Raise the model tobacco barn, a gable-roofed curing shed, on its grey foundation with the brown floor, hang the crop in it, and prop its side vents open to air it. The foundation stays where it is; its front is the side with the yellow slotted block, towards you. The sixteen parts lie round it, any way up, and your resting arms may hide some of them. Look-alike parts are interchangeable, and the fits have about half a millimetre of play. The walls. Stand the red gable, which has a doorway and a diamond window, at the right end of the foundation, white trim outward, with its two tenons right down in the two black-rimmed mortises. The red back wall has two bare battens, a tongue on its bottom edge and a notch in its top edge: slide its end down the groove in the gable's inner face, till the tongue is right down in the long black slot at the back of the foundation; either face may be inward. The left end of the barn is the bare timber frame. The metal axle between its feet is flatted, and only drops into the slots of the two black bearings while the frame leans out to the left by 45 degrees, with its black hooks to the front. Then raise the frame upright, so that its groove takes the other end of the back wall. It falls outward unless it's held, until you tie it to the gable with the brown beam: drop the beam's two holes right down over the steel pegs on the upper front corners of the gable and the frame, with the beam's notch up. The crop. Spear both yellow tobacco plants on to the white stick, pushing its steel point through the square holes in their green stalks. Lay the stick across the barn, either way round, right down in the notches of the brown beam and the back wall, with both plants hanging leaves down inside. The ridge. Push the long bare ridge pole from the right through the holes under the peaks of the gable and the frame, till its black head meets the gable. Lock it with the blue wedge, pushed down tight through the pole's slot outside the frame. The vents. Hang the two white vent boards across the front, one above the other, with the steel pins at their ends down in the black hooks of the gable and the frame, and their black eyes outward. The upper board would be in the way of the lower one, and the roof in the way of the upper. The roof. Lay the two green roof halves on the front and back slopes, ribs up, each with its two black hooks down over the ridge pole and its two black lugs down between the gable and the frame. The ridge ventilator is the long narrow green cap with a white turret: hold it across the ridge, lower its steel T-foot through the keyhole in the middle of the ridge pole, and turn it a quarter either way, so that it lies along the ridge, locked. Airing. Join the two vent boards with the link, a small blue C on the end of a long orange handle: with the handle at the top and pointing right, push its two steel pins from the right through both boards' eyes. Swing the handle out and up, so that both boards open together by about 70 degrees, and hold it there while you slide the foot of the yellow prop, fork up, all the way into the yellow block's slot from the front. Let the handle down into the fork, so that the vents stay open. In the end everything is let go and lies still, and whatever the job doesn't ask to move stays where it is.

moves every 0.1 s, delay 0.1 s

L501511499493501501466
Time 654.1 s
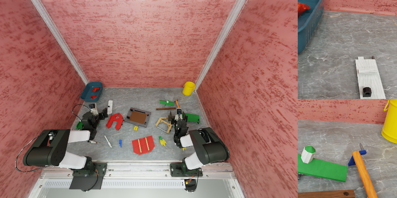C552 R558675355513519597599487489092 L403675362490529595599495512093

L502521497485502502466
L504522502480503503483
L506516509480504504500
L508511513479505504500
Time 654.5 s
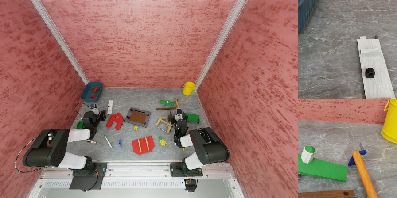C552 R558675355513519597599487489092 L403680363490543590599499511060

L510513512477506505500
L512518509475507505500
L512524506472507505500
L513527501470508505500
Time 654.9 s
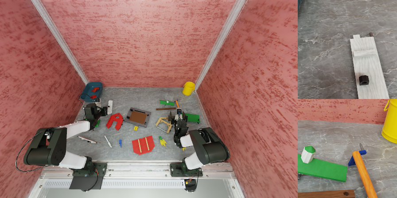C552 R558675355513519597599487489092 L406679369492555583600504506060

L513524499470508505500
L513519494471508505500
L513517490471508505500
L513514484470509505500
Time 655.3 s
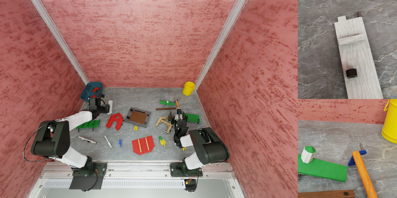C552 R558675355513519597599487489092 L410682373495573568600509498060

L513512481470509505500
L512508476470509505500
L512505471470509504500
L511501467470509504500
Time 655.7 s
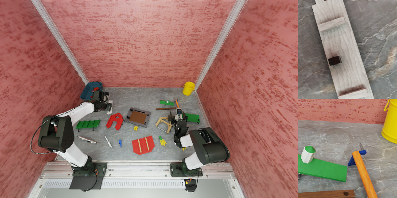C552 R558675355513519597599487489092 L414682371496588547598512486060

L510498465470508504500
L510495463472508504500
L509493462473508503500
L507492462475508503500
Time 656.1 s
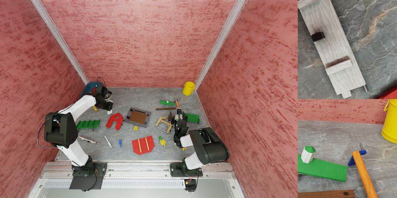C552 R558675355513519597599487489092 L417678367495595531597512477060

L506491464476507503500
L506491465478506502500
L506492466479506502500
L504493469481506502500
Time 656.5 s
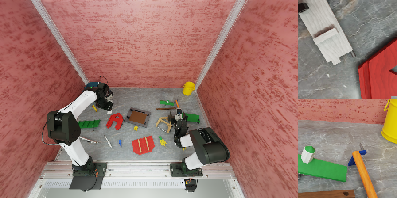C552 R558675355513519597599487489092 L419674361494599515595510469060

L503494472482506502500
L503496479486504501500
L503498485489503501500
L503500488491502500500
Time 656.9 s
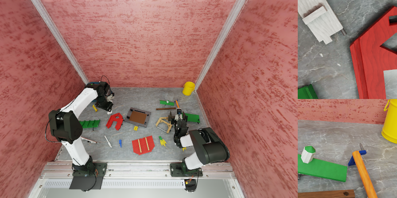C552 R558675355513519597599487489092 L420671357493600506593509464060

L502502490493502500500
L502502491494501500500
L502502491494501500500
L502502492494501500500
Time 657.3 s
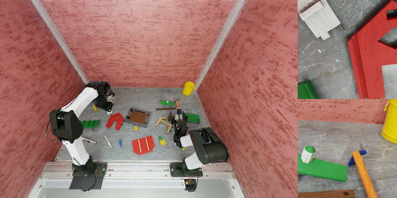C552 R558675355513519597599487489092 L420671356492600503593508463060

L502502493495501500500
L501501495
L500500497
hold
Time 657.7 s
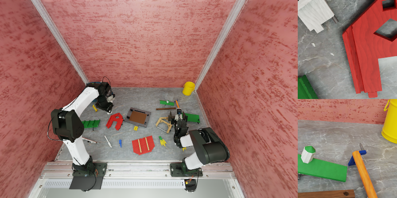C552 R558675355513519597599487489092 L420671354492600498592506462060

hold
hold
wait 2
L502509502499495499500
L504519502498491498500
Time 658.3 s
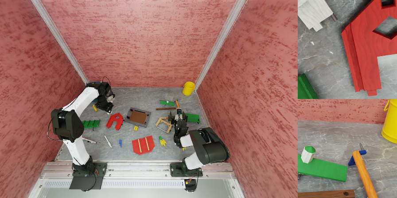C552 R558675355513519597599487489092 L420671354493600498592506462060

L504532498494489498500
L503542493491488499500
L501545489490488500500
L500543487490489500500
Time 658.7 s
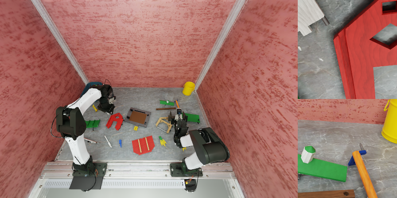C552 R558675355513519597599487489092 L421680353494599491595503469060

L499536488491490501500
L499531489492491501500
L499525490493493501500
L498522490495494501500
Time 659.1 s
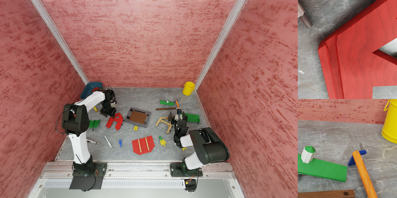C552 R558675355513519597599487489092 L422692349494598480597501476060

L498519492497496501500
L498517492498496501500
L498516494498497500500
L498515494498497500500
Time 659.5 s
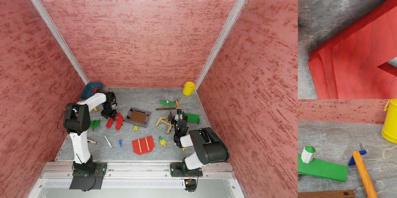C552 R558675355513519597599487489092 L422695348494597478597500478060

L498512495498497500500
L497511492498497501500
L496511490497497501500
L496511489497497501500
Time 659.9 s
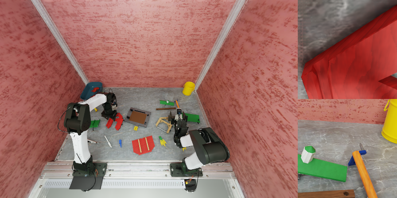C552 R558675355513519597599487489092 L422698348495597478598500478060

L496509489497497501500
L496509489497497501500
L496509489496498501500
L496509489496498501500
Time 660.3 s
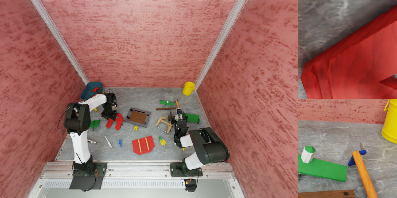C552 R558675355513519597599487489092 L422698348495597478598500478060

L496509489496498501500
L496509489496498502500
L496509489496498501500
L496509489496498501500
L496509489496498502500
L496509489496498502500
L496509489496498502500
L496509489496498502500
L496509489496498502500
L496502487495498502500
L496494485493498502500
L496485488493499502500
L497477492494500502500
L499467503501504501500
L500461509506507501500
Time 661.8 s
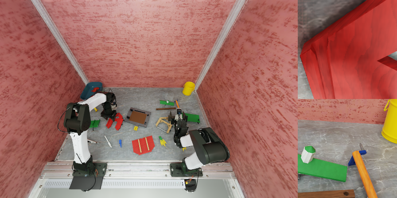C552 R558675355513519597599487489092 L422693347495597475598500479060

L500452508510510500500
L500441508515511500500
L500437508518511500500
L500439508518511501500
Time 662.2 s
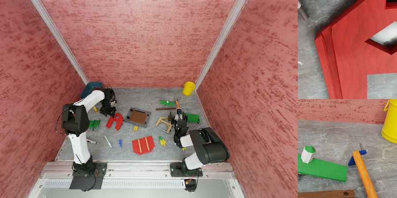C552 R558675355513519597599487489092 L423684350496598483596499472060

L499456506514509501500
L498470503509507502500
L497482501505504502500
L497485501504503502500
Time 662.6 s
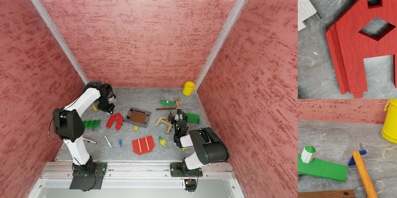C552 R558675355513519597599487489092 L423674352496600495594502465060

L498485501505502502500
L498486502505501502500
L498486502505501502500
L498486502505501502500
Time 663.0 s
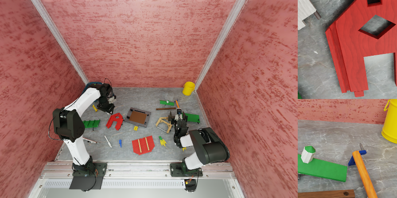C552 R558675355513519597599487489092 L423673352496600495593502464060

L498487502505501501500
L499489502504501501500
L499494501
hold
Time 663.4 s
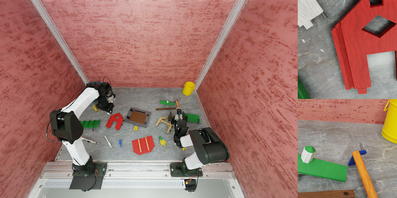C552 R558675355513519597599487489092 L423670352494600499593505464060

L500502500
L500502500
L500502499
L500502499
L500502499
L500502499
L500502500
L500502499
L500502499
L500513501497496499500
L500523502495492498500
L499538499491489498500
L499550496488488499500
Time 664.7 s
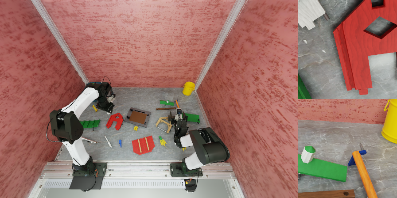C552 R558675355513519597599487489092 L423671352494600499593505465060

L498553494487488499500
L497549493488488499500
L497542493490490499500
L497536492491491499500
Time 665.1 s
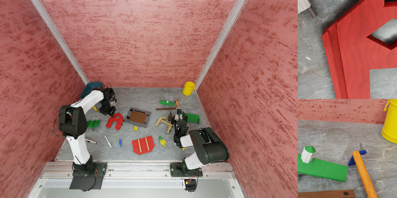C552 R558675355513519597599487489092 L422685350493599485596503472060

L498530493492492499500
L498527494494493499500
L499524495495494499500
L499523495496495499500
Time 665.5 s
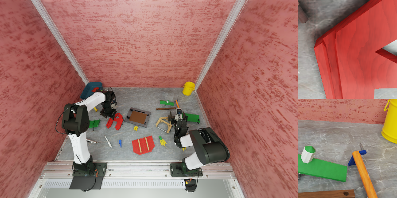C552 R558675355513519597599487489092 L421692348493598480597502476060

L499521496496495499500
L499520495496496499500
L499516496497496498500
L498515494496496499500
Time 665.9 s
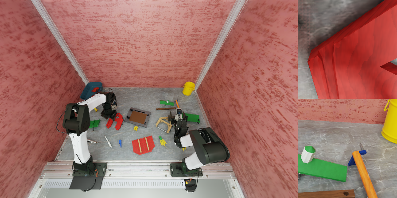C552 R558675355513519597599487489092 L421696347493597479597502477060

L498515492496496499500
L498515491495496499500
L498514492495496499500
L498511495496496499500
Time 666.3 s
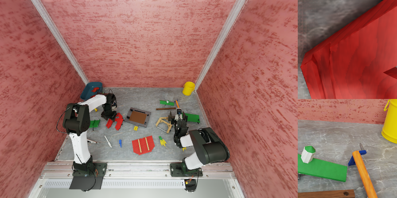C552 R558675355513519597599487489092 L421698346493597478597502477060

L498510496496496499500
L498509495496496499500
L499509495496496499500
L499508496497497499500
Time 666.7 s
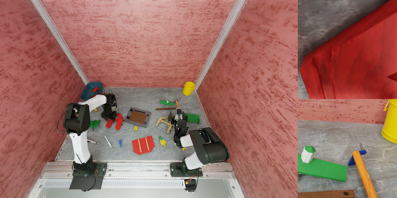C552 R558675355513519597599487489092 L421699346494597476598501479060

L500505497
L500502498
hold
hold
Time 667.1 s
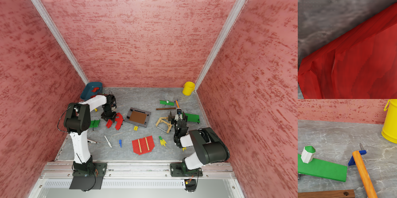C552 R558675355513519597599487489092 L421700345495597475598500481060

hold
L500501499500500500460
L500501499500500500460
L500501500500501500460
L499501500500501500462
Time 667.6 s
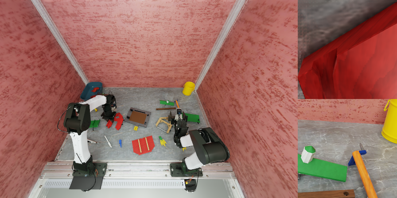C552 R558675355513519597599487489092 L421700345495597474598500481039

L499501500500501500462
L500501500500501500462
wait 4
R498505499495498499500 L500491497499501500490
R496509497491496498500 L500482493497502499490
R494500497490494498500 L507473498501506495490
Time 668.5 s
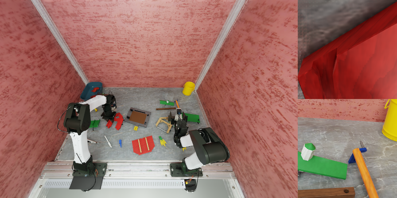C552 R558677355512523597599486491092 L421700345495596474598500481039

R494488499492493498500 L514465503505509490490
R491477500494492498500 L523458508510513485490
R488475498493492498500 L529451512514515481490
R482476494493491497500 L536450512515516478490
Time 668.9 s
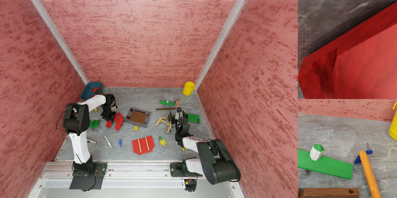C552 R556670355507525597599485496092 L423697345500597475596494473039

R478475491493492497500 L539453513516517477490
R470480487494491496500 L541459513516517478490
R466483483494491496500 L541462513516517478490
R474490485495494496500 L535466512514514482490
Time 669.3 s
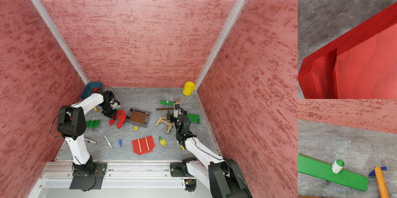C552 R548660352498527596598484507092 L431688347515598485589480458039

R476494482496495496500 L533468511513513483490
R475496480498496496500 L532468510513512483490
R470495478499494497500 L533467511514512482490
R471497476500494497500 L535465511515512482490
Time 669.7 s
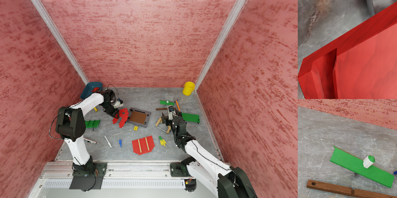C552 R537659346488531594596481518092 L438685349526596489580472447039

R474502474500495497500 L536466510515513481490
R475506472499495497500 L536467509514513481490
R477511470499494497500 L536468509514513481490
R479514471499494497500 L536468509514513481490
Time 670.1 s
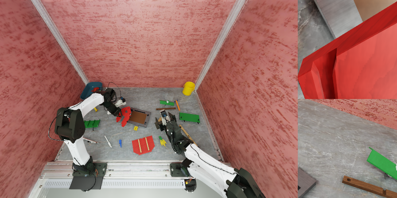C552 R524659337477531592593478530092 L445682351538592494570468436039

R480515471499494497500 L537467508515513481490
R489510481499498498500 L530469506512510485490
R489510481500497498500 L530468506512511484490
R487512479500495498500 L532467507513511483490
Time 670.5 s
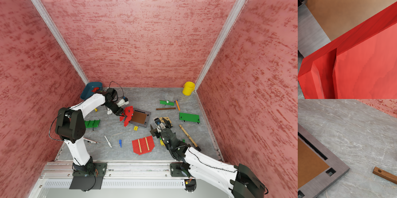C552 R515664328469534589588474541092 L453680352548588496559464427039

R483516475499493498500 L534466508514512481490
R481514478500492498500 L541466510516515479490
R481512481500493498500 L545466510517517476490
R486509488501495499500 L549467510517518475490
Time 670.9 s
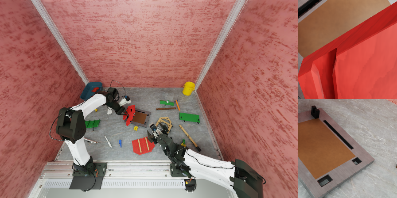C552 R509669320460538584581471551092 L459677353557582498548465420039

R490505493501498500500 L550469510517519474490
R497500499 L550472510517520474490
R499497501 L550473510517520473490
R501495502502502503500 L550471511518520472490
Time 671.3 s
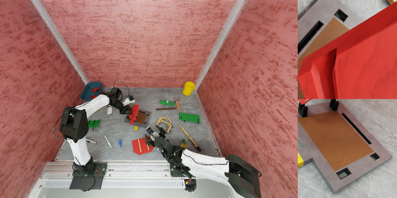C552 R505672317457540581577469556092 L472676355572569495525467409039

R501495502502502503500 L550468512519520472490
R502496502502502502500 L550468513519520471490
R502496502502502502500 L549469512519520471490
R502497501 L548472510519520471490
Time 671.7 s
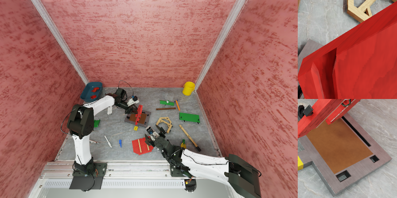C552 R505672317457539582578470555092 L482676357582557490507474404039

R501498501 L546474508518521472490
L542478507517520473490
L537481506515518476490
L528481502512514479490
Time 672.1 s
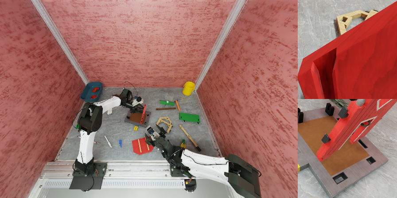C552 R505671318458537583579470553092 L493679360589542482487486402039

L522482502510511483490
L519481502509509485490
L517481503509508486490
L515482502508508487490
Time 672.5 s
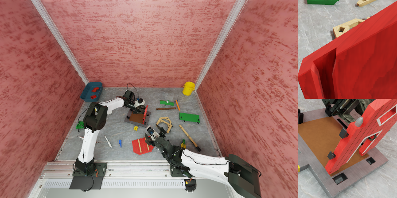C552 R505671318458537583579470553092 L498682361591534478479493403039

L514482501506507489490
L512482501505506490490
L511482500504505491490
L510485499503505492490
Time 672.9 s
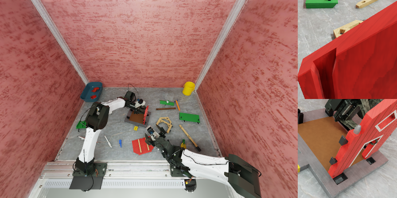C552 R505671318458537583579470553092 L499684361592532476476496403039

L510486499503505493490
L509485499502504493490
L509485499502504494490
L508486499502504495490
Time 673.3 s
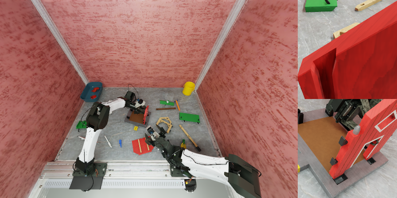C552 R505671318458537583579470553092 L499684361592530475475497403039

L508485498502504495490
L508485498502503495490
L507486497501503495490
L505487499501502496490
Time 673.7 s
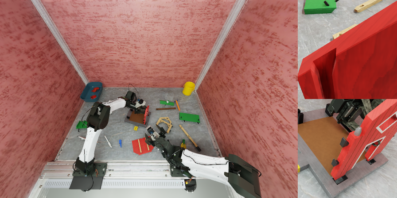C552 R505671318458537583579470553092 L501683361592529474473499404039

L502488501501501497490
L501491502
L500495501
L499496501
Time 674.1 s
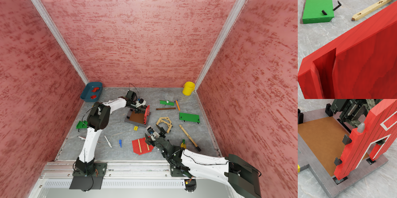C552 R505671318458537583579470553092 L502681360592527473472500404040

L499497501
L499497501
L499497501
L500497500
L500498500
L500498500
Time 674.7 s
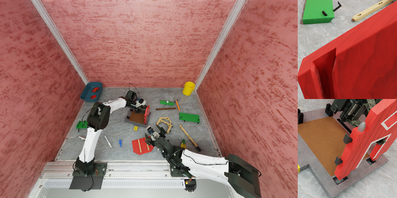C552 R505671318458537583579470553092 L502681361592527473472500404040

L499498500
hold
hold
hold
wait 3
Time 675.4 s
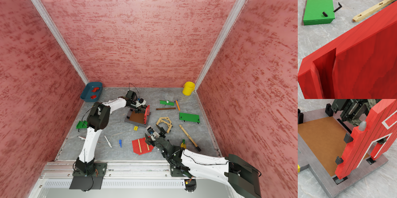C552 R505671318458537583579470553092 L502680361593527473472500404040

hold
L500502499
L500503500
L500502500
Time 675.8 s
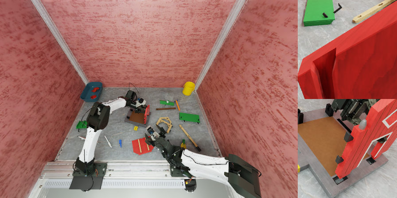C552 R505671318458537583579470553092 L502680361593527473472500404040

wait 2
L498502503
L496503505501499500490
L497503505
L498506504
L498509504
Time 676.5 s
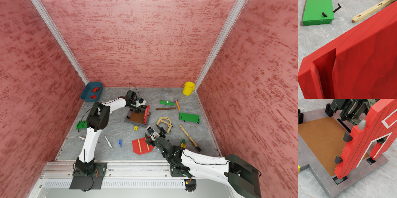C552 R505671318458537583579470553092 L502680360592527473472500404040

L498509504
L497511504
L497512503
L497512503
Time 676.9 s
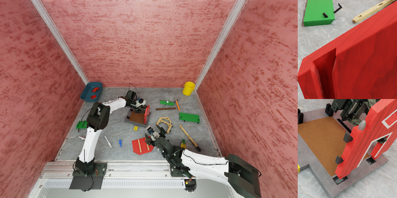C552 R505671318458537583579470553092 L502680361593526473472501404040

L497512503
L497511503
L497511503
L497511503
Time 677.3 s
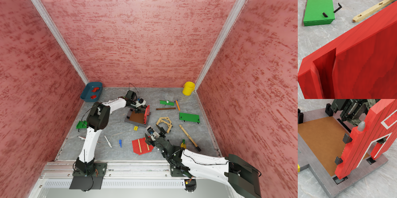C552 R505671318458537583579470553092 L502680361593526473472502404040

L498510503
L498510502
L499510501
L500509500
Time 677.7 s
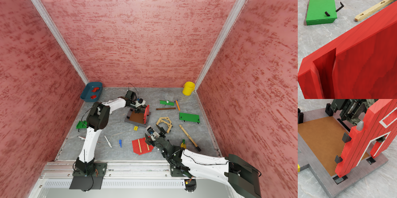C552 R505671318458537583579470553092 L501681361593526474472502404040

L500505500
hold
hold
hold
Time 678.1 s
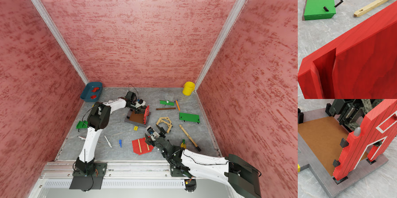C552 R505671318458537583579470553092 L501683361593527474472501404040

L501499500
L501500500
L501501500
L501502499
L502503499
L501505499
L501506499
L501507498
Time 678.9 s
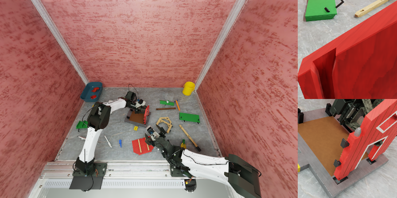C552 R505671318458537583579470553092 L501683362593526474472502404040

L501508498
L501508498
L501508498
L501508497
L501508497
L501508497
L500507498
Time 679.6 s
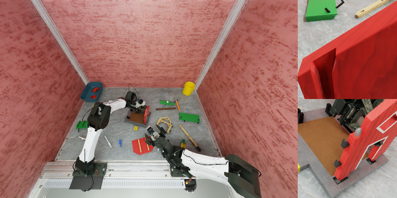C552 R505671318458537583579470553092 L501683362593526474472502404040

L500507498
L500507498
L500507498
L499507499
L499507500
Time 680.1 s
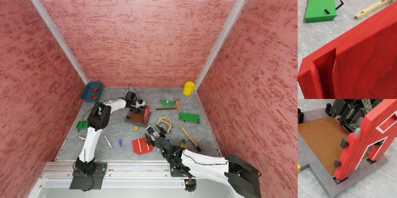C552 R505671318458537583579470553092 L501683361593525474472502404040

L499507500
L499507499
L499507500
L499506500
L499506500
hold
L501491501
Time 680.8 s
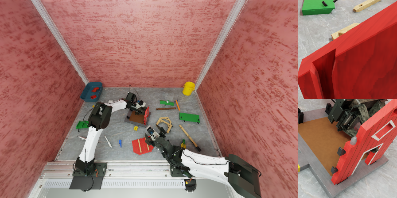C552 R505671318458537583579470553092 L501687361593526473472501404040

L501492501
L501492501501500500514
L500493501501500500512
L500493501501500500511
L501489501501501497500
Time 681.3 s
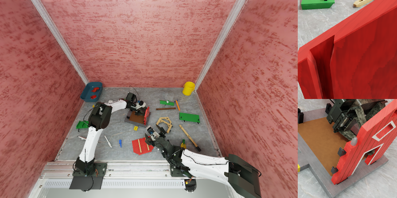C552 R505671318458537583579470553092 L501688361592529474473499404050

L502487501501501496500
L502487501501501496500
L502487501501501496500
L502487501501501496500
L502488501501501496500
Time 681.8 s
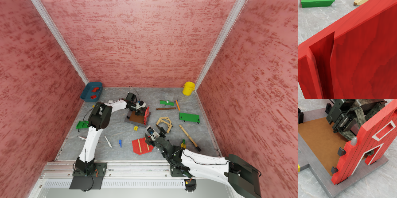C552 R505671318458537583579470553092 L501688361592529474473499404050

L502489500501501497500
L501491501
L501493500
L501495501
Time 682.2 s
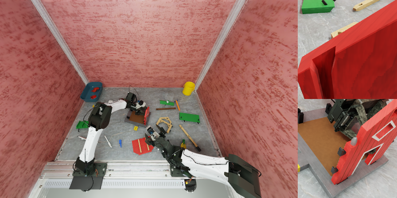C552 R505671318458537583579470553092 L501687361593527473472500404050

L500496501
L500498501
hold
hold
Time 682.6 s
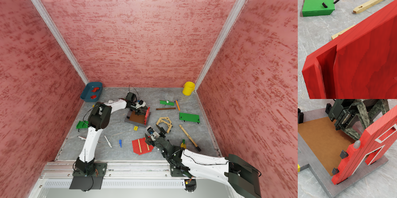C552 R505671318458537583579470553092 L501686361593526473472500404050

R500507497494499497460 L495499499499501501500
R499514495488498494460 L489499497
R491512496482498493460 L482498500497500502500
R483505498478498494474 L477498503495499503500
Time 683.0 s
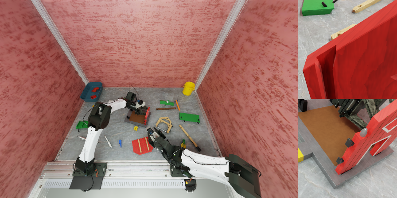C552 R505674316458544580577470557048 L500685361592527473472500404050

R477504498475499493484 L470494508491494506500
R478508496473500492500 L464493509487491509500
R482513493473501491500 L460492508483488511500
R487515492473503491500 L458491508482487513500
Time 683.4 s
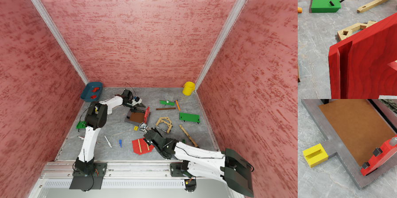C552 R495673317460565565574481564028 L490679365593529477479492403050

R494514492478503493500 L466495506484489513500
R496512491479504493500 L465497506484489513500
R497511490479505492500 L463498507483488513500
R496508492481505493500 L466500505483489513500
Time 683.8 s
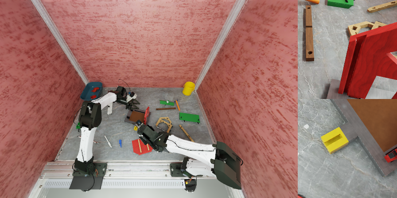C552 R492676315467579551575489565028 L480673369593533484491480403050

R497507492481506493500 L462498505483488513500
R500508490479507492500 L460496504483488513500
R501507491481506492500 L464498501484489512500
R502506489481507492500 L461497500483488511500
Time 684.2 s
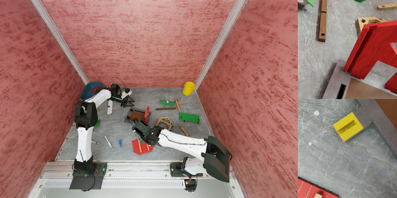C552 R489677313472588540577496563028 L471669372592538490502469405050

R504506487480507491500 L459496497482488511500
R504505489482507492500 L463498496484489511500
R504505489482508491500 L461496495485489510500
R506505487481509490500 L462495494486489509500
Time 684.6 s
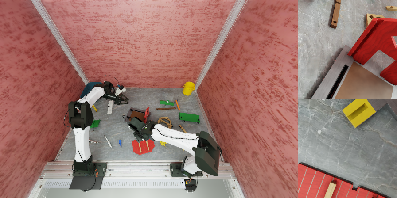C552 R487677311479594526581501559028 L459664373590543496516459410050

R506504488483508491500 L467497493488491508500
R507503488484508491500 L470499492488492508500
R509503488484508491500 L474502489488493508500
R507502489485508491500 L477504488488493507500
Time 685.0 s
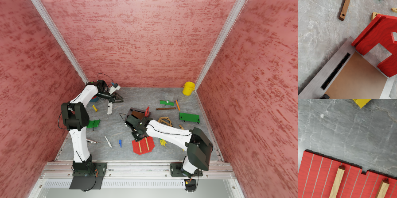C552 R486678308487598512585505552028 L449659373588547501527453416050

R507502491488506492500 L482506490490495506500
R508502489486507491500 L485508490491496505500
R508501488484509490500 L487511491491497505500
R507501487481511488500 L490514492491498505500
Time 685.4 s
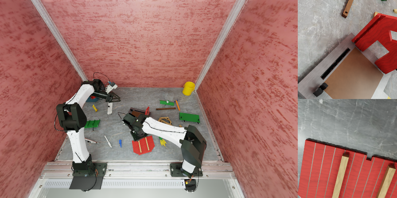C552 R486678306492600503588505547028 L446656372587549504531451418050

R509501485480512487500 L492514493492498504500
R511501486484509488500 L493513494493499504500
R511502488485509489500 L494513494494499504500
R509501490485509489500 L494513494494499504500
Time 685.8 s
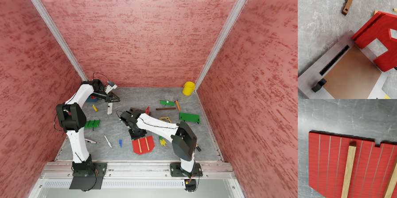C552 R484678304498600490592505538028 L445656371587549503532450420050

R506502494488508490500 L494513495495499504500
R506503496490506492500 L495512495495499503500
R508502495493504493500 L496509496496499502500
R509501496494502494500 L498505498
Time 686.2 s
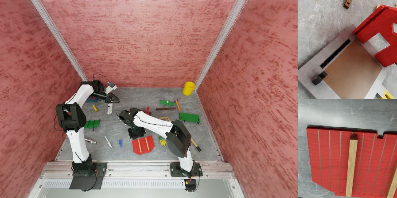C552 R484679304502598482595504532028 L444659370585552502534448422050

R508500497495502495500 L499503499
R508501497496501495500
R508501497496501495500
R508501497496501496500
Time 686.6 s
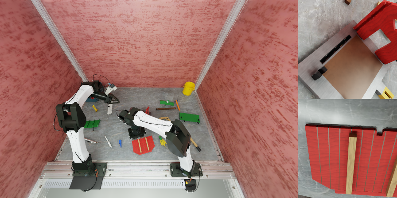C552 R484678304503598481595503531028 L443660370585553502535447423050

R507501498497501496500
R505501498498501497500
R502500498
hold
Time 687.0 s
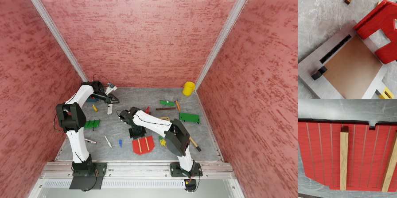C552 R486679303506597478595501530028 L443660370585553502535447423050

hold
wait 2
R493507501501501503500
R487514501502502505500
R488528499500502504500
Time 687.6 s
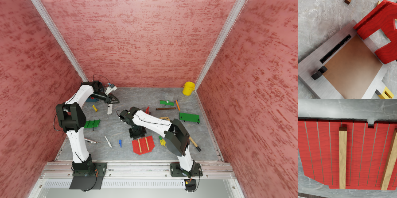C552 R485679303505597478596501529028 L443660370585553502535447423050

R492537495499502502500
R495533494
R496530494499501500500
R496525495499501501500
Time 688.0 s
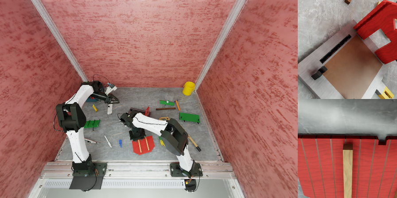C552 R484688302505597476596501527028 L443660370585553502535447423050

R498524494499501500500
R499520494
R499518495
R498516495
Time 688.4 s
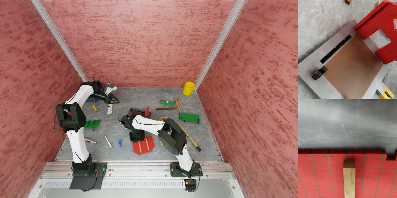C552 R484693301506597475597501525028 L443660370585553502535447423050

R499516495
R500515495
R500513495
R502513495499499499500
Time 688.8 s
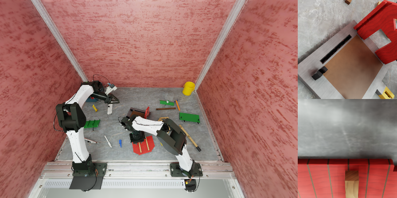C552 R484696300505597475597501525028 L443660370585553502535447423050

R503512494
R503511494
R503509494
R501507495
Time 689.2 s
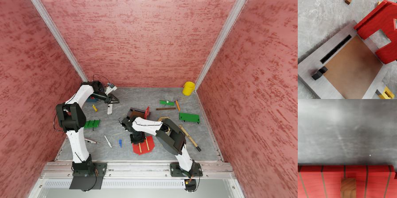C552 R485698300506597475597500525028 L443660370585553502535447423050

R501506496
R501506496
R501506496
R501504497
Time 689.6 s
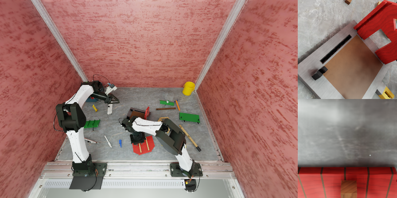C552 R485699299506597475597500525028 L443660370585553502535447423050

R500502498
hold
hold
hold
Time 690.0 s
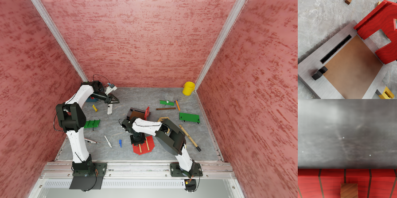C552 R485699298506596474597500526028 L443660370585553502535447423050

hold
R500500500500500500473
R500500500500500500473
R500500500500500499490
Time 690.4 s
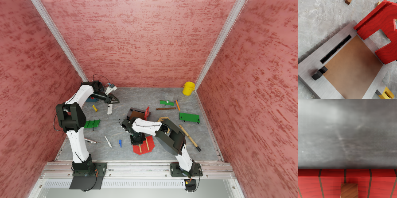C552 R485699298507596475597500526007 L443660370585553502535447423050

R500500500500500500494
R500500500500500500494
R500500500500500500494
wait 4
R504491499499500498494
R507483498499500496494
R508471504505500496494
R506459511512499498494
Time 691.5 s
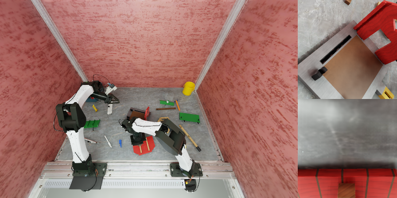C552 R486698298508596474597499526007 L443660370585553502535447423050

R506447517519498500494
R506436521525498502494
R504431527529498503494
R503432531531499503494
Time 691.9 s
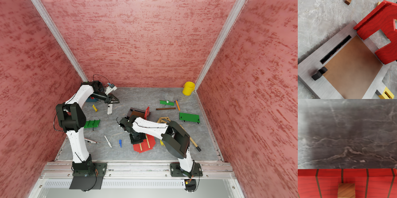C552 R486685301508599491596495528007 L443660370585553502535447423050

R501437537531500503494
R499439541532501502494
R496441546532502503494
R493441549533503504494
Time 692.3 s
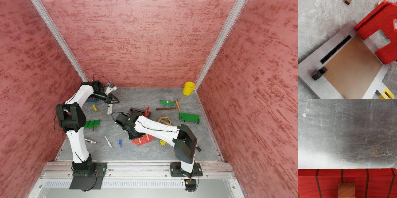C552 R483670311504598517596491528007 L443660370585553502535447423050

R492442553534505504494
R491444556534506505494
R489450556533507504494
R488458555531508504494
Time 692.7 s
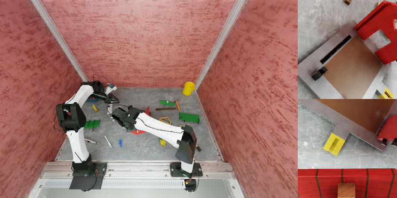C552 R480658322501592539597489523007 L443660370585553502535447423050

R489467549527507503494
R488470549526508504494
R487468553527508505494
R487467550526508506494
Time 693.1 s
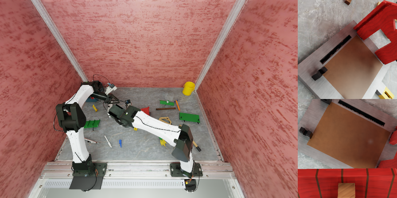C552 R476653332502583556598486517008 L443660370585553502535447423050

R487469553527509506494
R487470555528510507494
R488472550526510507494
R489476552527512508494
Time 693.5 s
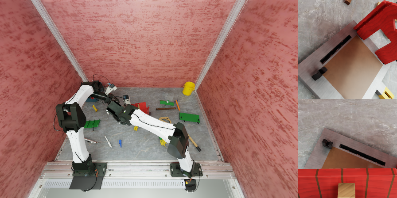C552 R472651344503572570599487509008 L443660370585553502535447423050

R489478554529513508494
R492478546526512508494
R496486545525513508494
R500493543525514507494
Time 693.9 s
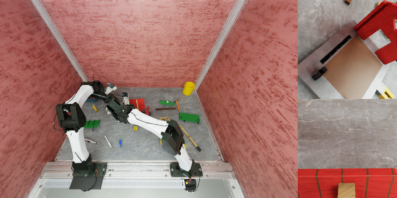C552 R467653357506557582600491499008 L443660370585553502535447423050

R503504540525515506494
R506512537523516505494
R508512529521515505494
R509507525521514506494
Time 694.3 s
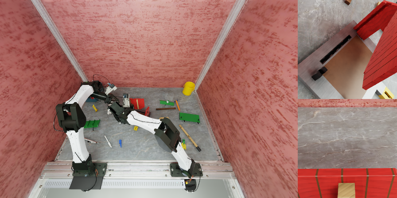C552 R467663366514545588599492489008 L443660370585553502535447423050

R511501520520514507494
R511499518519514507494
R511501515517513506494
R512503512515511505494
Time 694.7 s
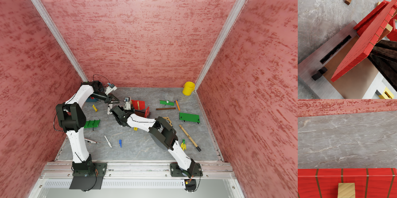C552 R468670369519535592598496481008 L443660370585553502535447423050

R512499510512510504494
R512497508510508503494
R511494507509507503494
R512495506508507503494
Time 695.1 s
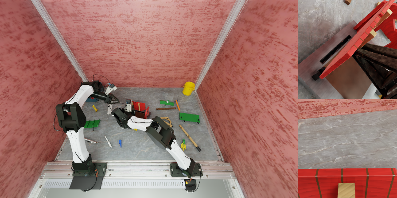C552 R469674370522532592598497478008 L443660370585553502535447423050

R511495505508507502493
R511495506508506502494
R512497505507506502494
R512497504506506501493
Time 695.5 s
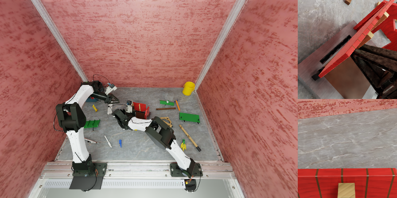C552 R470676369522530593597499477008 L443660370585553502535447423050

R512498504504506500494
R511498504504505499494
R511498504504505499494
R511497504503505499494
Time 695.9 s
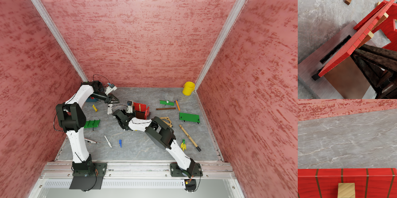C552 R471677369522529593597500477008 L443660370585553502535447423050

R511497504503505499494
R511497504503505498494
R511497504503505498494
R509497504503505499494
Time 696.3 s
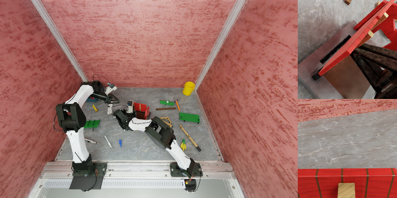C552 R472677370524528593597499475008 L443660370585553502535447423050

R505495503503503500494
R501494501502502501494
R499494500
R498495500
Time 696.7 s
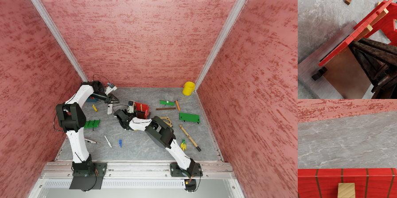C552 R474677370527527592596498472008 L443660370585553502535447423050

R498496500
R498496500
R498496501
R498496501
R498496501
R498496501
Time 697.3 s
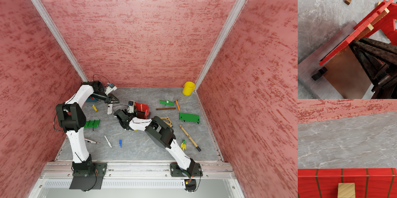C552 R474677370528527592596498472008 L443660370585553502535447423050

R498497501
R499498500
hold
hold
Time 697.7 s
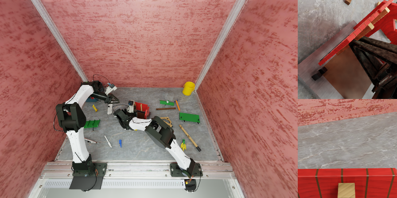C552 R474676371527526593596500472008 L443660370585553502535447423050

hold
R498501499
R496503497501499501494
R499505498
R501508499
R503512498
R505515497
R505515497
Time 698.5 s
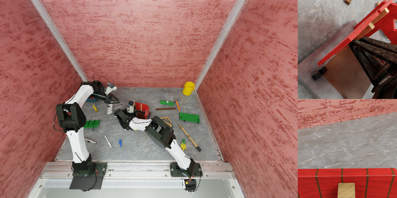C552 R474677371527525593596503472008 L443660370585553502535447423050

R505514498
R504514498498499497494
R503514498498499497494
R502515498498499497494
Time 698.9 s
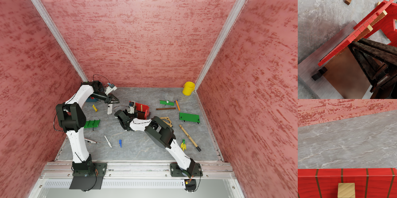C552 R474678370527525593596503472008 L443660370585553502535447423050

R502516498498499497494
R502518498498499497494
R502519498498499497494
R502521497498499496494
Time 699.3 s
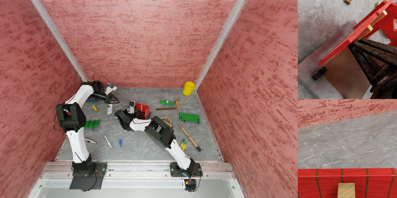C552 R474678370526525593596504472008 L443660370585553502535447423050

R503522497497499496494
R503522497497499496494
R503520497497499496494
R503519497498499496494
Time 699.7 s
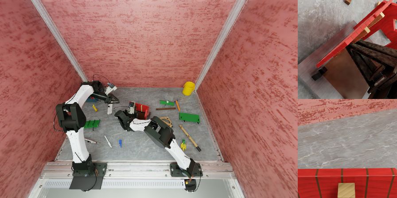C552 R474679370527525593596504472008 L443660370585553502535447423050

R503518497498499497494
R503518497498499496494
R503517498497499496494
R503516498497499496494
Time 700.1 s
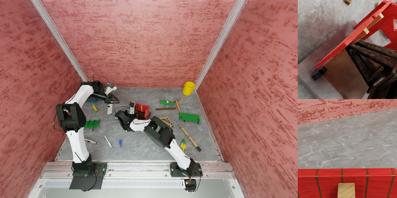C552 R474680370526525593596504472008 L443660370585553502535447423050

R503515498497499497494
R501509498
R500504499
R499502500
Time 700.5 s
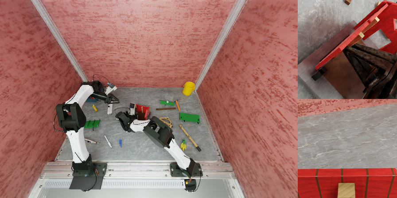C552 R475683370527526593596500472008 L443660370585553502535447423050

R499502500
R499502500
hold
hold
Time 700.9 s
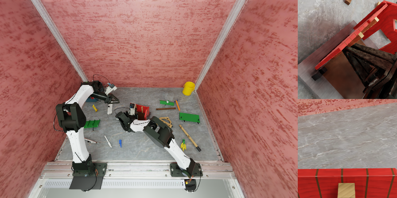C552 R475684370527526593596501472008 L443660370585553502535447423050

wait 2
R500502500
R500503500
R500503500
R500504500500500499494
R500505500
R500506500
R500506500
R500506500
R500504500
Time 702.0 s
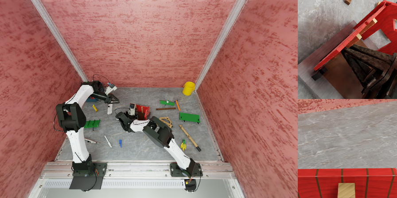C552 R475685370527526593596500472008 L443660370585553502535447423050

R500503500
R500504500
R500504500
R500503500
R500503500
R500503500
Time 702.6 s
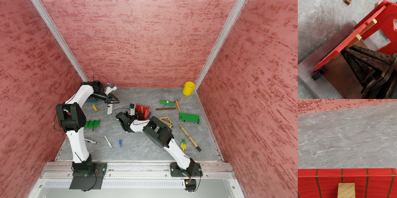C552 R475685370527526593596500472008 L443660370585553502535447423050

R500503500
R500503499
R500503499
R500503499
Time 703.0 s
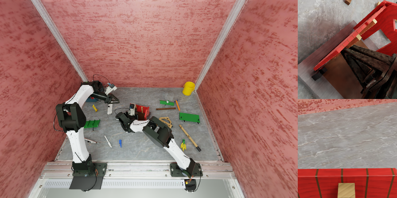C552 R475685370527525593596500472007 L443660370585553502535447423050

R500503500
R500503500
R500503500
R500503499
R500503499499500499514
R500502499499500499513
R501502500499500499510
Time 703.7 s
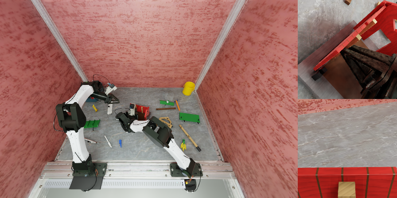C552 R475688370526527593596499473019 L443660370585553502535447423050

R502493500
R500484502503502502500
R500484502503501502500
R500484502503501502500
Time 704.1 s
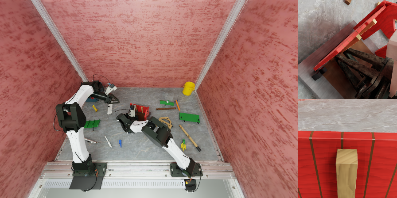C552 R475690369526528592596497474019 L443660370585553502535447423050

R500484502503501502500
R499484502503501502500
R499484502503501502500
R499486502502501502500
R500489501
R500494501
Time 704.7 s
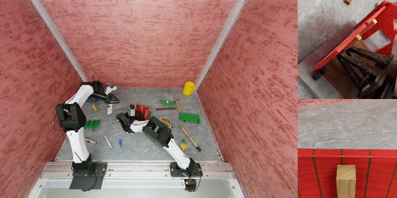C552 R475687369526527593596498473019 L443660370585553502535447423050

hold
hold
hold
R500502500
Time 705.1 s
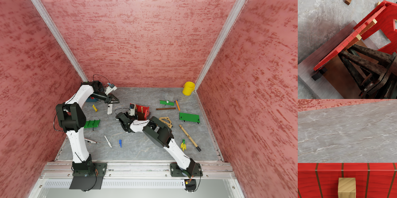C552 R475685370526527593596499473019 L443660370585553502535447423050

R500502500
R500502500
R501502500
R501503500
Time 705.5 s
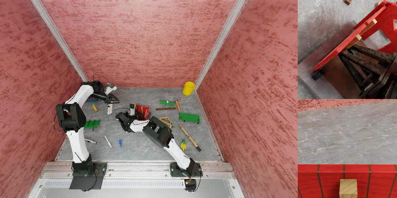C552 R475685370526527593596499473019 L443660370585553502535447423050

R500502500
R500503500
R500502491500501500500
R500502482499502499500
R500500474497502500511
R498497468495501501511
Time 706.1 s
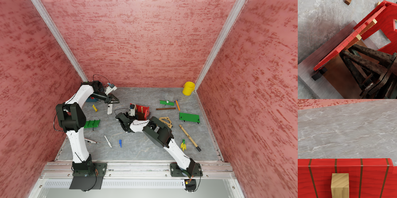C552 R476687367528528592596498471024 L443660370585553502535447423050

R499488467493501504506
R503482471493502505500
R508478474492503507500
R510478474490504508500
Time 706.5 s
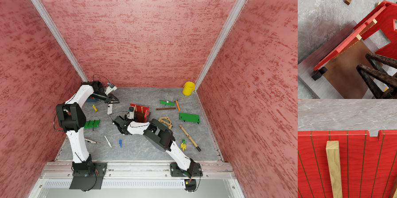C552 R475683359528533590595500470029 L443660370585553502535447423050

R513480473487504508500
R514480471485505509500
R522479471482506509500
R527477472481508510500
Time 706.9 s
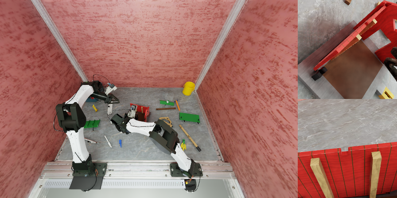C552 R479672353529545585593508464029 L443660370585553502535447423050

R533474474480510511500
R536472476479512512500
R541473480478514513500
R544476482478516513500
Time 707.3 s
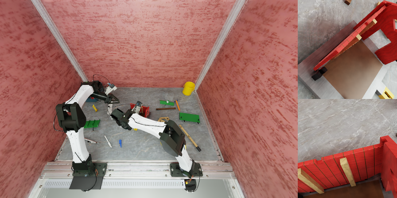C552 R486660349529561574586517452029 L443660370585553502535447423050

R545481484478516512500
R544485485478516512500
R544492487479517512500
R543495488479517512500
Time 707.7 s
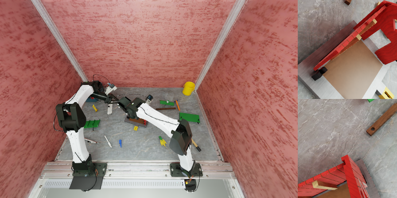C552 R500651349531575558572521434029 L443660370585553502535447423050

R540502490481518512500
R538506491482518513500
R534515491482518513500
R531520492483519513500
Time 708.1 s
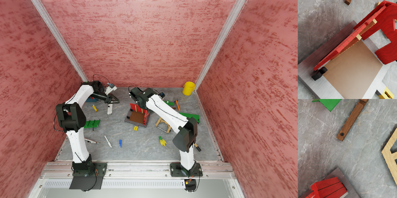C552 R512650350531585543556520420029 L443660370585553502535447423050

R527527491483520512500
R523533489482520511500
R519539487482519509500
R515540486482517507500
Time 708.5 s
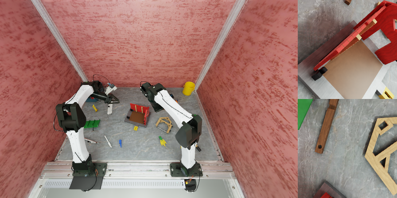C552 R522655352527592527535517408029 L443660370585553502535447423050

R509538487484514505500
R505536488485512504500
R503535488485510503500
R503533489486509502500
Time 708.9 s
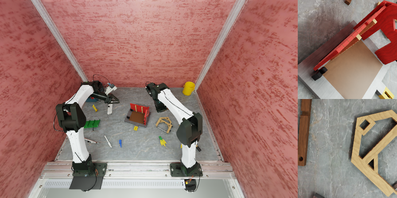C552 R527662351524596515518510402029 L443660370585553502535447423050

R503530489487508502500
R502528488488506501500
R501524488489504501500
R501524489489504500500
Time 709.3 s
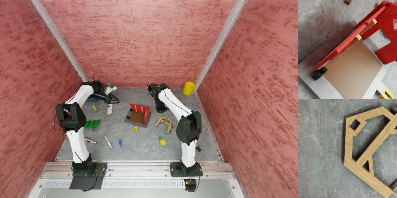C552 R528665350523597509512507401029 L443660370585553502535447423050

R502525490489504500500
R503526491489504500500
R503524490489503499500
R501521490490502499500
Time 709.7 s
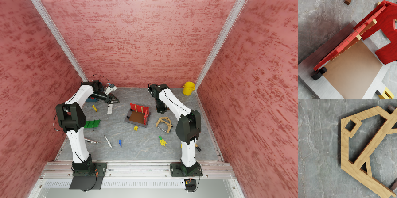C552 R529667351523597506508504400029 L443660370585553502535447423050

R499519489491501499500
R499517489491501500500
R499517489491501500500
R500517489491500500500
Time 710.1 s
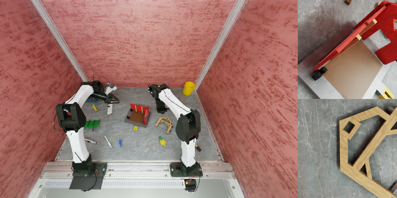C552 R529668350523597505507503400029 L443660370585553502535447423050

R500515490492500499500
R501509493494500499500
R501503496
R501499497
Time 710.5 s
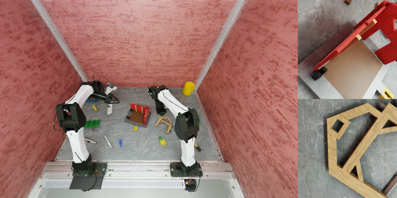C552 R528672349523597499507497400029 L443660370585553502535447423050

R501498498
R501498499
R501498500
R500498501
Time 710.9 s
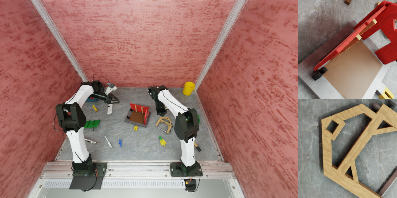C552 R529672348523597497507495400029 L443660370585553502535447423050

R500498501
R500498501
R500498502
R500498502
R500498502
R500499501
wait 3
R499506508503499501500
R499512516506498502500
R502525521506498502500
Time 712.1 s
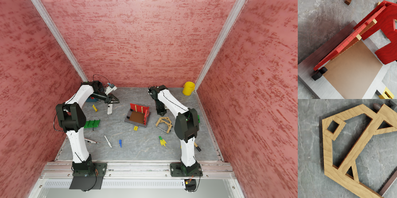C552 R529672348523597498507496400029 L443660370585553502535447423050

R505537522506498501500
R504531518504498501500
R506535515503498500500
R507537512501498499500
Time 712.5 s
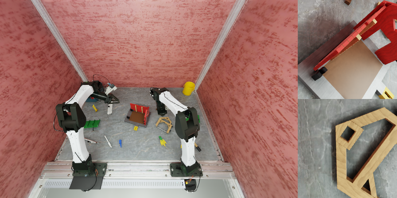C552 R530681353521598502507500400029 L443660370585553502535447423050

R508537508
R508535508499499498500
R507531507
R506528506
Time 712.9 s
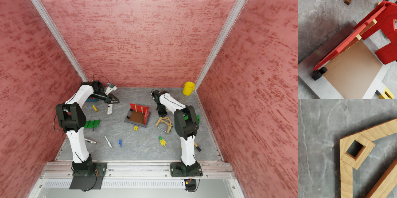C552 R533690354521598500507498400029 L443660370585553502535447423050

R505522503500499498500
R505520503
R504518503
R505518501
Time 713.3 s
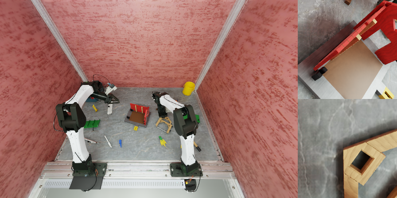C552 R534694355521598499507498400029 L443660370585553502535447423050

R506518501
R505516501
R505516500499499498500
R506516498498499497500
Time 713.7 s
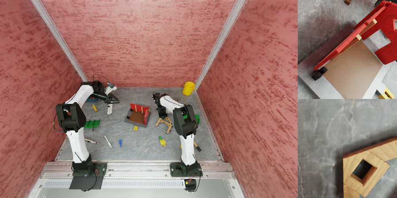C552 R534697355521598499507498400029 L443660370585553502535447423050

R506514497498499497500
R505512497
R504510498
R504509499
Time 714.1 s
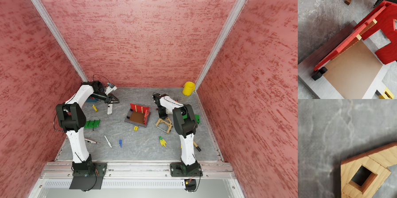C552 R535698354522598498507497400029 L443660370585553502535447423050

R504509499
R503507499
R502504499
hold
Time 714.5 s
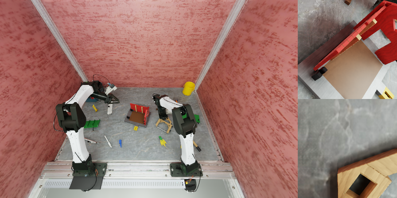C552 R536701354524597498508496400029 L443660370585553502535447423050

hold
hold
R500500500500500500471
R500500500500500500471
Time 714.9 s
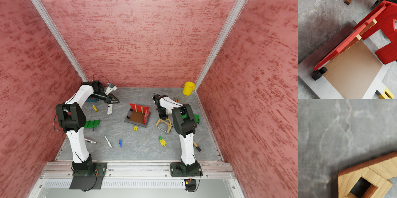C552 R536701354524597498508496400012 L443660370585553502535447423050

R500500499500500501489
R500500499500500501491
R500500499500500500491
R500500499500500500491
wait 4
R500491496498500500491 L504494496505503501478
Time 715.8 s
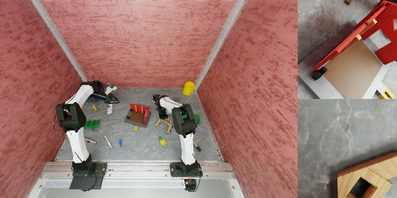C552 R536701354524597498508496400010 L443660370585553502535447423050

R501483492496498500491 L507489492510506502478
R499475492495492502491 L511479481517509504489
R496467494495487505491 L513469472523510505500
R493462496496482508491 L515466466526511506500
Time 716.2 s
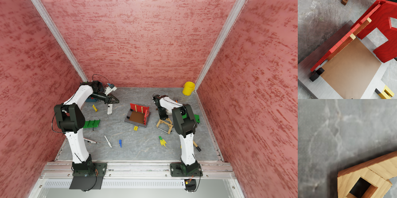C552 R537700351525597494513490401011 L445656365585553503531454417030

R491458497496480510491 L514468466527512506500
R491463497497483509491 L509480476521509506500
R491466494496482509491 L507488476519509506500
R490468491496480510491 L507492473520509507500
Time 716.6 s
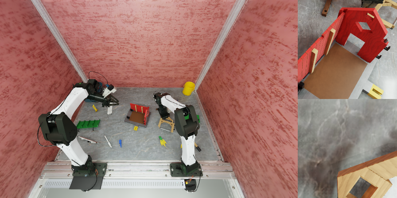C552 R536694350521598494529488405011 L449645355584554506524474407030

R491470493497483509491 L506494476517508506500
R491468492497482510491 L506490472520508506500
R490468490496480510491 L506490470522509506500
R491472492497483509491 L505496475518507506500
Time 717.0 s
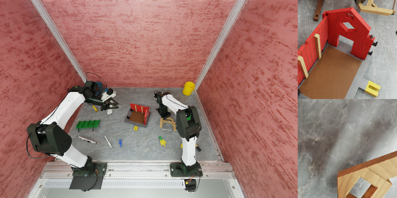C552 R535689348516598492546485412011 L450642345583556509517490402030

R489470490498481510491 L505495474520508506500
R486468489498479511491 L504497472522508506500
R488471491499483510491 L502501477517506505500
R487471488498481511491 L502500475520507505500
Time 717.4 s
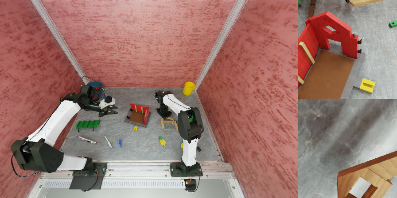C552 R533684345511599490564486424011 L452639332582557512508510401030

R487471486497479511491 L502502473523508506500
R488474488498483510491 L502506479517507505500
R487472487498482510491 L502505477520507505500
R486471485498479512491 L501507477522507505500
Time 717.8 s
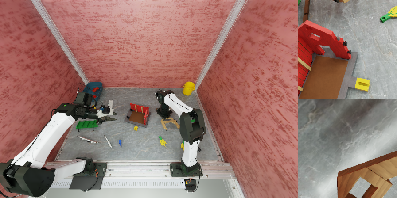C552 R532681342507599488575487435011 L453639323581556516501525403030

R484469482498476513491 L500515469525508506500
R482468480498474514491 L499513467528509506500
R481469479498473515491 L499516472529509506500
R481471477498472515491 L499519475528509506500
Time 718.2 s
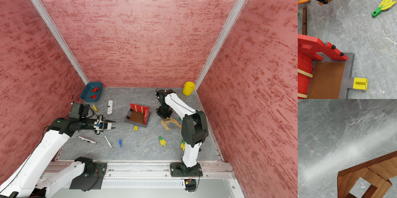C552 R529677338501599486588493453011 L453642310581554521492546412030

R481472477498472515491 L498523479528508506500
R481473476498472515491 L498525482529507506500
R481474475498472516491 L498527485527507505500
R481475474498472516491 L499527486526506504500
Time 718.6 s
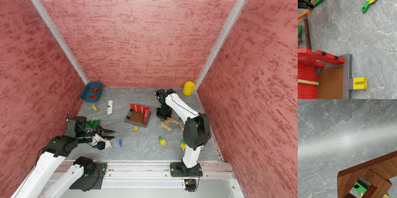C552 R526672332494598483598503481011 L452651298582550527481570431030

R481475474498473516491 L499525493522504504500
R480476474499473516491 L500522497521504503500
R479477474500473517491 L501513502516502502500
R479477474500473517491 L501509504512501502500
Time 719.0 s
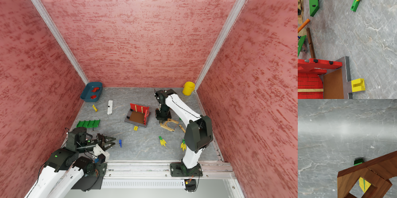C552 R522669327489597479599512504011 L452659293583547530475579444030

R478477476501473518491 L501503505508500501500
R477478477501473519491 L500500507506499501500
R477479476501473519491 L500499508504498501500
R477479475501474519491 L500499507504498501500
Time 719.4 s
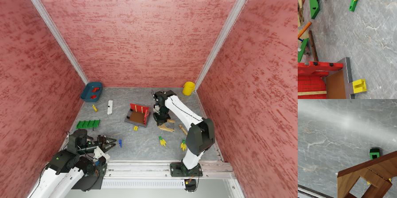C552 R518666322483595476593524529011 L452661293584546531474582449030

R476479475502474519491 L500499507504498501500
R476479474502474520491 L500500507503498501500
R476479473501474520491 L499500506503498500500
R477480473501474521491 L499500504
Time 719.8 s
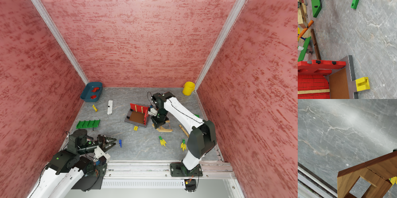C552 R513664316478593472579534551011 L452661294583545532474583451030

R477481472501474521491 L500500502
R477481471501474521491
R475481472501475522491
R474481473501475523491
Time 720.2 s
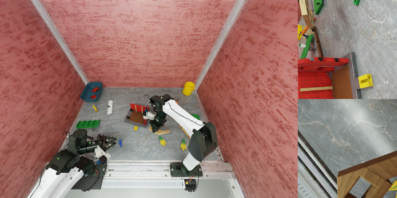C552 R509663309474590466558543569011 L452661295583545534474584452030

R473483474502476523491
R472483476502476524491
R471484477503476525491
R471484478504476526491
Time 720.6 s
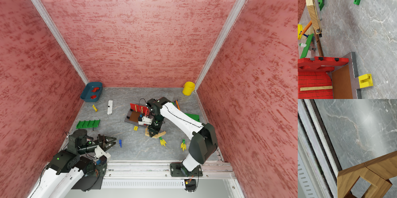C552 R503663302470586459530549582011 L452661295583545534475584452030

R471485479504477526491
R470485479504477527491
R469485480504477528491
R469486480503477528491
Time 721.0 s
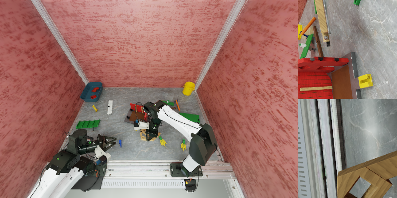C552 R499664297467583455505549587011 L452661295583545534475584452030

R469486480503478528491
R469487481503478528491
R470490481502479527491
R471490482502481526491
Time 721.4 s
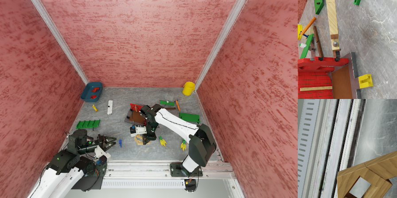C552 R493665292463579450477544587011 L452661295583545534475584452030

R475490486500485522491
R477490488499488519491
R479490490498490518491
R480492489497491516491
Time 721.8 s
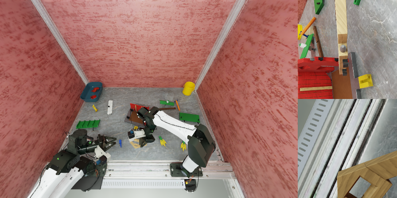C552 R489666289460576448458536584011 L452661295583545534475584452030

R481492488497491515491
R482490490497493513491
R484490490496494512491
R485491489495495510491
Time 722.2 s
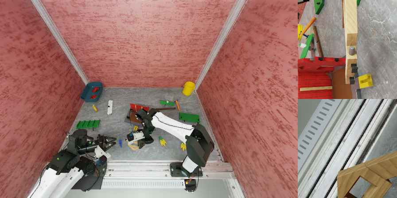C552 R487668287459574446449531580011 L452661295583545534475584452030

R487491490494496509491
R488490491494497508491
R489489493495498508491
R489488493495499507491
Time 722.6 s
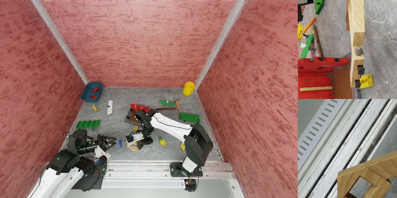C552 R486669286460573445446530579011 L452661295583545534475584452030

R489488493494499507491
R490488494495499506491
R492490496496500505491
R494491498498500504491
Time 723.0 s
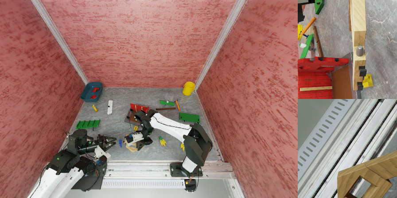C552 R484668284458569441444531577011 L452661295583545534475584452030

R496493500499500503491
R497495501
R499497501
hold
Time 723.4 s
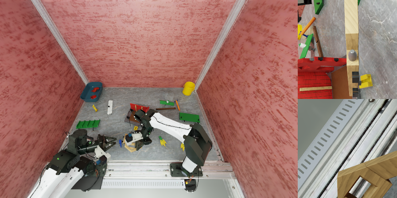C552 R483666284455567441443530577011 L452661294583545534475584451030

hold
hold
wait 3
L502498507500498500511
L503497514501495500511
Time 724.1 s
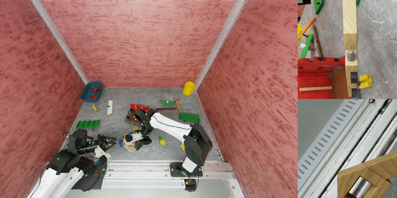C552 R483666284455567441443530577011 L452661294583545534475584451032

L508500517501495500507
L511503520502494500500
L514505518502494500500
L514504517502494499500
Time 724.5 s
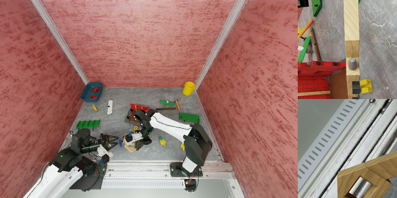C552 R483666284456567441443530577011 L456663296583546532473582450040

L514502517503494498500
L513501517503494498500
L510499515504495498500
L508497514504495498500
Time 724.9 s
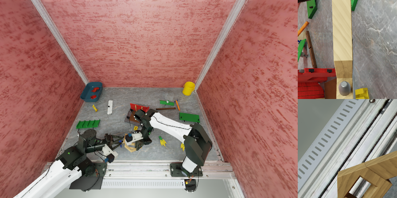C552 R483665284456567441443530577011 L461666297583547531473582449040

L507497513503496498500
L507499511502497499500
L506500510502497499500
L505501508502497500500
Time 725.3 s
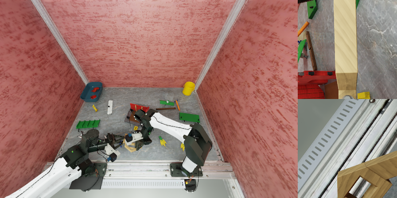C552 R483665284456567441443530577011 L463667298583546532473582449040

L504501507501498500500
L503500507
L501499508502497500500
L501496507503497499500
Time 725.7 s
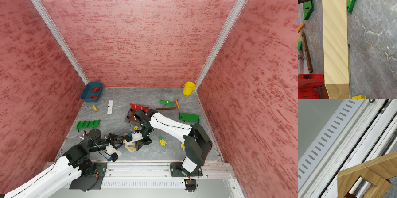C552 R483666284456567441443530577011 L464669298582548530472581448040

L501496507503497499500
L500496507502497499500
L500496507502497499500
L500497506502498499500
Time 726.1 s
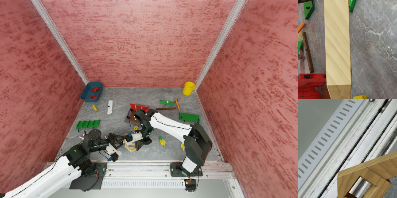C552 R483666284456567441443530577011 L464668298582547532473582449040

L500498504
L500499503
hold
hold
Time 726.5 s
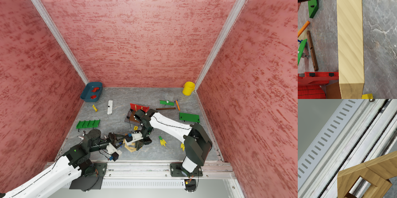C552 R483666284456567441443530577011 L464668299583546533474582450040

hold
hold
L499500500500499500460
L500500500500500500460
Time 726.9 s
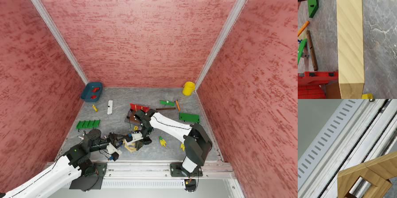C552 R483666284456567441443530577011 L464668299582546533474582450029

L500500500500500500483
L500500500500500500492
L500500500500500500492
L500500500500500500492
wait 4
R500500500500500500514
R500500500500500500512
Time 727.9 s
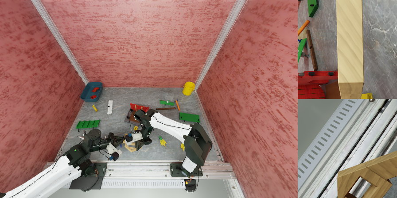C552 R483666284456567441443530577011 L464668299582546533474582450009

R500500500500500500510
hold
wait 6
R506498501499500499500
R511495501499499498500
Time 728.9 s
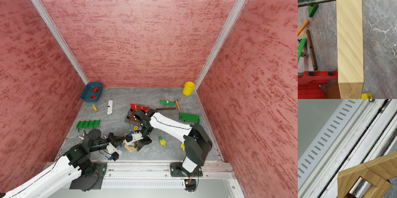C552 R483666284456567441443530576022 L464668299582546533474582449009

R512489506
R512485511500500499500
R511485512
R512488510
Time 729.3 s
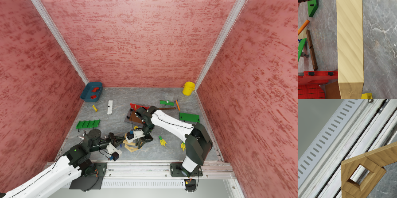C552 R485661287455567441443528577022 L464668299582546533474582449009

R509493506499500498500
R507497504
R503498507498507496500
R500496513497514494500
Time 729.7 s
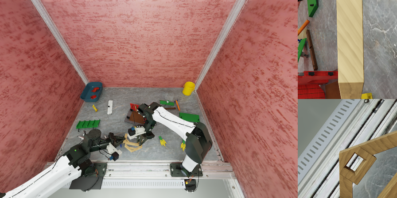C552 R486659290454567442443528577022 L464668299582546533474582449010

R498493522497521493500
R497489528499525494500
R496486532501527495500
R497483533502528495500
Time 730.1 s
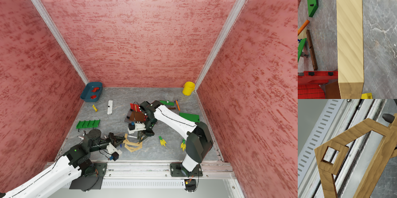C552 R486658296449568448460535585022 L464668299582546533474582449010

R496481534502528496500
R496482535502529496500
R497483536502529496500 L499494500494498496491
R497483536502529496500 L499489500489496492491
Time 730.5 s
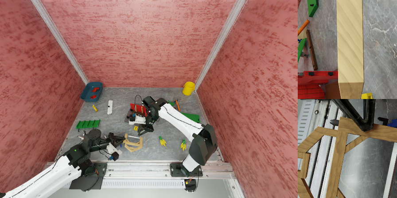C552 R486654305441572462486537592022 L464668299582546533474582449010

R497481538503529496500 L496480505484494488491
R497481538503530497500 L496472508483493484491
R498481538503530497500 L494467512483492482491
R499481539504530497500 L494467513483493481491
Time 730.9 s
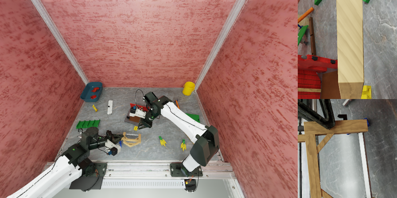C552 R485651315438576479516538591022 L460664304582543537491575435010

R498480539504530497500 L492469515482493481491
R497479538504530497500 L491470517483493481491
R497480538504530497500 L491469518484493480491
R498482539504531497500 L491469518485493480491
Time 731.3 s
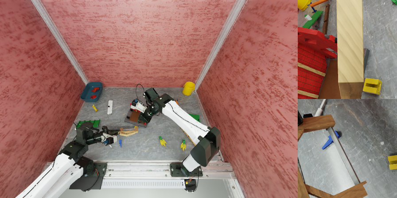C552 R485648323439579494539536585022 L456660311583538542510563423010

R498485540503531496500 L490471519486492480491
R498489541503531496500 L489471521486492481491
R497491540502530496500 L488473522487492481491
R498492539502530495500 L488474524487492481491
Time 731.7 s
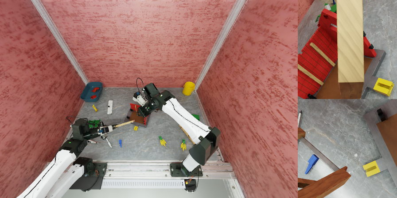C552 R485643334445583513565532569022 L449655320582531548533543416010

R498490538502530496500 L488476524487491481491
R499490536502530495500 L488477525487491481491
R499492534502528495500 L487477527488491482491
R499492533502527496500 L487479528489491482491
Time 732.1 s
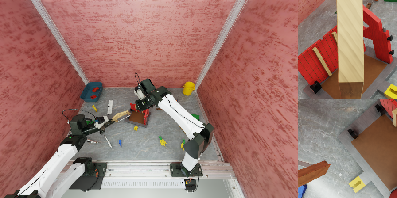C552 R484640343453585525580529553022 L444654327580528554549524416010

R499494529502523497500 L488481529489490482491
R499495526502521497500 L488483529490490482491
R498496520503515498500 L489486530490489482491
R497496515503510499500 L488488532490488483491
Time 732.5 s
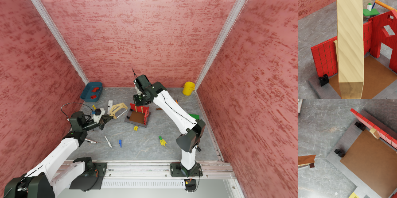C552 R483638351462586534590526535022 L439655337576525560563496422010

R499499510503507499500 L491492532490487483491
R499498508503505500500 L492496532491486483491
R499498507503504500500 L495500530491485483491
R498498507503503500500 L498506527490485483491
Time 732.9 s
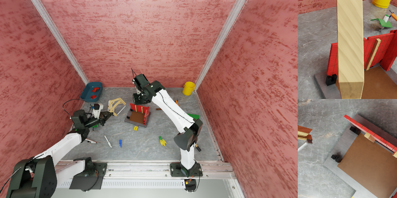C552 R483638352464586535591525532022 L436658344572523566569476432010

R498498507504503500500 L502512521489485483491
R497497508504503500500 L505516518488485483491
R497498507503502501500 L507516514488486483491
R497498507503501501500 L508516512489486484491
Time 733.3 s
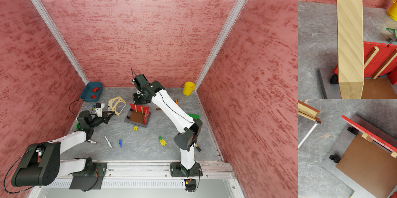C552 R483638352465587536592524531022 L438666350566524571572455448010

R497498505 L509514510490486485491
R498498504 L510513508491487486491
R499499502 L510511507493488487491
L509509506494490489491
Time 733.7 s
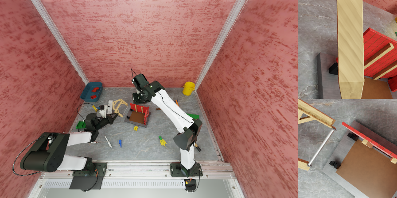C552 R482637353465585539592524530022 L442674351562528574570437465010

L506503505498492492491
L505499504501495495491
L505499502502496497491
L506501501502498498491
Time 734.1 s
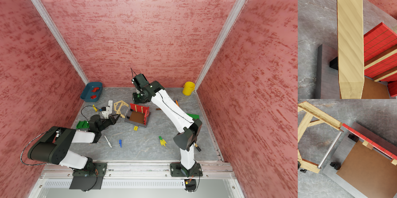C552 R482637354465585539592524531022 L444678351559528576567430474010

L507501500503499499491
L505502500502499500491
L505501499
L505501499502500500491
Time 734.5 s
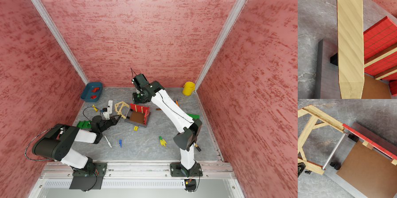C552 R482637354465585539592524531022 L446681350559529576566429476010

L504501499
L503500500
L503497500
L503496500
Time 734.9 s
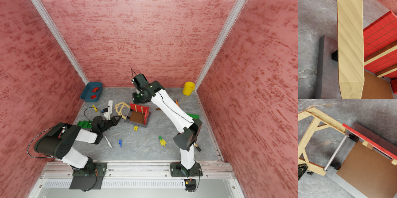C552 R482637354465585539592524531022 L446682350559530575566429476010

L503496500
L502496500
L501497501
hold
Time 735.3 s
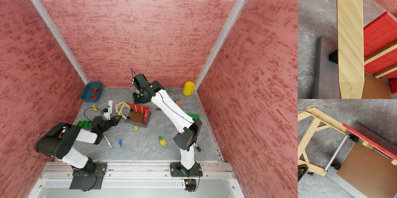C552 R482637354465585539592524531022 L447681350559528576566429475010

hold
hold
hold
hold
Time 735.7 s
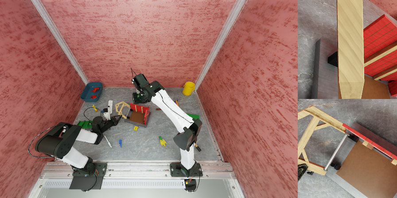C552 R482637354465585539592524531022 L447681350559527576566429474010

hold
L500500502501500501491
L500499504502500501491
L501503503
L502505503
L503505503501500500491
L502503503
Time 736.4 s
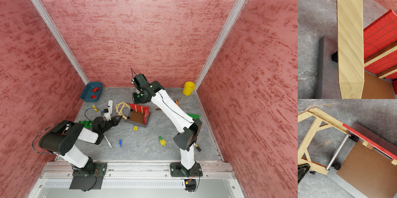C552 R482637354465585539592524531022 L447683350559528576567430475010

L502501503500500500491
L501502504
L501502503498500501491
L501502504497500501491
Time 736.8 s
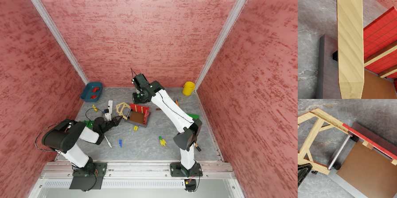C552 R482637354465585539592524531022 L447684351559528576567430474010

L501502503496500501491
L501502503496500501491
L501501502496500502491
L501501502495500502491
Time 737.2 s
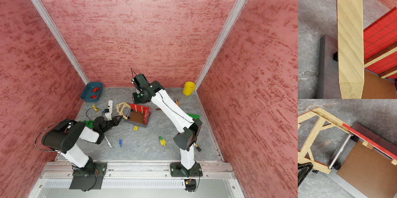C552 R482637354465585539592524531022 L448684351559529576567430475010

L501501502495500502491
L500501501496500501491
L500501501496500501491
L500501500496500501491
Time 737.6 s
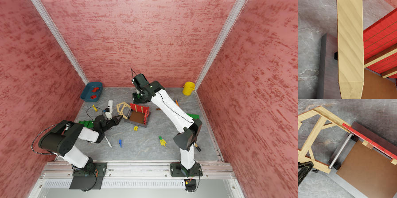C552 R482637354465585539592524531022 L448684352558532575568430477010

L500501500496500501491
L500501500497500501491
L501500501
L501499501
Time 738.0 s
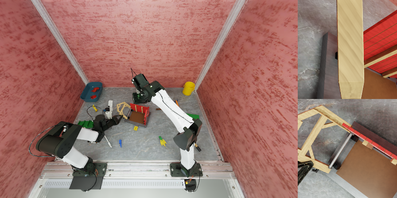C552 R482637354465585539592524531022 L448684352558535574568430480010

L502499500
L502499500
L502500500
L502501500
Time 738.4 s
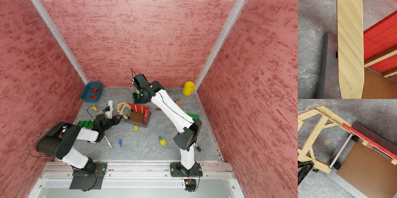C552 R482637354465585539592524531022 L448684352558535574568430480010

L502502500
L502504500
L502505500
L501506500
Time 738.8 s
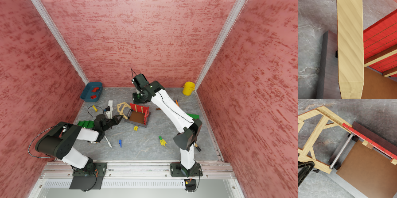C552 R482637354465585539592524531022 L448684352558536574569430480010

L500505500
L500503500
hold
hold
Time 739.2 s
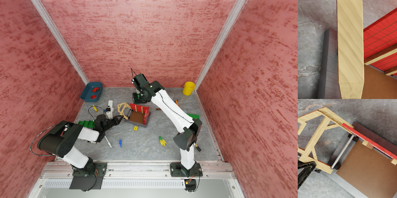C552 R482637354465585539592524531022 L449685352558536573569430480010

hold
hold
hold
hold
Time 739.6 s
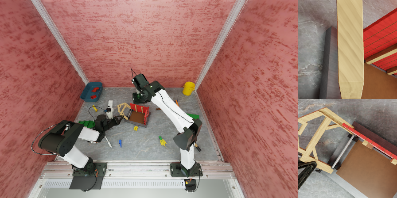C552 R482637354465585539592524531022 L449686352558536573569430481010

hold
hold
hold
hold
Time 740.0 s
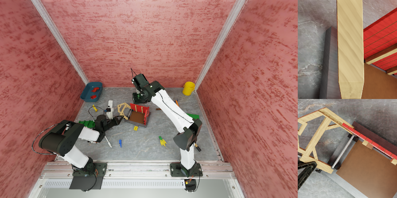C552 R482637354465585539592524531022 L449686352558536573569430480010

hold
L500499500
L500500501
L500502501
L500503501
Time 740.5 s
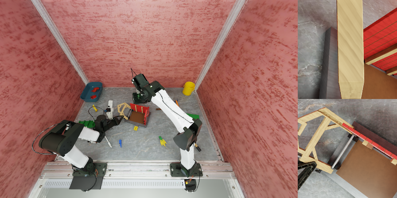C552 R482637354465585539592524531022 L449686352558535574569430480010

L500505500499500501491
L500505500
L500505500
L500506500498500501491
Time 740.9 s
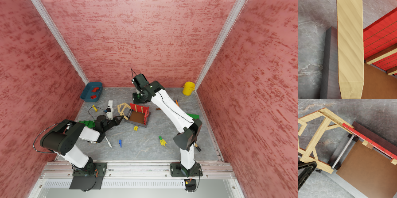C552 R482637354465585539592524531022 L449687352558535574569430480010

L500506500
L500506499
L500505499
L500505499
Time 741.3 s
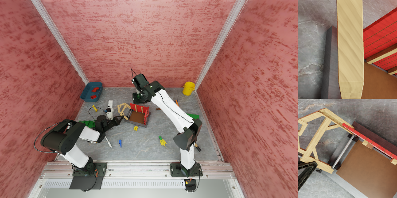C552 R482637354465585539592524531022 L449687352558535574569430480010

L500505499
L500505499
L500505499
L500505499
L500504499
L500504499
L500504499
L500504499
L500503499
L500503499
L500503500
L500503500
L500503499
L500503499
L500503499
L500503499
L500503499
L498507499498499505491
L496510499497498511491
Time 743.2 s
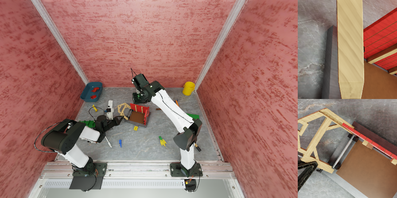C552 R482637354465585539592524531022 L449687352557536574569430480010

L496508499499498515491
L497507499500498518491
L497506498501497519491
L497506499501497519491
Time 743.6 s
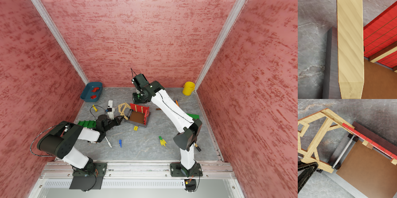C552 R482637354465585539592524531022 L450686352554539574576439477010

L497505499501497520491
L497505499502497520491
L497504499502497520491
L497504499502497520491
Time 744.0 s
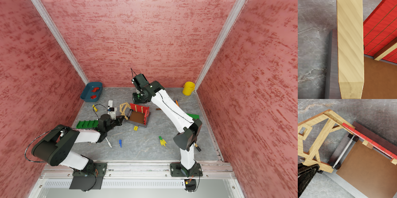C552 R482637354465585539592524531022 L451685351547544577585453475010

L497503499502497519491
L497503500503496519491
L497503500503496519491
L497502500503496519491
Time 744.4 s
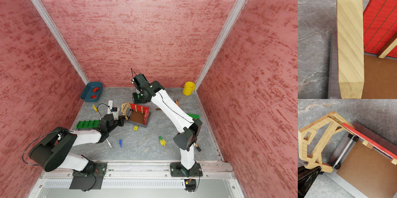C552 R482637354465585539592524531022 L453684351539547579591469473010

L496502500503497519491
L496501500504497519491
L497501500503497517491
L498501500503498516491
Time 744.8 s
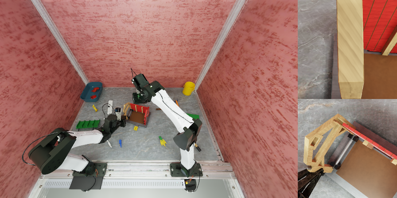C552 R482637354465585539592524531022 L455683350530550582595488473010

L497501500502498512491
L499501500502498509491
L501501499501499506491
L500501500501499504491
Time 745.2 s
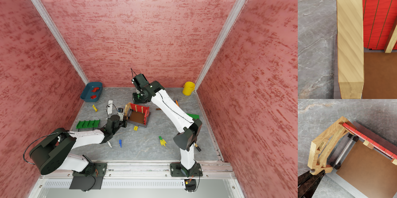C552 R482637354465585539592524531022 L456683350525550583596498472010

hold
hold
hold
hold
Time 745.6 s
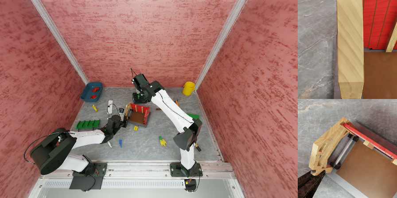C552 R482637354465585539592524531022 L456683350524550583596500472010

hold
hold
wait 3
R505499501501494499511
R510497502503487498511
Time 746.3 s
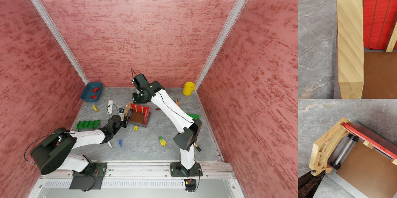C552 R482638354465585539592524531024 L456683350524550583596500472010

R521497505505481496506
R531495507507477496500
R538492507508475496500
R540488506510474498500
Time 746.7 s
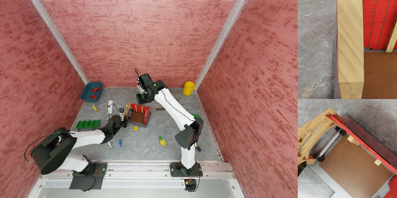C552 R490642356465588533588518544032 L456683350524550583596500472010

R531486503510477499500
R529490502509477499500
R529492504509476499500
R527494503508478499500
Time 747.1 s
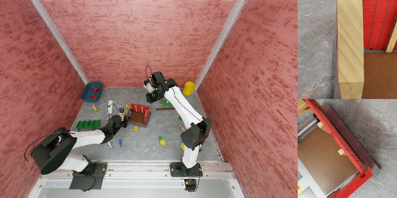C552 R503643360463588530578512561032 L456683350524550583596500472010

R531496503508478498500
R532497501508477498500
R528496499507478498500
R531498500507478498500
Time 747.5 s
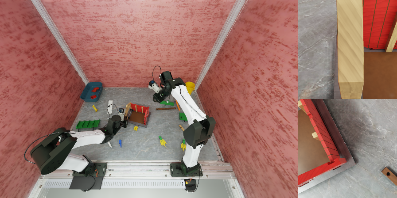C552 R515646363461588528566506575032 L456683350524550583596500472010

R531500500506477498500
R528502500505479498500
R529507501504479497500
R529511503504478497500
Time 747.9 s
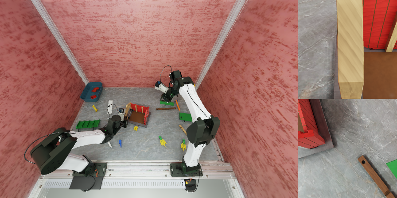C552 R527647365460588527553498585032 L456683350524550583596500472010

R526511503503479498500
R529510505504479498500
R529508506504478498500
R525506504504479498500
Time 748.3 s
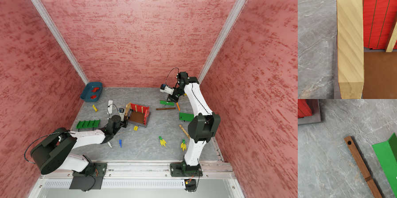C552 R540652368461589522535492593032 L456683350524550583596500472010

R526509505504480498500
R528511504503480498500
R524509504503482499500
R523510505502485500500
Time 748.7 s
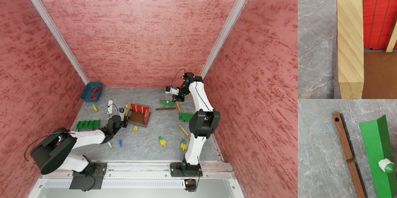C552 R550656372462590520521487597032 L456683350524550583596500472010

R518509502501487501500
R514507503501489501500
R510504501500492502500
R507504500500493502500
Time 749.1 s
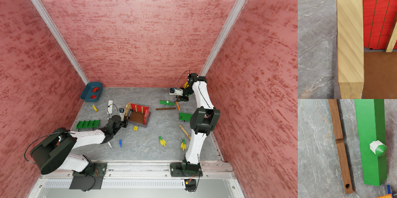C552 R558660375463591519509483598032 L456683350524550583596500472010

R505503499499493502500
R504503499499494502500
R504504499499494502500
R504504497499495502500
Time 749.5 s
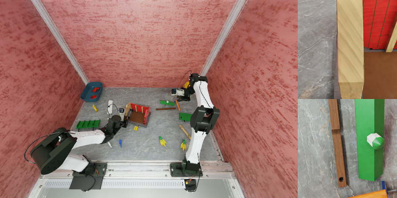C552 R561662376463591518503482598032 L456683350524550583596500472010

R502502497499496502500
R502502497498497503500
R502504498498498503500
R501503497497499503500
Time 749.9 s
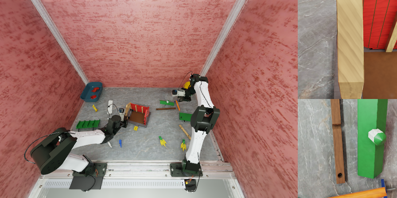C552 R563663376463591518499481598032 L456683350524550583596500472010

R499501496497500503500
R497500496497500503500
R497499496498500503500
R497499496498500503500
R497499496497500503500
R497499496497500503500
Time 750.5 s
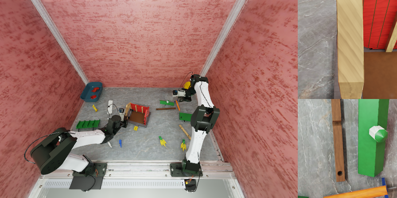C552 R563664376463591517499481598032 L456683350524550583596500472010

R497499497498500503500
R498500498
hold
hold
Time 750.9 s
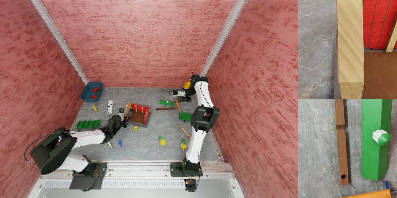C552 R563664376461591515499483599032 L456683350524550583596500472010

hold
hold
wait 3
R496507505500499501500
R491515509500498502500
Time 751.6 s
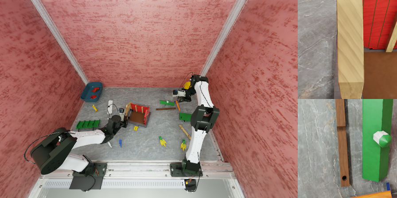C552 R563664376460590515499484599032 L456683350524550583596500472010

R488528512498497503500
R486537513497497504500
R485538512496497504500
R483540508495497504500
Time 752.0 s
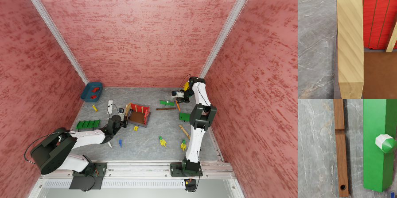C552 R561672378457590511499487599032 L456683350524550583596500472010

R483542505494497504500
R484541503494497504500
R484540501494497504500
R485536499495498503500
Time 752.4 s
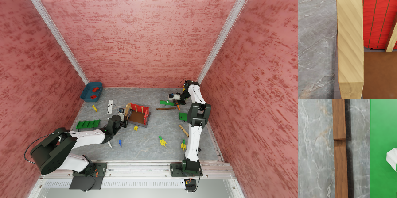C552 R557685380454588504496494600032 L456683350524550583596500472010

R486530498496498503500
R488522499497498502500
R489519500
R490517499
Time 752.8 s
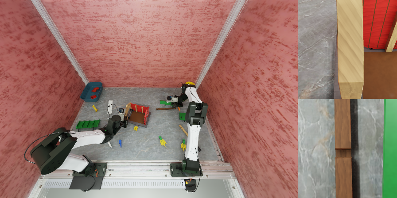C552 R554694380451587499495498600032 L456683350524550583596500472010

R490514499
R490514499
R491512499
R490512497498500501500
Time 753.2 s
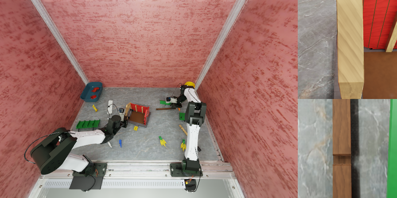C552 R553696380451587499494497600032 L456683350524550583596500472010

R490513494497500501500
R491512493496500501500
R492509494497500500500
R494506496
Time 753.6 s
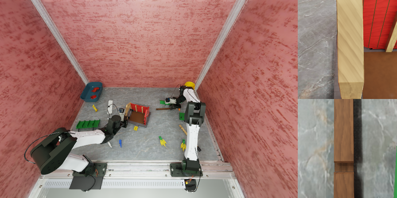C552 R552698380451587498493498600032 L456683350524550583596500472010

R495506496
R495505496
R495505496
R496504497
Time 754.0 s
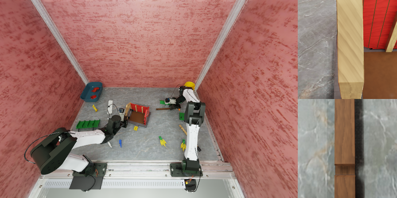C552 R551699379451587497493499600032 L456683350524550583596500472010

R497501499
hold
hold
hold
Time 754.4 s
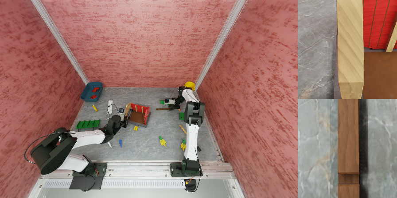C552 R550700379451587497494500600032 L456683350524550583596500472010

hold
R501499500500500500468
R501499500500500500468
R501499500500500500488
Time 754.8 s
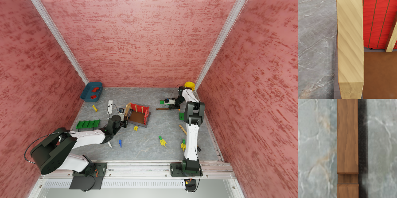C552 R550700379451587497494500600013 L456683350524550583596500472010

R501499500500500500488
R501500500500500500488
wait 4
R499491495497500501490
R499483490495500501490
R498469490493503500490
R498460492493506499490
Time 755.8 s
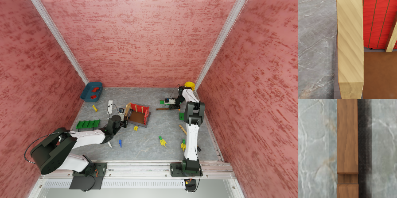C552 R550698377451587495494503600013 L456683350524550583596500472010

R495452497494512498490
R492450499493517497490
R483446499495520497490
R476439500497521496490
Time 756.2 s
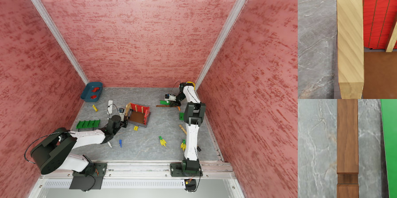C552 R549688378451587495505508600013 L456683350524550583596500472010

R468437491498520496490
R464435485499519496490
R461441480501517496490
R459449479502516496490
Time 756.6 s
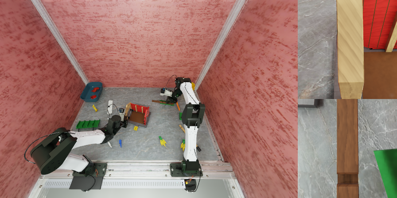C552 R538672376452588500521512597013 L456683350524550583596500472010

R461462484505513497490
R463470490508511498490
R466474494510509499490
R467475494512507500490
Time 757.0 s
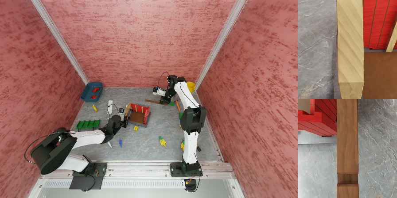C552 R522662366454589502530513594013 L456683350524550583596500472010

R466475493514504501490
R466476490515503502490
R465479489514502502490
R465482489512503502490
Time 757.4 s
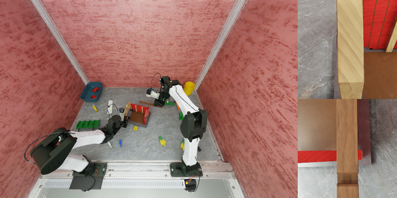C552 R511660359454589506530509595013 L456683350524550583596500472010

R468484492511503502490
R468489492510504502490
R467491492510504502490
R471490495510503502490
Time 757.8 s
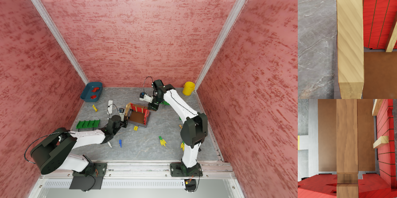C552 R500660352454588508529507595013 L456683350524550583596500472010

R470491496510503503490
R470494495510504503490
R477492498510504503490
R479494497510503503490
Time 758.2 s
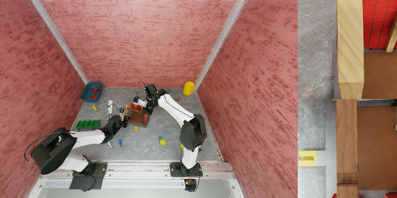C552 R490664345455589507529507596013 L456683350524550583596500472010

R482494499510502503490
R484496498509502503490
R486492501509502503490
R488492503509502504490
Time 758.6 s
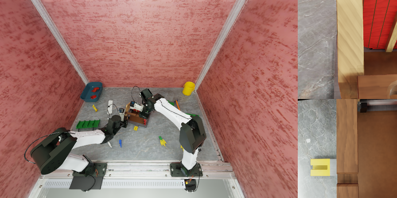C552 R485669340456589507528507596013 L456683350524550583596500472010

R491491507509502504490
R492492507509501504490
R491491508509501504490
R492491507509501504490
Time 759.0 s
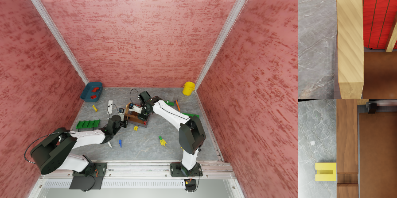C552 R484671339455589507528507596014 L456683350524550583596500472010

R494491509508501503490
R497492510508501503490
R499494511507501502490
R499493510507501502490
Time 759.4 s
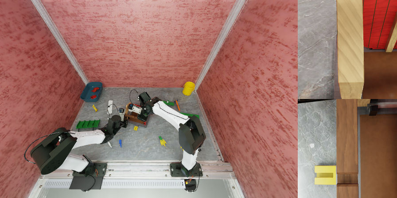C552 R483672339455589508528506596014 L456683350524550583596500472010

R498493510507501502490
R498493510507501502490
R498492510507501502490
R498492510507501502490
R498492510507501502490
R499492509506501502490
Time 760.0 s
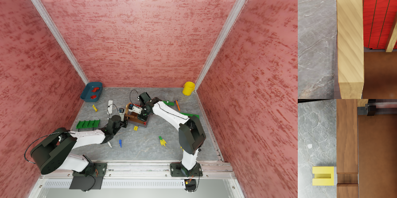C552 R483672340455589509528505596014 L456683350524550583596500472010

R499491507505501502490
R499491507505501502490
R498491506504501502490
R498492505503501502490
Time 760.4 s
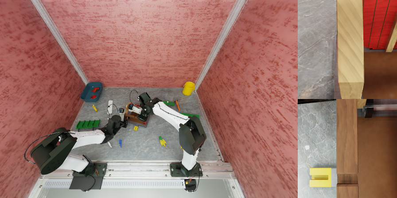C552 R483672340454588511528502596014 L456683350524550583596500472010

R499496502
hold
R501502497
R501502497
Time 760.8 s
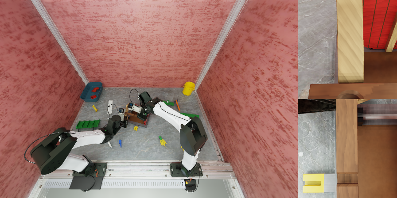C552 R482670342453587515528499596014 L456683350524550583596500472010

R501502497
R501502497
R501502497
R501502497
R500501498
hold
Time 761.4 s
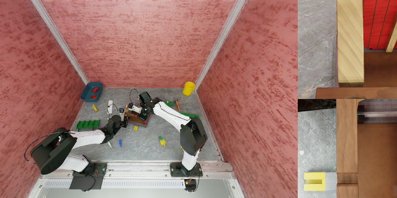C552 R483670342453587514529500596014 L456683350524550583596500472010

hold
hold
hold
hold
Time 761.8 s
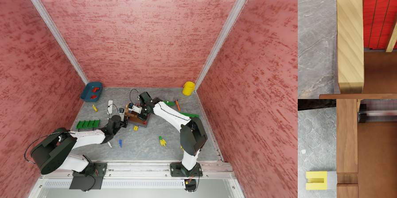C552 R483670341453587513528501596014 L456683350524550583596500472010

hold
R499501503
R499501504
R499502505
R499504504
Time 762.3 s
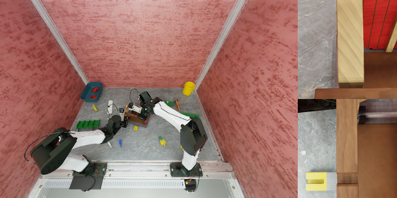C552 R482669342452587514529501596014 L456683350524550583596500472010

R499506503
R499507502
R499508502
R499509502500499499490
R499511502
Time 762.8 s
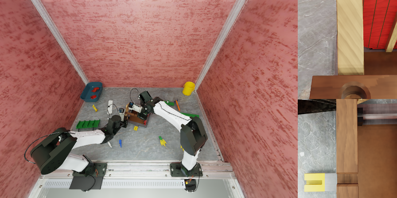C552 R483669342452587514529501596014 L456683350524550583596500472010

R499511502
R500510502
R500510502
R500511501
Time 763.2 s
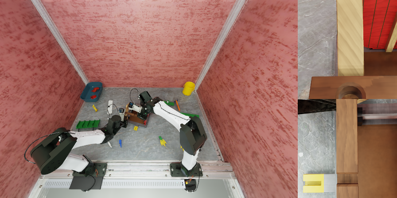C552 R482670343452587514529501596014 L456683350524550583596500472010

R501511500
R501511500
R501511500
R501511500
R501510500
R500506500
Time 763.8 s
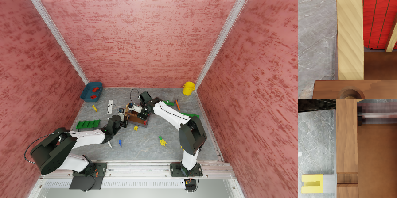C552 R482671343452587513529501596014 L456683350524550583596500472010

R500502500
hold
hold
hold
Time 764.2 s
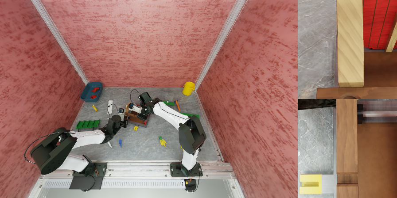C552 R482673343453587513528501596013 L456683350524550583596500472010

hold
R500502500
R500503500
R500504501
R500504501500500499490
R500504501
R501505501
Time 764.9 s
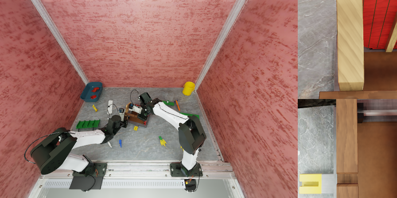C552 R482673343453587513528501596013 L456683350524550583596500472010

R501505500
R501505500500500498490
R501504500
R501504500
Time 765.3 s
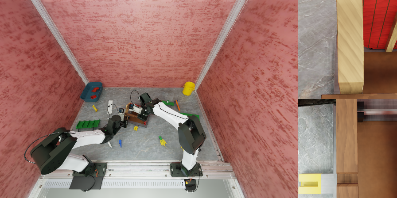C552 R483674342453587513528501596013 L456683350524550583596500472010

R501503500
R501503500
R501503500
R502503501
R502503501
R502502501
R501502500
R502502501
R502502501
R502502501
R501502500
R501502500
R501502500
R501502500
R501502500
R501501501499501499514 L500500499500500500514
R501501501499501499513 L500500499500500500512
R501501500500501499510 L500500500500500500510
R502500500 L502490503503500497500
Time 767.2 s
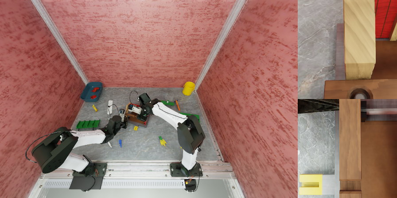C552 R482675342454588513527501596025 L455687349522555581596502472020

R503499500 L504484506506500496500
R503499500 L505483506506500496500
R502500500 L504484506505500496500
R502500500 L504486505505500496500
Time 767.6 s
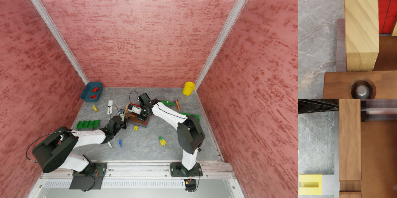C552 R482675342454588513527500596025 L455687349522554581596502472020

R502500500 L503489504504500497500
R502500500 L502493503
R502500500 L501497501
R502500500
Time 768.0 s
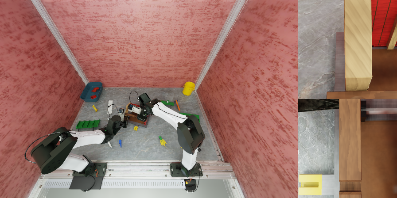C552 R482675342454588513527500596025 L456684350524551583596501472020

R502500500
R502500500
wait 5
R506495496497501498500 L496501492498499501500
R510489492495502497500 L492501485496498502500
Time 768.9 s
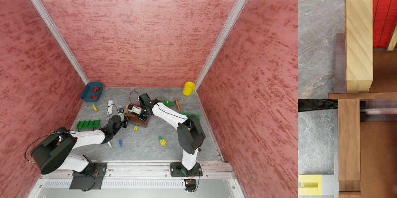C552 R482675342454588513528500596025 L456683350524550583596500472020

R516477490493507495508 L487499475495496502500
R521465489491513494508 L482501467493494503500
R524454488493517495505 L479507465490491503510
R524448487495518496500 L477511468488487503510
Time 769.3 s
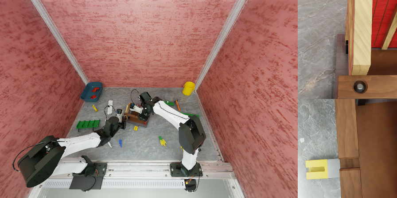C552 R487672340460591509536507593032 L454678344524549584597497474023

R517450486497515498500 L477517474488486504506
R515450484498514500500 L478518473487484504500
R516452482499515501500 L478514472487482503500
R513455483499513502500 L481508475490483502500
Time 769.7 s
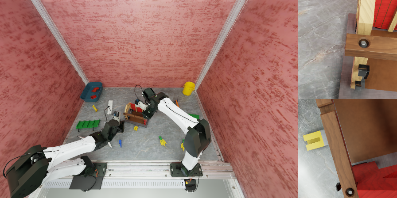C552 R497662338469594511554508584032 L451678336516557581599494484030

R517457482500513503500 L481502476491482500500
R520460481501514504500 L480501475491481500500
R519467481501512504500 L481502476491483501500
R522475478500513503500 L480503475491482501500
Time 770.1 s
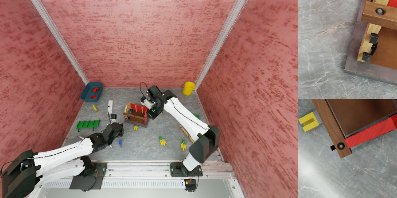C552 R506653334474595514568508573032 L449677329509563577599489498030

R524483477498513502500 L478504473491481501500
R521489479498512502500 L479504475492482502500
R522491479498512502500 L477503474492481502500
R523493478499512502500 L476502473491480502500
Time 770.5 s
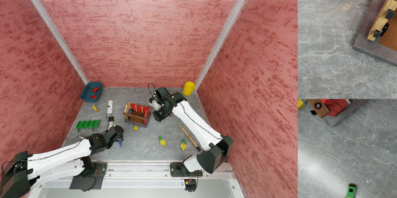C552 R517651328478597515580509559032 L447677322502569573598484512030

R521494480499511502500 L477502474492482502500
R522496480499512502500 L477502472491481502500
R523499481499512502500 L476504470491480502500
R520501482499511502500 L477503472491481503500
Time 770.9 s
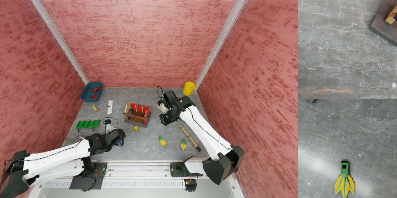C552 R528653321483598513589509545032 L445676315496575566594481528030

R521503482500511501500 L477505471491481503500
R521504483500512501500 L477506470489481503500
R520505485500511501500 L479506470489483502500
R521506486500511501500 L480507471489484503500
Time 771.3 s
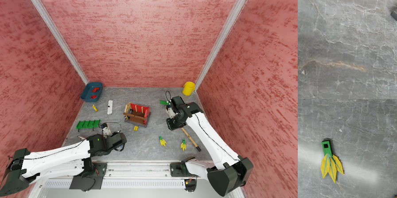C552 R539658315488599510596508528032 L443676307490580559587478545030

R521508486500511501500 L481508472490486503500
R519508488501510501500 L483508474491488504500
R520509489501510500500 L482509476491488504500
R521511490501510500500 L482510478490488504500
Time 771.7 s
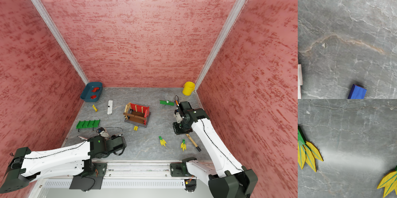C552 R549663309493599507599507511032 L442678301487585551579478557030

R520510492501509500500 L482510480491489504500
R519511493502509500500 L482509484492492506500
R516509496503508500500 L481508487494495508500
R514509497503506500500 L481508490495496509500
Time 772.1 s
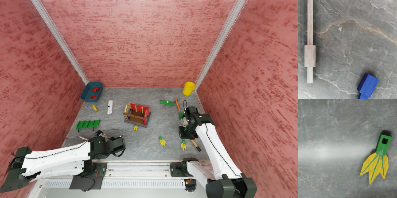C552 R559669302496600502600504493032 L442680297487589544572478565030

R508504501504502500500 L480507491496498510500
R505502504504501500500 L480507492496499511500
R504501506505500500500 L480506492496500511500
R504501506505500501500 L480506492496500511500
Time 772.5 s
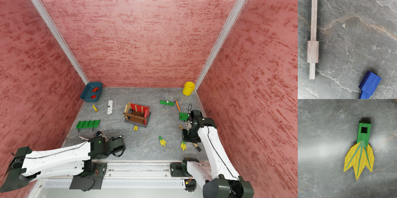C552 R564674299498600499598502482032 L442680296487589543570478567030

R503500506505499501500 L480506493497500511500
R502499507505498501500 L480506493497500511500
R500498508505497500500 L483505494497500510500
R500498508505497500500 L487502496498500507500
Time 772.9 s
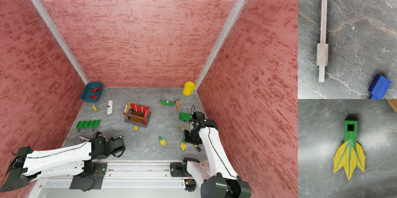C552 R567676297498600497597501476032 L439682295482590541571484568030

R500498507505497501500 L492500498499500504500
R500498507505498501500 L496499499
R498496508505496501500
R496494510506495501500
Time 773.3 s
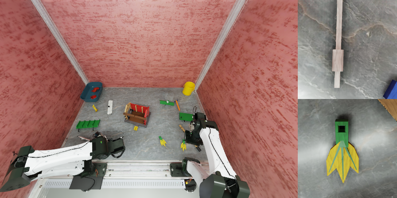C552 R568677297499600497596500473032 L436682294478589539572487568030

R495494511506494501500
R495494511506495501500
R495494510506495501500
R495494509505496501500
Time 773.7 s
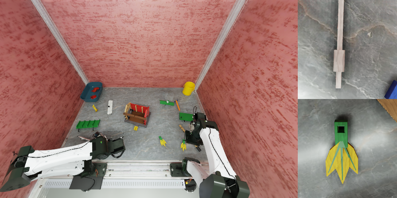C552 R568677297499600498597501474032 L436682294478589539572488568030

R496494508504496501500
R497495506503497501500
R498496505
R498497503
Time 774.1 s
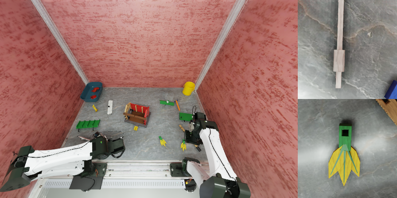C552 R568676298499600500597501478032 L436682294478589539572488568030

R498498502
R499499501
hold
hold
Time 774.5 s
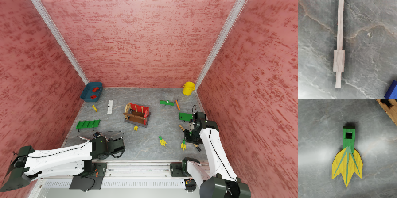C552 R567676299498600501598502478032 L436682294478589539572488568030

hold
R502504509505502498500 L504505506501503500500
R504508518509503496500 L507510511500506500500
R504517520512504495500 L500521516499507504500
R504527517512505495500 L491531518497507507500
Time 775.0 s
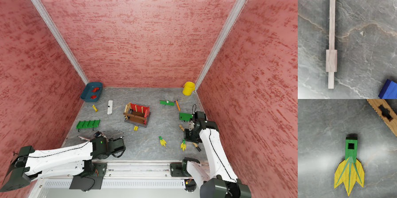C552 R567677303499600509598503479032 L438684296480589541574487566030

R504534511511505495500 L483536515495505509500
R505534509511505495500 L482534513495504508500
R505523508509504495500 L490523510497504505500
R505520509509504495500 L495519509498503503500
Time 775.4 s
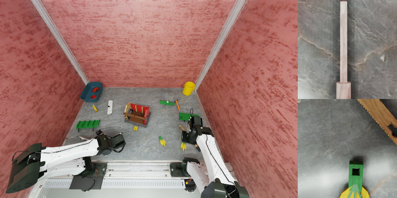C552 R566687304502598518597502477032 L431694300471589536575498566030

R505520509509504495500 L496518510499503501500
R505526504507504496500 L493517507499501502500
R505525502505504496500 L492513503
R505518503505504497500 L495508502
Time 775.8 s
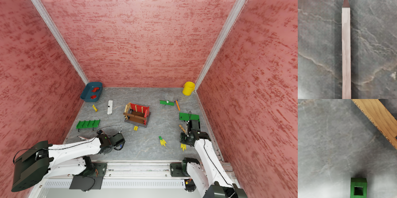C552 R566692305504597524597502476032 L429698301471589535576499566030

R505514504504503497500 L496505501
R506513504502503497500 L496504501
R506514502501503497500 L497503501
R506515500499503497500 L497503501
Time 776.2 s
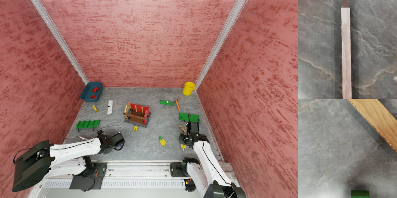C552 R566695306504596527597503476032 L429699302471589536576498565030

R506513498499503498500 L496502500
R506512496498503498500 L496502500
R505513494497503498500 L496502500
R504513493496502498500 L498502500
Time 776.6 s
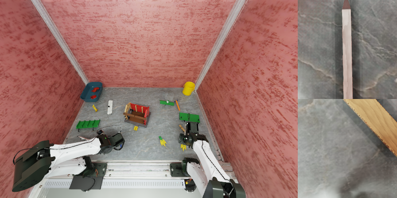C552 R567697306505596527597502475032 L428699302471589536576499565030

R504512493497502498500
R505509494498502498500
R505508495498503498500
R505507495498502498500
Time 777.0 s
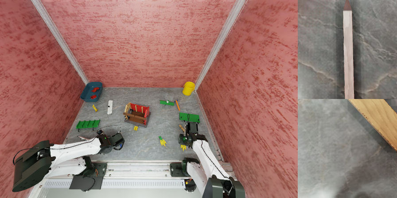C552 R567698306504597526597502475032 L428700302471589536576499565030

R505507495499502498500
R504507496499502498500
R503504497
R502501500
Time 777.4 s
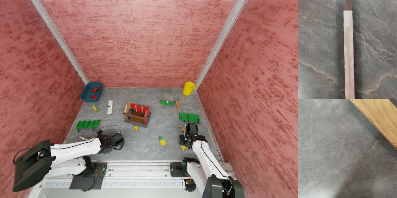C552 R567700305506597524597500474032 L428700302470589536576500565030

hold
hold
hold
hold
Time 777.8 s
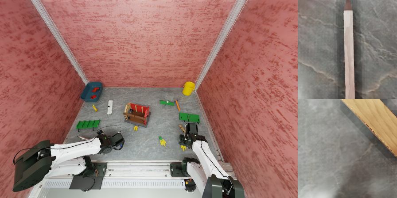C552 R568700305507597525596500474032 L428700302470589536576500565030

R500501499499500500468 L500500500499499501470
R500501499499500500468 L500500500499499501470
R500500499499500500487 L500499500500500500489
R499500500499500500488 L501499499500500500490
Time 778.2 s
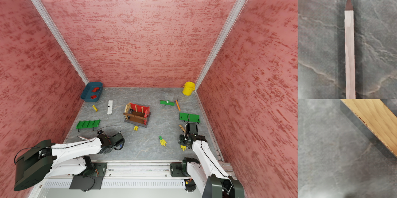C552 R568700305507597525596500473013 L428700302469588536576500565011

R500500499500500500488 L501499499500500500490
R500500500 L501499499500500500490
hold
hold
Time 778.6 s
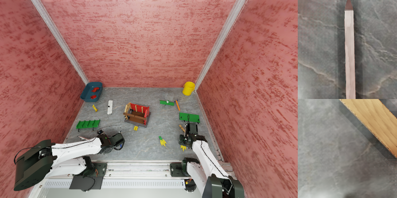C552 R568700305507597525596500473013 L428700302469588536576500565011

hold
hold
R498495495498499501490 L496493496497501502490
R496490491496498502490 L494486493495502504490
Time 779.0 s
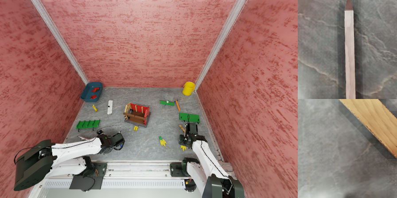C552 R568700305507597525596500473013 L428700301468588535576501565011

R490479500500494506490 L499480495492507502490
R485469513507491509490 L505478496489511499490
R479464526514487512490 L506481496485515497490
R475464532517485514490 L504485494482517497490
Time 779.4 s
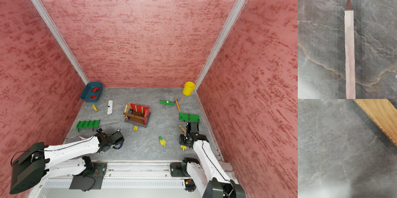C552 R566695305503597526597503477013 L428694301469589532579505561011

R478474524513487511490 L503492493485514498490
R474474527514486512490 L505492493484516497490
R470472531515485513490 L506491494484518495490
R472473531515486511490 L507490496486515495490
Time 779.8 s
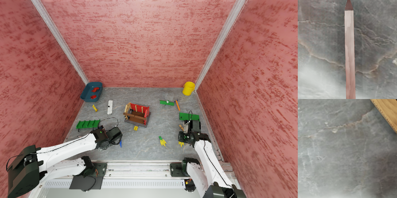C552 R561690311490593535598515487013 L428690300473594523586513549011

R468471533517485512490 L509488496487517493490
R464470533517483513490 L509487496486519492490
R469472529516485512490 L508489497488516492490
R465469530517484512490 L510488498488518490490
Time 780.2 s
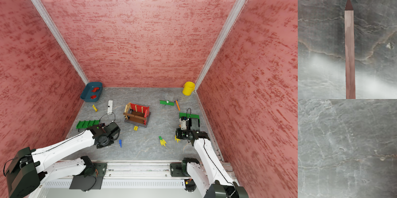C552 R553686318476588542597526501013 L428687300479597514592515536011

R461467530518483513490 L511487497488520489490
R465469526516485512490 L510488498490517490490
R463467526516484513490 L512486499490518488490
R459465524517483514490 L513486498490520487490
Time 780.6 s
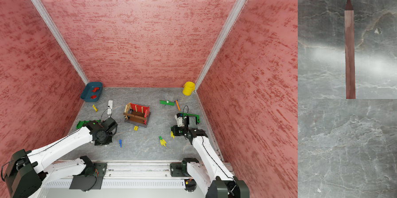C552 R544682323463581546593534515013 L429683300486599506597512521011

R463467521515484512490 L512488499492517488490
R460465519516483513490 L513487499492518487490
R458462517517482514490 L514487498492520485490
R463466515515484513490 L513488500493517487490
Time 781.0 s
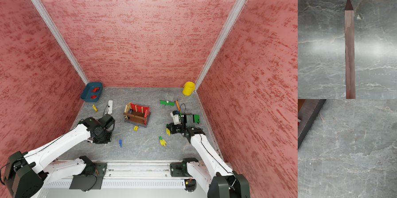C552 R535677327449573546586541531013 L431679300495600499600505505011

R461464512516483514490 L515487501494518485490
R457461510516482515490 L516486500494520483490
R463464508515484513490 L514488501496516485490
R461463504515482514490 L516487502497518483490
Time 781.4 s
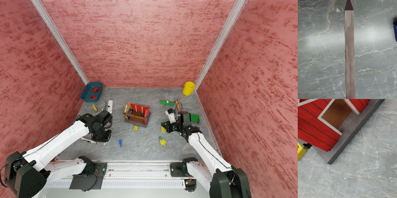C552 R524673328436563544576545546013 L432676300504600492599495490011

R459461502516481515490 L517486502497520482490
R465465501514483513490 L515488503498516484490
R463464496514482514490 L517486503499517482490
R461462493515480515490 L519485503500519480490
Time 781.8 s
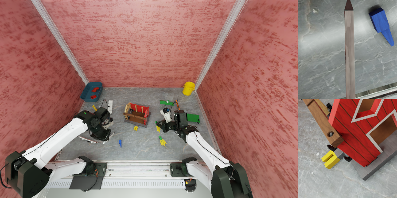C552 R515668327424553538564548560013 L434673300513598487596484476011

R456461487517476516490 L521483505501521477490
R455461482517475517490 L523483506503522476490
R459462478517475517490 L524483505504523474490
R461464474517474517490 L525483505505523474490
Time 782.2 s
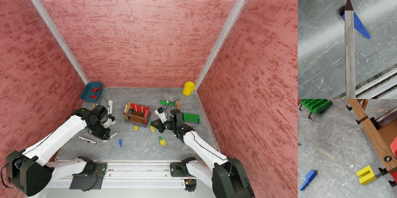C552 R502660323411538526542546578013 L438669301527595482585468458011

R465469471516474517490 L526483507507522473490
R467473468515474516490 L527483508509521472490
R471478469513476515490 L528484508510521472490
R474480471512477513490 L528484509511520471490
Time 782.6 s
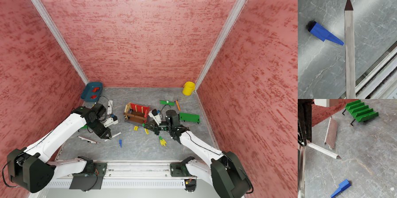C552 R491655315403525508518541589013 L442666301541589479568455442011

R477486478510483511490 L529485510513519471490
R479489483508487509490 L529485512515518471490
R483492487506491507490 L529486512517517471490
R488494489504493505490 L528488511517517471490
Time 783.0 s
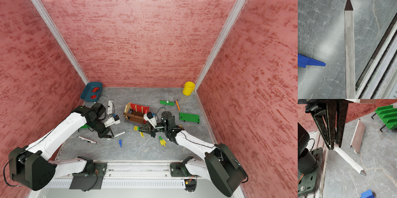C552 R485655311402519497505538592013 L447664302552582478550449429011

R493493492504495504490 L527490510518516471490
R496493494504496503490 L527490510519515471490
R498493495503497503490 L526490510519514472490
R498494496503497503490 L524489509518512473490
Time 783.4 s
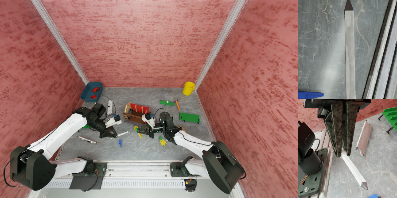C552 R483655309402518494502537593013 L452664303564574479529451417011

R498494496503497503490 L522488509517511475490
R498494496503497503490 L521488506516510477490
R499495496502497502490 L520488505516509477490
R499497496501498502490 L517489504513507480490
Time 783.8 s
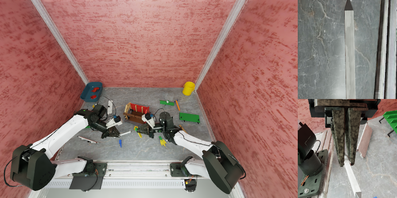C552 R483654309402517494500536593013 L456664304572566480514458410011

R500499497 L514489502511505483490
L512488501509504486490
L510488500507503487490
L509488501506503489490
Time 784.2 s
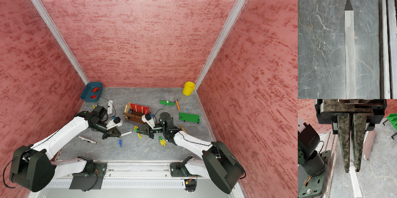C552 R483654308401515492498535594013 L457664304576562481508463408011

L509489501505503489490
L509489501505502490490
L509489501504502490490
L509490501504502490490
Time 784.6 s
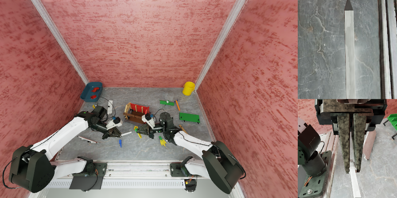C552 R483653308401515492498535594013 L458664304577561482507464407011

L508490501503502491490
L506492500502502493490
L504494500501501495490
L502497499
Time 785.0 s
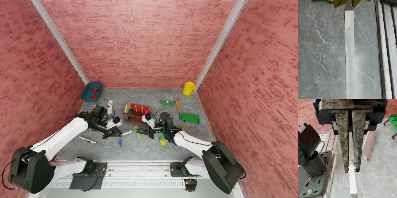C552 R483653308401515492498535594013 L460662305581556482503466406011

hold
hold
hold
hold
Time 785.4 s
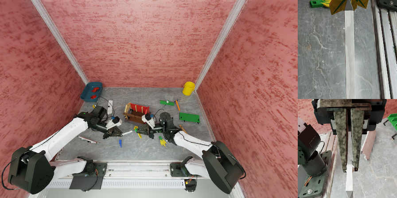C552 R483654308401515492498535594013 L460661304582554482502467406011

R498500502
R496499503501501500490
R493500502
R491499502
R490498502
R491498503
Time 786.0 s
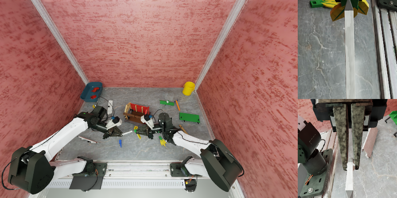C552 R481655307402516491497536593013 L460661304582554482502467406011

R491497503502502501490
R490496503
R490497502502501500490
R490497502
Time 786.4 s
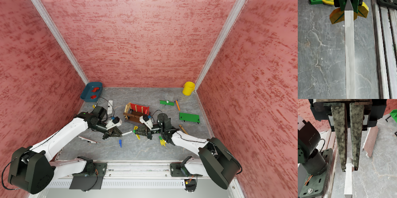C552 R480656307402516491498537593013 L459662304581555482503465406011

R490495502503501500490 L502498501
R489495501503501500490 L502497501
R489494501503501500490 L503496501
R489493500503500500490 L504496501
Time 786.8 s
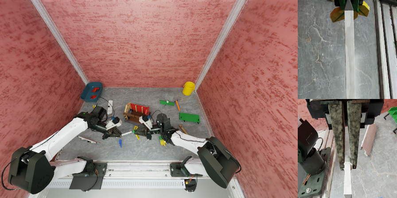C552 R479657307402518492499538593013 L458663304580557482504465406011

R490493500503500500490 L505495501501501497490
R490492500503500501490 L505495501502501497490
R490491501504499501490 L505494501501501496490
R491491500504499501490 L506494501501501496490
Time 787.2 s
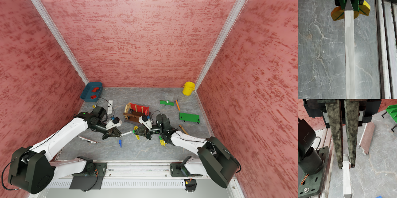C552 R479658307402518493501538592013 L458663304580558482505465406011

R491491500504499501490 L506494501501501496490
R491490500504499501490 L506494501501501496490
R491490500504499501490 L506494501502502496490
R491490500504499501490 L506494501502502496490
R491490500504499501490 L506493501502502496490
R491490500504499501490 L506493501502502496490
R491490500504499502490 L506493501502502495490
R491490500504499502490 L506493501502502495490
R491490500504499502490 L506493501502502495490
R497492499501498500490 L506493501502502495490
R504494497499498499490 L506493501502502495490
R510491499 L506493501502502495490
R516489501499499499490 L506493502502501495490
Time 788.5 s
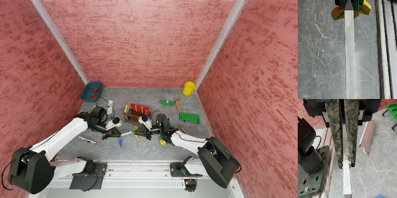C552 R479658307402519492500539592013 L458663304579558482504465406011

R518485502 L504494502501500496490
R517482503 L500499502
R512479503502499501490 L497503501499499503490
R508479503504499502490 L496504501499499504490
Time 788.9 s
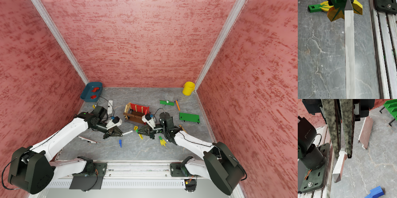C552 R485656308402520493502541591013 L461661304583553482500467406011

R501483502504499502490 L496504501499499504490
R495486502505500503490 L496504500499499504490
R492489501505499503490 L497503500499499504490
R491491501504500502490 L497503501500499503490
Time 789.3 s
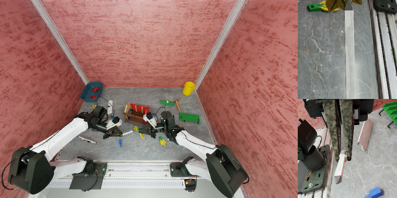C552 R486654309402519493502540592013 L460661304583553482501467406011

R491494501503500502490 L498502501
R492497502 L499502501
R493498502502500501490
R495498502
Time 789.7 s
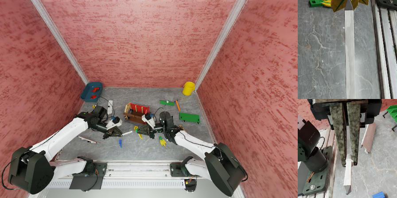C552 R484654308402519492500540592013 L460662304582555482502467406011

R496497502
R497496503
R498495503
R498495503
R498495503
R498495503
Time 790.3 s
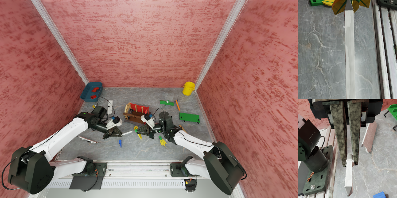C552 R483655308402519492500540592013 L460662304582555482502466406011

R498495502
R499495502
R499495502
R499496501
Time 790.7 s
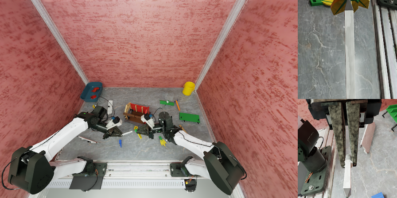C552 R483655308402519492500539592013 L460662304582555482502467406011

R499497501
hold
hold
hold
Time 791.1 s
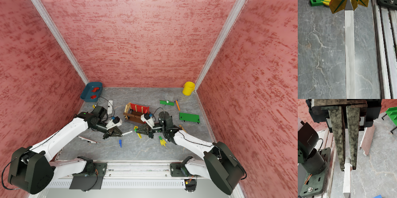C552 R482654308402519493500538592013 L460662304582555482502467406011

hold
R498499500
R496499501500501500490
R494500501
R493503501
R493504501
R492504501
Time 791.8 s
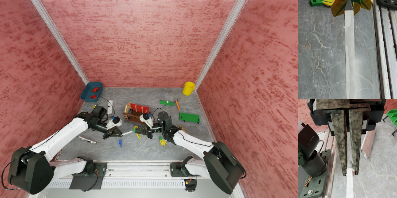C552 R481653308402518493500538593013 L460662304582555482502467406011

R493502501
R492501501501500501490
R492501501503500501490
R492501500504499502490
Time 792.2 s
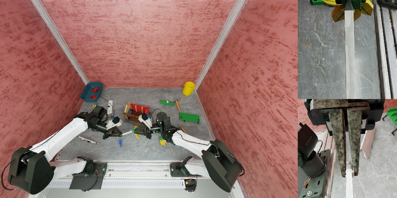C552 R479655308402519493501538592013 L459662304581556483503466406011

R492500499505499502490 L502498499
R492500498505498502490 L503497499
R492501497504498502490 L503497499
R492501496504498502490 L504496499
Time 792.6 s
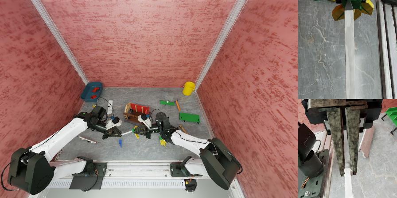C552 R478655308402519493501538592013 L458663305580557483505466406011

R493500496504498502490 L505496499500502497490
R494499496504498502490 L506495499500502497490
R494499496504498502490 L506495499501502496490
R494499496504498502490 L506495499501502496490
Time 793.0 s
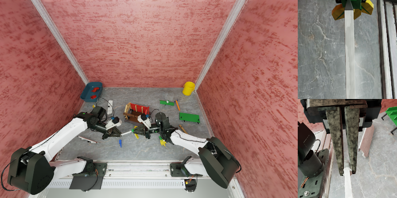C552 R478656308402519493501538592013 L458663304580558483506465406011

R494498496504498502490 L506495499501502496490
R494498496504498502490 L506494499501503496490
R495498496504498502490 L506494499501503496490
R495498496504498502490 L506494499501503496490
R495498496504498502490 L507494500501503496490
R495498496504499502490 L507494500501503496490
R495498496504499502490 L507494500501503496490
R495498496504499502490 L507494500501503496490
R495498496504498502490 L507494500501503496490
R499500496502498500490 L507494500501503496490
R503501495499498499490 L507494500501503496490
R508498496 L507494500501503496490
R512495497498499498490 L507494500501503496490
R516491498 L503496502501501497490
R519491500 L501497503
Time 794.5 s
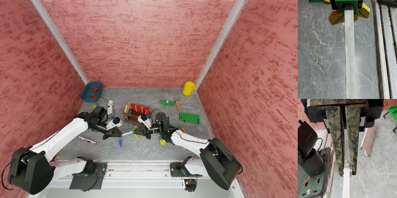C552 R480654308402520493501539592013 L460662304581555481502466406011

R519493500500498500490 L499499503
R518495498 L498500503
R514497497499498500490 L498501502
R511497496
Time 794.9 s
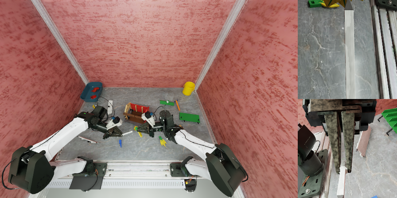C552 R484652310402519495502538593013 L460661304582555482501467406011

R504497496500498501490
R498499497501499501490
R495502496
R494504497
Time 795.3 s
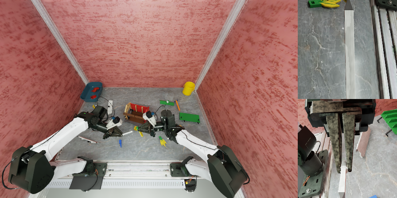C552 R485651310402518495502537593014 L460661304582555482501467406011

R494507497499499499490
R495511498498500498490
R496512497497499498490
R498510498497500498490
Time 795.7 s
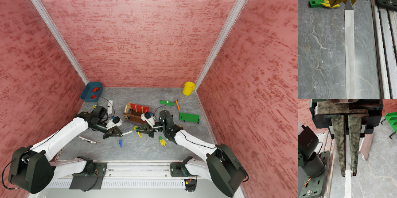C552 R483651309402518493500536593014 L460661304582555482501467406011

R500508499
R501507499
R501507499
R501507499
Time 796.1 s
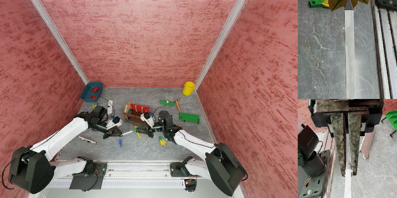C552 R482652309402519493501537593013 L460661304582555482501467406011

R501507499
R501507499
R501506499
R501506499
R501505498
R501504499
hold
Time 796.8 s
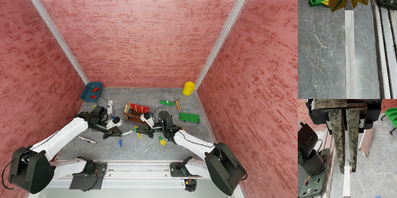C552 R482653308402519493501538592013 L460662304581555482502467406011

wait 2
R499501500
R497502500501501501490
R495503500
R493503499
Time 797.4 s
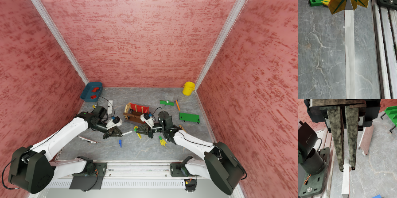C552 R482654308402520493501539592014 L460662304581555482502467406011

R492500500
R492498500501501501490
R492496501502500501490
R491495500503499502490
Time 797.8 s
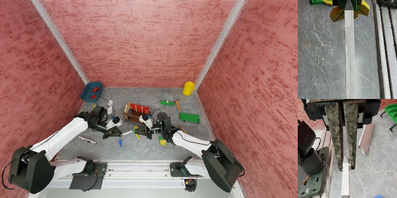C552 R480656308402520494503539592013 L459662304581556482503466406011

R490494499504498503490 L503498499
R490493499506498504490 L503497500
R490493498506498504490 L504496500501501497490
R490493497507498504490 L505496499501501496490
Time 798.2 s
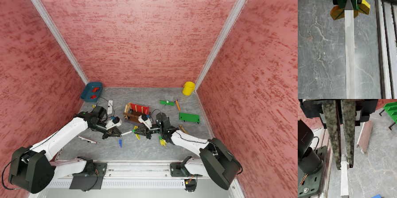C552 R479657308402520494502538592013 L458663304580558483504466406011

R492495497505498503490 L505495499501501496490
R496498499503499502490 L503497500
R498499499 L501498500
hold
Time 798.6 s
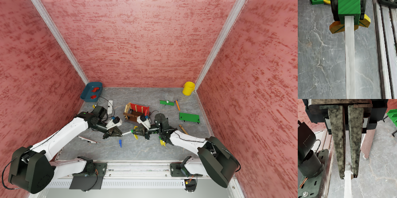C552 R477656307402518493500535594014 L460662304581556482502467406011

hold
hold
hold
hold
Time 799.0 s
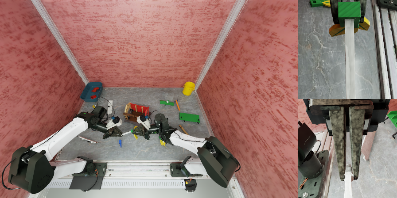C552 R476656307402517493499535594014 L460662304582555482502467406011

hold
hold
R495500501
R491500503502501500490
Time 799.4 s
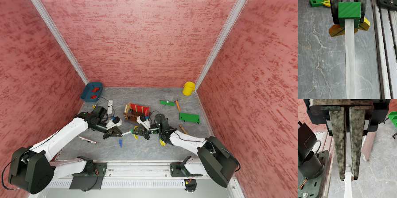C552 R476656307402517493499534594013 L460662304582555482502467406011

R487502502
R485502502
R483502502
R483502503
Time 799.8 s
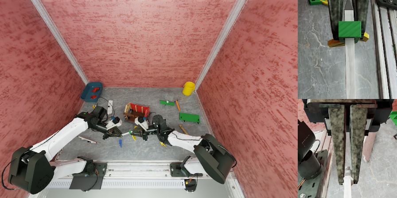C552 R472658306402518493499532595013 L460662304581555482502466406011

R488500503
R490499503
R491499503498501500490
R490499503
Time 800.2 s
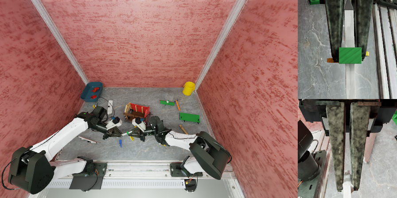C552 R470659306402518493499532595014 L460662304581555482502466406011

R490500503
R491500502
R491501501498500500490
R493500501
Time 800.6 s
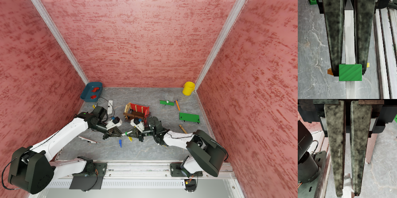C552 R467660305402518493499532595014 L460662304581555482502466406011

R495500501
R497499502
R497499502
R497499502
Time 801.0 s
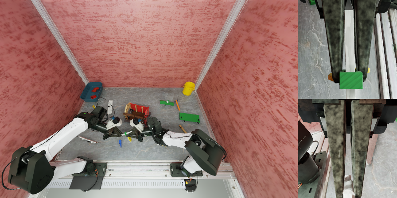C552 R466661305402517492498533594013 L460662304581555482502466406011

R497499502
R498498502
R499498501
R499498501
hold
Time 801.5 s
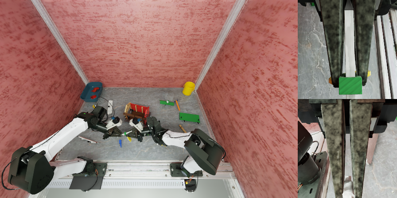C552 R466661305402518492499534594014 L460662304582555482502467406011

hold
hold
hold
R500499500501500500514
R500499500501500500512
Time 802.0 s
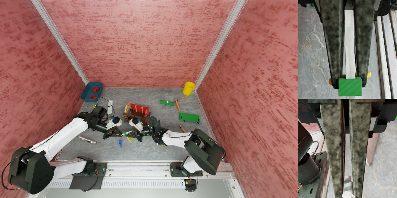C552 R466661305402518492499535594014 L460662304582555482502467406011

R500499500501500500510
R500497501
R500496501 L499502499
R500496501 L499502500
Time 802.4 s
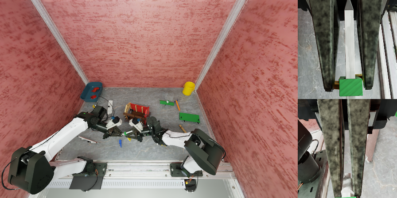C552 R466661305402519492499535594025 L460661304582554482502467406011

R500496501 L499502499
R500497501 L499502499
R500497501 L499502499
R500497500 L499502499
R500497501 L499502499
R501498500 L499502499
R500498500 L499502499
L499502499
hold
L500502499
hold
L499502500
L499502500
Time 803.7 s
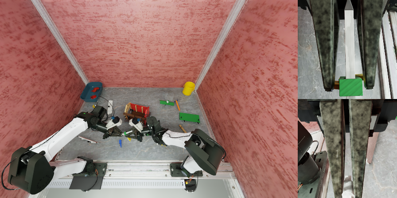C552 R466661305402519492499534594025 L460661304582554483502467406011

hold
R508501499
R516503498500498500500
R525511498498500496508
R530521497495501492508
R528525494492502488500
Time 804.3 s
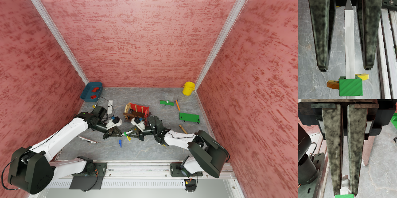C552 R471659307402518495501532595032 L460661304582555482502467406011

R525526492490502485500
R523524492489503483500
R524524493488505481500
R525523495488506479500
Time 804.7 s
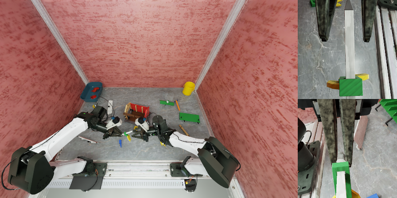C552 R476661306404527497507535593032 L460662304582555482502467406011

R525520498489507479500
R527518499489508478500
R529519498488509477500
R532519497488510476500
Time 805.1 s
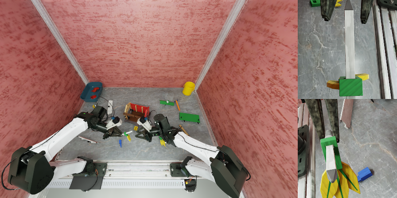C552 R482662306409541502519539590032 L460662304582555482502467406011

R534519496487510475500
R536519496487511474500
R538518497487511473500
R539517496487512472500
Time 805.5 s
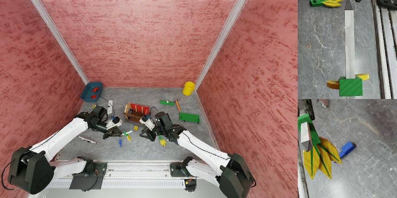C552 R490662307419558508536539585032 L460662304582555482502467406011

R540516496487512472500
R541516495487512472500
R542516495487512472500
R541518495486512472500
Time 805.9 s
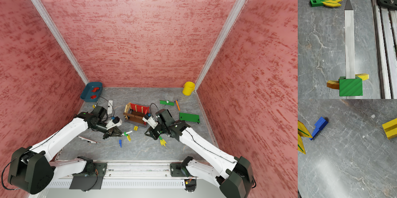C552 R500661309437576513556533576032 L460662304582555482502467406011

R541519495485513472500
R541520495485514472500
R542518494485514472500
R541517494486514473500
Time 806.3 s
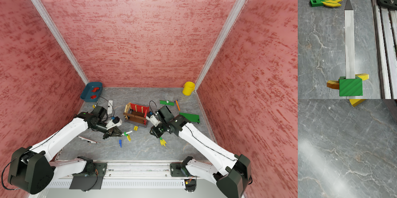C552 R508663310454588513569525568032 L460662304582555482502467406011

R540516494486514473500
R532515493488511479500
R529515493489510481500
R527514494489510482500
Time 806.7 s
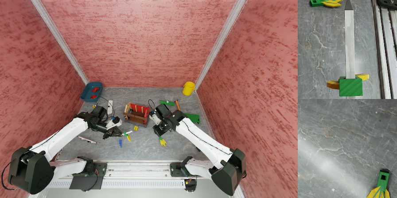C552 R516665311474596511579515559032 L460662304582555482502467406011

R524513495490509483500
R521513495490508484500
R520513493491508485500
R519512492491507486500
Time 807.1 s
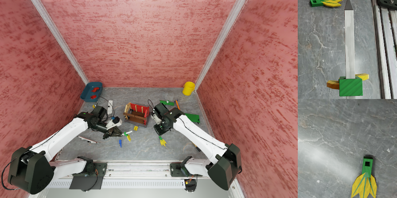C552 R520667312486599508585508553032 L460662304582555482502467406011

R518512492491507486500
R515511492491506488500
R512512492491505489500
R511509492492503492500
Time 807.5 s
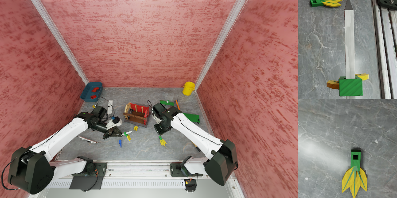C552 R522669313494600506588503548032 L460662304582555482502467406011

R509507491493502493500
R508505491494502494500
R508505491494502494500
R508506491493502494500
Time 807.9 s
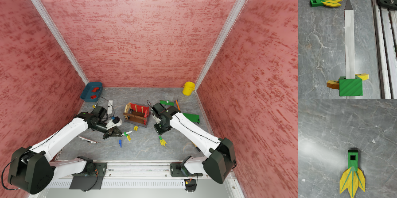C552 R522669313496600505588501547032 L460662304582555482502467406011

R508506491493501495500
R507505492494501495500
R506503494496501497500
R504501496
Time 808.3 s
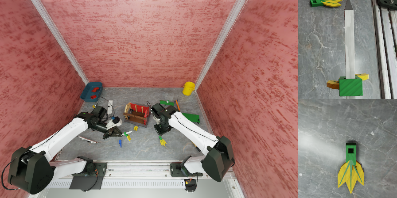C552 R524671312499600501589500546032 L460662304582555482502467406011

R502501498
hold
hold
hold
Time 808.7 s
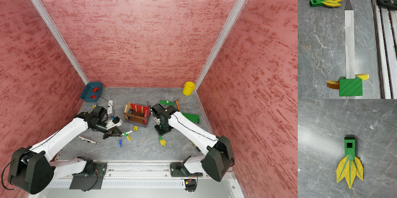C552 R524671311500600499589500546032 L460662304582555482502467406011

R496507506503500502500
R493513512505500504500
R492528513505500504500
R493540512505500504500
R495533510504500503500
R496533507503500502500
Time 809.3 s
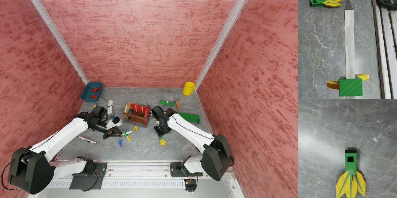C552 R524679312499600501589500546032 L460662304582555482502467406011

R497533506502500502500
R499532503
R501531501500500500500
R500526501
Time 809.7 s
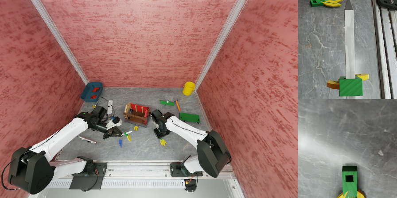C552 R524688312500600500589500546032 L460662304582555482502467406011

R500524501501500501500
R500519500
R499516502
R500514502
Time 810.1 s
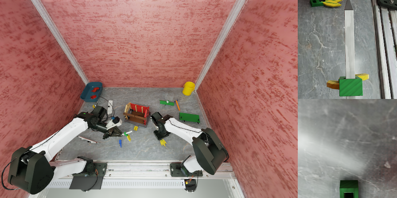C552 R524694311500600500589500546032 L460662304582555482502467406011

R500515500
R501515500500500500500
R501513500
R502511499499500500500
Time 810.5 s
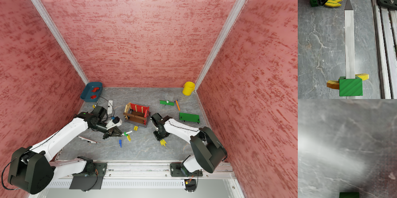C552 R524698312500600500589500546032 L460662304582555482502467406011

R503511496
R504510496499500499500
R503509496
R502507498
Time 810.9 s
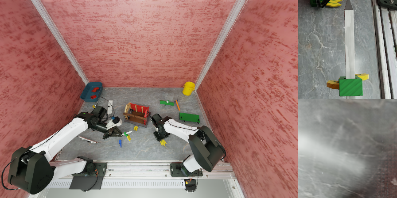C552 R525699311500600499589500545032 L460662304582555482502467406011

R502505498
R502505498
R502505498
R502504498
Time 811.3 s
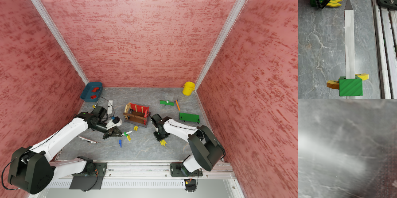C552 R525700311501600499589500545032 L460662304582555482502467406011

R501502499
hold
hold
hold
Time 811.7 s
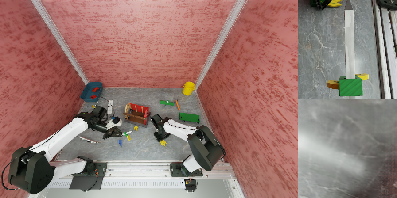C552 R525701311501600499589500545032 L460662304582555482502467406011

hold
hold
R500500500499500500468
R500500500499500500468
R500500500499500500487
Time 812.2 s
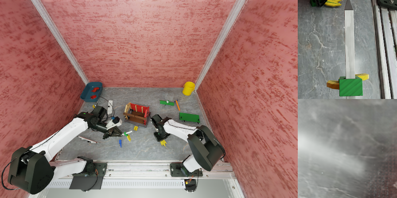C552 R525701311501600499589500545013 L460662304582555482502467406011

R500500500500500500488
R499500501500500501488
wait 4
R501493497498499500490
R502486493497498500490
R494476496499494506490
R486467499502490512490
R479460502505487519490
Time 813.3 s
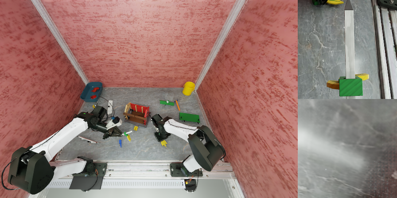C552 R525698310499600497588502548013 L460662304582555482502467406011

R476458501506485522490
R475460499506484524490
R473461498506483524490
R471460498506482525490
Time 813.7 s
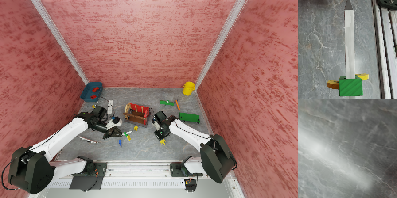C552 R521689311482598502581514557013 L460662304582555482502467406011

R469459498507482526490
R468457499508482527490
R467456499509482527490
R465455500510482528490
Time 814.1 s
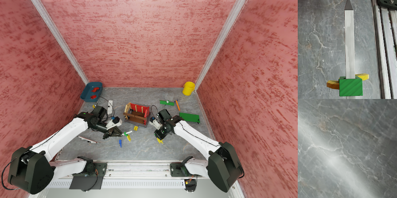C552 R515681310462592501567527569013 L460662304582555482502467406011

R464454501510482529490
R463453501510482529490
R463452502511482530490
R463451501512482530490
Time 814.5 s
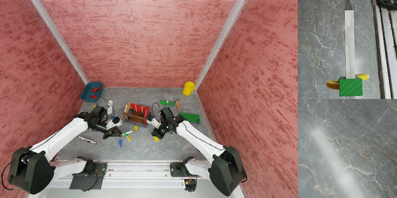C552 R507673310443582499550536578013 L460662304582555482502467406011

R463451501512482531490
R462450499513482531490
R461449499513482531490
R462453498512482529490
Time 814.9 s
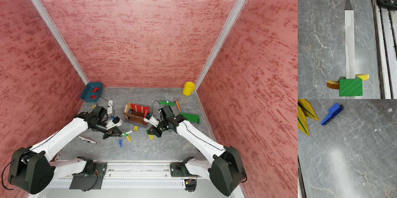C552 R499665310426567495530540586013 L460662304582555482502467406011

R463457497511483528490
R466464496510484525490
R470469496509486521490
R477475496507489517490
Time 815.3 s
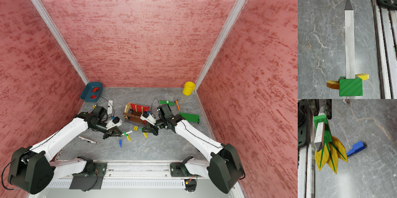C552 R489657311414549489510537592013 L460662304582555482502467406011

R482481495505492512490
R484485494503494510490
R485489493502495508490
R487492493501496506490
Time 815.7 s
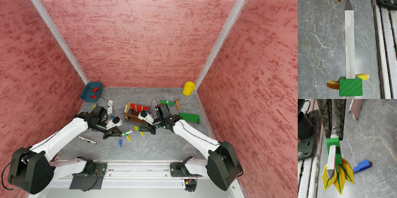C552 R486655311411545487504534594013 L460662304582555482502467406011

R489495492500496505490
R490496490500496504490
R492496491500496504490
R494496493500496504490
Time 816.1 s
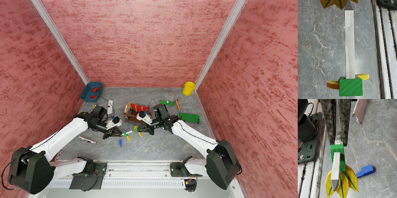C552 R484655310411543486502535594013 L460662304582555482502467406011

R495494495500497504490
R496494495500497504490
R496493494500497504490
R496493494501497504490
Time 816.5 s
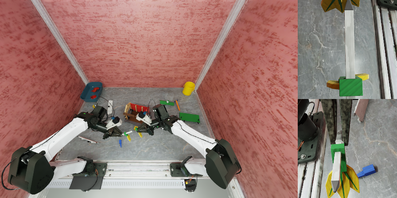C552 R483656310411543485501535594013 L460662304582555482502467406011

R497493494500497503490
R498494495500498503490
R499495497
R499496499
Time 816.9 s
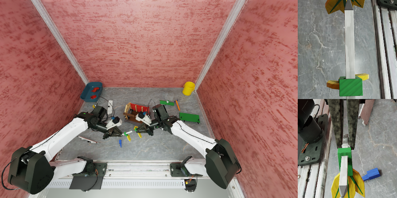C552 R482655309410541483499535594013 L460662304582555482502467406011

R500497499
R500497500
R501498500
hold
hold
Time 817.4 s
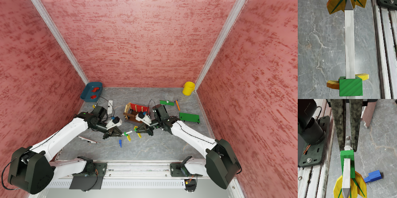C552 R482654308410540483498535594013 L460662304582555482502467406011

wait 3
R498501501
R496501501501501500490
R494502501
R492504500
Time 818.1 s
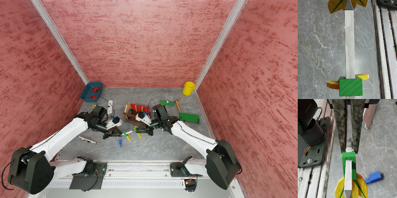C552 R481654308410539483497535594013 L460662304582555482502467406011

R491505501
R491506502
R492506504500503498490
R492508506500503497490
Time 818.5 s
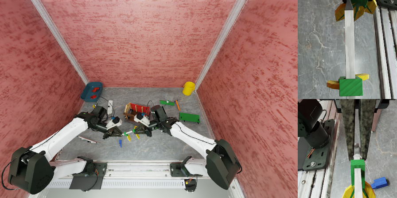C552 R479653306409538482495534594013 L460662304582555482502467406011

R493509506500503497490
R492510506501503497490
R492510506501503497490
R491510505501503497490
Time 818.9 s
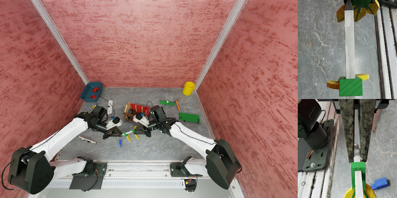C552 R478654306410539482497535594013 L459662304581556482503466406011

R491510505501502497490 L501498501
R492510504501502497490 L502497501
R492509504 L502497501
R493508504 L503496501
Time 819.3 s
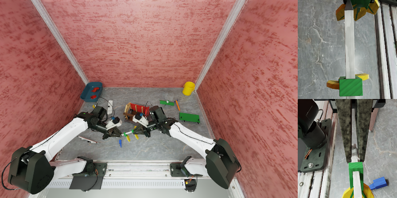C552 R478654306410540483498535594013 L459663304580557482504466406011

R493508503 L503496501
R493508503 L503496501
R493508503 L503496501
R494507503 L503496501
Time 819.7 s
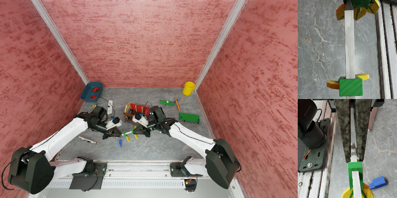C552 R478655306410541484499535593013 L459663304580557482504466406011

R494506503 L503495500501501497490
R494506503 L503495500501501497490
R494506503 L503495500501501497490
R494506503 L504495500501501497490
R494506502 L504495500501501497490
R494505502 L504495500501501497490
R494505502 L504495500501501497490
R494505502 L504495500501501497490
R494505502 L504495500501501497490
R494505502 L504495500501501497490
R494505502 L504495500501501497490
R494505502 L504495500501501497490
R500502500500499499490 L504494500501501497490
R506500498498499498490 L504495500501501497490
R511495499499499499490 L504495500501501497490
R516491500 L504495500501501497490
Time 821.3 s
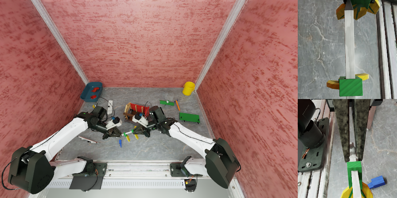C552 R478655306410541484499536593013 L459663304580558482504465406011

R521491503 L502495500501501497490
R522491506 L500498500
R517493506 L497501499
R512492503501499501490 L495504500500499504490
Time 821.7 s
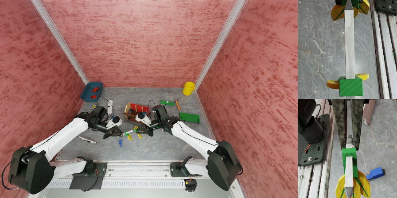C552 R483654308411542484500537593013 L461661305583552482501467406011

R509491503 L495504500500499504490
R502490504502500502490 L496504500500499504490
R498490505503501502490 L496504500500500504490
R496491503503501502490 L497504501501500504490
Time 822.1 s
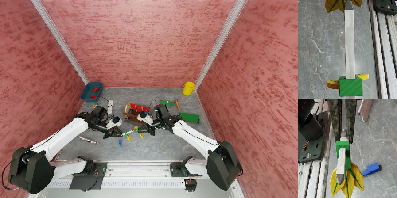C552 R485655308411542484501537593013 L461661304583553482501466406011

R495493503502501502490 L497503501
R494496502 L498503500
R494499502 L499502500
R495502501501501500490
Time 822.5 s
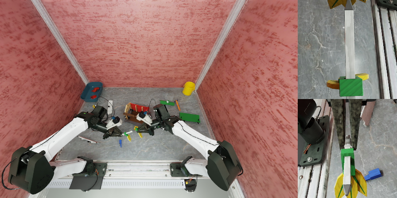C552 R483653308410540483499535594013 L460662304581555482502467406011

R497506500500501499490
R499507501
R501506503
R501505504
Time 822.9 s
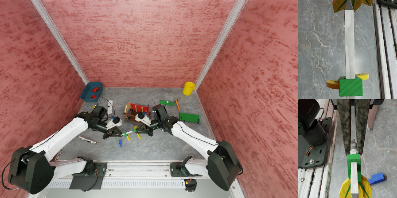C552 R481653307410540483497535594013 L460662304581556482502467406011

R501505504
R501505504
R502505504499502498490
R501505504
R501504503
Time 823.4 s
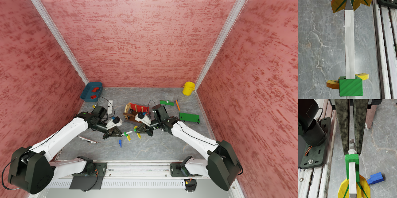C552 R481653307410540483498535594013 L460662304581556482502467406011

R501503502
R501502501
hold
hold
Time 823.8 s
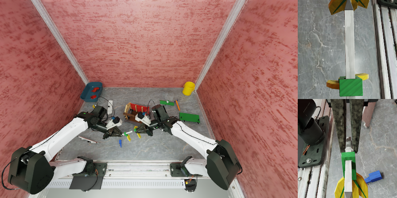C552 R481654308410541484499535594013 L460662304581556482502467406011

R499501501
R497502502501501500490
R495503502
R493502501
R492501500
R491500498
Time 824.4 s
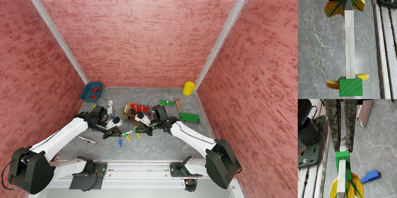C552 R481655308410542485501535594013 L460662304581556482502467406011

R491500499
R491500499
R491500499
R490499498
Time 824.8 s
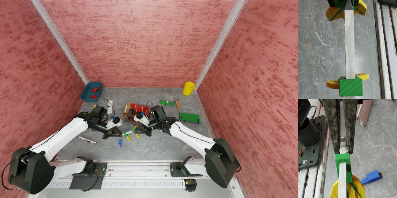C552 R479656308411542485502536593013 L459662304581556482503467406011

R490499498503498501490 L501498500
R489499498503498501490 L502497500
R489498497503498502490 L503497501
R490497497504497502490 L503496501500500497490
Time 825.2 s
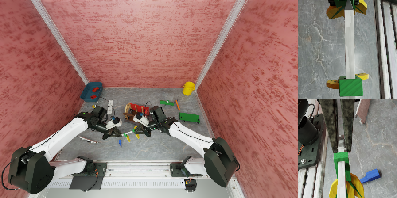C552 R479658308411543485503537593013 L459663304580558482504466406011

R490496497504497503490 L504495501501501496490
R490496497504497503490 L504495501501501496490
R490495497504497503490 L504495501501501496490
R490495497504497503490 L504495501501501496490
R491495497504497503490 L504495501501501496490
R490495497504497503490 L504495501501501496490
R490495497504497503490 L504495501501501496490
R491495497503497503490 L504495501501501496490
R491495497503497503490 L504495501501501496490
R491495497504497503490 L504495501501501496490
R491495497504497503490 L504495501501501496490
R491495497503497503490 L504495501501501496490
R491495497503497503490 L504495501501501496490
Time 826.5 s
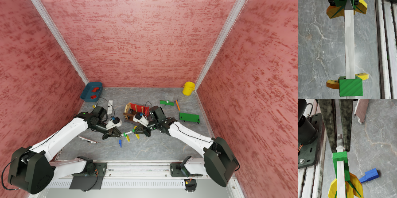C552 R479658308411544486504537593013 L458663304579558482505465406011

R491495496503497503490 L504495501501501496490
R498495496501497501490 L505495501501501496490
R504496495499497499490 L505495501501501496490
R510492497 L505495501501501496490
R516489499498499499490 L505495501501501496490
R520486499 L503495501500501497490
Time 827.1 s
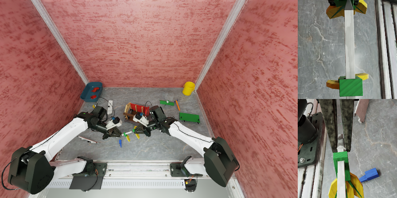C552 R480657309412544485503537593013 L459662304581556483503466406011

R522484498 L501498500
R517480498501499502490 L497503500499500503490
R512477499503499504490 L495507500500499506490
R503480498503498504490 L494507501500499506490
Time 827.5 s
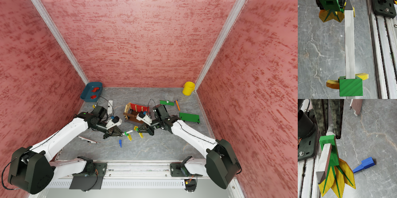C552 R485656310412546487506538592013 L461660304584551482500467406011

R497483498503499504490 L495507501500499506490
R496485499502499504490 L495507501500499506490
R495488499502499504490 L496506500500499505490
R494490498502499503490 L497505500499499503490
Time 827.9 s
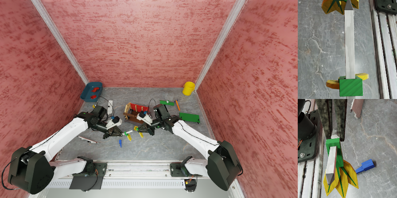C552 R484655310412546487506537593013 L460661304583553482501467406011

R493492497502499503490 L498503500
R494495496501499502490
R496498497500499501490
hold
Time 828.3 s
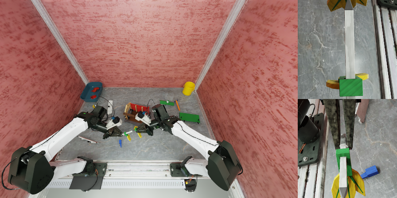C552 R482654308411544486503536593013 L460662304582555482502467406011

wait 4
R499500501
R497500501501501500490
R495501500
R493502500
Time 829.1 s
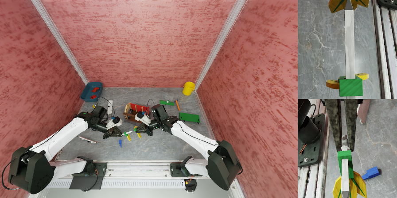C552 R481654308411544486503536593013 L460662304581555482502467406011

R493503499
R493502500
R493502500500500500490
R492501500501500501490
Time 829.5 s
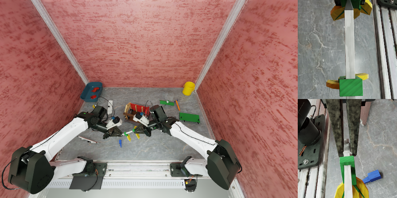C552 R479655307411544486503536593013 L460662304581555482502467406011

R493501500501499502490
R493500500502498502490
R494499500503498503490
R494499500503497503490
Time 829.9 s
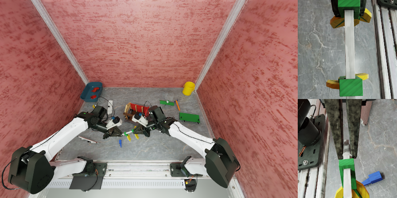C552 R477656307411544485502536593013 L460662304581555482502467406011

R496499499502498503490
R496500499502498502490
R497499499502498502490
R498498499
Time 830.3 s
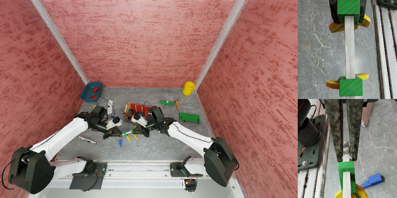C552 R476657307411543485501535594013 L460662304581555482502466406011

R498498499
R498498499
R498498499
R499498500
hold
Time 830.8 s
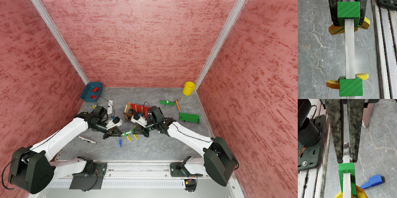C552 R476657307411543485501535594013 L460662304582555482502466406011

R499498500
hold
hold
hold
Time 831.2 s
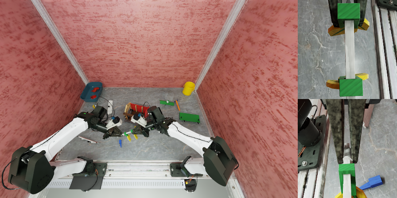C552 R476657307411543484500534594013 L460662304582555482502466406011

R495498501
R491499502500501501490
R491498503
R491499502
R492499502
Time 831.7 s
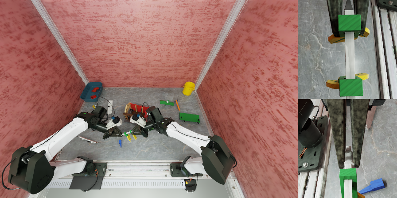C552 R474657307411542483498534594013 L460661304582554482502466406011

R491500502
R491500502
R492501501501501500490
R493502499
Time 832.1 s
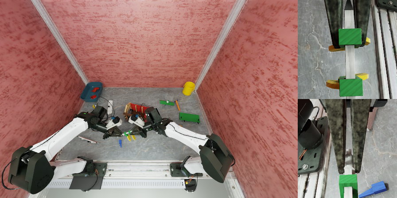C552 R472658306411542483498535594013 L460661304582554482502466406011

R494501500
R496500500
R497500500
R498500500
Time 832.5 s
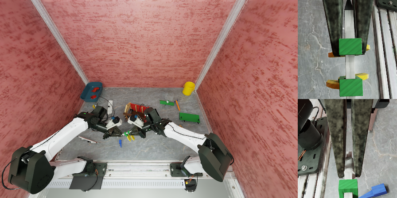C552 R471659306411542483498534594013 L460661304582554482502466406011

hold
hold
hold
hold
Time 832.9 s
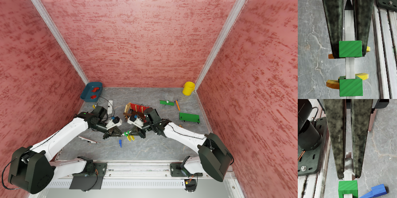C552 R471659306411542483498534594013 L460661304582554482502466406011

hold
hold
hold
R500499501500500500514
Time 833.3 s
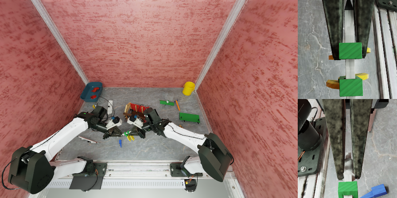C552 R471659306411542484499534594013 L460661304582554482502466406011

R500499501500500500512
R500499501500500500510
hold
hold
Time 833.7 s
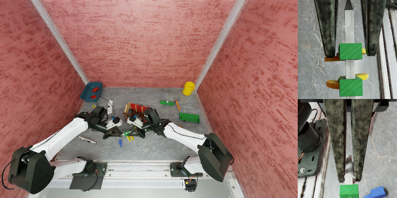C552 R470658306410542484499533594024 L460662304581555482502466406011

hold
hold
hold
hold
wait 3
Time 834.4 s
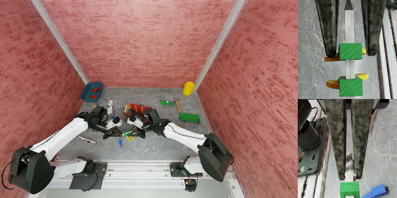C552 R470659306411542483499534594024 L460662304581555482502466406011

hold
hold
hold
hold
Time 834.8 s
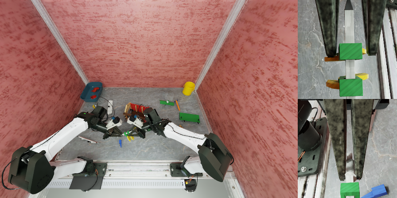C552 R470658306411542483499534594024 L460662304581555482502466406011

hold
R508501498499499499500
R515502496499497499500
R523500497499498499500
R527497498501499500500
R526495494502501500500
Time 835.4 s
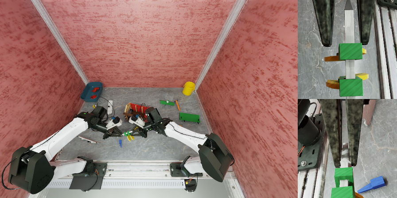C552 R474659307412544483500536593024 L460662304581555482502466406011

R524499489502502499500
R519505477501500498500 L501497506498495503490
R517509470500499497500 L501496512496489506490
R514511470501499497500 L502490521497483509490
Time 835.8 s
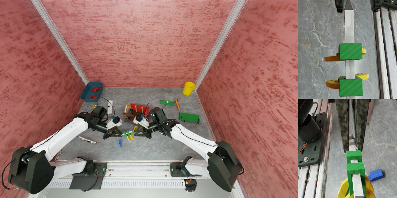C552 R480656304411543486501533594024 L460662304581555482504464407011

R512512472502500496500 L503483529499478513490
R509512480501501496500 L506476536502475514490
R508513486500502497500 L507473541503473515490
R506512493499502497500 L506475544503471516490
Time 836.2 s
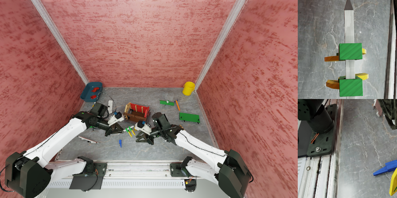C552 R483657296412544485499531595024 L463656311577564495525463410011

R505511496500502497500 L505477547503469516490
R503507498 L504480549503468516490
R503506498 L504482551502467516490
R503506498 L504484552503467515490
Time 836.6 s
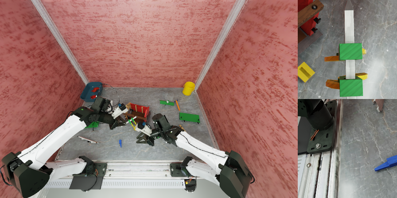C552 R483658295412545485500532595024 L466650320568572510546468417011

R503506498 L504484553504467515490
R503506497 L503488553504467515490
R502504498 L503491553505467514490
R501502499 L503498553506467514490
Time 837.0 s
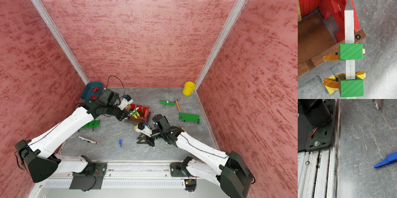C552 R484660295413546486501531595024 L472646333554580526569476431011

L502503551506467514490
L501511547507467513490
L499516543507467513490
L498520536507470512490
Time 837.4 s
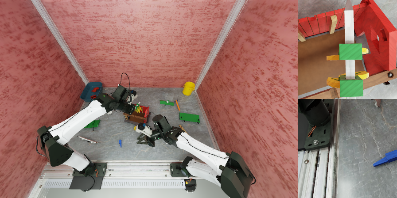C552 R484660295413547486502531595024 L476652345532587537587488453011

L501519532508474510490
L500518525509480507490
L500514522510486504490
L499508519510490502490
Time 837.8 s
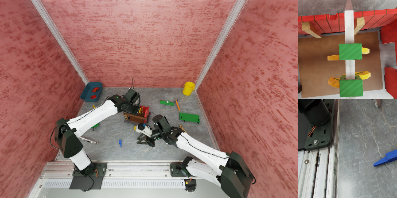C552 R484660295413547486502531595024 L479661349519589540594495467011

L497510517508492502490
L497511515507493503490
L496511513507494503490
L496510512507494503490
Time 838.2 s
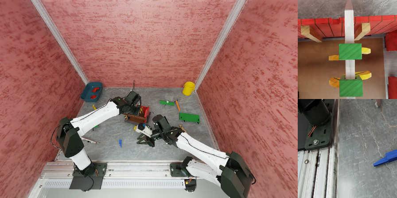C552 R484660295413547486502531595024 L479665350518589542595495469011

L496508512507495503490
L496505512507495503490
L495505511507495503490
L494506510506495504490
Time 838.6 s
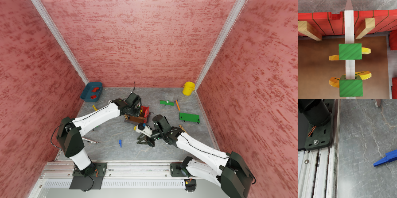C552 R484660295413547486502531595024 L478669350517589542595496470011

L494505510506495504490
L495501511506495503490
L495499511506495503490
L495499511506495503490
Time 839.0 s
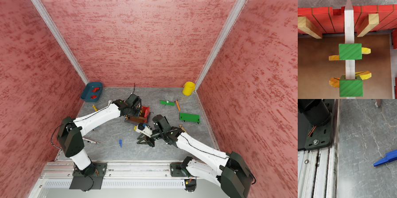C552 R484660295413547486502531595024 L478670350517589542595496470011

L495499511506495503490
L495499511506495503490
L495499509505496503490
L496500507504497503490
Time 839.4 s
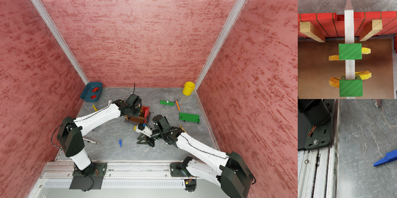C552 R484660295413547486502531595024 L478670351516589544596497471011

L497500504503498502490
L498500502
hold
hold
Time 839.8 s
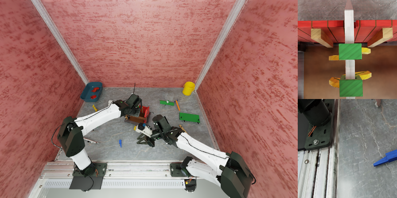C552 R484660295413547486502531595024 L477670352512587547596500474011

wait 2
L502500499
L503502499
L503503499
L502505500
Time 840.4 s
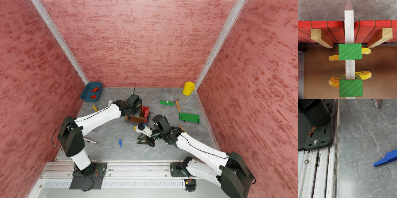C552 R484660295413547486502531595024 L477670352513587547596500473011

L501507500
L500508500
L500508500
L501507500
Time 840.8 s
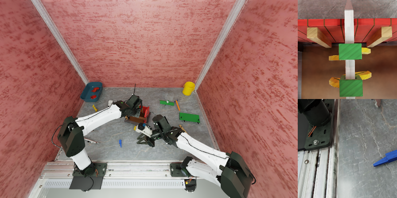C552 R484660295413547486502531595024 L477672352513587547596501473011

L501506500
L501506500
L500506500
L499507499
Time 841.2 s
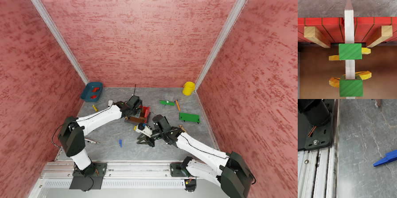C552 R484660295413547486502531595024 L478672352513587548596500473011

L498507499
L498507499
L498507499
L498507499
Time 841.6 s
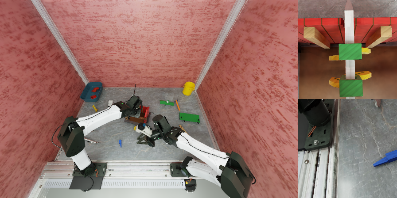C552 R484660295413547486502531595024 L478672352513587548596500473011

L498507499
L498507499
L498507499
L498507499
L498507499
L498507499
L498507499
L498507499
L498507499
L498505499
L497503498
L498500498
L499496499
L499495499499500500490
L500493500
L500493500
L500493500
L500493500
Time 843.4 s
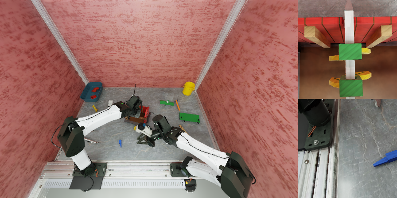C552 R484660295413547486502531595024 L478672352513587548596500473011

L501493500
L500496501
L499500501
L498503500499501500490
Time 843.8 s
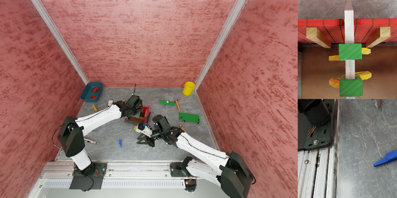C552 R484660295413547486502531595024 L478671352513587548596500473011

L499504500
L499504499
L499504499
L499504499
L499504499
L499504499
L499504499
L499504499
L499503500
hold
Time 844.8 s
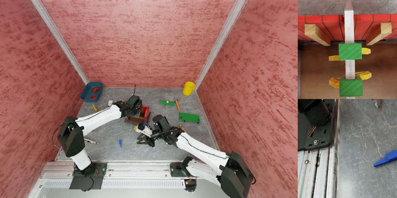C552 R484660295413547486502531595024 L477672352513588547596500473011

hold
hold
hold
hold
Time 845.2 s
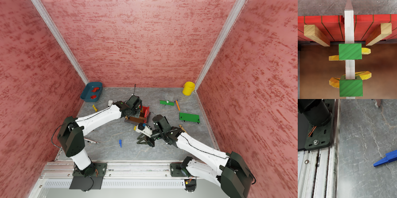C552 R484660295413547486502531595024 L477672352514587547596500472011

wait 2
L500501501
L500502501
L500502501
L500504501
L500505501
L500505501
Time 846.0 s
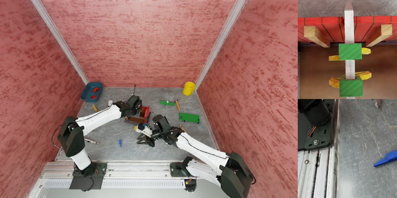C552 R484660295413547486502531595024 L477672352514587547596500472011

L500505500
L500505499
L500505499
L500503500
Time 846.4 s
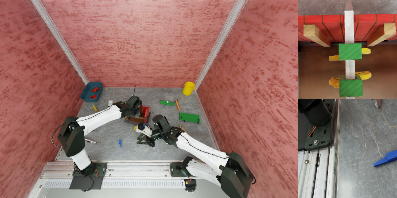C552 R484660295413547486502531595024 L477674352514587547596500473011

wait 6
L500502499
L500503499
L499503499499500501490
L499504498
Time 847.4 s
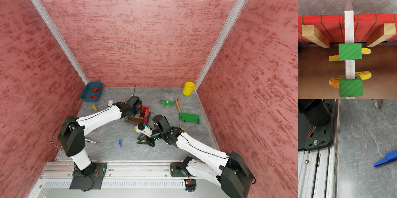C552 R484660295413547486502531595024 L477674353514587547596500472011

L499504498
L499504498
L499504498
L499504498
L499504498
L499504498
L499504498
L499504498
L499504498
L499504498
L499504498
L499504498
L499503498
L499503498
L499503498
L499503498498500501514
L499503498498500501513
L499503498498500501511
L500494499
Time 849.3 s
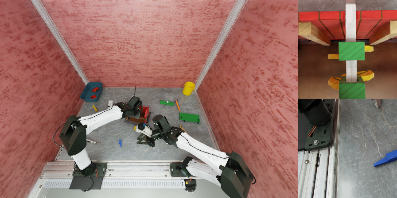C552 R484660295413547486502531595024 L477677353512588546596501473022

L500493499
L500493499
L500493499
L501493499
L500493500
L500493500
L500493500
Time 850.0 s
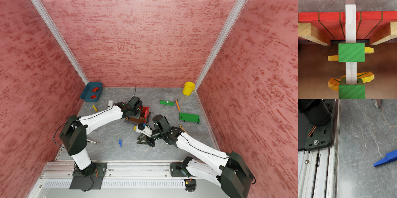C552 R484660295413547486502531595024 L477676352512588546596501473022

L500494500
L501494501
L501495501
L501496502
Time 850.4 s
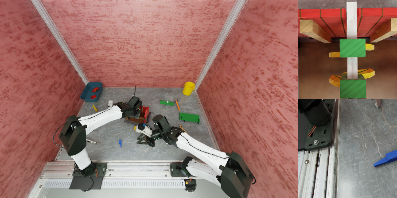C552 R484660295413547486502531595024 L477676352512588545596501472022

L502496503
L502497503
L502498503
L502498503
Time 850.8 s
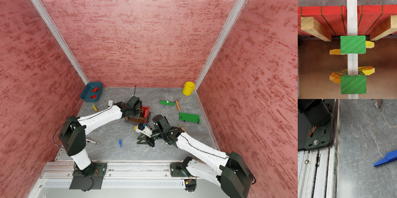C552 R484660295413547486502531595024 L477676351512589545596501472022

L502498503
L502498503
L502498503
L502498502
L502498502
L501499502
L501498502
L501499502
L501499502
L501499502
L501499502
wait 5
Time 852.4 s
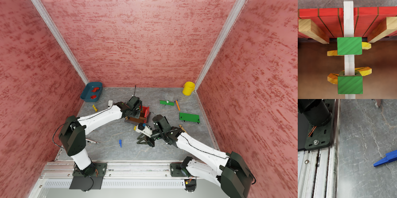C552 R484660295413547486502531595024 L477675352513588545596500472022

R504501506501502499512 L496494493499499502500
R509503511502503497512 L493489486498499503500
R513503517503505496507 L489478478497499503500
R515502521504507496500 L486468473498498503500
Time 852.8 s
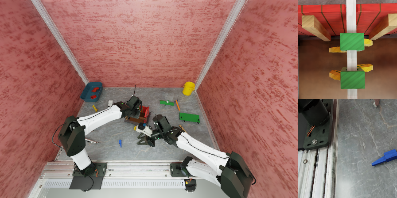C552 R486661297413548488504531595036 L476673350512589544596500473022

R514500520504507496500 L485464468499498503500
R513498520505506496500 L483465465500498504500
R512498519505506496500 L481473466499498505500
R513498520505506496500 L479475468502497506500
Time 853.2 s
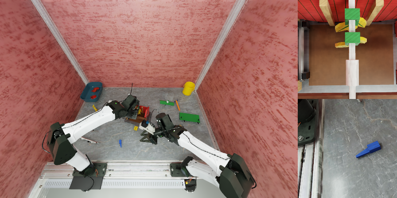C552 R489661301414550493509529595036 L474661343514588546596499473022

R514500519505506495500 L479475469505496507500
R513499518505506495500 L482478472506496507500
R514499518505506495500 L481481470507495508500
R516500520505507495500 L479484468508494509500
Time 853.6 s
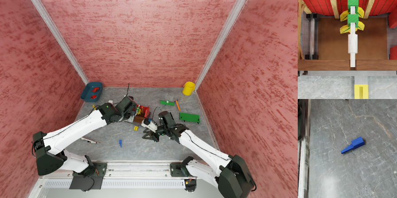C552 R493662305415552498515527595036 L471650334513585552597501474022

R514500517505506495500 L480493474506495509500
R515500517505506495500 L478492472508494510500
R516499517505506494500 L476491471509492511500
R514499516504506495500 L479495476508493511500
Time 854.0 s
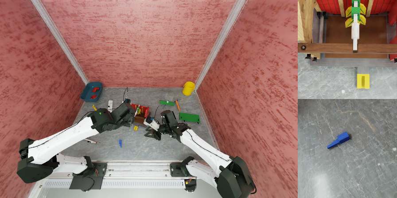C552 R497663309416555504520524595036 L469643325510580559597505477022

R515499516504506495500 L480492472510493510500
R516500516504506495500 L479491471511492510500
R516500515504505495500 L480491473511492510500
R517500516504505494500 L484490470512494509500
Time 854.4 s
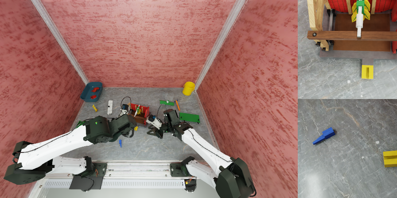C552 R501663313418557510526521594036 L468639315506575566597510479022

R519500516504506494500 L488488470513495508500
R516500514504505494500 L490488477512496507500
R519503513503506493500 L499489479512495503500
R522503514504506492500 L507492481512494500500
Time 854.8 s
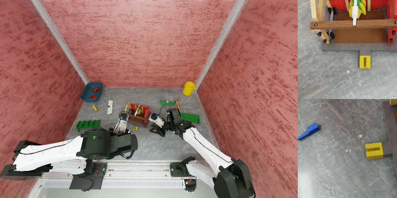C552 R505664316421559515531518593036 L468635304506569572597513480022

R531504517504507490500 L518495477512494495500
R536505518504508489500 L524497476511495491500
R532505514504507490500 L519498483510494491500
R535507512503507489500 L520501484509494491500
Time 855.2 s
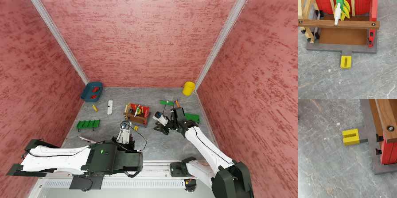C552 R514665321427564523540513591036 L478634294511563577599502484022

R540507511502508488500 L523504482509494491500
R546508513502509487500 L527508478508495491500
R533505508502506489500 L518506486508496495500
R534505505501505489500 L516509489508497498500
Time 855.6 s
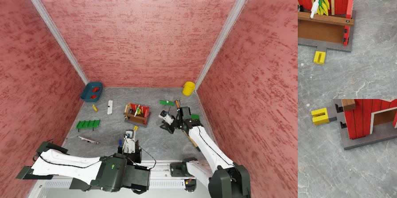C552 R526668325435569532550507587036 L487637286516559579599491487022

R538506503500506488500 L518511489510497499500
R548506505500509487500 L524516485511498500500
R536505502499506489500 L518514488510499503500
R535505498498505489500 L513514496510499504500
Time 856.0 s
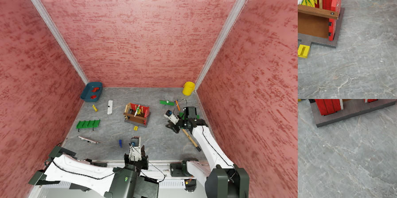C552 R537670327444574537557502582036 L494642281517556581599487489022

R539505495498506489500 L512511502512498505500
R547506494497508488500 L515514502513498506500
R536505494497506490500 L511513502512499507500
R533505490496504490500 L506512506512499509500
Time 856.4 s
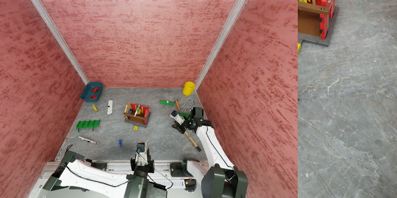C552 R549671327454579541564498577036 L500647280514552584599488491022

R537505487495505489500 L504508510512499508500
R545506484494507488500 L505509512513499509500
R534504487495505490500 L503508511511499509500
R531505482494504491500 L502507513511499509500
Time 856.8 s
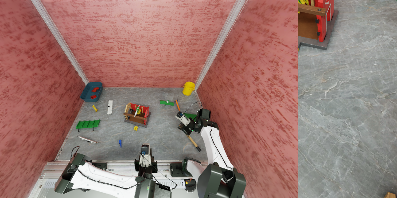C552 R558673325462583542568495573036 L502649281512548587599490492022

R533505478493504491500 L503505514512499509500
R541506474491506490500 L504506515513499509500
R530504478492504492500 L503506512511500509500
R527504474491503493500 L502506513511500510500
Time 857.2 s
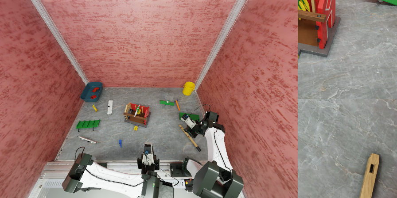C552 R569674320471587541573492568036 L504651284509544590599492494022

R528505470490503493500 L502505514511499510500
R534506464488506493500 L503507517512499511500
R523504471490503494500 L501507514511500511500
R520504468489502495500 L499505514511501513500
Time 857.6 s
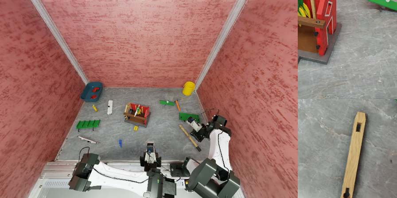C552 R579676314480590538578491563036 L505653288506540592600494496022

R520505464488503496500 L499504514511501514500
R524505458487506496500 L500507516511501517500
R523506454487507498500 L498506519510501521500
R519507452487508499500 L495503521509502524500
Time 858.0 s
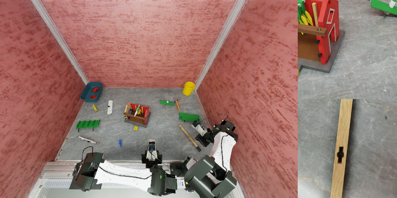C552 R587677305487593533582491557036 L506655291503535593600498497022

R510505462489505501500 L494499516508503521500
R503507465489503502500 L493498516508503522500
R498509465488502504500 L492499516508503524500
R496508470489502504500 L493500513507503521500
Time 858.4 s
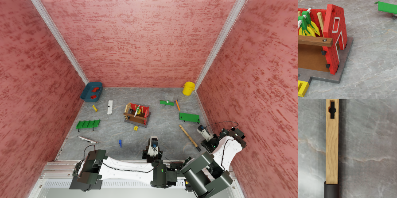C552 R593678296492595529586492550036 L506655296499533594600510498022

R493509474490501505500 L493501515507503522500
R490508479492500506500 L493502515506503524500
R489507482493500506500 L494503518506503523500
R489506484493500506500 L495505519506503521500
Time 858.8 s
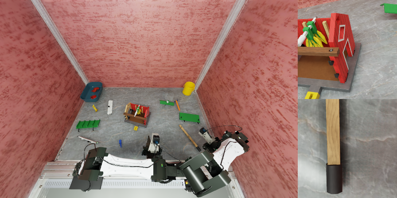C552 R595679292494596526587493548036 L505654300496531595598520497022

R488505487493500506500 L496506517505503518500
R488505487494500506500 L497505513505503516500
R488505488494500506500 L498502511505502512500
R489505488494500506500 L498500510505502511500
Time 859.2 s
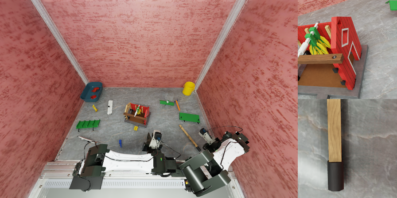C552 R595680291493597525587494548036 L505656305494530595596529497022

R490504490495500505500 L497500509505502510500
R493503493496500504500 L495501509505501510500
R495502496497500503500 L492500509505501510500
R498501498 L492499507505501509500
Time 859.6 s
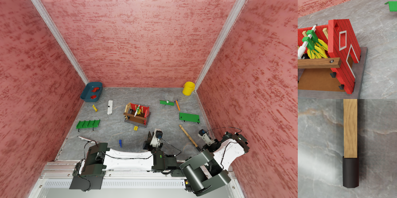C552 R592681288489597521588500548036 L506657308494530595595531497022

L492498505505501509500
L493495503505501508500
L493494502505501507500
L493494502505501507500
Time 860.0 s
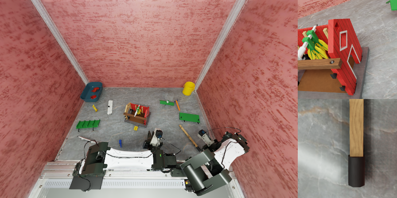C552 R592681288488597520588501548036 L505658308493530595595532497022

L493495502504501507500
L493496501504501507500
L494497501502500506500
L496497501501500504500
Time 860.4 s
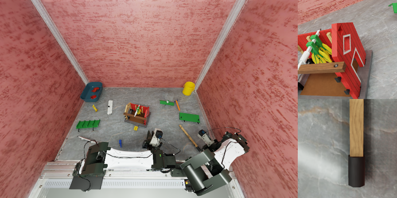C552 R592681288488597520588501548036 L504657309492526596593537497022

L498498500
hold
hold
hold
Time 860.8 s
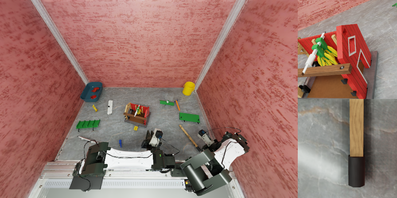C552 R592681288488597520588501548036 L503656309492525596592539497022

hold
hold
R495491498500500501500
R488483494499500504500
R488473494499500503500
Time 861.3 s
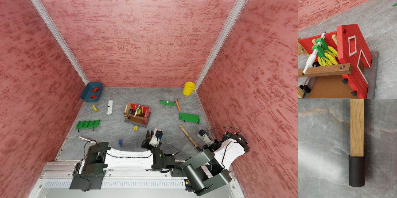C552 R591680288487597519588502548036 L503656309492525596592539497022

R490466495500500501500
R495471498501500498500
R499477499502500496500
R503497502502500496500
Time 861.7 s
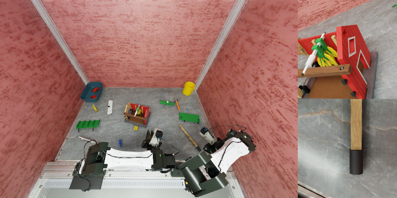C552 R591670288490597521588499548036 L504656309492525596592539497022

R506511504502500496500
R510527506502500496500
R511539507502500496500
R511533507502500496500
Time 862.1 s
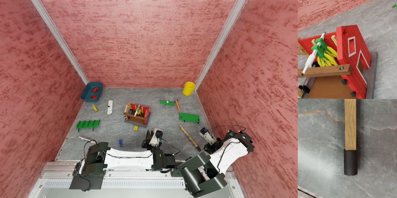C552 R592676288492597521588497548036 L504656309492525596592538498022

R511535507502500497500
R510535507502501497500
R506532506
R504528506501501499500
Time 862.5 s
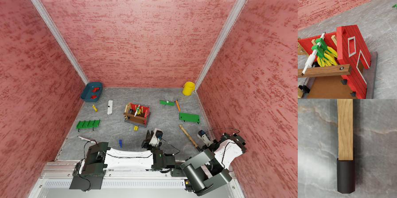C552 R594686289491597521588497548036 L504656309492525596592538498022

R504524506501501499500
R502523505
R500521504
R500517504501500499500
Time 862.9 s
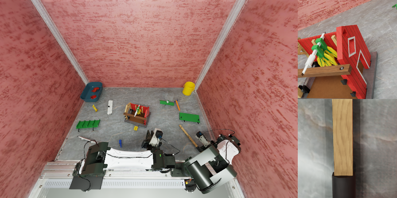C552 R594693290490597521588498548036 L504656309492525596592538498022

R500514504
R500513504
R499511503
R497511501500501501500
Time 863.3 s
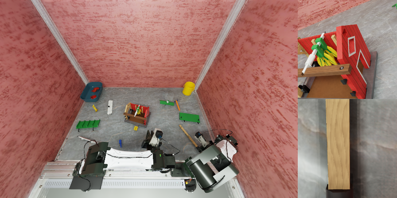C552 R594697291491597521587498548036 L504656309492526596592538498022

R494510500499501502500
R493510499
R494508499
R495506499
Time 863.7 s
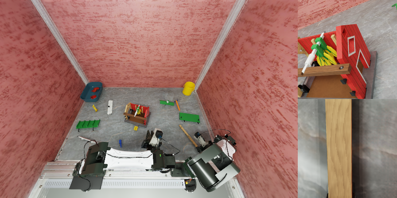C552 R593699291490597521588499548036 L504656309492526596592538497022

R496505499
R496504499
R496504499
R496504499
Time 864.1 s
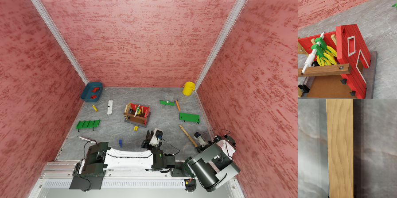C552 R593699291490597521588499548036 L504656309492526596592538497022

R497503499
R499502499
hold
hold
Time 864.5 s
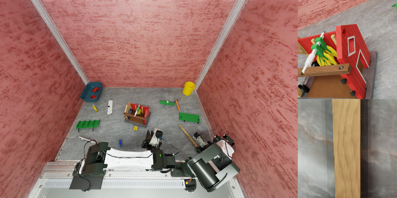C552 R592700291490597520588499548036 L504656309492526596592538497022

hold
hold
R500500500500499501464
R499500500500499501464
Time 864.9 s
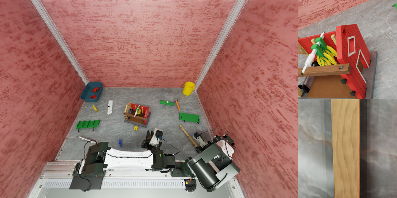C552 R592700291490597520588499548017 L504656309492526596592538497022

R499500500500499500484
R499500500500499500484
R500500500500500500484
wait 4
R494493497499500503490
R489487493497500506490
R489476497497499505490
R494466503499498502490
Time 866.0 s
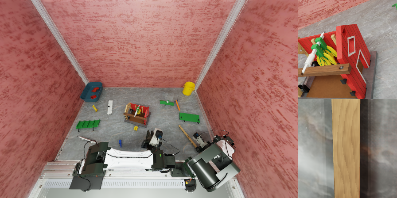C552 R590699290486597518588504548017 L504656309492526596592538497023

R493461514501494499490
R486462520500491500490
R476463529499486501490
R472462534499484501490
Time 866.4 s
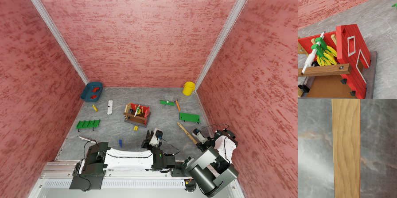C552 R588689295485597518582502557017 L504656309492526596592538497023

R472465535500485501490
R475471532499487501490
R476476528499488501490
R476477529499488501490
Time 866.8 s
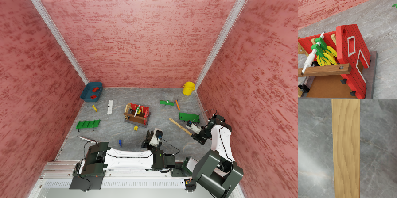C552 R580680308482597515568501574017 L504656309492526596592538497023

R476477530500487500490
R476477532500487500490
R476479531500487500490
R475480531500487500490
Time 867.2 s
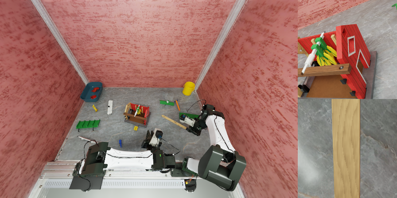C552 R570673320479597511551502586017 L504656309492526596592538497023

R476481530501487500490
R476483528501488500490
R479486525501490500490
R481488521501491500490
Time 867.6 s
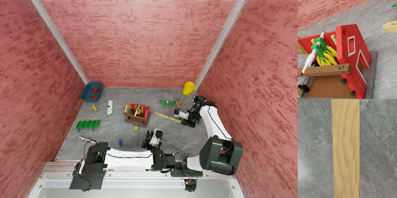C552 R563669328478597508538501592017 L504656309492526596592538497023

R486490516501494500490
R487491513501496500490
R488492510
R489493509501498500490
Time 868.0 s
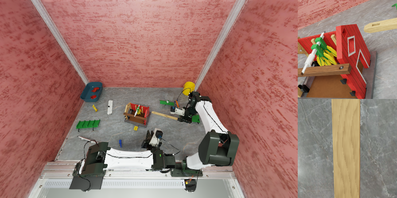C552 R558668333477597506531501595017 L504656309492526596592538497023

R491494509
R492494509
R493494508502500500490
R493494507
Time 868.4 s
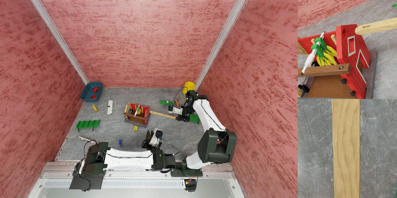C552 R555668335477597505528501596017 L504656309492526596592538497023

R492494507502500500490
R493494507
R496494507
R498494506
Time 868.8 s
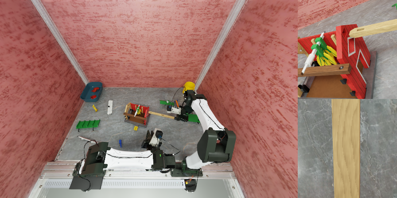C552 R553668335476597505527502596017 L504656309492526596592538497023

R499494506
R499494506
R499494506
R499495506
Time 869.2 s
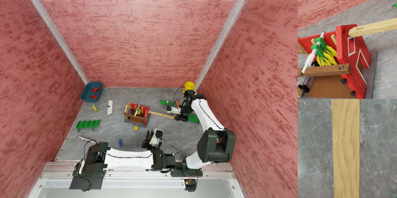C552 R553667336476597506528501596017 L504656309492526596592538497023

R500497504
R500499502
hold
hold
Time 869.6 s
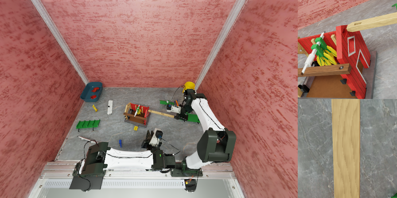C552 R553666337477597507528500596017 L504656309492526596592538497023

hold
R499501500499499499490
R498503500
R498503499
R499502499
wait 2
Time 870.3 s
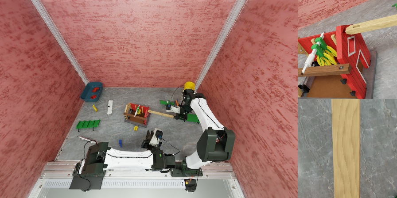C552 R552667337477597506527500596017 L504656309492526596592538497023

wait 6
R500501498
R500501498
R500501498
R500501498
hold
hold
hold
hold
hold
R499499500500500501490
R498499500
R497499500
R496499501
R495499501
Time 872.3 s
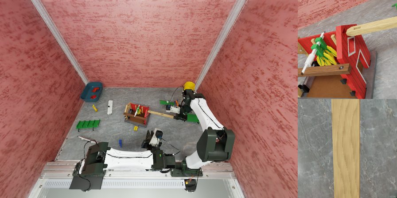C552 R552667337477597506527501596017 L504656309492526596592538497023

R495499502
R495499502
R496499502
R496499503
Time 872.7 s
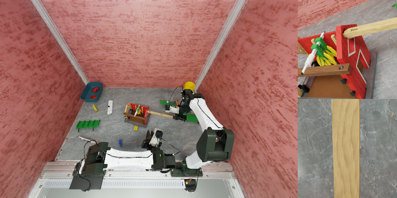C552 R550667337477597505527501596017 L504656309492526596592538497023

R497499503
R497499503
R497499503
R498499502
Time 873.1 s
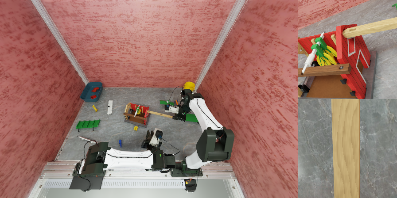C552 R550667337477597505527501596017 L504656309492526596592538497023

R498499503
R499499502
R499499502
R499499502
R499499502
R499499502
R499499502
R499499502
R499499502
hold
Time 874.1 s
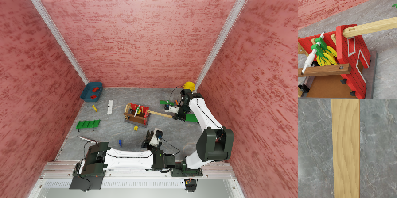C552 R550667337477597505528501596017 L504656309492526596592538497023

hold
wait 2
R495499501499501500509
R491499503499502499500
R484499505
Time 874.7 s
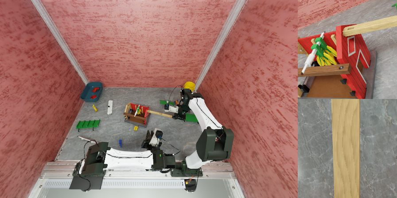C552 R549667338477597506527501596018 L504656309492526596592538497023

R482499506
R481499507
R482500507
R482501506
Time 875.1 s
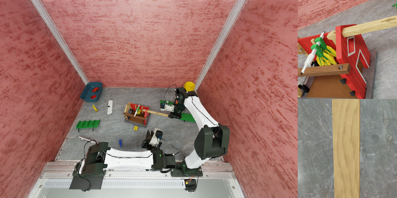C552 R541667340476597504527502596018 L504656309492526596592538497023

R483501506
R483502506501502499500
R482502507
R482502507
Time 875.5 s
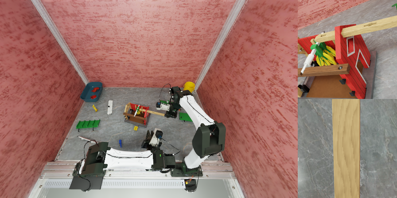C552 R535667341476597504528503596018 L504656309492526596592538497023

R481502507
R481502507
R477502508
R471501510
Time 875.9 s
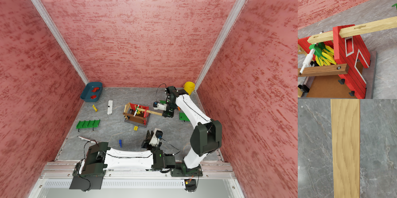C552 R531667342480598503529503596018 L504656309492526596592538497023

R465500513503500505500
R460499515504499508500
R458497516505498509500
R461497515505498510500
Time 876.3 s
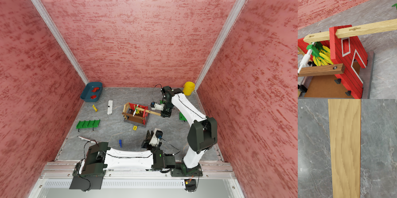C552 R528669342486599500531504595018 L504656309492526596592538497023

R463496514506498510500
R465496514505498510500
R465496514506497510500
R464496515506497510500
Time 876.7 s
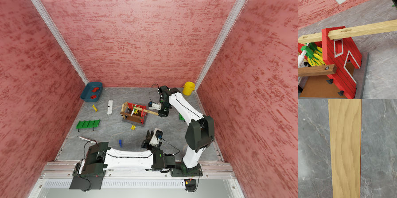C552 R525669343486599500531504595018 L504656309492526596592538497023

R466496514506497510500
R466496515506496510500
R466496515506496510500
R467497514506496510500
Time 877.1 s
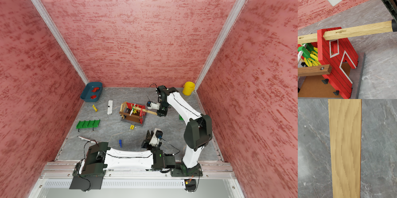C552 R522669343486599500531505595018 L504656309492526596592538497023

R469497513506496510500
R471497512507496511500
R472497512506496510500
R472497512506496510500
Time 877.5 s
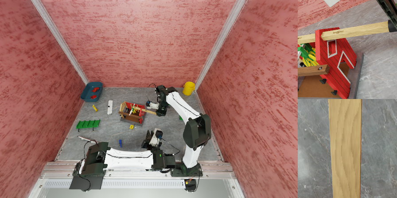C552 R521669344486599500531505595018 L504656309492526596592538497023

R472497512507496511500
R474497513507496510500
R475497512506496510500
R476497512506496510500
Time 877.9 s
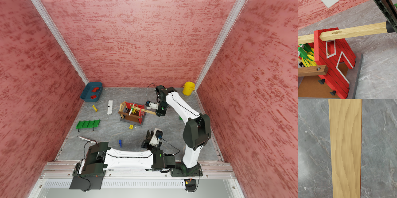C552 R521669344486599500531504595018 L504656309492526596592538497023

R476497512506496510500
R476497512506497510500
R476497512506497510500
R476497512506496510500
R476497512506496510500
R476497512506496510500
R476497512506496510500
R476497512506496510500
R500500500500500500500
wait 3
R500499500499499499500 L498501501500500499500
R502498499 L496501503500500498500
R502497499498498498500 L488501505
R501497499499498497500 L481498506
R501496500499497496500 L479494506
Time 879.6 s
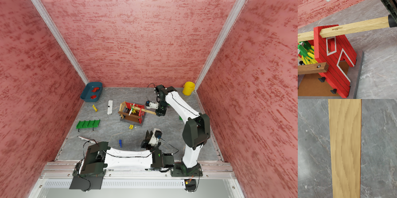C552 R521668344487599499531505595018 L501658310491526596592539498023

R501496500499497496500 L481492505
R502497499499497497500 L489495503
R507498498498498496500 L492497502501501499500
R509498498498499495500 L493498501
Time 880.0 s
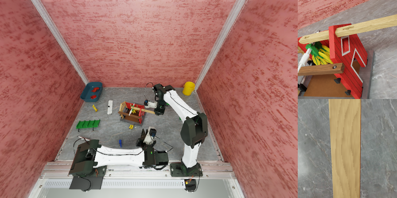C552 R518667345488599499528504596018 L496657311492526596593538498023

R507497499498499495500 L493498501
R506498500498500495500 L495495501
R506499499498500495500 L498494501
R505500498498501496500 L498495501
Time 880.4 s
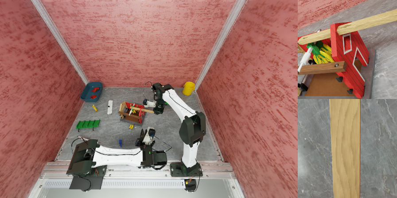C552 R517666347487599499527504596018 L494657311492526596592538497023

R508501497498501495500 L498496501
R507501497498501495500 L498496500
R506501497498501495500 L498496500
R506501497498501496500 L499497500
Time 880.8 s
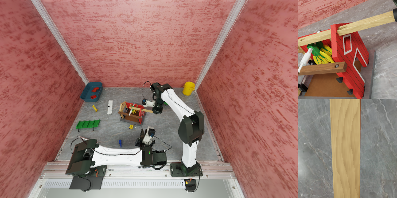C552 R515666347487599500526504597018 L494657311492526596593538497023

R507501497498501496500 L499498500
R508501497498501496500
R508501496498501496500
R508501496498501496500
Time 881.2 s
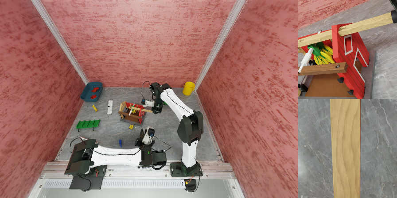C552 R514666348487599500526504597018 L494657311492526596593537497023

R508502496498501496500
R508502497498501496500
R509502497498501496500
R508502497498501496500
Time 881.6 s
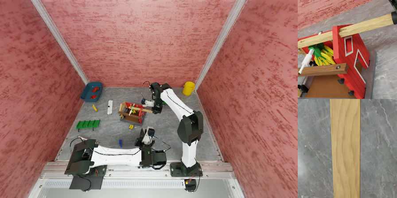C552 R514666348487599499526504596018 L494656311492525596593537497023

R508502496498501496500
R508502497498501496500
R508502497498501496500
R507502497498501497500
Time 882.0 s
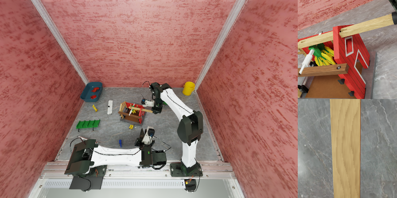C552 R514666348488599499526504596018 L494656312492525596593537497023

R506501497499501497500
R505501497
R504501497
R503501497
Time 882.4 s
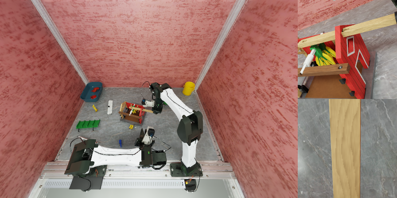C552 R515666347490600499526504596018 L494656312492525596593537497023

R502501498
R502501498
R501501498
R501500498
hold
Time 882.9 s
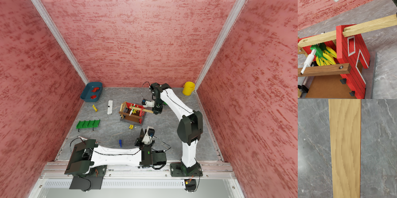C552 R516667347491600498527504596018 L494656312492525596593537497023

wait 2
R499499501
R497499501500500502500
R494499502
R491500503501500503500
R489500503
R486501504501500503500
R484501504501500503500
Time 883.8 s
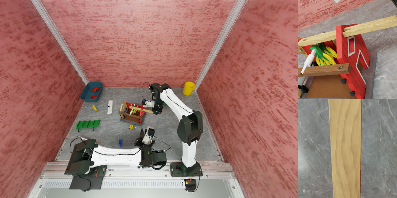C552 R515667347491600498528504596018 L494656312492525596593537497023

R482501506501499503500
R481501507501499504500
R478501509501498504500
R476501510502498505500
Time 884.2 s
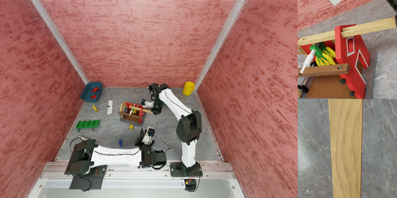C552 R515667346493600497530505595018 L494656312492525596593537497023

R474501510503498506500
R475501510503498507500
R473501511503497507500
R470501512503497508500
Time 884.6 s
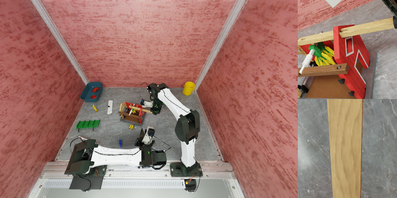C552 R514667346495600496531505595018 L494656312492525596593537497023

R470501511503497508500
R470501510504497509500
R469502511504497510500
R469502511504496510500
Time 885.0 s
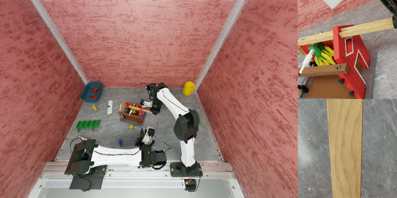C552 R514667346497600495531506595018 L494656312492525596593537497023

R469501511504496510500
R469501511504496511500
R469501511504496511500
R469501511504496511500
R469501511504497511500
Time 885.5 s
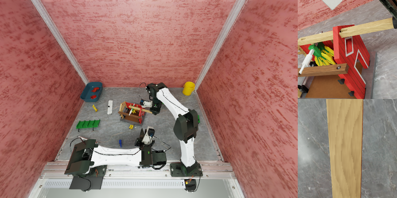C552 R514667346498600494531506595018 L494656312492525596593537497023

R470501511505497511500
R470500511505497512500
R471500512505497512500
R471499512505497512500
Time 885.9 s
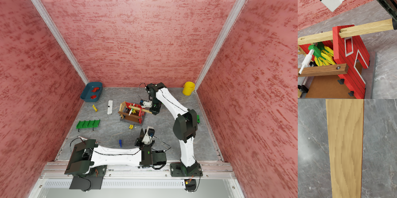C552 R514668346499600494531506595018 L494656312492525596593537497023

R471499512505497512500
R471499512505497512500
R471499512505497512500
R471499512505497512500
R471499512505497512500
R471499512505497512500
R500500500500500500500
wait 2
R498500502
R498500505502499502500
R499500507504499503500
R500500508505498503500
R502500506506498503500
R503498507507497504500
R504496507508497504500
R504494507508497504500
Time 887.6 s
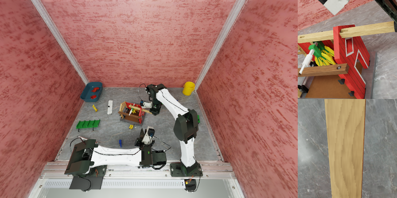C552 R514669346498600495531505595018 L494656312492525596593538497023

R505493507508497504500
R505493506507497503500
R505492505506497503500
R504491505506498503500
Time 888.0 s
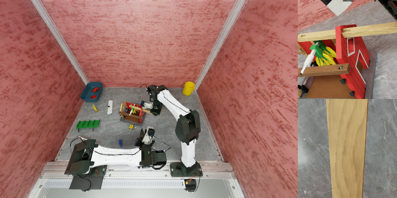C552 R515670346497600497530503595018 L494656312492525596593538497023

R504491505505498502500
R504491505505498502500
R504491506505498502500
R504491506505498502500
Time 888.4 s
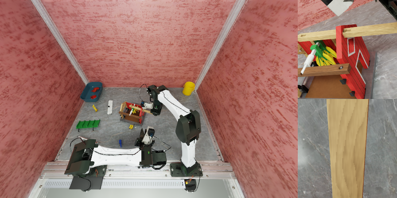C552 R515670346497600498530503595018 L494656312492525596593538497023

R503491505505498502500
R503492504504499502500
R503494501
R502496500
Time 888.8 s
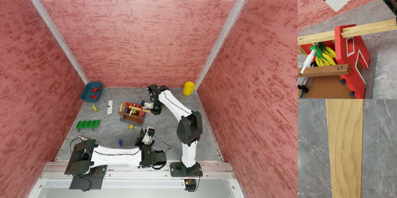C552 R515668347495600502526499597018 L494656312492525596593537497023

R502499499
hold
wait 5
R498500498499502499500
R497500497498503499500
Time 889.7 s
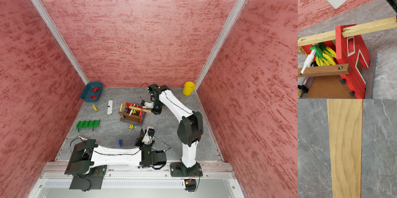C552 R515668347495600503527499596018 L494656312492525596593537497023

R494500498498502499500
R493499500
R490500502
R488501504499500500500
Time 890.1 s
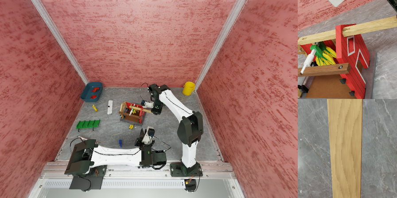C552 R515667347495600502529500596018 L494656312492525596593537497023

R487504504
R487507505
R487508505498499500500
R488509505
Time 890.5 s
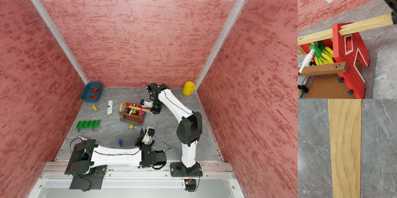C552 R513665347495600502529500596018 L494656312492525596593537497023

R490509505
R491509504
R491508504
R491509503
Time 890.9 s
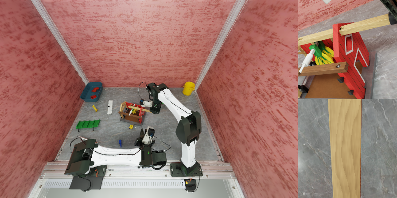C552 R513665347494600502529500596018 L494656312492525596593537497023

R491509503
R493508502
R496506502
R497504501
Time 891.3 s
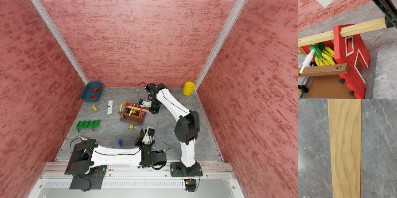C552 R511667347495600500529501596018 L494656312492525596593537497023

R498502501
hold
hold
R502500500
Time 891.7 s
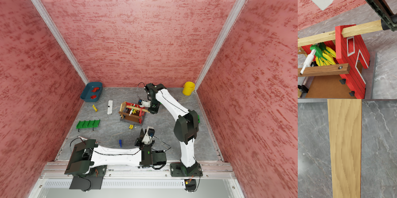C552 R510667348494600501529501596018 L494656312492525596593537497023

R502500500
R502500500
R502500500
R502500500
R502500500
R502500500
R501500500
R499500501
R496500502
R493501502
R491501502
R491501502
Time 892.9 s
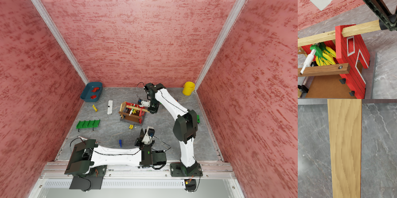C552 R509667349494600501528501596018 L494656312492525596593537497023

R491501502
R491501502
R492501501
R494501501
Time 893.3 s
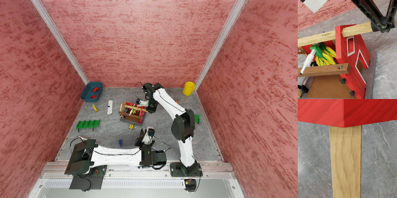C552 R506668350494600501528501596018 L494656312492525596593537497023

R497501500
hold
hold
hold
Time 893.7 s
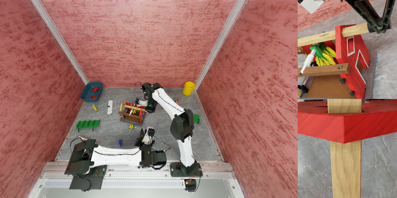C552 R505668350493600501528501596018 L494656312492525596593537497023

R498502500
R498502501
R497502501501500500500
R497503501
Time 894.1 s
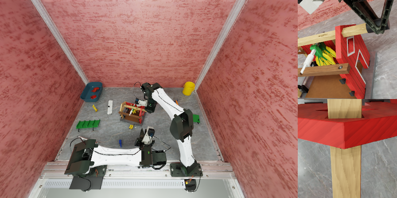C552 R504668350493600501529501596018 L494656312492525596593537497023

R497503502
R497503501
R497503501
R498503501
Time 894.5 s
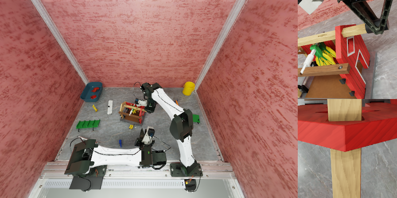C552 R504668350493600501529501596018 L494656312492525596593537497023

R498503501
R498503501
R498503501
R499503501
R499503501
R499503501
R499503500
R500502500
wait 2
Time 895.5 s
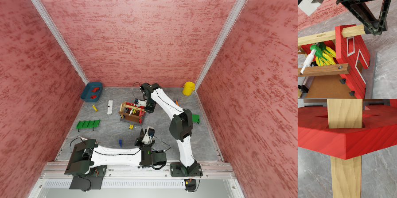C552 R503668350494600501529501596018 L494656312492525596593537497023

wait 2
R499501500
R498502501
R496501502
R494500502
R493499502
R491498503
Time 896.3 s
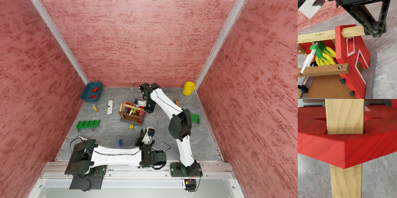C552 R503669350496600500528501596018 L494656312492525596593537497023

R489498503
R487498504
R486498505501500503500
R485498505502500504500
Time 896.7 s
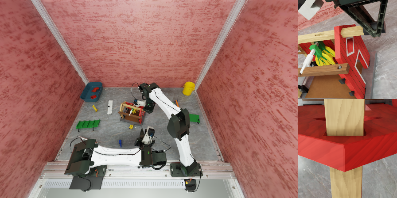C552 R502669351498600500528501596018 L494656312492525596593537497023

R486498505502500504500
R487499505502500505500
R487499505502500505500
R487499505502500505500
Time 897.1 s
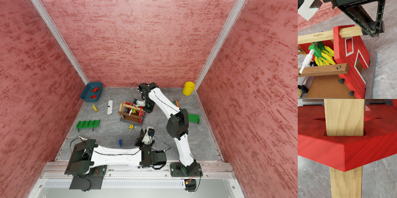C552 R502669351498600499528501596018 L494656312492525596593537497023

R487499504502500505500
R488499504502500505500
R488499504502500505500
R488499504502500505500
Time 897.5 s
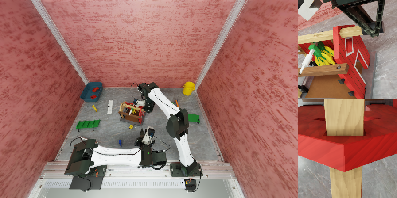C552 R502669351498600499528501596018 L494656312492525596593537497023

R489499504502500505500
R489499504502500505500
R489499504502500505500
R489499504502500505500
R489499504502500505500
R489499504502500505500
R489499504502500505500
R489499504502500505500
R491499505502500505500
R492499506502500505500
R494499505502500505500
R496499504502500505500
R498498504502500505500
R501498503502500505500
R502498502502500505500
R503498502501500505500
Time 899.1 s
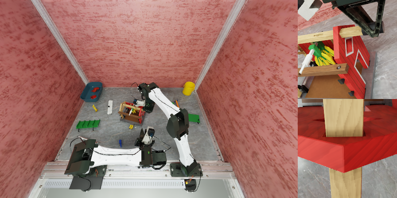C552 R502669351498600500529501596018 L494656312492525596593537497023

R503497502501500504500
R503497502501500504500
R503497502501501503500
R503497502501501503500
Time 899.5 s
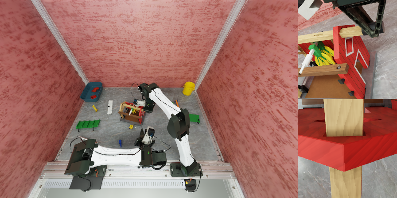C552 R502669351496600501529501596018 L494656312492525596593537497023

R503497502
R503497502
R503497502
R503497502
R503497502
R503497502
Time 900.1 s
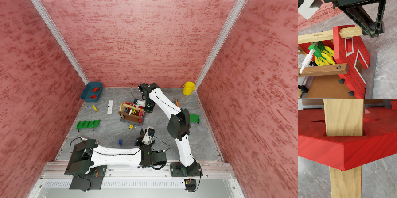C552 R502669351496600501529501596018 L494656312492525596593537497023

R503497501
R503497501
R503497502
R503497502
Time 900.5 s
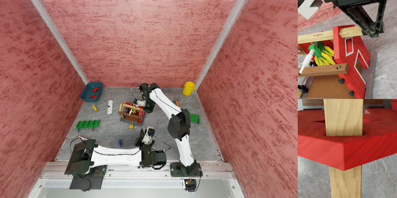C552 R502669351495600501529501596018 L494656312492525596593537497023

R503497501
R504497501500500501500
R505497500
R504496500
R503496499
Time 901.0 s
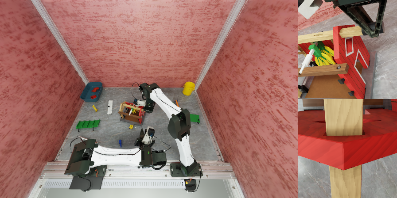C552 R502669351494600500529501596018 L494656312492525596593537497023

R504496500
R504496500
R504496500
R504496500
R504496499
R503496499
R502496499
R502497499
R502497499
R502497499
R502497498
R502497499
R502497499
R502497499
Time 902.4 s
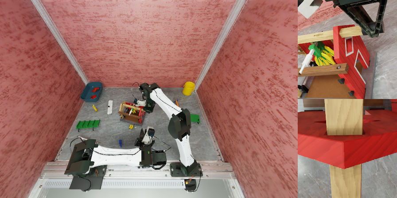C552 R502669351494600500529501596018 L494656312492525596593537497023

R502497499
R502497499
R502498499
R502498499
R502498499
R502498499
R502498499
R502498499
R501498499
R502497498500500498500
R503496498
R502496499
R502497500
R502498500
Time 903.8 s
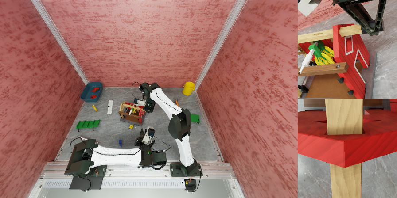C552 R502668351494600501529501596018 L494656312492525596593537497023

hold
R502502500
R502502500
R502502500
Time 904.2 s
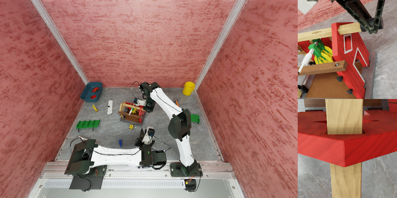C552 R502667351493600501529501596018 L494656312492525596593537497023

R502503500
R502504500
R501504501
R501504501
R501504501
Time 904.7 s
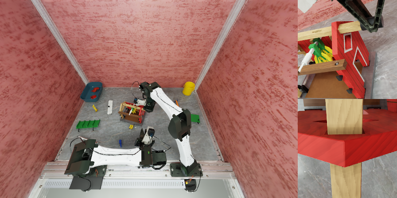C552 R502667351494600502529500596018 L494656312492525596593537497023

R500504501
R500504501
R500504500
R500503500500500499490
R500503500
R501504499
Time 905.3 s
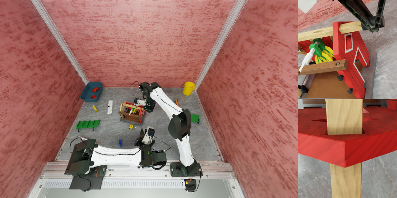C552 R503667351495600502529500596017 L494656312492525596593537497023

R501505499499499499490
R502505498
R502506498499500498490
R503506498
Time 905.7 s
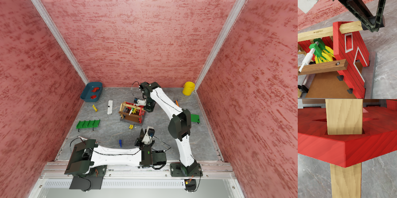C552 R503667351495600502529500596017 L494656312492525596593537497023

R503506498
R502506497
R502506497
R502506497
R501505498
R501503499
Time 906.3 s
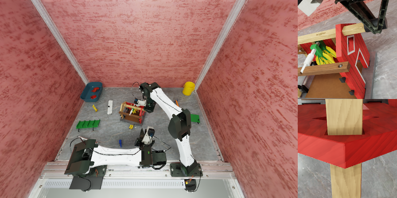C552 R503668351496600501529500596017 L494656312492525596593537497023

hold
hold
hold
hold
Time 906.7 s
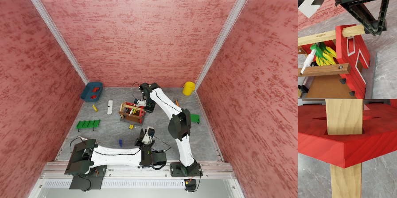C552 R503668350496600501528500596017 L494656312492525596593537497023

hold
R500501499
R498502499499500499490
R497501499
R496501500
R494501501
R492500502
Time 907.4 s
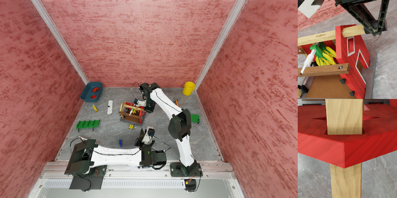C552 R503668351497600501528500596017 L494656312492525596593537497023

R491500502
R491500502
R491500502499501501490
R491500503
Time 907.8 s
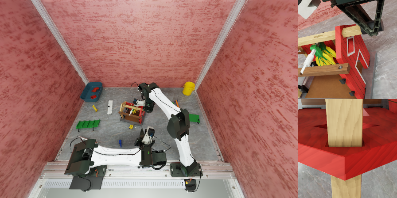C552 R501668351497600501528500596017 L494656312492525596593537497023

R491500502
R491500502
R492500501
R493500501
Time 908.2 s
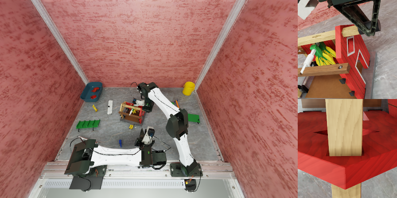C552 R500668351497600501528500596017 L494656312492525596593537497023

R494501501
R494501501
R494501501
R495501500
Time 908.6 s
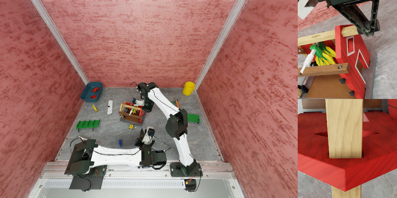C552 R500668351497600501528500596017 L494656312492525596593537497023

R496501500
R497501500
R497501501
R497501501
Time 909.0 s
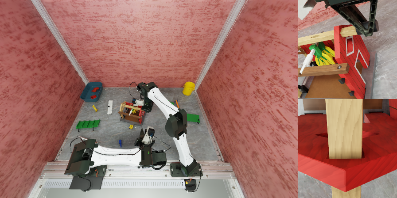C552 R500668351497600500528501596017 L494656312492525596593537497023

R498501501
hold
hold
R500501501501500501509
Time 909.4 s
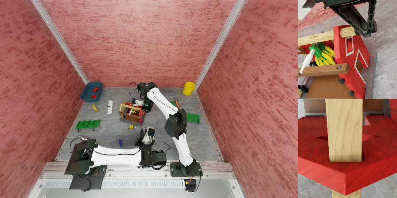C552 R499668351497600500529501596017 L494656312492525596593537497023

hold
hold
hold
hold
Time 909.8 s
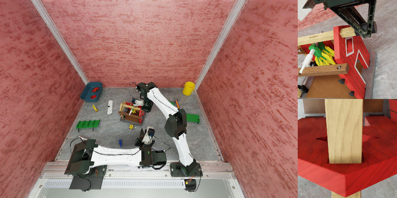C552 R499668351497600500529501596018 L494656312492525596593537497023

hold
hold
R497499501501500502500
R494499503501500503500
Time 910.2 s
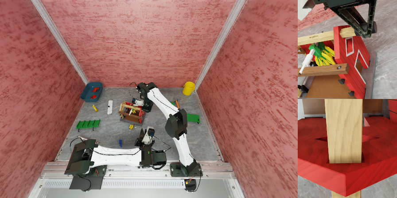C552 R499668351496600501529500596018 L494656312492525596593537497023

R494499503501500503500
R494499504501500504500
R493498505502500506500
R492498506502500507500
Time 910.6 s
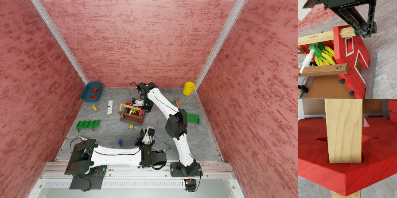C552 R499668351496600501529500596018 L494656312492525596593537497023

R490498505503499508500
R488498505502499509500
R487498506503499509500
R487498505502499509500
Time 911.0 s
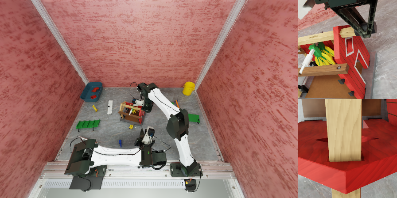C552 R499668351494600502529500596018 L494656312492525596593537497023

R487498505502499510500
R488498505502499509500
R488499504501499508500
R489499504501499507500
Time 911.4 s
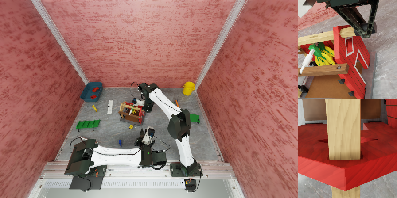C552 R499668351491600503529500596018 L494656312492525596593537497023

R489499504501499506500
R490499504501499505500
R491499504502499505500
R491499504502499505500
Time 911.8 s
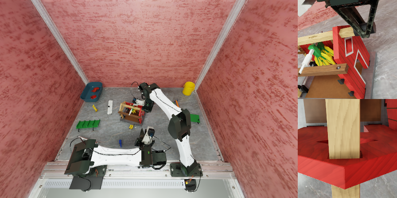C552 R498668352489599503529501596018 L494656312492525596593537497023

R491499504502499505500
R491499504501499504500
R491499504501499504500
R491499504501499504500
R491499504501499504500
R491499504501499504500
R491499504501499504500
R492499504501499504500
R489498503501499504500
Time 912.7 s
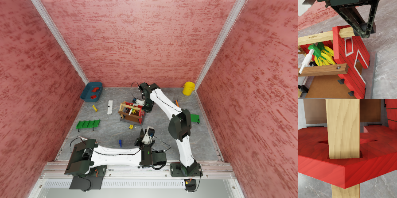C552 R498668352488599503529501596018 L494656312492525596593537497023

R487498502501499505500
R486498503501499505500
R485498503501499505500
R484498503502499505500
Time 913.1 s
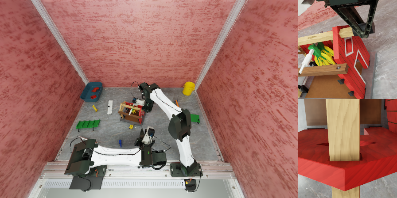C552 R498668352487599503529501596018 L494656312492525596593537497023

R484498503502499504500
R484498503502499504500
R484498504502499504500
R485498503502499504500
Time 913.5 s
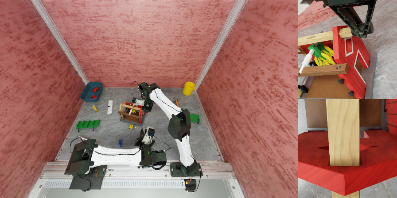C552 R497668352487599503529501596018 L494656312492525596593537497023

R485498503502499504500
R487498502502499504500
R488498502502499504500
R488498502502499503500
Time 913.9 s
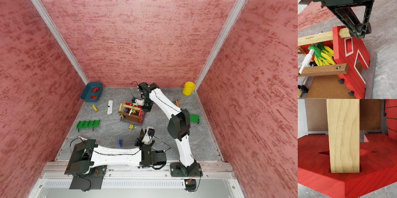C552 R496668352486599503529501596018 L494656312492525596593537497023

R489498502502499503500
R490498502502499503500
R491498502501499503500
R492498502501499503500
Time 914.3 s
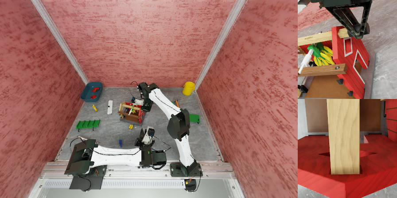C552 R496668352486599503529501596018 L494656312492525596593537497023

R492498502501499503500
R492498501501499503500
R493498501501499503500
R493498501501499503500
R493498501501499503500
R492498501501499503500
R493499501501499503500
R493498501501499503500
R493498501501499503500
R493498501501499503500
R492498501501500502500
R492498502
R491497502
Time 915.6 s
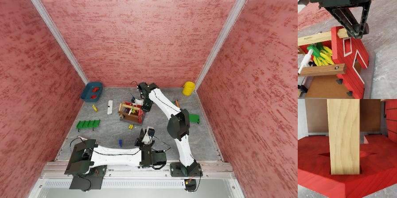C552 R495668353486599503529501596018 L494656312492525596593537497023

R490497502
R490497502
R489497502501500503500
R490497501501500503500
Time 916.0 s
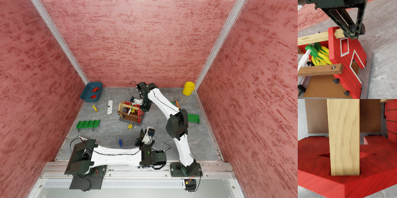C552 R494668353485599503529501596018 L494656312492525596593537497023

R491497501501500503500
R490497501502499503500
R490497502502499503500
R490497502502499503500
R491497502502499503500
R491497501502499503500
R492497501502499502500
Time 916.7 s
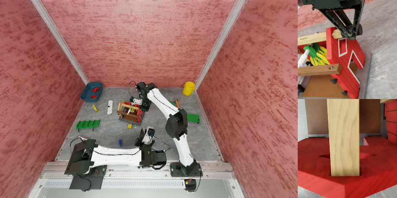C552 R493668354485599504530501596018 L494656312492525596593537497023

R492497501501499502500
R492497501501499502500
R492497501502499502500
R493498500
R494498500
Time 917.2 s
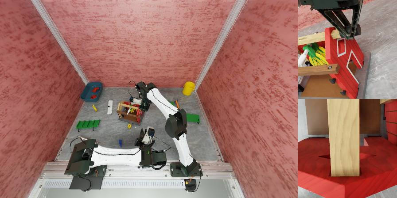C552 R492668354485599504530501596018 L494656312492525596593537497023

R494498500
R494498500
R494498500
R494498500
R494498500
R494498500
R494498500
R494498500
R497498501
R500498501502500501500
R501498501
R504499501501500499500
R506499500
R507499500
R508500499
R507500499
R507499499
R507500499
R507499499
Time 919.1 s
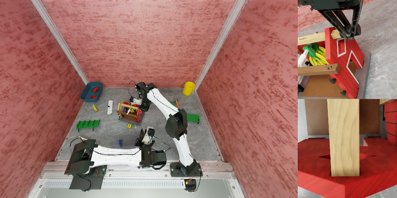C552 R492668354484599504530501596018 L494656312492525596593537497023

R507499499
R507500499
R507499499
R507500499
R507500499
R507500499
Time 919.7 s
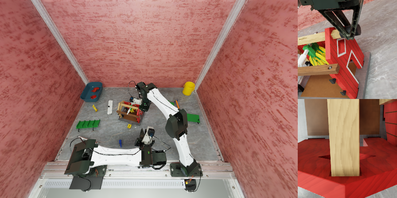C552 R492668354484599504530501596018 L494656312492525596593537497023

R507499499
R507499499
R507500499
R507500499500500498514
R507500499500500498512
R511500497499500496506
R520502491496501491500
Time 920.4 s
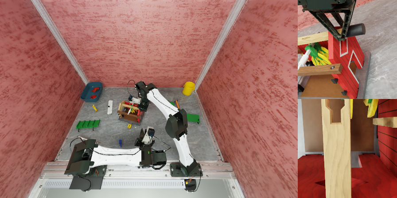C552 R488668356478597508529499596030 L494656312492525596593537497023

R522501490496501491500
R521501490496501491500
R518501491496501492500
R514500492497500494500
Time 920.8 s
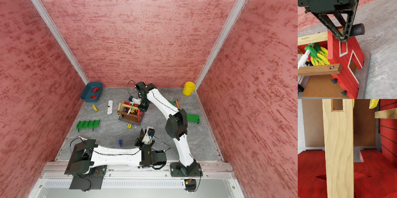C552 R490669355481598506529499596030 L494656312492525596593537497023

R510498494498500496500
R506498497
R502497499
R500497500
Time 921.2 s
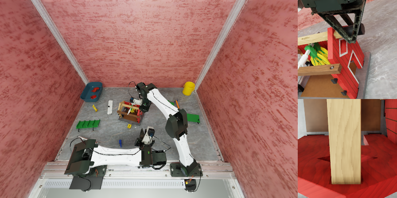C552 R493669354486599504529500596030 L494656312492525596593537497023

R499497501
R498496501
R498497501
R498497501
R498497501
R499497501
R499497500
R499497500
R505491495499500500500
R511486491497500499500
R512478495499504500540
R511473499501508502540
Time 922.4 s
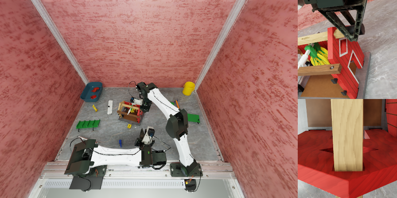C552 R495667353486599504530501596039 L494656312492525596593537497023

R504479501501514503540
R499486500501520504520
R496495500500525504510
R495499499499527504500
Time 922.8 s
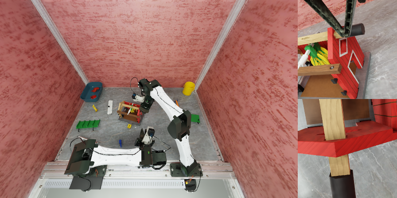C552 R497660353484598507541500591088 L494656312492525596593537497023

R495502501499529504500
R493503502500529503500
R492504503500530503500
R491503503501530503500
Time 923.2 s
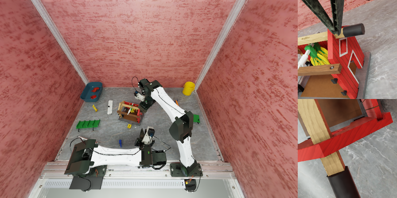C552 R496659352484598510563502577088 L494656312492525596593537497023

R492503503501530504500
R493503503501530504500
R493502504502531504500
R493502505502531504500
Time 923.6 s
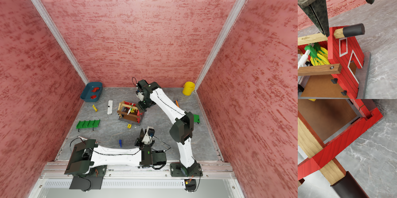C552 R495659352484598514582505557088 L494656312492525596593537497023

R493503504502531503500
R493503504502530503500
R494503504502530503500
R495503504502530503500
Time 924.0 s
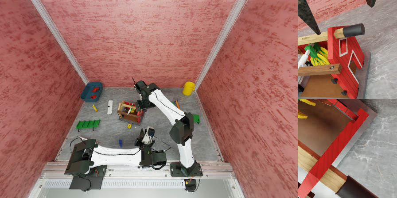C552 R493659352486597519595508530088 L494656312492525596593537497023

R495503504502530503500
R495503504502530503500
R495503504502529503500
R495503504502528503500
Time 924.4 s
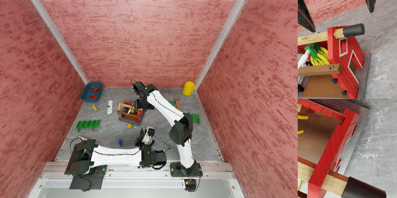C552 R492659352489597522599510507088 L494656312492525596593537497023

R495504505502527502500
R495504506503527502500
R493505507503522502500
R493508508503518501500
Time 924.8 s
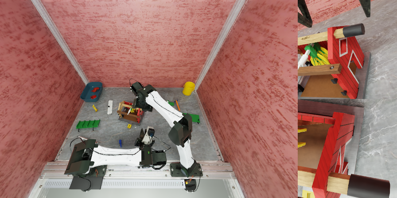C552 R490658351491596525598514483088 L494656312492525596593537497023

R494511509502512500500
R495514511502508499500
R496517512502505498500
R496520512502504498500
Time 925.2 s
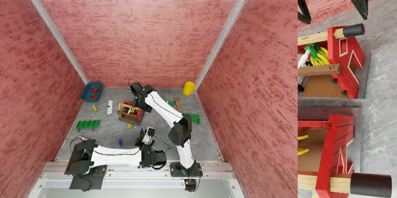C552 R490657351491596526595516473088 L494656312492525596593537497023

R497520511501503497500
R498524510500503496500
R499526509500502496500
R499527509500502496500
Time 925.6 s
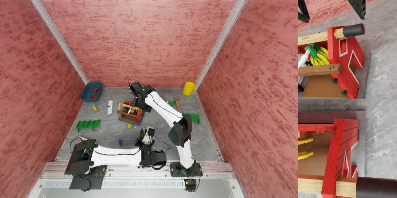C552 R489657352490596528595518473088 L494656312492525596593537497023

R500528507499502495500
R499523507500502496500
R499520507500502496500
R499520507500502496500
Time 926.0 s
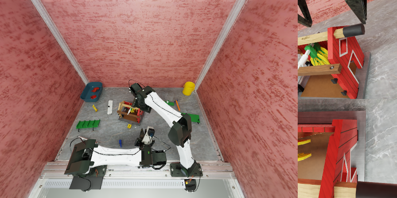C552 R489660353491596527595517472088 L494656312492525596593537497023

R500519507500502496500
R500519507500502496500
R500520506500502496500
R500518505499502496500
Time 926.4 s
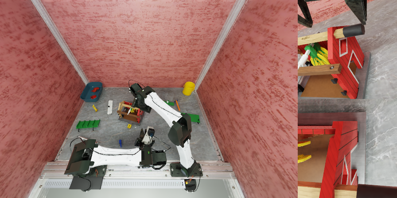C552 R489661353492596528595516472088 L494656312492525596593537497023

R500514503499501497500
R500505503
R500498501
R500497500
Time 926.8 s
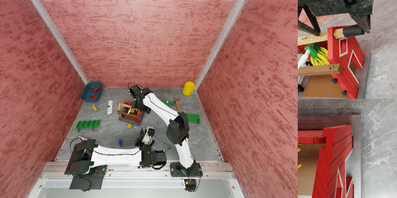C552 R489665354495596527595513471088 L494656312492525596593537497023

R500497500
R500497500
R500497499
R500497499
R500497499
R500497500
R500497499
R500497499
R500497499500500500495
R500498500500500500495
R500498500500500500495
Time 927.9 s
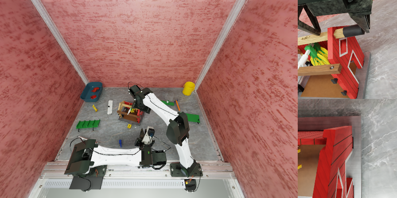C552 R489665354495596527595513471084 L494656312492525596593537497023

R500498500500500500495
R500498500500500500495
R500499500500500500495
R500500500500500500495
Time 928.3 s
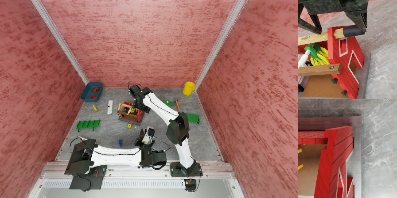C552 R489665355495596527595513471077 L494656312492525596593537497023

R500501499500500500495
R500501500500500500495
R500501500500500500495
R500501500500500500495
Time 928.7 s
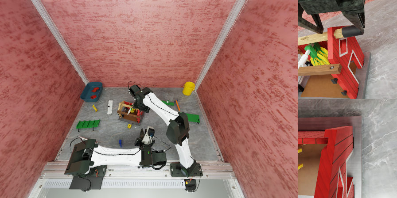C552 R489665354495596527595513471071 L494656312492525596593537497023

R500501500500500500495
R500501500500500500495
R500501500500500500495
R500501500500500500495
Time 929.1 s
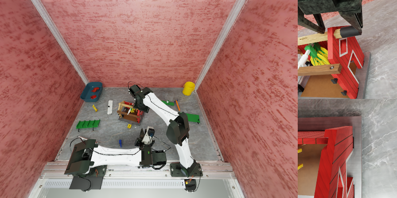C552 R489665354495596527595513471063 L494656312492525596593537497023

R500501500500500500495
R500501500500500500495
R500501500500500500495
R500501500500500500495
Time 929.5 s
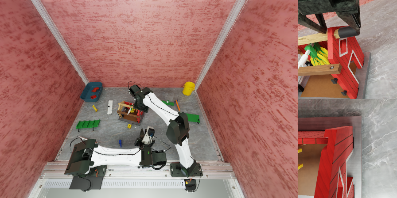C552 R489665354495596527595513471056 L494656312492525596593537497023

R500501500500500500495
R500500500500500500495
R500500500500500500495
R500499500500500500495
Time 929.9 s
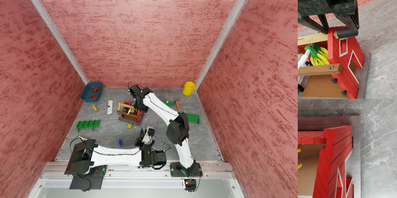C552 R489665354495596527595513471048 L494656312492525596593537497023

R500500500500500500495
R500500500500500500495
R500500500500500500495
R500500500500500500495
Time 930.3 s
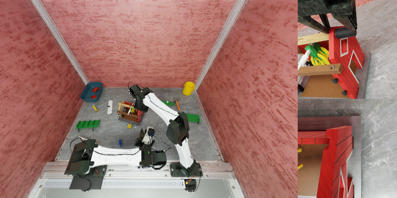C552 R489665354495596527595513471044 L494656312492525596593537497023

R500500500500500500495
R500500500500500500508
hold
hold
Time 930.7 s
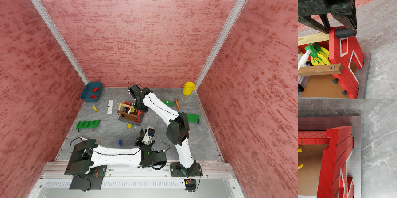C552 R489665354495596527595513471044 L494656312492525596593537497023

hold
R500499500500500500517
R500500500500500500517
R500500500500500500510
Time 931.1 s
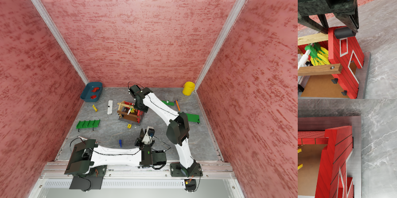C552 R489665354495596527595513471055 L494656312492525596593537497023

hold
hold
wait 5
R501494495499500499500 L500505503497499499520
R501489491498499499500 L500511506494499497520
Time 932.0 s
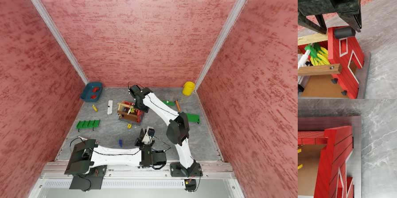C552 R489665354495596527595513471060 L494656312492525596593537497032

R500481493500498502500 L494521511489499495511
R497474496503496505500 L488530516486498493500
R498469493504494508500 L483535518484498491500
R499463490505492511500 L486536518484499489500
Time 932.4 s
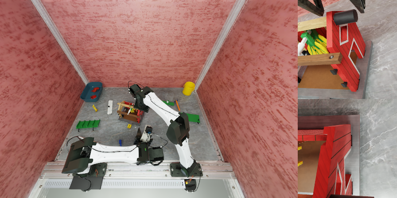C552 R489662354494596527595514471060 L490662315490533594594535497042

R500467490505492511500 L491531513486501490500
R502466486505491511500 L492532512486503490500
R505467485506491512500 L491532512486504489500
R505473487505492510500 L493526511489504489500
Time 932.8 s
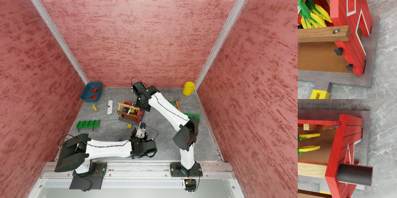C552 R491651349483593532595525479060 L481674320491548587596529494042

R506470485506492511500 L493525511490505488500
R505468484507491512500 L493525511491507487500
R506474482507491511500 L488525511491508486500
R504475484507491510500 L488522511493509486500
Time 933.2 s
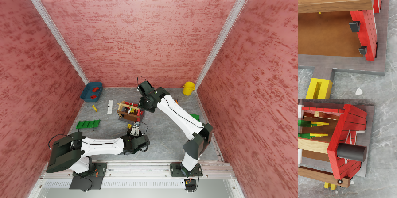C552 R495644344474590535593532485060 L474683323494556583597523491042

R500481490506493508500 L494515509495510485500
R498488495504495506500 L499510508498511485500
R496495499502496504500 L502506507499511486500
R496498500501497503500 L502504507501510487500
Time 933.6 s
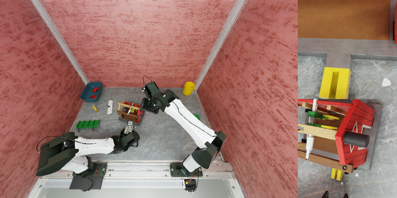C552 R497639340467587538592538491060 L465691325504562578598513484042

R495497501501497503500 L504501507502510488500
R496497501501498503500 L504499507503510488500
R496497501501498503500 L505497507504510488500
R496497501501498503500 L506495508505509488500
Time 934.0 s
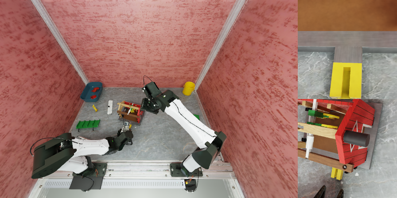C552 R497639340467586538592539492060 L461694326512562578597508479042

R497497500501498502500 L507495508505509489500
R498497500 L508494508505508490500
R499497500 L508496510505507492500
R499498500 L509498511504505493500
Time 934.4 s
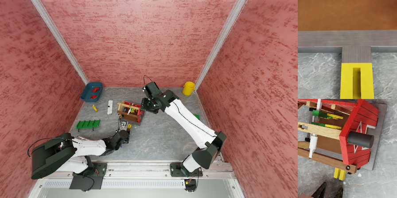C552 R496638340465585538591540493060 L459695328519560578597503474042

L510501512503504494500
L511503512502504495500
L511500510502504496500
L511498510502503495500
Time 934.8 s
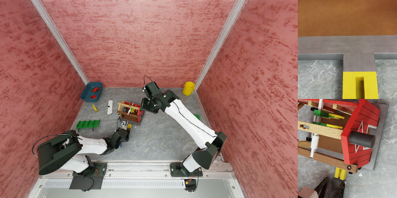C552 R496638340465585538591540494060 L459698330519560578596503474042

L512497511503503495500
L512498513503503495500
L512496511503503495500
L511495511503502495500
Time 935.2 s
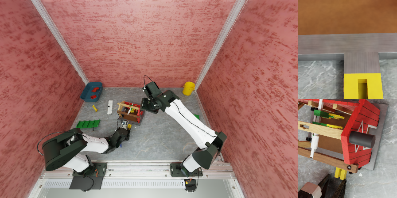C552 R496638340465585538591540494060 L459699332520560578596503473042

L510497510502502496500
L510497509502502496500
L509497507502502497500
L508497504501502497500
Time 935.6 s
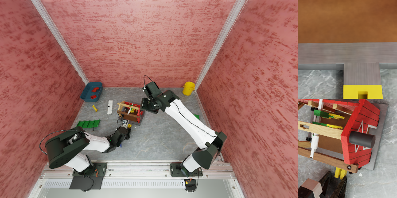C552 R496638340465585538591540494060 L460699333520559578596503474042

L508497504501502497500
L508497504501502497500
L508497504501502497500
L507497504501502497500
L505497503501502497500
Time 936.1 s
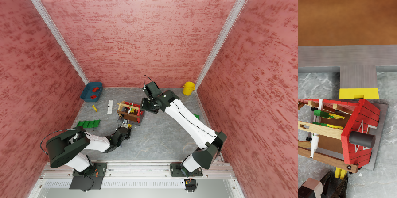C552 R496638340465585538591541494060 L461699334521559578596502473042

L503497502
L502498501
L501499500
hold
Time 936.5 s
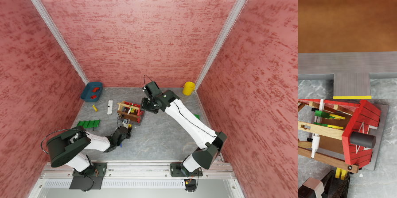C552 R496638340465585538591541494060 L462698334523558578596500472042

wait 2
L499501499
hold
L499501499
hold
L499501499
L499501499
L499501499500500501460
L499501499500500501460
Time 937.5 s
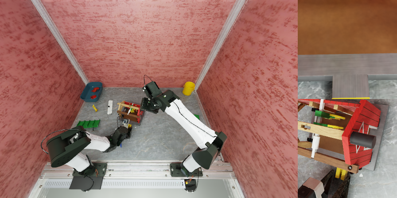C552 R496638340465585538591541494060 L462698335524557578596499471034

L499501500500500501475
L499501499500500501475
L499501499500500501475
hold
hold
L498501500
L498501500
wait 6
L502501498
L505501497500501501490
L508501496500502501490
L510501496500503501490
L513501495499503501490
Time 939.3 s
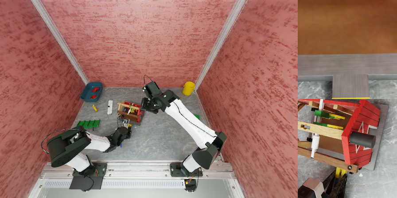C552 R496638340465585538591541494060 L462698335523557579596500472026

L516502495499504500490
L518502494499504500490
L520502493498504500490
L523502492498504500490
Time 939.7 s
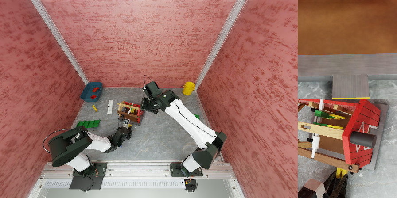C552 R496638340465585538591541494060 L463698334522556580596501473026

L525502492498505500490
L526502492498505500490
L527501492497506500490
L529501491497507500490
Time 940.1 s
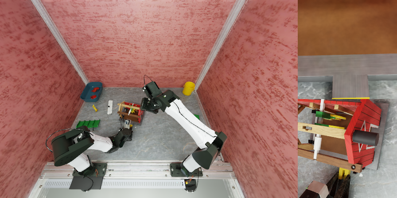C552 R496638340465585538591541494060 L465698334518555581597502477026

L530501490497508500490
L528502490497508500490
L529501490497509500490
L531501490496510499490
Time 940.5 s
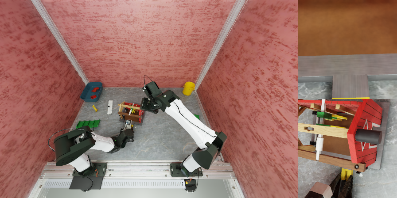C552 R496638340465585538591541494060 L466698333516555582598502479026

L531501490496511499490
L533501490497512499490
L534500489497512499490
L533500489497513499490
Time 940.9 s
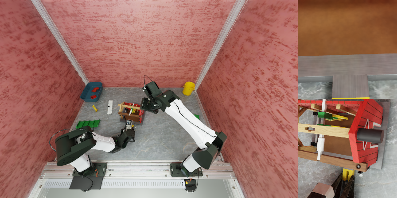C552 R496638340465585538591541494060 L467698333515555582598502481026

L532500490496513499490
L531500490496514499490
L531500490496514499490
L531500490496514499490
L531500490496514499490
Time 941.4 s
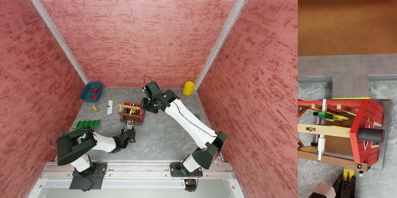C552 R496638340465585538591541494060 L468698333514555582598502482026

L530500490496513499490
L529500490497514499490
L528500490497513498490
L526500490497513498490
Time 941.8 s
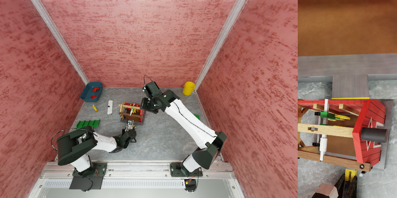C552 R496638340465585538591541494060 L469698333514555582598503481026

L524500491497513498490
L523500491497512498490
L522500492497512497490
L522500492497512497490
L522500492497512497490
L522500492497512497490
L522500492497512497490
L522500492497512497490
L522500492497512497490
L522500492497512497490
L522500492497512497490
L522500492497512497490
L500500500500500500490
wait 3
L503500499500502500490
L505501499499502500490
L508500497499504499490
L512500496499506499490
L514500495499507499490
L517500494498508499490
L519500494498509499490
L522500493498510499490
L524500492498511498490
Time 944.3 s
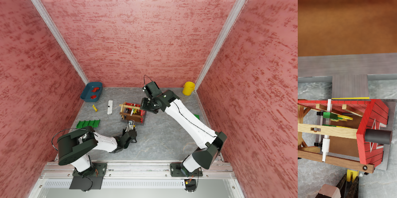C552 R496638340465585538591541494060 L470698333515555582598504480026

L525500491497512498490
L527500491497513498490
L528500490497514497490
L529500489497515497490
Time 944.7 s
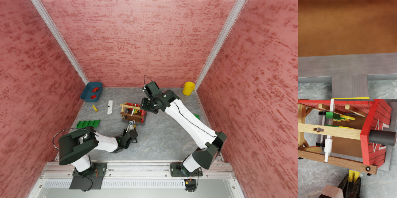C552 R496638340465585538591541494060 L471698333515555582598505479026

L530500489496515497490
L530500489496515496490
L529500489496515496490
L528500489496514496490
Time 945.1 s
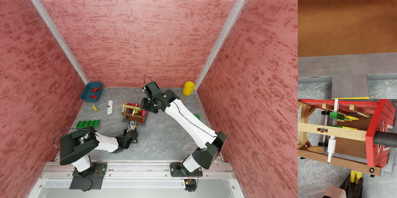C552 R496638340465585538591541494060 L472698332516555582597505477026

L527500490496513496490
L526500490496513496490
L526500490496513496490
L525500490496513495490
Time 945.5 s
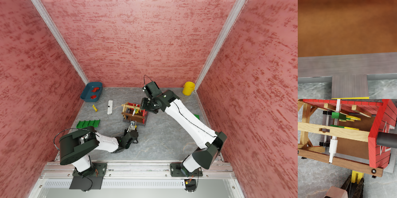C552 R496638340465585538591541494060 L473698332517555582597505476026

L525500490496513495490
L525500490496513495490
L524500490496512495490
L524500491496512495490
L523500491496512495490
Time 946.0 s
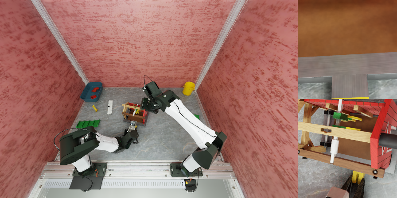C552 R496638340465585538591541494060 L474698332518555581597506475026

L522500491496511495490
L521500492496510495490
L519500492496509495490
L518500493496508495490
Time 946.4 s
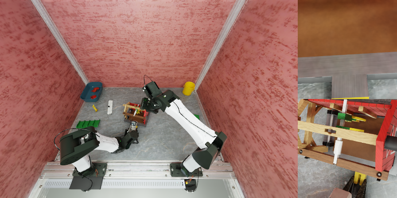C552 R496638340465585538591541494060 L475698332520555581596506473026

L517500493496508495490
L516500494496507495490
L514500494496506495490
L513500494496506494490
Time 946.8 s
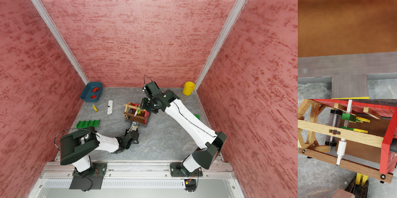C552 R496638340465585538591541494060 L476698331521556580595507470026

L512500495496505494490
L510500495497504494490
L510500496497503494490
L509500496497503495490
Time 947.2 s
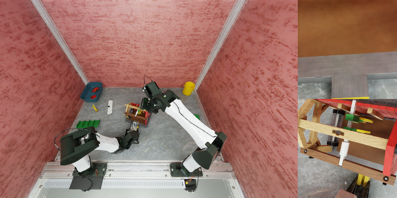C552 R496638340465585538591541494060 L477698331523556580595507468026

L509500496497503494490
L508500496497503495490
L508500496497503495490
L508500496497503495490
L508500496497503495490
L508500496497503495490
L508500497497503495490
L508500497497502495490
L508500497497502495490
L507500497497502495490
L507500497497502495490
L507500497497502495490
L504500498497501496490
L501500498498499497490
L499500499499498498490
L496500500499497499490
L494500500500496499490
L492499501500495500490
L492500501500495500490
L492500501500495500490
L492500501500495500490
L492500501500495500490
L492499501500495500490
L492500501500495500490
L492500501500495500490
L492500501500495500490
L492500501500495500490
L492500501500495500490
L492500501500495500490
L492500501500495500490
L492500501500495500490
L492499501500495500490
L492500501500495500490
L489500502500493500490
L487500503500492500490
L485500503500492500490
L484500503500491500490
L483500504500491500490
L483500504500491500490
L483500504500491500490
L483500504500491500490
L483500504500491500490
L483500503500491500490
L484500503500491500490
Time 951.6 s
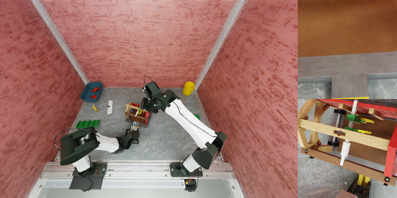C552 R496638340465585538591541494060 L477698331523556579595506468026

L484500504501492501490
L485500504502492502490
L485500505502493502490
L485500505502493503490
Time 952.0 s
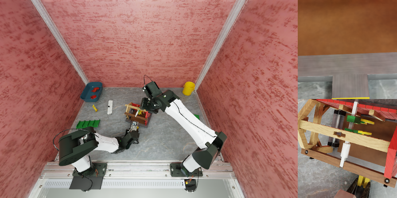C552 R496638340465585538591541494060 L477698330524557578595504469026

L486500505502493503490
L487501504502494503490
L487501505502494503490
L487501504502494503490
L487501504502494503490
L487501504502494503490
L488501504502494503490
L488501504502495503490
L488501504502495503490
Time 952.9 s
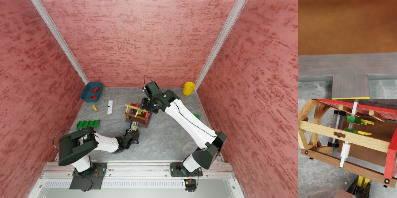C552 R496638340465585538591541494060 L477698330524558578595503469026

L489501503502495503490
L490501503502496503490
L490501503502496503490
L490501503502496503490
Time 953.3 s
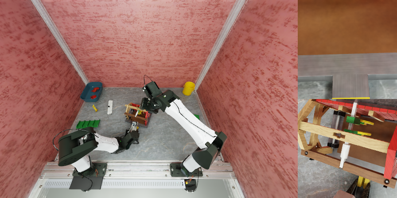C552 R496638340465585538591541494060 L477698330523558578595503470026

L491501503502496503490
L491501503502497503490
L491500503502497503490
L492501504502497503490
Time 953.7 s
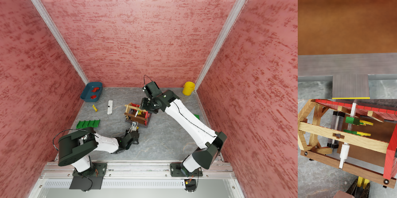C552 R496638340465585538591541494060 L477698330523557579595503470026

L492500504502498503490
L492500504501498503490
L493500503501498503490
L493501503501498503490
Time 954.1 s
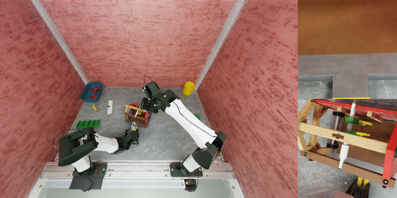C552 R496638340465585538591541494060 L477698330523557579595503470026

L493500504501498503490
L494500504501498503490
L493500504501498503490
L494500504502498502490
L494500504502498502490
L493500504501498503490
L493500503501498503490
L494500503501498503490
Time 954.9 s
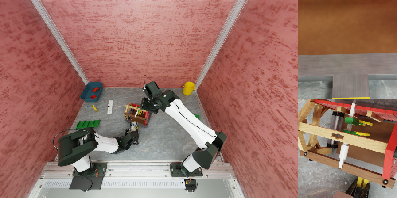C552 R496638340465585538591541494060 L476698330523557579595503470026

L494500504501498503490
L494500504501498502526
L494500504501498502526
L495500504501498502522
L506500500499503500500
L507501500499504500500
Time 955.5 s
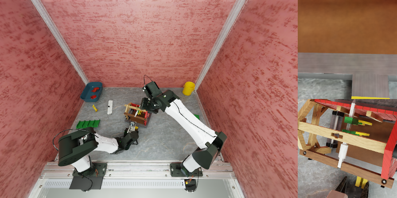C552 R496638340465585538591541494060 L473698330516555582597506476051

L508501500498505500500
L508500500498504500500
L508500500498504499500
L508501499498504499500
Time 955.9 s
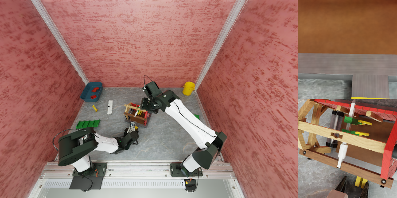C552 R496638340465585538591541494060 L473698331516556581597507476051

L507500499499503498500
L507500498499503498500
L507500498499503498500
L507500498499502498500
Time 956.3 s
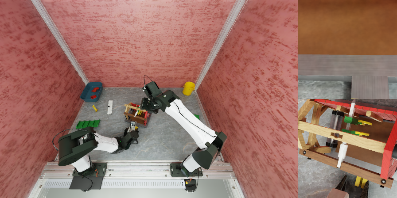C552 R496638340465585538591541494060 L473698331516556581597508475051

L507500498499502498500
L506500498500502498500
L506500498500502498500
L506499498500502498500
L506499498500502498500
L506499498500502498500
L506500498
L505499498
L505499498
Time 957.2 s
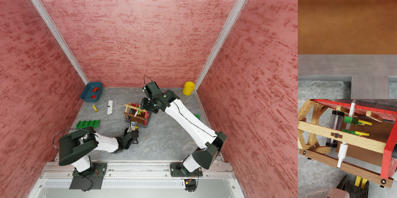C552 R496638340465585538591541494060 L473699331516557581596508475051

L505498499
L503499499
L502499499
hold
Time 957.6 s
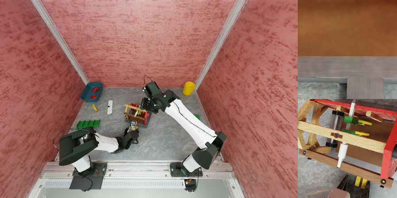C552 R496638340465585538591541494060 L474698331518556581596507474051

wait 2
L496499493499499501500
L493498486498499503500
L490496479496499504484
L487493476494499504484
L483493481491496504491
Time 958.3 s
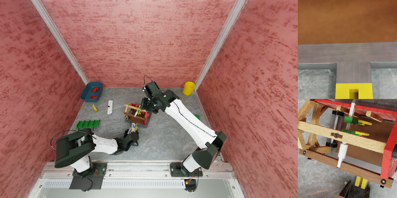C552 R496638340465585538591541494060 L474697326520559578595507471036

L480496485488494504500
L479498488483492504500
L482495489480492503500
L482491489478491502500
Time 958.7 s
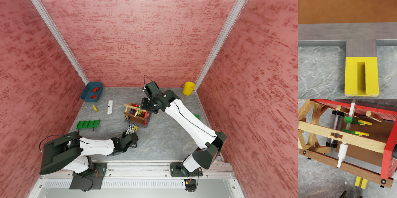C552 R496638340465585538591541494060 L471694322516568571596505474036

L478491487476490503500
L475492483473490503500
L474491481471490503500
L473489480471490503500
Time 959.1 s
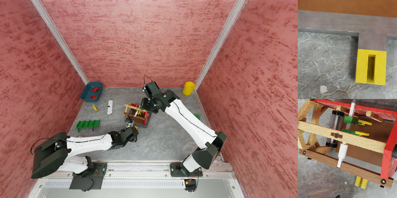C552 R496638340465585538591541494060 L468690321511582556598500481036

L473488479470490502500
L472488478470490502500
L472488477470490502500
L473488476470490502500
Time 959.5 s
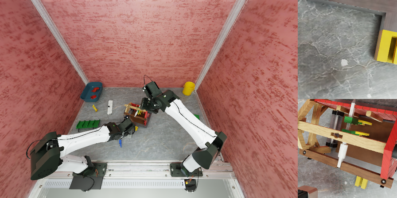C552 R496638340465585538591541494060 L463686319507593537599496490036

L474488476470490502500
L474490475469490502500
L474492475469491503500
L479495476476494503500
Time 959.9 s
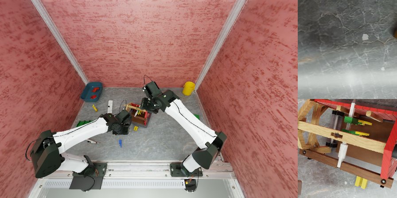C552 R496638340465585538591541494060 L457682317507599511600493504036

L481494478478495502500
L482494480479495502500
L483494485480494502500
L484495486482495502500
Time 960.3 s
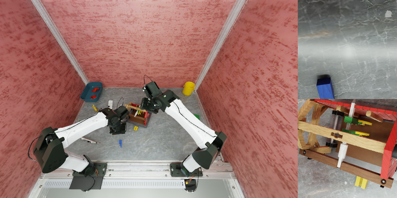C552 R496638340465585538591541494060 L453681314506600495599495511036

L485497485482495502500
L485497485482495502500
L488497488486496502500
L489497489488496502500
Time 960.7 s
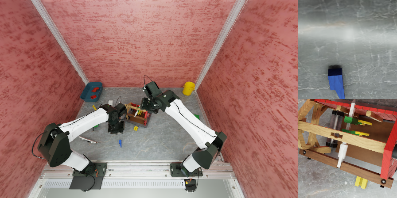C552 R496638340465585538591541494060 L450681314506599484599496516036

L490498491490497502500
L491497492491497502500
L493497492493498502500
L494496491494498502500
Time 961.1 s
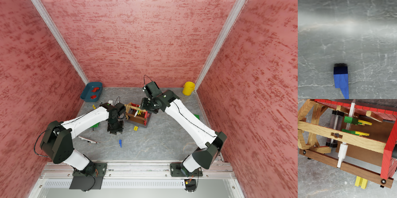C552 R496638340465585538591541494060 L449682313507598479598497518036

L494495491494499502500
L494495492494499502500
L494495492494499502500
L495496492495499502500
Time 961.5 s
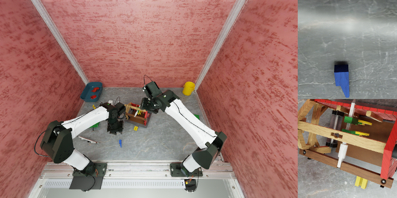C552 R496638340465585538591541494060 L448681313507597478598497518036

L496498493496499502500
L497499495
L499500498
hold
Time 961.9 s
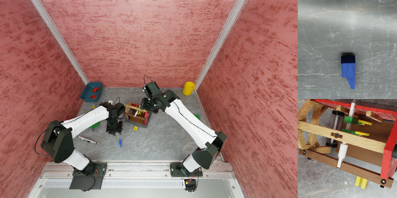C552 R496638340465585538591541494060 L447681311505597474598500519036

hold
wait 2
L504507505503499498500
L508514508506499497500
L508526503505499497500
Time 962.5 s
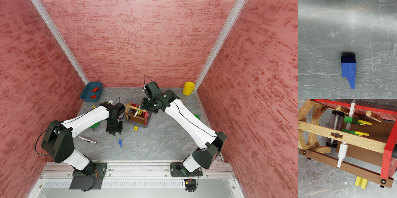C552 R496638340465585538591541494060 L448681312506597476598498519036

L505534496503499499500
L504528495
L505525495
L505523496502500499500
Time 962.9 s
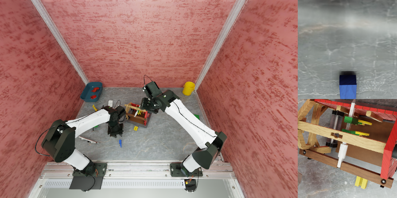C552 R496638340465585538591541494060 L448689310507597476598498520036

L503523493500501500500
L502518494
L503515495
L503514495
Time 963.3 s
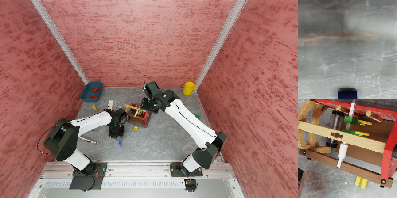C552 R496638340465585538591541494060 L448694309506597476598498520036

L502514494
L502515494
L502512495
L501511494500500501500
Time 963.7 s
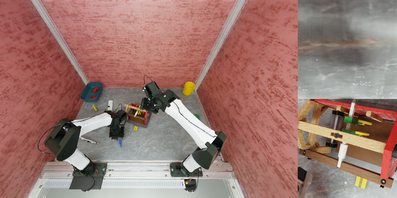C552 R496638340465585538591541494060 L448697308507597476598498520036

L500511492
L499510491499501501500
L499508493
L500506495
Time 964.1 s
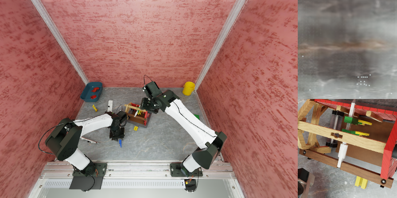C552 R496638340465585538591541494060 L448699307506597476598499520036

L500505496
L500505495
L500505495
L500504496
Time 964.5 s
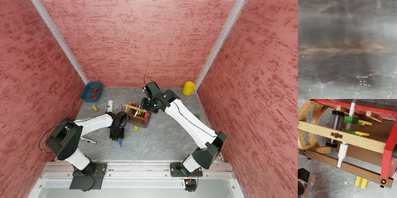C552 R496638340465585538591541494060 L448699307506597476598499520036

L500502498
hold
hold
hold
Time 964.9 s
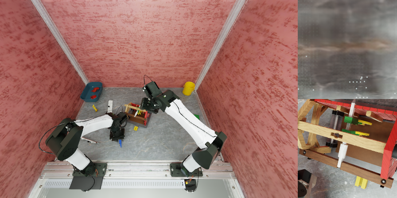C552 R496638340465585538591541494060 L448700306506597476598499519036

L500500500500499501464
L500500500500499501464
L500500500500500500486
L499500500500500500486
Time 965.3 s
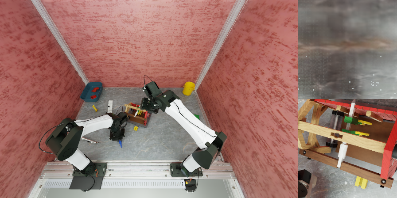C552 R496638340465585538591541494060 L448700306506597476598499520015

L499500500500500500486
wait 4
L497492499499500502490
L494485497499501503490
L495474505506503503490
L498464515515504501490
L501456526523506499490
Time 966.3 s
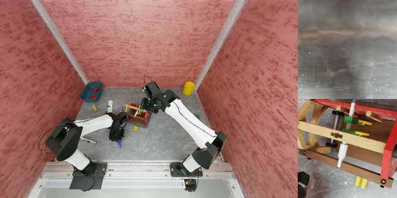C552 R496638340465585538591541494060 L447698305504597475598501519015

L502454530527508499490
L502456533528509499490
L502459535528509500490
L503459539530509499490
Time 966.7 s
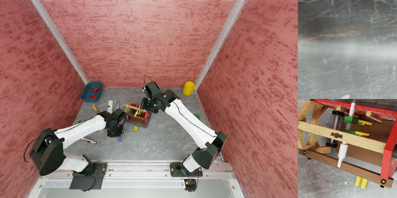C552 R496638340465585538591541494060 L448686312506600498599495512015

L505457544532509498490
L506455547533509498490
L507453550534508497490
L508452552534508497490
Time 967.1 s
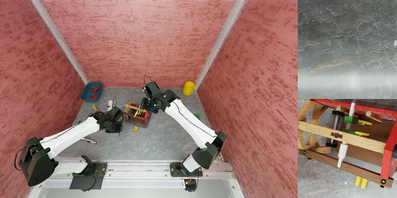C552 R496638340465585538591541494060 L448677320507597522600492503015

L509451553535508497490
L510450554536509496490
L509448555537508496490
L507448554537508496490
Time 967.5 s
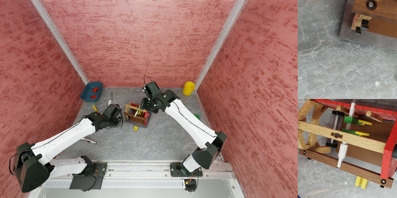C552 R496638340465585538591541494060 L451668332513588545599490491015

L506449553537507496490
L505450551537507496490
L506448551537507496490
L505449548536506496490
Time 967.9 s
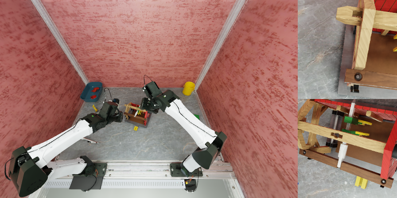C552 R496638340465585538591541494060 L452660344520573565598491480015

L505448546535506495490
L505453542532505495490
L506456538529505495490
L508461534526505496490
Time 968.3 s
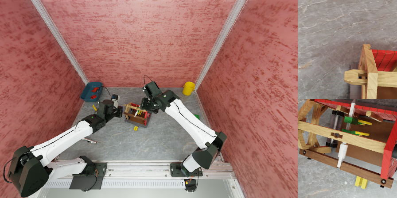C552 R496638340465585538591541494060 L451654354524555580597496474015

L508464530524505496490
L507467527523504496490
L506468525522503496490
L507474519518502496490
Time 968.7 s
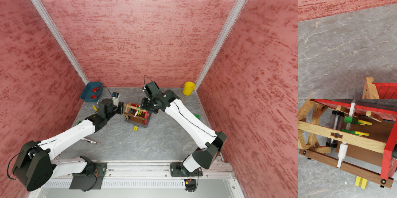C552 R496638340465585538591541494060 L453651362527542587596499470015

L507479514515502496490
L507482510512502496490
L507484508510501497490
L507484507509501497490
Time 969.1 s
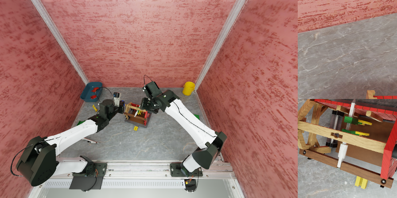C552 R496638340465585538591541494060 L454652364528538588595500470015

L507485505508501497490
L507487504508502498490
L507487503507502498490
L507485504508502497490
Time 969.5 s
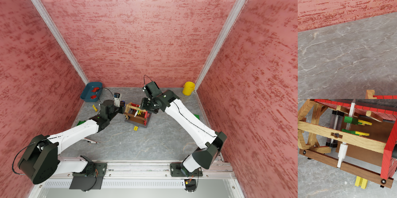C552 R496638340465585538591541494060 L454655364528539588595500469015

L506482505508501497490
L506481505508501497490
L505480505508501497490
L505480505508501497490
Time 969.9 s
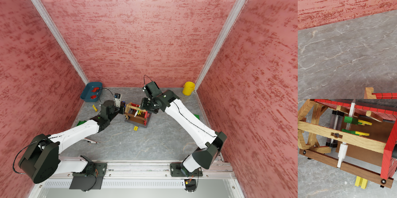C552 R496638340465585538591541494060 L455655364528538588595500469015

L504481504507501497490
L504483504507501497490
L503483504507501497490
L502484504506500497490
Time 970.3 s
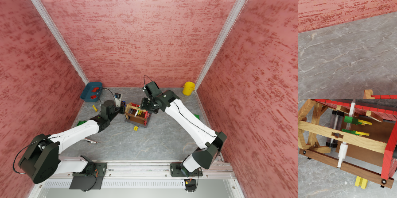C552 R496638340465585538591541494060 L455654364529537588595501468015

L502484504506500497490
L501484504505500497490
L502485504505500497490
L501488503504500498490
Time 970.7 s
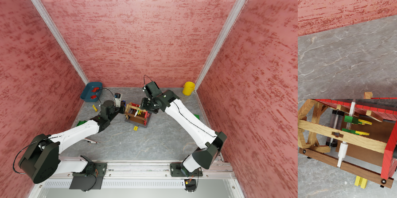C552 R496638340465585538591541494060 L455653365529535589595501468015

L501490503503500498490
L500492502
L498506498497500502490
L498516495493500504490
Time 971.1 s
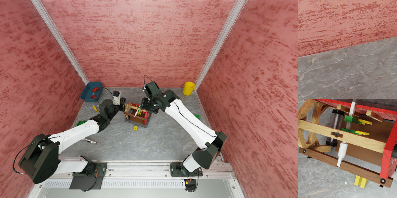C552 R496638340465585538591541494060 L456646367531525592595499468015

L498518495492500504490
L497518495492500504490
L497516496493500503490
L498511497495500502490
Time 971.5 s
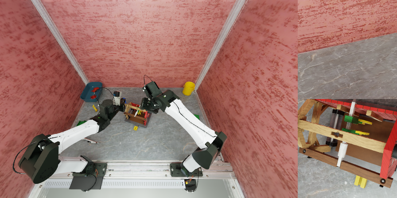C552 R496638340465585538591541494060 L456648366530528591595500468015

L500507497497500501490
L500503498
hold
hold
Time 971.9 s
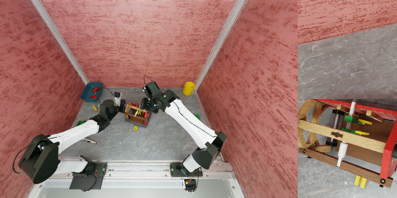C552 R496638340465585538591541494060 L456650365530532590595500468015

hold
hold
R496498504505493500500
R492496508510486499500
R489497511514480498500
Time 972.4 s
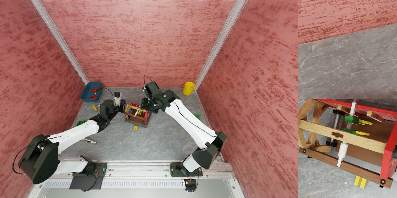C552 R495638341463585539591540498060 L456650365530532590595500468015

R488498513516476497500
R488499513518475497500
R488498514519474497500
R488499513519473498500
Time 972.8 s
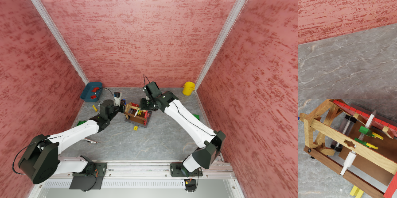C552 R493640344458582540591537520060 L456650365530532590595500468015

R488496513520473498500
R487496513520473498500
R486496512520473498500
R486497512520473498500
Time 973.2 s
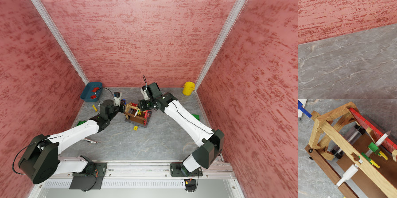C552 R490641347451577541584529546060 L456650365530532590595500468015

R487500512519473498500
R486503512518473497500
R486505512518473497500
R485507510517473497500
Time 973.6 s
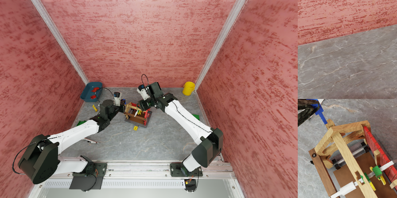C552 R487641350443572541571517568060 L456650365530532590595500468015

R487507508516475498500
R489505506513479498500
R491504506511482499500
R491505506509484499500
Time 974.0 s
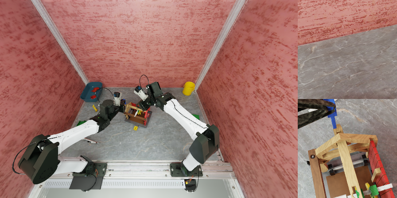C552 R485643353437569537555506583060 L456650365530532590595500468015

R492504507508486499500
R493502507507489500500
R494498507506492501500
R495493506505494502500
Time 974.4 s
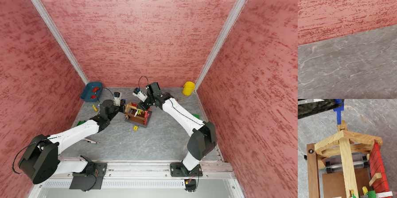C552 R484647354436569533546500589060 L456650365530532590595500468015

R495492505504496503500
R495492504504497503500
R496493503503497503500
R496494503503498502500
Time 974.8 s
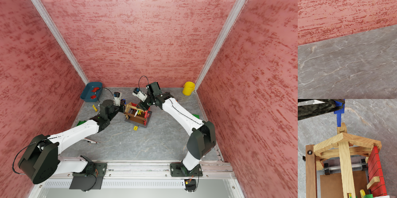C552 R484647355435568533544499590060 L456650365530532590595500468015

R496494502502498502500
R497495502502498502500
R498496502
R499497502
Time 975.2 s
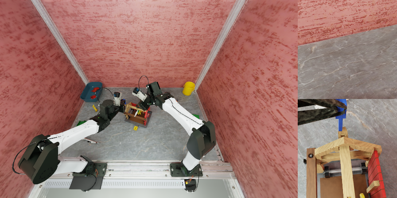C552 R483646355433567533542498591060 L456650365530532590595500468015

R499499501
hold
hold
hold
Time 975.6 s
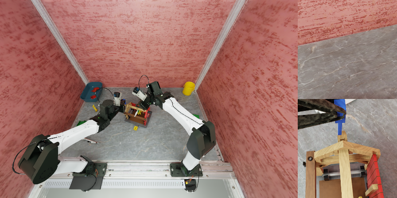C552 R483645356433566533542497591060 L456650365530532590595500468015

L501502501
L502502502501499500490
L504503502
L505505502
L505508501
L503511502
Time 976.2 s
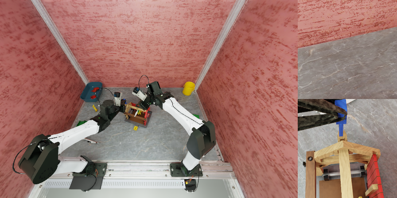C552 R483645356433566533542497591060 L457649365531530590595500468015

L501513502
L500513502
L500512502
L501510502499499501490
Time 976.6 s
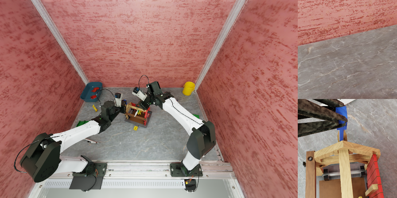C552 R483645356433566533542497591060 L457652365531530590595500468015

L501508503
L501507503
L501508503
L501508503
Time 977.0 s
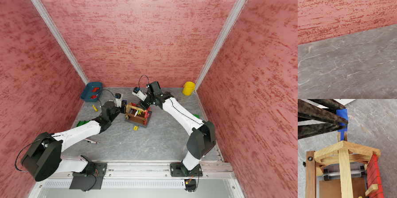C552 R483645356433566533542497591060 L457652365531530590595500468015

L501509503
L501509502
L500508502
L500508501
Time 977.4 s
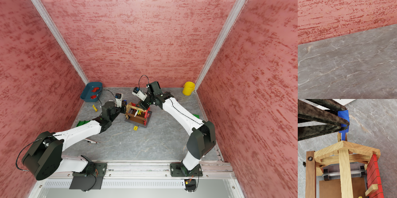C552 R483645356433566533542497591060 L458653366531530590595500468015

L500507501
L500508501
L500507501
L500507501
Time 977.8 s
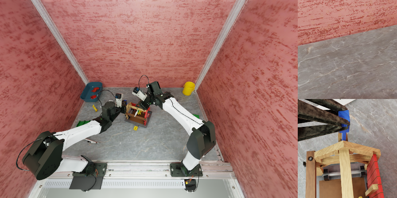C552 R483645356433566533542497591060 L458653366531529591595500468015

L500507501
L499507501
L499507501497500501490
L499507500497500501490
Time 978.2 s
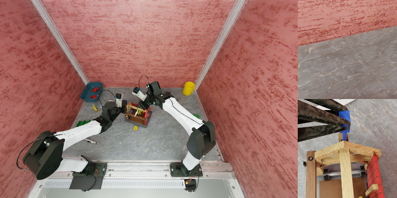C552 R483645356433566533542497591060 L458653366530529591595500468015

L500507500497500501490
L500507500497500501490
L500507500497500502490
L500507500
L500506500497500502490
L500506499497501502490
L500506499497501502490
L500505499497501502490
L500504499
L500504498498501501490
L501504498
L501504499
L501505499
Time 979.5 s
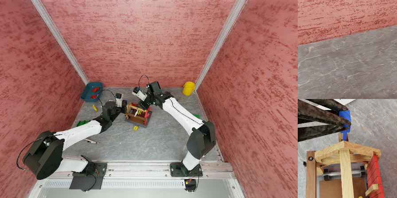C552 R483645356433566533542497591060 L458653366530530591595500468015

L501505500
L501505500
L501506500
L501506500
L501506499
L501506499
L501506499
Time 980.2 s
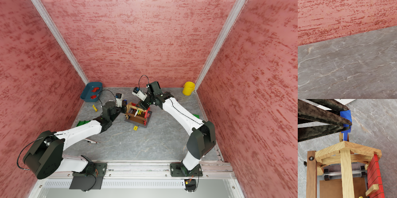C552 R483645356433566533542497591060 L458653366530529591595500468015

L501506499
L501506499
L500506499
L500506499
L501506499
L501506499
L501506499
L500506499
L500506499
L500506499
L501506498497501502490
L501504498498501502490
L500503498
L500502498
L500501498
L500501498
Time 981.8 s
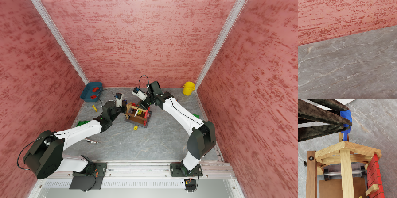C552 R483645356433566533542497591060 L458653366530530591595500468015

L500501498
L500501498
L500501498
L500501498
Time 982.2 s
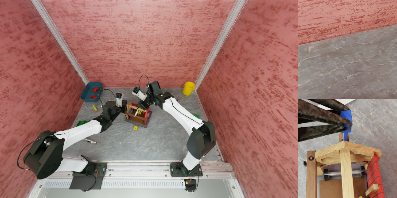C552 R483645356433566533542497591060 L458653366530530590595500468015

L499501498
L499502498
L499502498
L500503498
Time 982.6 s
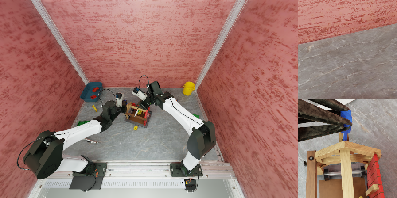C552 R483645356433566533542497591060 L458653366530532590595500468015

hold
L500498500
L500500500
hold
L500501500
hold
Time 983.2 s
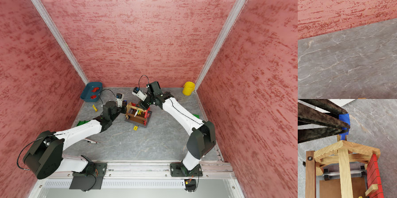C552 R483645356433566533542497591060 L458654366530533590595501468015

hold
hold
hold
hold
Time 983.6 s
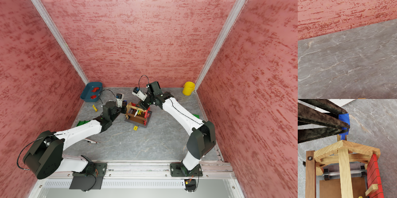C552 R483645356433566533542497591060 L458654366530532590595501468015

hold
hold
hold
hold
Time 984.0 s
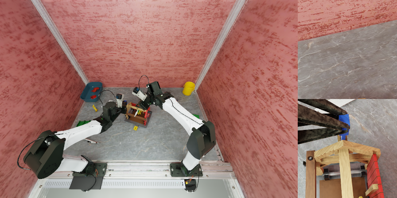C552 R483645356433566533542497591060 L458655366530532590595501468015

hold
L501499501501500499490
L501499502503500498490
L501503501503500498490
L501504500503500498490
L501505499503500498490
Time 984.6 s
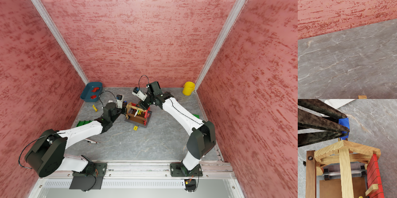C552 R483645356433566533542497591060 L458657366530531590595501468015

L500507499501500499490
L501507499
L501507499
L500508498499500501490
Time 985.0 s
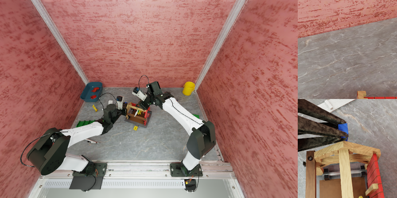C552 R483645356433566533542497591060 L458659365531530590595500468015

L500508498
L500510498497500502490
L499511498497500502490
L499511498497500502490
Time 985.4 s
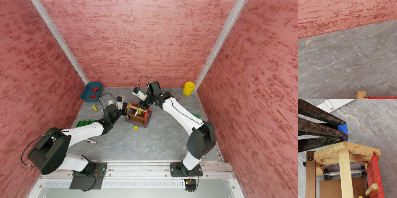C552 R483645356433566533542497591060 L458659365531529591595500467015

L499511497497500502490
L500509498497500502490
L500508498497500502490
L500506499497500501490
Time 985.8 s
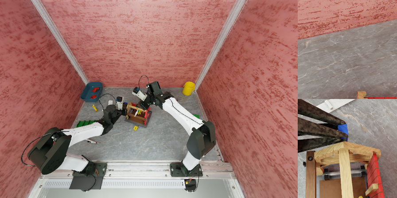C552 R483645356433566533542497591060 L458659365531528591595500467015

L500505499
L500504499
L500503499
L500503499
L500503499
L500504499
L500504499
L500503499
L500503499
L500503499
L500503499
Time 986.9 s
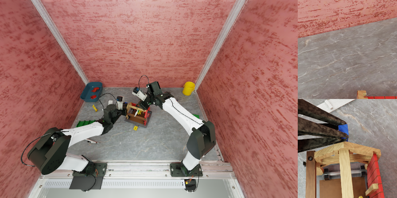C552 R483645356433566533542497591060 L458659365531530590595500467015

L500503499
L500503499
L500503499
L499503499
L499503499
L500502499500499500514
L499502499500499500513
L499502499500500500511
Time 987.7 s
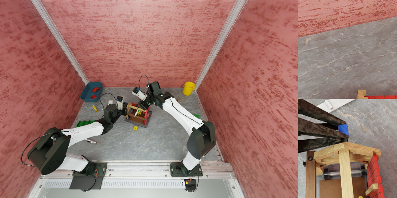C552 R483645356433566533542497591060 L458660365530531590595500469026

hold
hold
hold
hold
hold
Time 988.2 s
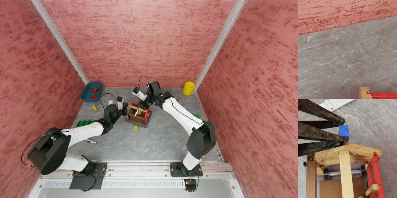C552 R483645356433566533542497591060 L458660365530531590595500469026

hold
hold
L498501493499500501500
L496502485497501502500
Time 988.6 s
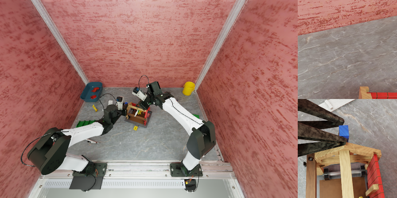C552 R483645356433566533542497591060 L458660365530531590595500468026

L493503478495504505500
L493500475494508506500
L491493479494514508500
L489486484495518508500
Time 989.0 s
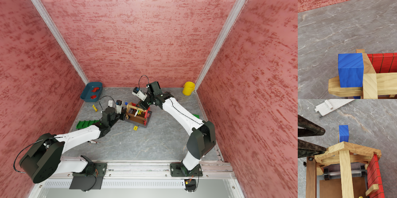C552 R483645356433566533542497591060 L455666357532542585593503463026

L479480496497520509500
L475476502498522509500
L474474511498523510500
L474475515499523510500
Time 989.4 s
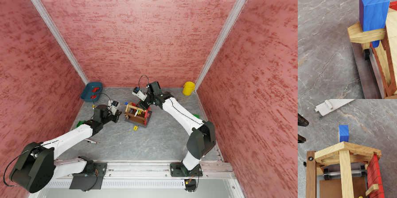C552 R483645356433566533542497591060 L445669353539558572586506449026

L475482517498524511500
L473491517496524512500
L473495518495524513500
L472495519495524513500
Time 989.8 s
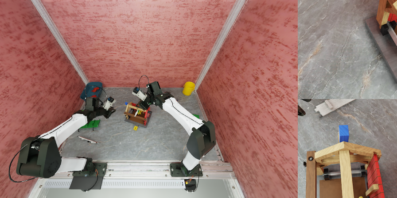C552 R483645356433566533542497591060 L433669358543570556574508433026

L473495520496524513500
L471498520495524513500
L471500520494523514500
L470501520494523514500
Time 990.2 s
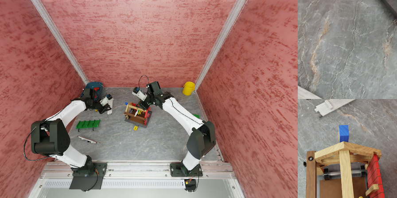C552 R483645356433566533542497591060 L423673364543582537557507418026

L470503520493522514500
L468505520493521515500
L468507521493519514500
L470507519495517513500
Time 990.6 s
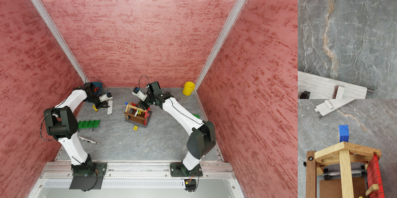C552 R483645356433566533542497591060 L415676372540590519538503408026

L477503513497512511500
L480502510498510510500
L482500511499509509500
L483500515500508508500
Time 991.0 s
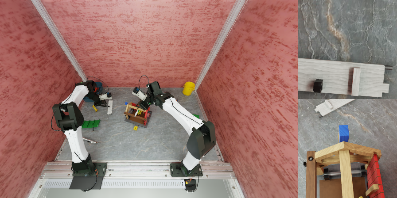C552 R483645356433566533542497591060 L410680375534594508525499403026

L485500512501505506500
L487500510501504505500
L488499510502503505500
L488499514503503505500
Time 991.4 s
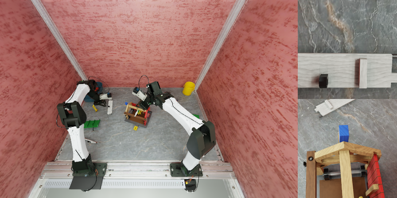C552 R483645356433566533542497591060 L408682377530595502519497402026

L488499514503503505500
L490499515503502504500
L492499515504502504500
L493497512504501503500
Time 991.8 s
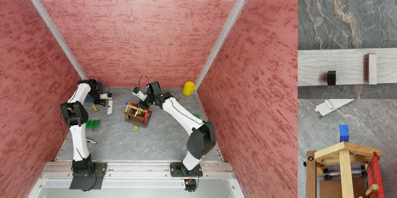C552 R483645356433566533542497591060 L406684379528596501516496401026

L494496510504500503500
L495495510505500503500
L495495511505500503500
L495495511505500502500
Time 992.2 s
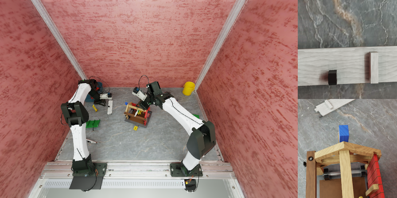C552 R483645356433566533542497591060 L406684379528596500515496401026

L495494511505500502500
L496495510505500502500
L496498507503500502500
L497500504
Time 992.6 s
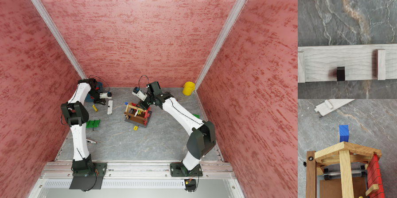C552 R483645356433566533542497591060 L405683381526596503515499401026

L498500503
L499500502
hold
hold
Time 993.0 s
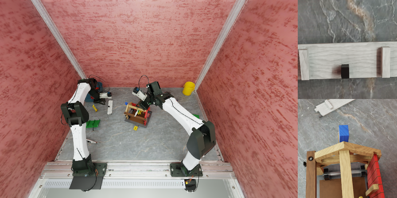C552 R483645356433566533542497591060 L405683382525597504515500401026

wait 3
L501507507502499500500
L502514514505498500500
L505523512503498500500
L508529505
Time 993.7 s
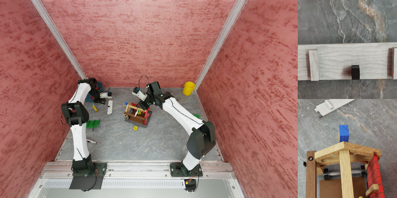C552 R483645356433566533542497591060 L405686385525597508516504401026

L509527500498499499500
L508519499
L509514501
L509514500
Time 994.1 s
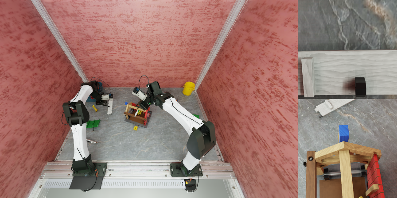C552 R483645356433566533542497591060 L405692385525597507516503401026

L509515498
L509514498
L509513498
L508513496497499499500
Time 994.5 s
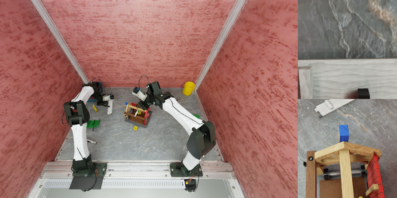C552 R483645356433566533542497591060 L406695385525597508516504401026

L508513494496499499500
L508512493496499499500
L508510493497499499500
L507508494497499499500
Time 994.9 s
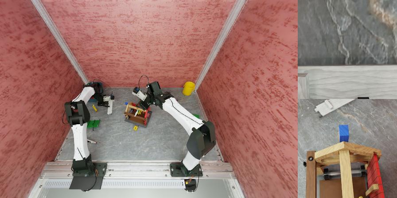C552 R483645356433566533542497591060 L407697385525597507516502401026

L506505495
L506503497
L506503497
L505503496
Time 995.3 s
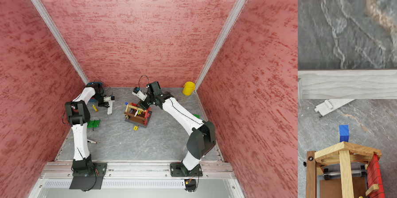C552 R483645356433566533542497591060 L407698385525597506517501401026

L504502497
L502501498
hold
hold
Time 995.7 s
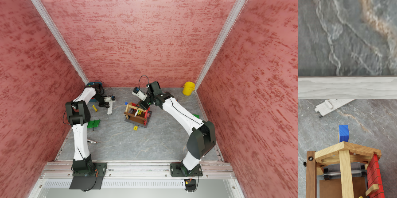C552 R483645356433566533542497591060 L408699384525597505517501402026

hold
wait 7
L501500499500501500474
L501500499500501500474
L500500499499501500490
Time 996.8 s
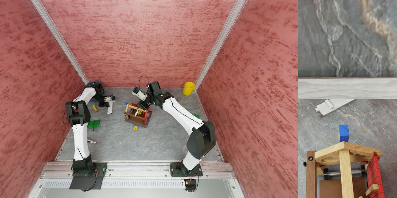C552 R483645356433566533542497591060 L408699384526597505517501402009

L500500498499501500493
L500500498499501500493
L499500499500500500493
hold
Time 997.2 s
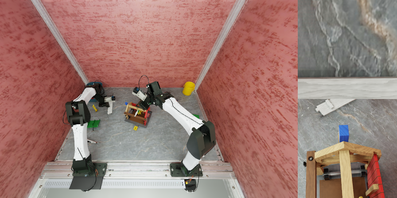C552 R483645356433566533542497591060 L408699384526597505517500402008

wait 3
R501496500502499503500 L500493496498500500493
R502493499505498506500 L501486492497500500493
R508493493508497510500 L502476497500498499493
R515488489511495514500 L503466504503495498493
R522481483514494517500 L506458506507492496493
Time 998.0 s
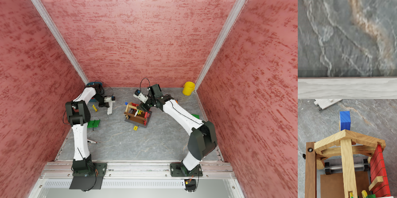C552 R485651354432566532542499591060 L409698382526597502517498402008

R524478482517493519500 L509450508511489495493
R518478484516493517500 L509450509513489495493
R517483483515492516500 L512449509515488495493
R518487483515492516500 L513452508515487494493
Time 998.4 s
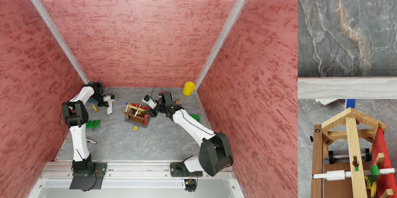C552 R496652347423553536540497591060 L411689380529595507526499403008

R524494478514492516500 L515454505515485494493
R516489483513493513500 L512460510515488495493
R515488484513493512500 L514459508516487494493
R517490483513493512500 L516459503516486493493
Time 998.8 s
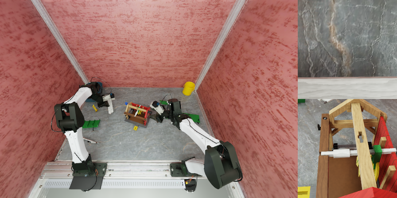C552 R504656342417542537539496592060 L415683375532594515536502407008

R525500477512494512500 L519457497516484493493
R518497482511495510500 L515458504516487494493
R514495484511494509500 L518458504518486493493
R514495485512494509500 L520462499518484493493
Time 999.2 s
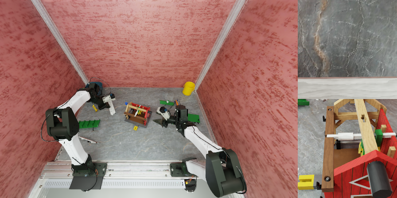C552 R512661336415535538540496592060 L420677369533592522546505411008

R519501483511495509500 L523464490516482492493
R518504484509496508500 L526461491518481492493
R514502486509496507500 L524461495520479492493
R511500488510496506500 L521465495519478492493
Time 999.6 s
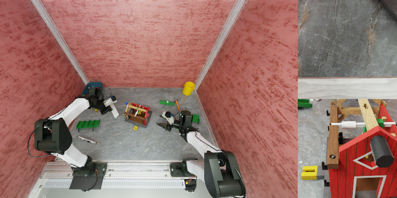C552 R519665332413528540540496591060 L429673358536588532557506418008

R509500489509497505500 L521469496519477493493
R506501491507497505500 L522470497520476492493
R504502493506497504500 L521471497520476492493
R503502495505497504500 L522472499521476491493
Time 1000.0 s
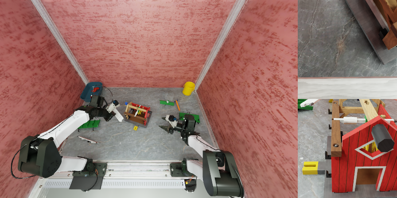C552 R523668330412522542541493591060 L438672347534584543569509428008

R501501496504498504500 L523472501522475490493
R500500496504498504500 L523473502522476489493
R499499497503498503500 L525474504523476488493
R498498497503498503500 L527474507523476486493
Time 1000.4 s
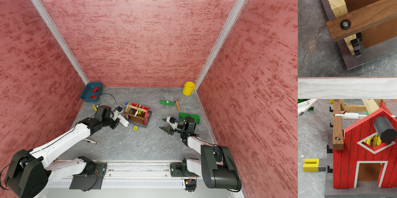C552 R524671329411520542541493591060 L448674337531579553578511438008

R497498498503498503500 L526473510523478485493
R496500497502498503500 L527475512521479484493
R495501497501498503500 L530476513521480483493
R495499498502498502500 L526476516519483484493
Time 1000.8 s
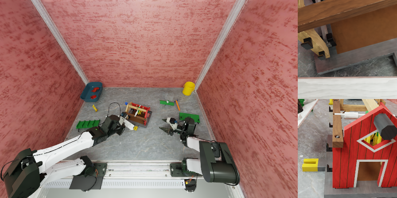C552 R524672329411518542542493591060 L458677330528571565585513449008

R494500497501497502500 L526484517517484485493
R495501496500497502500 L524486520516484485493
R496501496 L520483520515486486493
R497500496 L519483520514488487493
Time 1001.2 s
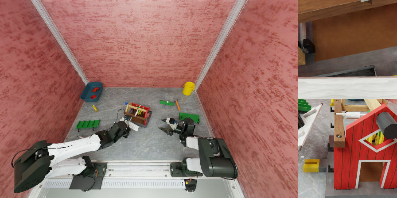C552 R523673329411517542541493591060 L465683329526568569588512455008

R497498496 L516481522514488487493
R497498496 L515483522513489489493
R497498496 L514484521512491490493
R497498496 L512481522512492490493
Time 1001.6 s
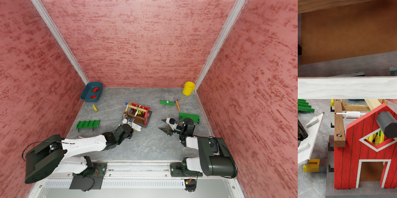C552 R523673329411517541541493591060 L468687330524565572590512459008

R497499496 L511480522511493490493
R498499497 L511479521511493490493
L509478520511493490493
L507478520510493491493
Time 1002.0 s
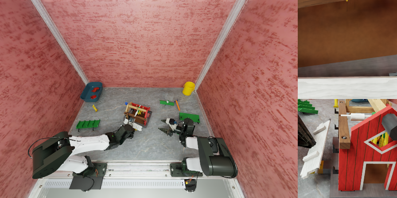C552 R522673328410516540539494592060 L469689331523564573591512460008

L505479520510493492493
L504481520509493492493
L505480518509493492493
L505478518509494492493
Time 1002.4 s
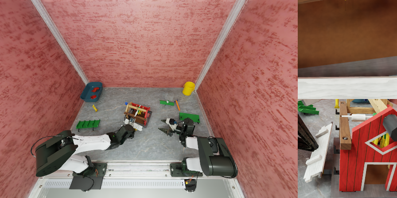C552 R522673328410516540539494592060 L470690332523564573591512460008

L504476518509494492493
L504475518509494492493
L504476518509494492493
L504476518509494492493
L505477516509494492493
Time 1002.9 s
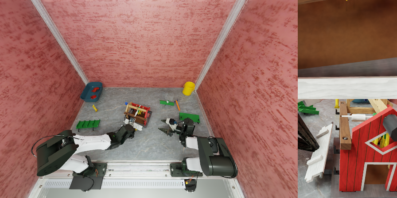C552 R522673328410516540539494592060 L470690333523563574592512462008

L506480513507496493493
L506484509505497495493
L504489506503499497493
L502495502
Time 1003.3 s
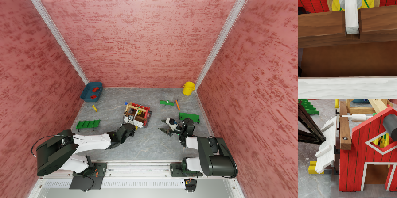C552 R522673328410516540539494592060 L471686336523557579594509466008

hold
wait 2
L499502499499500500493
L499503499498499500493
L500504499
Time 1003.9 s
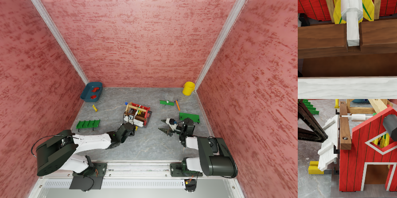C552 R522673328410516540539494592060 L471685336523556579594509466008

L500505500
L500506500
L499508500
L501509499
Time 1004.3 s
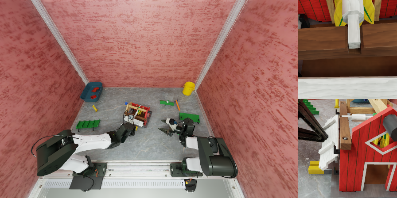C552 R522673328410516540539494592060 L471685337523556579594507467008

L503510499
L504511498
L505510498
L506507498
L508506497
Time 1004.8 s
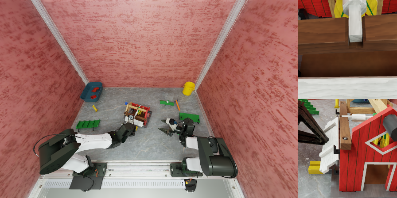C552 R522673328410516540539494592060 L471687337522557579594508468008

L508505497499501500493
L506506498499501499493
L504508499498501498493
L504509499498501497493
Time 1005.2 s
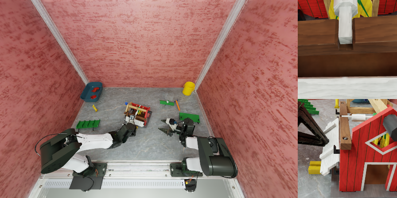C552 R522673328410516540539494592060 L472686336522557579594507468008

L505510498498502496493
L504510498497502495493
L503510499497502494493
L503510499497502494493
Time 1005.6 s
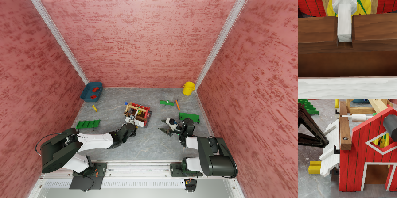C552 R522673328410516540539494592060 L473687336524557579594505468008

L502511499497501495493
L501510499498501496493
L501511499498501497493
L500512499498501498493
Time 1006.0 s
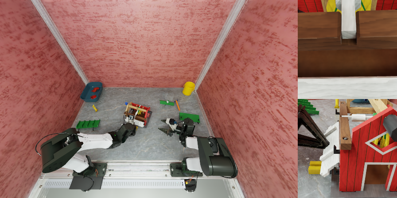C552 R522673328410516540539494592060 L473688337526557578594502467008

L500512499
L500512498
L499512498497501500493
L499512498497501500493
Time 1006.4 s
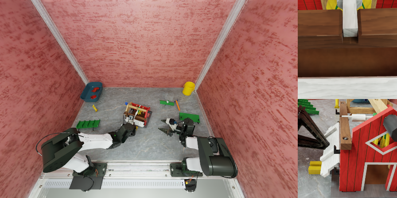C552 R522673328410516540539494592060 L473688337526556578595501467008

L499512498497501500493
L499512498497501500493
L499512498497501500493
L499511498
L499507498
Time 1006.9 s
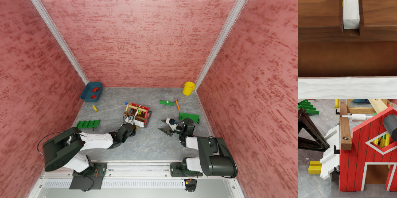C552 R522673328410516540539494592060 L473690337527558577594500467008

L500503498
L500502498
L500502498
L500502498
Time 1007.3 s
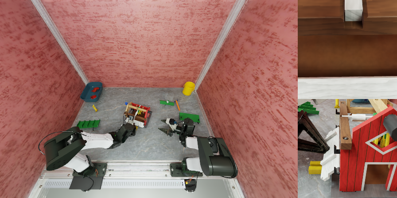C552 R522673328410516540539494592060 L473691337527558577594499467008

L500502498
L500502498
L499502498
L499501498
L499501498
L499501498
L499501498
L499501498499500501514
L500501498499500501512
L499501499499500501510
L500499500
L501498501
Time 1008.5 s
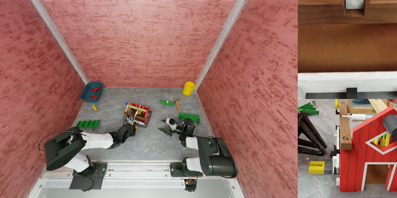C552 R522673328410516540539494592060 L472692336527559576594500467019

L501497501
L501497502
L501497502
L501497502
L501497501
L501497502
L501497502
L501497502
L501497501
L501497501
L501497502
L501497502
L501498501
L501498501
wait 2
R498498501496502500464 L496498493500499501500
R497496502492503500464 L492498486498499503500
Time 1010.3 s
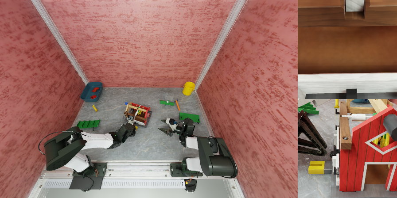C552 R522673328410516540539495592043 L472691336526559576595500467019

R493484503491503499481 L492491480498500502500
R490472505492504499500 L493489477498502502500
R485460502494505499500 L498483484499502501500
R482457498494506499500 L504478491499503500500
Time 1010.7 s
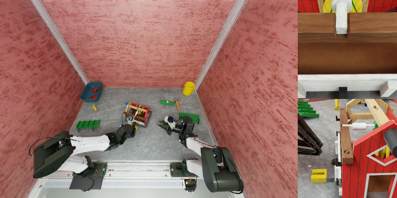C552 R518664328410518540540496591025 L473682332530555578594497466019

R477457490494506499500 L511465501500502497500
R474456485495507500500 L519451509502503494500
R479470484491507500500 L519450509503503493500
R486482487487508501500 L516459506502504494500
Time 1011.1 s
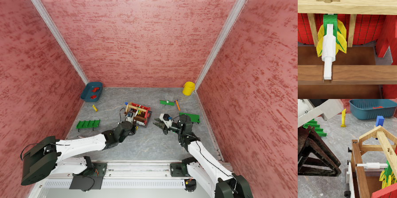C552 R509650322410518540540494592025 L478668335534550580593492465019

R491492491484509501500 L513469502501504496500
R495496496487508500500 L509482500500504498500
R493491493485508502500 L509478500500504497500
R492487492482509503500 L510472501501505496500
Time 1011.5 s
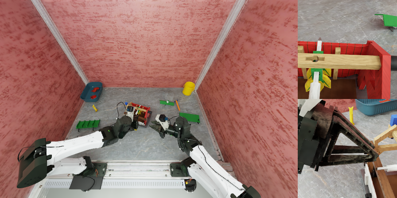C552 R504648317412523541543506590025 L481656337538544582592487464019

R494486494486508503500 L509477500501504497500
R493486493484510503500 L508482500501504498500
R491488490481512503500 L505491499500503499500
R482485482482510503500 L504498499499503501500
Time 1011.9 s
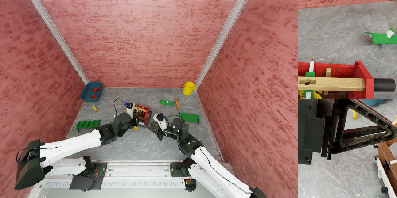C552 R500646313414529541547520586025 L483647338541539582591483463019

R479482479485509503500 L504499499499503501500
R485484487490509503500 L504500498499503501500
R485487488497507501500 L503501498499503501500
R482489487502504499500 L503502498499503501500
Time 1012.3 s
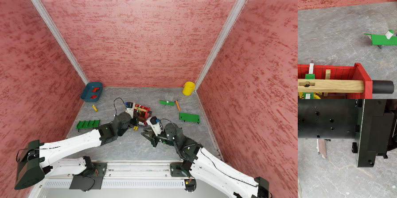C552 R492643302414535537548533581025 L484646338541539582591483463019

R479487484506501499500 L504502498499503501500
R477486483511499499500 L503501499499503500500
R476489483515498498500 L502501499
R479489487515498498500
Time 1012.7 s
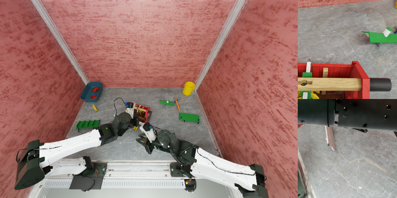C552 R485645293414539533545527585025 L484646337543540581590483461019

R479485490519496499500
R478483491523496499500
R476484491526495499500
R476485490527493499500
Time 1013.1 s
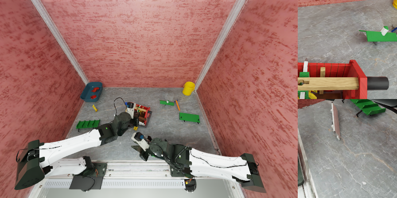C552 R479648286415543531538509592025 L485647337544540581590483460019

R478483495527495499500
R478482497527496500500
R474481495523497503500
R470481495518499507500
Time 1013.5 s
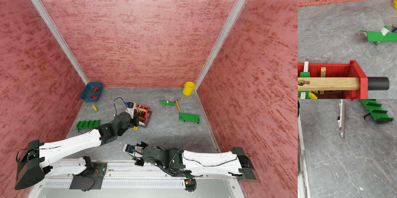C552 R472651281416543532527481595025 L485647337544540581590483460019

R464484494512500510500
R458486492507501512500
R461484494504501513500
R461486498502501512500
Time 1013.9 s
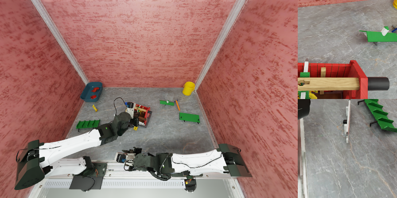C552 R463656277415542533523473593025 L485646337544540581590482460019

R460489502501501512500
R456495503501500510500
R466494503501500509500
R467495508501500509500
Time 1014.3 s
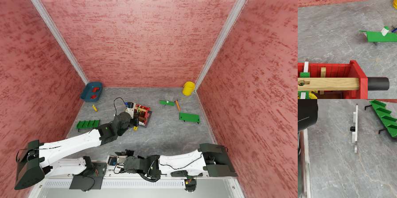C552 R453661276415541533523472593025 L485646337544540581590482460019

R465495512501499509500
R459501517500499508500
R469498513500499507500
R472498516500499507500
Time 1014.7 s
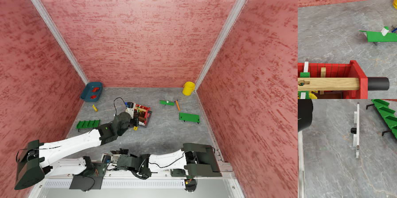C552 R444668280416541534523471593025 L485646337544540581590482460019

R472495519500499507500
R470497523501500507500
R476497518501500506500
R480496514501499506500
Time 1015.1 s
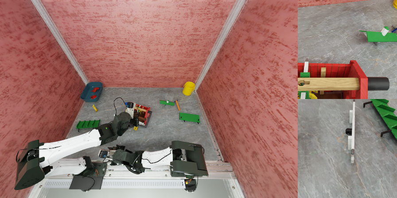C552 R438672286416542535524471593025 L485646337544540581590482460019

R481492513501498507500
R481491514500499507500
R483492514500499506500
R485491510501499506500
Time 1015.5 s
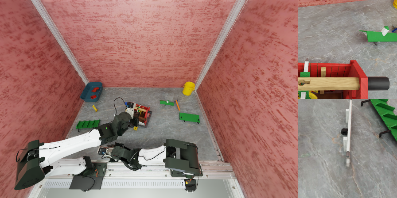C552 R435675290416542535524472593025 L484647337543540581590483460019

R487491508501499506500
R488491508501499506500
R488491509501500506500
R487491511501500506500
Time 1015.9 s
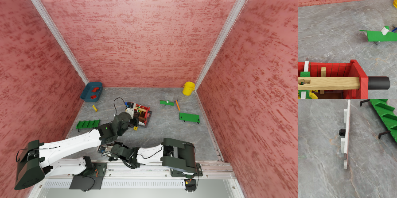C552 R433676291416542535524471593025 L484647337543540581590483460019

R488491510501500506500
R489490508500500505500
R491489506500499506500
R491489504500499505500
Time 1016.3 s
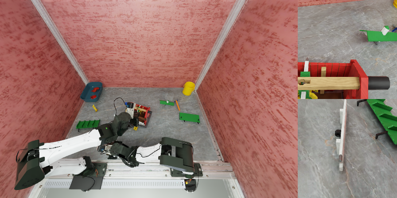C552 R432676293416541535525471593025 L484647337543540581590483460019

R493491504501499505500
R493491504501500505500
R493491504501500505500
R493491504500500504500
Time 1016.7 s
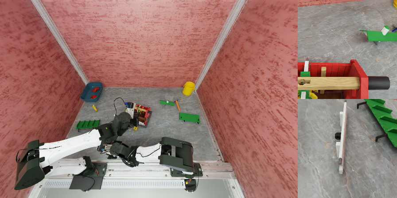C552 R432675293416541535525472593025 L484647337543540581590483460019

R495493503500500503500
R497495501
hold
hold
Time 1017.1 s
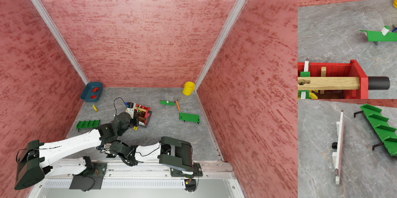C552 R430673294414537535526472593025 L484647337543540581590483460019

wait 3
R502513499499502494500
R503525499497504489500
R499540501495506483500
R497550502494508478500
R500541501495506481500
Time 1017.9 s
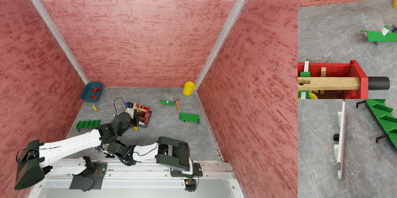C552 R427680295419546536525473593025 L484647337543540581590483460019

R498538503495507482500
R494535505495507482500
R486530509496508483500
R488530511496508483500
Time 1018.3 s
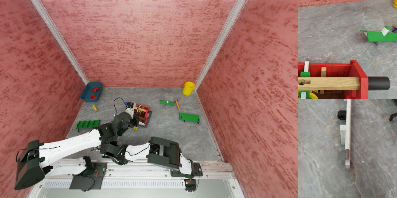C552 R421688296427558537526473593025 L484647337543540581590483460019

R494527510497507484500
R496524510497507485500
R495520509498505488500
R492517509499504491500
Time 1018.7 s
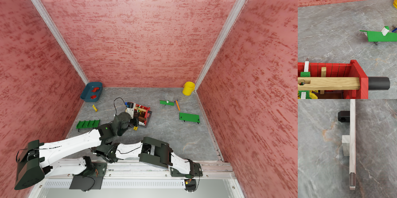C552 R415692298433565537526473593025 L484647337543540581590483460019

R492518510499504493500
R494518511499504494500
R497517511499504494500
R500515510500503494500
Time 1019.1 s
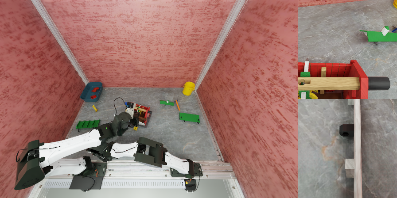C552 R408695300436567538527473593025 L484647337543540581590483460019

R500513508500503495500
R500512506500503496500
R500512506500502496500
R502511506500502495500
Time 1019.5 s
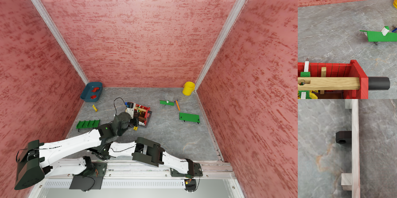C552 R406696301436567538527473593025 L484647337543540581590483460019

R502510507500502496500
R501509507500502496500
R503509505500502496500
R505509504500502496500
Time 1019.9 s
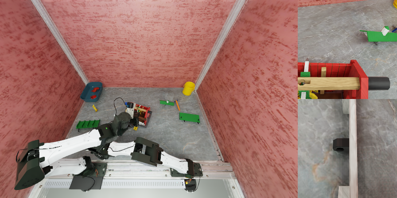C552 R404697303436566538528473592025 L484647337543540581590483460019

R507509503500502496500
R507509502500502496500
R507509502500502496500
R507509502500502496500
R506508503500502496500
R505507503500502497500
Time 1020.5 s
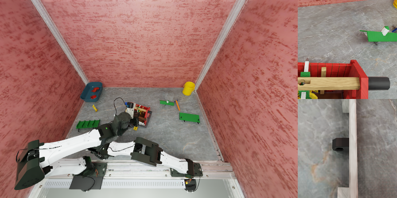C552 R404698303437567538527473592025 L484647337543540581590483460019

R504504502
R501500502
hold
hold
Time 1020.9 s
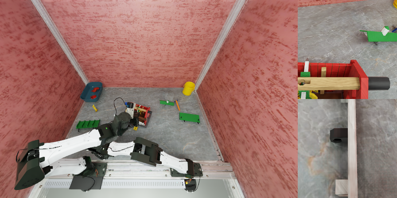C552 R405699303439569539528473592025 L484647337543540581590483460019

hold
hold
hold
R500500500500500500476
R500500500500500500476
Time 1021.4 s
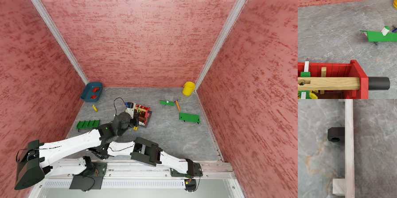C552 R405699304439569539528472592009 L484647337543540581590483460019

R500499500500500500492
hold
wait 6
R501493499 L494504496497503506508
R502487499500500499496 L488509492495506511508
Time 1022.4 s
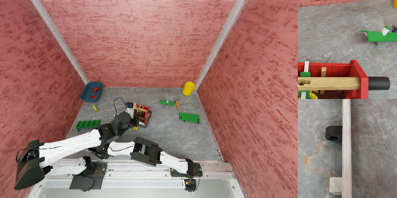C552 R406699304439569540529472592005 L484647337543540581590483460020

R501480497500499501496 L475507487492509515505
R500473495501499503496 L467503482490512517500
R500473495501499504496 L474502483491512514500
R504475495501500504496 L475501479491512513500
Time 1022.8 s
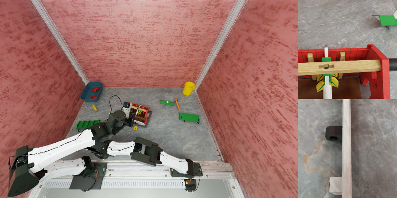C552 R406699304440570539528472592005 L475647336541549577590491458026

R509476493501500504496 L474501476491513512500
R511478492501500505496 L467500473491512512500
R512479491501500505496 L465495471492512509500
R512480490501500505496 L467495468492512508500
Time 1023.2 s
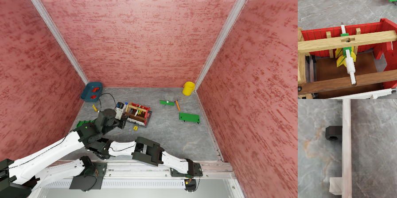C552 R409699303441570539528472592005 L464646331541557571588497452026

R512481490501500505496 L469497467491512507500
R516482489501499505496 L470496467492510506500
R519482489501499504496 L470495467493509504500
R521481489501499504496 L476498466494509504500
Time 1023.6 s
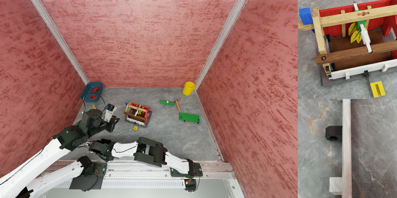C552 R415699300440570539528472592005 L450642323541562567586499448026

R522481489501499504496 L481502466493510504500
R524480489501500504496 L490504473494509503500
R525479490501500504496 L494503481495507502500
R530476490501499504496 L500502488496505501500
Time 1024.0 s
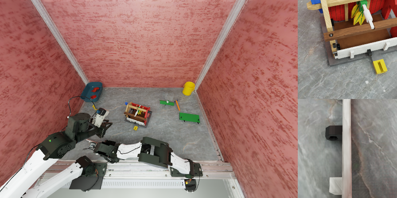C552 R424698298441571539528472592005 L443642316542564564584500445026

R535474491501499504496 L503501492497505500500
R539470493501499504496 L504499494497504500500
R538467494502498505496 L504498495498504499500
R529468496502498506496 L504498495498504499500
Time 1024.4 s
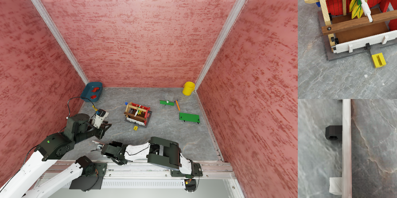C552 R436696296443573539527472592005 L443642315542565563583500445026

R528468495504491504496 L504498496498503499500
R529469493505485502496 L503497496499503500500
R536471493503481500496 L502497498
R538471493501480499496 L502499499
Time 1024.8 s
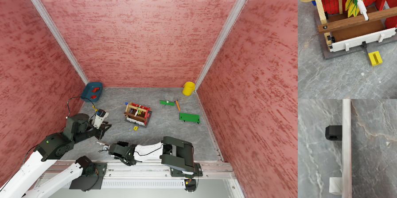C552 R447691294442573536520470593005 L444642314544566561582499443026

R531477492500482499496
R532479491496485499496
R536482490492487498496
R538482491490489498496
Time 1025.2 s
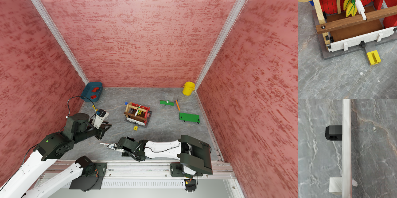C552 R457683295439574528508470595005 L444642314544566561582499442026

R536475494487494501496
R534473495483497503496
R530477494484498503496
R527475496481502505496
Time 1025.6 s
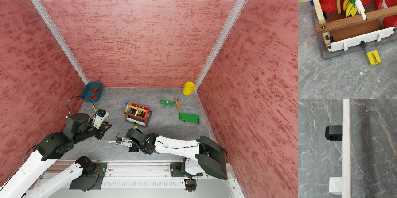C552 R468675298438576520508481598005 L444642314544566561582499442026

R523471497479504507496
R518467501477507510496
R513463505477509512496
R507465504477509513496
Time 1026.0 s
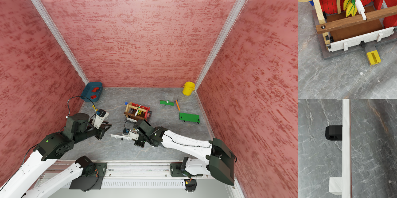C552 R475670302436576512519500598005 L444642314544566561582499442026

R504467503477509513496
R500470504477510513496
R496470506477511514496
R491474507477511514496
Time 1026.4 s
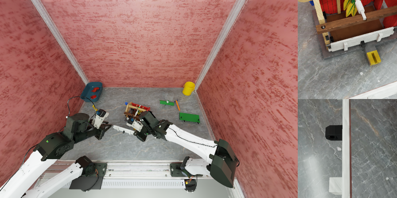C552 R477662307431572507532522592005 L444642314544566561582499442026

R488479508477511514496
R485483508477511513496
R483483509479512514496
R481481509481511516496
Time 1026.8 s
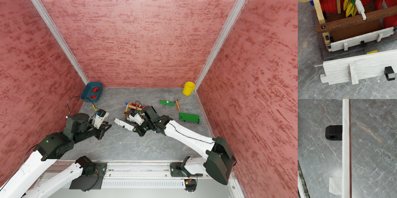C552 R476660312426567503544544578005 L444642314544566561582499442026

R481481509483510516496
R484482506488507513496
R486486504492504511496
R487487503495502509496
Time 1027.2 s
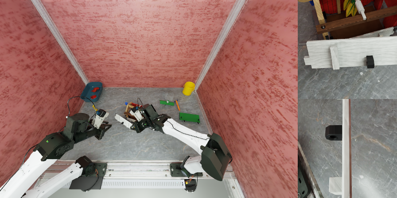C552 R472659315421562503549560563005 L444642314544566561582499442026

R487489503497501508496
R489490503498500507496
R488488502500498507496
R487487501501497507496
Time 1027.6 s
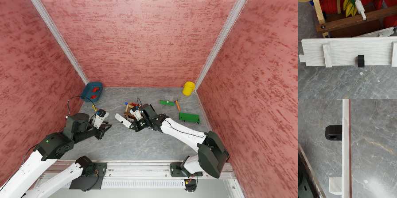C552 R470660316420561502551565557005 L444642314544566561582499442026

R487486500502497507496
R490486499503496506496
R492486498503497506496
R493486497503496506496
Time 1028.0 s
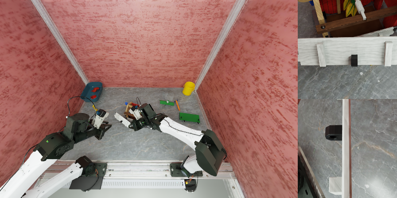C552 R469660318420560502551565556005 L444642314544566561582499442026

R494486497503496506496
R494487497503496505496
R495488497503497505496
R496490498502498504496
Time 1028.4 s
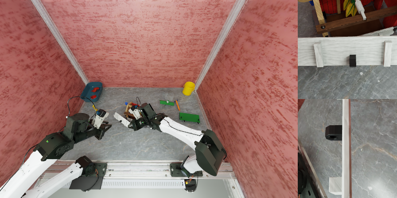C552 R468659318419558502549566557005 L444642314544566561582499442026

R497493498502498503496
R499495498
R500496498
R501497499
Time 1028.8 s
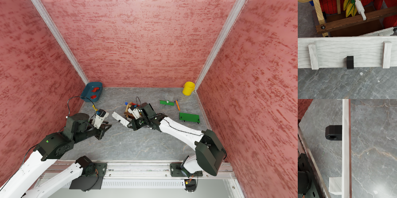C552 R467658317417556501546567559005 L444642314544566561582499442026

R501498499
R501498499
hold
hold
hold
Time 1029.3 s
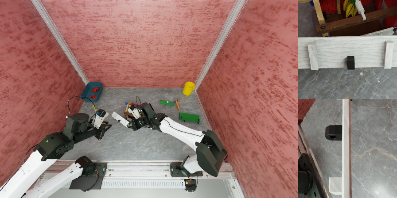C552 R467657317417555501545567559005 L444642314544566561581499442026

R501502500
R501502500
R501502500
R501502500
R501502500 L505499507502500498500
R501502500 L511497515504500496500
R501502500 L516507521503500497500
R501502500 L518517523501500499500
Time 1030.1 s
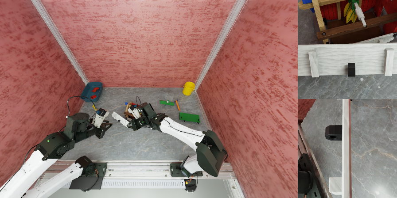C552 R467656317417555501545567559005 L445641316545564562581499442026

R501502500 L514517517
R501502500 L511515515499499500500
R501502500 L508511514
R501502500 L507511513500499500500
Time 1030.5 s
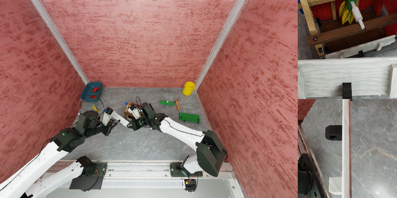C552 R467656317417555501545567559005 L450648321546566560580498441026

R501502500 L505510509
R501502500 L504509508
R501502500 L504508507
L504509507
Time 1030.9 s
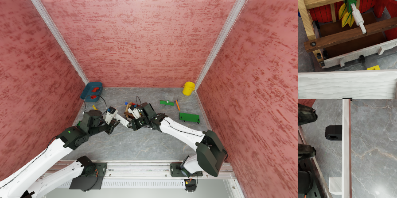C552 R467656317417555501545567559005 L452651323546566560580498440026

L504510507
L502508506
L501508505499498501500
L500509504498498501500
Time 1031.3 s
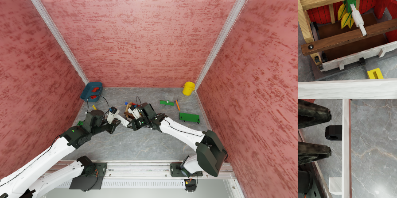C552 R467657317417555501545567559005 L453653325546566560580498440026

L500509503498498501500
L499508502
L499506501
L499504501
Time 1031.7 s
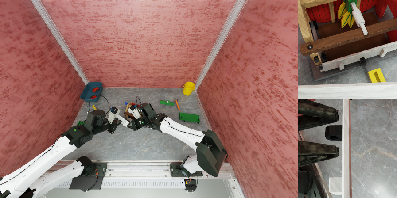C552 R467657317417555501545567559005 L454654325546566559580498440026

L499504501
L498504501
L498504500
L499503500
L499502500
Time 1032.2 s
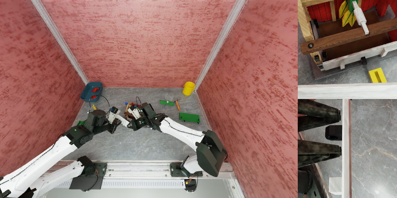C552 R467657317417555501545567559005 L454655326545567559581498441026

hold
hold
hold
L500500500499500500474
L500500500500500500474
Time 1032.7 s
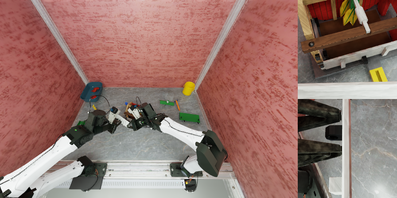C552 R467657317417556501545567559005 L453655326544567559581498442018

L500500500500500500490
L500500500500500500493
L500500500500500500493
L500500500500500500493
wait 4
R500500500500500500514
R500500500500500500512
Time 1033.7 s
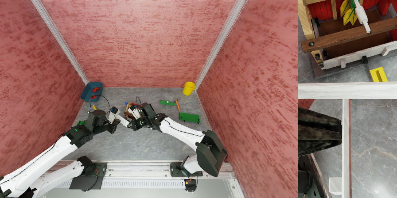C552 R467657317417556501545567559006 L453655326544567559581498442008

R500500500500500500509
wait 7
R506500497499499499500
R513500494498499498500
R520495492
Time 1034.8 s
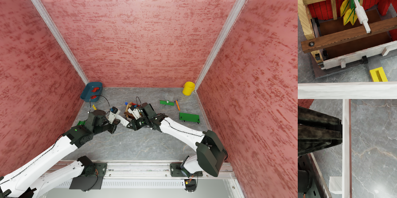C552 R468657317417556501545566559016 L453655326544567559581498442008

R524490492499500499500
R524489491
R522491489
R515496491498498500500 L500499504499495501493
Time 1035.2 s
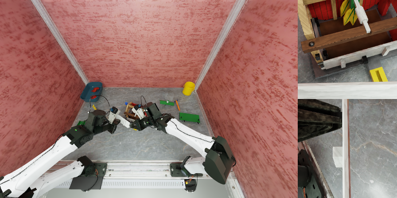C552 R476652315417556504547565560016 L453655326544567559581498442008

R510499493497498500500 L501499508498490501493
R508499499501500502500 L509503513497486502493
R509497504504503503500 L517502517498483502493
R515497505508507505500 L523507519500483503493
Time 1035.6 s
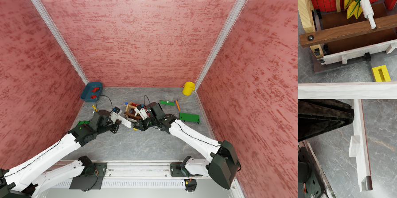C552 R479652315418556505548565560016 L456659327538572559585498447008

R518494508512509506500 L526511520501483503493
R516495509511509506500 L520508518502485502493
R521496511513511506500 L520508518503487502493
R527500511514514506500 L522510518504489503493
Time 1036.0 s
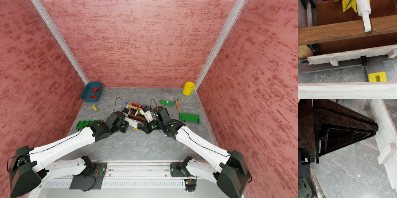C552 R485653314416552516550561562016 L464668329525577558590503457008

R523501509511512505500 L518505515504492502493
R525498510512513506500 L515505516504493501493
R527499511514514507500 L513503518505493500493
R535507508514516507500 L510501519505494500493
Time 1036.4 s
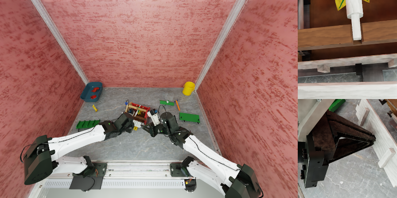C552 R495655315417547531555555563016 L469674332518579559592507462008

R534506507513516506500 L506502516504496500493
R523499509511512506500 L502496512503497500493
R518498509510510505500 L501493510503497499493
R516500508508509505500 L501493507503498500493
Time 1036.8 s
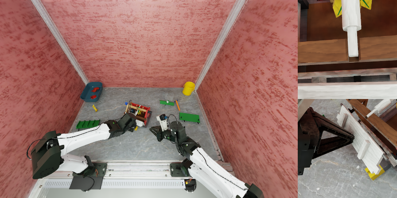C552 R505659315421539547561550561016 L471677334516578560593508464008

R517502507507509504500 L501492507503498500493
R513499506506507504500 L500492507503498500493
R510497507505506503500 L501493507503498500493
R508498506505506503500 L500494506
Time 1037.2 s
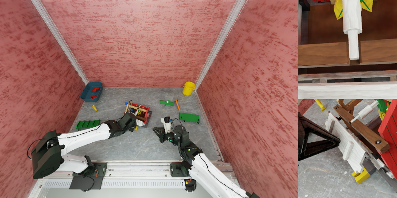C552 R510661315424534555564548560016 L471676335516577561593509465008

R508499506504506503500 L500496504
R509500506504506503500 L500498502
R507497507504505503500
R506498506503504502500
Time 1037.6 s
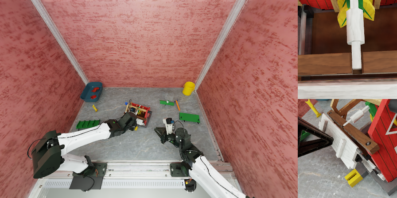C552 R513662316426530561567546559016 L471675336515576563594509466008

R505499504502503502500
R503500504501502502500
R502499504
R500498503
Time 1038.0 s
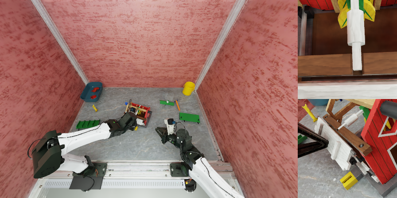C552 R514663316427529562568546558016 L471675336515576563594509467008

R500497503
R499498503
R499497503
R499498502
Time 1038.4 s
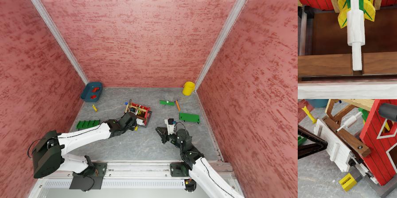C552 R515662316427528563568545558016 L471675336515576563594509467008

hold
hold
hold
hold
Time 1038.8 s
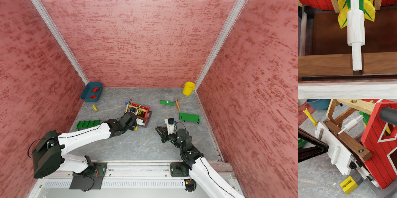C552 R514662317427527563567546558016 L471675336515576563594509467008

hold
L500501501
L500501502
L500502502
L500503503
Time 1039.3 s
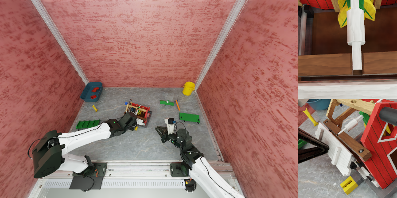C552 R514662317427527563567546558016 L471675336515576563594510467008

L501503502
L503503501
L504504500
L504504499
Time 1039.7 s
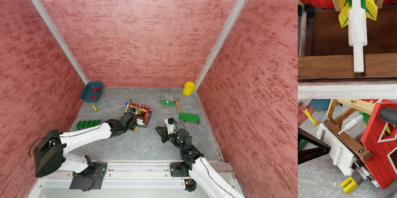C552 R514662317427527563567546558016 L471676337514577563594510467008

L505504498
L505503498
L506503498
L508502497500501499493
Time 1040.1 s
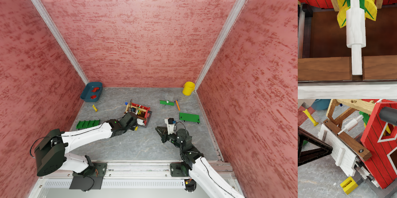C552 R514662317427527563567546558016 L472677337514577563594509467008

L507501498500501498493
L505501499499501497493
L504502500499501496493
L505503499499501495493
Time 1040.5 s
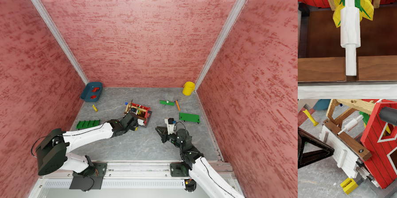C552 R514662317427527563567546558016 L473678337515577562594509467008

L505504498498501494493
L504505499498501494493
L503506499498501493493
L502506499498501493493
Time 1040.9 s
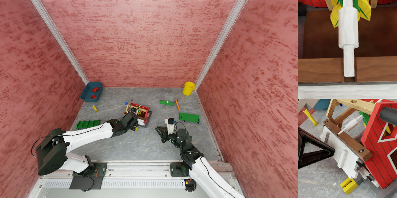C552 R514662317427527563567546558016 L473678337516577561594506467008

L501505499499501494493
L500504500500501495493
L500504499500501496493
L500503499500500497493
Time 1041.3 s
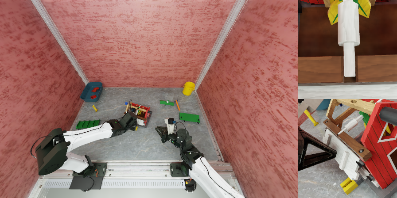C552 R514662317427527563567546558016 L473680337519578560594503467008

L499504499
L499504499
L499504498
L498504498
L498504499
L498504499
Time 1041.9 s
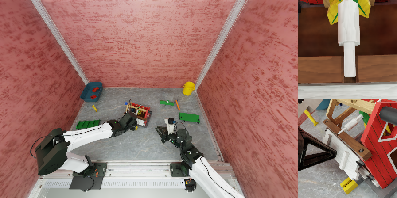C552 R514662317427527563567546558016 L473680337519577560594502467008

L498504498
L498504498
L498503498
L498503499
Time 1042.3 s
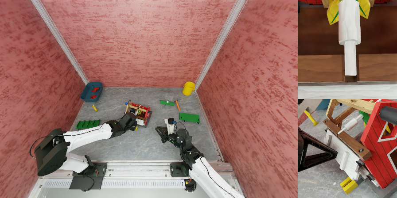C552 R514662317427527563567546558016 L473680337521576561594501467008

L498502499
L498502498
L499502498
L499502499
L499502499
L499502498
L499502499
L499502499
L499502499
L499502499499501501514
L499502499499501501512
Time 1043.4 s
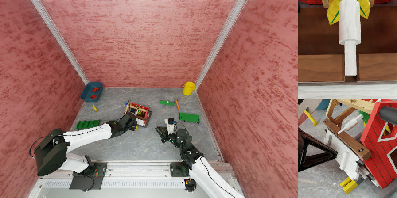C552 R514662317427527563567546558016 L473680337521576561594500467008

L499502499499501501510
L502500499
L503498499
L503498500
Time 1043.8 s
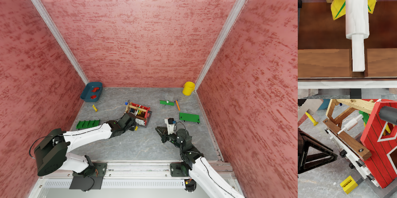C552 R514662317427527563567546558016 L472681337520578560594501467019

L503498500
L503498500
L502498500
L502498501
L501498501
L501498501
L501498501
L501498501
L501498501
L501498501
L501498501
L501498501
L501498501
R504503504493504500540 L497497494499499501500
R508506507486507500540 L493495488497499503500
R513499515482512501540 L492486484498499502500
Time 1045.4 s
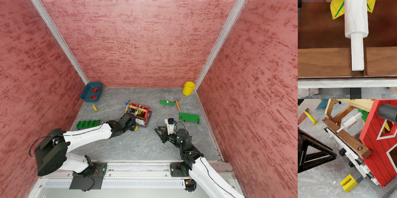C552 R515663317428530563568548556045 L472681336520578559594502466019

R517485523483516502537 L493475483500500500500
R520478528484518504527 L492471485501500500500
R522480528483519504509 L489473486
R524487527482519504500 L489482490
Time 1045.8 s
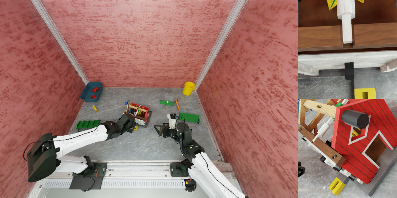C552 R521660325439542567575559532091 L471674331522578558593501464019

R525490525481519504500 L490489493
R527491524482520505500 L493493497
R528491524482520505500 L494495499
R528492522483520506500 L495495500
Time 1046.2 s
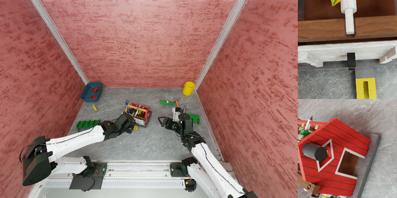C552 R528660332450553568576565506091 L469673329520580557593502463019

R529492522484520506500 L496495500502498500500
R530494520484521506500 L496494500502498500500
R531494519484521506500 L496494501502498500500
R532495518484521506500 L497495500
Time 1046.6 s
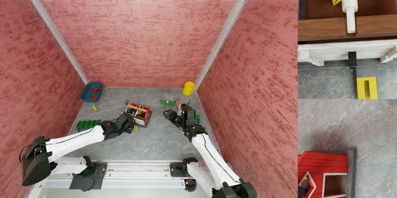C552 R537659340461562568571567478091 L469672329520580557593503464019

R533496517485521506500 L498497500
R534498515485521506500
R534499514485522506500
R535499513485522506500
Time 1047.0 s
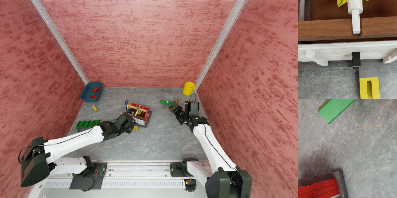C552 R547659346472571564559566453091 L468672329519579558594503465019

R535500511485522506500
R537501509485522506500
R537503507485523506500
R537504505485523506500
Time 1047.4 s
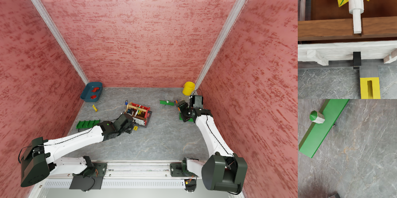C552 R559660350481579558541560432091 L468672329519579558594503465019

R537505504486523506500
R538506502486523506500
R538507501486523506500
R536508500487522505500
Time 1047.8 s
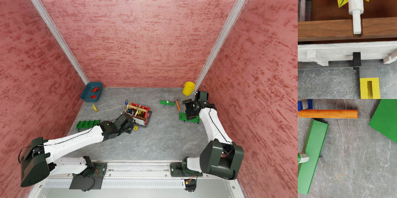C552 R572663353489586549517550415091 L468671329519579558594503465019

R532507499488519504500
R526506498491516503500
R522504498492513503500
R518504498493511502500
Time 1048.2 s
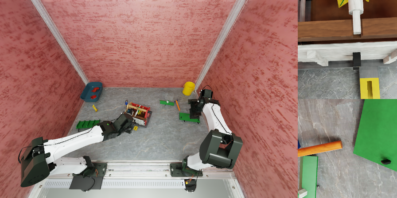C552 R580666353493590543501543410091 L468671329519579559594503465019

R516503498494509501500
R513503498495508501500
R512502497495507501500
R511500498496506500500
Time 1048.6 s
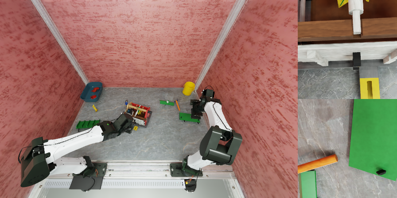C552 R584668353494592539492539408091 L468671329519579559594503465019

R511501499496505500500
R511502499496505500500
R510502499497504500500
R508500499497503500500
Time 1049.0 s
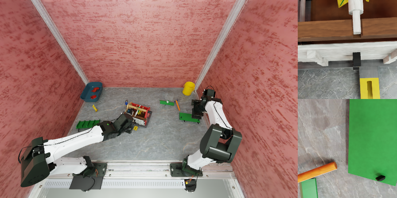C552 R586669353494593537487536408091 L468671329519579559594503465019

R506498499498502499500
R504498499
R504498499
R504498499
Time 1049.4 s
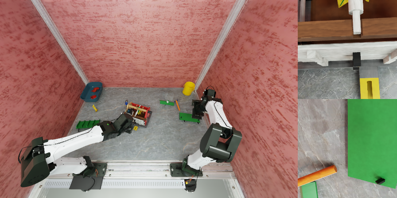C552 R587669353495593537486536408091 L468671329519579559594503465019

R503498499
R502499499
R501500498
hold
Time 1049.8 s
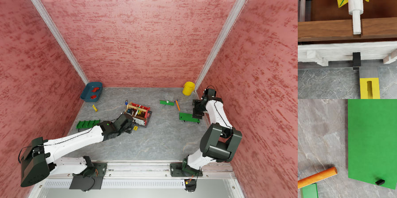C552 R588669353496593536486535407091 L468671329519579559594503465019

hold
hold
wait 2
R493496493498501501500
R486493486496502501500
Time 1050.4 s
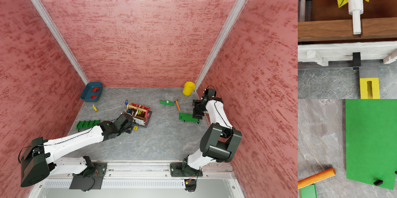C552 R588669353496594535485534407091 L468671329519579559594503465019

R479484479495502501500
R473475475496501500500
R474469479498500499500
R478469485500500498500
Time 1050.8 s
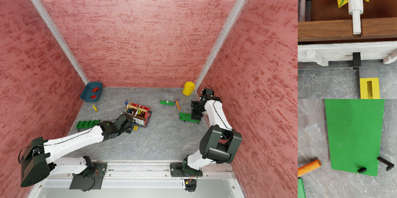C552 R583666348495595529483528406091 L468671329519579559594503465019

R488485494499499497500
R494501498497499497500
R504518503494500497500
R511531507492501497500
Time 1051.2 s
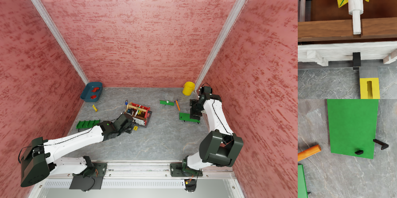C552 R579662347497596529485528405091 L468671329519579559594503465019

R512530508493500498500
R513531510493500498500
R515531510493500497500
R517535511492500497500
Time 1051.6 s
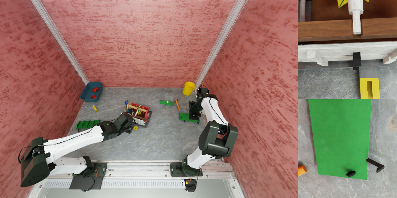C552 R583674349498599517483517403091 L468671329519579559594503465019

R517539512492500498500
R518539512492500498500
R516533511493499498500
R513529510494499498500
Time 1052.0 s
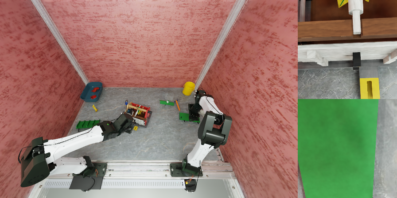C552 R588687352499600506482506402091 L468671329519579559594503465019

R511524509495499498500
R509521507496499498500
R507515504497499499500
R505513502
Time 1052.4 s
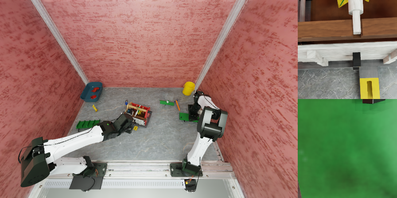C552 R590694355500600502481502402091 L468671329519579559594503465019

R503512501
R503512502
R502513501
R502512499
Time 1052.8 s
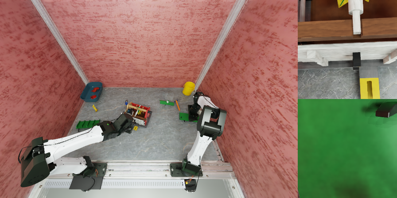C552 R591696356500600502481502402091 L468671329519579559594503465019

R501513497
R500513494497498500500
R499515492496498500500
R499515492496498500500
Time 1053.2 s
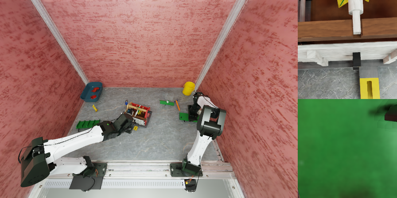C552 R591697357500600502481502402091 L468671329519579559594503465019

R499514492496499500500
R499513493497499500500
R499512493497499500500
R499512493497499500500
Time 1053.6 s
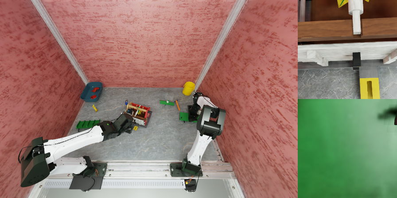C552 R592698356500600502481501402091 L468671329519579559594503465019

R499511493497499500500
R499510494
R499505497
R499500498
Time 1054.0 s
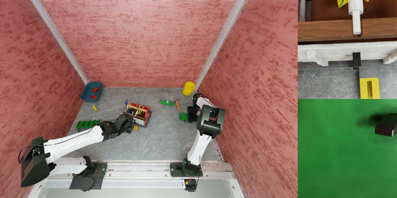C552 R592701355500600500482500402091 L468671329519579559594503465019

R499500498
R499500498
R499500498
R499500498
R499500498
R499500498
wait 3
R499500498500499500460
R499500498500499500460
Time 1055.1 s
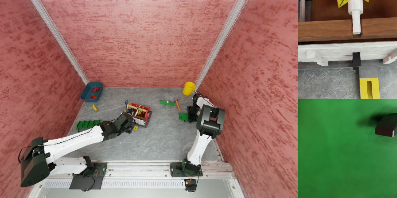C552 R592701355500600500482500402082 L468671329519579558594503465019

R499500500500500500460
R500500500500500500460
R500500500500500500460
hold
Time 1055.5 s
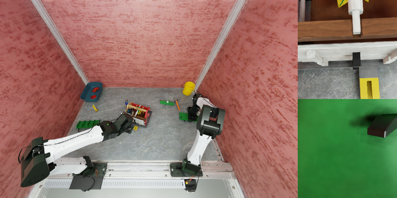C552 R591701355500600500482500402074 L468671329519579558594503465019

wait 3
R499493497499500501490 L501498495496505499500
R497485494497499502490 L502497489492510497500
R495478499501495501490 L501484485490514494500
R492470506506492501490 L499473484489517491500
R488467506510488501490 L498464483490518489500
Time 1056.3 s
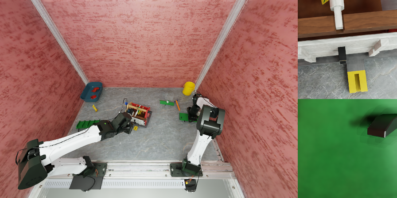C552 R591700354500600498486498401074 L470666326530581551589494456019

R485464505514485502490 L497462480491519488500
R484467505514486503490 L498474479492517491500
R482470506515485503490 L496476477493517491500
R481472506515484503490 L496475476494517491500
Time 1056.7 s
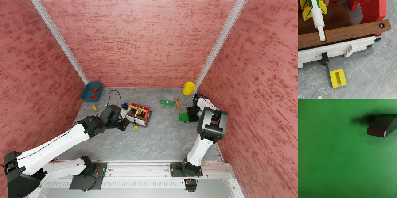C552 R588695352499600504497504400074 L469654324546577544582482445019

R480474504514485503490 L495473478495515491500
R479472505516484503490 L495468476497515490500
R479471506517484503490 L495467474498516489500
R480471506517484503490 L494470473498515490500
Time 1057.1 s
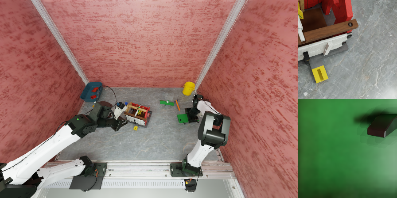C552 R583692348496599513513513402074 L467642318561571535570472435019

R480471507517483503490 L494469472499516489500
R479471507517483502490 L495468470500516489500
R479472506517483502490 L494469470500515489500
R477471506517483503490 L494468468501515489500
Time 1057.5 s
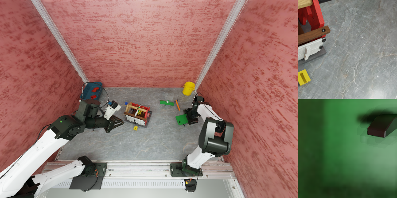C552 R579688346493598521526522406074 L464632312571563530560467427019

R478471506518482503490 L493468467502515489500
R479472507517483503490 L494470467502514489500
R476470505519481502490 L493469468503513489500
R473468504521478502490 L492468468505511489500
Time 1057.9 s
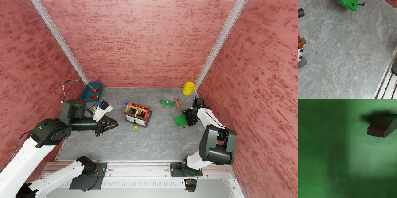C552 R574685344489595528540531413074 L462620304581553525547465419019

R478471506518483502490 L495479477503509492500
R477470506519482502490 L497483477502509493500
R475470506520480502490 L498485477501509494500
R471469502522477502490 L499489482501507495500
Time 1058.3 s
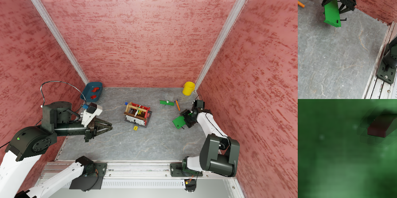C552 R568681341483591537555540427074 L459610296588543522537468413019

R469464502524476502490 L499491485501506496500
R469463503525475502490 L500496491500504497500
R468463502525475502490 L501499496498503498500
R468464501525475501490 L501501498
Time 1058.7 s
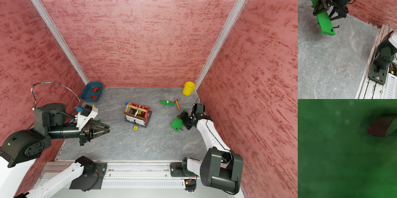C552 R561676337474585547568550447074 L458608292590539520533469411019

R468464501525475501490 L501502499
R468463501526474501490 L501502499
R468463500527474501490 L501502499
R467463499527475501490 L501502499
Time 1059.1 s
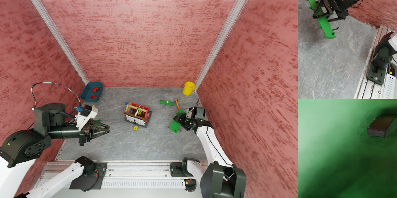C552 R554673334466578553577555468074 L458608292590539519532469411019

R466462498527475501490 L500503500
R467460499528475501490 L500503501
R468460498528475502490 L501503501
R475465501523481502490 L501503501
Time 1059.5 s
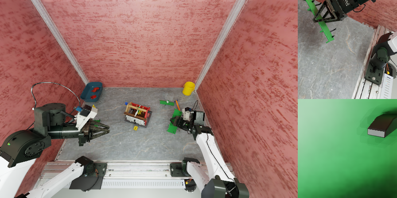C552 R547668331456569558582557495074 L458608292591538518532468411019

R476466500522482502490 L501502501
R476467500521483502490 L500502500
R476467498521483502490
R480468500518486503490
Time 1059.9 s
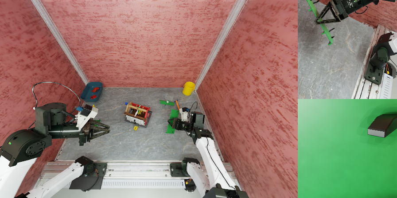C552 R542665330449562559582555514074 L458608292590539518532467411019

R482469501517488503490
R483471501516489503490
R483471500516488503490
R483470500516488503490
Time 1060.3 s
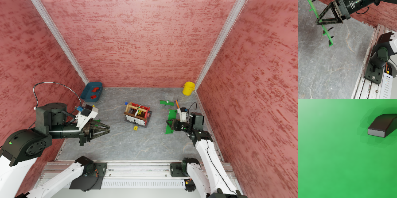C552 R539663329444557560581552526074 L458608292590539518532467411019

R483470500516488503490
R483471499516488503490
R486472499514490504490
R488473500513492504490
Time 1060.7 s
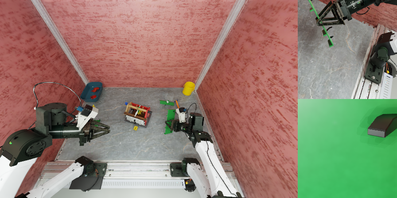C552 R537661328441554560580550534074 L458608292590539518532467411019

R489475501511494504490
R490476501510494504490
R491476502509494504490
R492476502509495504490
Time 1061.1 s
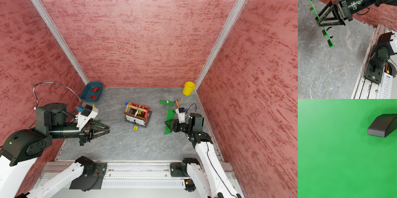C552 R536661328439552560579550536074 L458608292590539518532467411019

R493478502509496504490
R495481502507497503490
R497487502504498502490
R498493502
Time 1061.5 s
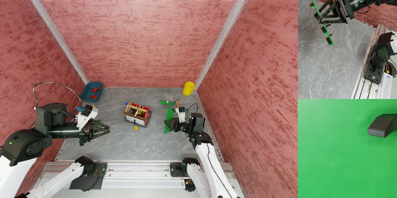C552 R534656328436547561576549543074 L458608292590539518532467411019

R500496502
R501499502
hold
R501502500
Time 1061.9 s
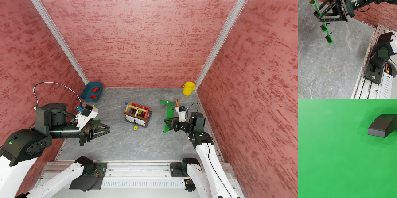C552 R534655328435545561575549544074 L458608292590539518532467411019

hold
R494496496506496499490
R486491492512490498490
R480486489518486497490
R476486486521483497490
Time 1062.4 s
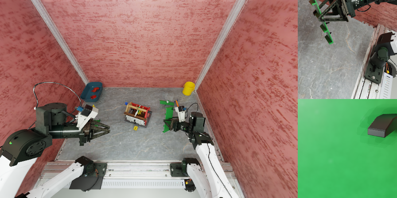C552 R532652328433542561574546550074 L458608292590539518532467411019

R476490485522483497490
R477492485522483497490
R477491486523484497490
R477489487524484497490
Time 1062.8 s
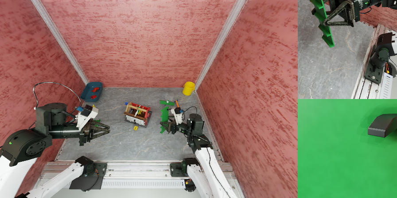C552 R524647324423531556564532570074 L458608292590539518532467411019

R477488487525485498490
R478488487525485498490
R478488486526486499490
R479488486526486499490
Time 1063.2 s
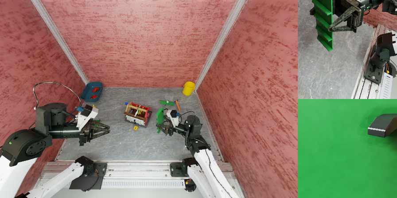C552 R517642320415520548551513585074 L458608292590539518532467411019

R479488486527487499490
R479488486527488500490
R479489487527488500490
R479490487527489501490
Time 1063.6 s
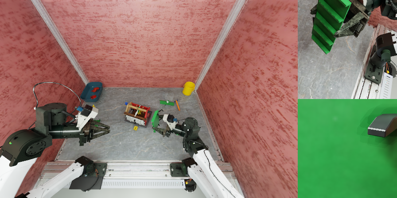C552 R509636315408508538537490592074 L458608292590539518532467411019

R480490488526490501490
R480491487526490501490
R481490487527491502490
R481491488527491503490
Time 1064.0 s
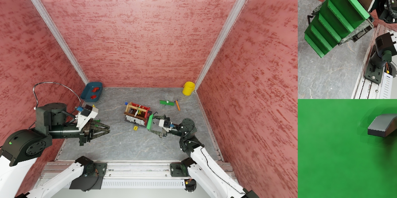C552 R502632311403499525524468591074 L458608292590539518532467411019

R481491488527492504490
R481491487527492504490
R481490486527492505490
R481489487526493505490
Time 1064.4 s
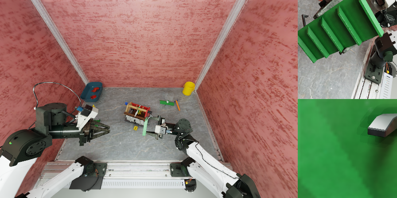C552 R494628306401490510513444582074 L458608292590539518532467411019

R481487488527493506490
R481484488527493508490
R481482489528494509490
R481483488528494509490
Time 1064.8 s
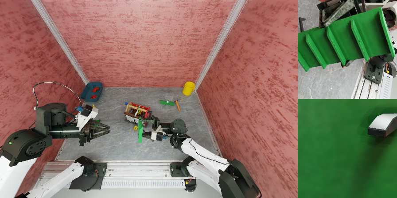C552 R487626302401485495508427568074 L458608292590539518532467411019

R482483489525495509490
R483486492522496508490
R486491495517497507490
R489494497513498506490
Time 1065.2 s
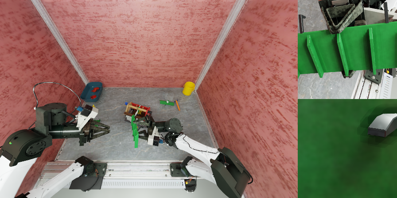C552 R481622298403480483508415552074 L458608292590539518532467411019

R491496497511499505490
R492495497509500504490
R492496498508500504490
R492498500506501503490
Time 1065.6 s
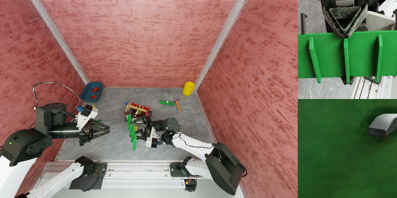C552 R478619296405478476511410542074 L458608292590539518532467411019

R491501502504501502490
R491501503502501501490
R493501504
R495502505
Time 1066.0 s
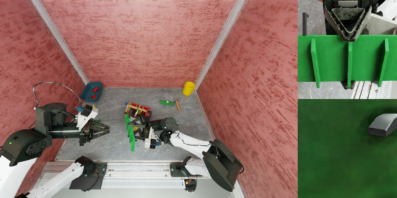C552 R476618295407477472512408536074 L458608292590539518532467411019

R497504505
R497504505498502499490
R497504505498502499490
R497504505498503499490
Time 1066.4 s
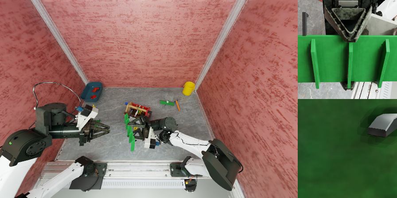C552 R476618295407477472512407535074 L458608292590539518532467411019

R497504505497503499490
R498503505497503499490
R498503505497503500490
R499502504498502500490
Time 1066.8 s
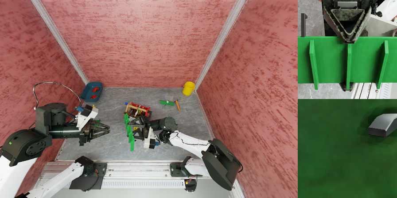C552 R476619295407477473512407536074 L458608292590539518532467411019

R499502503
R500502501
hold
hold
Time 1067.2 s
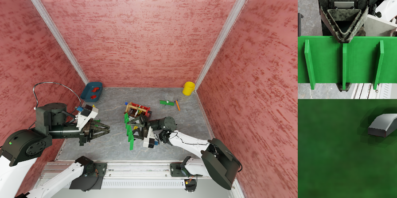C552 R475619296406477474513408536074 L458608292590539518532467411019

hold
hold
hold
hold
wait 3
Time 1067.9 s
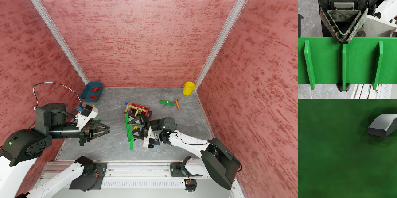C552 R475619296406477475513408537074 L458608292590539518532467411019

hold
L504503507501498503500
L508505514501496506500
L518510519501496509500
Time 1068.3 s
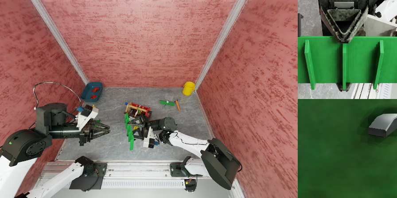C552 R475619296406477474513408537074 L459609291590540517531468411019

L525513524501496511500
L528513521501497510500
L525509517502497507500
L520503513504497504500
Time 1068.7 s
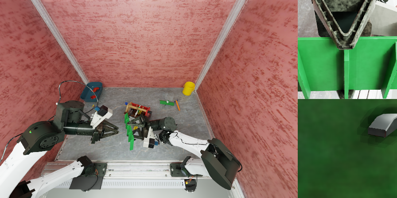C552 R475619296406477474513408537074 L468615294585551511530468410019

L514498512504496502500
L511496510504496500500
L511497511504496499500
L512498510503496499500
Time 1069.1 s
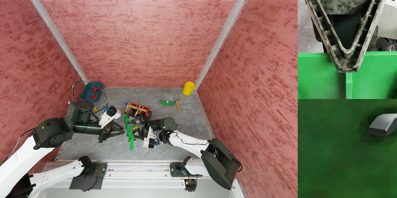C552 R475619296406477474513408537074 L472618295583554510531469410019

L512499510503496499500
L511501510502496500500
L509503509501497500500
L508505507
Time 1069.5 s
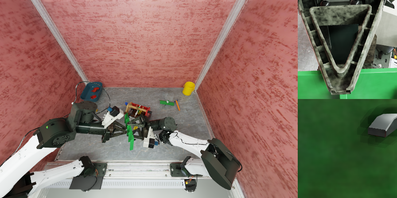C552 R475619296406477474513408537074 L476618295584554510530470409019

L507505506500498500500
L505502506
L504498507502497500500
L503498507502497500500
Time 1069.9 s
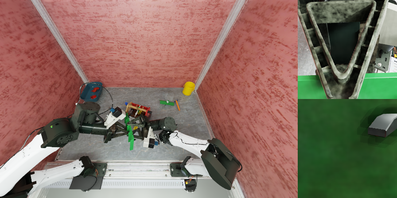C552 R475619296406477474513408537074 L476620295583555509530470410019

L503497507502497499500
L502497507502497499500
L502497506
L501498504
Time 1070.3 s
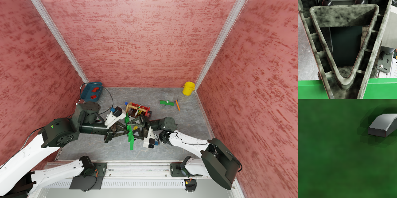C552 R475619296406477474513408537074 L477620296583554511532471410019

L501499502
hold
hold
hold
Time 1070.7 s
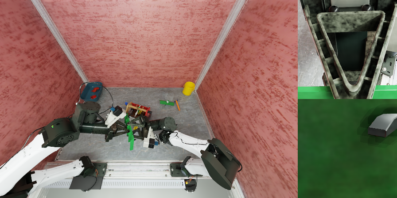C552 R475619296406477474513408537074 L477620297583554513533471410019

hold
L500500500500500500481
L500500500500500500481
L500500500500500500495
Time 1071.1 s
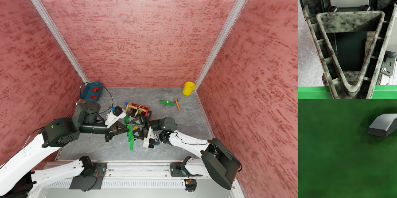C552 R475619296406477474513408537074 L477619296583554512532471410005

hold
hold
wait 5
R500500500500500500514
R500500500500500500511
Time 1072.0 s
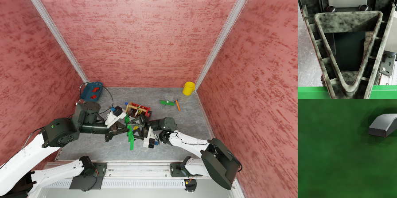C552 R475619296406477474513408537074 L477619296583554512532471410004

R500500500500500500510
hold
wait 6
R506499499500499500500
R512498499500498500500
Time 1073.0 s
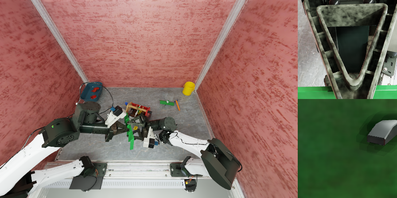C552 R475619296406477474513408537084 L477620297583554513533471410004

R518500501
R523500503
R522500503501500501500
R519499501
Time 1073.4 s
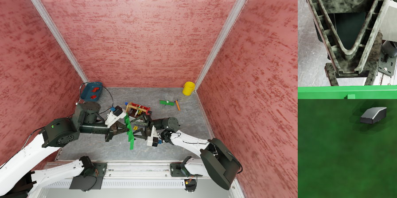C552 R481621298406477475512408538084 L477620297583554513533471410004

R513499500500500500500
R509499501
R508503505494502497500
R508507509488505495500
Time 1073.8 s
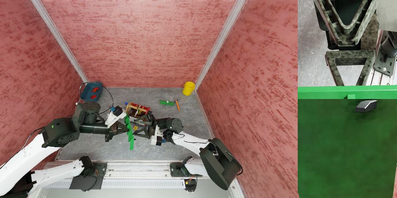C552 R484621299406477475512408538084 L477620297583554513533471410004

R514511511482509493500
R518513513479512492500
R522514516477515491500 L497504509498496504497
R523516518475517491500 L494507517497492508497
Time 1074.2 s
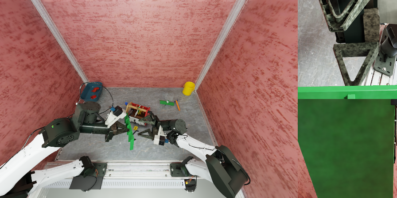C552 R490624301403481487510414550084 L477620297583554512533471410004

R522520518474517491500 L494512530495487512497
R522523518474516492500 L493513540496483515497
R515521516478513493500 L493511534497484512497
R515521516479513494500 L492515534497484513497
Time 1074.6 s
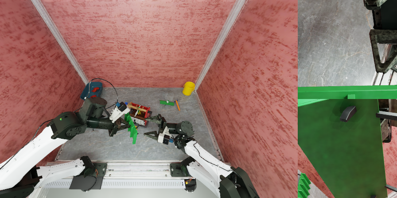C552 R498628304401487504513424563084 L478624306574565517545470416004

R517520515479513494500 L490518536496482514497
R516518513482512495500 L491514534497484512497
R517518511481512495500 L491519536496483514497
R518520511480513495500 L490521536496482515497
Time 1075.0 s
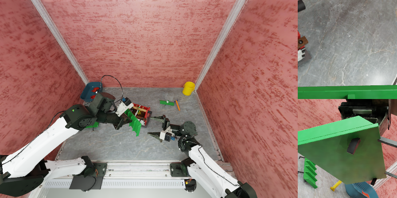C552 R502631306401492515517432571084 L478629314565573522557472423004

R516519510482512496500 L490517531497484513497
R517519510481512496500 L489520533497483514497
R519521511480513496500 L487522534496482516497
R517519510483512497500 L489517531497484514497
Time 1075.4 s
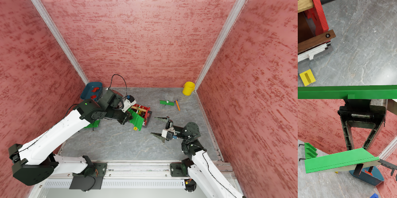C552 R508634309404499528524443579084 L478637324551582525571477434004

R518518509482512497500 L488522532496483515497
R519518509482513497500 L486525532495482516497
R517515508484511498500 L487520528497484514497
R517513508484512498500 L487524529496483516497
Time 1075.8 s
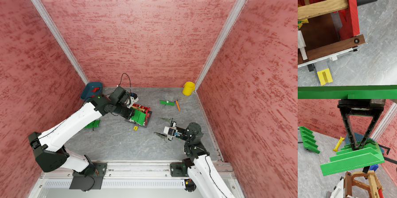C552 R513638311408505538532453582084 L478643332539588526581482444004

R518511508484512498500 L486525528496483517497
R516506507488511498500 L487519525497485515497
R516502507490511499500 L487521523497486514497
R515500506491510499500 L486518519497488512497
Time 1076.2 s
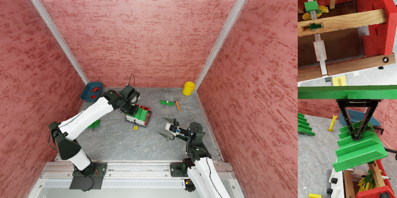C552 R519644314414514548541466585084 L478652340523594525589490456004

R515498506492510499500 L489516519498489511497
R510495505495507499500 L488512514499491510497
R509496504495506500500 L489511510499493508497
R509497504495507500500 L489510508500494507497
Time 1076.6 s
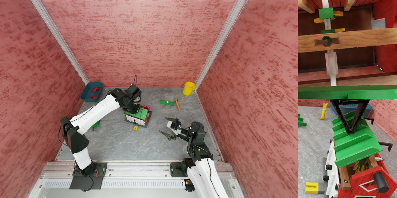C552 R522645315417519553547472584084 L479656344517595524592493461004

R510496505495507500500 L490509508500495507497
R509495505496507499500 L491510509501495507497
R508493505497506499500 L492509510501495506497
R506493504499505500500 L491508508501496506497
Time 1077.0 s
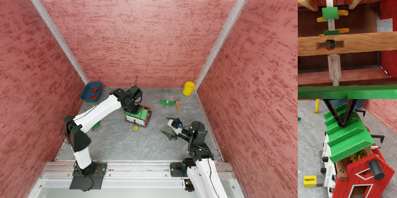C552 R524647316421523557553478582084 L479659345515596524593495464004

R506493504499504500500 L490508505501497506497
R505493504 L489508504501497506497
R504492503 L488508503500497506497
R502491502 L488508503500497506497
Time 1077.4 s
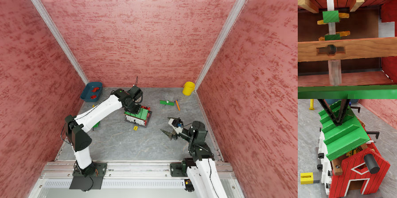C552 R526647317423525559555480581084 L479660345514596524593495464004

R501490501 L488507502500497506497
R501490501 L488507502500497506497
R501490501 L488507502500497506497
R501491501 L488507502500497506497
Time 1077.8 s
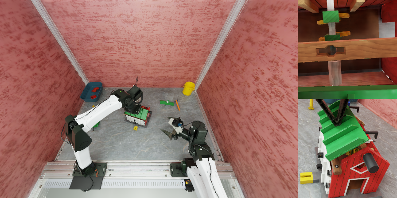C552 R526647318423525559556480581084 L479660346514596524593495464004

R500495501 L489506502500497505497
L491505501499498504497
L494504500499499503497
L497503499
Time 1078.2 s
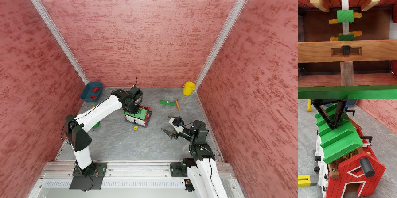C552 R526645318423524560556479580084 L476661346510596525594499466004

L499501498
hold
hold
hold
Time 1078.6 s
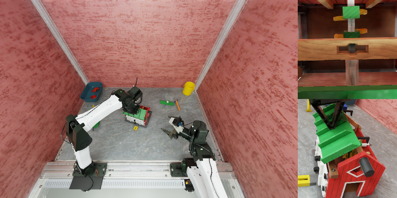C552 R526645318424524560556479580084 L476662346509597524594500467004

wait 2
L503501501
L504503502
L504505502
L504507502
L504507501
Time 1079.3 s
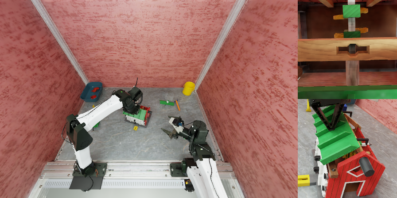C552 R526645318424524560556479580084 L476663346508597524594500467004

L503507501
L504505501
L504503502
L505503502
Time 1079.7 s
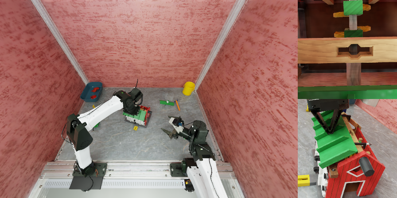C552 R526645318424524560556479580084 L475665346507597523594501467004

L505504502
L505505502
L505506502
L504507501
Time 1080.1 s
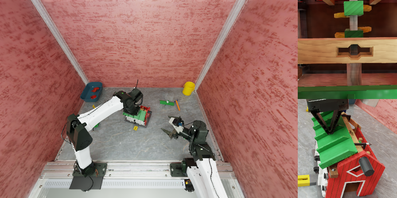C552 R526645318424524560556479580084 L475665346506597524594502467004

L504507501
L504507501
L504507501
L504507501
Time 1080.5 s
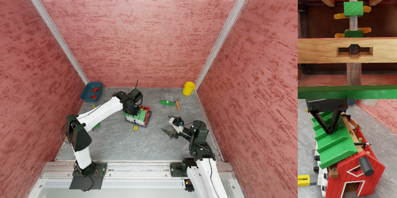C552 R526645318424524560556479580084 L475665346507597525594502467004

L504507501
L504507501
L504507501
L504507501
L504507501
L504507501
L504507501
L504507501
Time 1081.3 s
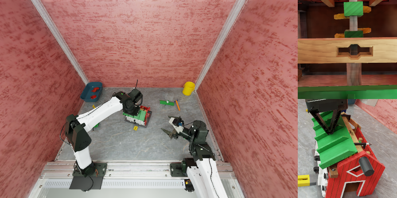C552 R526645318424524560556479580084 L475665346507596525594502467003

L504507501
L504507501
L502505500499501500498
L501503498
L501500498
L500496498
L501495498
L501493499
L502493500
L502492500
L502492500
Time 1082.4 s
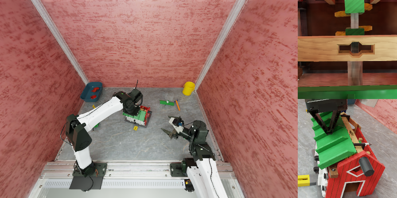C552 R526645318424524560556479580084 L475665346506597524594502467003

L502492500
L503493501
L504495502500501497498
L504496503
L503498503
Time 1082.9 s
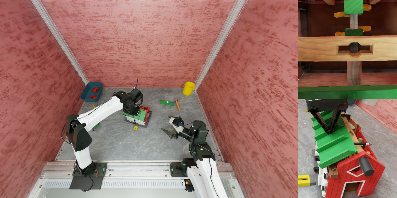C552 R526645318424524560556479580084 L475665346507597524594502467003

L503498503
L503498503
L503498503
L503498503
L503498503
L503498502
L502498502
L502498502
L502498502
L502498503
L502498503
L502498503
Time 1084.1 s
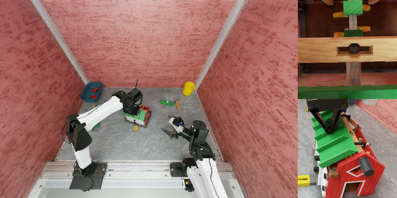C552 R526645318424524560556479580084 L475665346508597523594500467003

L502498502
L502499502
hold
L498501497
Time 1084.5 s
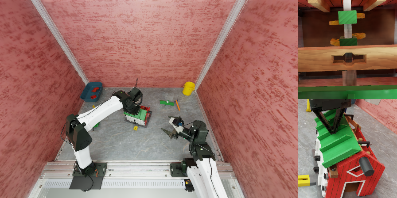C552 R526645318424524560556479580084 L476664347510596525594499466003

L497501497
L497501497
L498502497
L498502497
L499503497
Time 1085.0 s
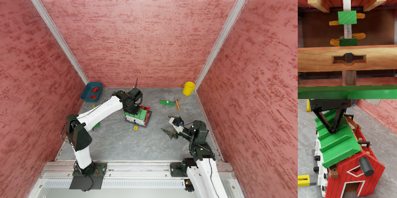C552 R526645318424524560556479580084 L476664347510596525594499466004

L500503498
L500504498
L500505498
L500506498
L500507498
L500508498
L500509498
L500509497
L500508498
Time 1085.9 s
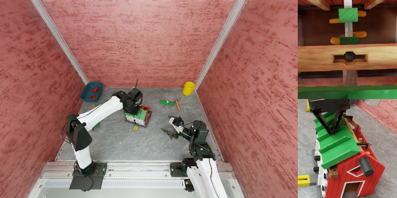C552 R526645318424524560556479580084 L476665347510597524594499466004

L500508498
L500506497
L500506497
L500505497
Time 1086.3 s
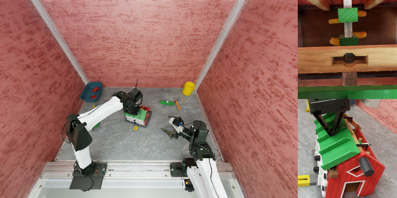C552 R526645318424524560556479580084 L476666347510597524594499466004

L499505498
L499504498
L499501499
hold
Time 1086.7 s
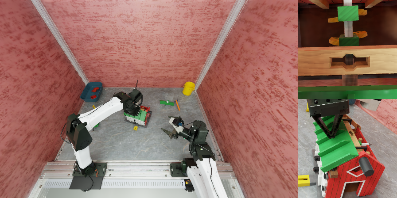C552 R526645318424524560556479580084 L476668347509597524594499466004

L498499499
L498499499
L498499499
L498499499
L498499499
L499498499
L499498500
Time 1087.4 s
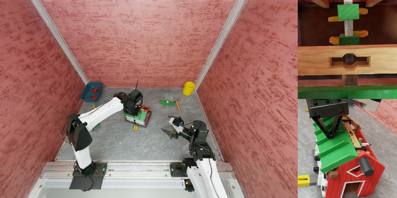C552 R526645318424524560556479580084 L476668346509597524594500466004

L500498500
L500498500
hold
L500498500
L500499500
L500500499
L500501499
L500502498
L499503498
L499503498
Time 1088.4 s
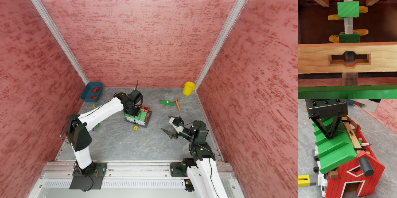C552 R526645318424524560556479580084 L476668346509597524594500466004

L499503499499500501497
L500503499
L499503499
L499503499
L499503499
L500503499
L500502500
L500502501
L500502501
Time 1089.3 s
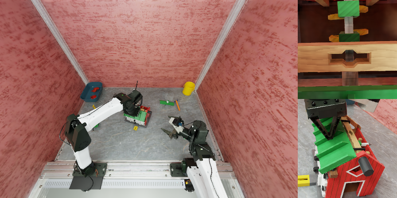C552 R526645318424524560556479580084 L476668346509597524594499467004

L500502501
L501502501
L501502500
L501502500
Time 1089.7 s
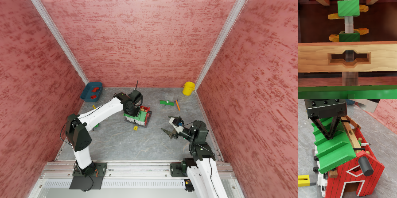C552 R526645318424524560556479580084 L476668346509597524594500467004

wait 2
L500502501500500500514
L500502500500500500512
L500502500500500500509
hold
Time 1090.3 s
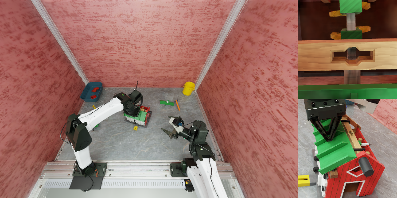C552 R526645318424524560556479580084 L475669345508597523594500467015

hold
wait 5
R505498508498504501460 L497495496499500501500
R509497517495507502460 L494489491498500502500
R514499529492512504472 L495482493499500500508
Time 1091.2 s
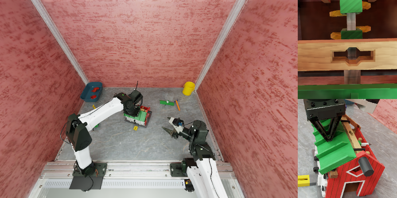C552 R527645319424524560557480580055 L475669345508597523594500467015

R519502538489515504492 L496474495501499498508
R517502533491513504500 L498471498502499496505
R519504534491514504500 L494471498504499494500
R519506534491515504500 L489472496504498493500
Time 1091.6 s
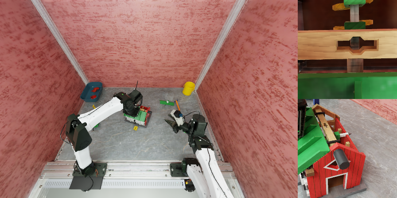C552 R531647329431530565567492574038 L474667345507597522594501467022

R518506532492514503500 L488475495504498492500
R519508534491515503500 L480480495504497491500
R521510536489515504500 L475485494504497490500
R519509533490514504500 L476487493504498490500
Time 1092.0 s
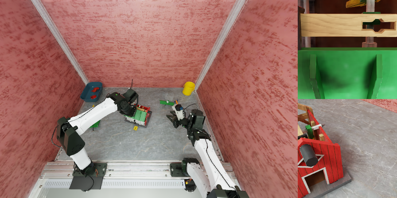C552 R536652339438537570576504565038 L469664343510596525595498470022

R519511532490514504500 L473486494506498490500
R517512530491514503500 L472487493507499489500
R518512532490514503500 L467489491507498490500
R519514532490514503500 L466490491508498490500
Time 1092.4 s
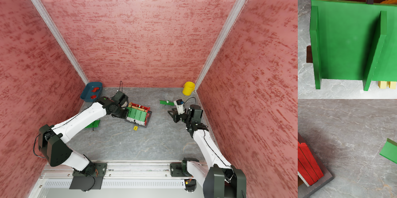C552 R541657349446544572583515554038 L457664340514595528597493476022

R519514531489515503500 L467491492509499491500
R519516530489515503500 L467493491509500491500
R514511521492511503500 L480491496508501493500
R514513521492511503500 L480492496509502493500
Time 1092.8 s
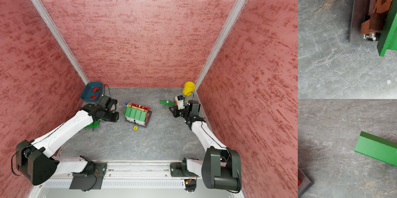C552 R545662358454551572589523540038 L443665336517592535598489482022

R514514522491512503500 L477493495510502494500
R516517528489513503500 L467497491510501494500
R513514520492510502500 L478492495509501495500
R510515517492509502500 L481492497511503495500
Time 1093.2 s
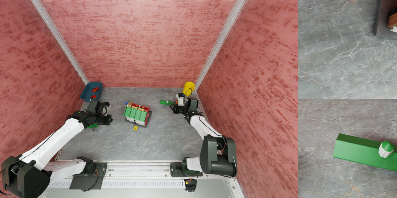C552 R549667367460557572591529528038 L430667332518589542598487486022

R509516517491508502500 L478494497512503496500
R509518523490509502500 L468498493513502496500
R508520521490508502500 L465496493515501498500
R507521515490508502500 L467495495516503499500
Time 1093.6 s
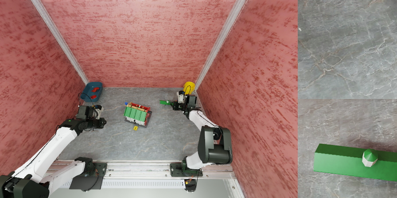C552 R552670374464561571593533519038 L419670329517585550599486490022

R507520512490508502500 L469495497517504500500
R505516508492506501500 L469496498517503501500
R503512505494504500500 L469496499517503503500
R501511502495503500500 L469495500517503504500
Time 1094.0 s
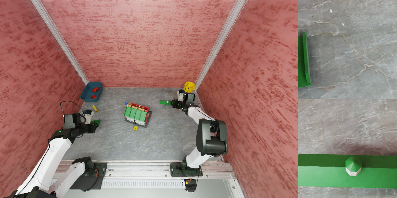C552 R553674378467564569593535512038 L407673326513580559599488494022

R500509500496502500500 L482491503514505503500
R499508499496501500500 L481492503514504504500
R499507498496500500500 L477494502514502505500
R499507498497500500500 L471497500514499506500
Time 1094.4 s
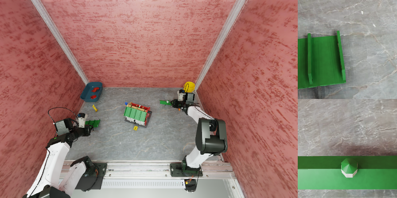C552 R554675379468565569593536509038 L397675324507575566600492498022

R499507498497500499500 L474498500512499506500
R499508497497500499500 L480496502511501506500
R499507497 L482494503511502505500
R499505498 L487493504510502504500
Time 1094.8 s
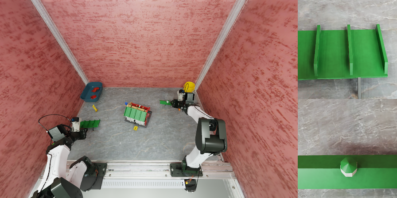C552 R553675379468566568593536509038 L387679321498571570600496506022

R500503499 L490493505509503504500
L493493506509504504500
L493493506508503504500
L493492506508503504500
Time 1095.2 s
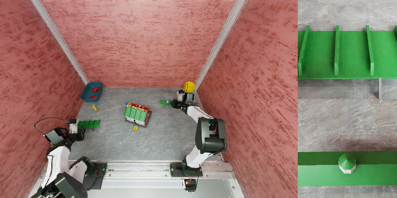C552 R553676378469567567593535508038 L382681320494568573600499509022

L495491507507503504500
L496492505506503503500
L498494504505503501500
L499495503505503501500
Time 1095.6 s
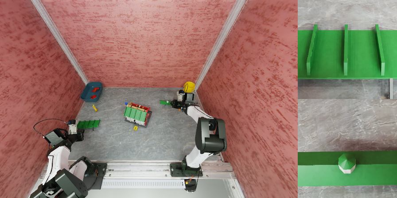C552 R553676378469567567593535508038 L380682320492568573599500511022

L501494504505503501500
L502491505505504501500
L502489506505504501500
L502489506505504501500
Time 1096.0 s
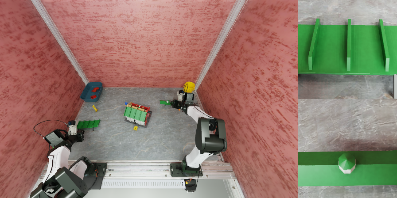C552 R553676378469567567593535508038 L380683319492568573599500511022

L502489506505504501500
L501489505505503501500
L500491504504502501500
L500492503503502501500
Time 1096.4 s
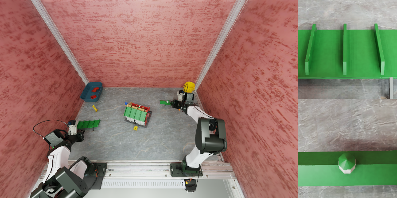C552 R553676378469567567593535508038 L380682320494566575600499509022

L499494502
L499496502
L498497501
hold
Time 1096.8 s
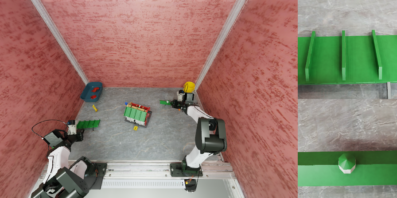C552 R553676378469567567593535508038 L380681321495564576600500507022

hold
hold
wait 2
R498501507502501500500 L500497501498498499500
R497502515503501500500 L500492502498498499500
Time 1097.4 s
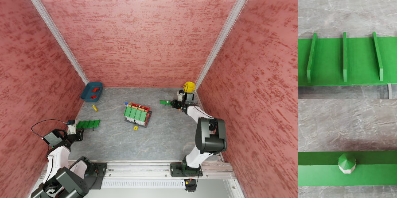C552 R553676378469567567593535508038 L380680321495564577600500507022

R493510522 L496485510500497501500
R490515528 L492482516502497503500
R489515530503501501500 L490491522503497503500
R489513529503501501500 L487499526504496504500
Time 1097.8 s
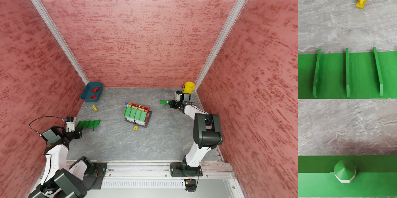C552 R551684383468569566593535509038 L379675325494562578600502507022

R492508527503502501500 L489513527503496503500
R494504525504502501500 L491520526502497503500
R496500520504502501500 L493525522502497502500
R497498516503502501500 L494528518501497501500
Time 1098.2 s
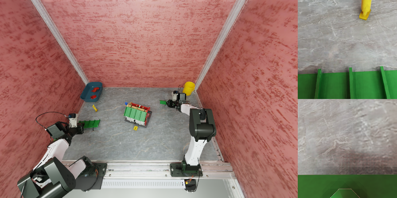C552 R547690389468569565593535509038 L377679333494562579600502506022

R499495511503502501500 L495527515501496501500
R500492510503502501500 L496524514501496502500
R500493507502502501500 L497521513501497502500
R500493507 L497519511501497502500
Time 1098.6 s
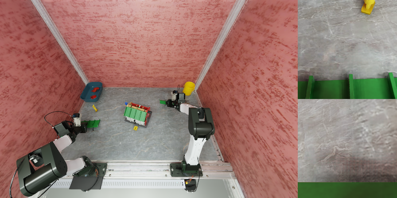C552 R547691390468569565593535509038 L377688338495563578600500506022

R500493507 L497515508501496501500
R500494507 L498512506500497501500
R500496505 L499511505500497501500
R500498502 L500512504
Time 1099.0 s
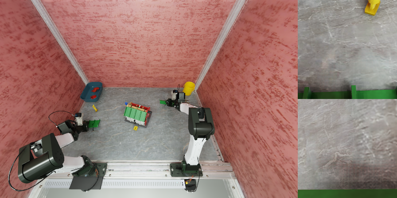C552 R547690392468568567593535509038 L376692341495562578600501506022

L500511504
L500508503
L500508502498498500500
L501510501497498499500
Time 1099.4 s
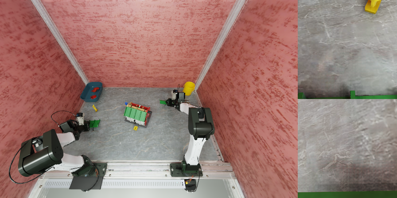C552 R547690392469568567593536508038 L377695343495562578600501506022

L501509500497498499500
L501507500
L501504500
L500504499
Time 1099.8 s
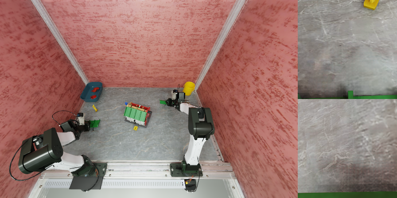C552 R547689392469567567593536508038 L377696343496564577600500506022

L500504499
L499504499
L500503499
L500503499
hold
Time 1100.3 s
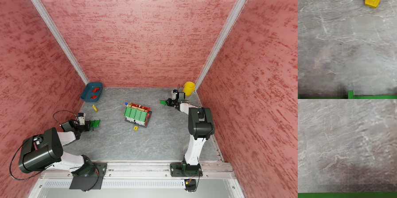C552 R547689392469567567593536508038 L377697343495564576600500507022

hold
L501502498
L501501498
L502502498
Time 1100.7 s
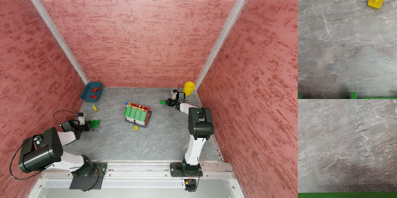C552 R547689392469567567593536508038 L377697343494564576600500508022

L502502498
L502502498
L501501499
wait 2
R500500500500500500463 L501501499500500500478
R500500500500500500463 L501501499500500500478
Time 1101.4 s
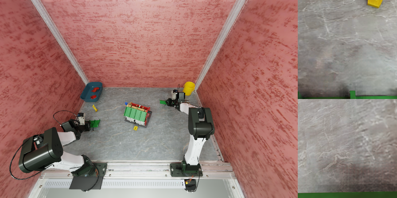C552 R547689392469567567593536508018 L377697343493564576600500508008

R500500500500500500484 L501501499500500500493
R500500500500500500484
R500500500500500500484
hold
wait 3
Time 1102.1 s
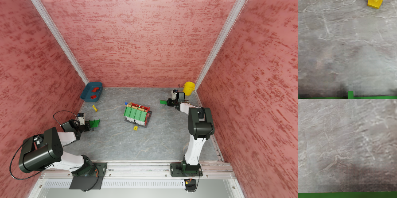C552 R547689392469567567593536508018 L377697343493564577600501508004

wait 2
R501496497498500500490 L503501495496500498497
R501491494496500500490 L506500490493500496497
R501480494497501500490 L506491489493499496497
R500468494499502500490 L504482491493498496497
R498455490500503500490 L506469496495496497497
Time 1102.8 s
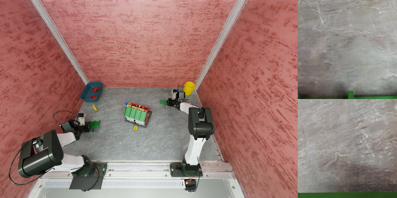C552 R547689391469570564593536506017 L379696339495568573600498508004

R496444487502504500490 L507456501497494498497
R491435481504506500490 L516445507500493500497
R489432474504507500490 L524442509500492501497
R485436465504508500490 L534444511501493501497
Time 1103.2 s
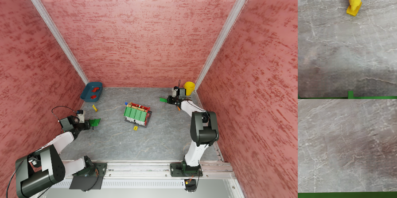C552 R545674388471568568593535504017 L384684341494569572600499509004

R484443457503508499490 L537447511501492501497
R485460455501509499490 L534456508500493500497
R488475455499509499490 L529464506499494499497
R492485458498509499490 L525469505499494499497
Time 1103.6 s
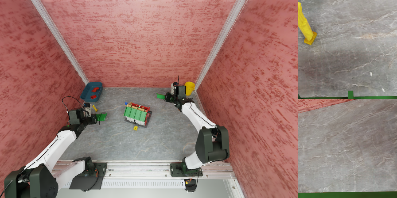C552 R535652376474561575594535503017 L403669345497569572600499505004

R493490459498510499490 L525469506498496498497
R492489458500510499490 L528466509498498498497
R491488458501510499490 L529466511497499497497
R491489459502510499490 L530468511497500497497
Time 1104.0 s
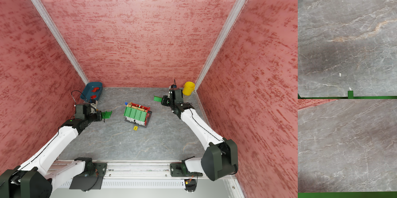C552 R530648366478561576594535499017 L413663346499572569600498503004

R493492461502510499490 L531470510497500497497
R494495462502511499490 L531471510497501498497
R500499472501510499490 L521476508
R499500472501510499490 L521476509498499499497
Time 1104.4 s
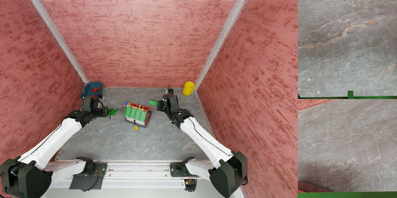C552 R522644354480558579594535497017 L425657349505576565600496497004

R497501470502510499490 L524476510497500499497
R492502464502510499490 L532472513497501499497
R497501472502509499490 L524476510
R499502476502509499490 L523478509499500500497
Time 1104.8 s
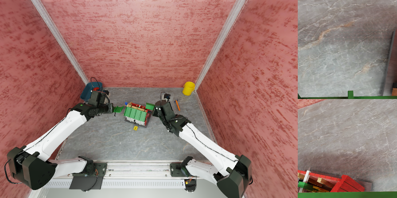C552 R514642343482557580593536496017 L437652352510579560599494491004

R497505476503509499490 L525480509498501501497
R489506470503507499490 L533477514498502501497
R494505476503506500490 L525480511
R497505482503507500490 L524482510499500500497
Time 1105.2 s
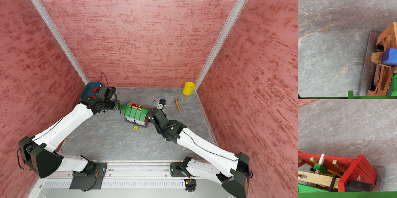C552 R507643335482555582593537496017 L447649354512582557599495487004

R496508485503508499490 L525483510498500501497
R489510482503506499490 L533481515498502501497
R492511486502505498490 L526484511
R495513492501505497490 L524487510500501501497
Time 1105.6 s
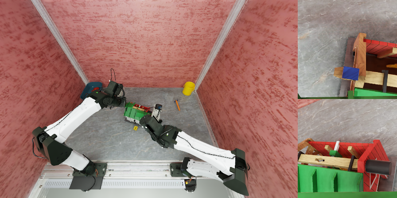C552 R500644329481553583592539496017 L458646358514584553598495482004

R494513495502505497490 L525489511499501502497
R489516495502503496490 L534487517500502502497
R492511496502502497490 L525489513
R494509503503504499490 L522494512501502501497
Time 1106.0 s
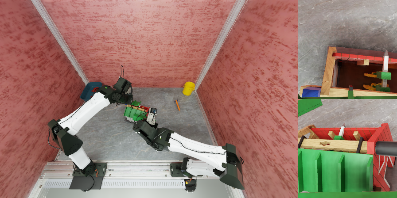C552 R494650326482554582593536497017 L471645362516585550597495476004

R495508509504505499490 L522496514501502501497
R494509510504504499490 L525495518502502501497
R497509509503504498490 L529501521503503500497
R502505509503504498490 L529507520504504501497
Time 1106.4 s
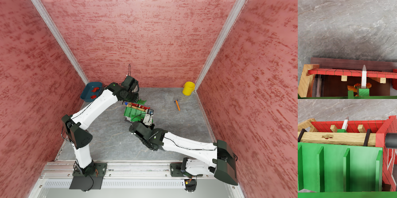C552 R491653327483554583593536496017 L478646365517586549596496473004

R505502508503504498490 L520504517504503500497
R506501507503504498490 L512509518504503501497
R507499505503504498490 L507510517504502501497
R508499505502504498490 L505511518504502500497
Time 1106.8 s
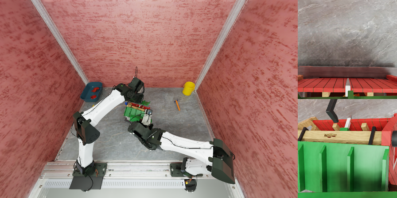C552 R490654328483553583593536496017 L484652368517587547595497469004

R508499504502504498490 L503509515503501500497
R508499504502504498490 L501512513
R507500504502503498490 L501510511
R506500503501502498490 L500510511503501500497
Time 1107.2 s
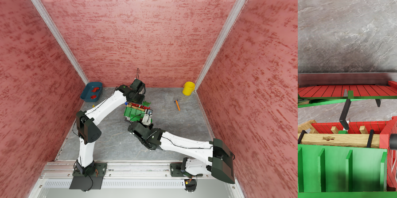C552 R491654329485553584593536495017 L485657369517587547595499467004

R504501501 L500507511
R502501500 L500503512503500499497
R501502499 L500500511503500499497
R501502499 L498501510
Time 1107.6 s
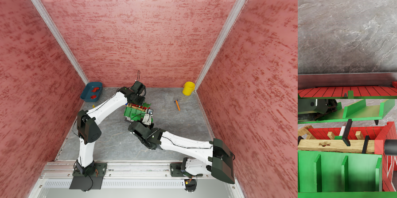C552 R492653330487552585593535493017 L485661370517587547594500466004

R501502499 L497504508
R501502499 L496506506501499500497
R501502499 L496500507
R501502499 L498493509503499498497
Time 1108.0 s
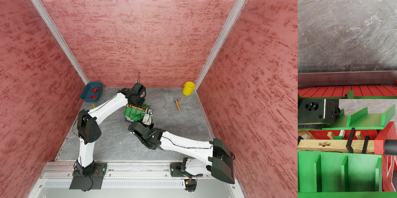C552 R492653330487552585593535493017 L485664369516588545594500466004

L498493509503499498497
L498493509503499498497
L497493509
L497494508
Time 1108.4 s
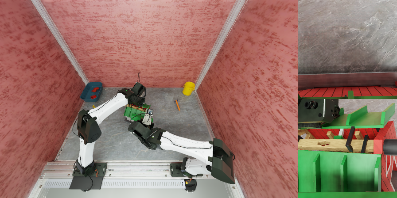C552 R492653329487552584594535493017 L485664370517587546594500466004

L497494507
L499495505
L501495502
L502496501
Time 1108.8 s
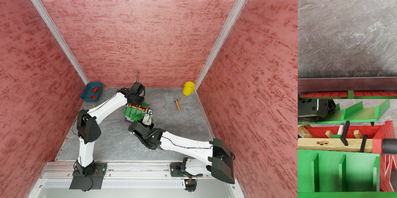C552 R492654329487552584594534493017 L484664372517587547594500467004

L501496500
L501496500
L501496500
L501496500
L501497500
L501496500
L501497500
L501496500
L501497500
L501497500
L501498500
hold
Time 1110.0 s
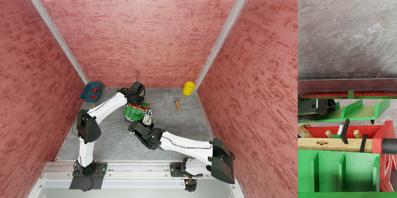C552 R492654329487552584594534493017 L484663372517586548594500467004

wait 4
L502502499
L504504499
L503507499
L502509500
L502512499
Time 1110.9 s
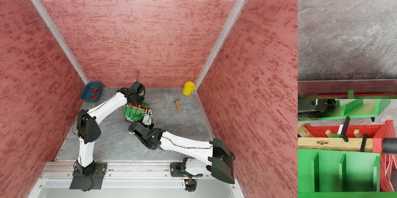C552 R492654329487552584594534493018 L485662372518586548594499467004

L501515498
L500516497
L500514497
L501512497
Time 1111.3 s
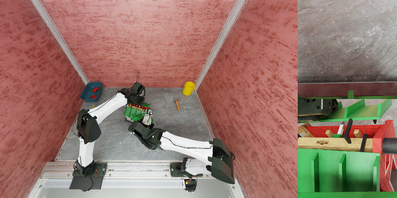C552 R492654329487552584594534493018 L485664372518586549594499467004

L500513497
L500513497498500502497
L499513496
L499512496
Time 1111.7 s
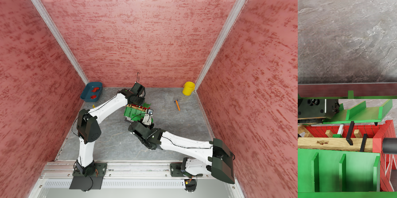C552 R492654329487552584594534493018 L485665372518586549594499467004

L499513496
L499513496
L499511496
L499510496
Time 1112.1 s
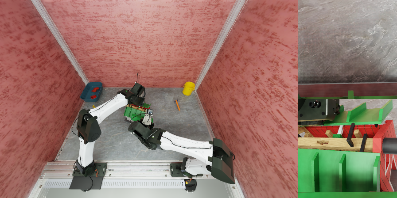C552 R492654329487552584594534493018 L485666372518586548594499467004

L499510496
L499508497
L499505498
L499502500
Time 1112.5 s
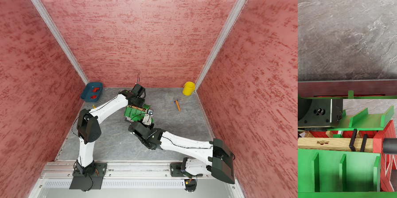C552 R492654329487552584594534493018 L485668371517586547594500466004

L499502500
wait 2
L500501500
L500502501
L500503501
L500504501
L500505502
L499505502
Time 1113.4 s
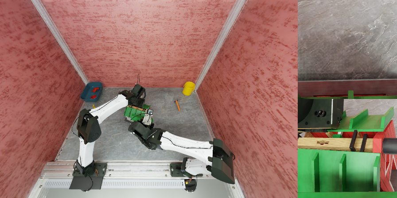C552 R492654329487552584594534493018 L485669371517586547594500466004

L498506502
L498507502
L498506502
L498504503
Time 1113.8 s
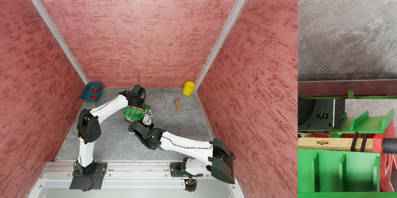C552 R492654329487552584594534493018 L485669371517586547594500466004

L497504502
L497504502
L498504502
L498504501
L499504501
L499504500
L499504500
L499504500
L499504500
L499504500
L500503500
L500503500
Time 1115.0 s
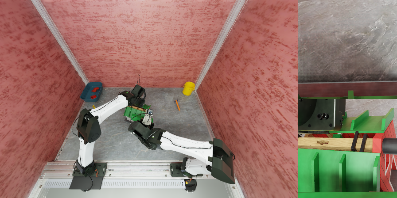C552 R492654329487552584594534493018 L485670372517586548594500466004

L500503500
L500503500
L500503500
L500503500499500501514
L500503500499500501512
L500503500499500501509
L499502499
L498501498
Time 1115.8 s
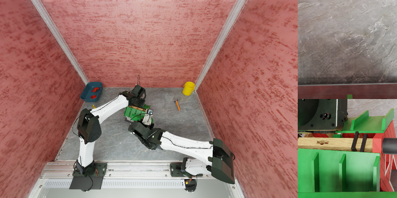C552 R492654329487552584594534493018 L485670372517586548594500466015

L498501498
L498501498
L498501498
L498501498
L498501498
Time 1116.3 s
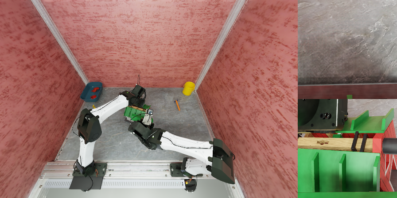C552 R492654329487552584594534493018 L485670372517586548594500466015

L498501498
L498501498
L498501498
L499500498
hold
R495498500500493498490 L497496496497500502500
R490496500499486495490 L495492494496500503500
R487491503500479493490 L498482496496500499500
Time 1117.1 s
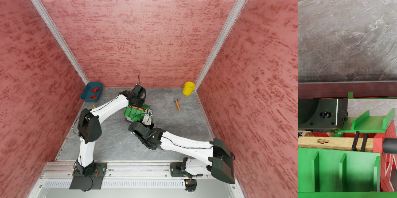C552 R492654329485553584594533496018 L485670372516587546594501466015

R485486506500475492490 L503474500497500495500
R485484509501473492490 L503464501498500487500
R484483510501471492490 L501456501498500480500
R482481510501472493490 L491454497498499476500
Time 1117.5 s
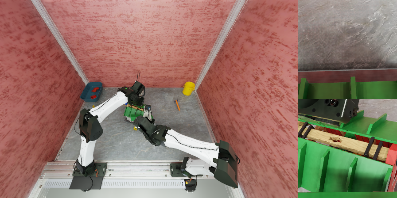C552 R491652332474556579596525514017 L483665370517590540594497466015

R480477510502472495490 L484444494499498473500
R480477507502476497490 L482442494502497476500
R482481506502477496490 L482444492503498476500
R483485506501477495490 L484452488501500476500
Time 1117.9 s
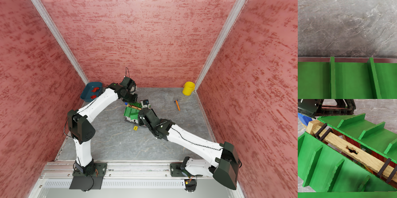C552 R489648336462558572592519534017 L474657369531588535594478472015

R484487507501479495490 L485460487500500477500
R484490508500478495490 L481460488501500476500
R483494508499478494490 L478460486501500476500
R485495508499479494490 L480461486502501477500
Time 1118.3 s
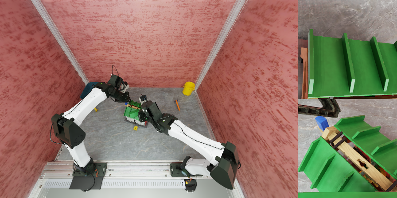C552 R488643339453559565586515549018 L465651364544585530590461478015

R484495508499478494490 L479460487503501477500
R485495508499478494490 L478463484503501477500
R485495508500478495490 L479466483502502478500
R485497508500478495490 L477467483503501478500
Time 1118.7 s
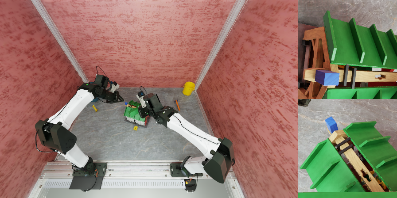C552 R486641344446563556576509564018 L451645360558576528581442488015

R485498508499477495490 L476468483503501479500
R485498508499479495490 L477471482504502481500
R485501510499477495490 L474471485504501482500
R486504509499476495490 L474473486505500483500
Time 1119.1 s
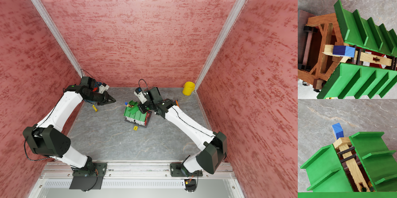C552 R484640349441566546565505576018 L440642356568567528571430495015

R487505507499479496490 L481476488506500486500
R488509507499478495490 L486476488506501487500
R487511506499477495490 L490475488507502487500
R488509505499481497490 L496476491508503489500
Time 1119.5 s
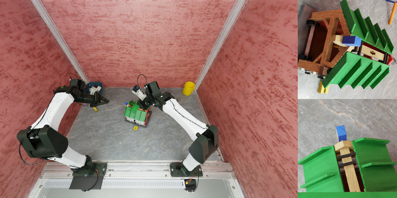C552 R483641353438569538553501585018 L432640354573561529564423501015

R490512505498483497490 L497478495508502492500
R491513503498484498490 L501481497509502494500
R490509504499486499490 L501482499509502495500
R491511503498490500490 L501482500509502496500
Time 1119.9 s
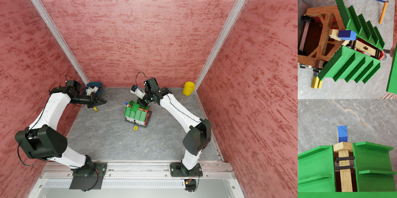C552 R482644357437572530540498592018 L429638352577557529559419503015

R491510501498492501490 L503483500509502497500
R491509502498494502490 L505484501509502497500
R491508502498495503490 L505484501509502498500
R492509502497496503490 L505484501509502498500
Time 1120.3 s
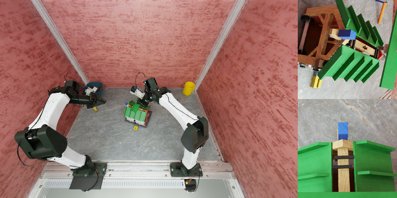C552 R481646357437573528537497593018 L428638352577557529559419503015

R493511500497496502490 L504484502509502498500
R493513499497496502490 L504484502509502498500
R492513499497496502490 L503487501508501499500
R493512499496497502490 L502491501505501499500
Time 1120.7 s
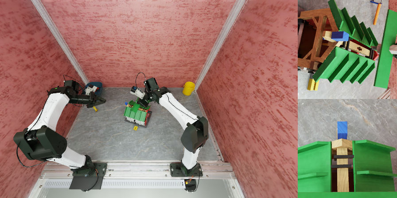C552 R482647358437573527536497593018 L429635352578554532557418497015

R492509500497497503490 L501497501
R492508500497497503490 L501502501
R492508500497497503490 L500503501
R492508499497497502490 L500504501
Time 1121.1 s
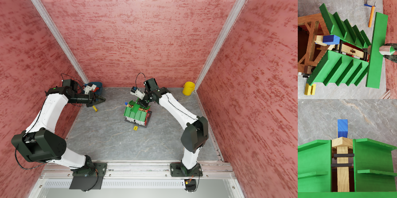C552 R482647358437573527536497593018 L429633352579552533557418494015

R494508499497497502490 L500504501
R496506499498498501490 L500504501
R497501500 L499504501
R499499500 L499503501
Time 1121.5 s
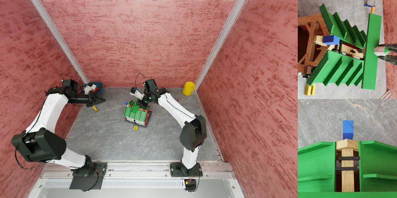C552 R480649357435572524534500594018 L429633352579552533557418494015

L499503500
L500503500
hold
hold
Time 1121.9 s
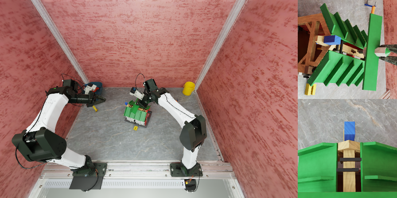C552 R480649357435572523534500594018 L429634352579552533557418495015

hold
R500501501
R500503502
R500505502
R501507501
R501508500
R502509499
R501507500
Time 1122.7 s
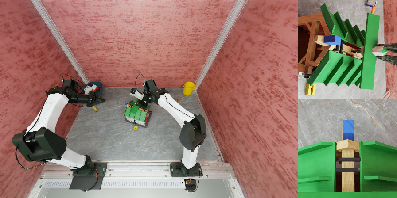C552 R480651358435572523534500594018 L429634352579552533557418495015

R501505500
R501505500
R501505500
R502505499
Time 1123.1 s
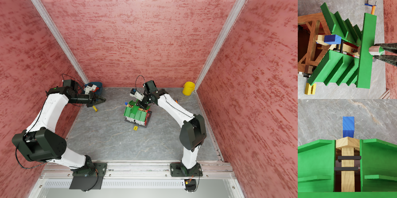C552 R479653358435572523534500594018 L429634352579552532556418495015

R502505499
R502506499
R502507498
R502507499
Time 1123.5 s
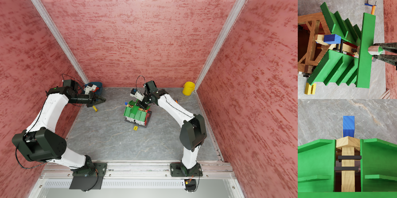C552 R480653358433571523533501594018 L429634352579552532556418495015

R503507499
R503507500
R503507499
R503507499
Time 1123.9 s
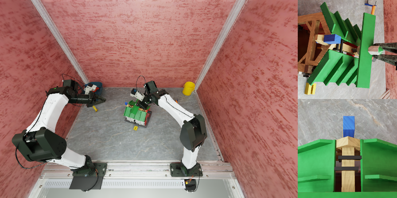C552 R480653358433571523533501594018 L429634352579552532556418495015

R503506500
R503506500499501497490
R503506500499501497490
R502506500
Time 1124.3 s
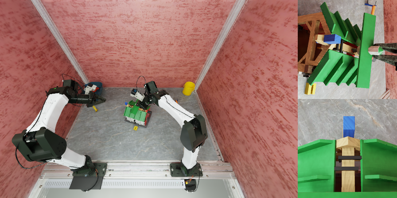C552 R480653358433570523533500594018 L429634352579552532557418495015

R502506500
R502506500
R502505500
R502505500
R502505500
R502505500
R502505500
R502505500
R502505499498501498490
R503505498498501497490
R502503498498501497490
R502501499498501497490
R502500499
R502500499
R500496500
R500489500
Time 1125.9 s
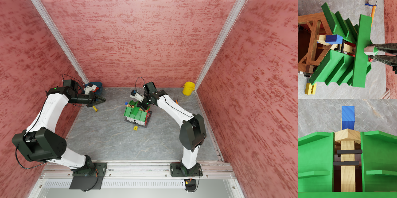C552 R480656357437574523534500594018 L429634352579552532557418496015

R500486500501499503490
R499486500501499503490
R499486499501499503490
R498487500501499503490
R498489500501499504490
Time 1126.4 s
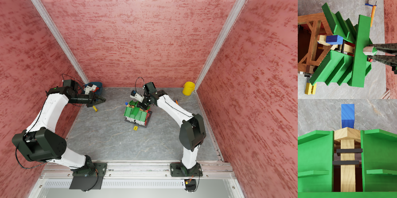C552 R480656357437574523534500594018 L429634352579552532557418496015

R498491500501499504490
R498495500501499503490
R498496500501499503490
R498496500501499503490
R498497499501499503490
R498497499501499503490
R498497500501500503490
R498497500501499503490
R498497500501499503490
R498497499501499503490
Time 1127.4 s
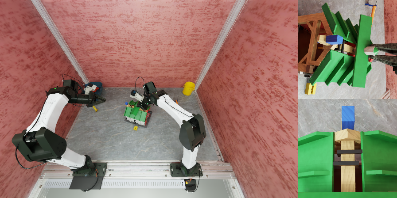C552 R480656357437574523534500594018 L429634352579552532557418496015

R499497499
R499495499
R499494499
R499494499
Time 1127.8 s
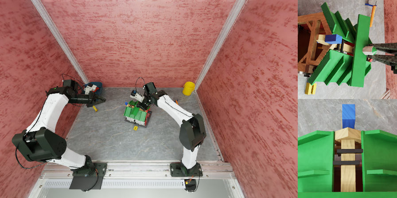C552 R480656358436573522534501594018 L429634352579552532557418496015

R499495499
R499495499
R499496499
R500498499
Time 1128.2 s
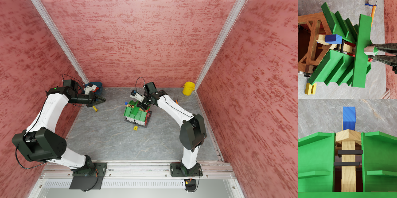C552 R480655357435573523533500594018 L429634352579552532557418496015

hold
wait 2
R500501501
R500501501501500501490
R500502501
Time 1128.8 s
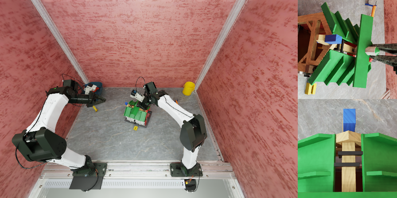C552 R480655357435572523533500594018 L429634352579552532557418496015

R501504501
R501504501500501500490
R501505501
R501505500499501499490
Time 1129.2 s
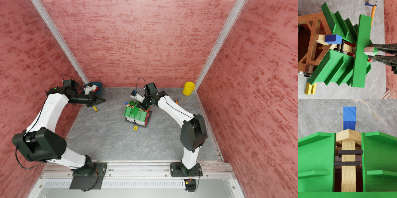C552 R480656357434572523533500594018 L429634352579552532557418496015

R501504500
R501504500
R501504500
R501504500
R501504500
R501502501
R500501501
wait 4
R501500505500508500490
R501500509500515499490
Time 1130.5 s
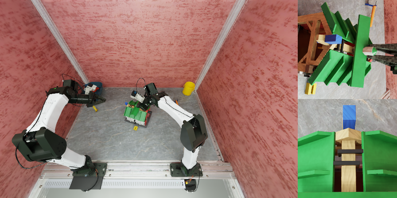C552 R480657357434572523534500594018 L429634352579552532557418496015

R502501509500521499490
R503501508502525498490
R504502507502527499490
R505502507502528499490
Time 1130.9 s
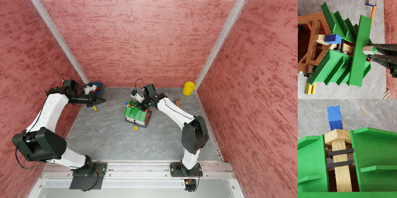C552 R480656358439573533549502587018 L429634352579552532557418496015

R506502507501529499490
R507502506501529499490
R508503505501529499490
R508504504501529499490
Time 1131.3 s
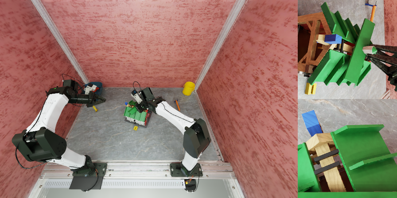C552 R480656358450573546569502573018 L429634352579552532557418496015

R509503504501529499490
R509504503501529499490
R510504502501529498490
R510504501500529498490
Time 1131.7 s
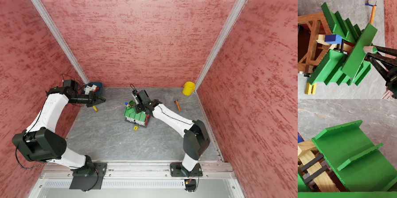C552 R480656358462573557585502553018 L429634352579552532557418496015

R509505501500529498490
R509505501500528497490
R509506500500528496490
R509506499499528496490
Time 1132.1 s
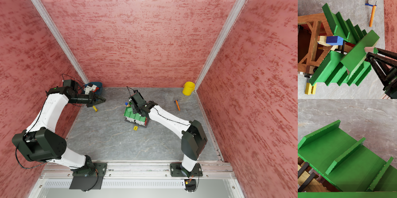C552 R481656357477573565595503531018 L429634352579552532557418496015

R510506498499528496490
R510506497499528495490
R509506496500527495490
R509505496500526494490
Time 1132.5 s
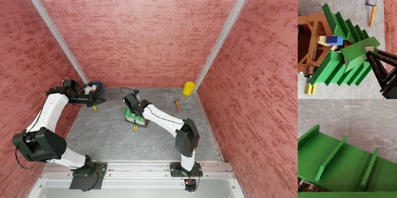C552 R481656357493574567600503506018 L429634352579552532557418496015

R509505495500525494490
R508505495500523494490
R507504495501521494490
R506503496501519494490
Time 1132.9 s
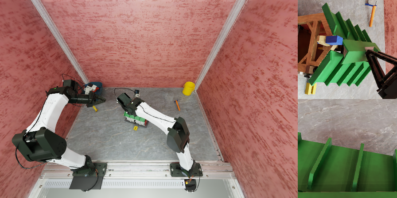C552 R481656357509575566599503484018 L429634352579552532557418496015

R504503497501515494490
R503502498502512495490
R502502498503508495490
R499502500503506495490
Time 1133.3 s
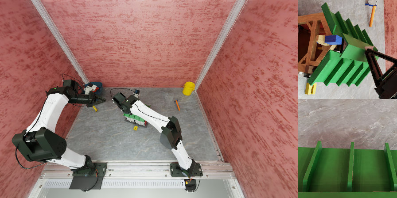C552 R480656357518575563595502470018 L429634352579552532557418496015

R499501500503503495490
R500501500503502495490
R500501499503501495490
R500502499503501495490
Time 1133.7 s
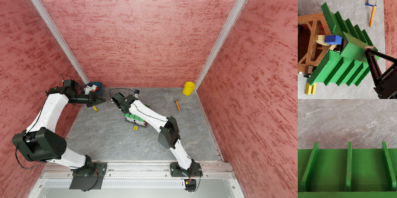C552 R480656357520575563594502467018 L429634352579552532557418496015

R500501499503501495490
R500502499503501495490
R500501500503500495490
R500501500502500496490
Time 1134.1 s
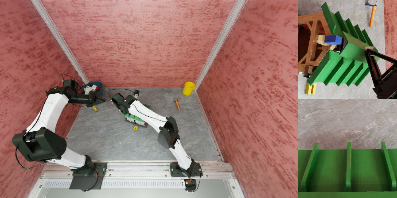C552 R480656357522573564594501466018 L429634352579552532557418496015

hold
R501502501
R501502501
R501502501
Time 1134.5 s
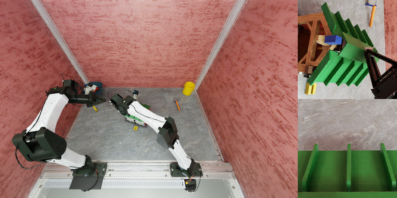C552 R480656357523572565594500466018 L429634352579552532557418496015

R501502501
R501502501500500500514
R501502501500500500513
R501502501500500500511
R501502501
R501502501
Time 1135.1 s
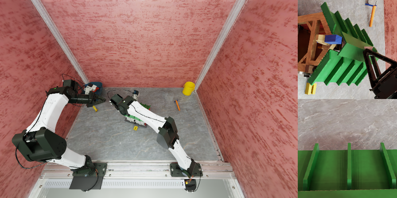C552 R480656357523572565594500467029 L429634352579552532557418496015

hold
hold
hold
R502498500
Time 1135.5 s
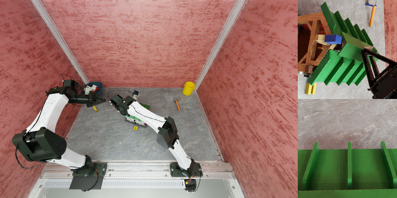C552 R480657357523572565594500467029 L429634352579552532557418496015

R502498500
R502498500
R501498500
R501498499
R501498499
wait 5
R502495493498501499500 L492503504507500504518
R504492486497501497500 L484505508513500508518
R499485485499500499500 L472512510519499512510
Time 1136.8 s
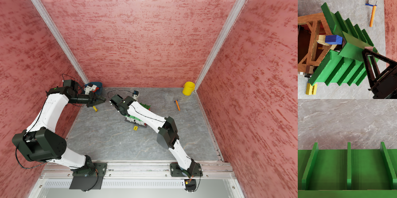C552 R480657357524573564594498467029 L429635353578553533557418494027

R492481485501499501500 L463515511524497515500
R491485489 L470509508521498513500
R494483492503499503500 L470508508523498514500
R498484494504499502500 L469509509525498515500
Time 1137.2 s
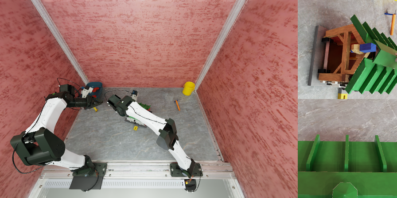C552 R479652352523573565595498469029 L420642354572555542565426485032

R500484496504499502500 L471510507522498514500
R504480494506497503500 L468511508522497515500
R508477494507495503500 L466512510524497516500
R507479495507495503500 L470510508522497514500
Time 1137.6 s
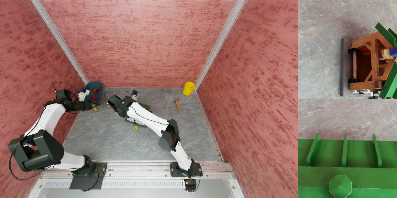C552 R481650350522572566596498470029 L412650355565555552573436476032

R511478499508494505500 L468511509523497515500
R517483501509493504500 L467511510525497516500
R515489502507494503500 L472507509522498514500
R519488506508493504500 L471507509522497515500
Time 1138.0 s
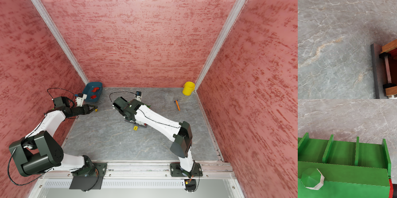C552 R488646346517570569597499477029 L403659354558552563580447471032

R523490508509492504500 L470507511523497516500
R519495506507493503500 L475504508519498513500
R518494508508491504500 L475504508519498513500
R517496509508489505500 L475503510520498514500
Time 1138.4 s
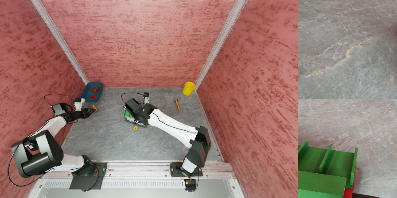C552 R499646346514566574598499483029 L396665355550549571585460467032

R517502507506489503500 L478507508517498512500
R519500510507489504500 L478509507516498511500
R517499511508487505500 L478507508516498511500
R517502509507487505500 L479505507516499510500
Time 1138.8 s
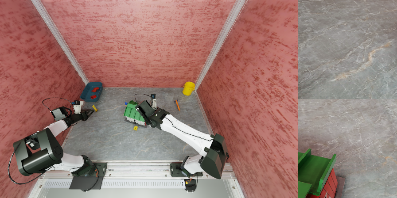C552 R510649346509563577599498490029 L391670355544544578590471466032

R518501511508486505500 L481505507515499509500
R516501512510484505500 L483504507515500509500
R517503512510484505500 L485504506514500509500
R517502513510484504500 L486503505513500508500
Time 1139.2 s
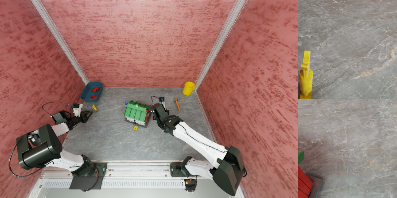C552 R525655346502561580600497499029 L385677356538540583592481467032

R515500514511483505500 L487502505512500508500
R517501514511483504500 L487501504512500508500
R505496512510485504500 L491498504510500506500
R504494513511485504500 L491498503510500506500
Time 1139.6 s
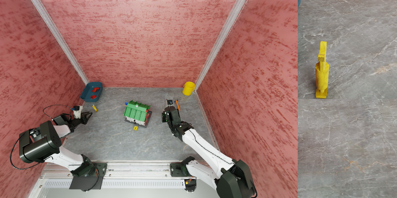C552 R536660347497558581600497506029 L382681357536537586593486467032

R507495514512485504500 L491499504510501506500
R517499513511486503500 L490501503509500505500
R520499513512486502500 L491503502509500505500
R517497515514483502500 L492502502509500505500
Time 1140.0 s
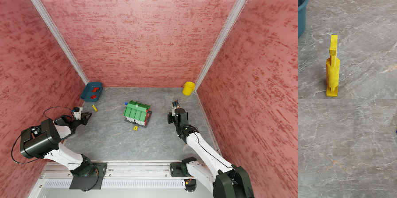C552 R546665348492555583599497511029 L380684357534534588594491468032

R511494514514484502500 L493500503509500505500
R512495515514484501500 L492499503509500505500
R514498515513483500500 L492498503509500505500
R515501514512484499500 L492498503508500504500
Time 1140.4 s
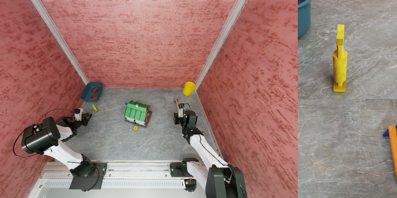C552 R556669350487550585598496518029 L378687357532531590595495468032

R517504513511486499500 L494499502507500504500
R515504513511486499500 L495500502507500503500
R515504512510487500500 L495501502506500503500
R516505511509489500500 L496502501505500502500
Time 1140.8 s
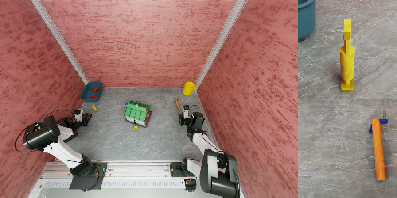C552 R566676352483548586597495522029 L377689358531529591595499468032

R512504510508490500500 L497500500504500501500
R509503509507491501500 L497498500503500501500
R505500509507491501500 L497498499
R504498509507491501500 L497497499
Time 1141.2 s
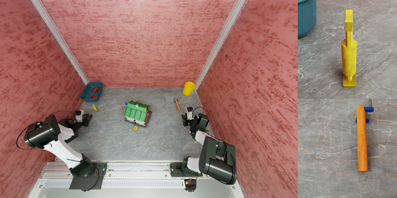C552 R574682352480548586597495525029 L377691358530528591595500469032

R503496510507492500500 L498497499
R503495510507492500500 L498497500
R502493512508493500500 L498497500
R502491512508493500500 L498497500
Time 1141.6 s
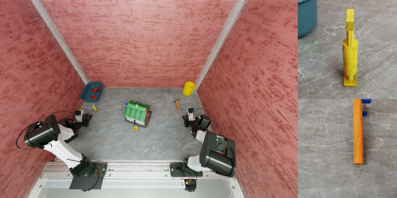C552 R576684352478547585596495527029 L376691358530528591595500469032

R502491512507494501500 L499497500
R503491512506495501500 L499497500
R503493511505495501500
R501493510505495501500
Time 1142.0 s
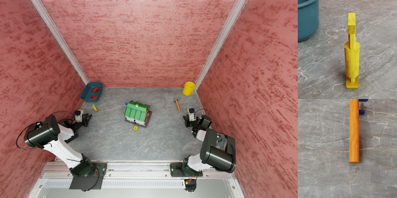C552 R578686353478547585596495528029 L376690358530526592595501468032

R499492510505495501500
R497490510506495501500
R497490510506495501500
R497490510506495501500
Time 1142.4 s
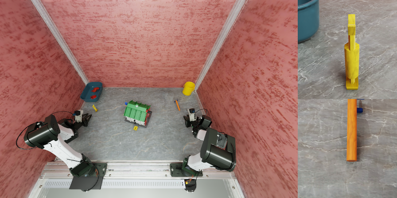C552 R578686353478547585596495528029 L376690358530526592595501468032

R497491509505495501500
R498491508505496501500
R499493505504498501500
R499496502
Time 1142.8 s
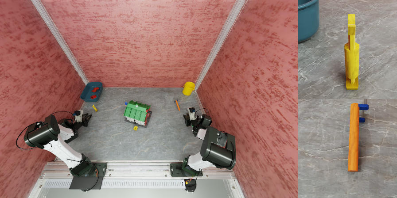C552 R578684355474543586595495531029 L376690358530526592595501468032

hold
hold
hold
R500502499
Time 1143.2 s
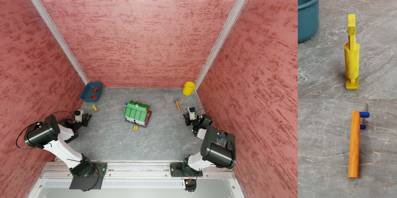C552 R577683355473541587595494532029 L376690358530526592595501468032

R501502499
R501502499
hold
R500502499
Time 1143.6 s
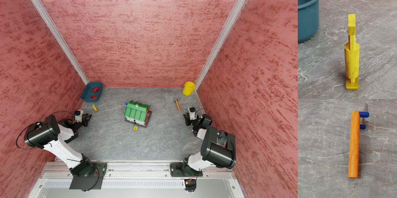C552 R578683355474541587595495531029 L376690358530526592595501468032

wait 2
R501508503495502500500 L503499506499499499500
R501514507491505500500 L506497512498498498500
R500522517487506500500 L509495522500499499500
R498526525485506500500 L510493531502500501500
R496529531484505499500 L507498537503501502500
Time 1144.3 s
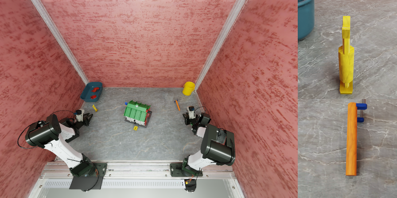C552 R577687359475547585596497529029 L379691361531527591595498468032

R496528529485505499500 L503503535503500503500
R497521520488504498500 L500503527502499503500
R497517516491504498500 L500502522502498503500
R497514515493503498500 L500500521503498503500
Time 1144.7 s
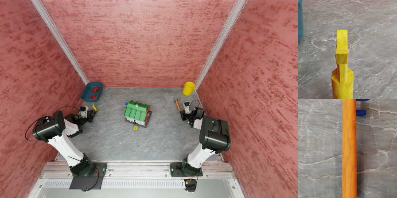C552 R575693368477557579596500528029 L381694369534527590594498465032

R497512516495502498500 L501501521503498503500
R498509511496501499500 L500499517503498502500
R499507509497501499500 L499495514504499503500
R498506508 L498493512504499503500
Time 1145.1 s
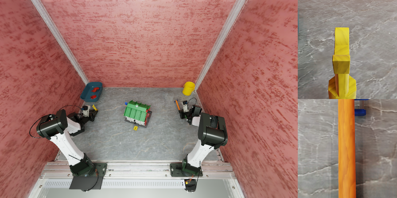C552 R575697373479560577596500527029 L383697372534528590594497465032

R497507509 L499494512504499503500
R496507509 L500495511503499503500
R497506508 L500495511503499502500
R497505508 L499494510503499502500
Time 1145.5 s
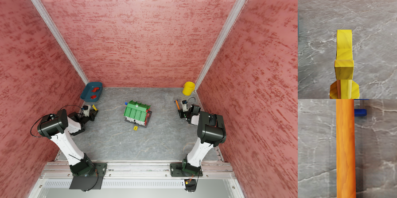C552 R574698374478561576596501527029 L383697373534528590594498465032

R497505508 L499494509503499502500
R498503507 L499494508503499503500
R499501506 L499494508503499503500
R499501504 L499494508503499503500
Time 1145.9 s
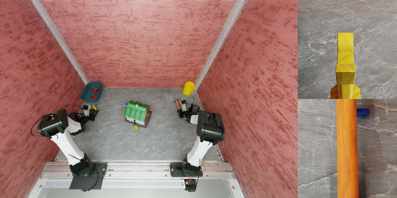C552 R573700376478562576596501527029 L383697374534528590594498465032

R500501503 L499494507503499502500
R500501503 L498496505
R499501503 L498498502
R499501503
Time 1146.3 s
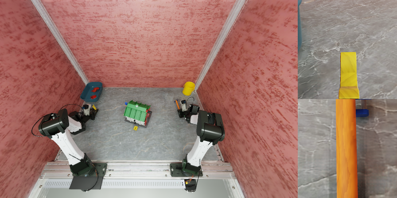C552 R573700376479562576596501526029 L383696376533526591594500466032

R499501502
hold
hold
hold
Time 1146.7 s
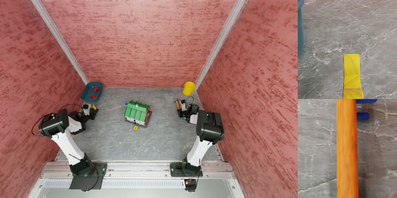C552 R573700377479562576596500526029 L382695376532526591594501466032

R501501499499500500471 L500500500500500500468
R501501499499500500471 L500500500500500500468
R500501499499499500489 L501500500500500500487
R500501499499499500489 L501500500500500500488
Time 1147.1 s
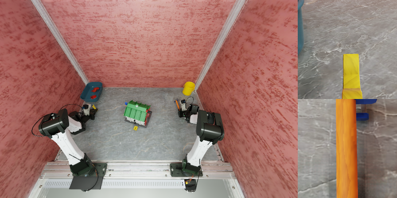C552 R573700377480562576597500526012 L382695376532526591594501466013

R500501499499500500489 L500500500500500500488
R500501498
R500501498
R500501498
R500501498
R499501498
hold
R500501498
hold
R500501498
R499501498
R499501498
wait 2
R500498494497499501490 L503496498498501499490
R499494490494499502490 L505492496496502498490
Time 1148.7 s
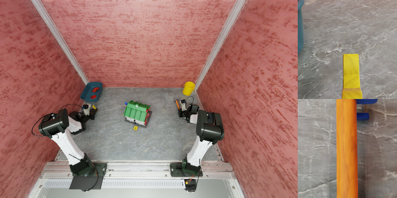C552 R573700377480562576597500526013 L382695376532526591594501466013

R502482484494498502490 L514479493498506497490
R505471481495497502490 L523466491500510497490
R509463477498497502490 L534463487502514497490
R509456477501497501490 L542468484503516496490
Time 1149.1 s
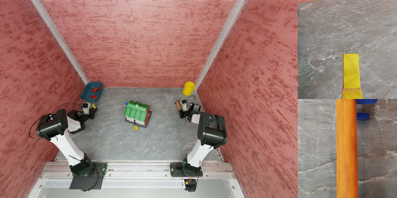C552 R574697371479568570597503526013 L385690375536526590593499463013

R507454478504497501490 L545477481502517496490
R500458475504497501490 L547485477501517495490
R495464471504498501490 L547486475501517496490
R492467468504498501490 L547486473502516496490
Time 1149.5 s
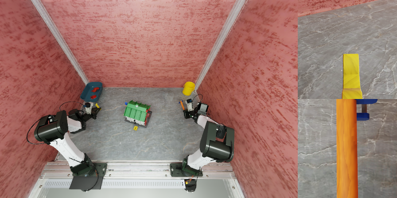C552 R578683362480568570597503524013 L399684370551523583586496449013

R493474478504498501490 L535486480503513497490
R490477481505497501490 L533487478504513497490
R485481481505496501490 L534488476504513497490
R481481475504496501490 L540488471504515497490
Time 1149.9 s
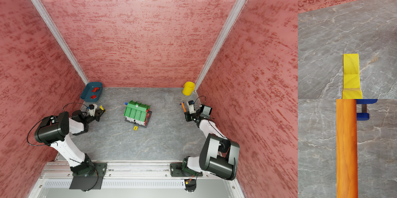C552 R576678354481568570597503524013 L409683365560521578580494440013

R484480483506496500490 L534487477504513498490
R484482485505493499490 L531487476505513498490
R480488483502490499490 L531489473504514497490
R476492477500487499490 L536492466504516496490
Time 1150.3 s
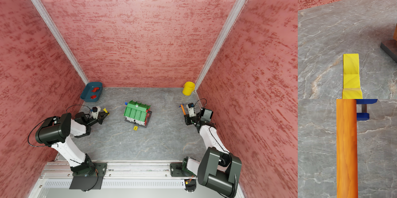C552 R573675346480569570597502526013 L419683358568519570572493431013

R479491482502488500490 L530491473504513497490
R477491481502487499490 L529491471504513497490
R475491480501486498490 L529491469504514497490
R472489476500484498490 L533493463503516497490
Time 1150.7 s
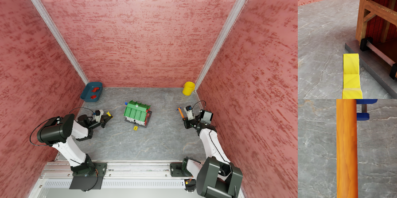C552 R567674339475572565594501534013 L428683350577516562564491423013

R477489482501487499490 L526493470503513498490
R475491481501486499490 L524494470502513497490
R471491480501484498490 L524497467501513497490
R469490479501484497490 L526499463500514497490
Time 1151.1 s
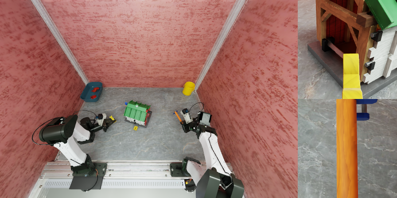C552 R561673331470575559589500545013 L436683341584514553554490416013

R466491477500483497490 L525500464499513497490
R465494476499483496490 L522499467499512497490
R470496480500486496490 L517499472499511497490
R470497482500487496490 L513500478499509497490
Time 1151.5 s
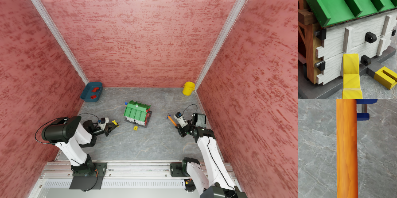C552 R548672322461578549578499563013 L444684331590513542543488411013

R468498484500487495490 L509500483499507497490
R470500487500488496490 L508500486499505498490
R468500489500489497490 L505498488499504498490
R467500492501489498490 L504497491499504499490
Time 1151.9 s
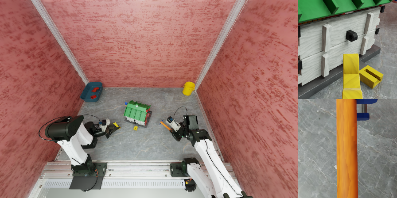C552 R538673315458582539566498575013 L446684328592512538540487409013

R464500493502488498490 L502498493499503499490
R462501495501488499490 L502499493499503499490
R460502499501488499490 L502498493499503499490
R457501502502488500490 L502498493499503499490
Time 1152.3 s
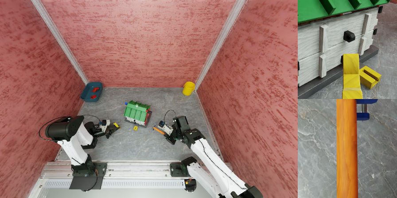C552 R527676309456585528552499585013 L446684328592512538539486409013

R454498510504489502490 L502498494
R451494518506491504490 L501499495
R453491523507493505490 L501500497
R453493528507495506490
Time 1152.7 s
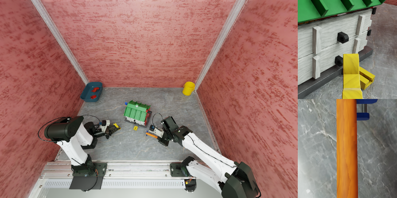C552 R516681306457589516538502592013 L446684326593511536537485408013

R452495531507496507490
R460494529507498508490
R466495532507499507490
R472494535507500507490
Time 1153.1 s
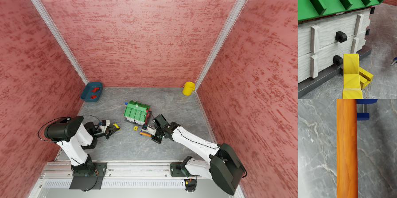C552 R506685310458590512533503594013 L446684326593511535537485408013

R474495537506500506490
R479492530506500506490
R484490527506500507490
R486489527506499507490
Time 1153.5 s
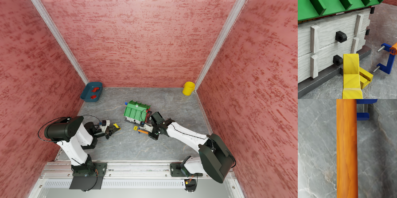C552 R503688316458590512534503594013 L446684326593511535537485408013

R487490527506499507490
R486490525506498507490
R485490522505498507490
R485488519505498507490
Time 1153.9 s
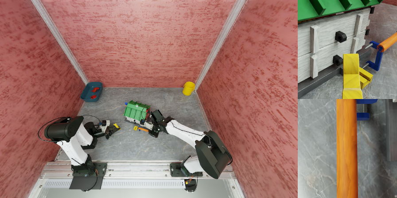C552 R503688320459590513534502594013 L446684326593511535537485408013

R486488519505499507490
R488488519505499507490
R488489520505499507490
R487489518504499507490
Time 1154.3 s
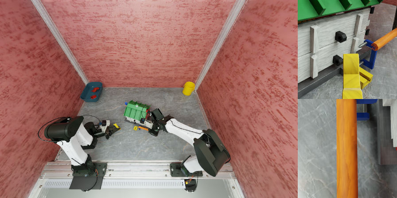C552 R503689322459590514535502594013 L446684326593511535537485408013

R486489514504498507490
R486488512504498508490
R486488512504498508490
R486488511504498508490
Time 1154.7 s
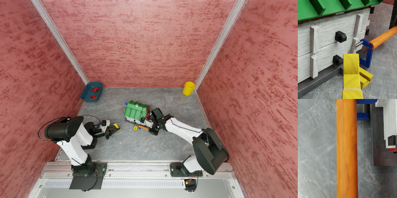C552 R503689324459590514535502594013 L446684326593511535537485408013

R486488511504498507490
R486488511505499507490
R486489511505499507490
R487489511505499507490
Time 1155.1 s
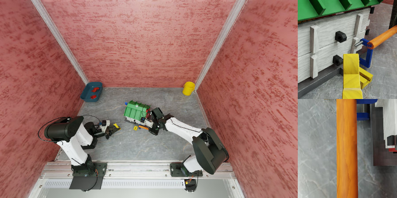C552 R503689324459590513535502594013 L446684326593511535537485408013

R487489511505499506490
R488489511505499506490
R488489511505499506490
R489489511506499506490
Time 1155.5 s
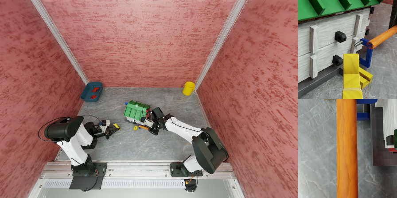C552 R503689324458590512535503594013 L446684326593511535537485408013

R489490510506499505490
R490490510505499505490
R490490509505499505490
R492492508504499504490
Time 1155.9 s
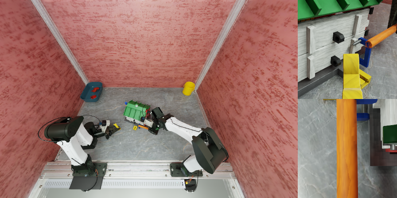C552 R502688324457589513535503594013 L446684326593511535537485408013

R494493507504500503490
R496495506504500502490
R498497504
R518515489494503492490
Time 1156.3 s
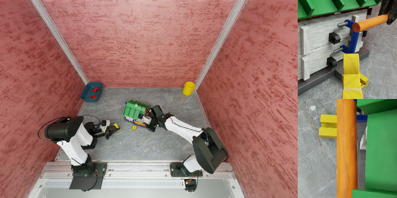C552 R494681330445581521531497595012 L446684326593511535537485408013

R528527481489505486490
R527527481490504487490
R527526481490504487490
R525523481490504488490
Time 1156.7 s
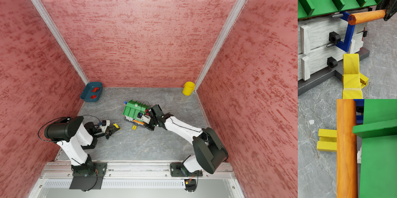C552 R494681331444580522531495595012 L446684326593511536537485408013

R521519483490503489490
R518515485491502491490
R514512487492502493490
R511509489493501495490
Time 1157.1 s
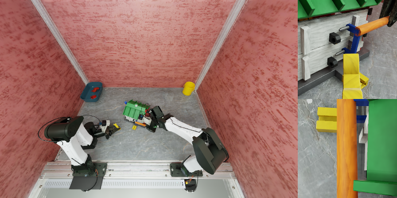C552 R497684329450584520533497595012 L446684326593511536537485408013

R507507490495500496490
R503504492496500498490
R503504493496500498490
R503504493496500498490
R502503494497499499490
R502503494
R502503495
R502503495
R502503495
R502503495
R502503496
R499502497498501500490
R496502498499502501490
R495502498499503501490
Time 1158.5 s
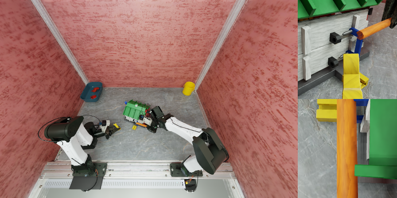C552 R499685328452585519534499594012 L446684326593511536537485408013

R494503498
R494503498500502501490
R494503499
R494503500
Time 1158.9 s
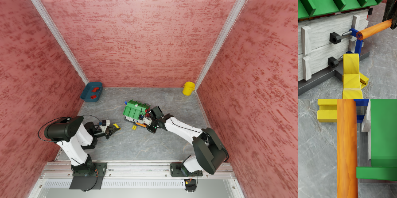C552 R498685327452586518536501593013 L446684326593511536537485408013

R494502502
R494502502
R494502502
R493502503
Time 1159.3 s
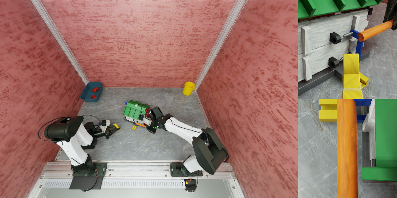C552 R498685327452586518537501593013 L446684326593511536537485408013

R494501503
R494501503
R495501503
R496501503
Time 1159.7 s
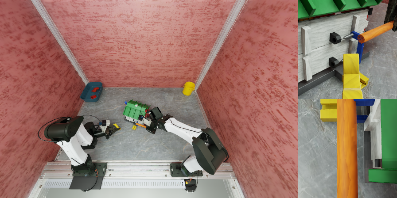C552 R498686326453586518537501593013 L446684326593511536537485408013

R496500504
R496498504
R497497504
R497496504
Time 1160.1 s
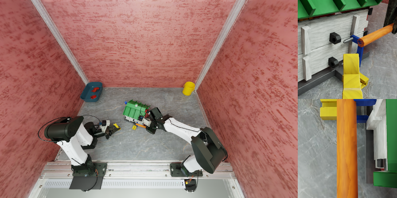C552 R498687326453587518537501593013 L446684326593511536537485408013

R497496503
R497496503
R497496503
R497496503
R497497503
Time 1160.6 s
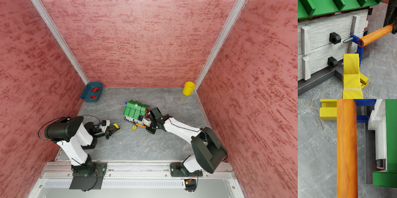C552 R498687326453586518537501593013 L446684326593511536537485408013

R497497503
R498497502
R499498501
hold
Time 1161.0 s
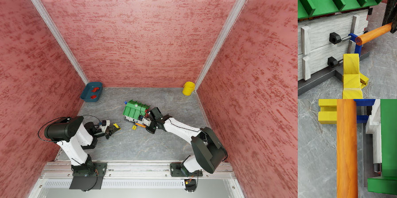C552 R497686327452586519537500593013 L446684326593511536537485408013

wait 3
R499498501
R498497501
R498497502
R498497502
R498497502
R498497502
R498497501
R498497501
R498498501
hold
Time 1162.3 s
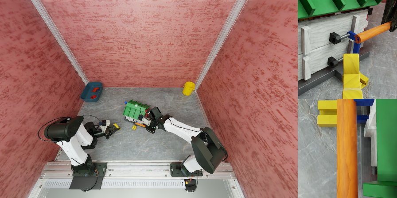C552 R497686328452585519537500593013 L446684326593511536537485408013

hold
R501502498
R501503498
R501502498
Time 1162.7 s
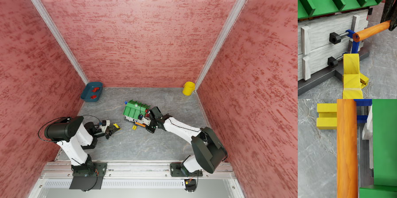C552 R497685328452585520537500593013 L446684326593511536537485408013

R500501499
R500501499
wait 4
R499501499
R498501499
R497501499
R496500500
R496499501
R496499503
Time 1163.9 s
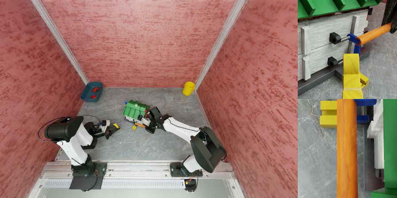C552 R496686327452586518536501593013 L446684326593511536537485408013

R496497504
R495497504
R495496504
R495496504
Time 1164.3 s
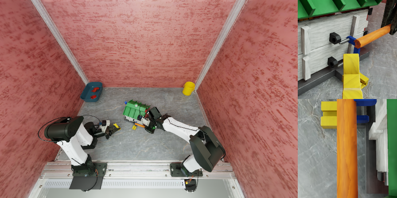C552 R495687327452586518536501593013 L446684326593511536537485408013

R496496504
R497496504
R497496504
R498496505
R498497504
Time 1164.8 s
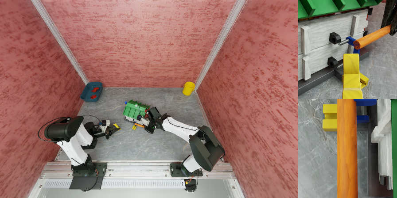C552 R495687327452586517536501593013 L446684326593511536537485408013

R499497504
R499497504
R499497504
R499497504
R499497504
R499497504
R499498504
R499498504
R499498504
R499498504
R499498503
R499498503
R499498503
R499498503
R498498502
R498498502
R498498502
R499498502
R498498502
R498498502
R498498502
R499498502
R500499502
R502499501
R503499501
R505499500
R506500499
R508500498
R509500498
R509500498
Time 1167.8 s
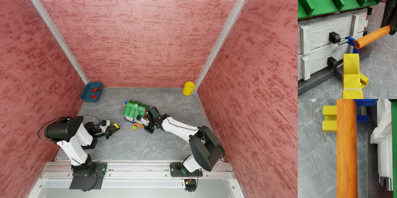C552 R494686327453586518536501593012 L446684326593511536537485408013

R509499498
R509499499
R508499498
R507499498
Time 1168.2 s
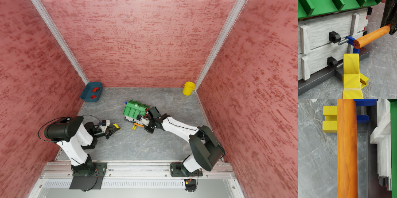C552 R495686327452586517536501593012 L446684326593511536537485408013

R506499498
R506499498
R506499498
R506499498
R506499498
R506499498
R506500499
R504502499
R503503499
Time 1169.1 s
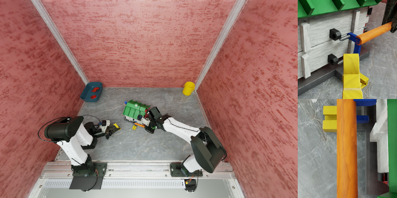C552 R496685327451585519536500593012 L446684326593511536537485408013

R502503498
R501505493497498499490
R501505494498498499490
R501505494498498499490
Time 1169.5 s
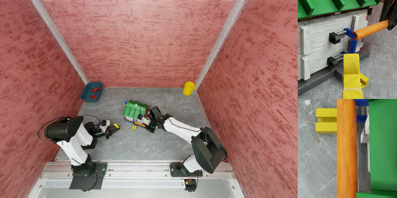C552 R496685329451585521537499593012 L446684326593511536537485408013

R501505494498498499490
R501504494497499499490
R501504494497499499490
R501504494497499499490
R501504494497499499490
R501504495
R501504495
R501504495
R501504495
R502504496
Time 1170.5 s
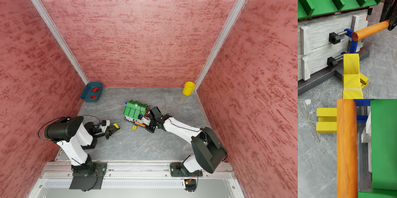C552 R496685328451585520537500593013 L446684326593511536537485408013

R501503497
R501503498
R500502499
hold
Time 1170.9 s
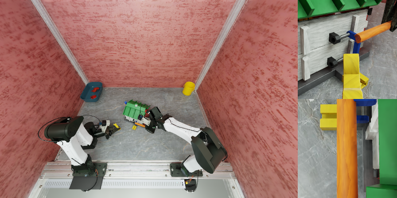C552 R496685327451585519537501593013 L446684326593511536537485408013

hold
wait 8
R499499502
R498499502
R498499502
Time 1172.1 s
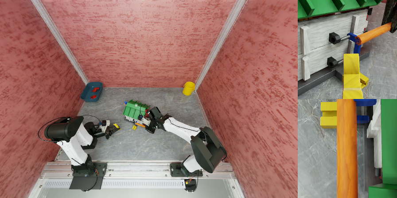C552 R496686327451586518537501593013 L446684326593511536537485408013

R497497503
R497496504
R497496504
R497495504
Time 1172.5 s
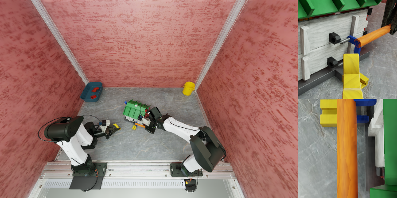C552 R496687327452586517537502593013 L446684326593511536537485408013

R497494504
R496494504
R496494504
R497495504
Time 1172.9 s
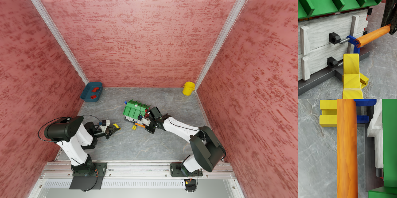C552 R496686328452586518537501593013 L446684326593511536537485408013

R499498502
R500499500
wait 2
R499500500
R498500501
R497500501
R497500501
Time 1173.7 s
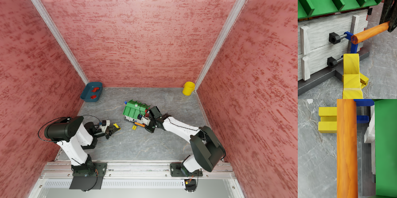C552 R495685328451585518536501593013 L446684326593511536537485408013

R497500501
R497500501
R497500502
R498501502
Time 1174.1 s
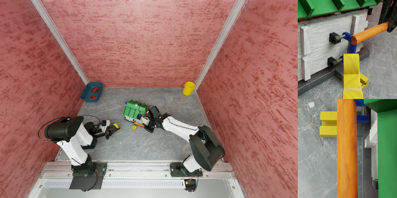C552 R494685328451585518536501593013 L446684326593511536537485408013

hold
hold
hold
hold
R499500501
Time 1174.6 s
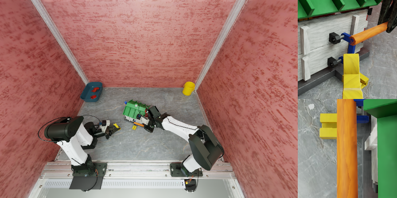C552 R494685329451585518536501593013 L446684326593511536537485408013

R498500502
R497500502
R496500503
R496500503
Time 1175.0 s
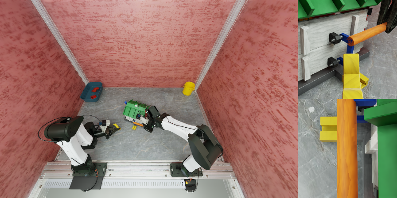C552 R493685329451585518536501593013 L446684326593511536537485408013

R495500503
R497500502
R498500502
hold
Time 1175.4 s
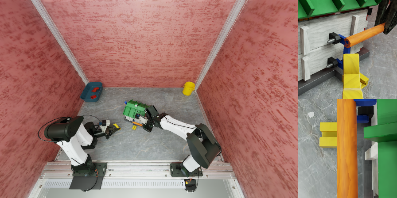C552 R491685329451585518537501593013 L446684326593511536537485408013

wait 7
R499500498
R500499495499501499490
R499498494
R499497493
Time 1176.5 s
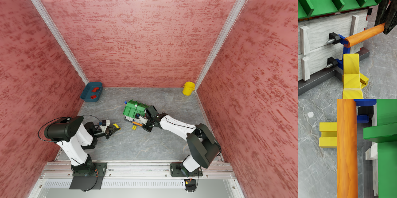C552 R491685329452586518538501593013 L446684326593511536537485408013

R499496492
R499495491
R498494491
R498493490
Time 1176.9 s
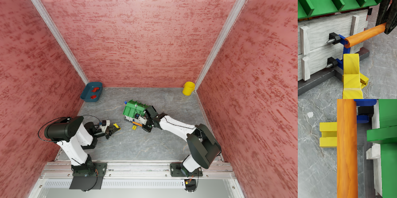C552 R491685329454586519539501592013 L446684326593511536537485408013

R498492489
R498491489499497502490
R498490489499497502490
R498489488499497502490
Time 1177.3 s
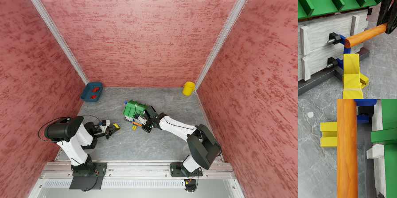C552 R491685329454587520540500592013 L446684326593511536537485408013

R498488488499497502490
R498487488499496502490
R498486490499497502490
R499486490500497502490
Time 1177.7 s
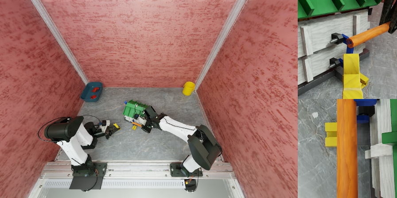C552 R490684328454587519539501592013 L446684326593511536537485408013

R499485490500497502490
R499484491500497502490
R499484492500497502490
R500484494500498503490
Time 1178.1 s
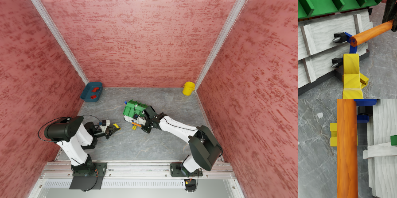C552 R490683327455587518539501592013 L446684326593511536537485408013

R499484495501498503490
R499484495501498503490
R499484495501498503490
R499485496501498504490
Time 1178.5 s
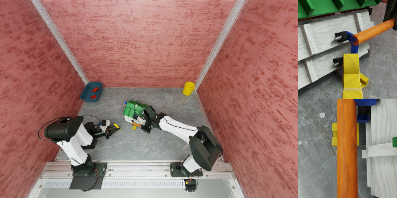C552 R490682326455588518538501592013 L446684326593511536537485408013

R499485496501498504490
R499485496501498504490
R499486496501498504490
R499487497501498503490
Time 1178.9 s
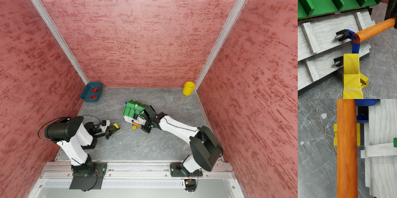C552 R490681326454587517538502593013 L446684326593511536537485408013

R500493499
hold
hold
hold
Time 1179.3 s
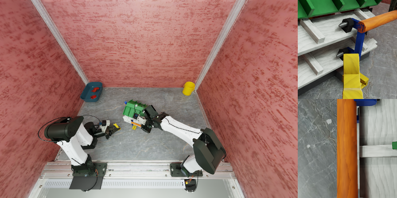C552 R490678325452586518537501593013 L446684326593511536537485408013

L501498500496500500490
L502496500491499499490
L504487501490499500490
L505482503490499500490
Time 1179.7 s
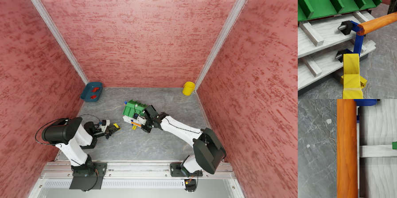C552 R490678325452586518537501593013 L447682326593512535537483408013

L506475505491498500490
L506473505490498500490
L508469505490497500490
L508465506490497500490
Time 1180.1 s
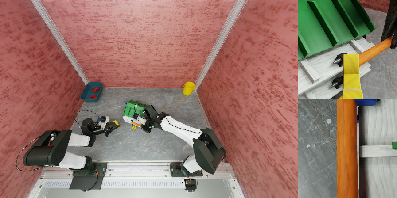C552 R490678325452586518537501593013 L449671327593512535536484408013

L510460508491495501490
L510458510492494501490
L509460511493488503490
L506465513493483504490
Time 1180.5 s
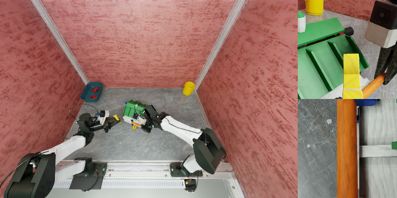C552 R490678325452586518537501593013 L453655329592512537538485409013

L505470511494479505490
L504471510496476506490
L504472508497476505490
L503471507498475505490
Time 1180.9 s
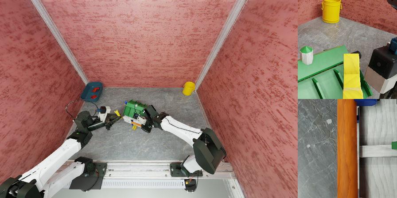C552 R490678325452586518537501593013 L459641328585515550552489416013

L503471508499476504490
L502471507499476504490
L502472507500477503490
L502472505501477502490
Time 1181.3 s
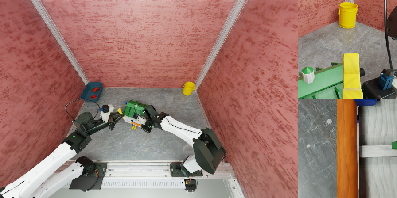C552 R490678325452586518537501593013 L464633327577518561563491423013

L503474503501478500490
L504475501502478499490
L505481500503478498490
L506486500503478496490
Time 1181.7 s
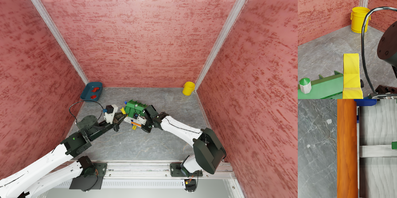C552 R490678325452586518537501593013 L471627322568518571573494432013

L504500500502477495490
L503507501503476493490
L499519502502477493490
L497529504501479494490
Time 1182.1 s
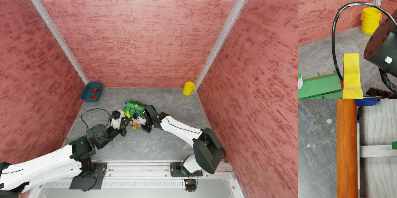C552 R490678325452586518537501593013 L477633318558519579581495442013

L495527505501481493490
L495526505501484493490
L496526504502486492490
L496528505501488493490
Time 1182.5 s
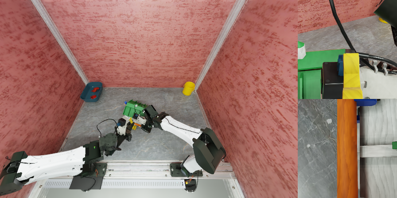C552 R490678325452586518537501593013 L478645318548520585587496451013

L495530505501490493490
L495529506501491493490
L495528506501492493490
L495529507501493494490
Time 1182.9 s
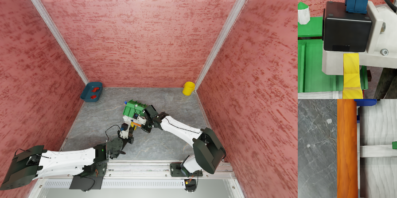C552 R490678325452586518537501593013 L477660318542523588590497457013

L494528508501494495490
L493523508501495495490
L492523508501495496490
L491524510501496496490
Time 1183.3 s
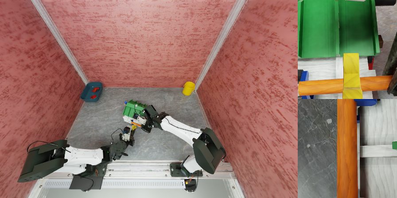C552 R490678325452586518537501593013 L476673319539526588591499459013

L491525510500497497490
L492523509500498496490
L495515508501499495490
L497512507501500494490
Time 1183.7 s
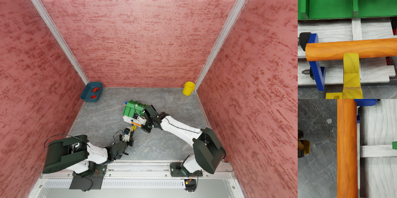C552 R490678325452586518537501593013 L472685321536529589592502462013

L496510507501500495490
L496509507501500496490
L497505505501500497490
L499503506502500498490
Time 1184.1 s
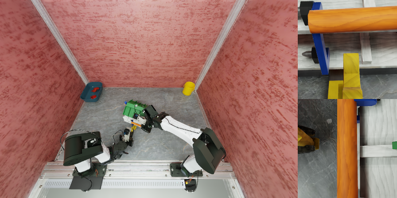C552 R490678325452586518537501593013 L471691322537530588592500462013

L500502507
L499503507
L500501509
L502499510503499498490
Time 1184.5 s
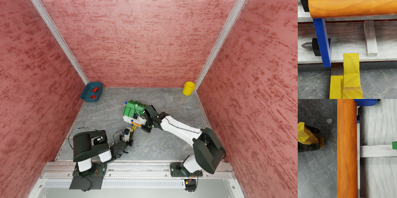C552 R490678325452586518537501593013 L470693323537531588592501461013

L503499510503499498490
L502501509502499499490
L500502508
L499500507
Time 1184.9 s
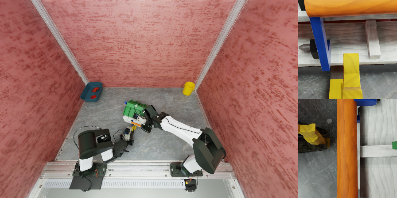C552 R490678325452586518537501593013 L471695325537530588592501461013

L499499505
L500497504
L500497504
L500498504
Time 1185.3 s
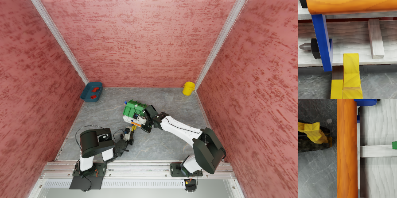C552 R490678325452586518537501593013 L471695325537530588592500461013

L500498504
L500498503
L499499502
hold
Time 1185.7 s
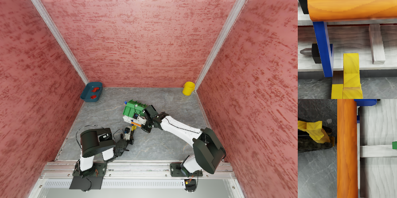C552 R490678325452586518537501593013 L471695326537528589592500462013

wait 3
L500499501
L501498502501499500490
L501499504
L501500504
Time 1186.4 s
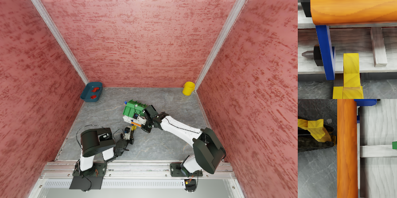C552 R490678325452586518537501593013 L471694327537528589592500462013

L499502504
L499503502
L500502501
hold
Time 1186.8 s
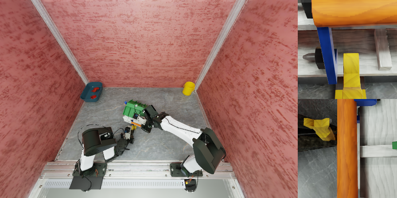C552 R490678325452586518537501593013 L471695328535528589593501463013

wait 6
L500500501
L501499502
L501499502
L501500503
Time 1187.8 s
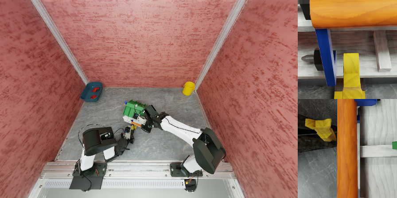C552 R490678325452586518537501593013 L471695328536527589593500463013

L501500502
hold
hold
hold
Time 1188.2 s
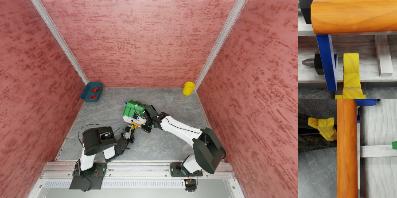C552 R490678325452586518537501593013 L472695329535527590593500463013

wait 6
L500500501
hold
L501500502
L501500503
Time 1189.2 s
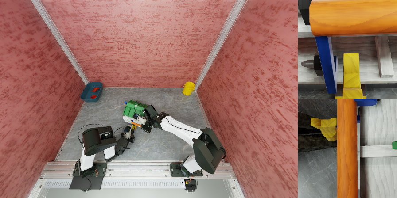C552 R490678325452586518537501593013 L472695329535527590593500463013

L501500504
L501500504
L500500503
L500500502
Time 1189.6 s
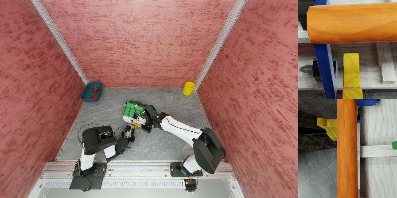C552 R490678325452586518537501593013 L472695330535527589593500463013

hold
hold
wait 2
L501499501
L501499502501500500490
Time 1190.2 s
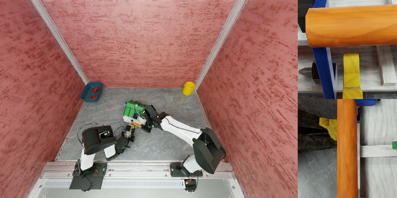C552 R490678325452586518537501593013 L472695331536527589593500463013

L502499503
L502499504
L503499505
L503499505502500499490
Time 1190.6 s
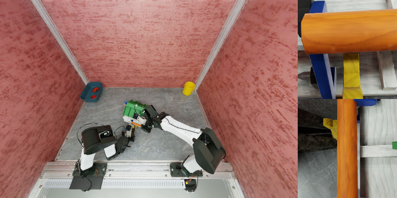C552 R490678325452586518537501593013 L473695332536528589593501463013

L503499505
L503499505
L503499506
L503499506502500498490
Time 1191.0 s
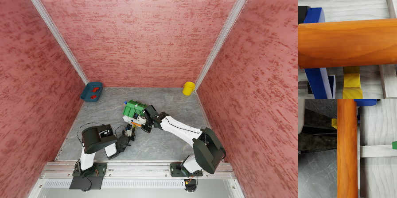C552 R490678325452586518537501593013 L473695333536527589593502462013

L502499505502500498490
L502499504502499498490
L501499504
L502499504
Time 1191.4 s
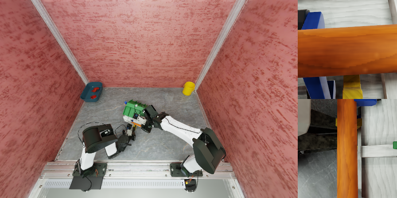C552 R490678325452586518537501593013 L473695334536527589593502462013

L501499504
L502499503
L501499503
L501499503
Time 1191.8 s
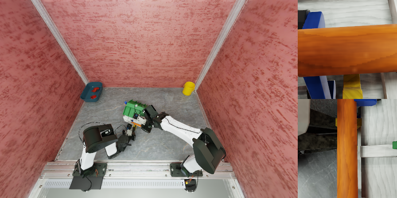C552 R490678325452586518537501593012 L473695334536526589593501462013

L501499503
L501500503
L501499503
L501499503
L501499503
L501500503
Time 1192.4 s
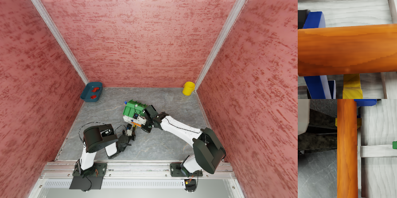C552 R490678325452586518537501593013 L473695334536526590593501462013

L501499503
L502499502
L502499501
R500501500
R500502501 L502500500
R501504501
R501505501
R501506502
R501507502
R501507501
R501506501
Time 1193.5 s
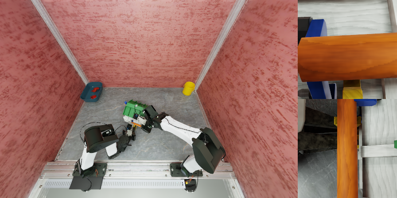C552 R490679325452586518537502593013 L473695334535525590593501463013

R501504501
R501504501
R500503500
R500503500
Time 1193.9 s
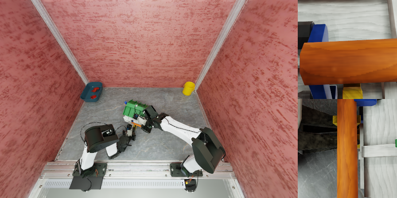C552 R490680325452586518537501593013 L473695334535525590593501464013

R500503500
R500502500
hold
hold
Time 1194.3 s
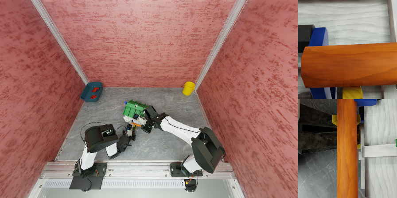C552 R490680326452586518536501593013 L473695334535525590593501464013

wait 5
R501501500499501499514
R501501500499501499512
R501501500500501499510
R501498501
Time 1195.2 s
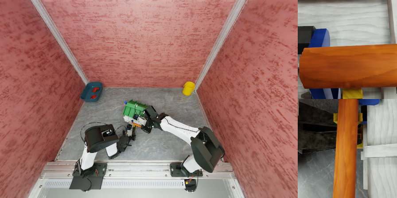C552 R490681325452586516536502593024 L473695334535525590593501464013

R502497502
R502497502
R501497502
R502497502
R501497502
R501497501
R501497501
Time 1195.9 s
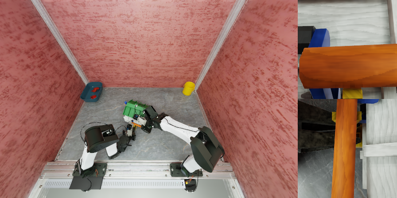C552 R490681326452586517536502593024 L473695334535525590593501464013

R500497500
R500497500
R500497500
R499498500
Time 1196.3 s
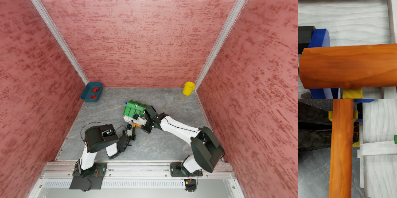C552 R490681326453586518537501593024 L473695334535525590593501464013

hold
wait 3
R506495495498499499500
R512491491496499498500
R511479494499499502500
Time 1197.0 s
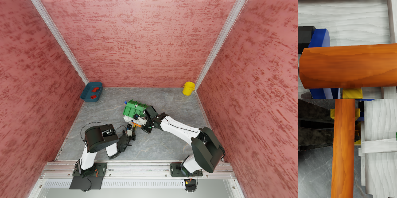C552 R491681325453587517537502593024 L473695334535525590593501464013

R507469500503499506500
R504468503506499513500
R502473503507499517500
R506481498508499521500
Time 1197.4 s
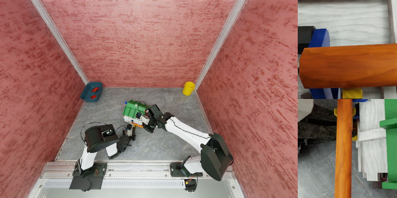C552 R494672324449583521538501592024 L473695334535525590593501464013

R509487494508499523500
R512487493509499525500
R512482494511499528500
R513482495511500527500
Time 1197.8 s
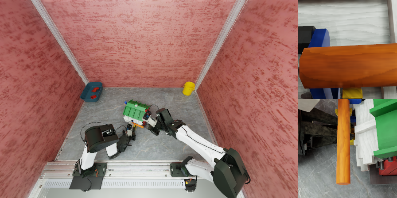C552 R501670321435570528541501591024 L473695334535525590593501464013

R512484495510500525500
R505486497508499519500
R503486498507498517500
R503487497507498516500
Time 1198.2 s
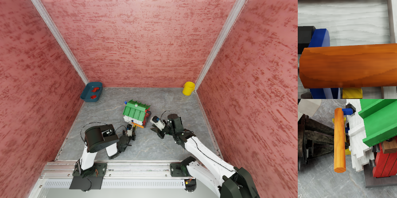C552 R506667319424553536544503590024 L473695334535525590593501464013

R505490497506499514500
R505493497505499512500
R503494498504499510500
R504497498504499509500
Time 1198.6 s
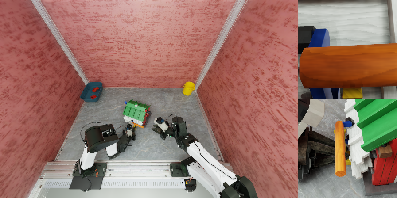C552 R509665319419543540546503589024 L473695334535525590593501464013

R503498498503499507500
R504499498503499506500
R503500499502499504500
R502501499501499503500
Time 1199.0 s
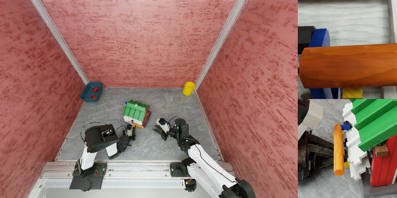C552 R511666318417538542547504588024 L473695334535525590593501464013

R500501499501499503500
R500500499501499502500
hold
hold
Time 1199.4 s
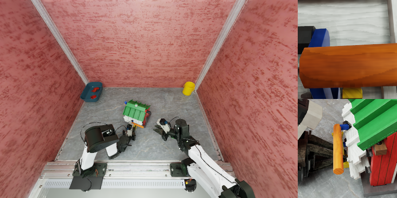C552 R511665318417537542547504588024 L473695334535525590593501464013

hold
hold
hold
hold
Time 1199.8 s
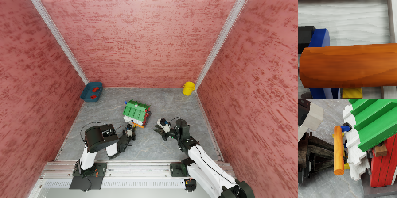C552 R511665318417536542546504588024 L473695334535525590593501464013

hold
hold
hold
hold
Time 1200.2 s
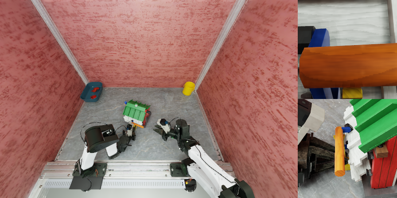C552 R511665318416535542546504589024 L473695334535525590593501464013

hold
L501501501
L501502501499499500490
L502502501
L504502501499497500490
L505502500499497500490
L505502500499497500490
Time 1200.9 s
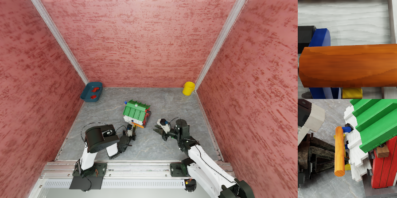C552 R511665318416535542546504589024 L474695334532524592594502467013

L505502500
L505502500498498499490
L506502499498498499490
L506502499498498499490
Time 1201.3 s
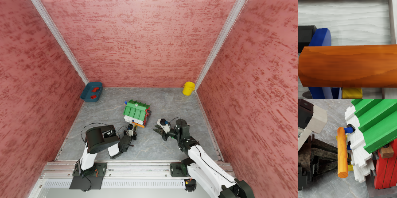C552 R511665318416535542546504589024 L475695334530524592595502469013

L506502498
L506502497499499500490
L507501497
L508500496
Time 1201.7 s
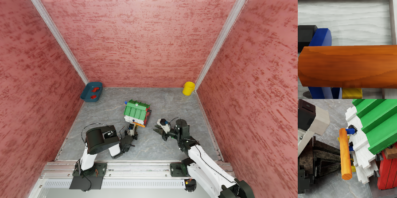C552 R511665318416535542546504589024 L476695335527524593596502472013

L507500496
L505500496
L505500496
L505500496
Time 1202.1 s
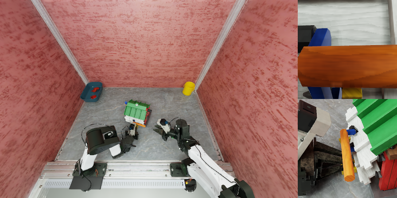C552 R511665318416535542546504589024 L476695335526524594596502473013

L504500496
L504500496
L504500496
L503500496
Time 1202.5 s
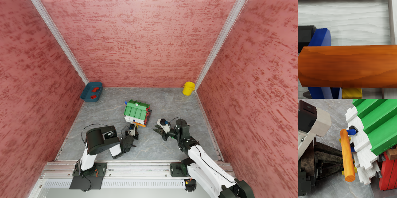C552 R511665318416535542546504589024 L476695335525524594596502473013

L503500497
L503500497
L503500497
L502500497
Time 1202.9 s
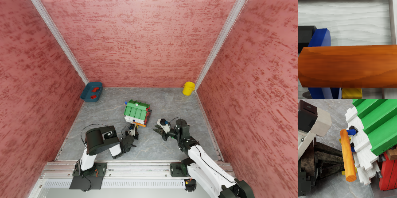C552 R511665318416535542546504589024 L477695335525525594596502474013

L502500497
L502500497
L502500498
L502500498
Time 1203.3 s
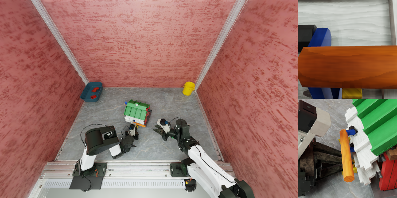C552 R511665318416535542546504589024 L476695335525525593596502473013

L502500499
L502500499
L502500499
L502500499
L502500500
L502500500
L502500500
L502500500
L502500501
L501500502
L501500502
L500500503
L500500504
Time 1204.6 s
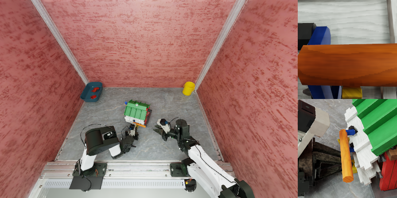C552 R511665318416536542546505589024 L477695334526525593596502472013

L500500504500500499490
L499500504
L499500504
L499500504
L499500504
L499500504
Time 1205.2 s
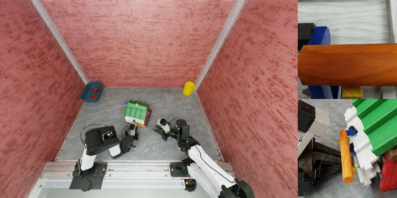C552 R511665318416536542546505589024 L477695334527525593596501472013

L499500504
L499500503
L499500503
L499500502
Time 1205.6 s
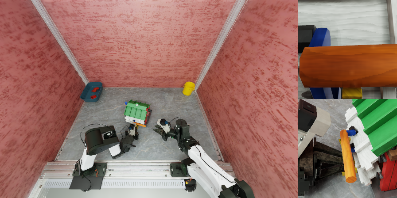C552 R511665318416536542546505589024 L477695334528525593596501471013

L499500502
L499500502
L499500502
L499500502
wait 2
L499500501500498500514
L499499501500498500512
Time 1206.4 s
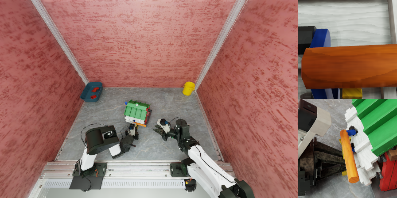C552 R511666318416536542546505589024 L477695335528525593596500471014

L499500501500498500510
L493500500500497501500
L493500500500497501500
L493500500500497502500
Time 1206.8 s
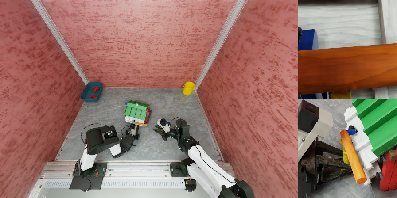C552 R511666318416536542546505589024 L479695335529525592595499470025

L493500500501497502500
L494500500501497501500
L495500500
L495500500
L495500500
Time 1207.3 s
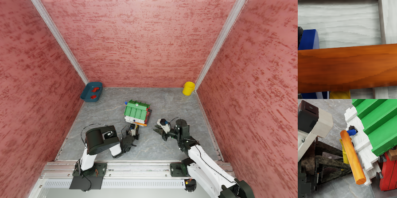C552 R511666318416536542546505589024 L479695335529525592595500470025

L495500500
L495500501
L496500501
L498500501
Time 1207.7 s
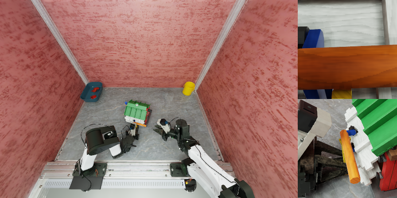C552 R511666318416536542546505589024 L478694335528525593596500471025

hold
hold
L496499493500499500500
L492497486499498500500
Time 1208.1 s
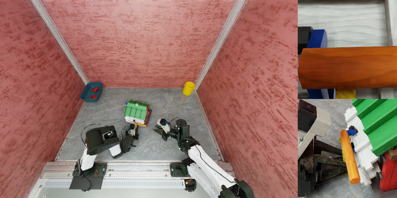C552 R511666318416536542546505589024 L477694335527524593596500472025

L489499475498498502500
L489497469497499503500
L488497471496498505500
L486497475494497507500
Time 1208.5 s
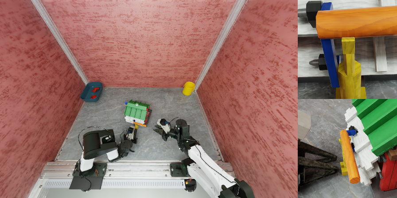C552 R511666318416536542546505589024 L475694326527527592596503471025

L485494478495496508500
L484493477495495509500
L483493476496495510500
L481494475497495511500
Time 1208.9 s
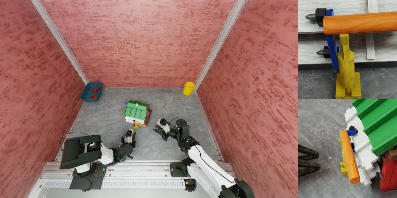C552 R511666318416536542546505589024 L473688318526530592596504472025

L480492475499496511500
L480490475501496511500
L482488476503497510500
L484486477505497509500
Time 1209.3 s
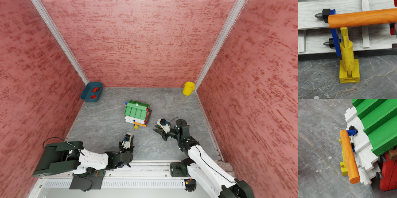C552 R511666318416536542546505589024 L471684310524531592596508472025

L487485480506497507500
L488483481506498506500
L488483484507498505500
L489483485507499504500
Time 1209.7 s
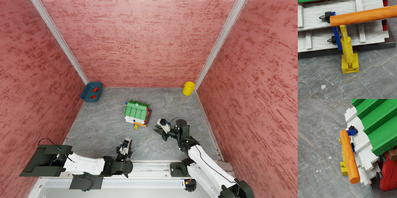C552 R511666318416536542546505589024 L469680302525528593595513471025

L490485487507499504500
L492485488507500503500
L495486491506500502500
L496487494505500501500
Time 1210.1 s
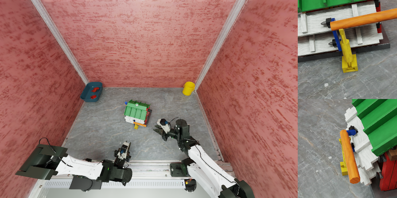C552 R511666318416536542546505589024 L468677297527524593594516469025

L497489497504499500500
L498491499
L498491500
L498492501
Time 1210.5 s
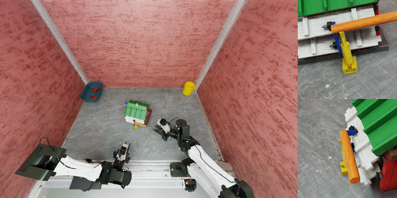C552 R511666318416536542546505589024 L468676296527522594594517469025

L499492500
L499493500
L499494500
L498496501
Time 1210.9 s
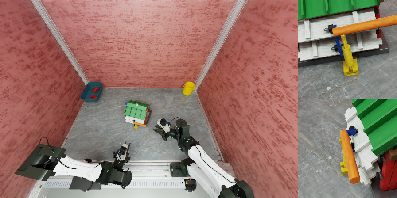C552 R511666318416536542546505589024 L468674296527520594594517470025

L498498501
hold
hold
hold
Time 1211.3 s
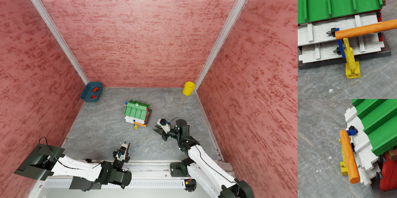C552 R511666318416536542546505589024 L467674296526520594594517470025

hold
hold
hold
hold
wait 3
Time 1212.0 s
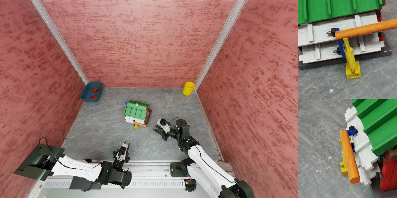C552 R511666318416536542546505589024 L467674296526520594594518470025

hold
hold
hold
hold
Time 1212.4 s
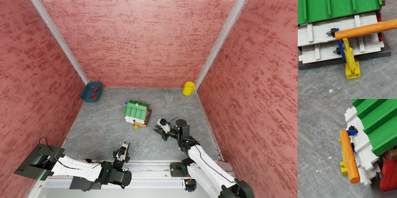C552 R511666318416536542546505589024 L468674296526520594594517470025

done
